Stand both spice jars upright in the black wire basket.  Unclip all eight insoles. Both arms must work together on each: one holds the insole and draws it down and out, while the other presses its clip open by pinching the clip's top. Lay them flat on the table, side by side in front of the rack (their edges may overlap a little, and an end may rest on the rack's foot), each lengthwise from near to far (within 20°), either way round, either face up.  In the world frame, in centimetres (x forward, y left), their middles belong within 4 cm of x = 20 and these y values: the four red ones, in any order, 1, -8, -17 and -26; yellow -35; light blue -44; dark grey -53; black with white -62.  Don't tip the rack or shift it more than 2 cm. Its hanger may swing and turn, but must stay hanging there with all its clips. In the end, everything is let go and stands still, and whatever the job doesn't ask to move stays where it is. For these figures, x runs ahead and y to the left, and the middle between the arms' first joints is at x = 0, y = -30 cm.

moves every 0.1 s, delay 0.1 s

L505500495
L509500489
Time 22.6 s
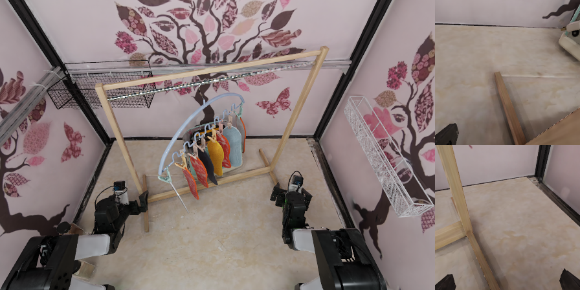C549 R568697358526536590596502472096 L407698358508539592600493494095

L517499480
L524495474
L523489477499492499500
L518487483494484498500
L506486484491476498500
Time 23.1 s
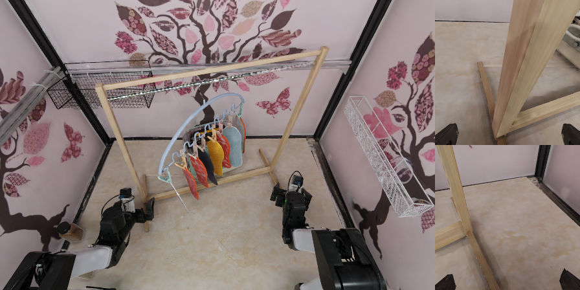C549 R568697358526536590596502472096 L417697350510539592599493492095

L495489482488471498500
L486492475487469499500
L482494469486468500500
L478494463487469501500
L476492459488469502500
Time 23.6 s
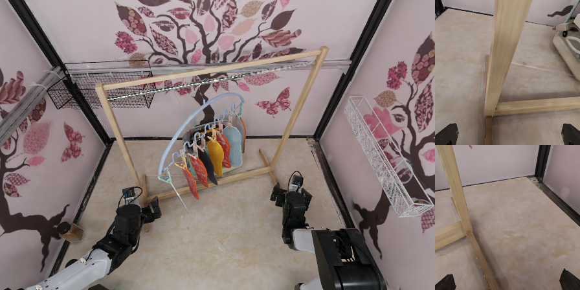C549 R568697358526536590596502472096 L422689343489547588598489518095

L473491455490470504500
L471490453491471505500
L467489451493472505500
L464487450494473506500
L463485452496476507500
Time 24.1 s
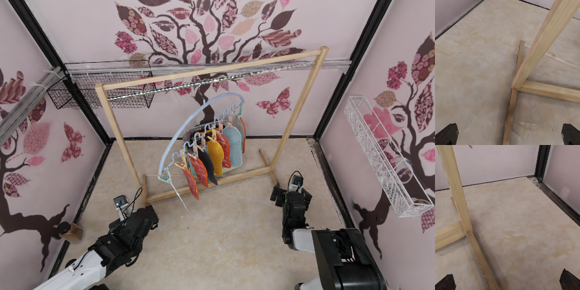C549 R568697358526536590596502472096 L417685329466556576589492546095

L465484456497479507500
L467485462498482507500
L474487473499487507500
L478487478500490507500
L480487480501492507500
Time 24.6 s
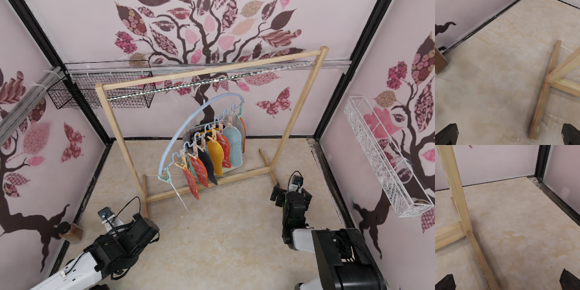C549 R568697358526536590596502472096 L409683317450558565578496563095

L483485482501493506500
L484484484501493506500
L485484487501494506500
L485486488501495506500
L486487488500496507500
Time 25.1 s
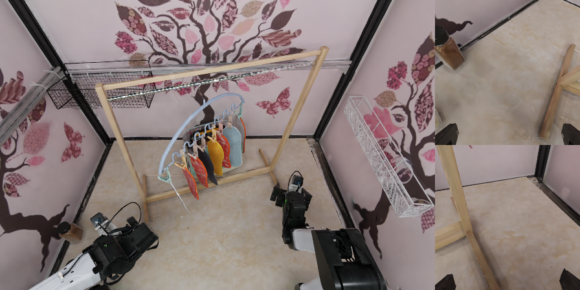C549 R568697358526536590596502472096 L406681312445557561573496569095

L487487488500496507500
L488486490501497507500
L489487492501498506500
L490488495500499506500
L492488496500499506500
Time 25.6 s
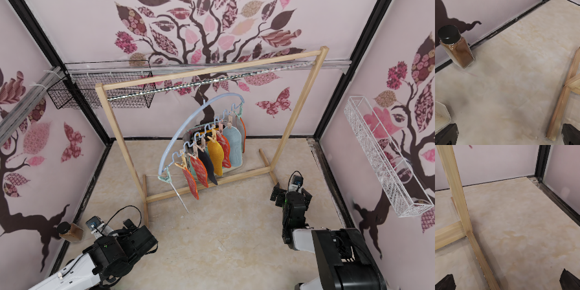C549 R568697358526536590596502472096 L404680310443557559570497571095

L492488497500500506500
L492489497500500506500
L493490497500500507500
L493491497500500506500
L495493498500500505500
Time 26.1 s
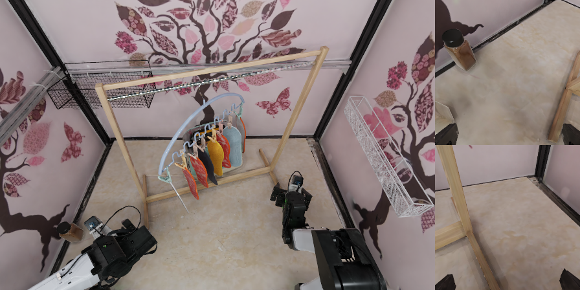C549 R568697358526536590596502472096 L403679309441555559570498572095

L497496498
L499499499
hold
hold
hold
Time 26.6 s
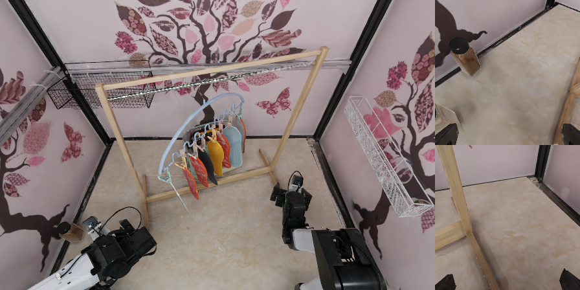C549 R568697358526536590596502472096 L402677309439553559570501572095

hold
L487505507502495503500
L474508514504489507500
L474509514503490508500
L472510516503490510495
L471509519505490511495
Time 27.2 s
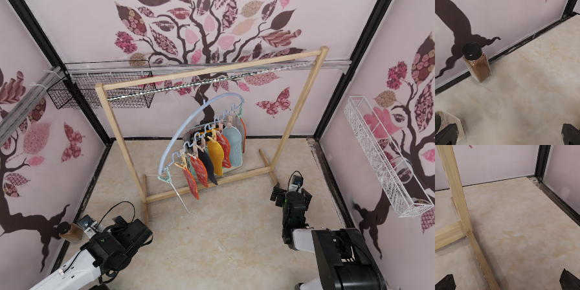C549 R568697358526536590596502472096 L395679311430548553561502579094

L475508516505491509500
L473506517505491510494
L471504518507490511494
L462505516507485513491
L461503515507485513494
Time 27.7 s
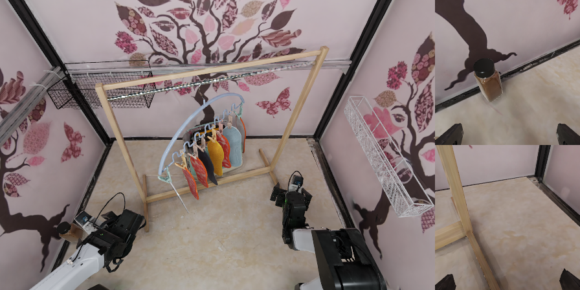C549 R568697358526536590596502472096 L383682315416536541546506589085

L464499515508486513493
L466496513509487512500
L477495511508491509500
L480494508508492507500
L481494506507492507500
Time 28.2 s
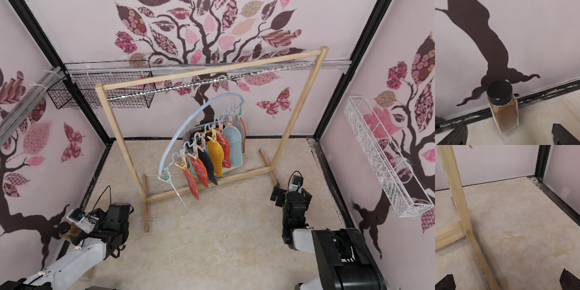C549 R568697358526536590596502472096 L370684319406522526528507596077

L480496503506491506500
L485498501504493505500
L488497501504495504500
L489497500504495504500
L488499499503495503500
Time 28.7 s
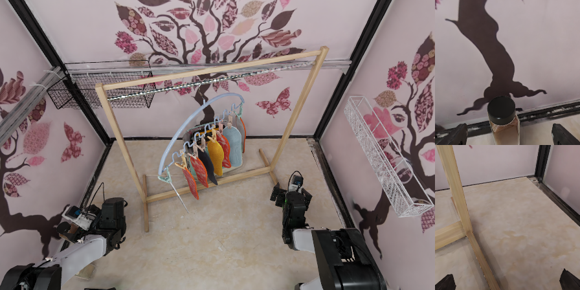C549 R568697358526536590596502472096 L364683320402514517518504598077

L488499499503495503500
L488499498503495503500
L489500498503495503500
L492500498503497502500
L495500499503498501500
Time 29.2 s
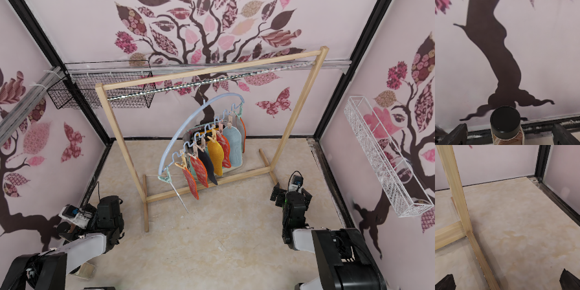C549 R568697358526536590596502472096 L360682320401510511511503599077

L497500498
L497501498
L497502499
L497502499
L498502499
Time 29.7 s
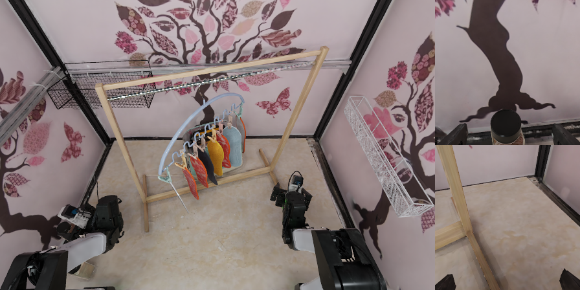C549 R568697358526536590596502472096 L360682320401509510510501600077

L499502500
hold
hold
hold
hold
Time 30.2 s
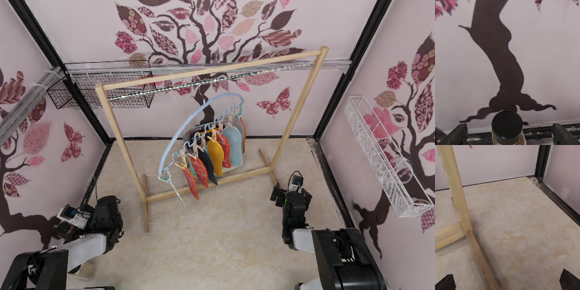C549 R568697358526536590596502472096 L359682319401509509509500600077

hold
L493510501
L486518500499499501500
L487516500
L488509505503500502500
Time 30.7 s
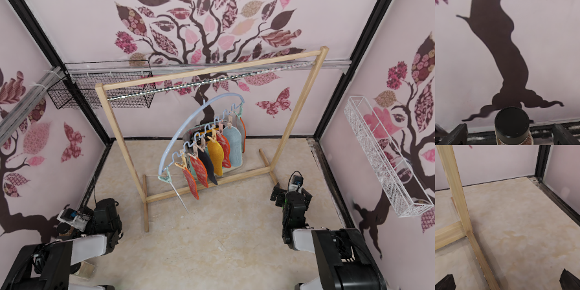C549 R568697358526536590596502472096 L357687318401510507508506600077

L488500508508500502500
L487502507507500502500
L491500505505500502500
L493498506505501502493
L493497505505501502493
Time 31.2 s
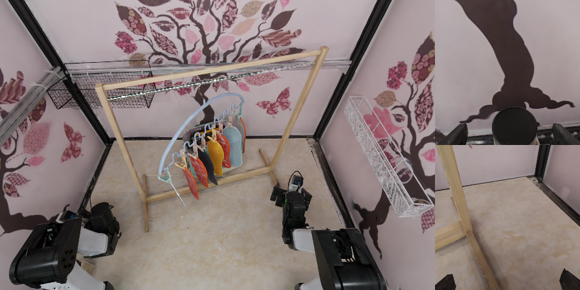C549 R568697358526536590596502472096 L352691318400508506506505600074

L492499504504500502500
L492500503503500501500
L492499504503500501500
L494498504504500501500
L496498505503501501492
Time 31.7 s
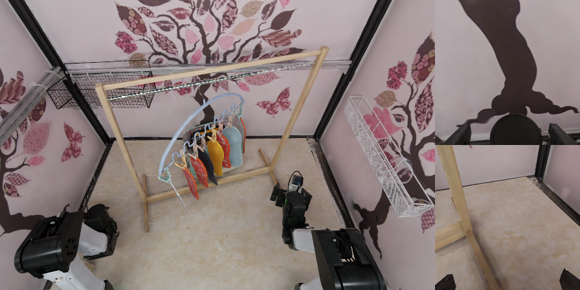C549 R568697358526536590596502472096 L349693318400507504504504600071

L498497506503501501492
L499496506503501501485
L499496505503501501489
L500497505503501501494
L500497505
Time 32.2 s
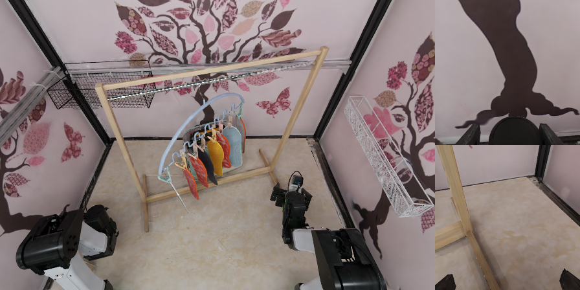C549 R568697358526536590596502472096 L348693318400506504505503600053

L500497504
L500497504
L500498503501501500492
L500499502500501500492
L500500501500500500484
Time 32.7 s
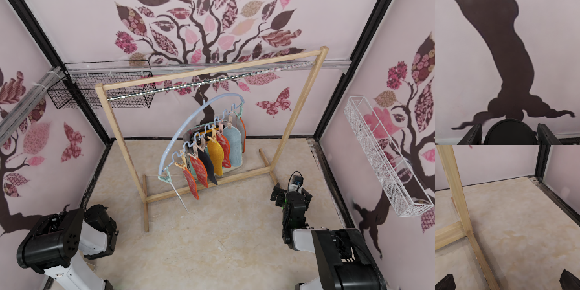C549 R568697358526536590596502472096 L348692319400506505505501600048

L500500500500500500484
L500500500500500500484
L500500500500500500484
L500500500500500500492
L500500500500500500492
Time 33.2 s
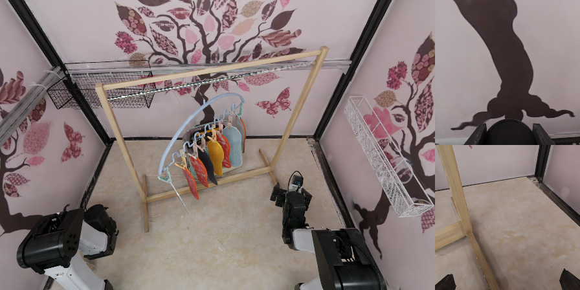C549 R568697358526536590596502472096 L348692319400506505506501600041

L504489501500500500492
L508478502
L511459514502506500490
L513444527505512500490
L511440537505518499490
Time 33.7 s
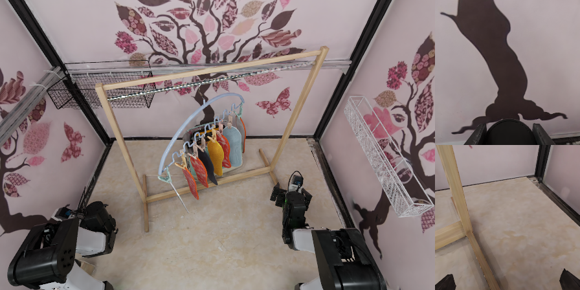C549 R568697358526536590596502472096 L351682323401505511511498599041

L510443543502522499490
L510448547499523500490
L511448549498524501490
L512445551499524502490
L513440550501524503490
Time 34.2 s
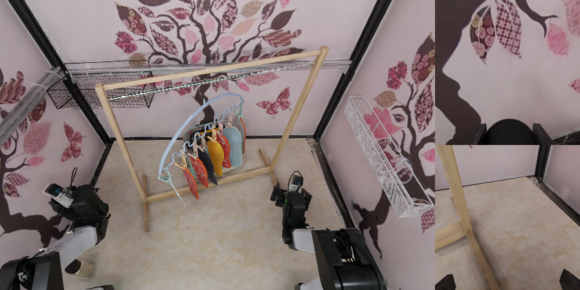C549 R568697358526536590596502472096 L353663338406505533533494594041

L514435549503524504490
L515433547505524504490
L516431545506524505490
L517429544506524505490
L518428543506524506490
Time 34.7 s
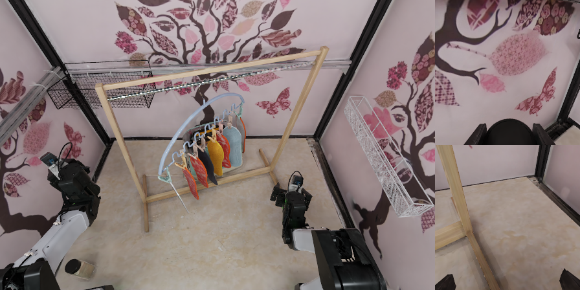C549 R568697358526536590596502472096 L358638359420500561560493579041

L518430544506524506490
L520434544505523506490
L522435543505524506490
L524433541506524507490
L525430539508524507490
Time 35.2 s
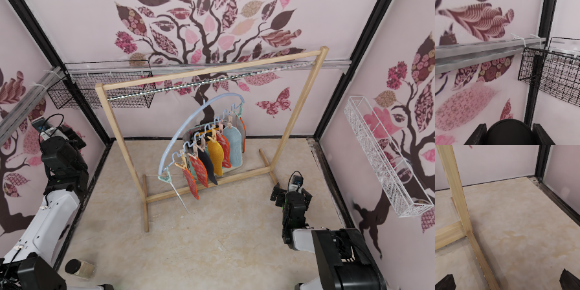C549 R568697358526536590596502472096 L364617375438494578578493562041

L526429538509524508490
L528429538510525508490
L522448524508519506490
L515466510506512504490
L509481499504506503490
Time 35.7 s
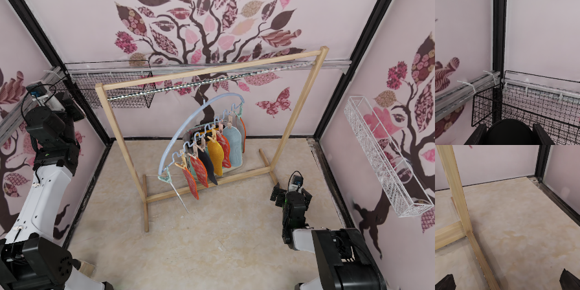C549 R568697358526536590596502472096 L372598391460485591592494539041

L504483496504503502490
L502479495506502502490
L502478494507501502490
L501478494507501502490
L501480495506500502490
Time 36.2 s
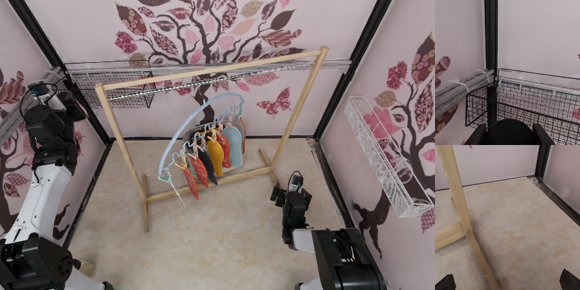C549 R568697358526536590596502472096 L373598391464487592593495536041

L501484495505500502490
L501488496504500501490
L501495497
L500498498
hold
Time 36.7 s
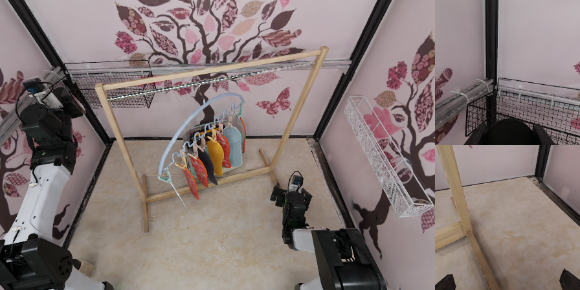C549 R568697358526536590596502472096 L373593391465481592593495535041

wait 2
L506485505502504501490
L512471512503509503490
L516459519505513504490
L518464527504514505490
L516482537501513504490
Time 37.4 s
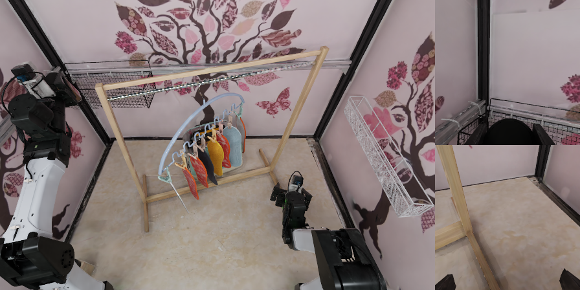C549 R568697358526536590596502472096 L376578391472470591596496528041

L514498546499512503490
L509516555498509502490
L505526559498505501490
L503530555498503500490
L504537549495502499490
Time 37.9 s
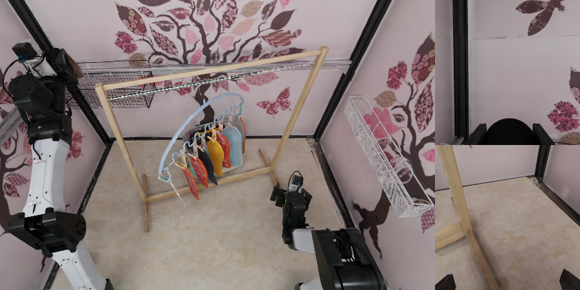C549 R568697358526536590596502472096 L379570405484459590599499517041

L505542543491501498490
L504536531491501498490
L503541528487500497490
L501549528483500497490
L501545524485500497490
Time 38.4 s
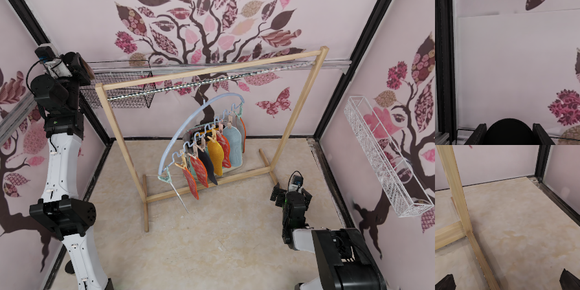C549 R568697358526536590596502472096 L380579416485464592599499515041

L502550525483500497490
L502553525482500496490
L502554525482500496490
L502554524482500497490
L502549521484499497490
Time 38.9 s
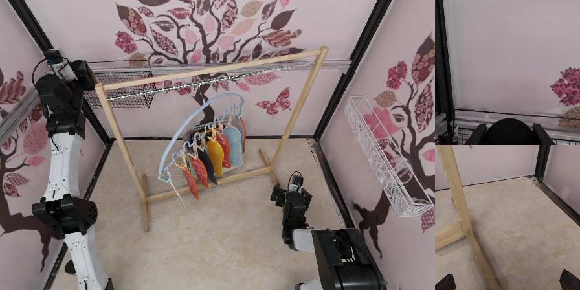C549 R568697358526536590596502472096 L379588420485477596599499515041

L503541517486499498490
L503535514489500498490
L504528512491500498490
L503528511491500498490
L503529512491499498490
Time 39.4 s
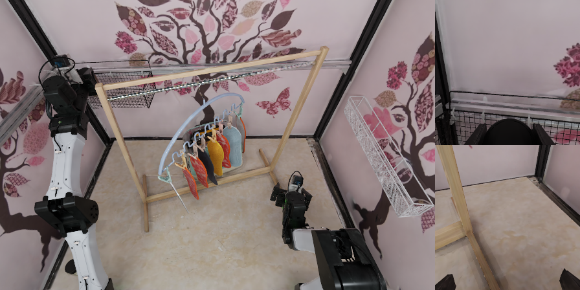C549 R568697358526536590596502472096 L379595423485486598599499515041

L502531512491499498490
L502532513491500498490
L503531512491500498490
L503529512492500499490
L502527512493499499490
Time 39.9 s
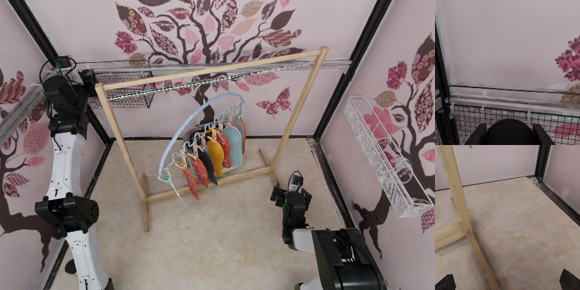C549 R568697358526536590596502472096 L379597423485490598599499515041

L502526512493499499490
L502526512494499499490
L503525511494500499490
L502522509495500499490
L501518507495499499490
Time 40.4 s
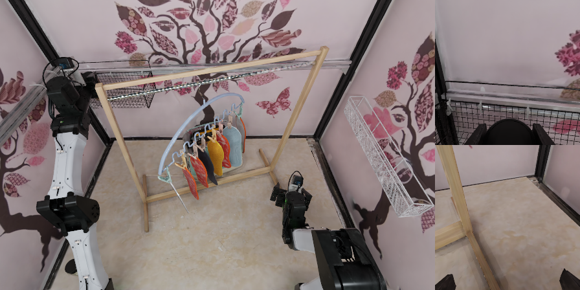C549 R568697358526536590596502472096 L381601424485493599599499515041

L498513505497499499490
L498507503
hold
L499498499
L499498499
L499498499
L499498499
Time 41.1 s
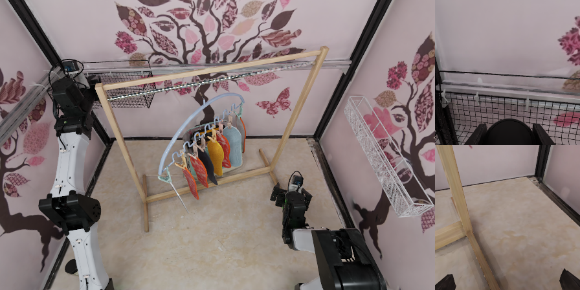C549 R568697358526536590596502472096 L381604426484496599599499516041

L500498499
hold
hold
hold
hold
L500499499500500500514
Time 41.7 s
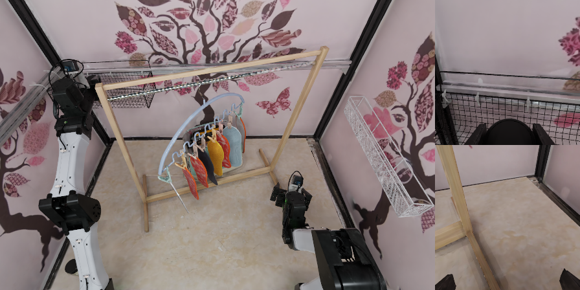C549 R568697358526536590596502472096 L380604426484496599599499516041

L500498499500500500512
L500497499499500500522
L500499499498500500513
L500494488496500500510
L499500481491500499500
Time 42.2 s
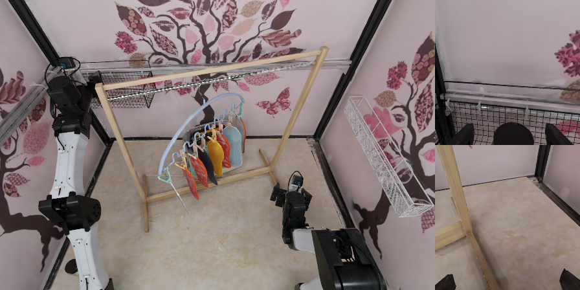C549 R568697358526536590596502472096 L381599424484491598599499516065

L499504469489500498506
L502493455491501499505
L502485448494501499500
L500483447497498498500
L500496451495497497500
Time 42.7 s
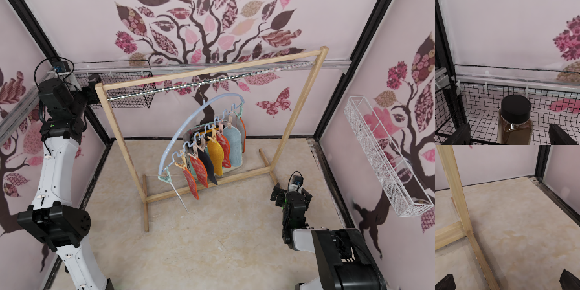C549 R568697358526536590596502472096 L381599412483502599599499517071

L500512456492495495500
L499514472493496496500
L498518473492493494500
L498523469491491493500
L497531461489489491500
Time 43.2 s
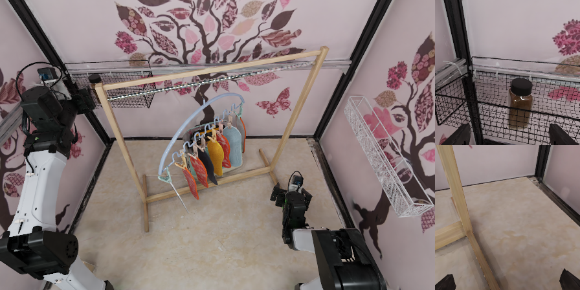C549 R568697358526536590596502472096 L381599397478507597597497523071

L500521469492492493500
L500518468493491493500
L500523467492490493500
L500535462489488491500
L500528472491491493500
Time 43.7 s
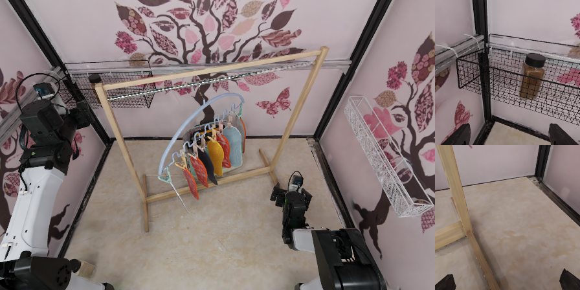C549 R568697358526536590596502472096 L381606384467516593594493534071

L499526471492490493500
L498530468491489493500
L499538462489487492500
L499529470491490493500
L498527469492489494500
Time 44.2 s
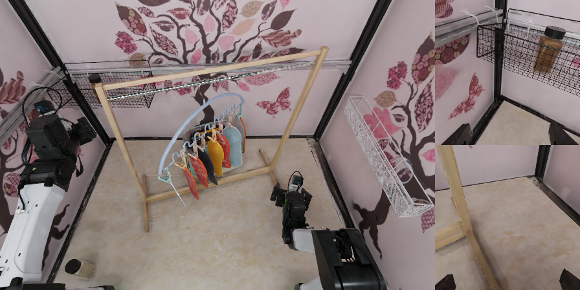C549 R568697358526536590596502472096 L381614372458525587589490545071

L498531467491489493500
L499540461489488493500
L498531470491490494500
L498530469492489494500
L497533467492489494500
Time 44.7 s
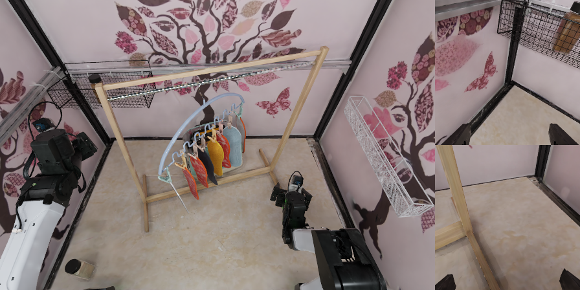C549 R568697358526536590596502472096 L381621360449532580581487557071

L499540461490488494500
L498531469491490495500
L498529468492489495500
L497533466491488495500
L497541459490487495500
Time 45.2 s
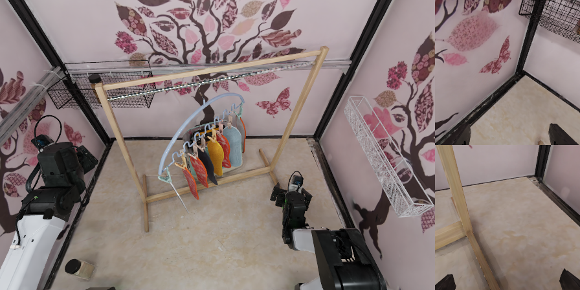C549 R568697358526536590596502472096 L381629350443538573575486565071

L497532468491490496500
L496531467491490497500
L496532465491489496500
L497540458490488496500
L497531466491490497500
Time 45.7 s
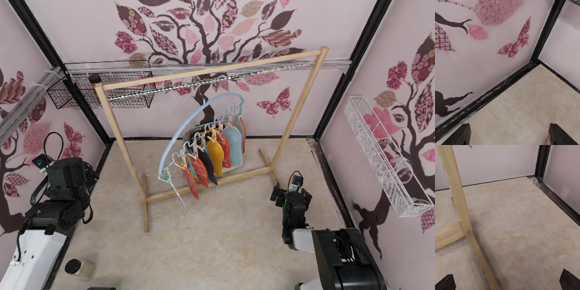C549 R568697358526536590596502472096 L380639339438545565567486573071

L496531466491489498505
L496532464491488498505
L496540457490488497500
L495531465491490498500
L494529464491489498500
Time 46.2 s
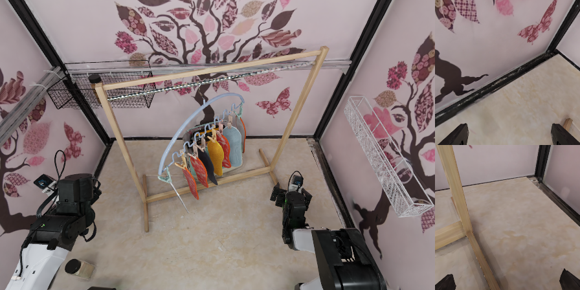C549 R568697358526536590596502472096 L380649327434550556558487580076

L495530463491489499500
L495538456489488499500
L495530463490490500500
L494528462491489500500
L493529460491489500500
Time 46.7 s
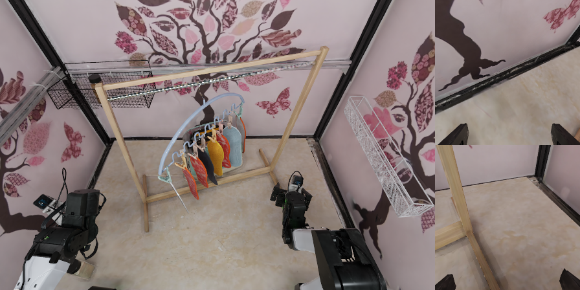C549 R568697358526536590596502472096 L380658317431555547549488586076

L493535454489488500500
L494526462490490500500
L494525462490490501500
L493527459490489501500
L493532454489488501500
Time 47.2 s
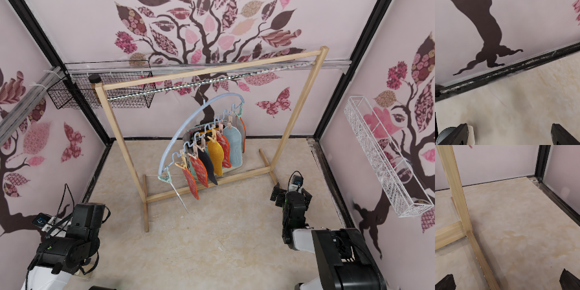C549 R568697358526536590596502472096 L379667307429558539540488591076

L493525460489490502500
L493519464490491502500
L493516467491492503500
L493516467490493503500
L493514469490494503500
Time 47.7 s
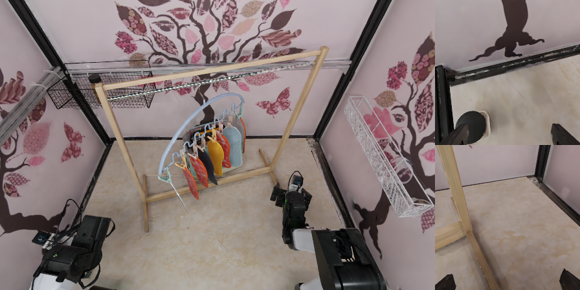C549 R568697358526536590596502472096 L378676298427561531531489594076

L493511472490494503500
L494509474490495504500
L494508476490495504500
L494508476490496504500
L494507476490496504500
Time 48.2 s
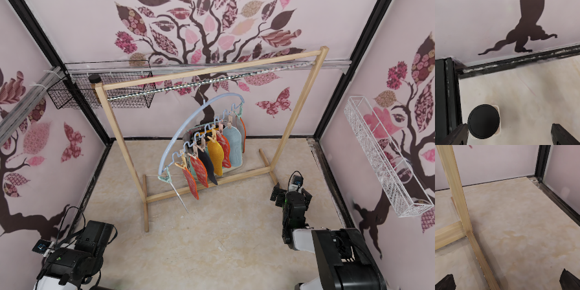C549 R568697358526536590596502472096 L378680294427563527526490596076

L494506476490496504500
L494504478490497504500
L494502481491498504500
L494501482491499504500
L495501483490499504500
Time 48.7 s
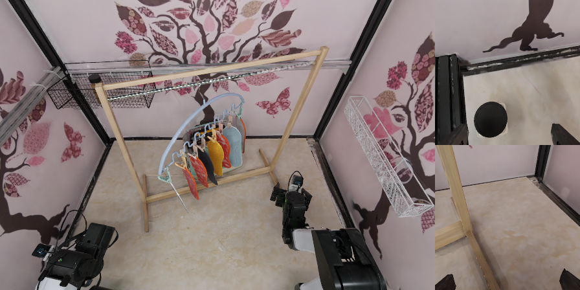C549 R568697358526536590596502472096 L377681292427563525524490597076

L495501483490499504500
L495501483489499505500
L495501485490499504500
L496501488492499504500
L497500491494499503500
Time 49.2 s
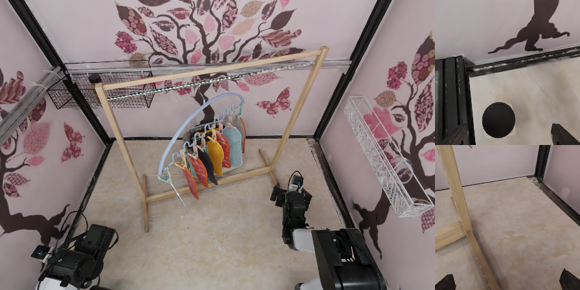C549 R568697358526536590596502472096 L377682289425563522524495597076

L498500494496499502500
L499500497
hold
hold
hold
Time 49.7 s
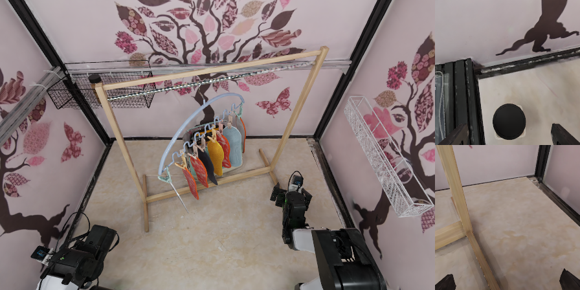C549 R568697358526536590596502472096 L376682287423562518523500597076

hold
L498510501501500502500
L495518501502501504500
L494522502503501505500
L496515506505501504500
L495510509505501504494
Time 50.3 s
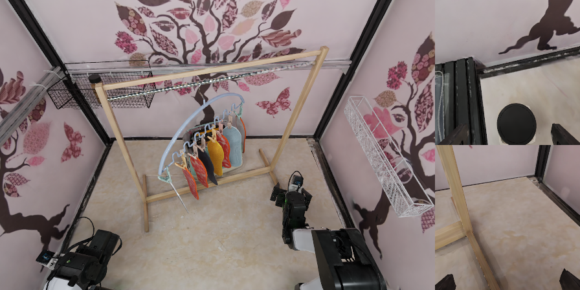C549 R568697358526536590596502472096 L375688286421559517523502597076

L495507508505500504494
L495507507504501505500
L495506506504501505500
L495505506504501504500
L495505506504500504500
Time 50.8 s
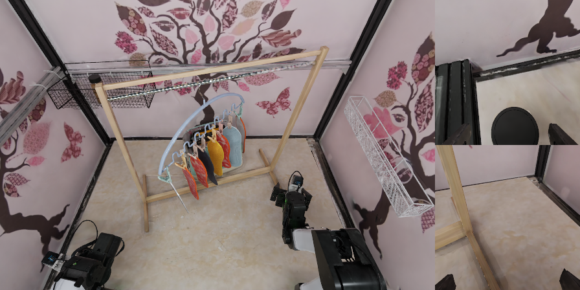C549 R568697358526536590596502472096 L373693287418554519523501597071

L495504506504500504500
L497502506503500503492
L498499505502500502492
L499497505502500501485
L499498503501500501489
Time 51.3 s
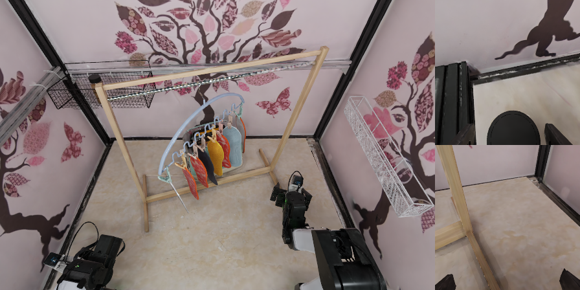C549 R568697358526536590596502472096 L372694287416551520523500597061

L499498503501500500494
L499499503
L500499502
L500499502
L500499501501501500492
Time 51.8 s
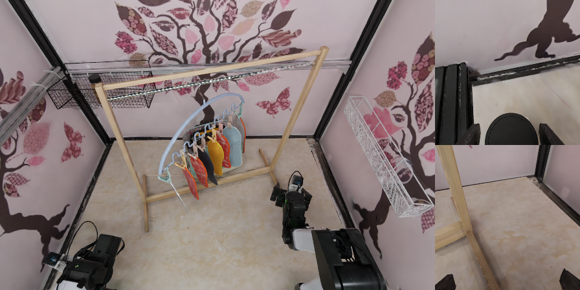C549 R568697358526536590596502472096 L372694288416551520523499597053

L500499501501501500492
L500499501501500500484
L500500500500500500484
L500501499500500500484
L500501499500500500484
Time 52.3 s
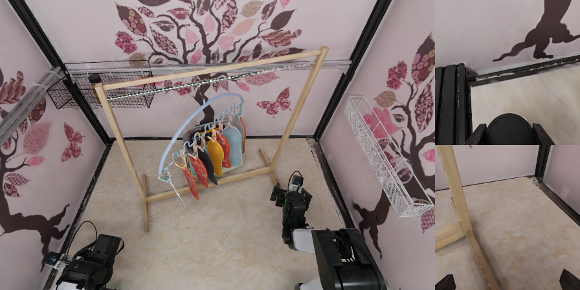C549 R568697358526536590596502472096 L372693288416550521524499597041

L500500500500500500492
L500501499500500500492
L498491516500501500492
L495481532500503500490
L493481546500504500490
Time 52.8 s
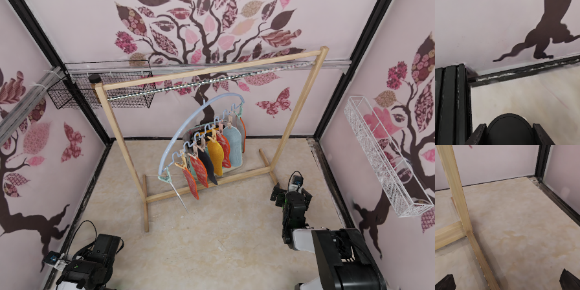C549 R568697358526536590596502472096 L371693289416550520523500597041

L494483557503507499490
L494488561505509499490
L497490548506508499490
L497488550508508500490
L496487554509507500490
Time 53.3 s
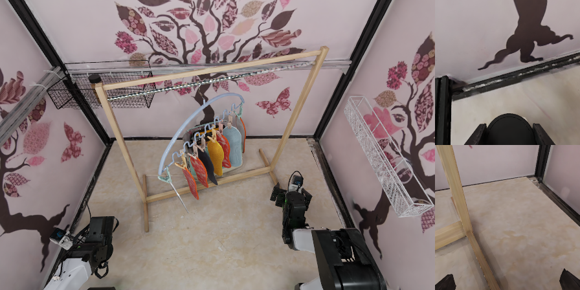C549 R568697358526536590596502472096 L368693302417552519527508596041

L493486560509507500490
L495485550510506500490
L495486550510506499490
L495486552509507499490
L493487560508507499490
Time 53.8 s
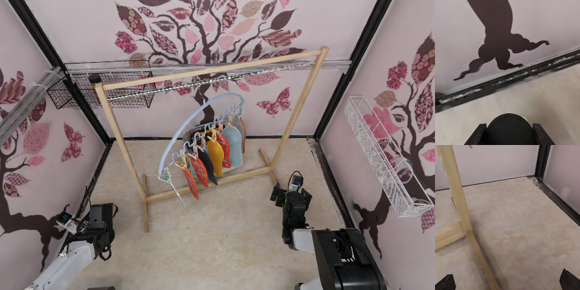C549 R568697358526536590596502472096 L366693316418553523532508594041

L496486549509506500490
L496486549510506500490
L495487548509506499490
L494487551508506499490
L495487549509506499490
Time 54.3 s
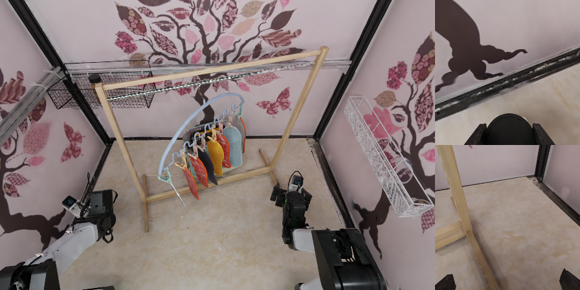C549 R568697358526536590596502472096 L364693330420553527537508593041

L498487537508505500490
L498491531508504500490
L499494528508503500490
L499496528508503499490
L499498525507503499490
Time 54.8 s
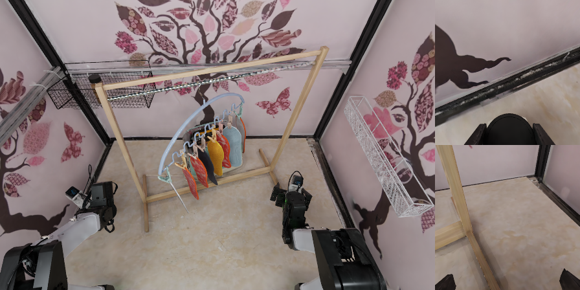C549 R568697358526536590596502472096 L363693340420552531540506592041

L500500521506503498490
L501502518505503498490
L502505515504503498490
L503505513503503497490
L503504511502503497490
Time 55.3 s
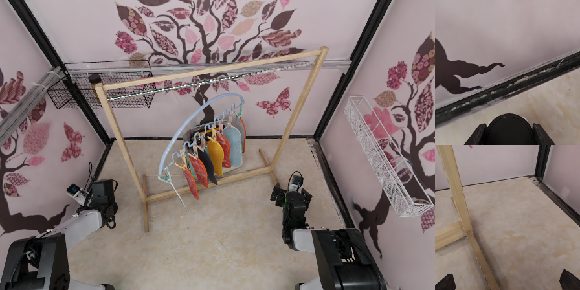C549 R568697358526536590596502472096 L362693342420550533539503592041

L504505510501503497518
L504505510501503497518
L504504510504503503525
L503500510508503510513
L502497508511503517507
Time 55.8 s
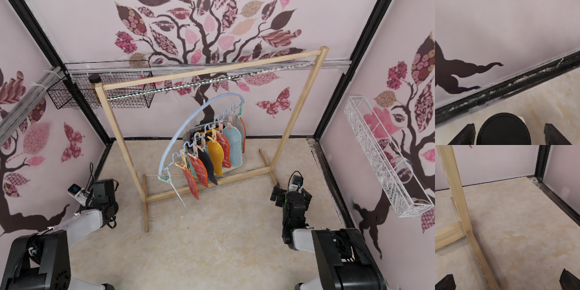C549 R568697358526536590596502472096 L362695343419549533540503592066

L501494506512502521500
L500487508515501523500
L499480509517500524500
L499476509518500523500
L500473508518500522500
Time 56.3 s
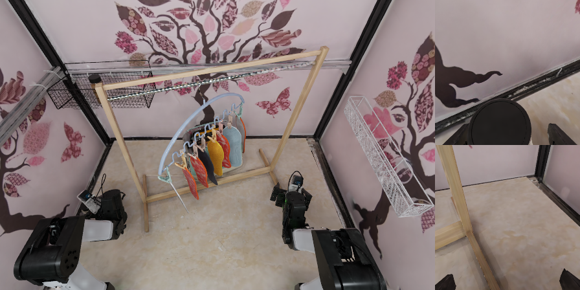C549 R568697358526536590596502472096 L362699343412527539542508590069

L501472507516500515500
L502473506514500510500
L503476504512501505500
L503485503508501503500
L503492502505501501500
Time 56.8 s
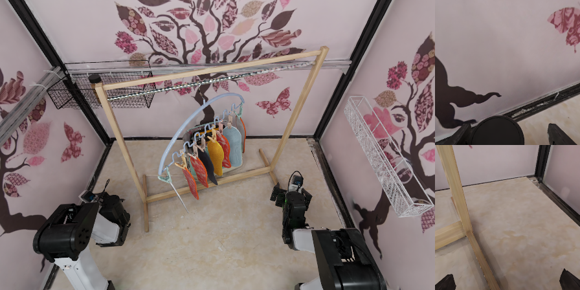C549 R568697358526536590596502472096 L362694345409508540541504591069

L503496502503502501500
L503499501
L502500501
L502501501
L501501502
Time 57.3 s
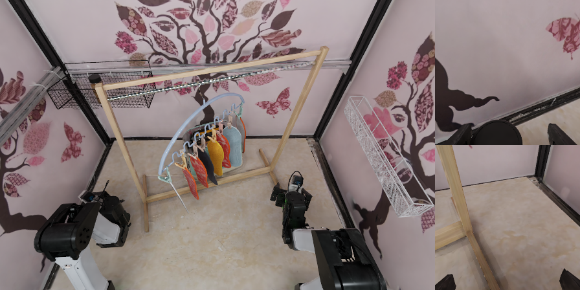C549 R568697358526536590596502472096 L362692345409506541541501591069

L501501502
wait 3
L499501498499500499492
L498501495499500499492
L497501492499500500494
L496499491
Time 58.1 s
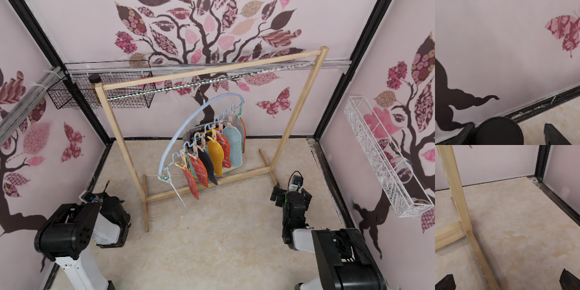C549 R568697358526536590596502472096 L362693344409507542542503591062

L496496494502499500492
L496494497503499500492
L496493498503499500490
L496493498503499500494
L496493498503499500500
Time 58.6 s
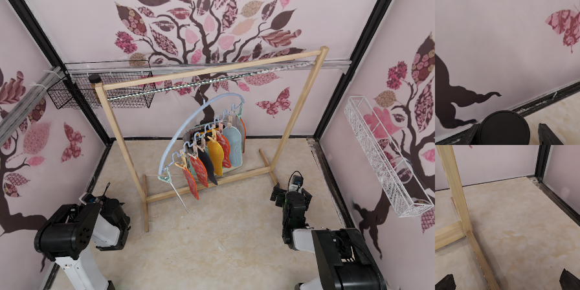C549 R568697358526536590596502472096 L363694343410508543543504590051

L497493498503499500500
L497493498503499500500
L498494499503499500500
L499496500502499500492
L500498500501500500492
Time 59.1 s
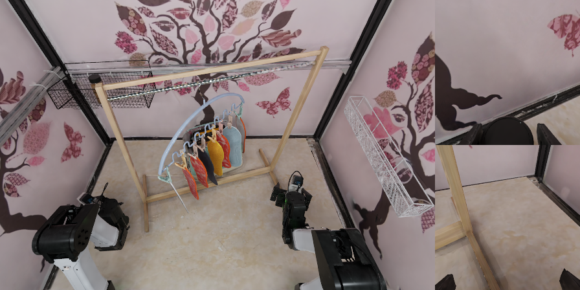C549 R568697358526536590596502472096 L362693343410507542543502590046

L500499500501500500484
L500499500501500500484
L500499500501500500484
L500500500501500500492
L500499500501500500492
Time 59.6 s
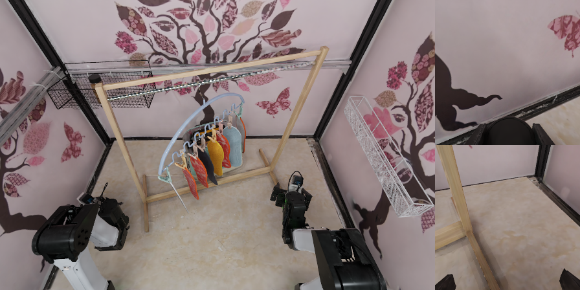C549 R568697358526536590596502472096 L362692343410507542543502590041

L500499500501500500492
R487493498501496500500 L500492500
R473486496503493501500 L500485500
R463480495504490501500 L500478500
R458478492504489502500 L502469508501502500490
R461482490503490502500 L505466515501505501490
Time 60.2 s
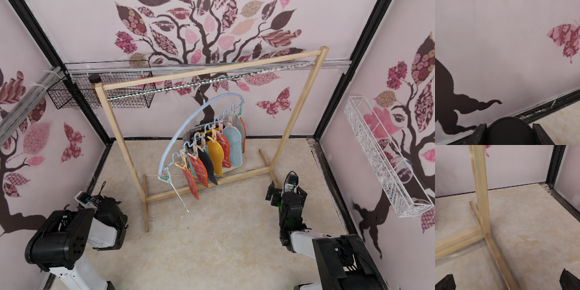C549 R560692358518532593598504480096 L362688342410506543543500590041

R462484489502490502500 L507463522500507501490
R463485488502490502485 L509461527501510502490
R464485487502491501485 L511460528500511502490
R464484487502491501492 L512460529500512503490
R464483487502491501489 L514459530500512503490
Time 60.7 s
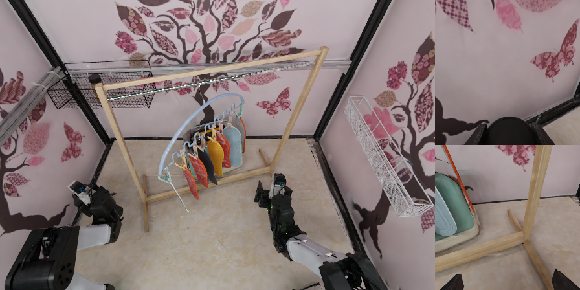C549 R543683355502526596600506497081 L363673348413503549549496587041

R465481488502491502489 L516458531501513503490
R465478489503491502493 L517457531501514503490
R458470487504489503488 L519448534502516504490
R451463485506487503488 L521441537503517504490
R447459482506485504483 L524433539504519505490
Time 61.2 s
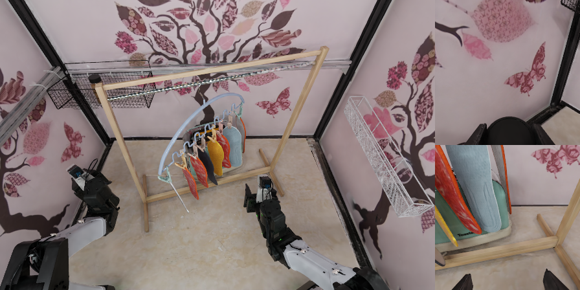C549 R527676349485523596599507514063 L367659358421499561561495579041

R448459480506486504489 L527431538505520505490
R450460478505486503483 L528431536505521505490
R450460476505486502488 L529431535504522505490
R452459475505486502492 L530430533504522505490
R452458474505486502500 L531428531505522506490
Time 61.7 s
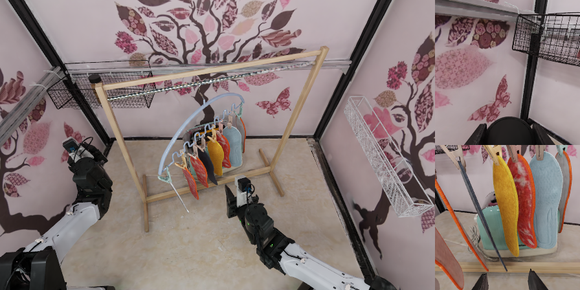C549 R504661341462514591592510537038 L374636371436492576577493564041

R452459473505486502500 L531427529506522506490
R452459472505486501500 L531427529506522506490
R457465475505487500500 L529436527505521506490
R462472479504489499500 L527448526503519505490
R465478481503490498500 L525459525501517505490
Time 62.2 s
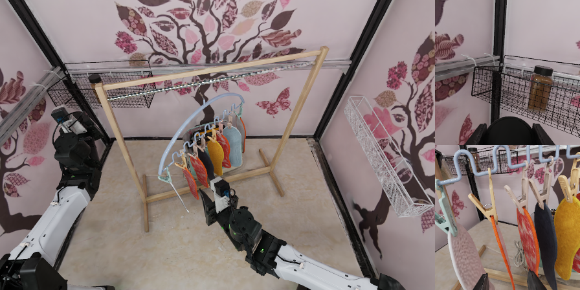C549 R484645330443505582582511556037 L384609381456482588590492543041

R464478481503490499500 L523461524501516505490
R463476480504489499500 L522457523503516505490
R463476480504489500500 L522453520505516505490
R474483485503492499500 L521450520506516505490
R485490491502495499500 L522451520506516505490
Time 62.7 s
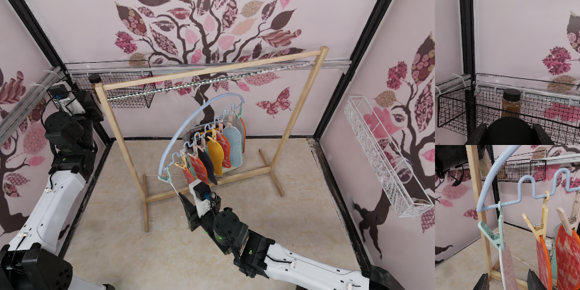C549 R471637323434502575574510566037 L391595390473479594596495526041

R494495496 L522453520506515504490
R495496497 L521458525506515504490
R495496497 L520462529506514504490
R495496497 L516471527506512503490
R496496497 L511484532505508502490
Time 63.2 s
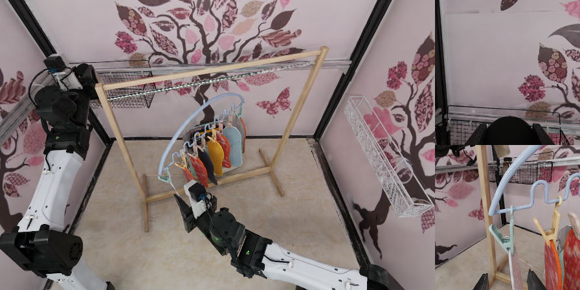C549 R469636322432502573573509568037 L398578401491470595600499509041

R497497498 L507493537505505501490
R498499499 L504495537506503501490
L503507536501502500490
L504517532497502500490
L504511520497502500490
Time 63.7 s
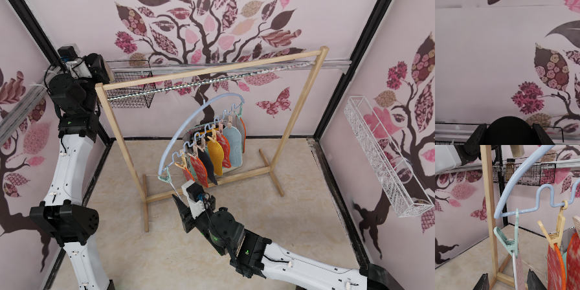C549 R468635322431502572572508569037 L398580416494469595600499506041

L504517515494502499490
L505523513491502499490
L505516509493502499490
L505519510492502499490
L505521509492502499490
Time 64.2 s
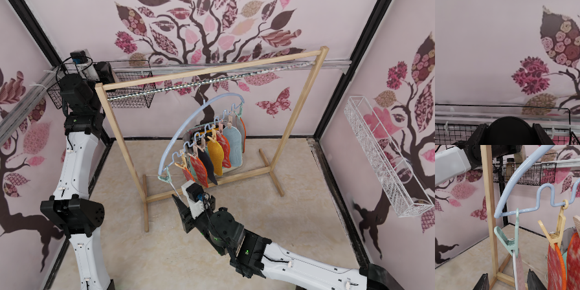C549 R468636322431502572572508569037 L398591422494482598600499506041

L505520508492502499490
L505518507493502499490
L505516507494502499490
L505512506495502500490
L505507504497502500490
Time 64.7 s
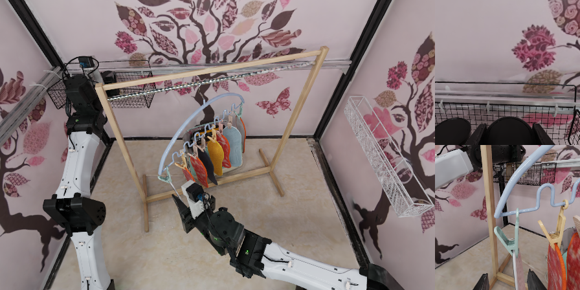C549 R468636322431502572572508569037 L397602425494497600600499506041

L505499502
L505497501501501500490
L505497501502501500490
L505498501501501500490
L504501502
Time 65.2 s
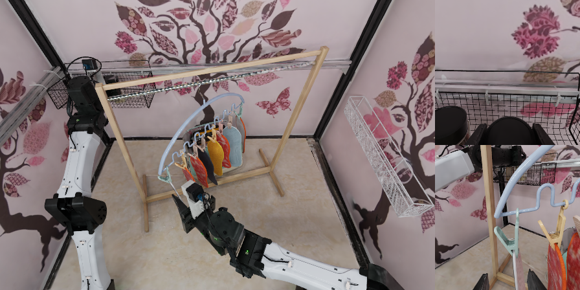C549 R468636322431502572572508569037 L397606426494501600600499506041

L504498501501501500490
L504498501
L504499500
L504499500
L504499500
L504499500
L504499500
L504499500
L504499500
L504499500
L504499500
L504499500
L504499500
L503499500
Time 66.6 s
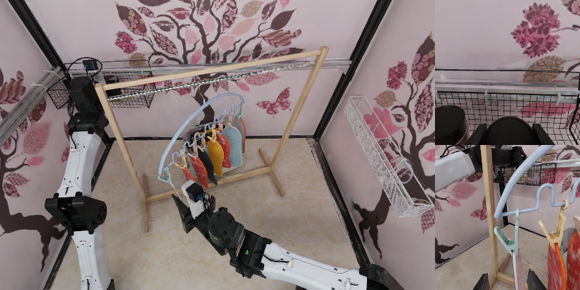C549 R468636322431502572572508569037 L398605426494501600600499506041

hold
hold
hold
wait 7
L499499500500500500514
L499498500500500500512
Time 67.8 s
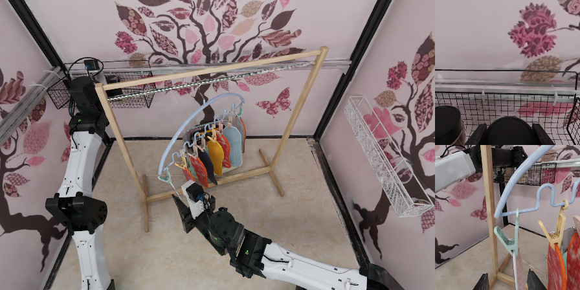C549 R468636322431502572572508569037 L399605426495501600600499505042

L499497500500500500523
L497500501499499500514
L497503492495499500510
L497507484491499500500
L497510473490499500506
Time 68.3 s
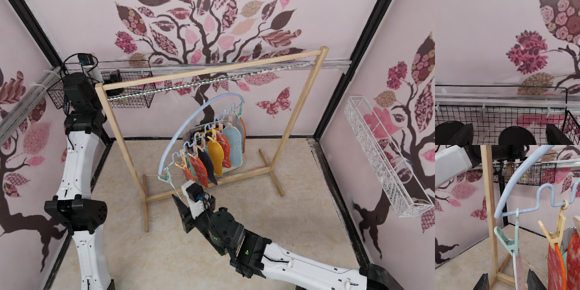C549 R468636322431502572572508569037 L399599423496496600600499504066

L498498458494499500505
L499486450
L499482449504502500500
L497490453505504500500
L495503467503504500500
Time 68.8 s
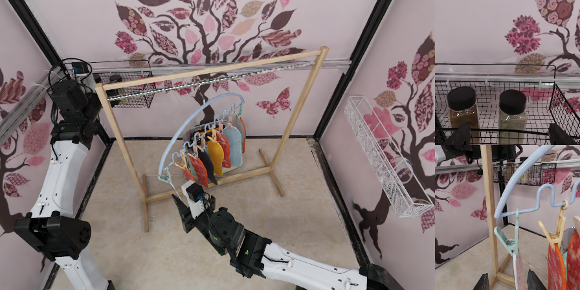C549 R468635322431502572572508569037 L401599407498504600600498502071

L494514472502506500500
L496521472502508499500
L497525471501509499500
L498520468503510499505
L501516467506512499505
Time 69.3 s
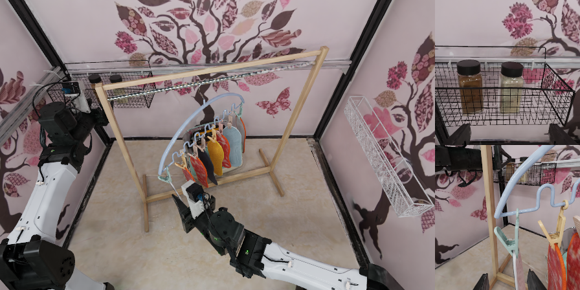C549 R468635322431502572572508569037 L398607394506504600600496494072

L502521465506513499500
L502514476505510499500
L503515477504510500500
L504518474504510500500
L503529467503511499500
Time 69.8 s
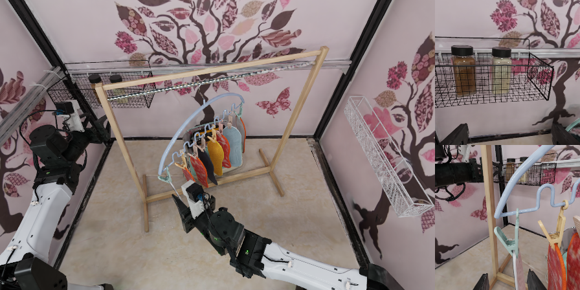C549 R468635322431502572572508569037 L398615383519499598598494481075

L502520475503508499500
L504519476504509500508
L505521474504510500508
L504531468503510500505
L503522476503508500500
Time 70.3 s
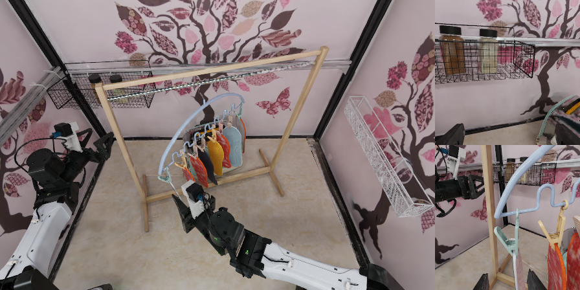C549 R468635322431502572572508569037 L399625373530496595595492470083

L507521476503509500500
L509522474504509500500
L510532469503510500500
L508523477502507500500
L511522478503508501507
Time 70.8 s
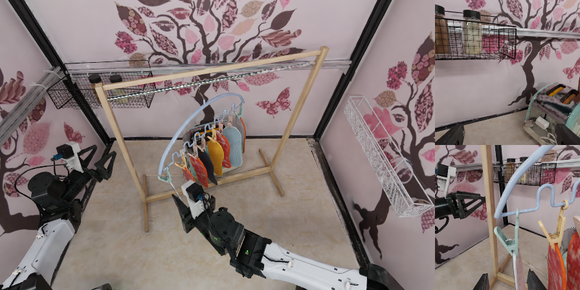C549 R468635322431502572572508569037 L402636362542493591590491458083

L514523476503508501507
L517532472502509501505
L512524479501506500500
R496507505501502499500 L514523481501507501500
R491515511503504497500 L516524480502507501500
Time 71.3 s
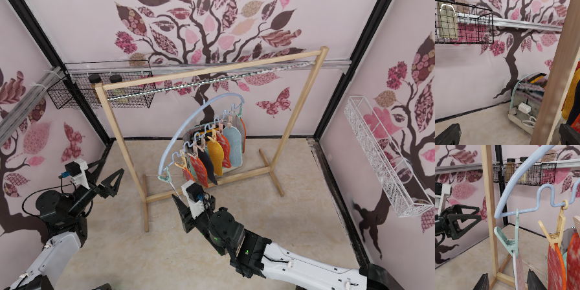C549 R468635322431502572572508569037 L407644354551491586586493449090

R487522515504506495500 L521533476501508501500
R491518513503505495500 L516527482500506501500
R493512513504506497500 L518524483500506502500
R493506515505506498500 L522525483500507502500
R489509519505506498500 L527534479499508502500
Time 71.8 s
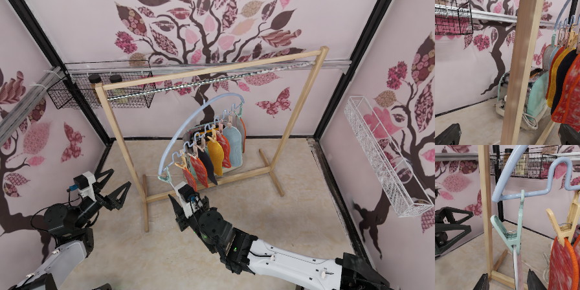C549 R463643326434504575575503566037 L413652347558491581581494441090

R492506516504505498500 L519528484499506502500
R492499517503504500500 L520526485499505503500
R492491519503503501500 L523528486499506503500
R488490523503502501500 L530536483497507504500
R493495519 L521529487498504503500
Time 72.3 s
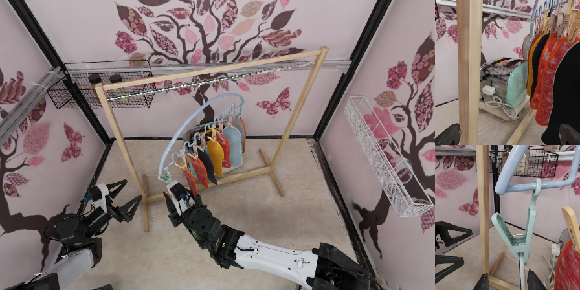C549 R458646331436503577577500564037 L424661340568492573573495432090

R494498515501501500500 L520528488498504504500
R493497512 L523529489498504504500
R491494513500500501500 L529534487496505505500
R494496512 L520529491496502504500
R497497508498501501494 L515525492497500505500
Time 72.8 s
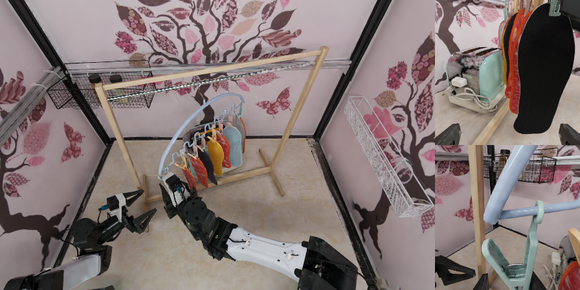C549 R455643336437501578578501563037 L436669333577496564564496423090

R499498505496501502494 L512525493496500505500
R499498504495500502495 L515528491495501505500
R499499503495500502500 L512527492495500504500
R500501503495501502500 L509526494495499504500
R500501503496501502500 L506524496495498504500
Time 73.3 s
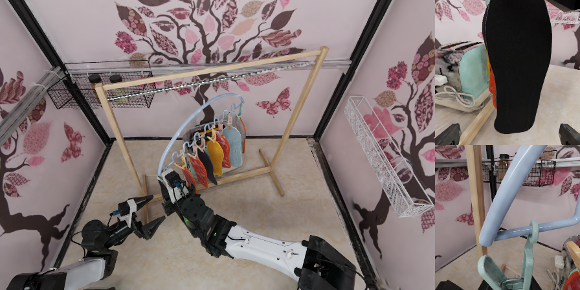C549 R454641336437500578578505563030 L443673330581499559559498419090

R501500503496501501500 L505520497496498504500
R501500504497501501500 L503519497496498503500
R501498503 L500518498495497503500
R500495502 L498518499495497503500
R500493501 L497516499496497502500
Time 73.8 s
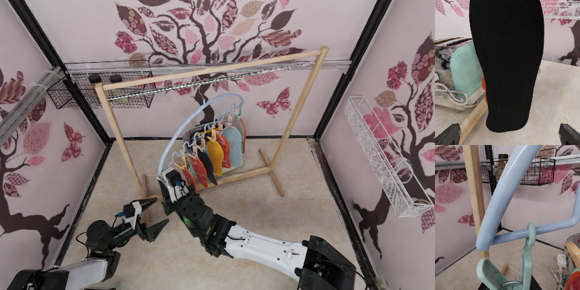C549 R454640336437501578577508563030 L446676328582501557557499418090

R500493501 L497515499496497502500
R501497501 L498514499496497502500
L498511499497497502500
L499508500498498501500
R501499501 L499505500
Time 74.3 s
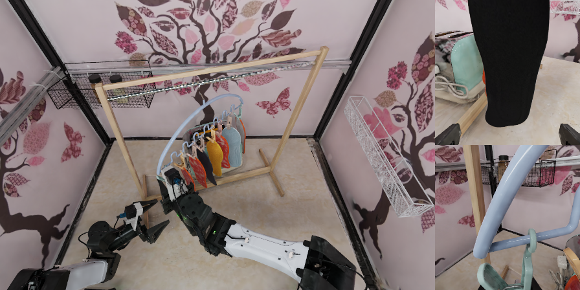C549 R453639337437501578577508563030 L445679328581504559559497419090

R501498501
R501498500
R502498500 L500498499
R502499500 L500498499
R501498500 L500498499
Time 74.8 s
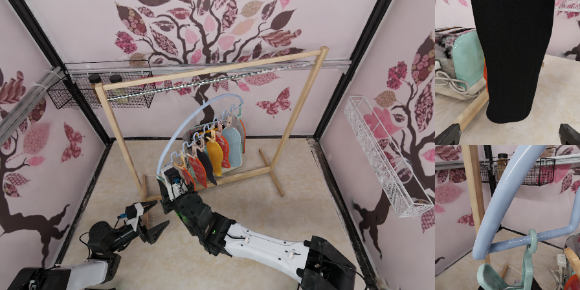C549 R453639337437502578578508562030 L445680328580505560560496420090

R501497500 L500498500
R501497500
R501497500
R501497499
R501497499
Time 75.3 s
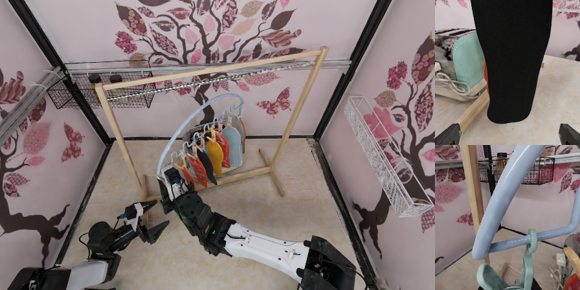C549 R454639337438503578578508562030 L445679328580505560560497420090

R501497500
hold
hold
hold
hold
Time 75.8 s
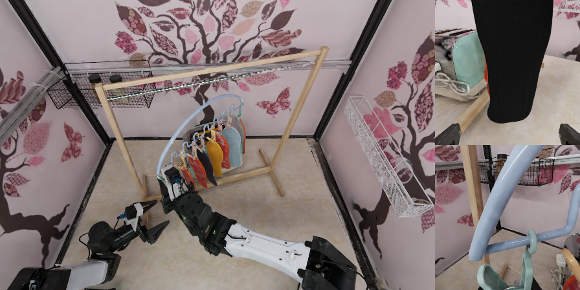C549 R454639337438502578578509562030 L445679328580505560560497420090

hold
L513498508501501501500
L524497515
L531494520503501502500
L519492520504498502500
L513492520505496502500
L511496518503495501500
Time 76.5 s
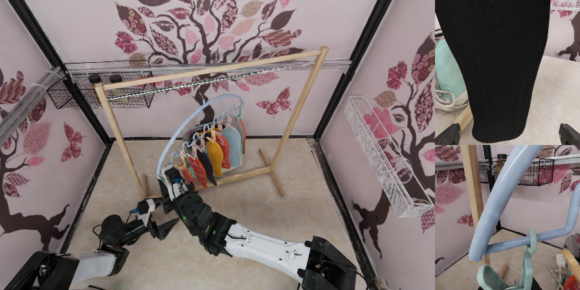C549 R454639337438502578578509562030 L454679331583506556556498417090

L514498517502497501500
L512496516503497501500
L509493515504497500500
L508493513504497500500
L507494511503498500500
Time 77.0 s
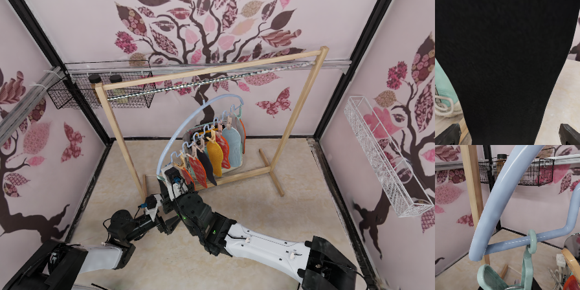C549 R454639337438502578578509562030 L459680336582507557557498418090

L507494510503498500500
L507493511503498500500
L507495509503498500500
L504495508503498500500
L502495506503498500500
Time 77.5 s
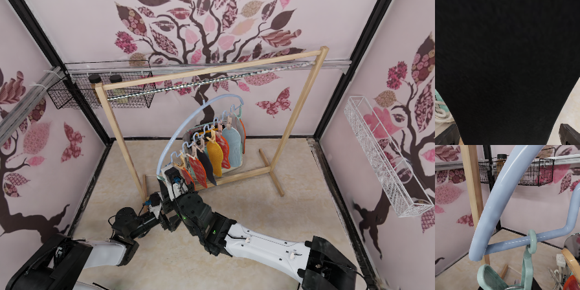C549 R454639337438502578578509562030 L461680338582507557558499418090

L501494505503499500500
L501493505503499500500
L502493504503499500500
L501495504
L501497502
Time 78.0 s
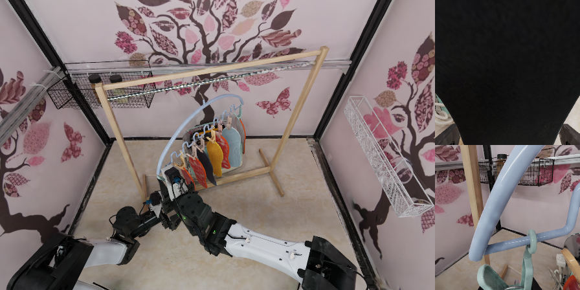C549 R454639337438502578578509562030 L462679339581506558558499419090

L500498501
hold
hold
hold
L500500499500500500494
L500500499500500500494
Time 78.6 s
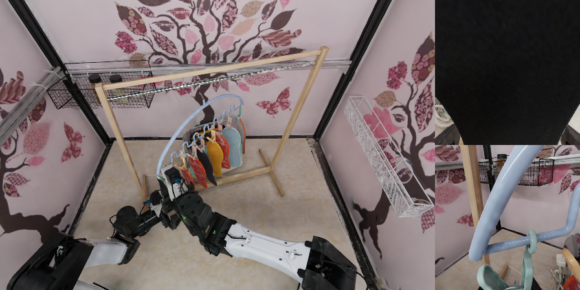C549 R454639337438502578578509562030 L462679339581506559559501419089

L500499499500500500488
L500500500500500500488
L500500500500500500488
L500500500500500500488
L500500500500500500488
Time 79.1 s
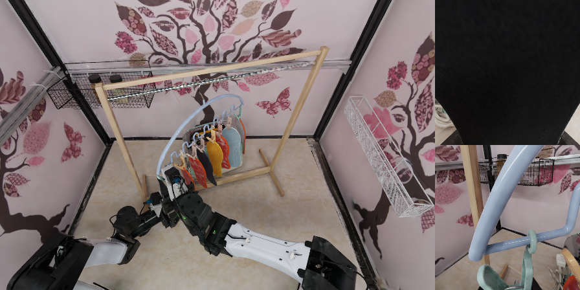C549 R454639337438502578578509562030 L462679339581506559559501419071

L500499500500500500488
L500500500500500500494
L500500500500500500494
L500499500500500500494
L500499500500500500504
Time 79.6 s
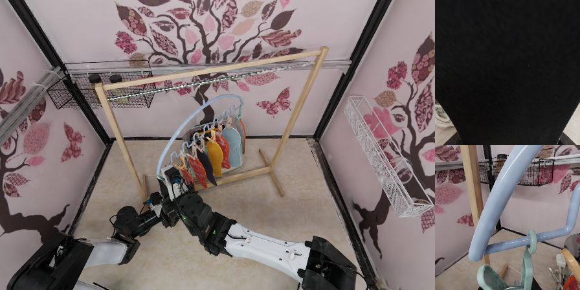C549 R454639337438502578578509562030 L462679339581506559559501419068

hold
L500500500
R501501501500500500494
R503501503500500500494
R504501503500500500488
R504502502500499499488
R503502501500499499488
R501503499499499499490
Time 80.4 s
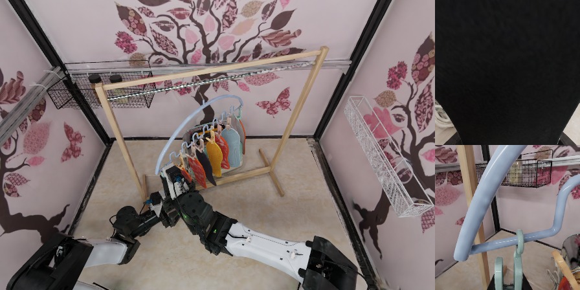C549 R455638337438501579578509562018 L462679340581506559559501419068

R500506500499499499494
R500507500499499498494
R500507500499499498494
R500507500499499498504
R500507500
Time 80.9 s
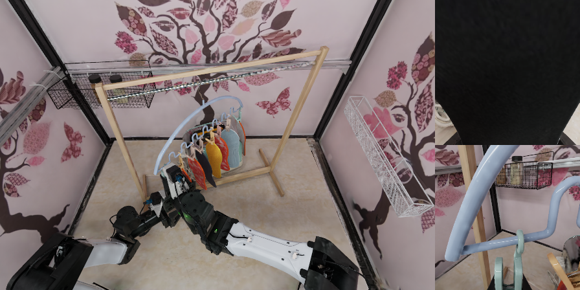C549 R455637337437501578578509562017 L462679340580506559559500419068

R500507500
R501507500
R501507500
R501507500
R500506500
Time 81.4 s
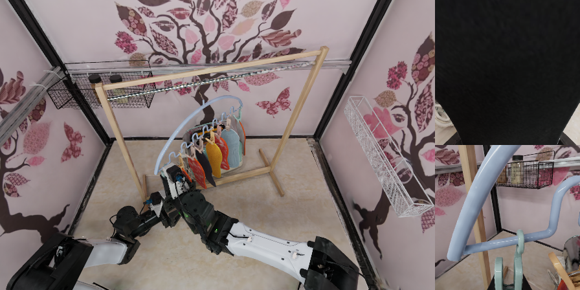C549 R455638337437501578577509563017 L462679340580506559559500419068

R500504500
R500503500
R500503500
R500503500
R500503500
R500503500
R500503500
R500503500
R500503500
R500503500
R500503500 L500507501
R499503500 L500514501
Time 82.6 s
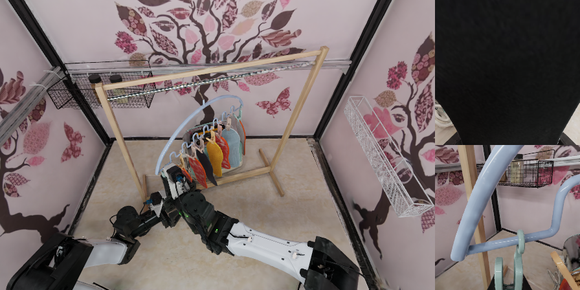C549 R455638337437502578578509563017 L462679339581506559559501419068

R499503500 L506514493
L512509483
R499495500 L519504471
R499494500 L521503466
R499494500 L512501476
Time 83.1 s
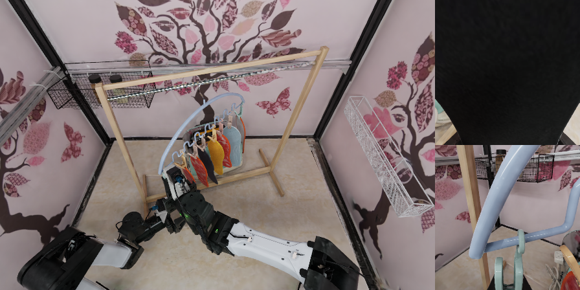C549 R455640337437505578578508562017 L468682333583506556556501417068

R498494499502500501500 L515506483496496500500
R498494499503500500500 L520513488491496500500
R498495499504501499500 L529519484487497500500
R498495500504501499500 L521519490487497500500
R497495499504501499514 L523520498485495500500
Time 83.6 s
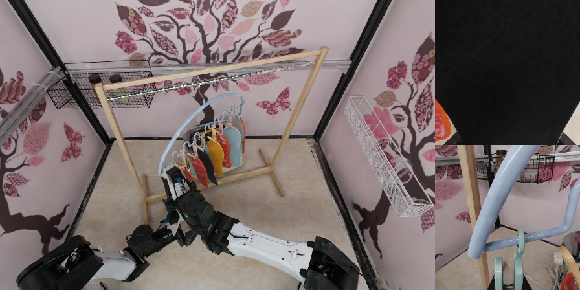C549 R455640337437504578578507562017 L479682323585506553553499415068

R495495498 L527521502482495501500
R494495497502501500496 L536522500480496500500
R495496497502501501490 L527522500482496501500
R495496498502501501504 L525526501481495502500
R496496500502501501508 L528526502479495502500
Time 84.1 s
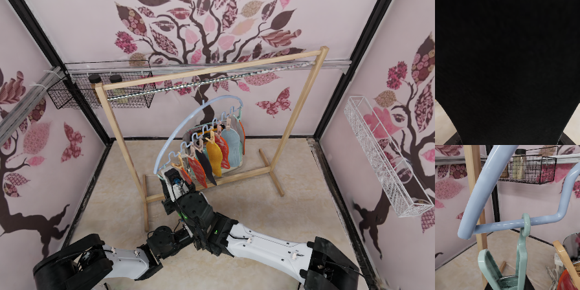C549 R454640336437504577577505563022 L493684321585511552553486416068

R496497500502501501505 L537524500478496501500
R496497500 L527523500481496502500
R496499500502501500509 L526526500480496503500
R496501500502502500508 L527528500479495503500
R496504500502502500505 L537527499477496503500
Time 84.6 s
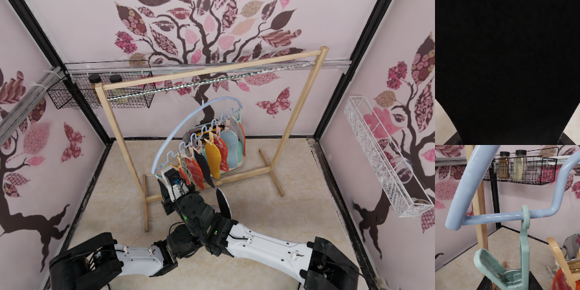C549 R454640336436503577577505563034 L507686321584519550553470421068

R496504500 L525525498482496503500
R498508499 L524528497481495504500
R500513498 L525531497479495504500
R500516497 L531531496478495504500
R509512486 L533531493475495504500
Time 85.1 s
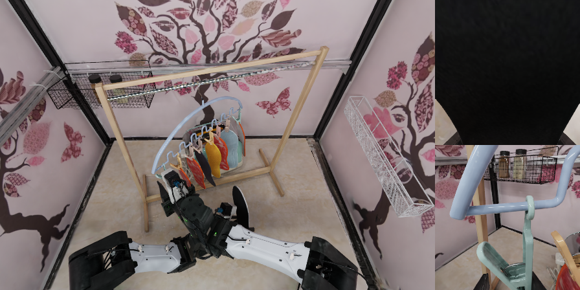C549 R454642335437503577577505563036 L521688319584527547554455429068

R517506476 L532534490473494506500
R518500477 L522534492476494506500
R500500500500500500500 L500500500500500500500
R500500500 L500500500500500500500
R493495506 L490505498503501501500
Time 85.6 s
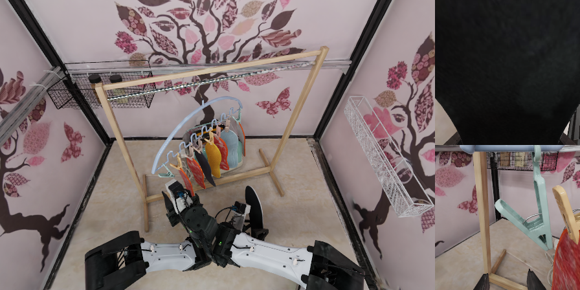C549 R456648331436506577577503564036 L531690317584533543555445437068

R495498503 L494505498
R496497503 L495501499
R496497503 L495501499
R496497503 L495502499
R496496503 L495502499
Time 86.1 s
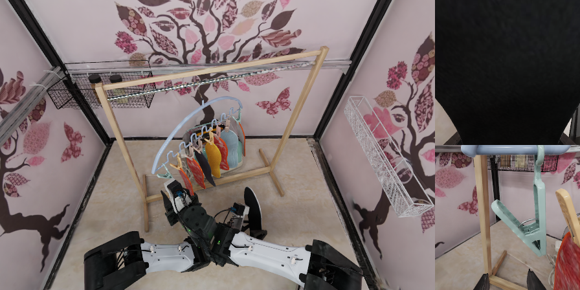C549 R456648331436506577577503564036 L530691317584533543554446436068

R497496503 L496502499
R498496502 L498500500
R500498501
hold
hold
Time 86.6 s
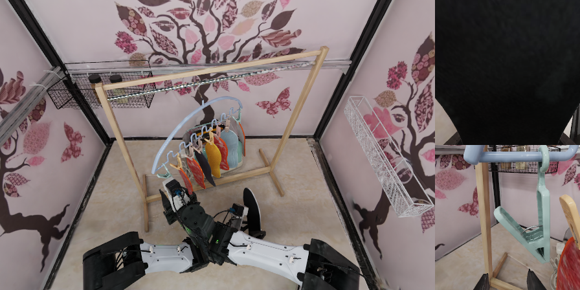C549 R455647332436506577577504564036 L529691316584533543555447435068

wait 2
R506493494496500497500
R511486487492500494500
R521474488491498494500
R532462492492497497500
R532467495494496498500
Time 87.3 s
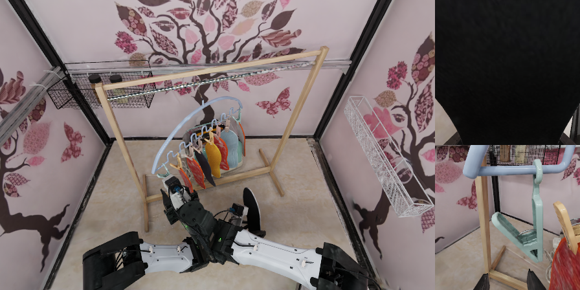C549 R458643330436513576577503564036 L529691317584533544555447435068

R532475499494494497500 L505503499495499503500
R530482500494492496500 L510505498490499505500
R526484499494492497500 L514505498487498506500
R528477497496491499500 L517505497485498507500
R529472495497490500500 L516512495482497509500
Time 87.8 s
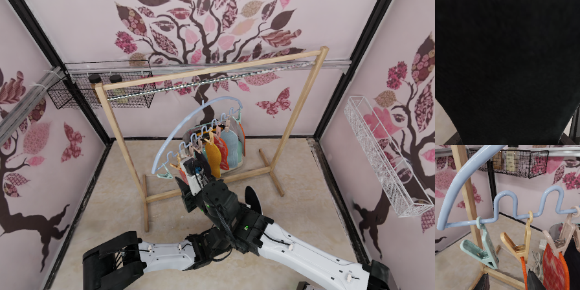C549 R471631333434517573575506566036 L531690318582537543557445439068

R528474495497490500500 L514519493482498510500
R517482492498492500500 L515525489478498512500
R505493489499493499500 L516533487475497514500
R499502489499494498500 L517536485473497516500
R499502491499496498500 L516536483472497517500
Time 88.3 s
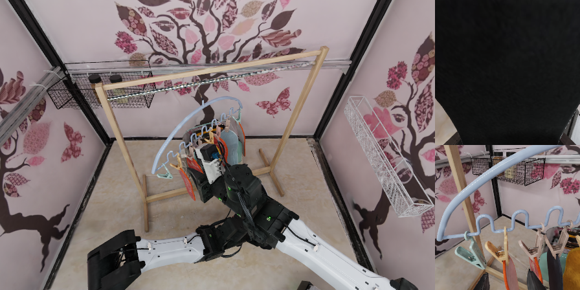C549 R479623335430518569571509570036 L538688318578550537562438452068

R500500492500497499500 L513536481472496518500
R501498493 L510536480471496519500
R501497494 L508538478471495519500
R501496495 L506538476471495519500
R501497497 L504540474471495520500
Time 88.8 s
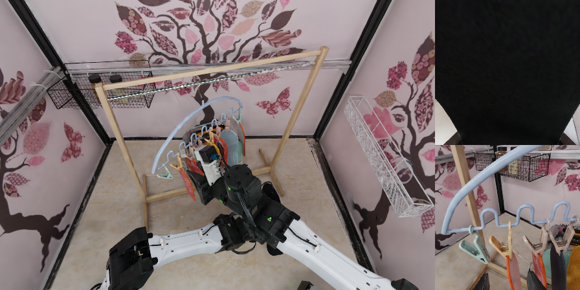C549 R479624333429520567570509571036 L546690315570567524571436472068

R500499498 L503540473471495520500
L505544470471494519500
L507548468471494519500
L501544471477496517500
L499545476484497514500
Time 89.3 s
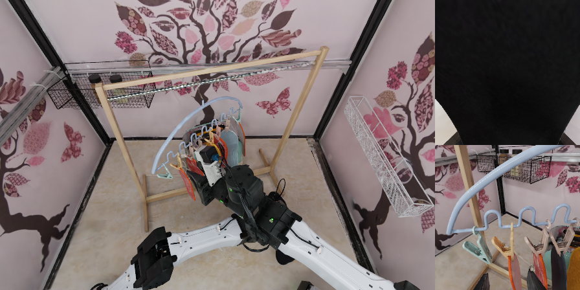C549 R479623333428519567569509572036 L554696310560580507580440493068

L496543482489498512500
L502539488493498509500
L505536490494498507500
L502531490495499507500
L501528490496499506500
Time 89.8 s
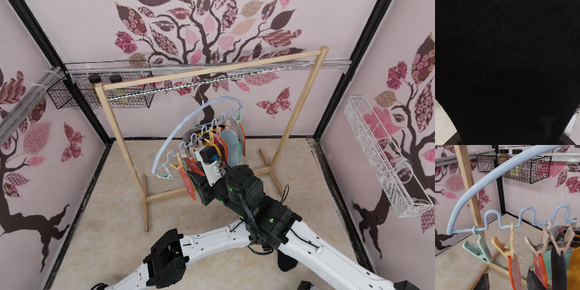C549 R479623333428519567569509572036 L555705307555584501584445499068

L502526490496499506500
L503526491496499505500
L503528491496499505500
L501530491496499506500
L502529491497499506500
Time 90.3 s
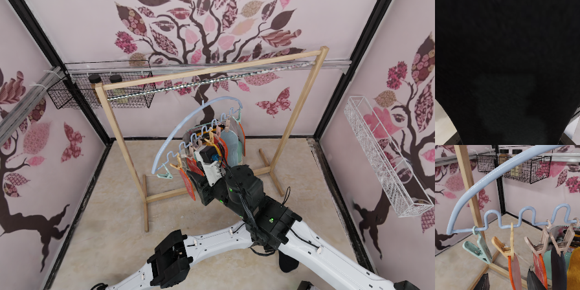C549 R479623333428519567569509572036 L557708307554584501584446499068

L502525491497499505500
L500522490497499505500
L498520491497499505500
L498520492497499505500
L498520492497499505500
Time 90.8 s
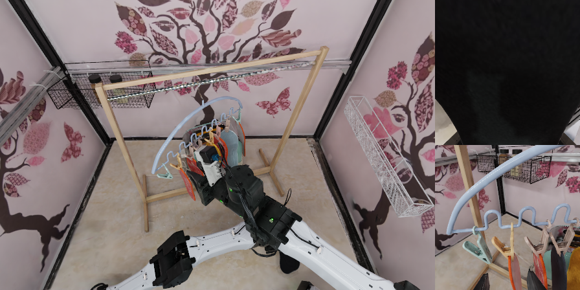C549 R479623333428519567569509572036 L558710306554584500584446499068

L498520492497499505500
L497519493497499505500
L496514494498500504500
L497506497
L498502499
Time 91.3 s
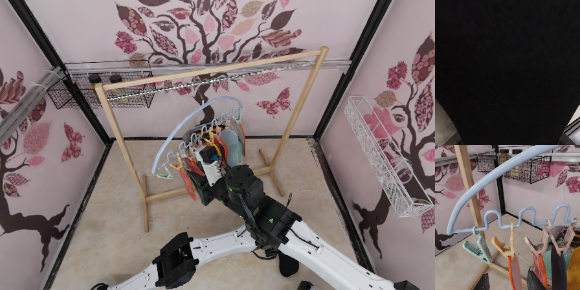C549 R479623333428519567569509572036 L558714305552586499586448501068

L498502499
L498501500
hold
hold
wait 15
L500501500500500501514
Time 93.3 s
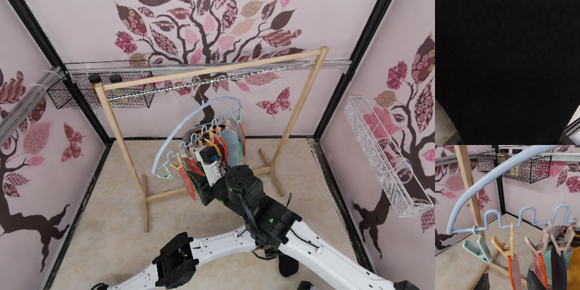C549 R479623333428519567569509572036 L557714304551586499586449501068

L500500500500500501509
L500501500500500501516
L500504500500500501509
L498499500500500500506
L495496500
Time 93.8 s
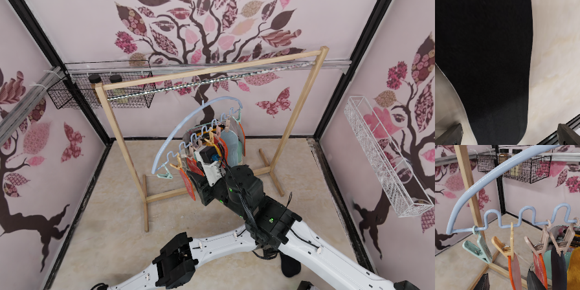C549 R479623333428519567569509572036 L557713304551586498586449501086

L487485500
L479474500
L469466502504501500500
L465458508509503498500
L468453513512503495500
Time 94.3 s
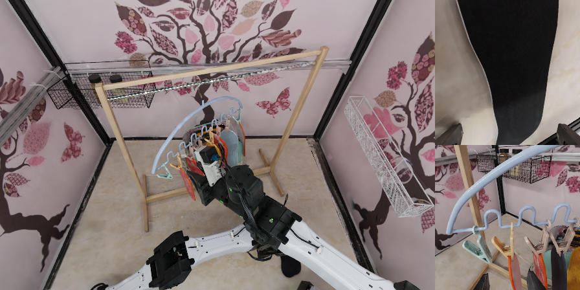C549 R479623333428519567569509572036 L549713302546589497589454501086

L474449520517504491500
L475450523521505488500
L477454522521505488500
L477455523523505487500
L478454524524505486500
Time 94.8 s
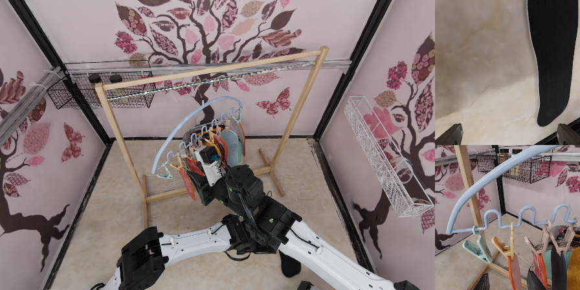C549 R479623333428519567569509572036 L532707305544590505589456490086

L477457522524505487500
L476456523525505486500
L476456524526505486500
L477459523524505487500
L477458523525505487500
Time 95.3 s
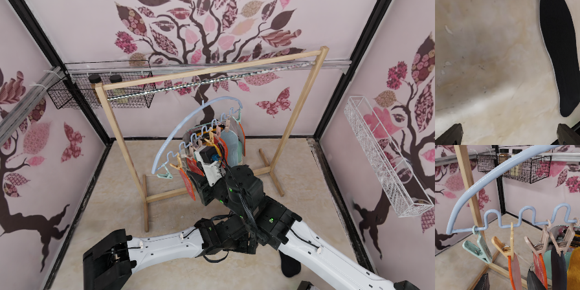C549 R479623333428519567569509572036 L517703309549585519586456475086

L475458522526505486500
L476461519525504487500
L475460520526504487500
L475459521527504486500
L477461519525503487500
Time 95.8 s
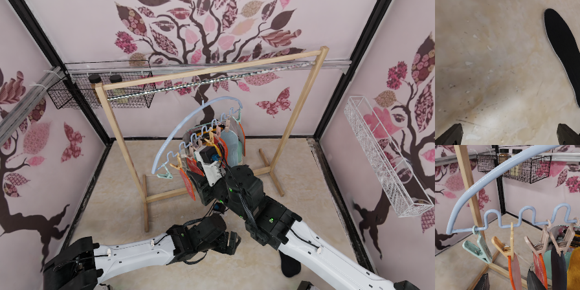C549 R479623333428519567569509572036 L502700313555577532582458461086

R495511504503500501500 L475460519526503487500
R491522508507499502500 L474459519528504487500
R489523509508499503500 L477462518526503488500
R487519511511499505500 L475461519527503488500
R485512512514499507500 L475460520528503487500
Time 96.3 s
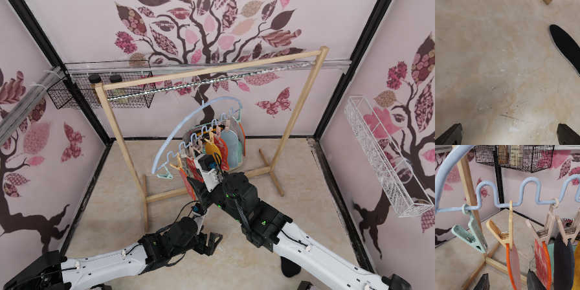C549 R477634334428520567569507572036 L487697316560566545578463449086

R487505510514499507500 L477462517526503488500
R485504513513499507500 L477460518527504488500
R483500515514499508500 L478457519529505488500
R485497512512499507500 L482460517526504489500
R482495515509499505500 L481457518528504489500
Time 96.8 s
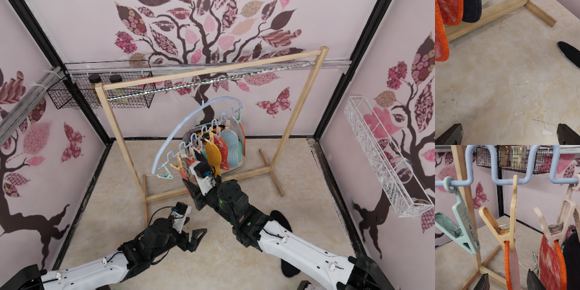C549 R471644340427510568568502573036 L471694323563551559577472442086

R479487518507499505500 L480454519531505489500
R481483515506499504500 L483457516527505490500
R482477514505500505500 L482453516529505490500
R486474511505500505500 L484449515531506491500
R487475510504500505500 L485453512529506492500
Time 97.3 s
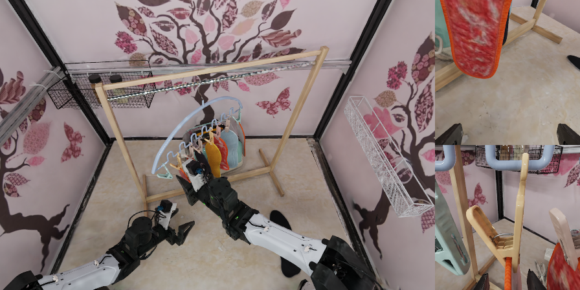C549 R466645345427507568568501573036 L462691329565537567575480438086

R491479506502500505494 L486455509528505493500
R494482503501500504494 L490457506525506494500
R495482501500500504495 L491460504524505495500
R495483501499500504500 L492462503522504495500
R496485501499500504500 L495466500520505496500
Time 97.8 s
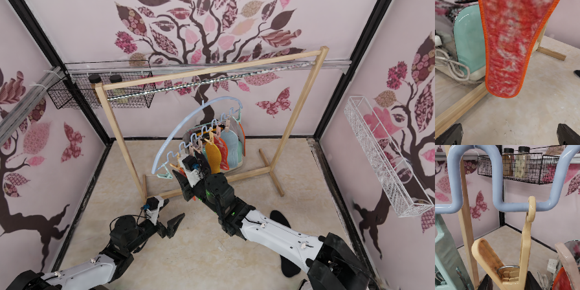C549 R463641346426504567567502574031 L455685334566521572574489434086

R497487501498500504500 L495468500518504496500
R498488502499500503500 L497470499516504497500
R498485501499500503500 L499472497514503497500
R497481500 L501475496513503497500
R497480499 L501477496511502497500
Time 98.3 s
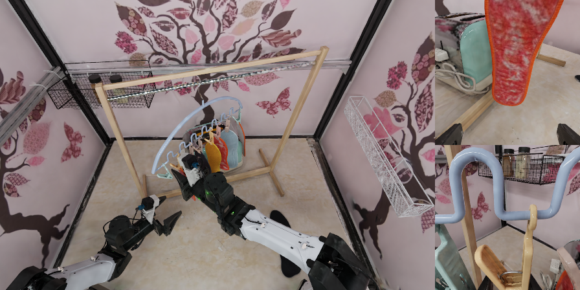C549 R463640346426505567567504574030 L453682335568515572573493432086

R497480499 L501477497511502497500
R499483500 L500478497510502498500
R500484501501501503500 L500479498509501498500
R500485501501501503500 L500483498508501498500
R500484501501501503500 L501490499505501499500
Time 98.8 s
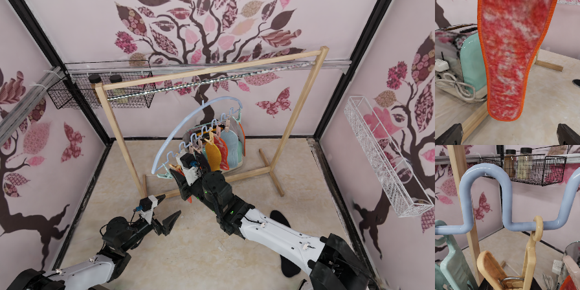C549 R462639345425505567567505574030 L453678335569509571572497431086

R500484501501501503500 L500497500
R501486501501501503500
R501491500 L500502501
R501496500 L500502501
R501496500 L500502501
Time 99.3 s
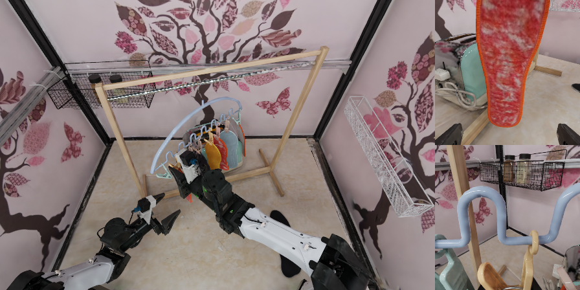C549 R461636346426503567567506574030 L453675335570505571571499430086

R501496500 L500502501
R501496500 L500502501
R501497499 L500502501
R501497499
R501498500
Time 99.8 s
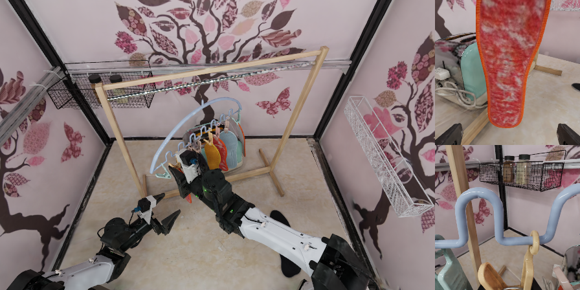C549 R461636346426503567567506574030 L453676335570506571571499430086

hold
hold
hold
hold
L510499512
L518498522500501500500
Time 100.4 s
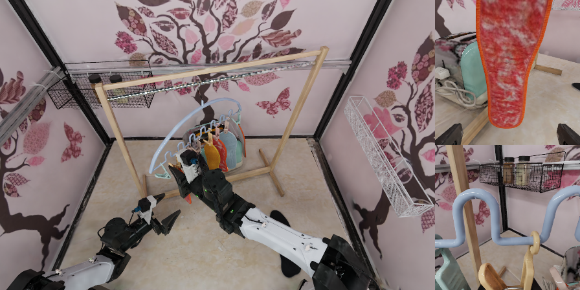C549 R462635345426503567567506574030 L453676335570507571571498430086

L522495528502501500500
L516489521504501499500
L513488516505500499500
L513489514505499499500
L514491514504499499500
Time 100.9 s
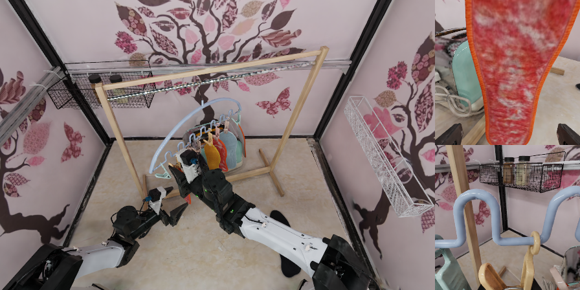C549 R462635345426503567567506574030 L459678343572509569570497428086

L512492513504499499500
L509491511504498499500
L508491510504499499500
L508492509504499499500
L508492509504499499500
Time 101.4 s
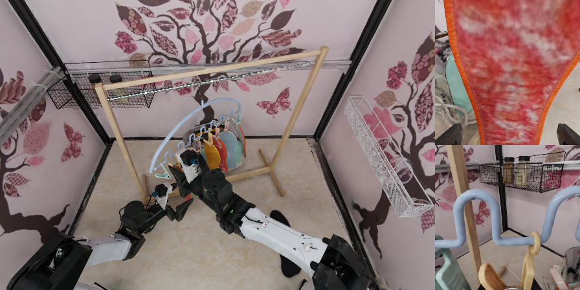C549 R462635345426503567567506574030 L463678347572509569569498428086

L509493508503499499500
L508492506503499499500
L505492505503499499500
L503493503503499499500
L502495502
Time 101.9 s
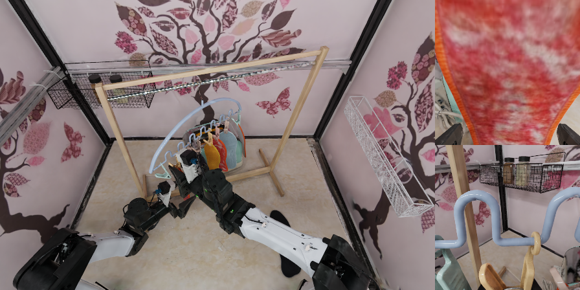C549 R462635345426502567567506574030 L466677349572509569569499428086

L502495502
L502494502503499499500
L502494502
L501494501
L500497501
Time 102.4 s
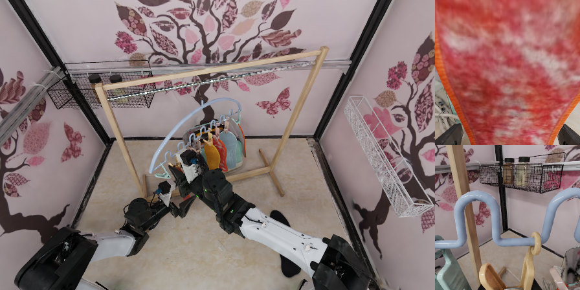C549 R462635345426502567567506574030 L466677349571507570570499428086

hold
hold
hold
hold
L500501500499500500494
L500501500499500500494
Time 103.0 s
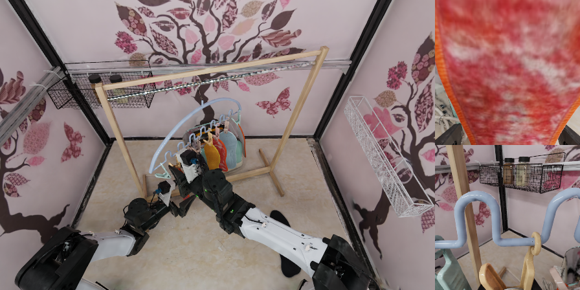C549 R462635345426502567567506574030 L466676350571506570570500429086

L500501500499500500488
L500501500499500500488
L500501500499500500488
L500501500499500500488
L500501500499500500488
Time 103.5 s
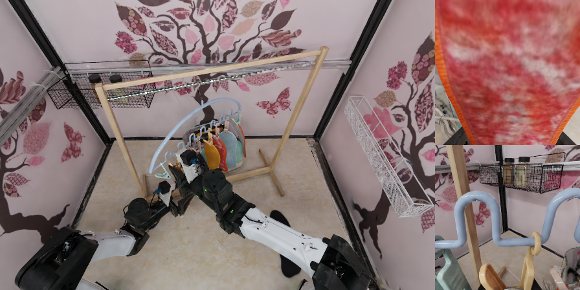C549 R462635345426502567567506574030 L466676350571506570570500429066

L500501500499500500488
L500501500499500500488
L500500499500500500488
L500500499500500500488
L500500499500500500494
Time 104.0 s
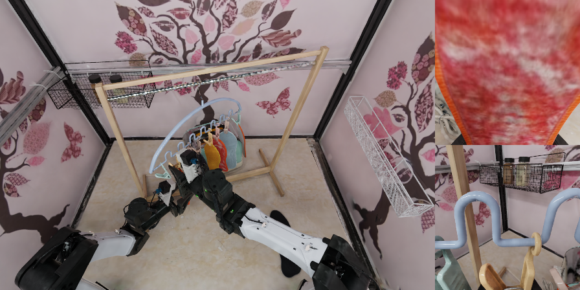C549 R462635345426502567567506574030 L466676350571506570570500429058

L500500499500500500494
L500500499500500500494
L500499499500500500504
hold
L500500500
R501501501500500499494
R503501503500500499494
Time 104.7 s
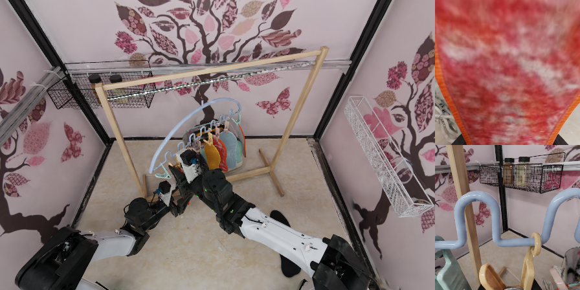C549 R462635345426502567567506574029 L466676350571507570570500429058

R503501504500500500488
R503501503500500500488
R503501503500500500488
R502501502500500499490
R502502502500500499494
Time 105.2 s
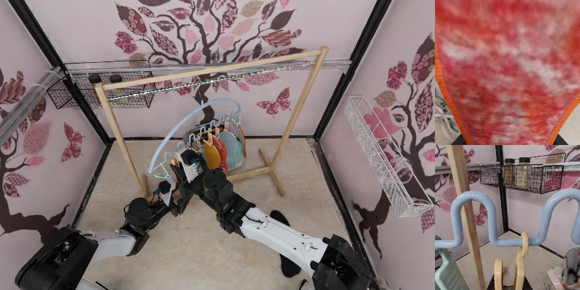C549 R462634345425502567566507574018 L466677350571507570571500429058

R503504503500501498491 L500498499
R502504502500501498494 L500498499
R501504501500500498494 L500497499
R501503501500500499494 L500498499
R501503501499500499504 L500498499
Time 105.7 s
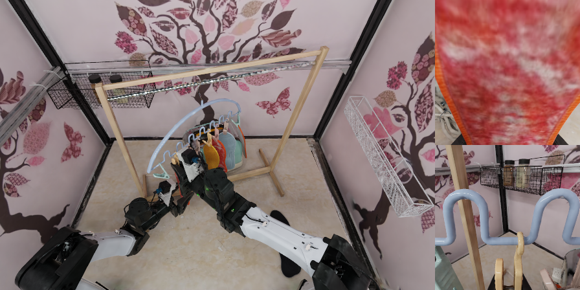C549 R462634346426501567567506574017 L466677350571507570571499429058

R500504500 L500498499
R500503499 L500498499
R500503499 L500498499
R500503499 L500498499
R500503499 L500498499
R500503499 L500498499
R500503500 L500498500
R500503500 L500497500
R500502500 L500497500
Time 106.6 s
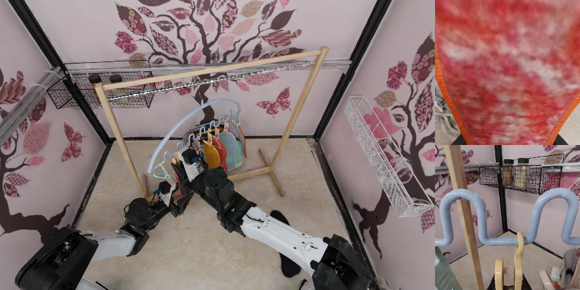C549 R462634346426502567567506574017 L466677350571508570570499429058

R500502500 L500497500
L500497500
L500497500
L500497500
L500497500
L500497500
L500497500
L500497501
L500505501
L500513501
R500502500 L507512494
R500502500 L515513488
L524511478
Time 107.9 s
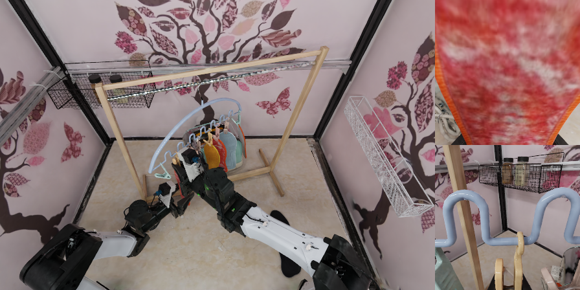C549 R463635346426503567567506574017 L467677348572504569569501428058

R499496500 L526515474496498502500
R499491500503500502500 L515518483494496503500
R497491498503500502500 L504522487489495507500
R496491497503500502500 L488531494482491510500
R495492496503500502514 L476539497476490513500
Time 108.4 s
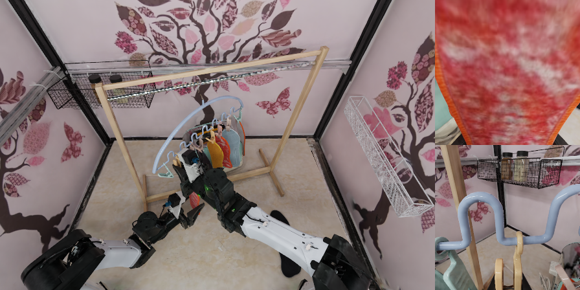C549 R463637346426505567568506574017 L476676339574504567567500426058

R494494494 L469547499471490515500
R494495494502500501508 L463554501467489517500
R495496496 L459560500464489518500
R497499498502501501507 L459561496463490519500
R498502499502501501507 L459559492462491518500
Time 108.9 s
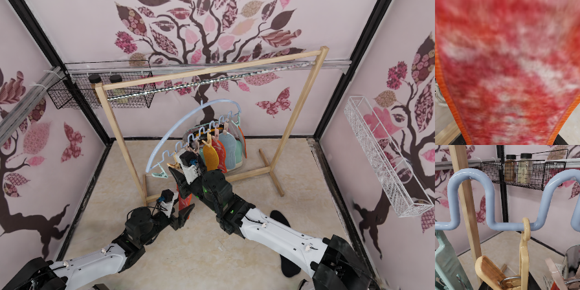C549 R461636345425504566567506574030 L465681339564526572576493435058

R500508497502501501506 L458556486462492517500
R501512495 L458552481462492516500
R512507486502501502500 L458548474463492515500
R522498478503501503500 L458544468464492515500
R522486479505501504500 L467538470470494512500
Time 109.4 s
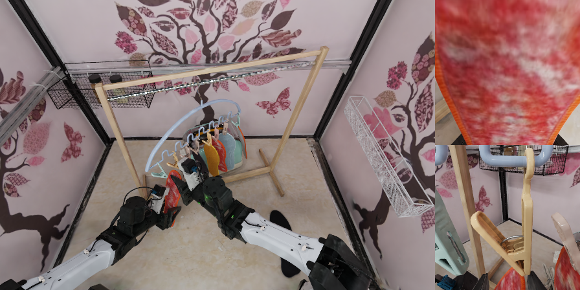C549 R463646342426509566567506574037 L451690338550555566584486448058

R528467487506499507500 L469534468472495512500
R532462496505496507500 L469531467472495511500
R535468500503494505500 L468527467474494511500
R537472504501492504500 L467524465474494511500
R533476503499489503500 L466524462474494512500
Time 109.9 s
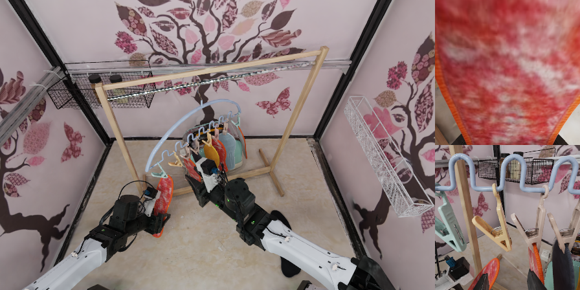C549 R477638340425503567567506574037 L440695332539573556590483459058

R528480502498488502500 L466522462474493512500
R516484497498489501500 L462521458473492513500
R503484491500491502500 L458520455471491513500
R496482489502493503500 L463519458474492512500
R496480492503495503500 L462518456473491512500
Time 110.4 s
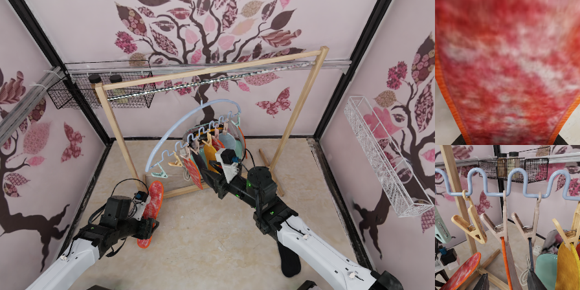C549 R487636343421506561561509578037 L429697325528585544595484472058

R497480494503497504500 L461517453473491512500
R498479495503498504500 L465514458475492511500
R499480496504499504500 L463513456475492511500
R499485497503499502500 L462513453473491511500
R499492498 L466512456475492510500
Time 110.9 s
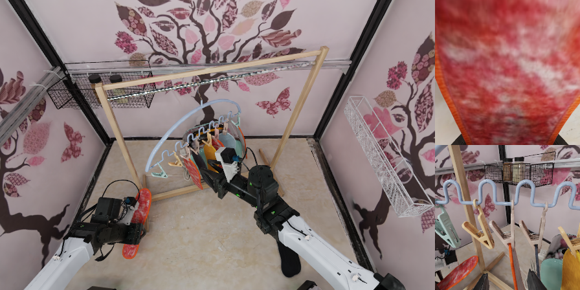C549 R486633342419504559559509580037 L417700317515594531598489486058

R499498500 L466516454474492510500
L467519453473492509500
R500502500 L468520455473492509500
R500502500 L479526461477495507500
R500502500 L490529466481499504500
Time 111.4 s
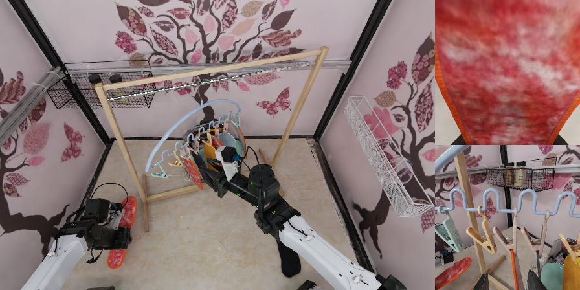C549 R486631341419502558558509581037 L405703310503598519600497501058

R500502501 L495531469483500502500
R500502501 L497528473485500502500
R500502501 L496521477486500502500
R500502501 L497518477487500502500
L497518476487500501500
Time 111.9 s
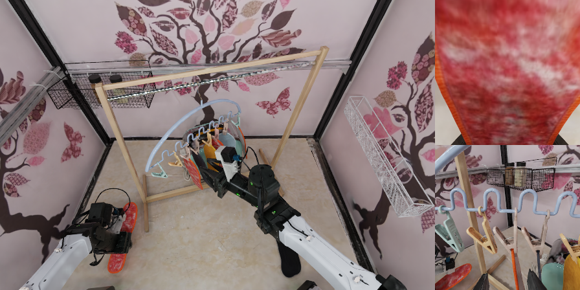C549 R486631341419502558558509581037 L404710308501599515600498502058

R500502501 L498519474486500501500
L498520473485500501500
R500502500 L498519474485500501500
L498519474486500501500
L498516473486500501500
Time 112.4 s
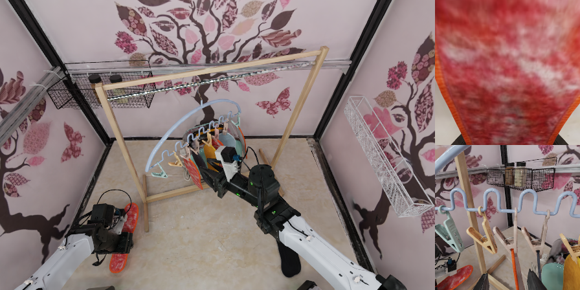C549 R486631341419502558558509581037 L403714309501599515600499502058

L498513473486500501500
L498511473486500501500
L498511472485500501500
L499511471485500501500
L499511470484500501500
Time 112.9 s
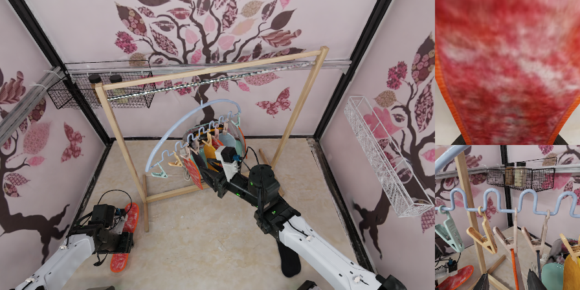C549 R486631341419502558558509581037 L403715310501599516600499502058

L499509473486500501500
L499506476489500500500
L500503482492500500500
L500501487494500500500
L501500493496500500500
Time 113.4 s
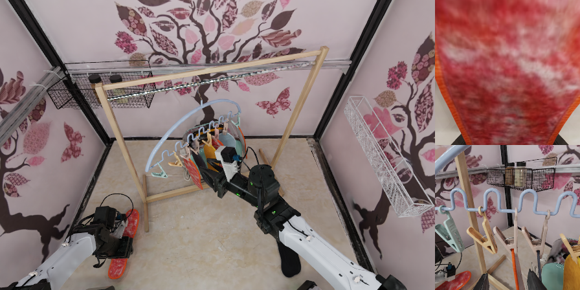C549 R486631341419502558558509581037 L403717304500600506600500502058

L501499497
hold
L500499502
L500499503
L500499504
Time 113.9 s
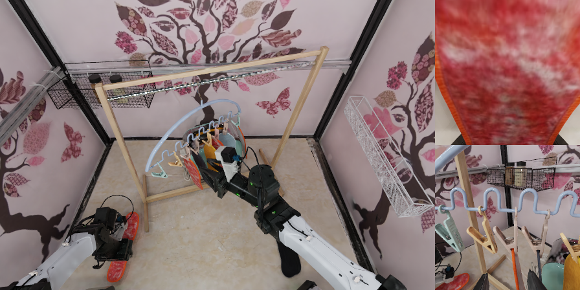C549 R486631341419502558558509581037 L403717302500600502600500502058

L500499504
L500499504
L500498504
L500498504
L500498504
L500499503
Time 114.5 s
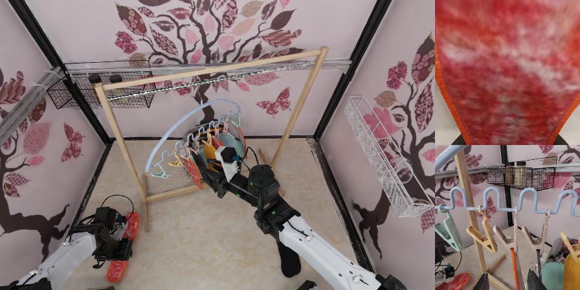C549 R486631341419502558558509581037 L403717302500600502600500502058

L500499502
hold
hold
hold
L500499500501500500514
L500499500501500500510
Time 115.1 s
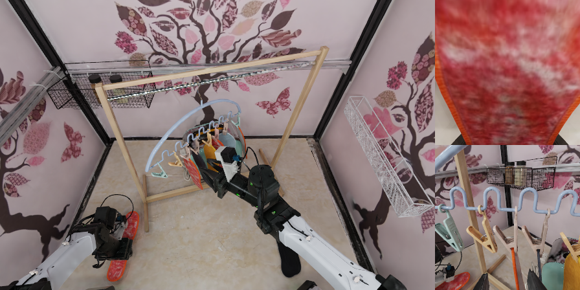C549 R486631341419502558558509581037 L403717302500600503600500502060

L500500500501500500517
L500500500501500500509
L500496499500500500506
L500491498
L500477497
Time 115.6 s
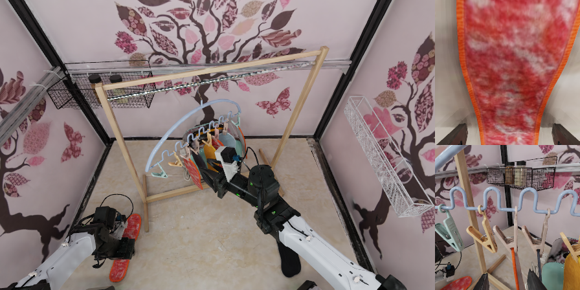C549 R486631341419502558558509581037 L403716303500600504600500502077

L501466496
L510467505505503498500
L520475511510505496500
L520488508508505495500
L524492515511505494500
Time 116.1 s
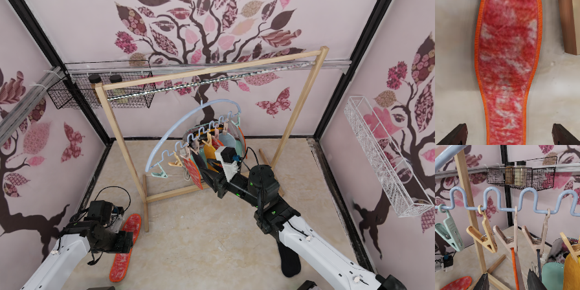C549 R486631341419502558558509581037 L405705308500599515600500498077

L527492525515505493500
L524494523514504494500
L525494526516504493500
L526495528518505492500
L522498522514505493500
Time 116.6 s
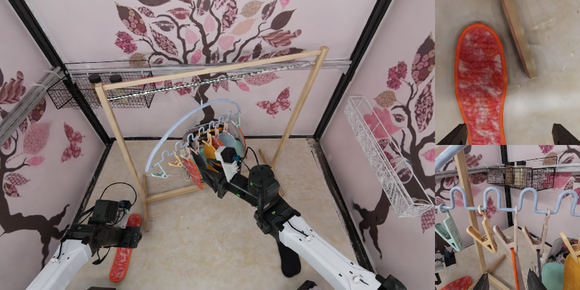C549 R486631341419502558558509581037 L413701315507595531599496491078

L525496526517506492500
L529494531520506492500
L525496525516506493500
L528494528519506492500
L530492532521507491500
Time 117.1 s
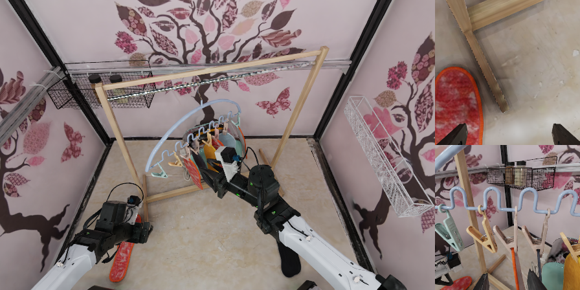C549 R486631341419502558558509581037 L422700323517586548598491481078

R492510508502500499500 L536491533524509490505
R484521515505500497500 L539486534526510490505
R484520515505500497500 L529487527521507491500
R482520518505500497500 L530482526522508491500
R481510520508501499500 L532479526523508491500
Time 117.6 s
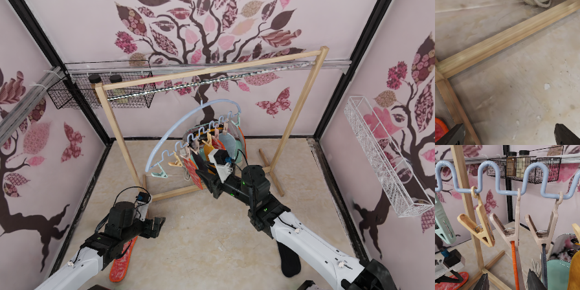C549 R482639344418506557557506582037 L433698332529571564594489469082

R474500523508501501500 L539476525526510490500
R470493526507501502500 L541472524527511489500
R474478523506502504500 L539466522529510489500
R479469520506502506500 L539460520531510488500
R488473513505502505500 L528467514524507491500
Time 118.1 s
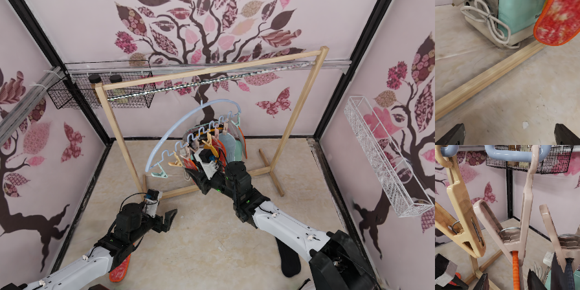C549 R472645352417508556556503583037 L446692339544550575589490455082

R493477508501502506494 L524467511523506491500
R497481505498502506494 L522467509522506492500
R497480503496502506495 L522471506521507493500
R498482504496502506500 L516478503516505495500
R498483503497502505500 L513479501515504496500
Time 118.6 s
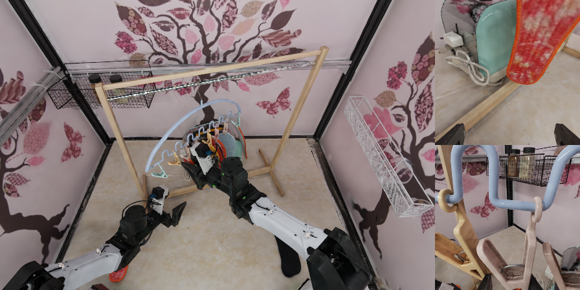C549 R469640353418504556557504582031 L455684344553528580584492447082

R499484503498502504500 L513481500514504496500
R499483502499502503500 L512485499513504497500
R500482502500501503500 L510488499511503498500
R500482502500501503500 L508488498510503498500
R500481502501501504500 L508488498510503498500
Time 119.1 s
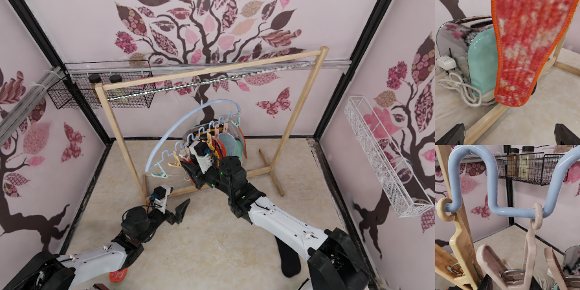C549 R469639353418506557557507582031 L460679344557516580582495443082

R500480501501501504500 L508489498510503498500
R500479501501501504500 L508491498509503498500
R500480501501501504500 L506492497507502499500
R501480501501501504500 L504493497506502499500
R501481501501501504500 L503495497505502500500
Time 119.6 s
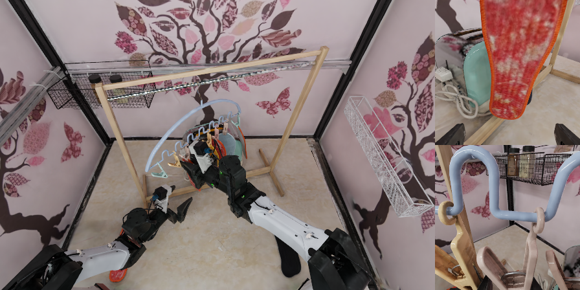C549 R468639353418506557557507582031 L462676345559510580581496441082

R501481501501501504500 L502497497504501500500
R501480502501502504500 L502498497504501500500
R501482501502501504500 L502499497503501501500
R501488500501501503500 L501500497
R501495500 L500501498
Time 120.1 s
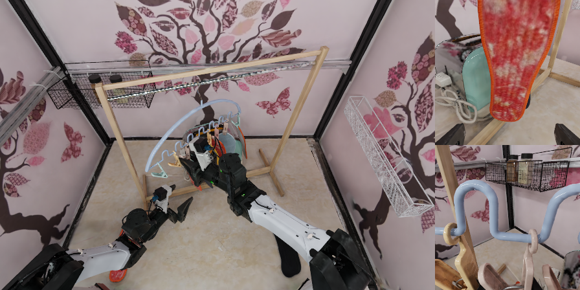C549 R468635353418504557557508582031 L462675345560507580580498440082

R501497500
R501498500
R500498500
R500498500
R500498500
R500498500
R500498500
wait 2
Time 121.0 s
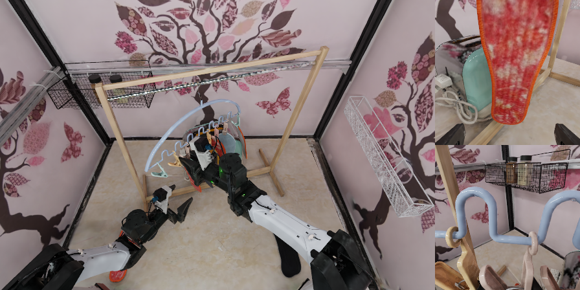C549 R469635353418503558558508581031 L462675344560506580580499440082

hold
hold
hold
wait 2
L510499511502501502500
L518498519503502504500
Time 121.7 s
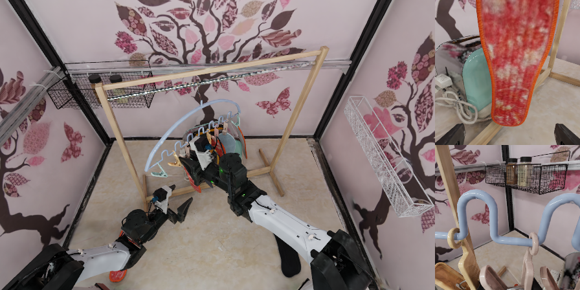C549 R468634353418502558558508581031 L462675344560507580580499440082

L523494525505503505500
L517486520506502502500
L514487516505502501500
L513492514503501501500
L514494516
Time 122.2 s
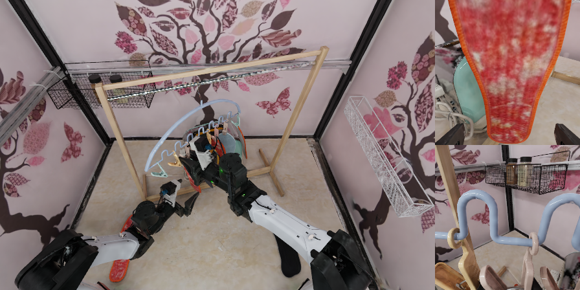C549 R468634353418502558558508581031 L468676351561508579579504439082

L513494515
L509494513
L508493511
L508493511
L508493511
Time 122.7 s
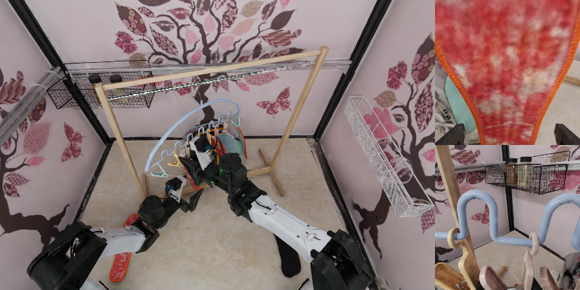C549 R468634353418502558558508581031 L472676355562508578578505438082

L508494511
L506494509
L504494507
L503493505
L503493505
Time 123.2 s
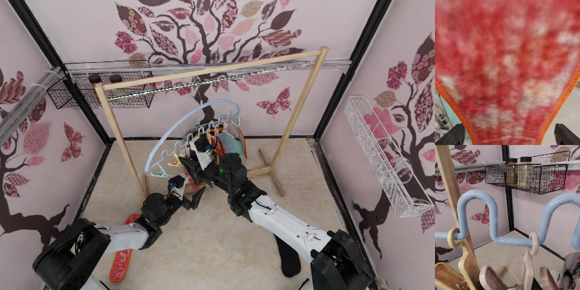C549 R468634353418502558558508581031 L474676357562508578578505437082

L502493505
L502493505
L501494504
L500498503
hold
hold
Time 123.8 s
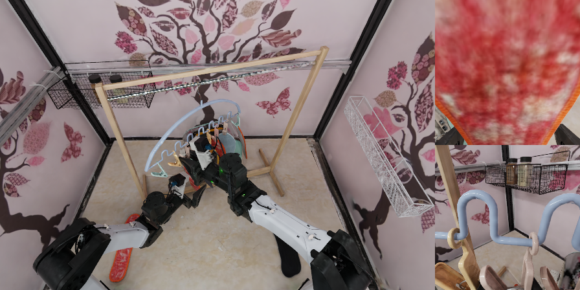C549 R468634353418502558558508581031 L475675358562507578578505437082

hold
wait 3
L500499500501500500494
L500499500501500500494
L500499500501500500488
L500499500500500500488
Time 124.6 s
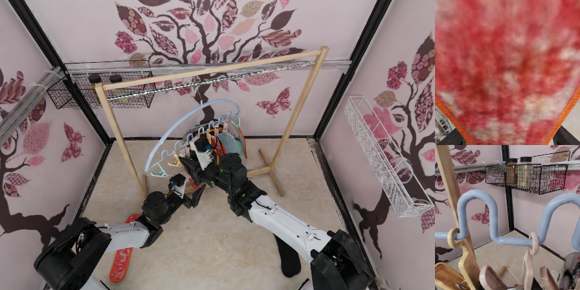C549 R468634353418502558558508581031 L475675358562507578578506438075

L500499500500500500488
L500499500500500499488
L500499500500500499488
L500499500500500500488
L500499500500500500488
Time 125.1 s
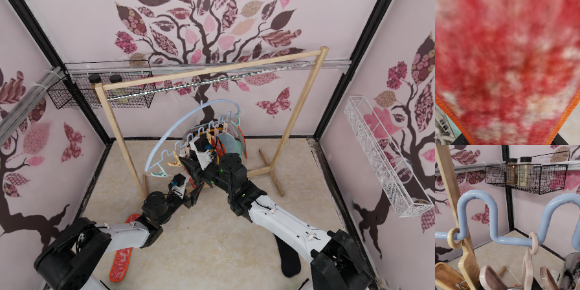C549 R468634353418502558558508581031 L475675358562507578578506438058

L500499500500500500494
L500499500500500500494
L500498500500500500494
L500498500500500500504
hold
L500500500
R501500502500500500494
R503500504500500500494
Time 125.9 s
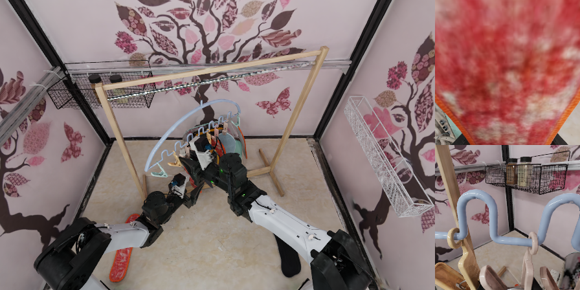C549 R468634353418502558558508581030 L475675358562507578578506438058

R503501505500500500488
R504501505500500500488
R502501504500500500488
R502501503500500499490
R502501503500500499494
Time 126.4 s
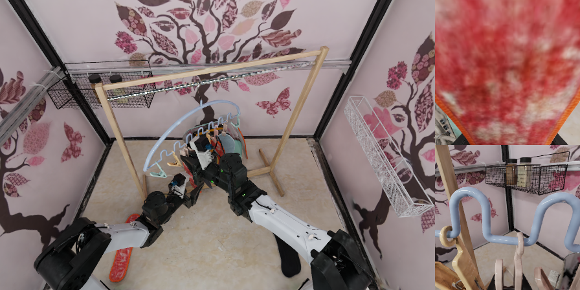C549 R469634353418502558558508581017 L475675358562507578578506438058

R502501503500500499494
R502502504500500499494
R502502504500500499504
R502503503
R500505502
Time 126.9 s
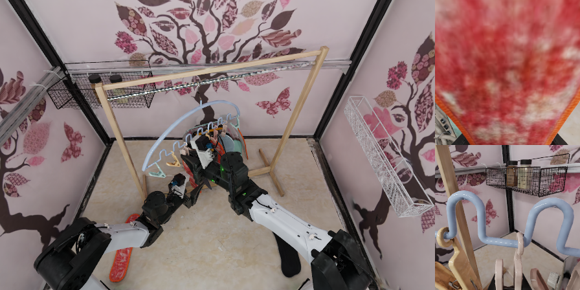C549 R469633354418501557557508582017 L474675358561508579578506438058

R499505501
R499505501
R499505501
R499505501
R499505501
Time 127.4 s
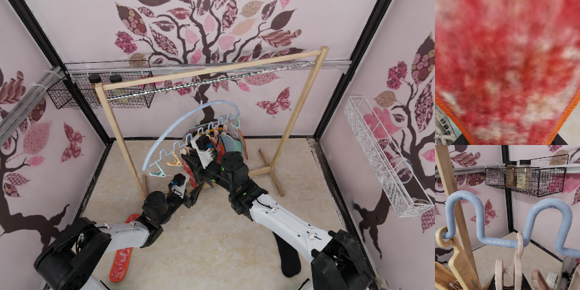C549 R469633354418501557557507582017 L474675358561508579578506438058

R499504501
R499504501
R499504501
R499504500 L500506500
R499504501 L500514501
R499504501 L508513495
R499504500 L515512488
L525509479
L529509474
L518510482
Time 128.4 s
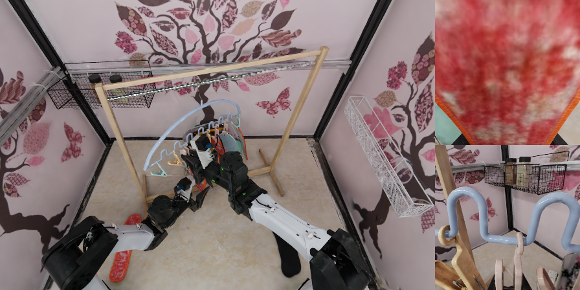C549 R469634354418503558558508581017 L481676354563505577577506436058

R499498498 L497521486492498502500
R499496497503500500500 L482531486486501504500
R499496497504500500500 L477534486483502505500
R499495496504501500514 L469531493481501505500
R497496495 L463530502479499505500
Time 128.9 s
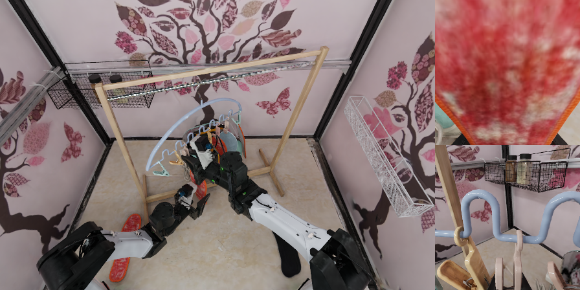C549 R469635354418504557557507582021 L478681350561515578578503438058

R497496494502500501496 L465533502479499506500
R498497494 L465538500475500507500
R498498494501500501504 L465540498472500508500
R498499494501500500510 L473533497477500506500
R499503495501501500514 L473525494477499506500
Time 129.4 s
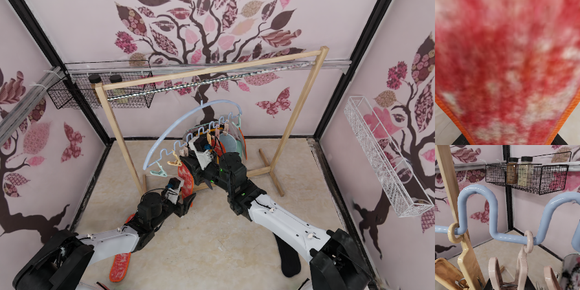C549 R468634353418503557557506582025 L464688353556534575581496441058

R500505496500501500508 L472523490475499506500
R503512495500501500506 L470520485472498507500
R504518492 L467520482471496509500
R516515484 L472524472471496510500
R527506477 L475527466470496511500
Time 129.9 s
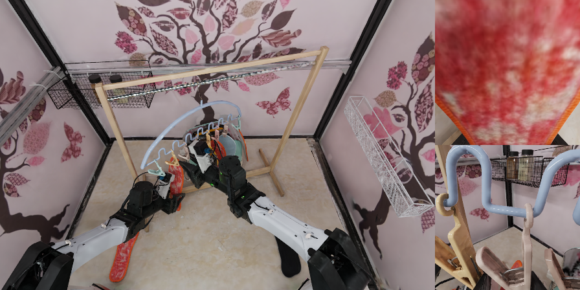C549 R469640353418505557558506581037 L453691353549556567584488448058

R527493478503500503500 L480525469475497510500
R532475483505505505500 L479521467476496510500
R536471490503510505500 L477519465476494511500
R531480492501510503500 L479515469481494510500
R533483497498514502500 L478513465480493511500
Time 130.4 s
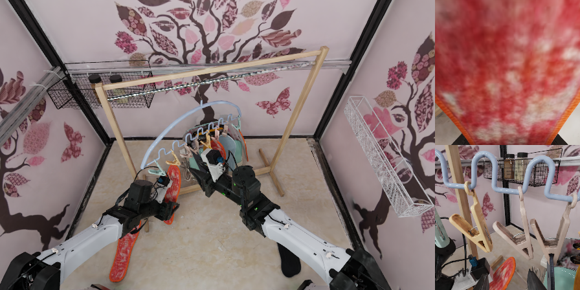C549 R478637346421502561561505579037 L448696343541576551587485453058

R534488502496517502500 L477514459477492512500
R527497503495514501500 L475513452474490513500
R519502503495510501500 L476512447473490514500
R511506502495506500500 L475513442472490515500
R508508501496504500500 L474514440472490516500
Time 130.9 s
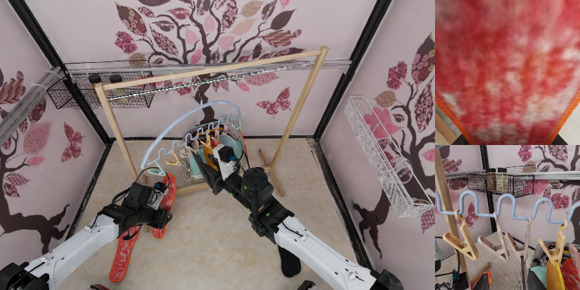C549 R486630346429500571571506571037 L442698331527590535592487463058

R506506500497503500500 L478511454478491513500
R506504499497502501500 L478510453478491513500
R505503499 L477509452478491514500
R504501498 L481507459482492512500
R502500499 L480511457481492513500
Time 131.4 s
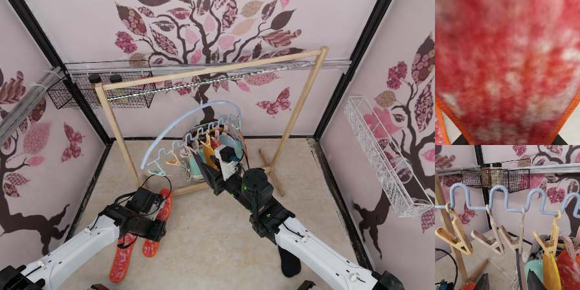C549 R488632346431503573573508568037 L436701317513598515596491472058

L479515456480492513500
L480516457481493513500
L482524464484494511500
L483529471487495510500
L485530478489496508500
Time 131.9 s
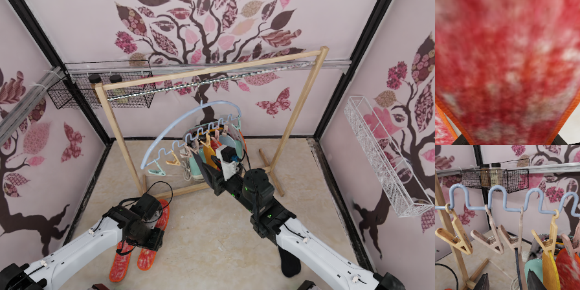C549 R488632346432502573573509568037 L433706307504600501598496479058

L488526484492497506500
L490519488494498505500
L490517488495498505500
L490516487495498505500
L489517486494498506500
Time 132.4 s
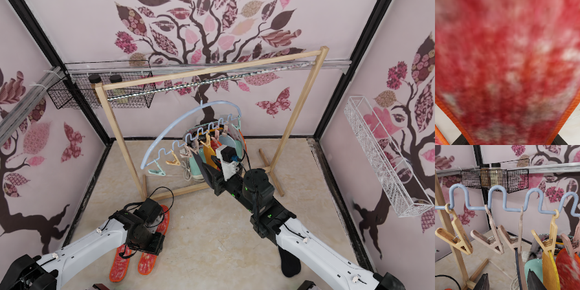C549 R488632346432502573573509568037 L433711306504600500598497479058

L489517485493498506500
L489517486493498506500
L489516485493498506500
L489513485493498506500
L489511485494498506500
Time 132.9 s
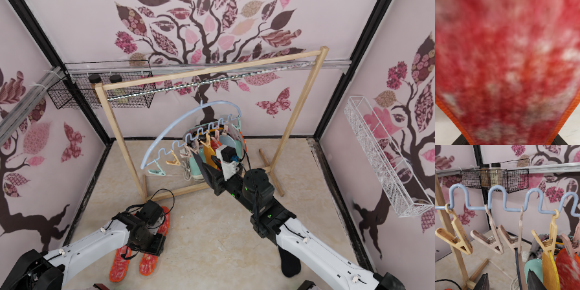C549 R488632346432502573573509568037 L433715306503600500598497480058

L489509484494498506500
L488508483493498506500
L488508483493498506500
L488507484493498506500
L489506485493498505500
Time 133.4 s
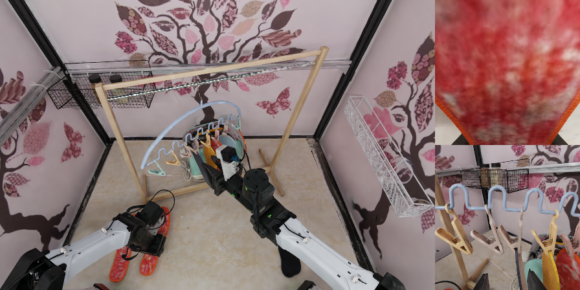C549 R488632346432502573573509568037 L433716306503600500598497480058

L492504488494499504500
L495502492497499502500
L497501496
L499500498
hold
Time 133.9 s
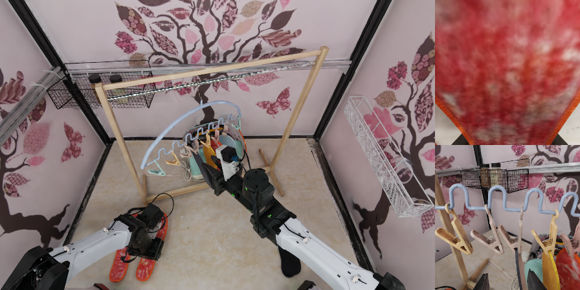C549 R488632346432502573573509568037 L430717302498600494598500481058

L501499501
L501499502
L501499502
L501499502
L501499502
hold
L501499502
hold
L501499501500501500514
L501498501500501500511
L501499501500501500517
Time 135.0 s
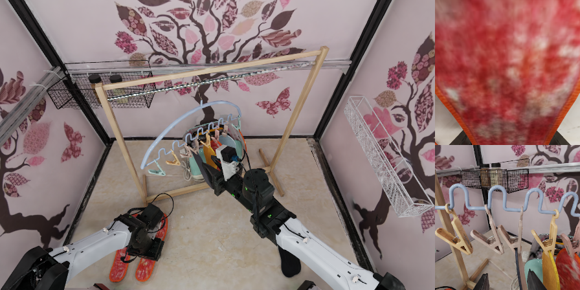C549 R488632346432502573573509568037 L430717302498600494598501482065

L501499501500500500509
L501494502500500500506
L501489502
L501476502
L500465501
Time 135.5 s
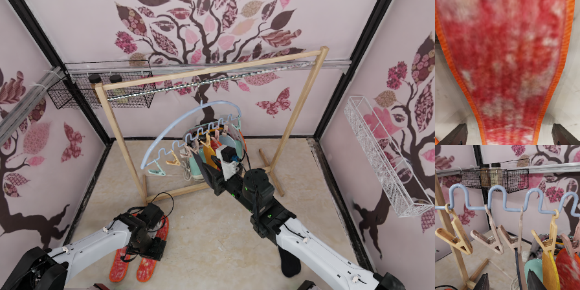C549 R488632346432502573573509568037 L430716303499600495598500482077

L505466512506503496500
L510473520511506492500
L514482526514508489500
L518486533517509487500
L524486540520510485500
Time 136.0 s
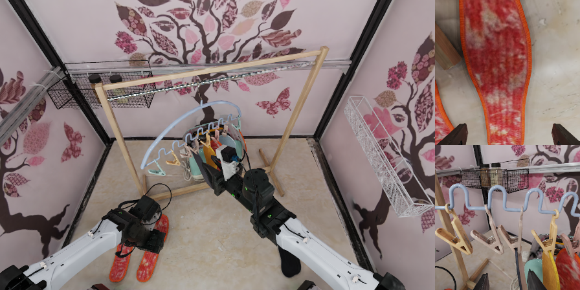C549 R488632346432502573573509568037 L433705309506600506597496478077

L528486543523511484500
L530488544524511483500
L531489544524512482500
L531490543524512483500
L532489544524512482500
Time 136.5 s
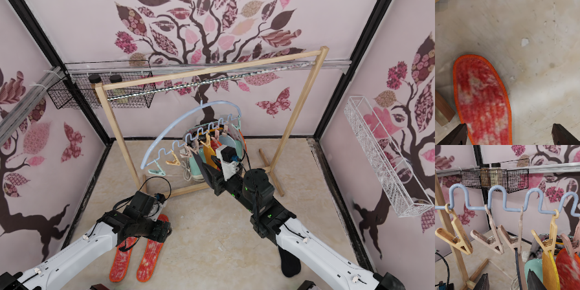C549 R488632346432502573573509568037 L441701322524593528593486466077

L532487543525513482505
L531486542525513483505
L531483540526513483500
L531479539527513483500
R494511509502504498500 L530476537528513483500
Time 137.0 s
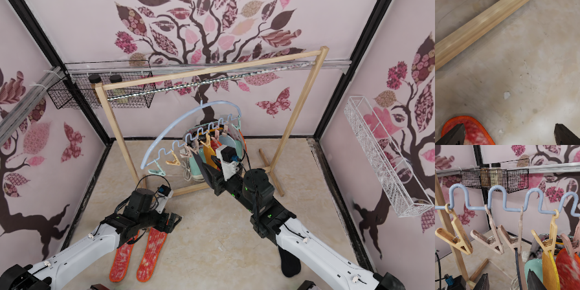C549 R488632346432502573573509568037 L450699335544577546585480451081

R488521518504508496500 L528474535528513483500
R489521518504508495500 L522477526522511486500
R486519520505508495500 L521474524523511486500
R486509522507508496500 L522472524525511486500
R481500527508506498500 L523471525527512485500
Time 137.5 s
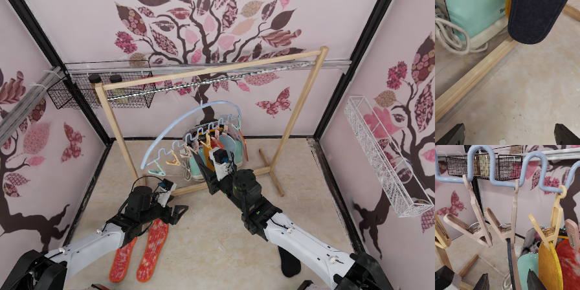C549 R485642352437507577578505563037 L457694344560557556576480438081

R478492529507504500500 L522469524528513485500
R484479520507503502500 L517471517523511488500
R486472515506502504500 L516467515525511488500
R488473512505501504500 L516467513525511488500
R488478510504500503500 L513474510522509490500
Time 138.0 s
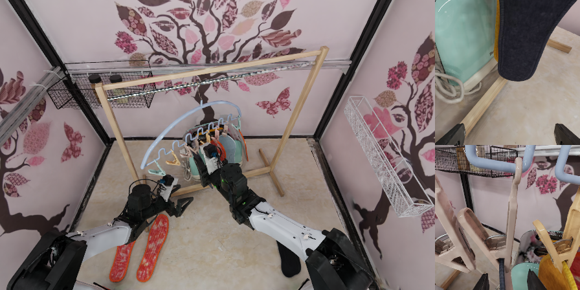C549 R479644361441506580580501559037 L463688352572534560567485428081

R490481505500500506494 L512472509523510489500
R492479500496500508494 L513466510526511487500
R493477498497500508495 L510471507522509490500
R493479497497500506500 L508474504516507492500
R494482496498500503500 L505473501513505494500
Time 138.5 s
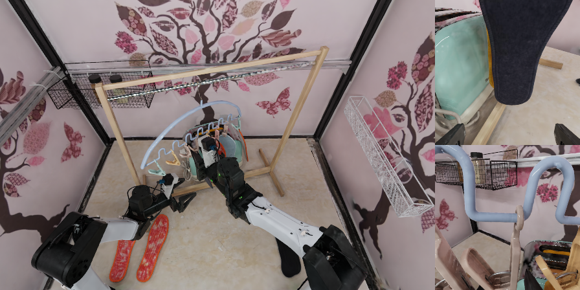C549 R477640363440503580580506559031 L467684356580516558560492420081

R496483497 L504478501510503495500
R496484497 L502484501508503497500
R497486497 L502488501506502497500
R497485497 L502491501505502498500
R497485496 L501495501503501499500
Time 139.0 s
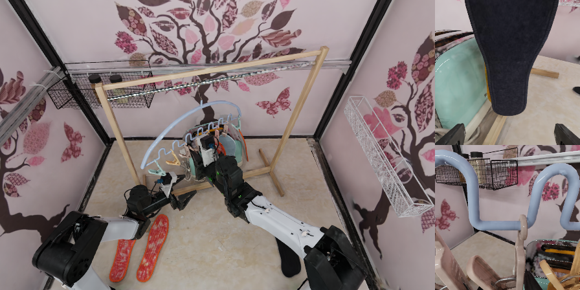C549 R476639363440505580580508559031 L468679356582508557557497418081

R497484497501500503500
R498486497502500503500
R500490498
R501494498
R502494499
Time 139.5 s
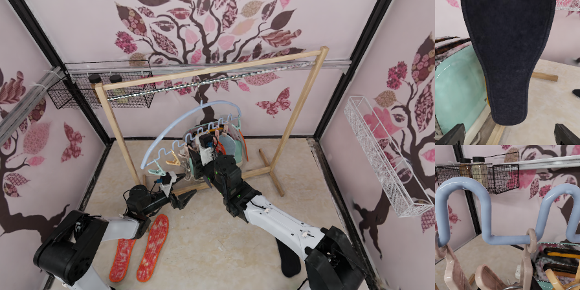C549 R475637363440504580580509559031 L468678356582506556557498418081

R502494499
R501495499
R501497500
hold
hold
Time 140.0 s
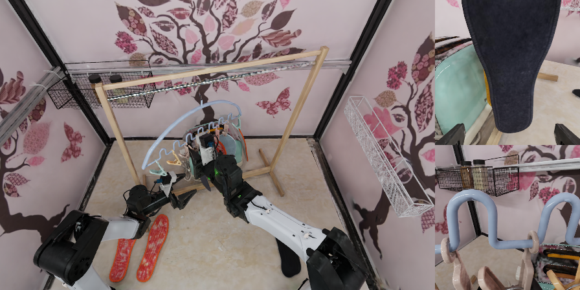C549 R475635363440503580580509559031 L468678356582506556557498418081

hold
hold
L512499506498496499500
L522498512497493498500
L527497515496491497500
L520499510496493498500
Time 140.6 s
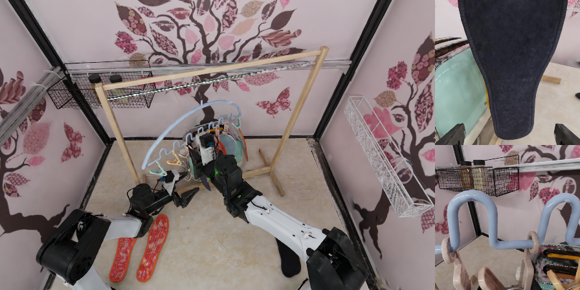C549 R475635363440503580580509559031 L472677358581506558558497419081

L511502512497493499500
L508503513497494499500
L510503513498496499500
L512503509
L511502506
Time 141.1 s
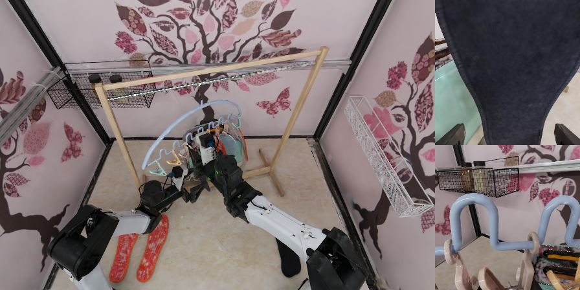C549 R475635363440502580580509559031 L477677363578506562563495422081

L510502505
L509501505
L509501505
L509501504
L508502502
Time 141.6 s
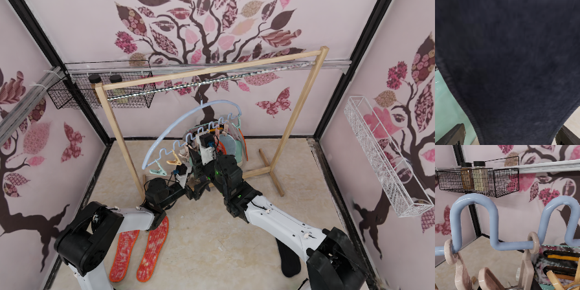C549 R475635363440502580580509559031 L480677365578506563563495423081

L506502500
L504502499
L503501499
L503501499
L503501499
L503501499
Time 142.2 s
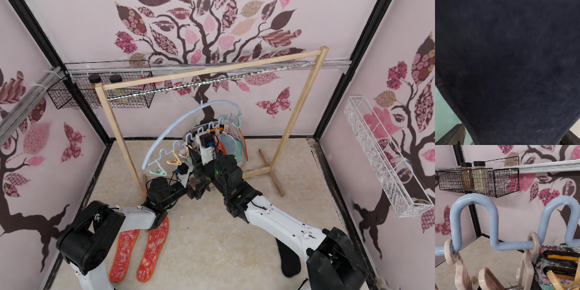C549 R475635363440502580580509559031 L481677366577506563563494423081

L502500499
hold
hold
L500499500500500500494
L500499500500500500494
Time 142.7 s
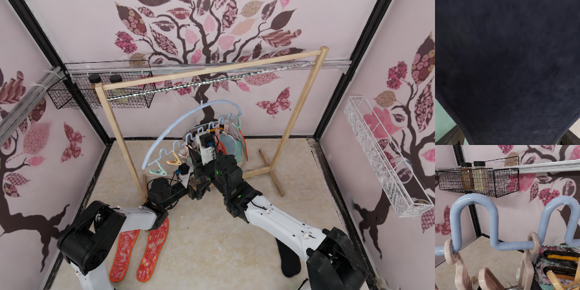C549 R475635363440502580580509559031 L482678366577507563563494423081

L500499500500500500488
L500499500500500500488
L500499500500500500488
L500499500500500500488
L500499500500500500488
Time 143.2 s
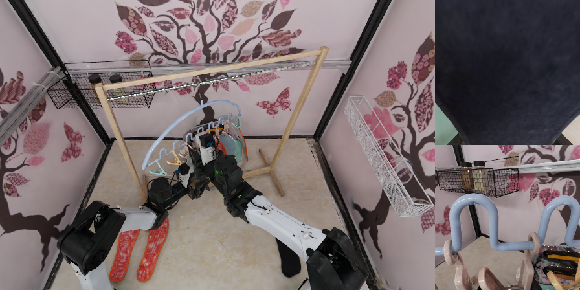C549 R475635363440502580580509559031 L482678366577507563564494423061

L500499500500500500488
L500499499500500500488
L500499499501500500494
L500499499501500500494
L500498499501500500494
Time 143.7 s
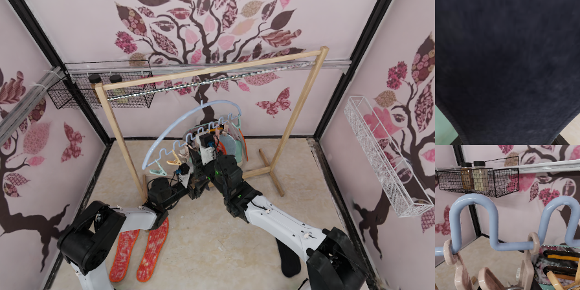C549 R475635363440502580580509559031 L482678366577507563564493423060

L500498500501500500504
hold
L500499500
R502501501499500500494
R504501503499500500494
R504501503500500499488
R504502503500500499488
R504502502499500500488
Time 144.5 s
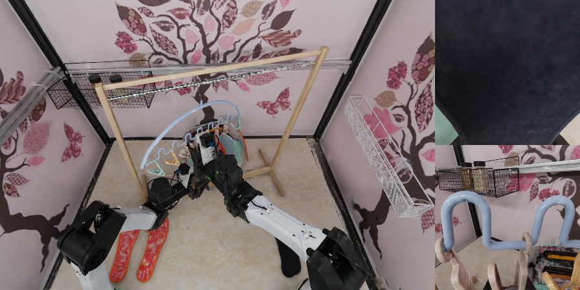C549 R475635363440502580580509560021 L482678366577507563564493423060

R504502502499501500490
R505502503500502499494
R506502504500503498490
R506503504500503498494
R506503504500503498494
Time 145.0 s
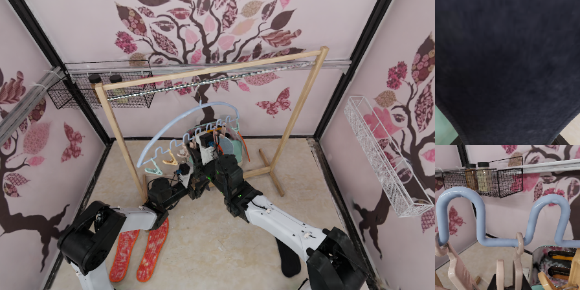C549 R474635362438502578578511562017 L482678365577507563563494423060

R506503504500503498494
R506502504500503498504
R506502504500503498500
R505502504500503498500
R505502504500503498500
R505503504500503498500
R505502503500502498500
R504502503
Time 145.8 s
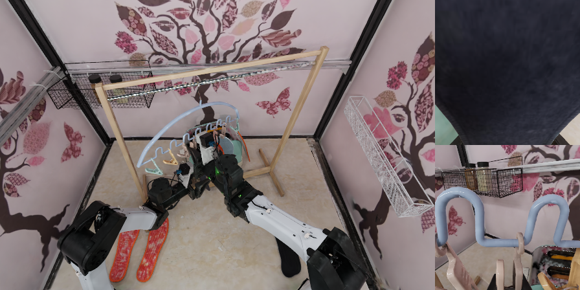C549 R475635362438502578578511561017 L482678365578506563563494423060

R504502503
R503502503
R503502503
R503502503
R503502503
R503502503
R502502503
R502502502
R502502502
R502502502
R502502502
R502502502
R502502502
R502502502
R501502501
R501501501
R501501501
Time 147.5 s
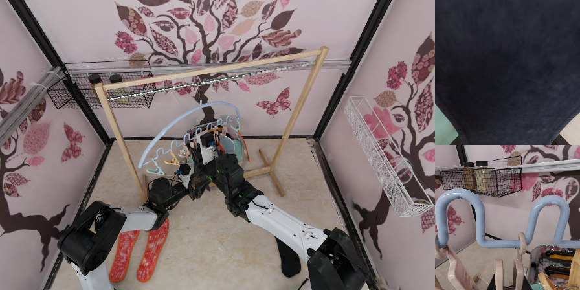C549 R475635362438502579579509561018 L483678365578507562563494422060

R501501501
R501501501
R501501501
R501501501
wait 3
L499507501
L500515501
L506514493
L512512485
R498499499 L519508474
R482496487499491505500 L530501465
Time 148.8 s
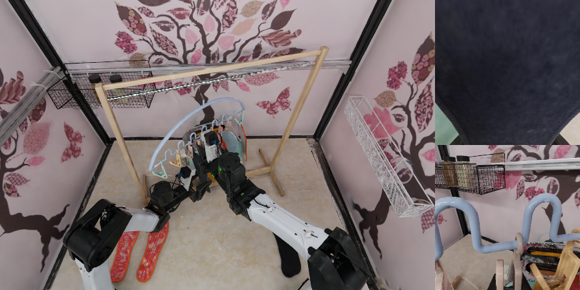C549 R483637368449505586586504551017 L483682364575506565566494425060

R470493479499485507500 L530498467499504499500
R469493478500484506500 L529497467498504499500
R475493482501486505500 L528497467497504498500
R480494486502488503500 L531501462495504498500
R483495488502489502500 L528501467495505498500
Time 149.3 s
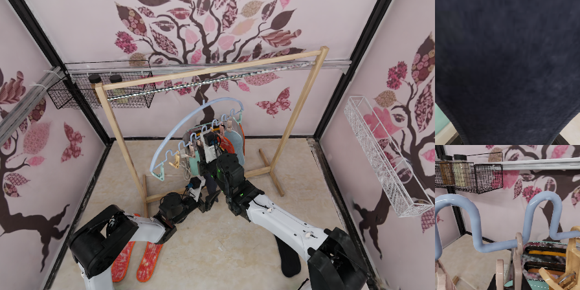C549 R480636366449505586586504551017 L492684354575509565566494425060

R483495488502490502514 L532503476492506498500
R482496488501490502500 L536505484489506498500
R482496487501490502496 L545509486486507498500
R484496489501491502490 L539511485488507499500
R485496490501491502504 L539522488483508501500
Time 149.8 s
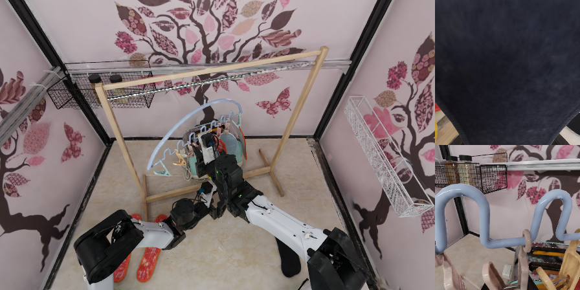C549 R479636365447504585585504553023 L504683348578509562563487423060

R485497490501491502509 L540527493480508502500
R485497490501491502505 L546525496479508501500
R486500491501492502508 L550526494476509500500
R486502491501492502508 L551529491473509501500
R487503491501492502505 L541528490475509502500
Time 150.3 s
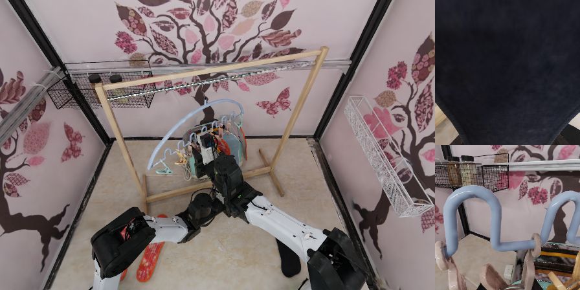C549 R478636364447504585585504553034 L518686351580517558560473425060

R488510490501492502500 L541529488473508502500
R490517488500492501500 L542531485470508502500
R498516476500491501500 L544531481468507504500
R506509465501491502500 L542531475467507505500
R506497465502491503500 L530529473472506506500
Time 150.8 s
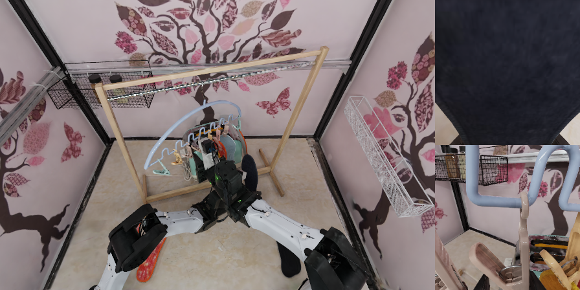C549 R480645361447509584585503553036 L533691353580531551559452435060

R512473475502488504500 L524529471473505509500
R517462486499484502500 L519529470472503512500
R513472490497483500500 L517525472476503511500
R515474491494481498500 L514524468476503513500
R512476487492478497500 L510526464476502515500
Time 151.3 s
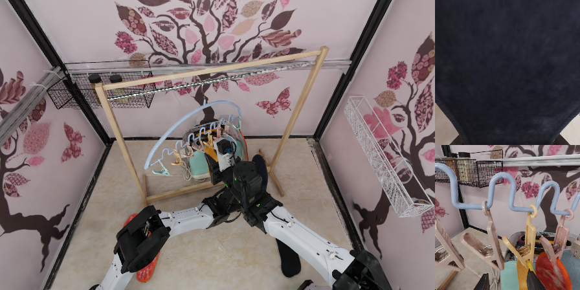C549 R491636358445507583584504555036 L539693350578545544563443447060

R507482484492478497500 L508526467478501514500
R513478482492478497500 L505525463478500516500
R514479478491477497500 L502525460477499517500
R509481478492478498500 L501524463479499516500
R501487478494481500500 L498523458477498518500
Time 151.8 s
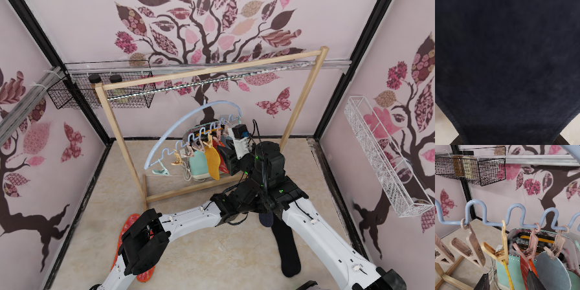C549 R502628359437516576578506563036 L542695344570562537572443460060

R490495477495483500500 L495524454476497520500
R485499479496485501500 L491524448474496522500
R487495483498487502500 L487525443473496524500
R488491485500488503500 L482526439472495525500
R489489486501489503500 L478527438472494526500
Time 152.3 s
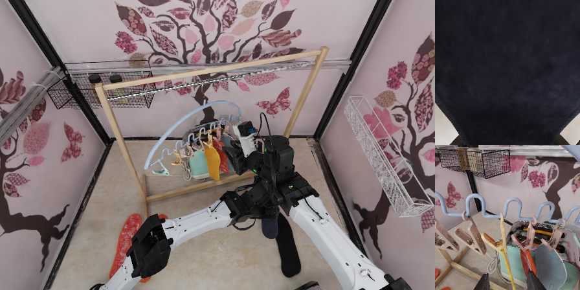C549 R504628357433522571574508567036 L544695333556578526582449475060

R490490488501490503500 L473528436471493527500
R492492490501492502500 L470528434471493528500
R494494492501494502500 L469532433472493528500
R496497494500496501500 L469535433473493527500
R498498497 L470533440476494523500
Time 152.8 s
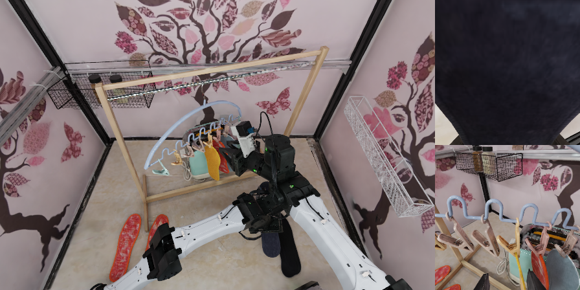C549 R501626355427520565568509573036 L541699319536593512593465493060

L476534453481496518500
L482531465485498513500
L488530473489499510500
L490532475490500509500
L492528476490501508500
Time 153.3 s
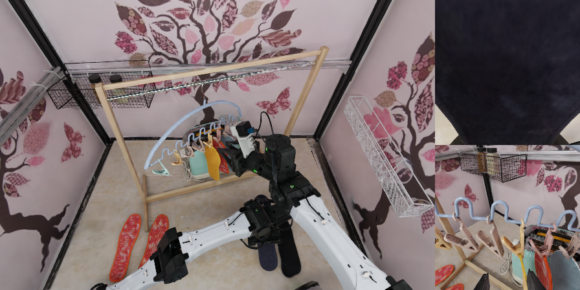C549 R501626354426520564566509574036 L537707311524597503597476501060

L493525476491501507500
L494522476491501506500
L494520476491501505500
L494520475491501506500
L494520475491502506500
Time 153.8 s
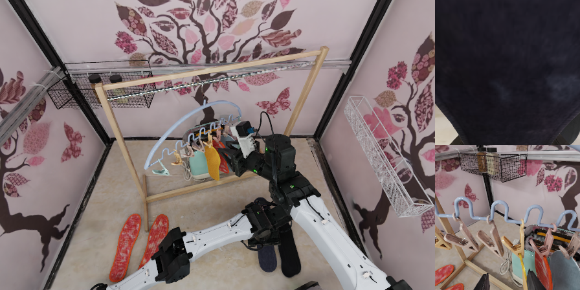C549 R501626354426520564566509574036 L538712311523597503597477502060

L495518475492502505500
L494517475492502506500
L492515475491502506500
L492512475492501506500
L492511476492501506500
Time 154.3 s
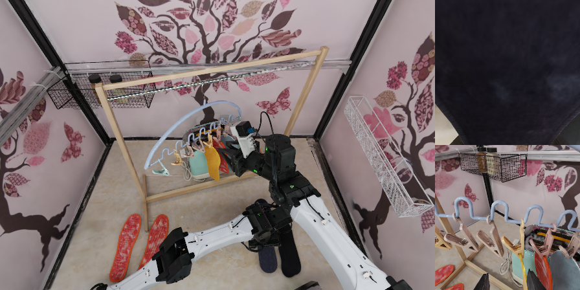C549 R501626354426520564566509574036 L538715311524597503597476502060

L491511476491501506500
L490511476491502506500
L491510478492502506500
L491510483494501506500
L492507491496500505500
L495502497498500502500
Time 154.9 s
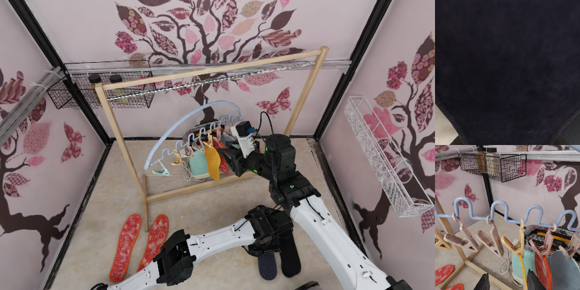C549 R501626354426520564567509574036 L537717305520598497598480502060

L496501500
L497501500
L497501500
L497501500
L497501500
L497501500
L497501499
L498501499
L498501499
L498501499
L498501499
L498501499500500501514
L498501499500500501508
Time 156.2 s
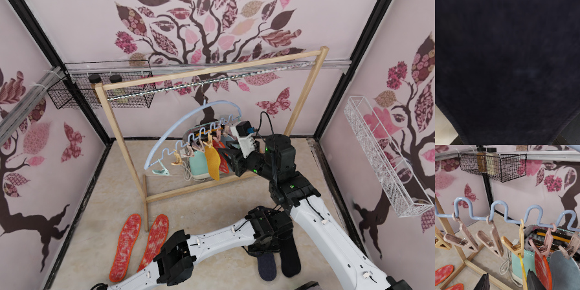C549 R501626354426520564567509574036 L537717305520598496598480502062

L497501499500500502515
L496502500500499502508
L495497501501499502506
L494493502
L491480502
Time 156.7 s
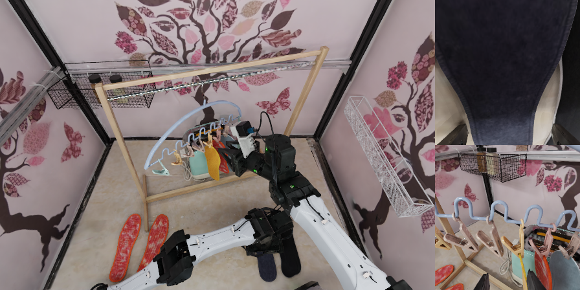C549 R501626354426520564567509574036 L537717304520598495598480502077

L490466503
L493461519506503496500
L498457536511506490500
L497457550514509486500
L503458545514508485500
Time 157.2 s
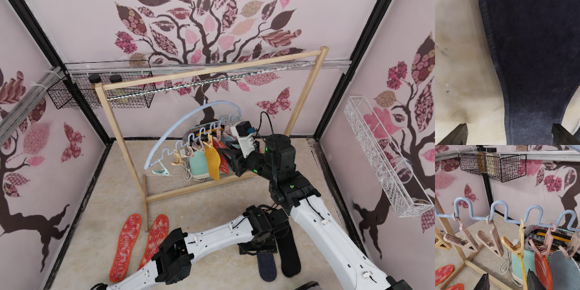C549 R501626354426520564567509574036 L528715307511599491599489499077

L507461548518510482500
L509465549520512481500
L508469551522513481500
L510466558524514478500
L508463565526514477500
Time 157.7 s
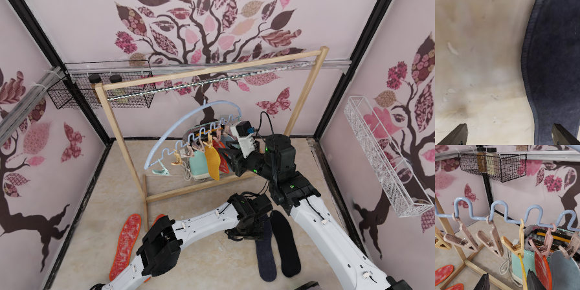C549 R501626354426520564567509574036 L521714317517599497598483489077

L509461562526513478500
L509458561529514477500
L507457558531515477500
L509456550528513479500
L510452550531512478500
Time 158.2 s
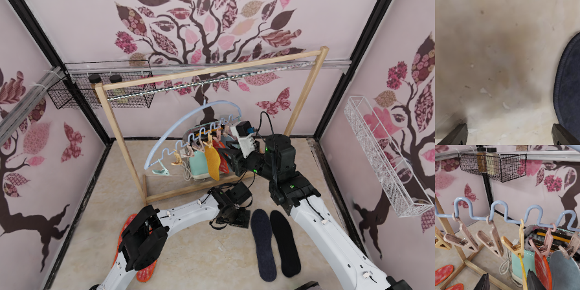C549 R501626354426520564567509574036 L512715332529596508593474473077

L510449549534512477500
L507448539537512479505
L510443535540511479505
R498513507505497501500 L512438532543508479500
R495525515509494503500 L510436530544505479500
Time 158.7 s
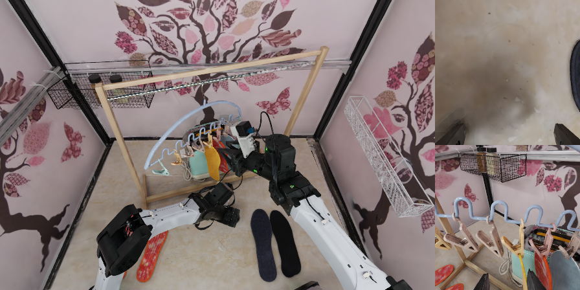C549 R501625354426519564567509574036 L504714337541588523585472455081

R494526514508494502500 L515438531537503481500
R491534517510492502500 L511434534538501480500
R492516509510493502500 L517436533532500482500
R492519510514491504500 L505437530533499482500
R494513507511492503500 L510438529529499483500
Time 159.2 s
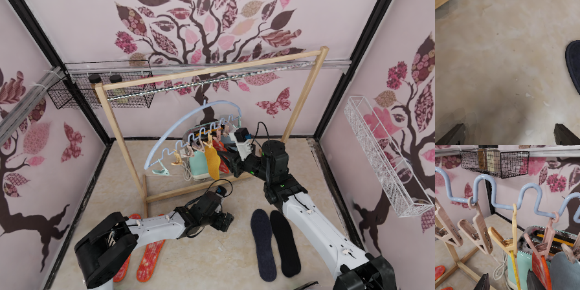C549 R499636360422513562563506578036 L500711338550576542580478444081

R489519511512492503500 L499435532533498482500
R484521514512492503500 L492430539537497481500
R487516509510493502500 L495432537533496482500
R492512503507495501500 L505434533527497484500
R487503503505496500500 L505427533530497483500
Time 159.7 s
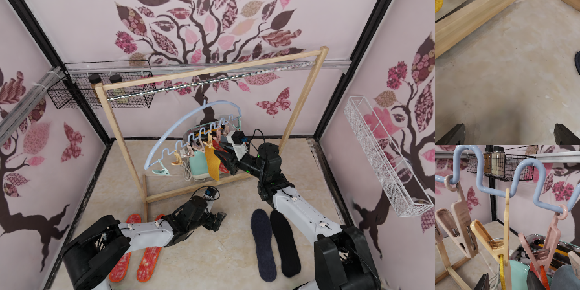C549 R496643367418505558558500582036 L492708342554563556579484441081

R488500501505497500500 L505433528527498484500
R480504508502497500500 L493430530531497483500
R482503506 L496433530528497485500
R481498507 L489427532532496484500
R488498504 L497429527529497484500
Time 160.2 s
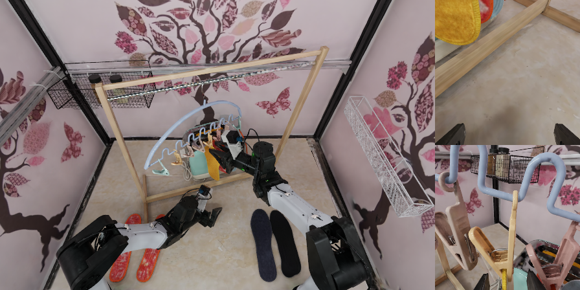C549 R491643369417503555555498583036 L488703347556552565579489440081

R488496506501500501500 L493427527531497484500
R491500504 L498431523527498485500
R491502504 L498432522527498486500
R493501502498500500494 L495432521527498486500
R493499501499500500494 L493432520528497486500
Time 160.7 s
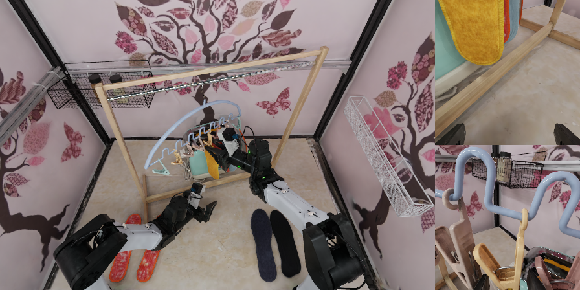C549 R488641370416501555555497584034 L483697352557537573580494440081

R494498500 L491433520527497486500
R495501499 L493435518526498487500
R496501499 L495438516525499487500
R496500498 L497442513523499488500
R496500498 L499446511521499489500
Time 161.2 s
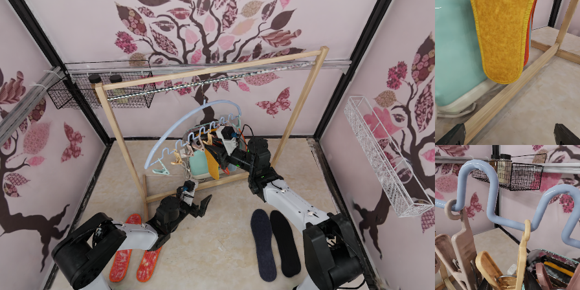C549 R488640370417501555555497583031 L478692355557525579582497442081

R495497497 L502451509518500491500
R495494496 L503455509516500492500
R495491495 L503458508515500492500
R496492495 L503459508514500492500
R497493495 L503459508514500492500
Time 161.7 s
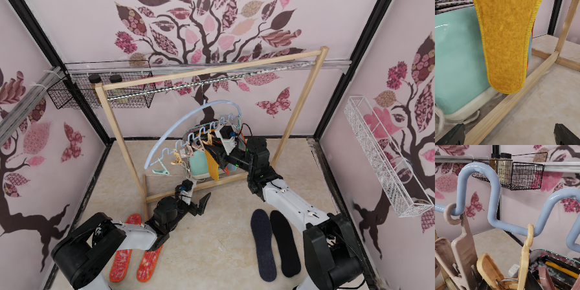C549 R487639370416502555555498584031 L478689356557521579581498442081

R498493495 L502459508514499492500
R498492495 L503461507513499492500
R498492495 L503464506512500493500
R498492495 L503470505510500494500
R498492496 L501477504507499495500
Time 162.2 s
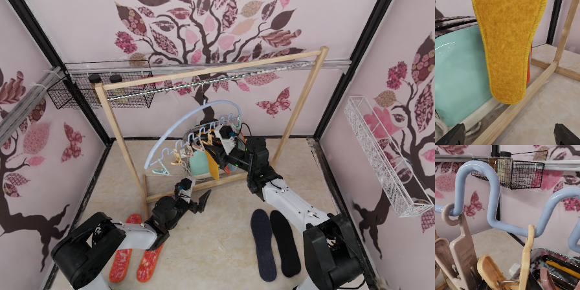C549 R486639370417503555555498583031 L478684357558513581581499442081

R499494497 L501485502504499497500
R500497499 L500492500
L500496500
hold
hold
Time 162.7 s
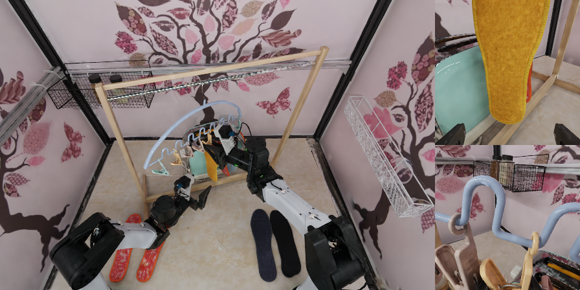C549 R486638369416502555555498584031 L479679358558507581581500442081

hold
hold
hold
hold
hold
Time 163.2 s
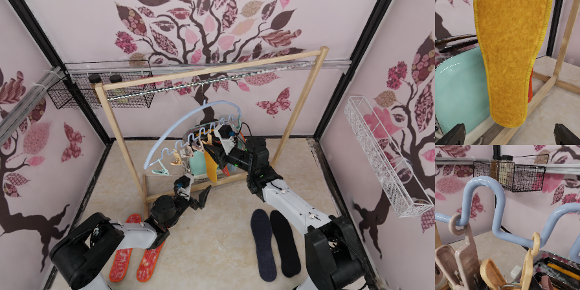C549 R486638369416502555555498584031 L478679358558506582582500442081

hold
L506498513500505500500
L512495524500509500500
L516494530500512500500
L514509520497511503500
L516523511495509505500
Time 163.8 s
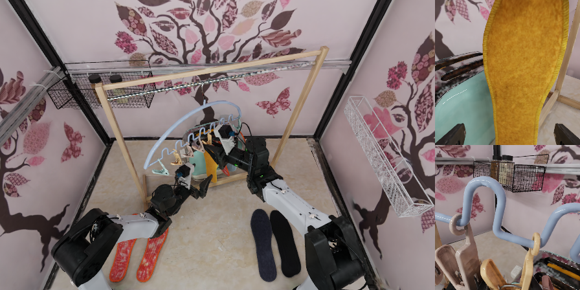C549 R486638369416502555555498584031 L481671366561500579579499439081

L517526507494507505500
L517523510495505504500
L515520510496504503500
L512519508497504503500
L511519506497504503500
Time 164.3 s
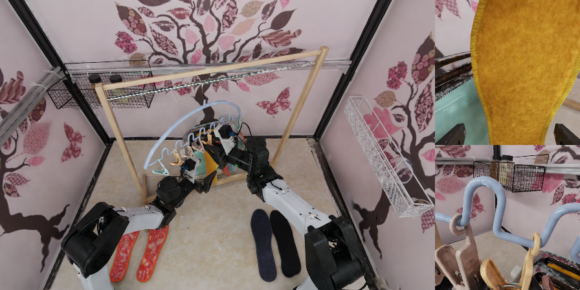C549 R486638369416502555555498584031 L485672372564503577577499436081

L510520505496503503500
L510519506497503503500
L510519506497503503500
L509520504497503503500
L507520502497503503500
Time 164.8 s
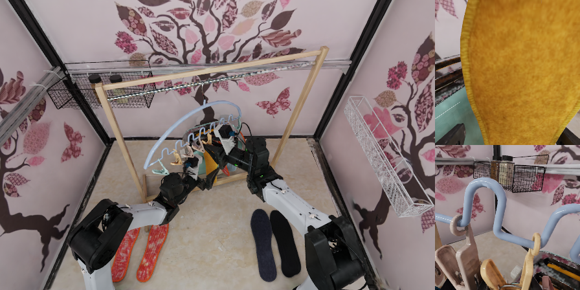C549 R486637369416502555555498584031 L487672374565503576576499435081

L506519500497503503500
L505519499497503503500
L505519499497503503500
L505518499497503503500
L504516499497502503500
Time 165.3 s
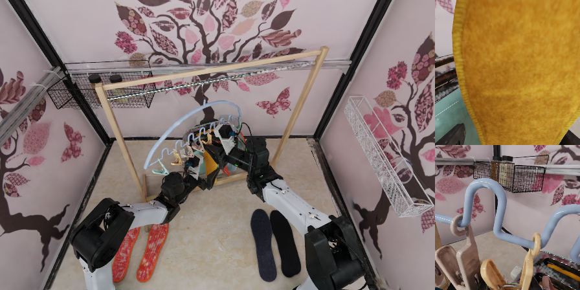C549 R486637369416502555555498584031 L488674375566504575576499434081

L503509499
L502503499
hold
hold
L501500500500500499494
L501500500500500499494
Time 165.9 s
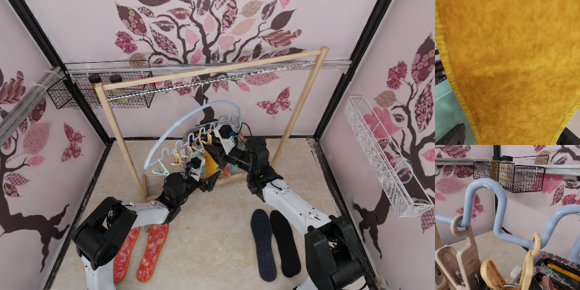C549 R486637369416502555555498584031 L489677375566507574575500433080

L500499500500500499488
L500498499501500499488
L500497499501500499488
L500497500501500499488
L500498500501500499488
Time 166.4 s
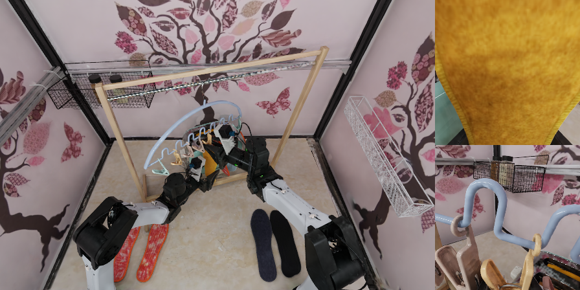C549 R486637369416502555555498584031 L489678374567507574574500433062

L499498500500500499488
L499498500500500500488
L499499500500500500494
L499499500500500500494
L499499500500500500494
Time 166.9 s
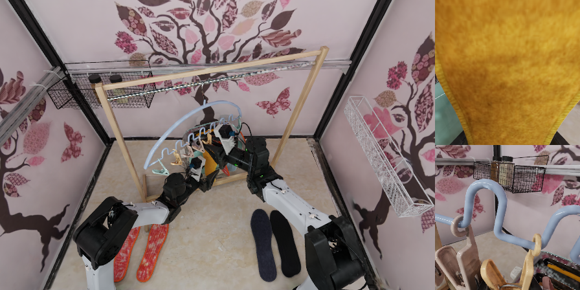C549 R486637369416502555555498584031 L489677374567507574574500433060

L499498500500500500504
hold
L499499500
R501500502499500500494
R503500504499500500494
R503500504499500500488
R502500504500500499488
R502500505500501499488
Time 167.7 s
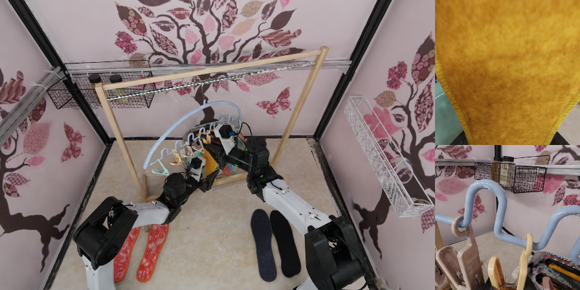C549 R486637369416502554554499584022 L489678374567507574574500433060

R502501505500501499489
R502501505500501499494
R502501505501501499494
R502502505501501498494
R502502505501501498504
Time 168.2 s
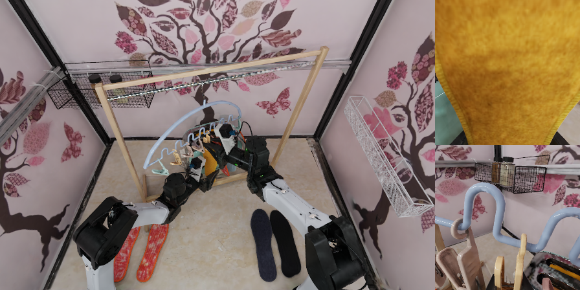C549 R486637369416502554554500584019 L489678374567507574574500433060

R502502505
R502503504
R502503504
R502503504 L500498500
R500504503 L500496500
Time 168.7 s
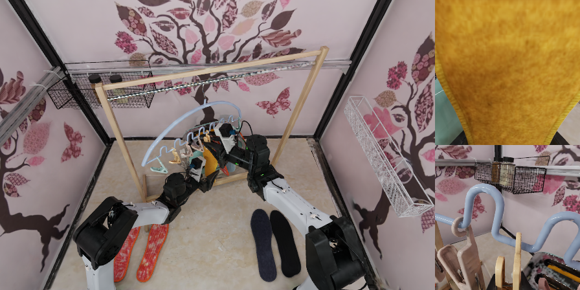C549 R487636370416502554554497584019 L489678374567509574574499433060

R496503499 L500496500
R495502498 L500497500
R496501498 L499498500
R496501498
R497500498
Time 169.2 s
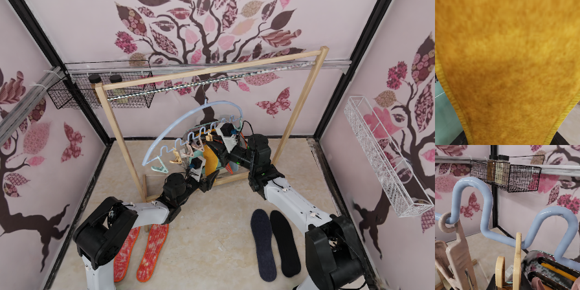C549 R488637371417503556556496583018 L489677374567507574574500433060

R497500498
R498500498
R498500498
hold
hold
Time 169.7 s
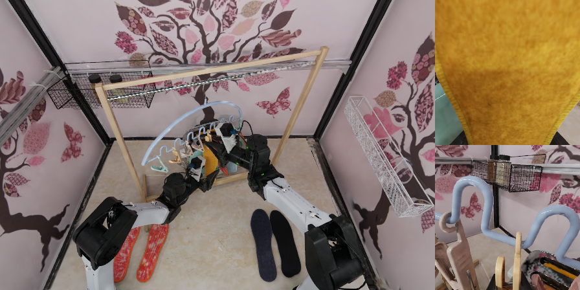C549 R487637371417503555555498583018 L489677374567507574574500433060

hold
hold
hold
hold
hold
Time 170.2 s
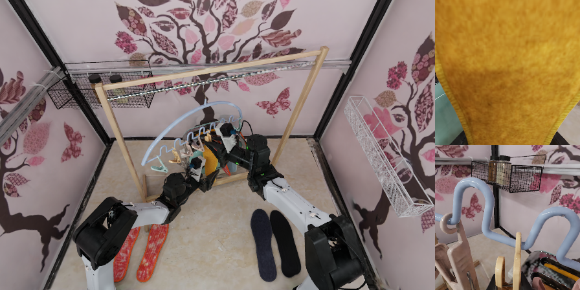C549 R487637371417502555555498583018 L489677374567507574574500433060

hold
L500508500
L500515500
L508515494
L516515488
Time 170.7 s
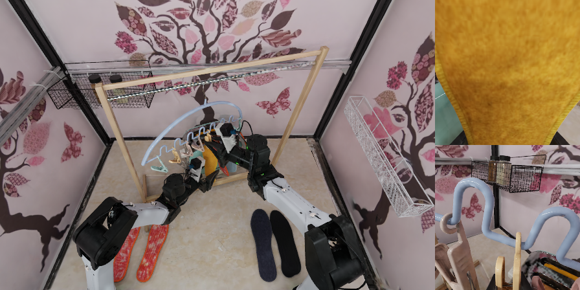C549 R487637371417502555555498583018 L489677374567505574574500433060

L526516480
L533517474
L524516482
R498500497497500502500 L513521479492496503500
R497500494494500504500 L504527476487494506500
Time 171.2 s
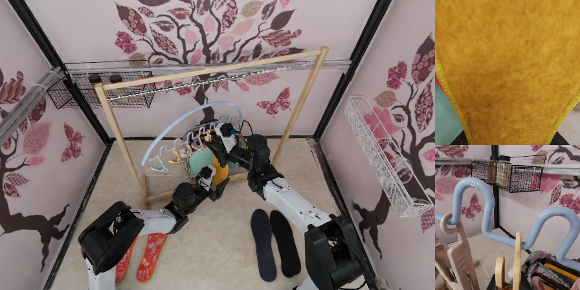C549 R487637371417502555555498583018 L500678364570505572572500430060

R496500493493500505500 L500528475485493507500
R497500493494500504514 L503523472482493508500
R498500493496501502500 L503522472479492508500
R500500493497501501506 L501528472475491510500
R501498494 L500536472473491512500
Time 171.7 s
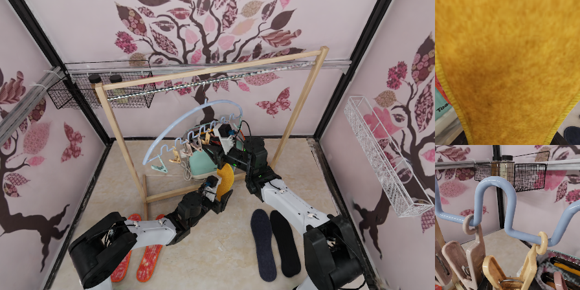C549 R484638369416502554554505584031 L502683353565522573575494435060

R503499495499501501506 L499540476472490513500
R503500495500501501508 L500537479472490514500
R505506494500501501506 L501531481473489513500
R507509492 L500527480473489513500
R519505485 L497525479474489513500
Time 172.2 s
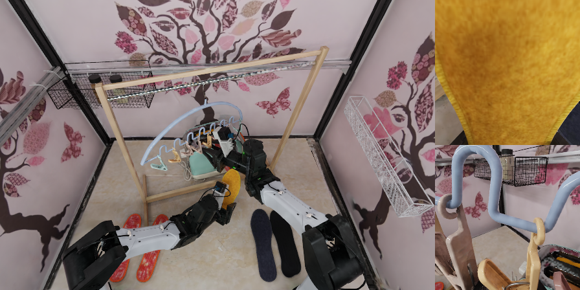C549 R484642368416504554554506584037 L505693343554552566582486444060

R531498479 L494527479474489513500
R530488480503501502500 L491527483479491512500
R534475489504499503500 L489530483480491513500
R534471495503497503500 L488533481479491513500
R534475498501495503500 L490532481480492513500
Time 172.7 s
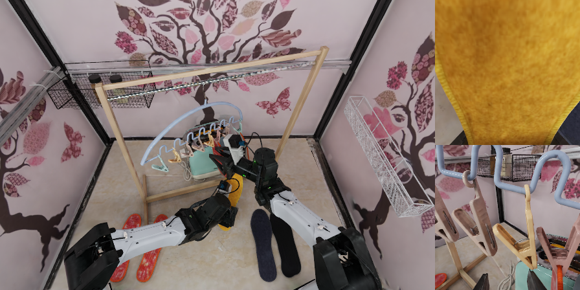C549 R493642363417503556556506583037 L505694338544570557588481456060

R537482503499494502500 L489529478480492512500
R536487505498491501500 L487528476480492512500
R534490507497490501500 L487527476480492512500
R521495503497491500500 L486526470478491513500
R506502499495493500500 L484525464476489514500
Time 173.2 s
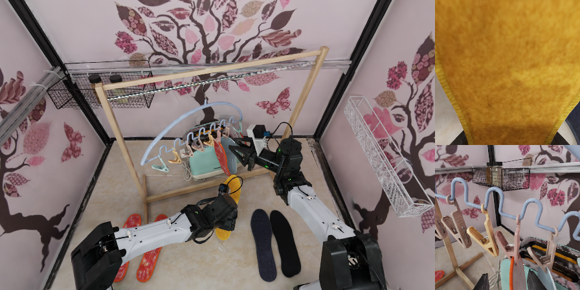C549 R510636367415500553553506585037 L502699332532583546593481468060

R498504496495494500500 L482522456474488515500
R498501497497496500500 L479521451474487516500
R499500499497497500500 L477520448473486518500
R500500500497498500500 L475520447473485519500
L475523446474484520500
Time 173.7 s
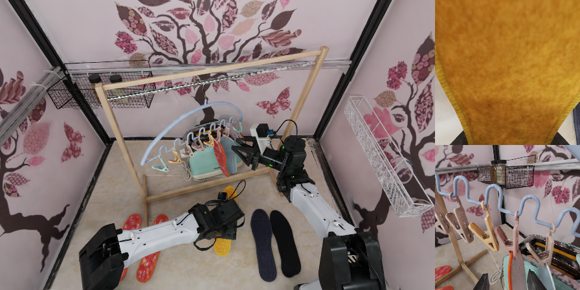C549 R511637366413501549549508587037 L500700318519594527598485484060

L474525447475484519500
L476523458480487517500
L480527473486491514500
L485529486491494511500
L488531491494497509500
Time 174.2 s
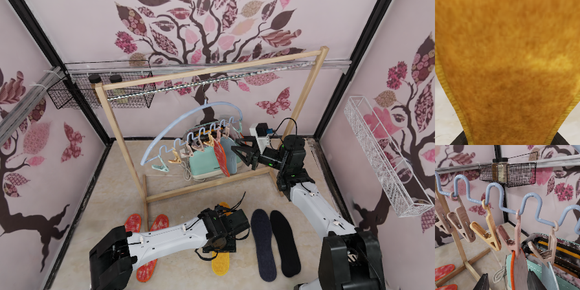C549 R510637366412502548548510587037 L496705306506599509600494499060

L488532492494498509500
L487528493495498509500
L489525494495499508500
L488523494496499508500
L487524493496499508500
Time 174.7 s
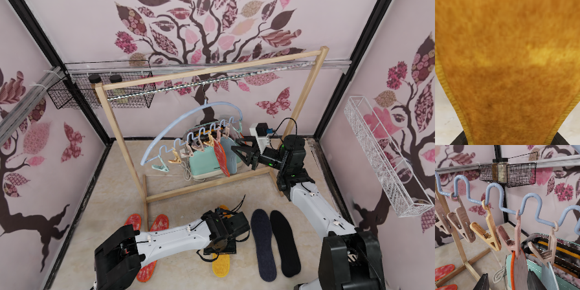C549 R510637366412502548548510587037 L496710305505600508600495501060

L486526493496499508500
L486526494496499509500
L487525494496499509500
L487522494496499508500
L486519494496499508500
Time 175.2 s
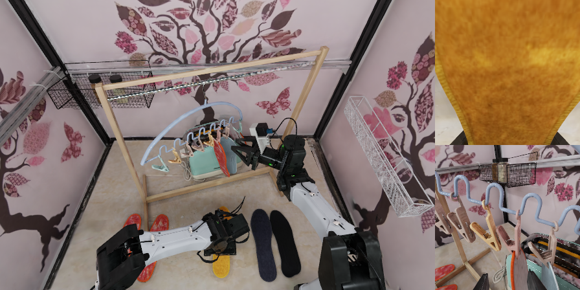C549 R510637366412502548548510587037 L496714305505600508600494501060

L486516493496499509500
L487515493496499509500
L486514493495499509500
L486514494495499509500
L488512494496499508500
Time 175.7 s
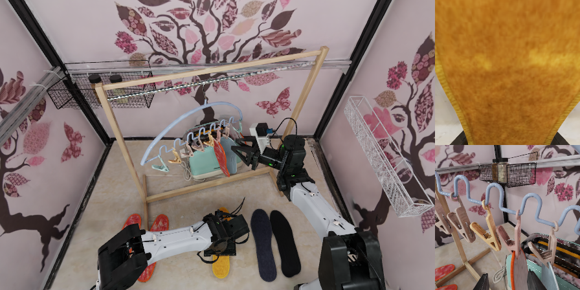C549 R510637366412502548548510587037 L496716305504600507600496501060

L492506496497499505500
L496500498
L498499499
hold
hold
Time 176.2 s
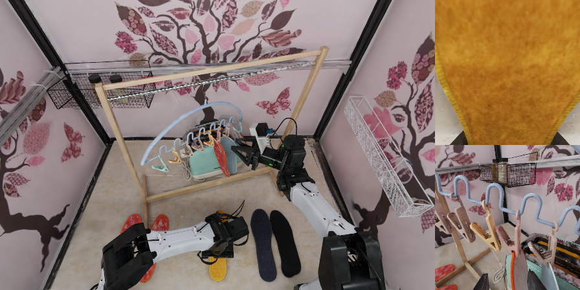C549 R510637366412502548548510587037 L493718304498600504600502502060

hold
hold
L501499501501500499514
L501499501501500499508
L501500501501500499514
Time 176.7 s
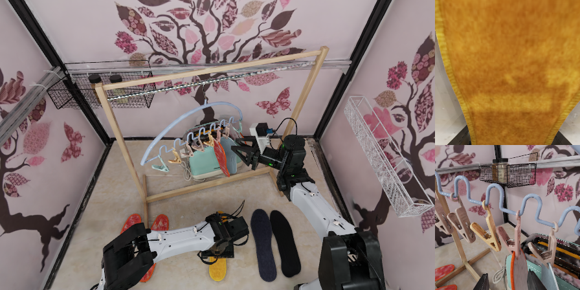C549 R510637366412502548547510587037 L493718304497600503600503502067

L501500501501500499507
L501495501501500499506
L501490500
L500476500
L500463499
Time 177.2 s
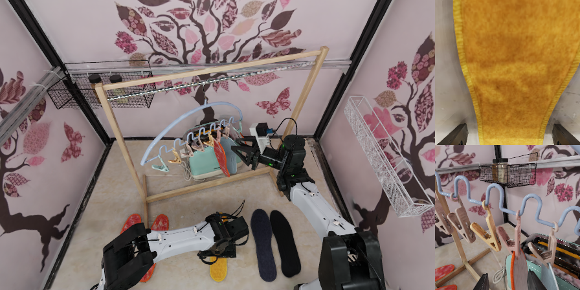C549 R510637366412502548547510587037 L493718304497600503600503502077

L498455510506504496500
L493452520511507492500
L490461520511508493500
L487471528514510493500
L487480533517512492500
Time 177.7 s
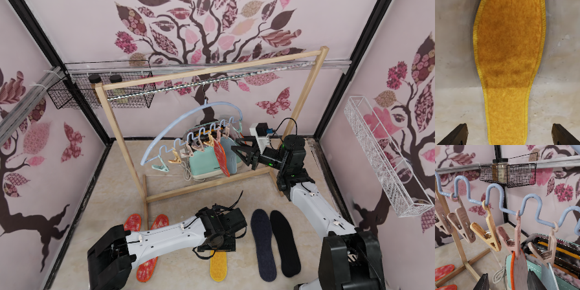C549 R510637366412502548547510587037 L493705308506599510600495498077

R494506502502508499500 L487484537520514491500
R488513504503516498500 L491480542523515488500
R484520506504522497500 L497475545525516486500
R483522505505525496500 L499475546526517485500
R487516510507528496500 L499475545527517486505
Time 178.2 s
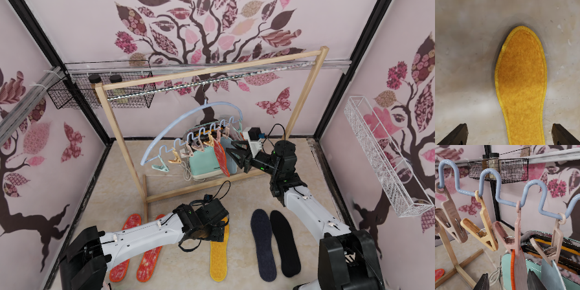C549 R505642367418504557557509582037 L486701319518595525598486484077

R490511513508529496500 L499474544527516486505
R488504522507522497500 L501472542528516486500
R487502530505516498500 L502470541529517485500
R489501532502510499500 L502468539529517485500
R489495526501507500500 L503466538529517485500
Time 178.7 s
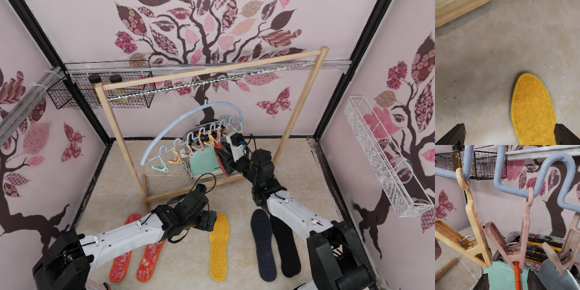C549 R497647374433504574574503567037 L481698333535583544592479466081

R492486511499504503494 L503463537530517484500
R494483503496502506494 L503462534531517484500
R495486497495501505494 L502460531532517485500
R496487496495501503500 L502457530532517485500
R495489494494501505500 L501454528533517485500
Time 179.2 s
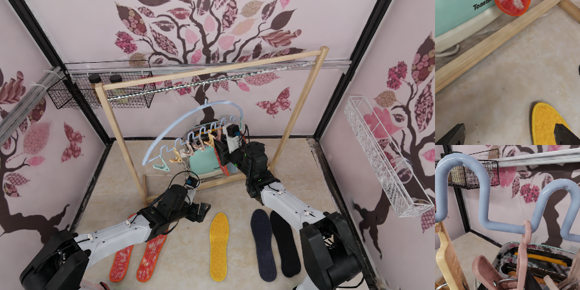C549 R494643379436502577577506564030 L477695345552565556583478448081

R495489492492501509500 L499453526534517485500
R496489491491501512500 L498457521533517486500
R497488491491501512500 L499461517531516488500
R498488492492501511500 L501467512527514491500
R499488492493501509500 L502469507525513492500
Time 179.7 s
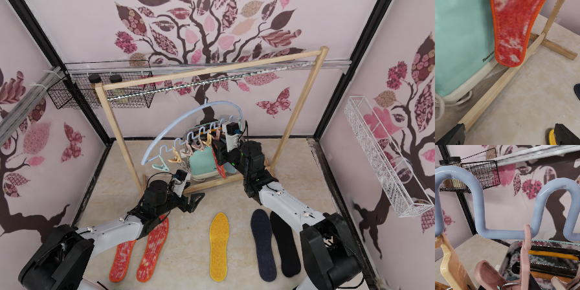C549 R492642378436503577576519562030 L473687355567540562572483433081

R499488493494500508500 L501471504522511493500
R499488493495500507500 L500474503520510494500
R499488493496500507500 L499477502518508495500
R498488492496500507500 L499479502517508496500
R499489492497500506500 L499482500515507497500
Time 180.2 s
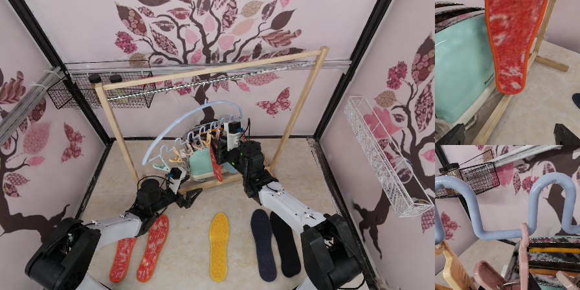C549 R491641378436504577574529560030 L472682358575524562565489425081

R498488492495501508500 L500485499512505498500
R497487491493501510500 L501487497510504498500
R498487492494501509500 L501489496509503499500
R499488493496501507500 L501491497508503499500
R501489494498501504500 L500492497507503499500
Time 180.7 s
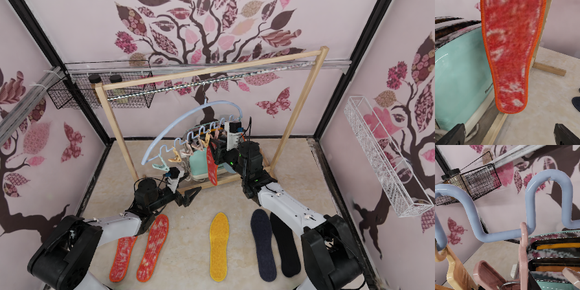C549 R490641377436504577572539558030 L471679359577519560563492422081

R501489494 L500492498506502499500
R501489494 L500494499505501500500
R501490494 L500496499
R501490495 L500498500
R500491497
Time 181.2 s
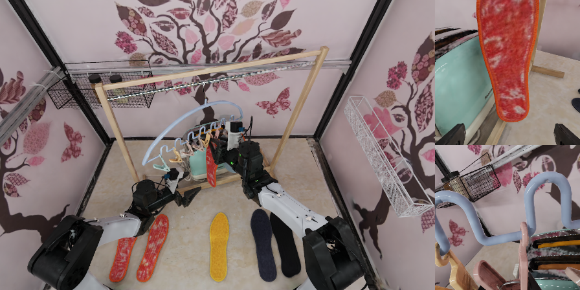C549 R490640376436504577571542557030 L472677358579515560561497421081

R500495498
R500498500
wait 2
L513500508496498497500
L524499516493496495500
L532498522492495494500
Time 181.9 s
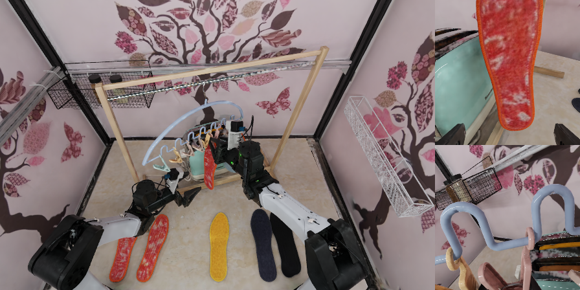C549 R490638375437503577571542557030 L473678358579515560561496421081

L526496519493495494500
L519498518495495496500
L514501518495495497500
L516501518496496498500
L516501516497497498500
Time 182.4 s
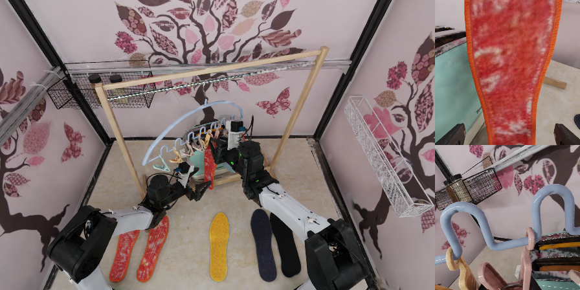C549 R490638375437503577571542557030 L482678364578515561563490423081

L513500513497497498500
L511500511497498498500
L510500510497498498500
L511499510498498499500
L511499510498498499500
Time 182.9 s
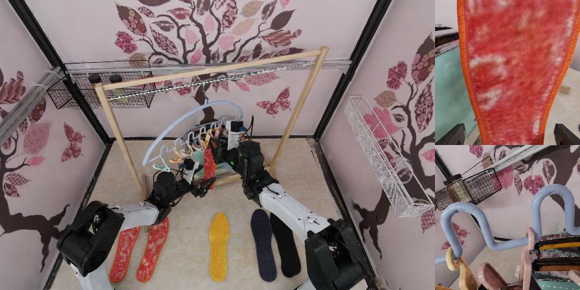C549 R490638375437503577571542557030 L486679368577515562563488423081

L511499509498498499500
L508500507498498499500
L506500505498498499500
L504500504
L504499504
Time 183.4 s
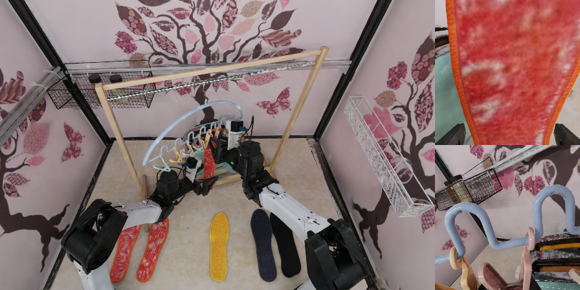C549 R490638375437503577571542557030 L487679369577515562564488424081

L505499504
L504499503
L504499503
L502500502
hold
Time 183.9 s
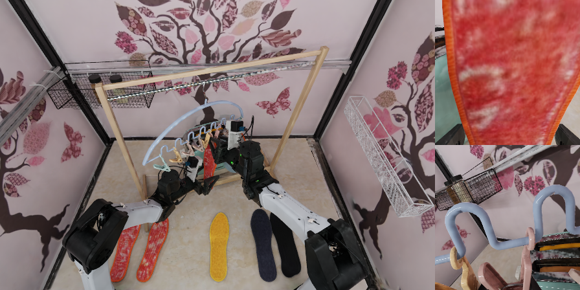C549 R490638375437503577571542557030 L488679370577515563564487425081

hold
hold
L500499499500500500494
L500499499500501500494
L500499499500501500488
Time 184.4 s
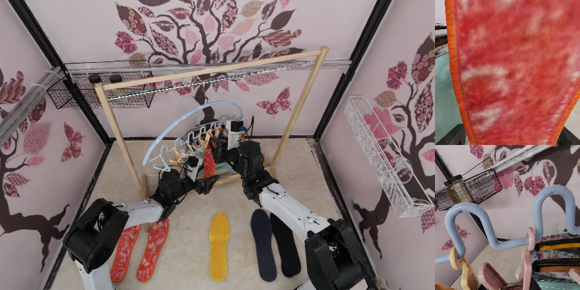C549 R490638375437503577571542557030 L488679370576516563565486425076

L500499499500501500488
L500499500501500500488
L500498500501500500488
L500498500501500500488
L500498500501500500488
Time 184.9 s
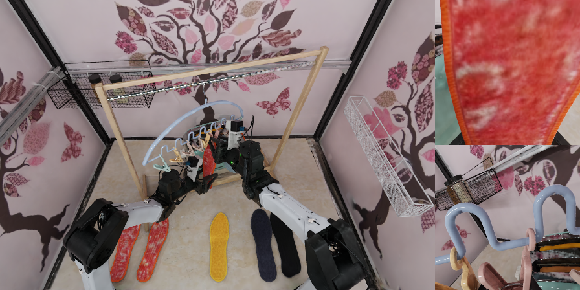C549 R490638375437503577571542557030 L488679370576516563565486425060

L500499500501500500488
L500498500501500500488
L500498500500500499494
L500499500500500499494
L500498500500500500494
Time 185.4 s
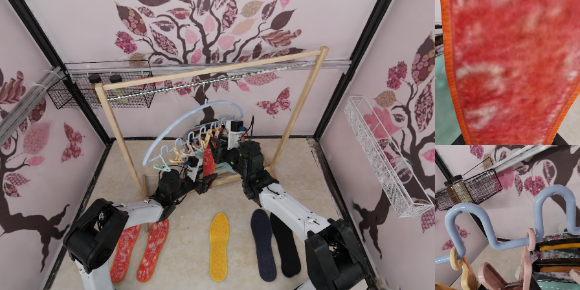C549 R490638375437503577571542557030 L488679370576516563565486425058

L500498500501500500504
hold
L500499500
R501501501500500500494
R503502502500500500494
R503502503500500500488
R502503502500499500488
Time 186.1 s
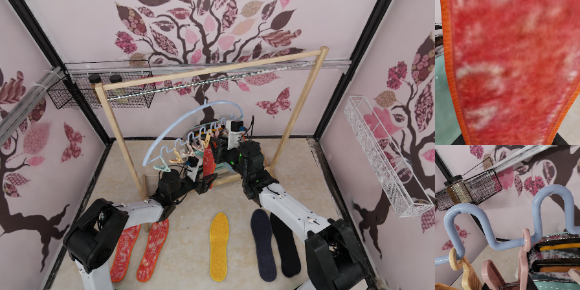C549 R491638375437502577571542557024 L488679370576516563565486425058

R500503501500499500488
R499503500500499500490
R499503500500499500494
R499503500500499500494
R499503500500499500494
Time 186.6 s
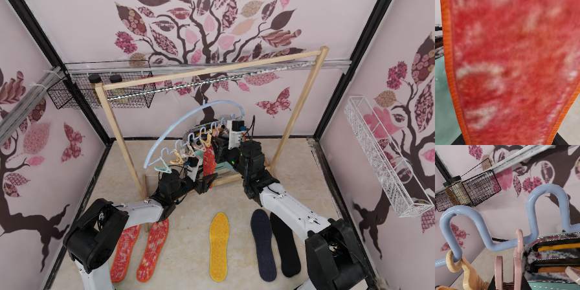C549 R491638376437502578571542556017 L488679370576515563565486425058

R499503500500499500504
R499503500
R499503500
R499503500
R499503500
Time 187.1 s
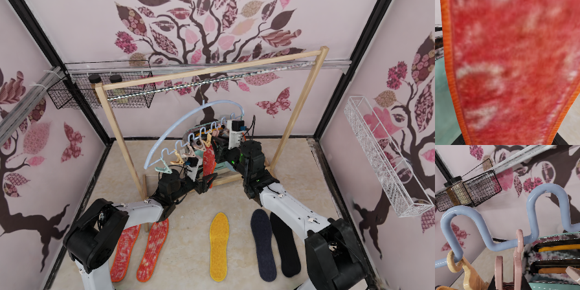C549 R491638376437502577571542557017 L488679371576515564565487425058

R499503500
R499503500
R499503500
R500503500 L500508497
R500503500 L499515495
R500503500 L506515488
R500503500 L513514481
R501503501 L523510472
R502503501 L526505469
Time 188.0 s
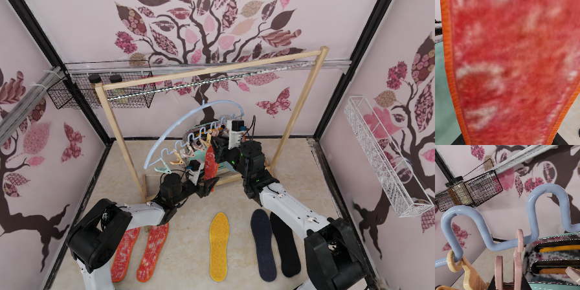C549 R491638376436501577570542558017 L491682366577515561563487424058

R501503501 L515502479500497499500
R502504501504500494500 L488500489494492504500
R503505502508501489500 L464498496489488508500
R503505502508500489500 L463496500490489508500
R504504503510500487500 L461498494488489508500
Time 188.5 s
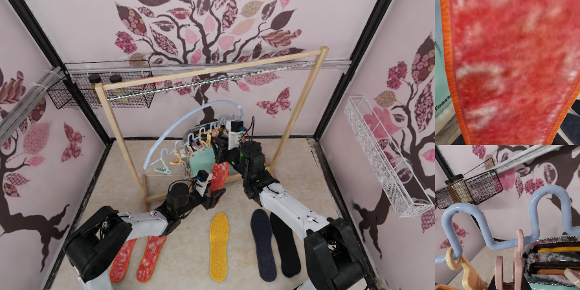C549 R491638376436501577572537559017 L495683357576522561564487424059

R504504504511500486500 L460511486483489510500
R504504504510501487500 L461519482481490511500
R504505503512500485500 L460518478479488512500
R504505504514500483500 L461521475478486512500
R502504502511500486514 L460528467474484514500
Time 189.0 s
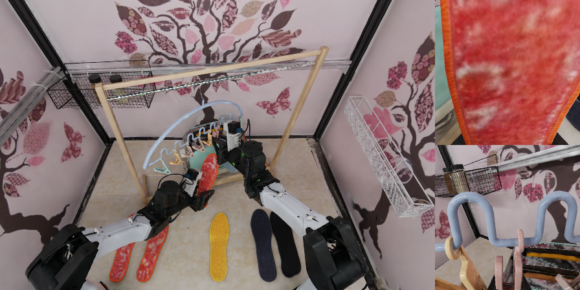C549 R492639377436501577576516563017 L482681351567540563573483434059

R499503499507500490500 L461532463473484515500
R497503497503500494508 L463534458472484515500
R498503497501501497500 L463535456472483516500
R499503498 L469528468478486512500
R499505498500501498507 L469525467479485513500
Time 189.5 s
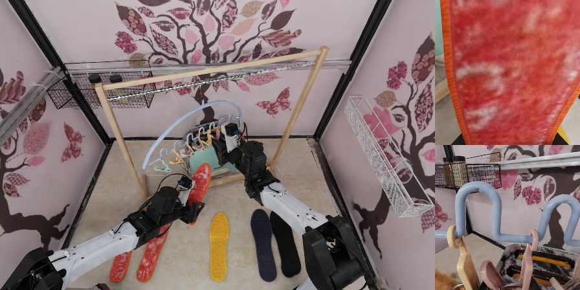C549 R493640377436502577577507564030 L474687339552563558583479448059

R498506498501501498507 L468522466480484513500
R498506498500501498505 L474514472484487510500
R500510497 L473509471485486510500
R501515496 L472509469484484511500
R502514496 L476507473487487510500
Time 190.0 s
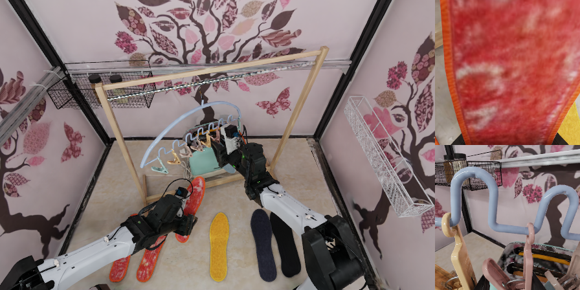C549 R493642376436502577577506564036 L466695328537580547591481463059

R510509486 L474508470486486511500
R519501476 L470509467484485512500
R520496476 L474506471487486511500
R527481478504497501500 L473506471487486511500
R534475482505494502500 L472507470487486512500
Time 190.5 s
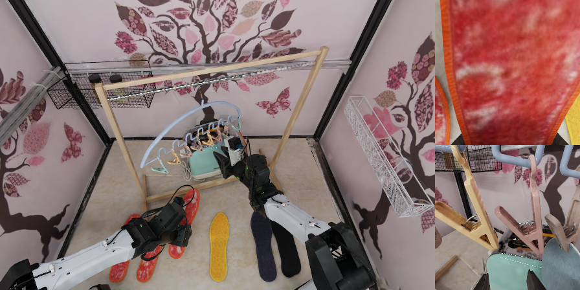C549 R497648369436505577577507564036 L460700315522592534596486477059

R537481483503492501500 L472507470487486512500
R535484489501488501500 L471513467486486514500
R531485495499484501500 L470519466485485515500
R523490498498484500500 L472519470487486514500
R516489504498483501500 L475523480490489512500
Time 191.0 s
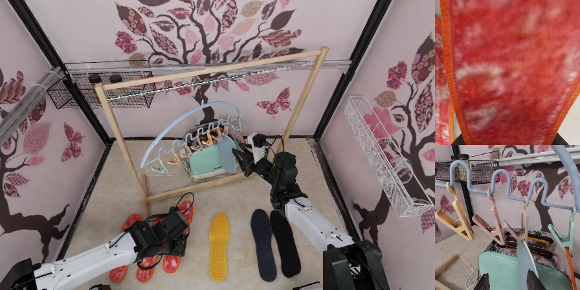C549 R516643369431501572572507569036 L456704305509597521599493490059

R508491508497483501500 L478524488494492510500
R506495511496484501500 L481525493496494509500
R507496510496486501500 L484522496497496507500
R506495507496489501500 L487517499499496505500
R502496502496492501500 L487515499499497505500
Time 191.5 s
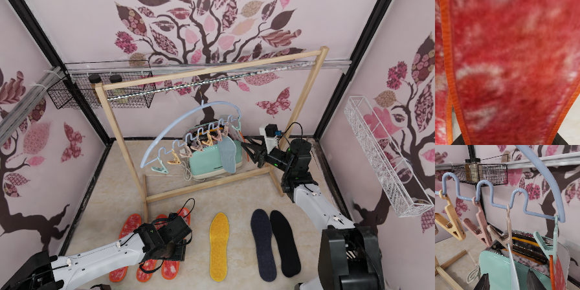C549 R520641374421500561561507579036 L454711303504598517600497494059

R499496499496494500500 L487515498499497505500
R498497498497496500500 L486515498498497506500
R499497500497498500500 L485515498498497506500
R501498501497499500500 L485514498498497506500
R501498502497500500500 L485513497498497505500
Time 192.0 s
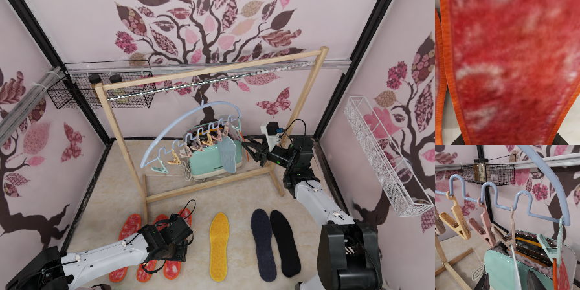C549 R520640373417501556556507583036 L454714304505598517600496494059

R501499502 L485510497498497506500
L485508496498497506500
L485506495498497506500
L484506495498497506500
L484506495498498506500
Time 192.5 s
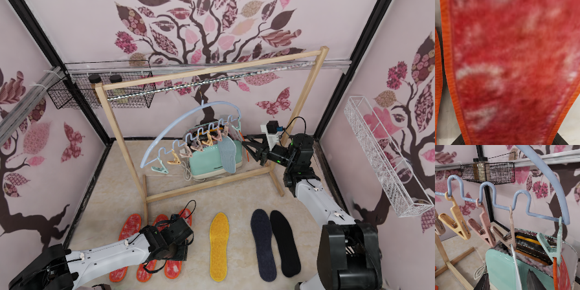C549 R520640373417502556556510583036 L454716305505598518600496494059

L483505494498498506500
L485504495498498506500
L488502497499498505500
L492501499499499504500
L495501499
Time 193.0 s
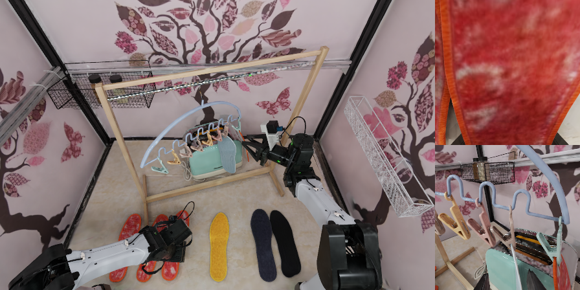C549 R520640373417502556556510583036 L451717304501599516600500495059

L497500500
L500500500
hold
hold
L502499501
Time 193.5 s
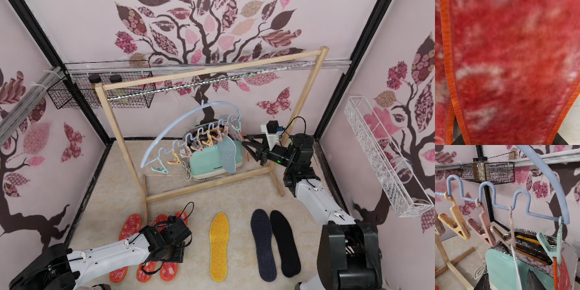C549 R520640373417502556556510583036 L450718303499599516600502496059

L502499501
L502499501
L502499501
L502499501
L502499501
L502499501501500499514
L502498501501500499511
L502499501501500499517
L501499501501500499509
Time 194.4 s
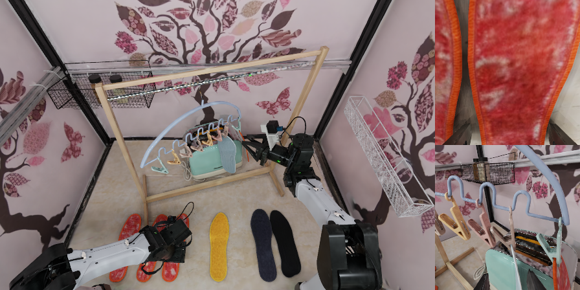C549 R520640373417502556556509583036 L450718303499599515600502496071

L501494500501500499506
L501489499
L501476497
L501463495
L507461505506502497500
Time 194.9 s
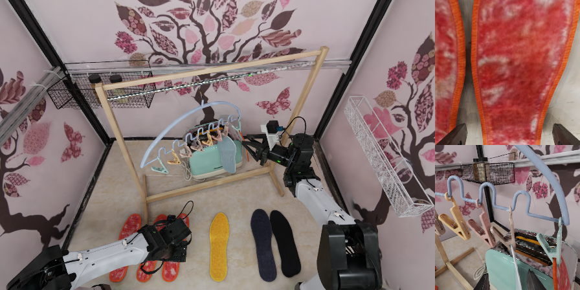C549 R520640373417502556556509583036 L450714304500599516600501497078

L511465515510504496500
L508478515510504497500
R491508507507499503500 L512483523513506496500
R482517515514498505500 L518484531516508494500
R483519514513498505500 L518485529515507494500
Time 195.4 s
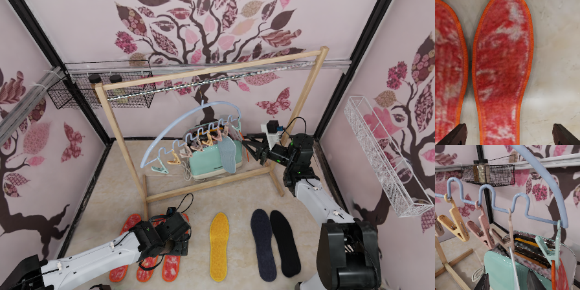C549 R520640375417499556555506583036 L454704308505596526600496494078

R477522513515498506500 L523483534518508492505
R474513512519499507500 L525482539520508491505
R478506509518499506500 L522485534517507492500
R475500511512500504500 L523485537518507492500
R472487513510501503500 L525486538520507492500
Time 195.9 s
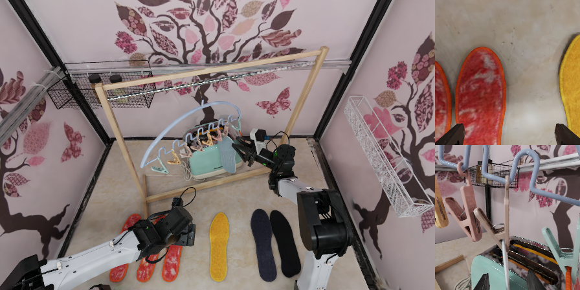C549 R511653383415487551552498585036 L462700319517589543598488486082

R476481511508502503500 L521489533517506494500
R478489510503502502500 L522488534518507493508
R483498510498502501500 L523488536520508493508
R488502510497502501500 L519490531517506494500
R491500505497502500494 L521488532519507494500
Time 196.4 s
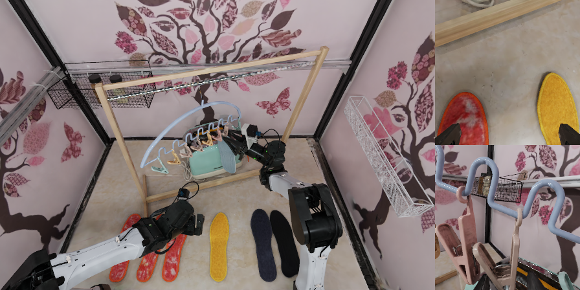C549 R503646387416479549552491585036 L470696331528577557596483477090

R493499501498502499494 L524484536521507492500
R495500500498502499494 L519486530518506494500
R494493497 L521484532520507493505
R494487495 L524479534522507492505
R495487494 L519483527519506493500
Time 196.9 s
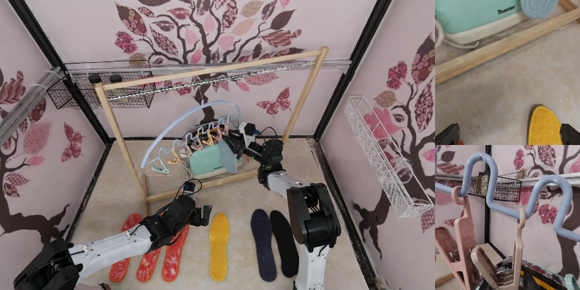C549 R502647388416481551552494585029 L477693341536563569593481468093

R498482496497501502500 L521481528520507492500
R502480499494501504500 L523476529522508491500
R502482499494501504500 L520479524519507493500
R501483497492501505500 L520479523519507493500
R500485495492502506500 L521474521520508492500
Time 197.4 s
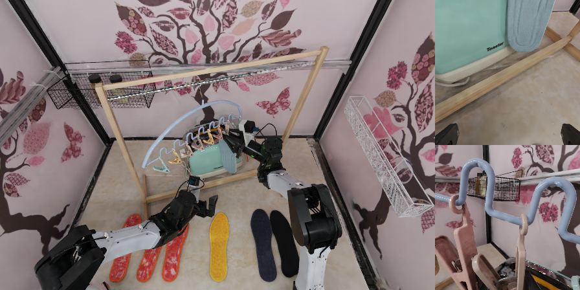C549 R502645388416482551552500585029 L483690351543547577590482461094

R500485494492502506500 L521474522520508491500
R499487494494501505500 L517475517517507493500
R497490493493501504500 L517473515516506493500
R496493493493501504500 L517471513515506493500
R496494492493501504500 L516474513514506493500
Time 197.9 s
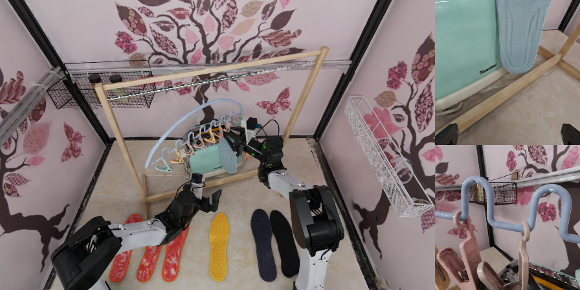C549 R502643388418481554553509584029 L487688357548534581588483455094

R497494492494501503500 L513478511513506494500
R498495492494501503500 L512480510513506495500
R498495492495501503500 L512480509512505495500
R497496492495500503500 L512480509512505495500
R497496492496500502500 L510481507511505496500
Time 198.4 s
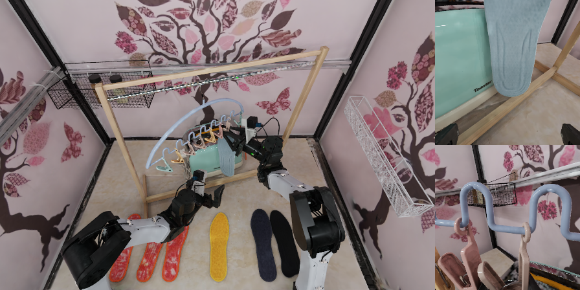C549 R502642388419481555553516584029 L490685361552524582586483451094

R497496492497500501500 L508483504509505497500
R497496492 L507485502508504497500
R497496492 L507486501507504497500
R498496493 L506488501506504498500
R499497496 L506490501505504498500
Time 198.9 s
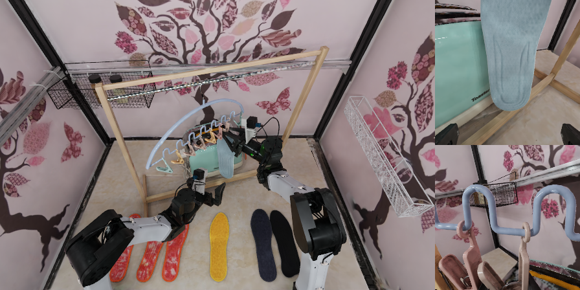C549 R501641386419481555552518583029 L491683362553519583585483450094

L505491501504503499500
L504493501503502499500
L502496500
hold
hold
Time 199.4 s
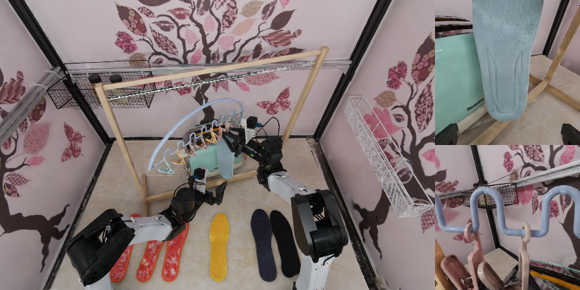C549 R501641386419482556553518583029 L492680362556515582583484446094

L499502500
L499502500
L499502500
L499502500
L499502500
L499502500
L499502500
L499502500
L506499513499497500500
L513497526499495500500
L518495535500493500500
L512497528499493501500
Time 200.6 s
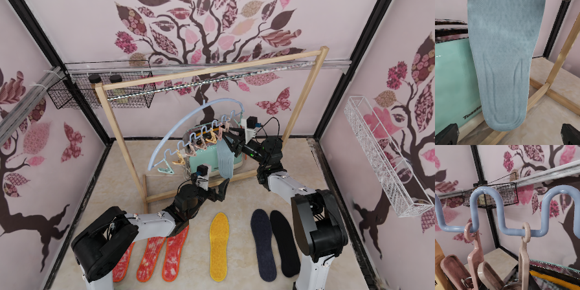C549 R501641386419482556553518583029 L496679367555514582583484447094

L507503523498494501500
L505506520498495502500
L506506520498496501500
L505506518498497501500
L504504514498497501500
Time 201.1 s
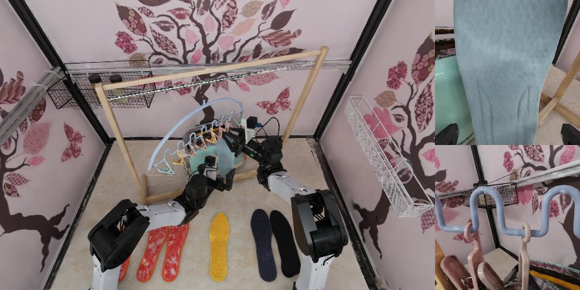C549 R501641386419482556553518583029 L501679376552514585586485450094

L503503512
L503503510
L502503510
L502503510
L502503510
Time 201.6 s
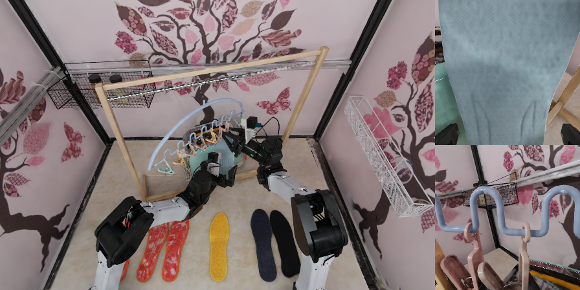C549 R501641386419482556553518583029 L503679380551515585586485451094

L501502507
L500502504
L499502502
L500501502
L500501502
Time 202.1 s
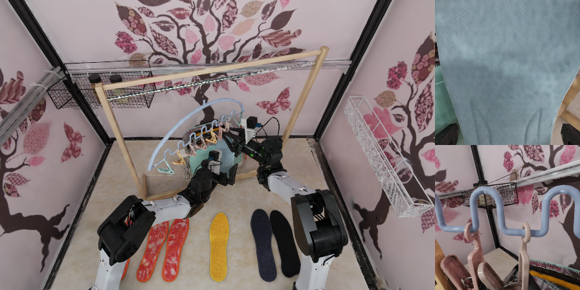C549 R501641386419482556553518583029 L504680382550515585586485452094

hold
hold
L499501500500499499494
L500500500500499499494
L500500500500500499488
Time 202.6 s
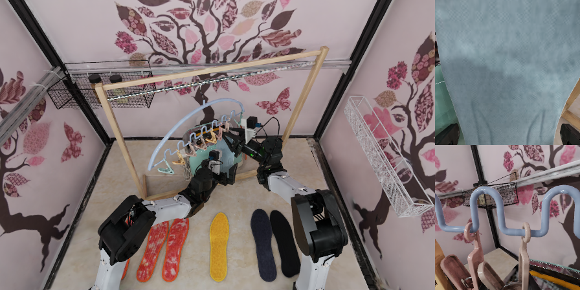C549 R501641386419482556553518583029 L503680382549516586587485453091

L500499500500500499488
L501499499500500499488
L501499499500500500488
L501499499501500500488
L501499499501500500488
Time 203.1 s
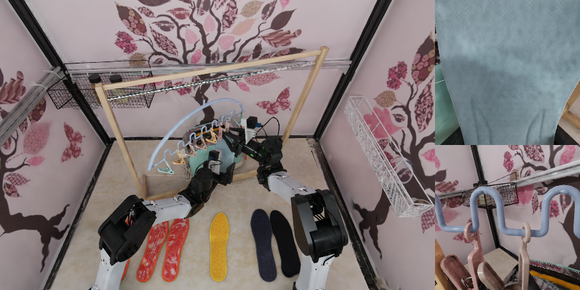C549 R501641386419482556553518583029 L503680382549516586587485453072

L500499500501500500488
L500499500501500500494
L500499500501500500494
L501499499500500500494
L500499500500500500504
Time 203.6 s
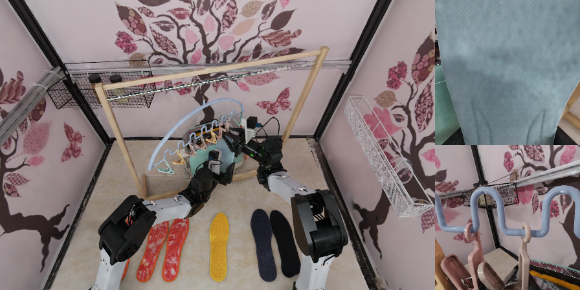C549 R501641386419482555553518583029 L503680383549516586587485453070

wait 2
R501501502500500500494
R502501504500500500494
R503501505500500500488
R503502506500501500488
R503502506500501500488
R503502506499501500490
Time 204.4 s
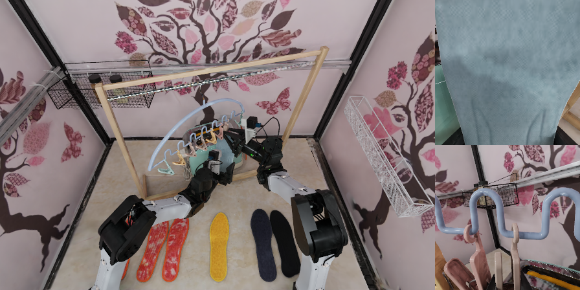C549 R501640385419481555553518583018 L503680383549516586587485454070

R503502506499501500494
R503502506499500500494
R503503506499500500494
R502502505499500500504
R501503505
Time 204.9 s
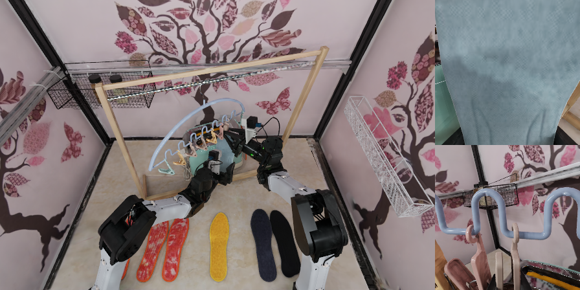C549 R501640386419481555553518583018 L503680383549516586587485453070

R500504504
R500505504
R500505502
R500505502
R500504501
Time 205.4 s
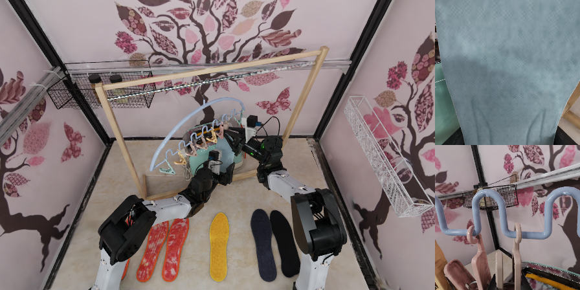C549 R501640386419481555552518583018 L503681382549516586587485454070

R500504501 L500498500
R500503501 L500497500
R500503501 L500497500
R500503500 L500497500
R499502500 L500497500
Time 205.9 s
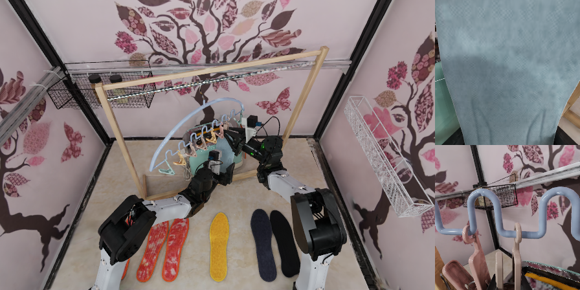C549 R501640387419481555553518583018 L503681382548517586587485454070

L500498500
L501498500
L501498500
L501505498
L501513496
L504516486
L506519477
L509524468
L511525464
R499499498508501497500 L508525468496499499500
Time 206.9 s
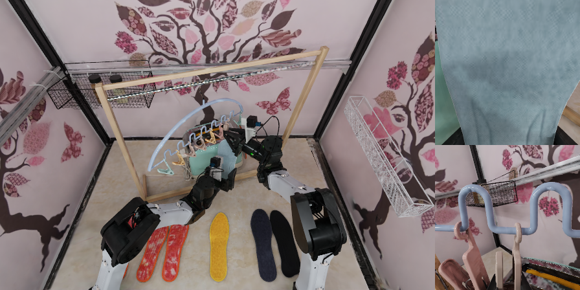C549 R501642387419483555552520583017 L506684376550515586587485452070

R498501496515501493500 L504523473492498497500
R497500494514501493514 L502522479488497494500
R496499492511500495500 L501523481484496493500
R496498491507500497507 L501521484481496492500
R496499491506500498500 L501521485479496493500
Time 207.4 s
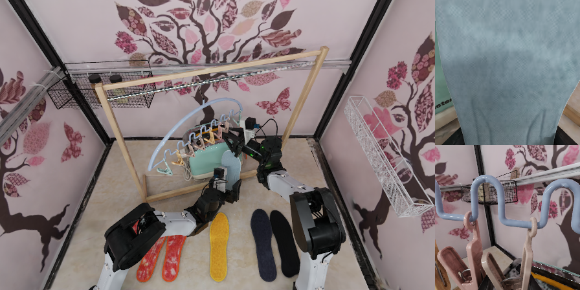C549 R501643387418483555554511584030 L510690367551519584585475454070

R496500491505499499507 L500517487478496494500
R496501491505499500508 L502511488479496494500
R498505490505499500506 L504502486479497494500
R500511490504499500500 L506498483479497495500
R512510483504499500500 L505496478478498497500
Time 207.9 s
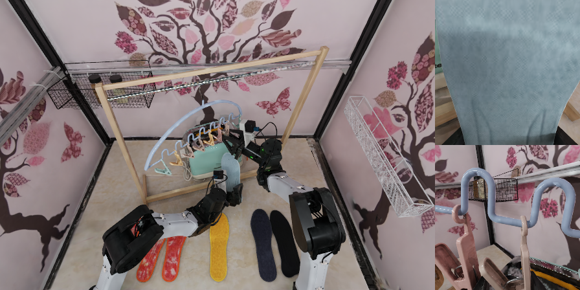C549 R501645386418482555554509584037 L511695363549534580584459466070

R525507478504499500500 L505497475478499499500
R524500478504499500500 L502501478482499500500
R531487477506504498500 L500504476482499503500
R533476473509506496500 L499506473482499505500
R532475472509507495500 L499504472483500505500
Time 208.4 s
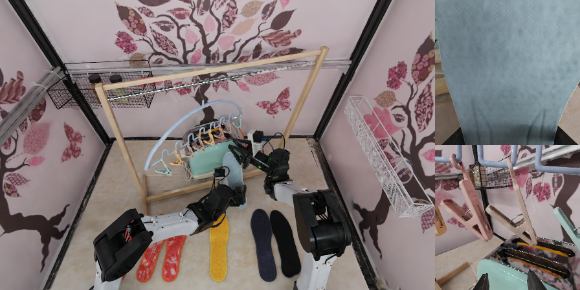C549 R510654381419487557556511582037 L514693358549547574583450477070

R532481485508510491500 L499503463481500507500
R534492499505514489500 L498506455479499510500
R525498503503512490500 L497508461482499510500
R525502509501513489500 L494512457481499512500
R526502514501515488500 L490516454480498515500
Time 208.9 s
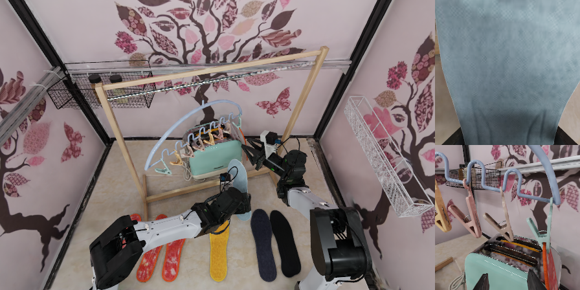C549 R522649378425490566566501575037 L517693346546562564586452485070

R523498513502513490500 L488513461482498513500
R526490517504515489500 L489513457482498514500
R527484520506515487500 L486517453480498517500
R523482517506513488500 L486516459483498516500
R516483510506509492500 L486520455482498517500
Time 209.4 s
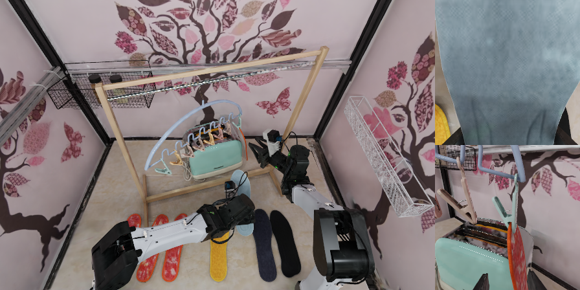C549 R530653384436502576576494564037 L518693333538577552591459493070

R509486502505506495500 L482530451480497520500
R504486499505503497500 L481532457481497520500
R503484498505502498500 L480533453480497521500
R503482498505502498500 L478532451479496522500
R503482498505502498500 L478528456482496520500
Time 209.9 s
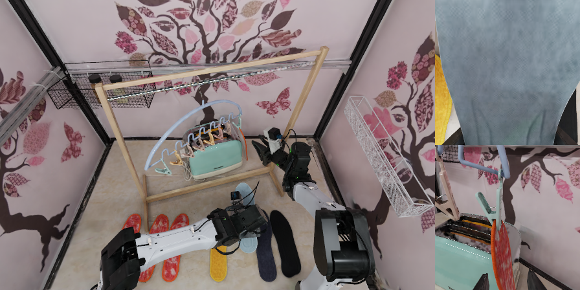C549 R533654386440505580579491561037 L519696318527589537596471501070

R502482498505502499500 L478532454482496521500
R501484498505501499500 L476536454482496522500
R501490500503500500500 L477535458482496522500
R500496500 L477538470486497519500
L476536482490497515500
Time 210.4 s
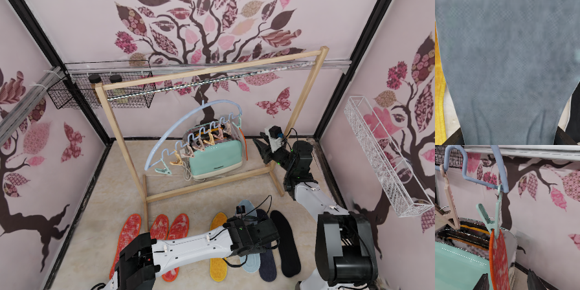C549 R533650386441503581580487559037 L520703306515596524598483506071

L476534491494497512500
L478532493495498511500
L479529494496499511500
L480528494496499510500
L480527494496499510500
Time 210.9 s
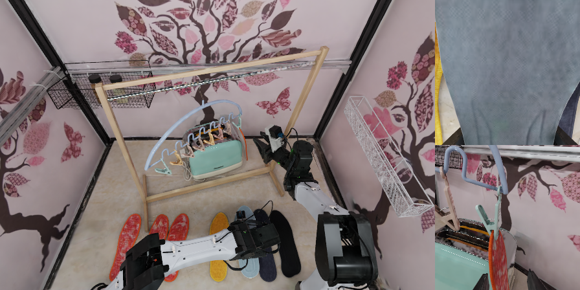C549 R533649386441502581580487559037 L520709304512597520599486507071

L479527494496499511500
L479527495496499511500
R500502500 L478528495496499511500
R500502500 L478527495496499511500
R500502500 L477525495496499511500
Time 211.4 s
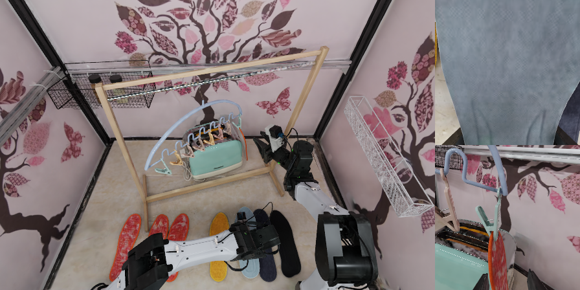C549 R534649386441502581580486559037 L520712304513597520599486507071

R500502500 L477522495496499511500
R500503500 L476520495496499511500
R500502500 L476519495496499511500
R500502500 L476519494496499511500
R499502500 L476519494496499511500
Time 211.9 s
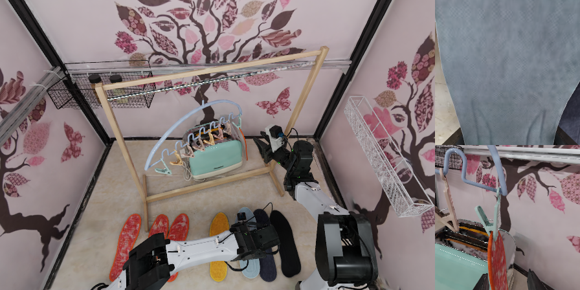C549 R534649386441502581580486559037 L520713305513597520599486507071

R499502500 L478517494496499510500
R499502500 L483511496497499508500
R499502500 L489504497498499505500
R499502500 L492502498499500503500
R499502500 L493502498499500503500
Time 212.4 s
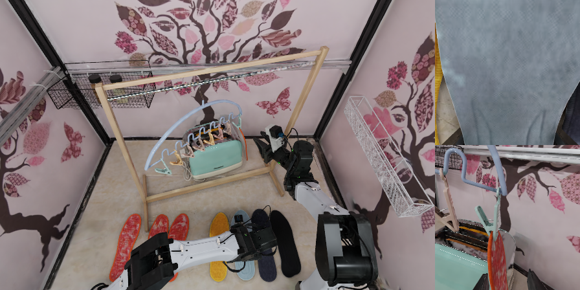C549 R534649386441502581580486559037 L516717304506598518599493508071

R499502500 L496501499
R500502500 L497501499
R500502500 L497501499
L497501499
R500502500 L497501499
R500502501 L497501499
R500502501 L497501499
L497501499
L497501499
L497501499
L498501499
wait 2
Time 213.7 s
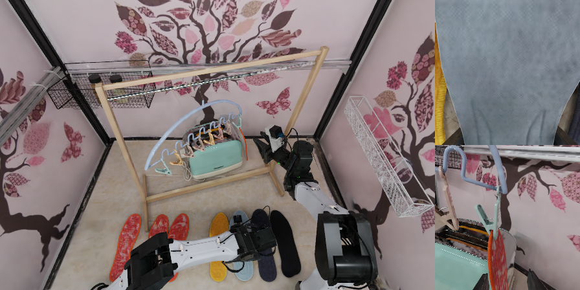C549 R534649386441502581580487559037 L515718303504598518599494508071

hold
R490501504506503505500 L499500500500500501514
R480503509511506510500 L499500500500500501509
R473505513515508514500 L499500500500500501515
R470503513518510516500 L503500501500500499509
R475493515520512516500 L506495501501500498506
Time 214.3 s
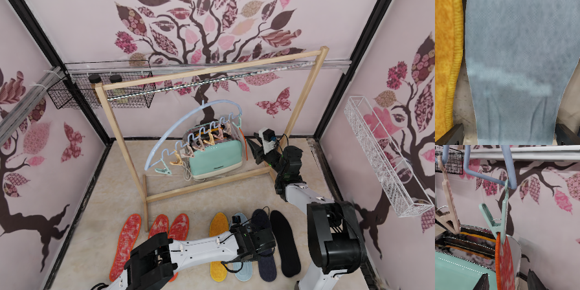C549 R526655389443493582582490557037 L513718303502599517600497508085

R480484516522513517500 L506490500
R485478523518511513500 L506476498
R489472530515509510500 L507462496501500497500
R495469525510507507500 L507455510505502494500
R497475518506505505500 L513449526510504490500
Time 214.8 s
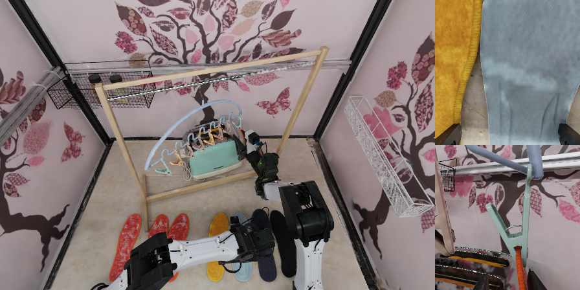C549 R516656399452473583587492548037 L510716302496599515600503509088

R496486512502504504500 L516446538514507486500
R495495509500503503500 L518450538514506486500
R495498506497502504494 L520451543517508485500
R496497503496502506494 L522453545519509484500
R497492502496502507494 L523454547520510484500
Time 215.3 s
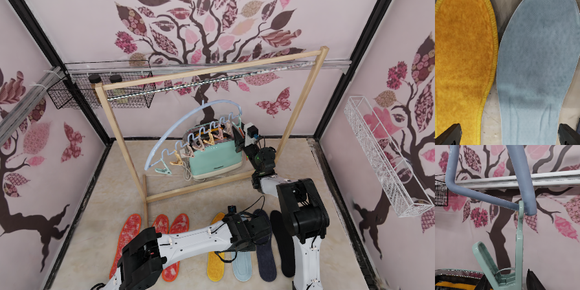C549 R514651403455468583589494546034 L508709310499598521600500504088

R498490501497502506500 L521457542519509485500
R498487500498502504500 L521459539519508485500
R499484499500502503500 L522461534518508486500
R498481498501502503500 L522461532517507486500
R498478497502502502500 L523460531516506486500
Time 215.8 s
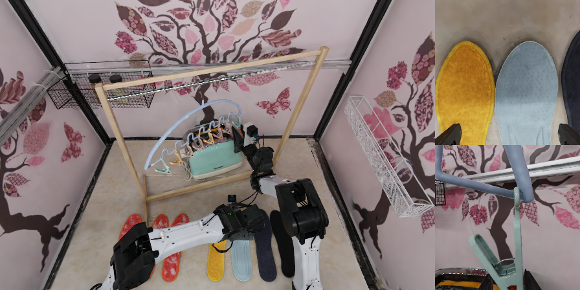C549 R514653404456471585589500546030 L508705321506595532600495496088

R498477497503502502500 L522460528515505486500
R499475496503502502500 L521461525515505486500
R499474496504502502500 L521461523514504487500
R499473495504502502500 L521461523514504487500
R499472495504502502500 L521460524514504487500
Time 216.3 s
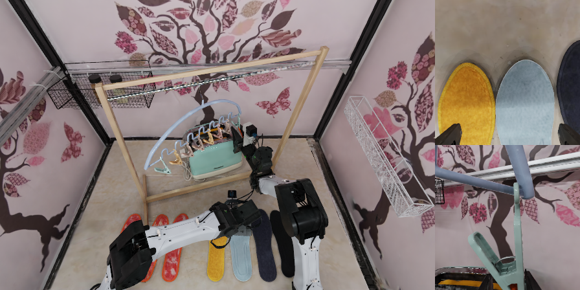C549 R513653404457472586589501545030 L508704326510592537599493490088

R499472495504501502500 L521461523513503487500
R499472495505501502500 L520461519512502487500
R499473495505501502500 L520462516511502487500
R499474495505501502500 L520463515511502488500
R499475495504501502500 L519463514510501488500
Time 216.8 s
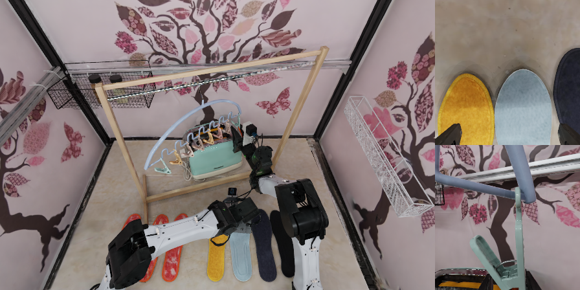C549 R513652404457472586589502545030 L508703328512591539599492489088

R500477495504501502500 L520463514510501488500
R500484497503501501500 L518466513509501489500
R501494499 L516473511507501491500
R500502501 L512484507505500494500
R500505501 L507494504502500497500
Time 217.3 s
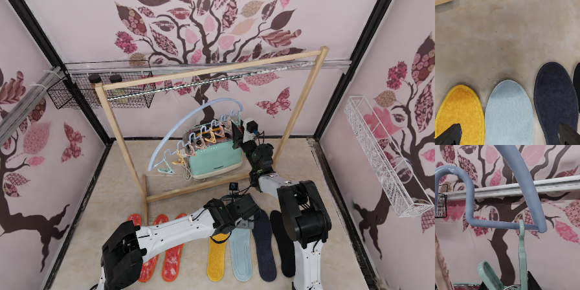C549 R513645403458467585590501545030 L512695331520587545598484487088

R500505501 L502501501
R500505501 L501502499
R500505501 L500502499
R500505501 L500502499
R500505501 L500502499
R500504500 L500502499
R500504500 L500503499
R500504500 L500503499
R500504500 L500503499
R500504500 L500503499
R503498504 L500501506503502499500
R506491508 L500499513506504498500
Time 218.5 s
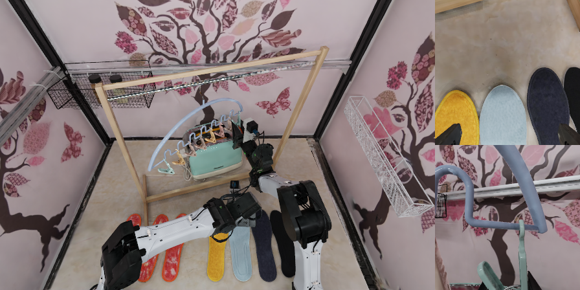C549 R513645403458467585590501544030 L514693332522585547597482486088

R512486510 L500497520510506497500
R515480510 L499494525513507496500
R518482503 L500488528515508495500
R518486495 L503481530517508493500
R515486487501495501500 L504478531519509492500
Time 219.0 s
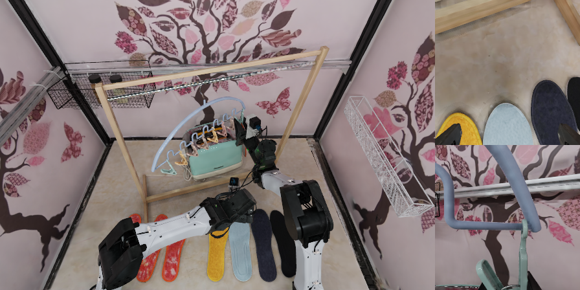C549 R516644406459470586590501543030 L514695339528580553596481477088

R514487482502491501500 L504479531520509492500
R514487480502488501500 L503479531521509493500
R513488480503486501500 L504478531521510492500
R510488477501485505500 L504476530521510492496
R507486474499484508500 L504474529522511491500
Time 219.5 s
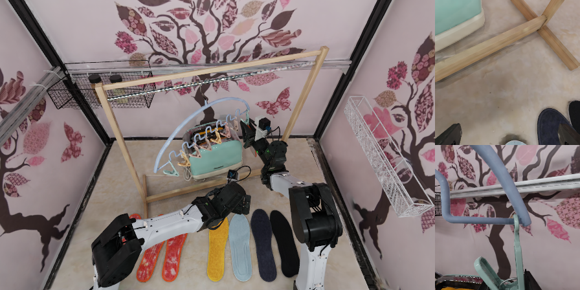C549 R522644401451471582586502551030 L513692350539566564592481464088

R503485474497484511500 L505472527522511490500
R502483476496484512500 L505472525522512490500
R500483480495485512500 L505470524523512490500
R500485484494485511500 L505471522523512490500
R500488488496489508500 L505477514518510492500
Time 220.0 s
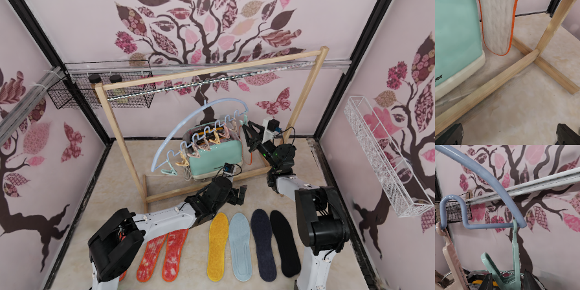C549 R523642395441470575575516565030 L512687361550547573586484451085

R500489489496490508500 L505482511516510493500
R500488489496491507500 L504488509515510494500
R501488490496491507500 L503493509514509495500
R502488491498493505500 L502499506510507496500
R503488492498495505500 L502503504509507497500
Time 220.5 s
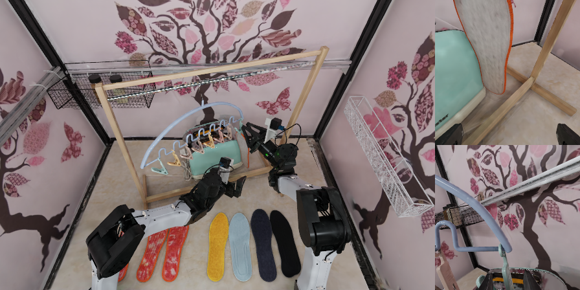C549 R522642393436471571565529571030 L512678368559528576581487442085

R502487493499497504500 L502504502508507497500
R502486493498498504500 L501505504509507498500
R502487493498499504500 L500505505509507498500
R502489493497500504500 L500506504508506498500
R503493495498500503500 L500507500506505498500
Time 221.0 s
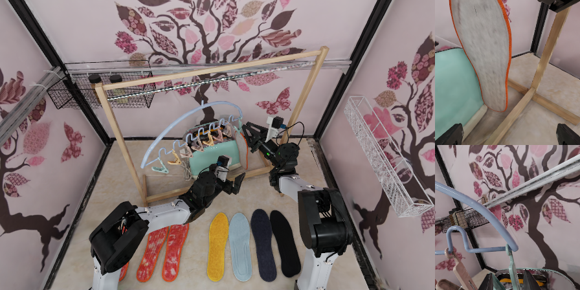C549 R522640392435470570562533571030 L512677371563520575578490438085

R504496497498501503500 L502508497504505499500
R504496498 L502509496502504500500
R504496498 L502510496501504500500
R503495498 L501512497500503500500
R503495498 L501512497
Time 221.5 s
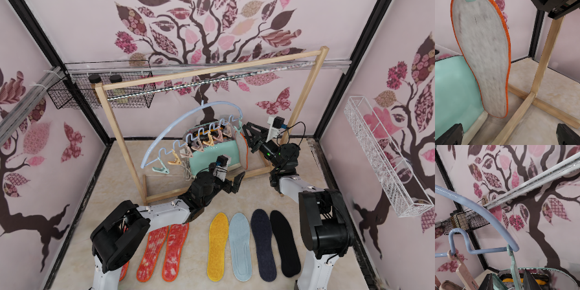C549 R522639391436470571561536571030 L512676371565515575576492436085

R502495499 L500511497
R502497499 L500507498
hold
L501498500
hold
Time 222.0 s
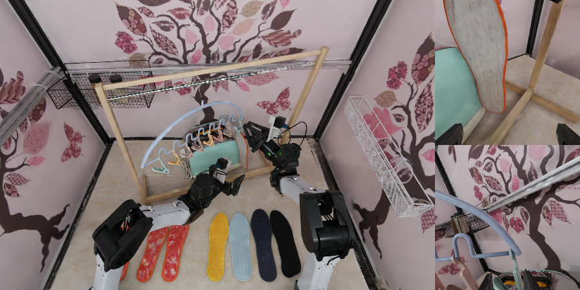C549 R522638391436470571561536570030 L512679370566516573575492434085

hold
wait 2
R500508497504501493504
R500515494507502486500
R499521492509502481505
R498521492511502480500
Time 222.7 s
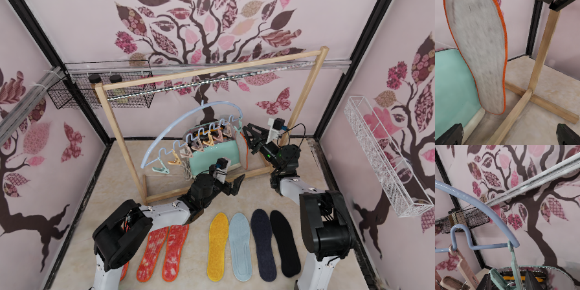C549 R522641390436472571564532570033 L512678370567515573575492434085

R498518494511502482500
R498516495510501484500
R498513496509500486500
R498512497508500488500
R498513498506500490500
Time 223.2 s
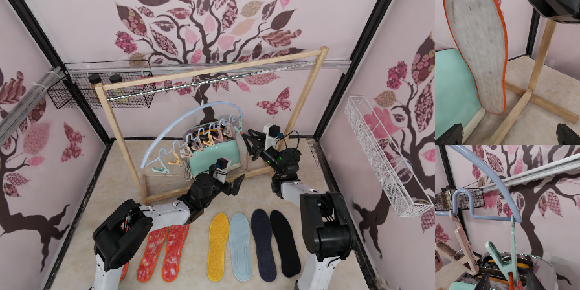C549 R522647388433478571570514570035 L512679370567515573575492434085

R498514498505500490500
R498515499505500491500
R498514499504500492500
R499512500503499494500
R499510500502499495500
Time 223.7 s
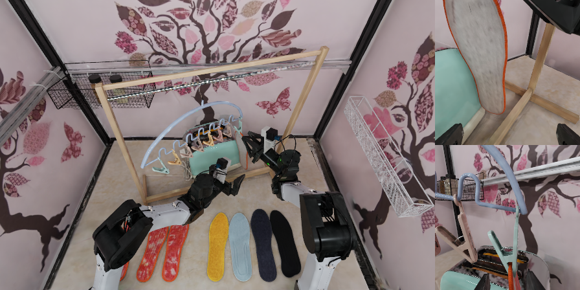C549 R522650387433480571572505569035 L512679370567516573575492434085

R499509501501499496500
R498509501501499497500
R498509501500498497500
R498508501
R499508501
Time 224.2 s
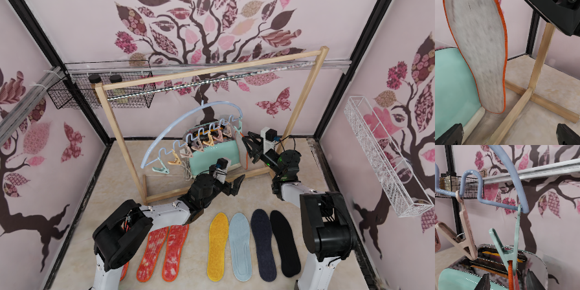C549 R522650387432480571572502570035 L512679370567516573575492434085

R499508502
R499507502
R499506502
R500502501
hold
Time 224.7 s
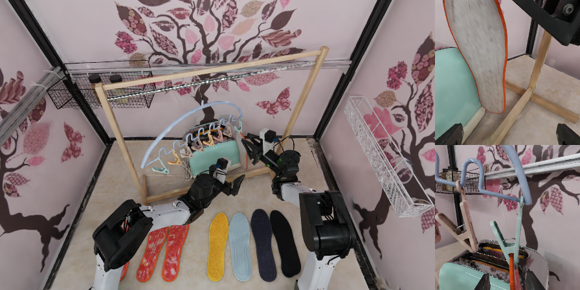C549 R522652387431482570571501571035 L512679370567516573575492434085

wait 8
R495500507504503504500
R489501514508505508500
R486501520511507510500
R482497520512507511500
R483487518511505509500
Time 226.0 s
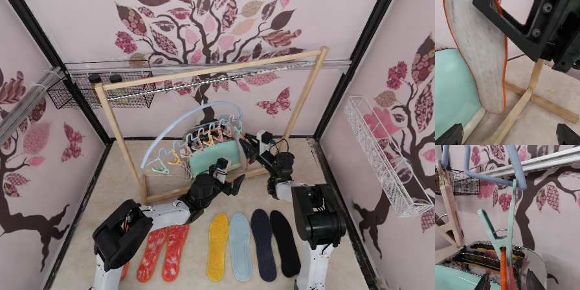C549 R520657392434477572573501568035 L512679370567516573575492434085

R486480517509504507500
R488478515506503506500
R488482513502503505500
R488492509499502504500
R489495506494501506494
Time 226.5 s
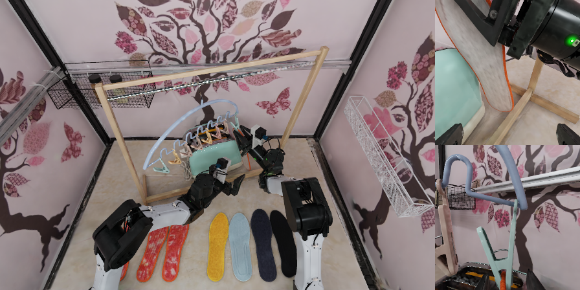C549 R515651399439465571576498565035 L512679370567516573575492434085

R491496504490500508494
R491493502490500508495
R489489500492499506500
R489490499494499504500
R492491499496499502500
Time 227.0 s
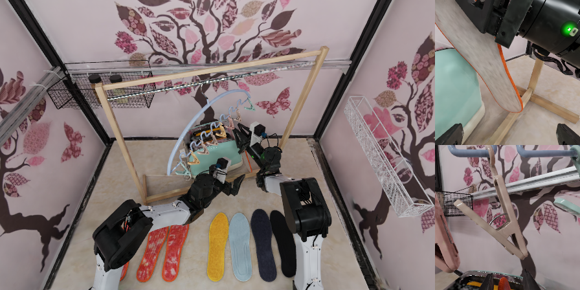C549 R513649400441465573577506564029 L512679370567516573575492434085

R495491499497500502500
R496491499
R496491499
R496490499
R496490498
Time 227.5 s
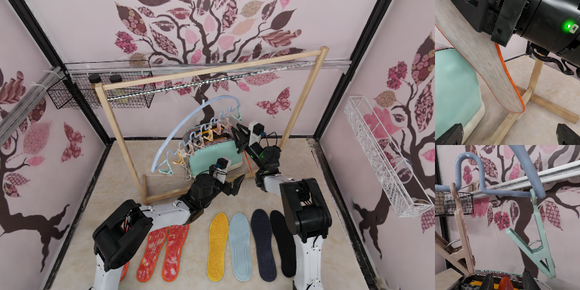C549 R512649400441467574576508564029 L512679370567516573575492434085

R498491498
R500490498
R502490498503500501500
R501491498503500501500
R501494498
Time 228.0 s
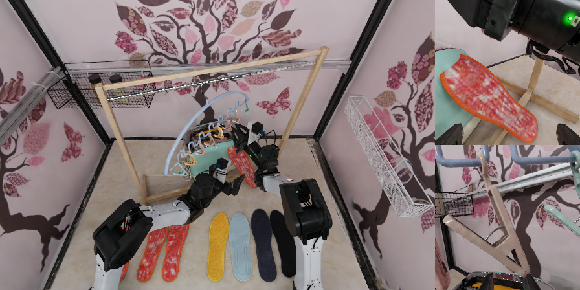C549 R511648400442468575576510564029 L512679370567516573575492434085

R501496498
R501497499
R501498499
hold
hold
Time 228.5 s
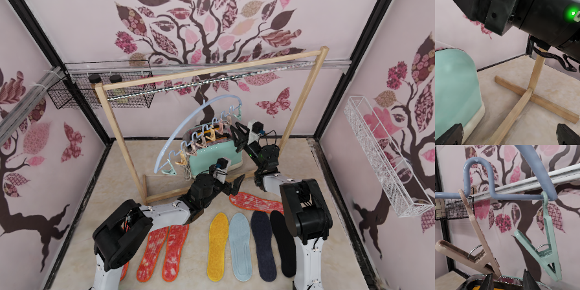C549 R511647400442467574576510564029 L512679370567516573575492434085

hold
hold
hold
hold
hold
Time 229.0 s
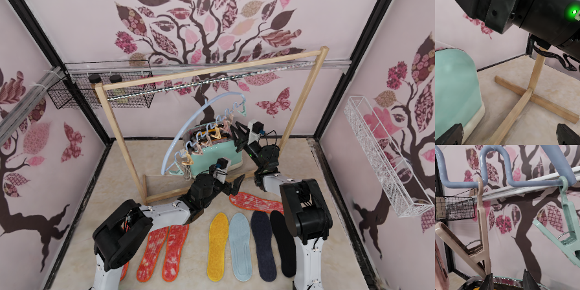C549 R511646399442466574576509564029 L512679370567516573575492434085

hold
hold
hold
hold
hold
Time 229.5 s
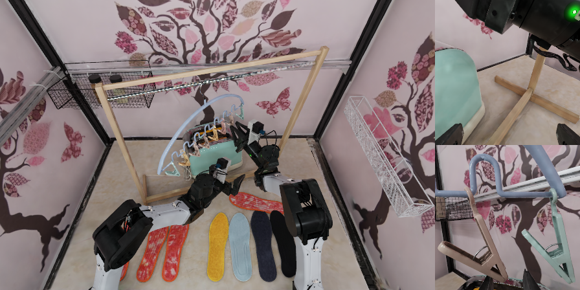C549 R511646399442466574576509564029 L512679370567516573575492434085

hold
hold
hold
hold
hold
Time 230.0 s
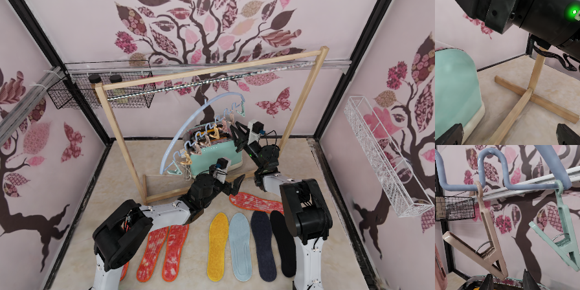C549 R511646399442466574576509564029 L512679370567516573575492434085

hold
hold
hold
hold
hold
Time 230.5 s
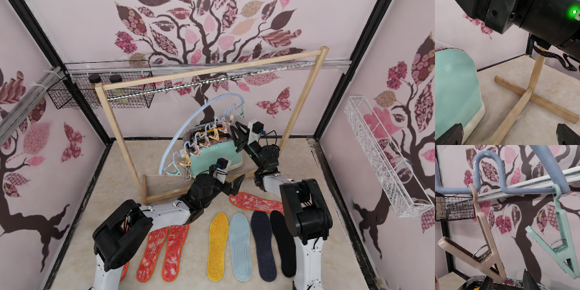C549 R511646399442466574576509564029 L512679370567516573575492434085

hold
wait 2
R505503494 L490501489
R510506489 L480503478
R510506486 L476503474
R509507484498499495500 L471499479500501500500
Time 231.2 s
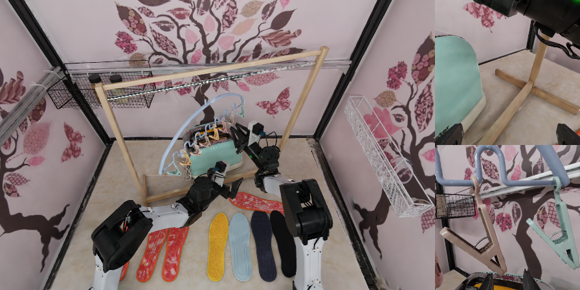C549 R512649398441468574576510564029 L509684367566520572575492434085

R506506484497499491500 L469493487501501498500
R504509482495498487500 L463499489499502499500
R502509487496498489500 L471499492
R500517490494498487500 L470497494498503500500
R498524492492498485500 L468493494498504500500
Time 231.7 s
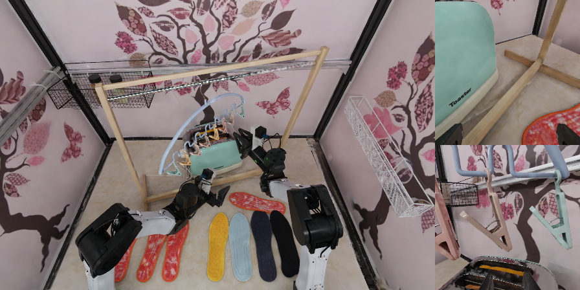C549 R514650393437477574575506566029 L496690363565526572576491435085

R498529490490498482500 L460494493496505500500
R499521492493498486500 L469495495497504501500
R499521491493498486508 L470495493496504501500
R499525490492498485508 L469494489495505502500
R499529488491497483506 L461492487494505502500
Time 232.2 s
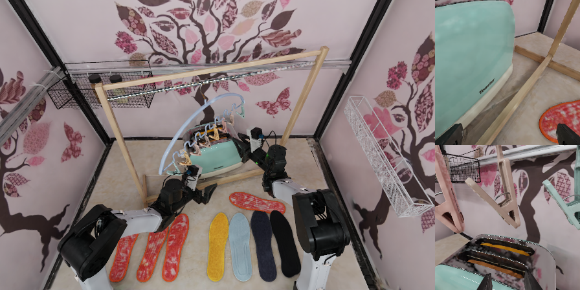C549 R514656391433493574574502567034 L483688365565529570575487435085

R500522490493498487500 L469491491496504502500
R500523489493497486510 L472489486496503502506
R500526488492497485510 L472490479495502503506
R500527486491496483506 L466487475494501503500
R501519488494497487500 L472488481496500502500
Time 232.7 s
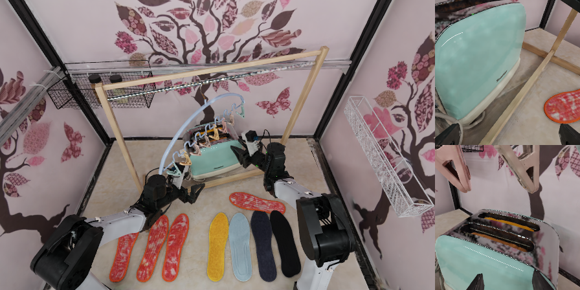C549 R513664388432511572572497569046 L470683363565533568575484436090

R501518488494497486510 L474490478497499502500
R500518488494496485510 L475496471496499502500
R500518486493495483506 L470494465496497503500
R501510490496496487500 L476492474498498502500
R502510489496496487510 L476491474499497502505
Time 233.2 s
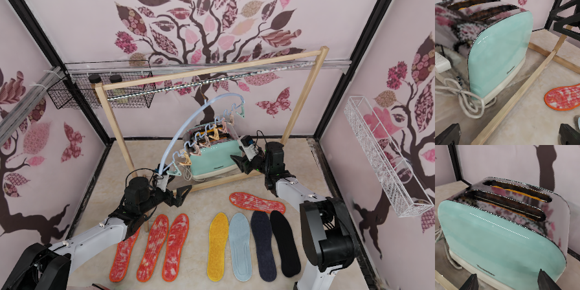C549 R514672384432530567569494572056 L459675356562534571578483440090

R502513488495496486510 L474498471498496503505
R502515487494496484505 L468499464497495504500
R502509489496497487500 L476499473498496503500
R501510487496496487510 L474500475499495504500
R501511486495495485510 L470507474498494505500
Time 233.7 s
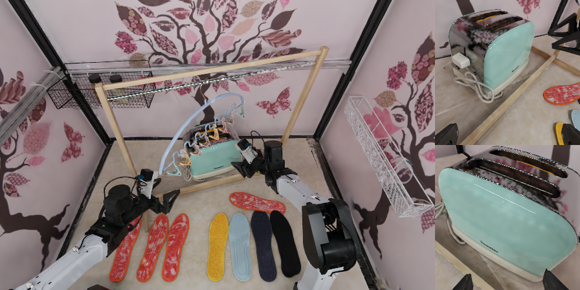C549 R515678381435545561565491575067 L450668347558532575581485444095

R500513484494494484506 L462508468498493506500
R500509487496495487500 L472505475499495505500
R501512485495495487510 L473506476499494505500
R502514484494495485510 L471512474497493506500
R502514483493494484506 L463514469497490507500
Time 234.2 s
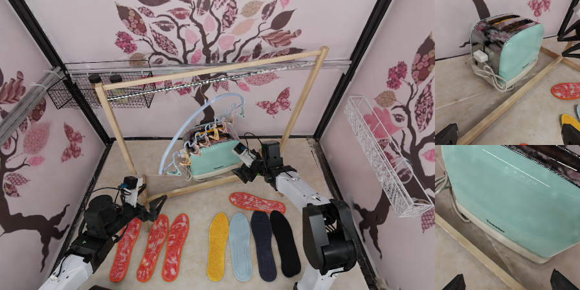C549 R517683377441559554560488579081 L439665340551532580586488450095

R501510487495495487500 L472511476498493506500
R503514485494494487510 L473514475497493507500
R504518484492494485510 L471518474496491508500
R504520482491493484506 L464520469496488509500
R502517486492494487500 L475517475497492507500
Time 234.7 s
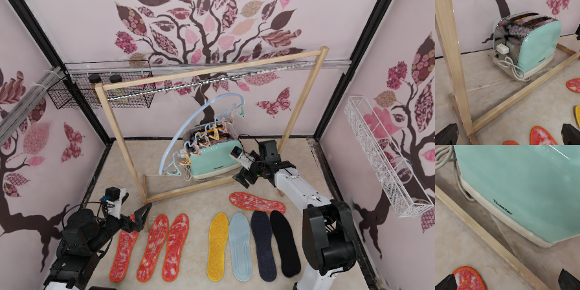C549 R518685373448571547554485583093 L427663331538532587592494461095

R505525481489493484500 L486518484496496505500
R508532477486492480500 L496521493494499504500
R510534474484490477500 L498520496494500503500
R511535471482489475500 L499516497496500502500
R514534469481489474500 L498513497497500502500
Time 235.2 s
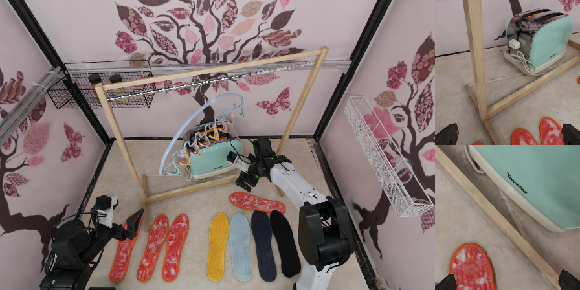C549 R520690368460584535546485588094 L422664326532533589594498467095

R516533467481489474500 L499510498
R514527472485491480500 L499505498
R514524473485492481500
R513521475486492483500
R511520478487492483500
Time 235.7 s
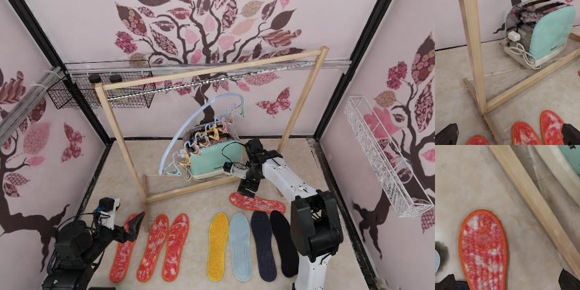C549 R524696361479596518535490593094 L422667326532536588594499466095

R509517480489493487500
R508516481489493488500
R508514482489494489500
R507514483489494489500
R507515482489494489500
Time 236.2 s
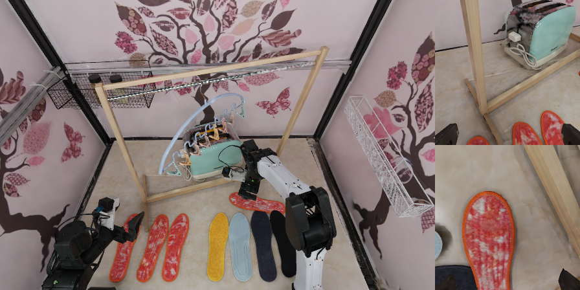C549 R526699358490599510529493595094 L421667325532536588594499466095

R508515481489493489500
R508513482490494490500
R506511484491495492500
R504509487492496494500
R503508489493496496500
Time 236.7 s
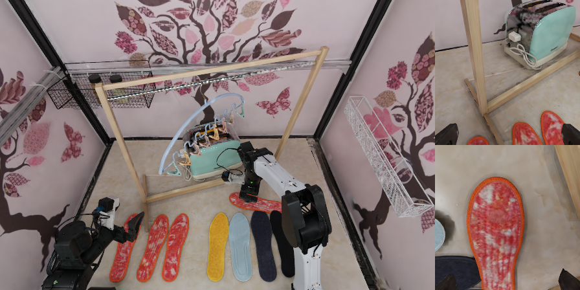C549 R528701356498600504526496597094 L421667325532536588594499466095

R502508489494496496500
R502508488494496497500
R501508490494497497500
R501506493496498498500
R501503496
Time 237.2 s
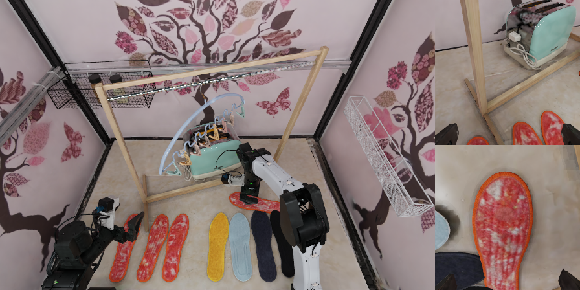C549 R528703354501600500523500597094 L421667325532536588594499466095

hold
hold
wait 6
R500511499
R500522498500501500500
R500528497500502500500
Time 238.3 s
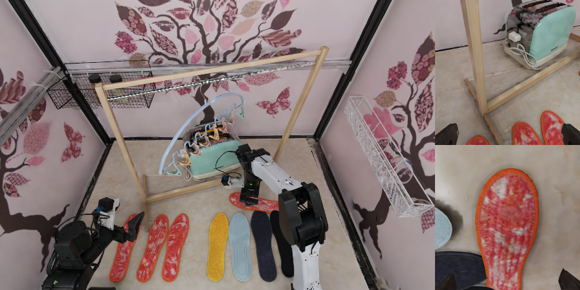C549 R528704353502600498522501597094 L421667325532536588594499466095

R500529498
R500527501
R500526501
R500524500
R501520499
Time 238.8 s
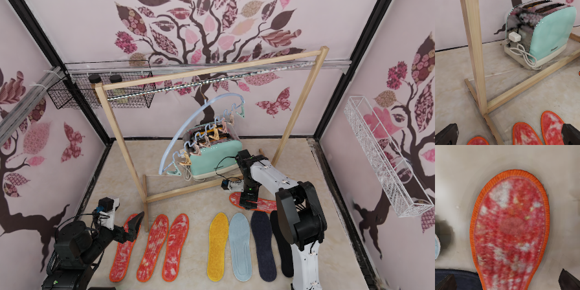C549 R528711352501600499522501598094 L421667326532536588594499466095

R501519499
R501518498
R501520497
R502519496
R502516496
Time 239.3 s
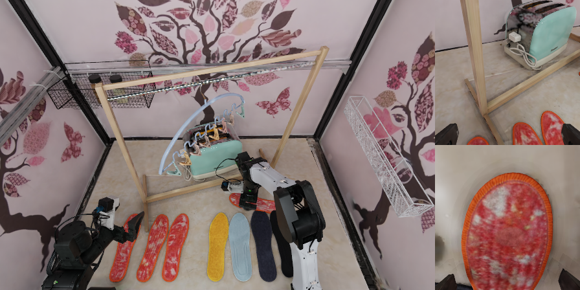C549 R528715353501600500522500598094 L421667326532536588594499466095

R501513497
R502511497499502500495
R502511496498502500495
R502510496498502500494
R501506498499501500494
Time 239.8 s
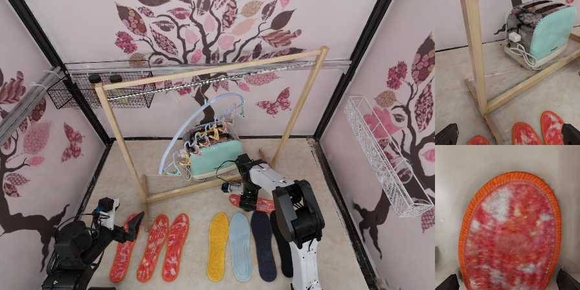C549 R528717352501600499523500597089 L421667326532536588594499466095

R500502499500501500494
R500501499500501500494
R500501498499500500494
R500500497499500500494
R500500497498499500494
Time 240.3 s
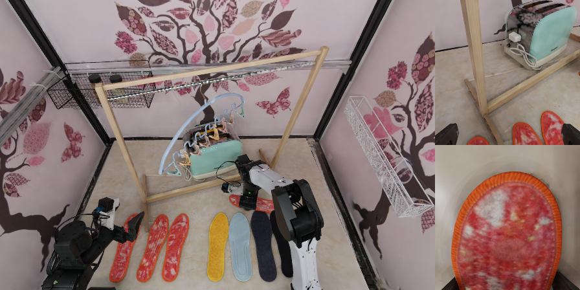C549 R528718353502600500524499597079 L421667326532536588594499466095

R501500496498500500494
R500500496498500500494
R500500496498499500494
R500500496498499500495
R500500496498500500507
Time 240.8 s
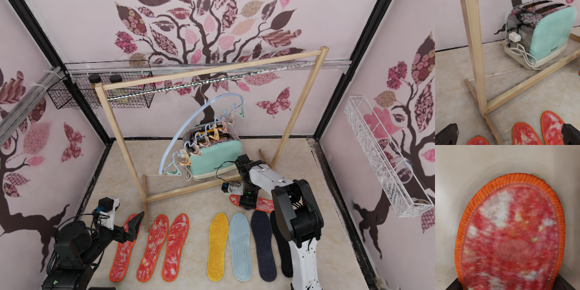C549 R528718353502600500524499597074 L421667326532536588594499466095

R500500496
R500500496
R500500496
R495497502498497500500
R489494508498494500500
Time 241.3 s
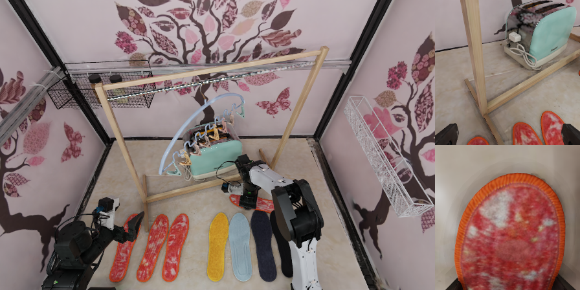C549 R528718352502600499524501597074 L421667326532536588594499466095

R482481508500494500500
R478468508503495501500
R471463501504504500500
R466463498506513500500
R472470500507515500500
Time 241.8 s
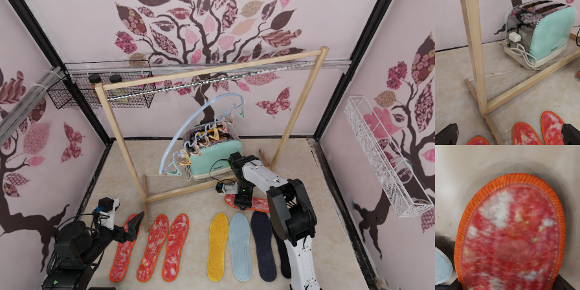C549 R521713350503600492521507598074 L421667326532536588594499466095

R472476498507521499500
R472477500509525499500
R468479500511529499500
R466482498511531499500
R467485498511532498500
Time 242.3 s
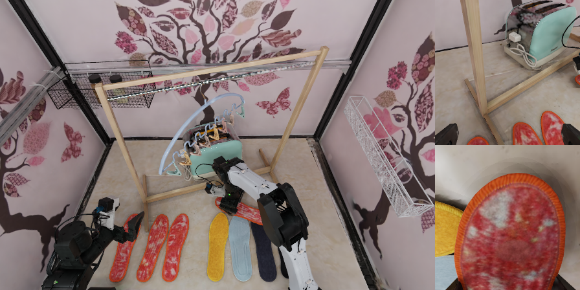C549 R510710342506599489543507590074 L421667326532536588594499466095

R468485499512533499500
R468488499512533499500
R469491498512533499500
R469492497512533499500
R468494496512533499500
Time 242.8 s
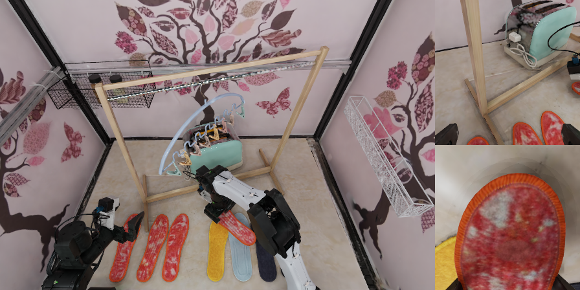C549 R498709332509599489571502570074 L421667326532536588594499466095

R467495495512533500500
R467497495512533501500
R468497494511534501500
R467497494511534502500
R466496493511534504500
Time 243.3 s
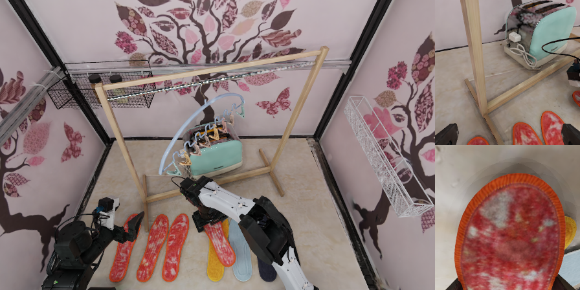C549 R488709323510599490591495541074 L421667326532536588594499466095

R464495493512533506500
R460495499512532508500
R459495505512530510500
R463495512511525510500
R471501517510517509500
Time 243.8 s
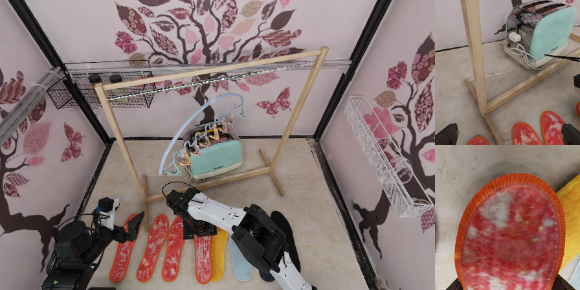C549 R478710314508599491599493508074 L421667326532536588594499466095

R477505519509510508500
R482508518509506507500
R483508518509504507500
R486508516509502506500
R487508516508502506500
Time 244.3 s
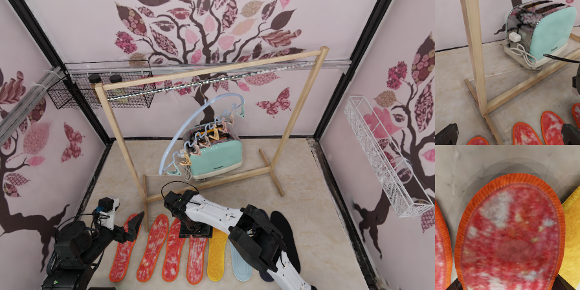C549 R475713315504600492600495497074 L421667326532536588594499466095

R487509515508501505500
R487509516508501505500
R487507516508501505500
R488504515508501505500
R488501515508501505500
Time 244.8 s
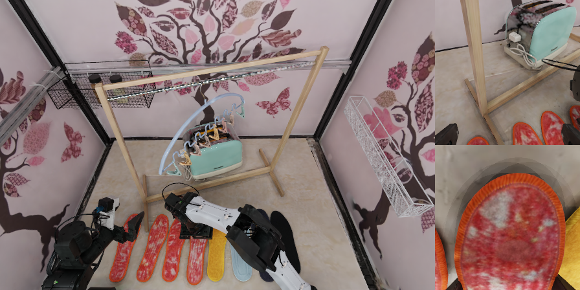C549 R475716315504600492600495496074 L421667326532536588594499466095

R488500515508501505500
R488499515508501505500
R488499515508501505500
R490499514507501504500
R493499512506500503500
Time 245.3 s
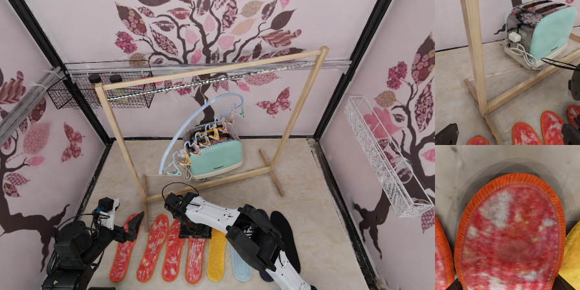C549 R473716317502600494600498496074 L421667326532536588594499466095

R495499508504500502500
R498499505
R499499503
hold
hold
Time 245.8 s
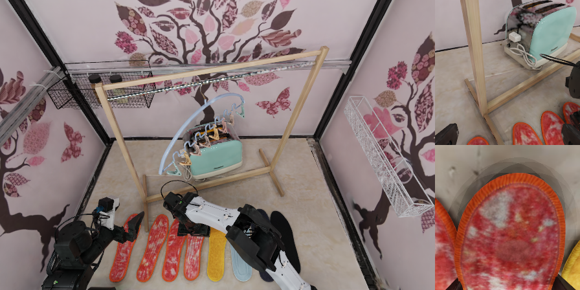C549 R472716319500600499600500495074 L421667326532536588594499466095

hold
R500498500500500500514
R501498500500500500509
R500498500500500500508
R501499500
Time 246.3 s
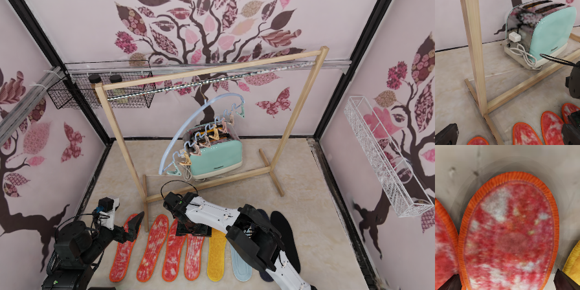C549 R472716319500600499600500495085 L421667326532536588594499466095

R500495500
R500491500
R510473496
R519455494
R529450491
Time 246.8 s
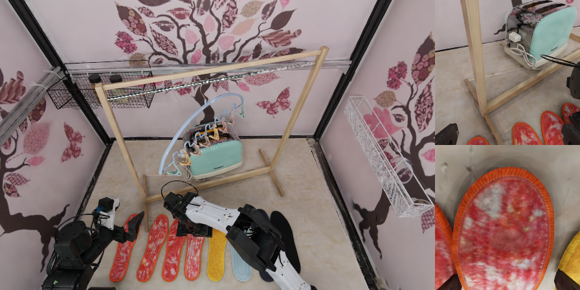C549 R473714318501600498600498495086 L421667326532536588594499466095

R537452490
R543465490
R544475490499499498507
R542478489499498498507
R538478489
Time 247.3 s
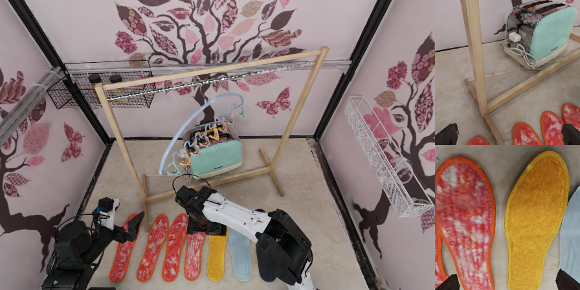C549 R486700315500600499600500493090 L421667326532536588594499466095

R528481492
R524483494
R521486494
R522488494
R520488494
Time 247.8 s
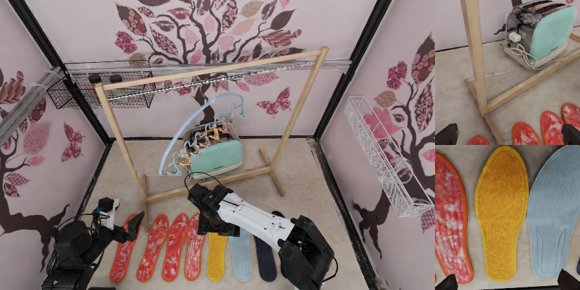C549 R496694312500600498600500494092 L421667326532536588594499466095

R517489495
R514491495
R513492495
R512492495
R513492496
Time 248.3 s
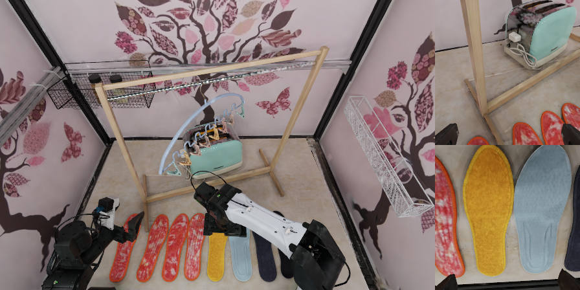C549 R500692311500600498600500494092 L421667326532536588594499466095

R512492496
R510494496
R507495497
R505496497
R505497498
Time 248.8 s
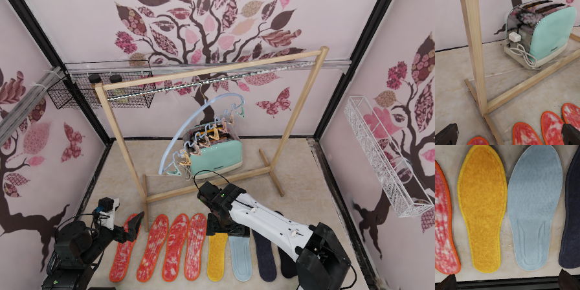C549 R503690311500600498600500494092 L421667326532536588594499466095

R504497498
R504497498
R503497498
R503497499
R502499499
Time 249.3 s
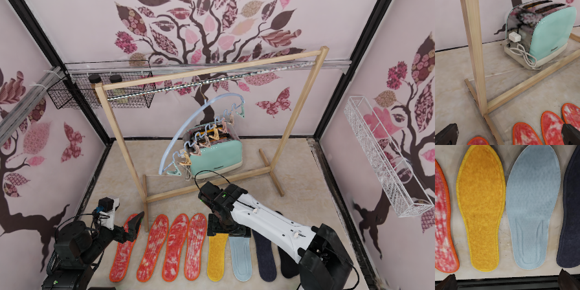C549 R503690310500600499600500495092 L421667326532536588594499466095

hold
hold
hold
hold
hold
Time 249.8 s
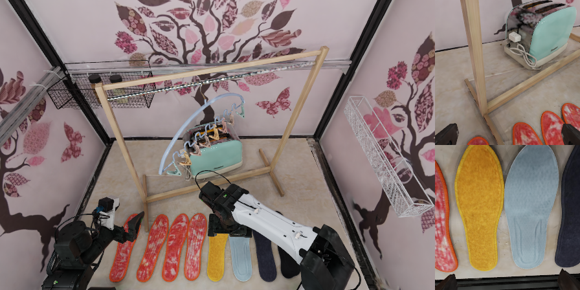C549 R504689310500600499600500496092 L421667326532536588594499466095

hold
hold
hold
hold
hold
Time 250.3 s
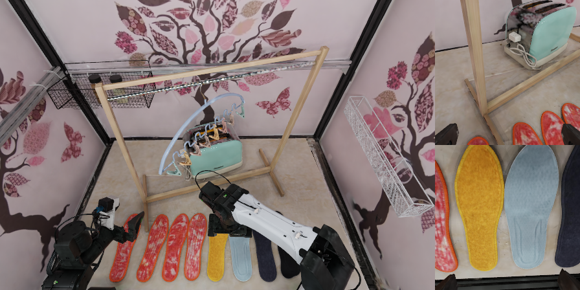C549 R504689310500600499600500496092 L421667326532536588594499466095

hold
hold
hold
hold
hold
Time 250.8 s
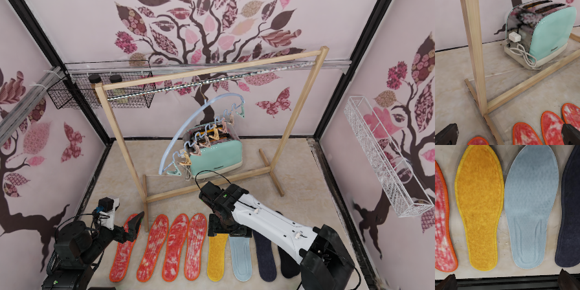C549 R504689310500600499600500496092 L421667326532536588594499466095

done
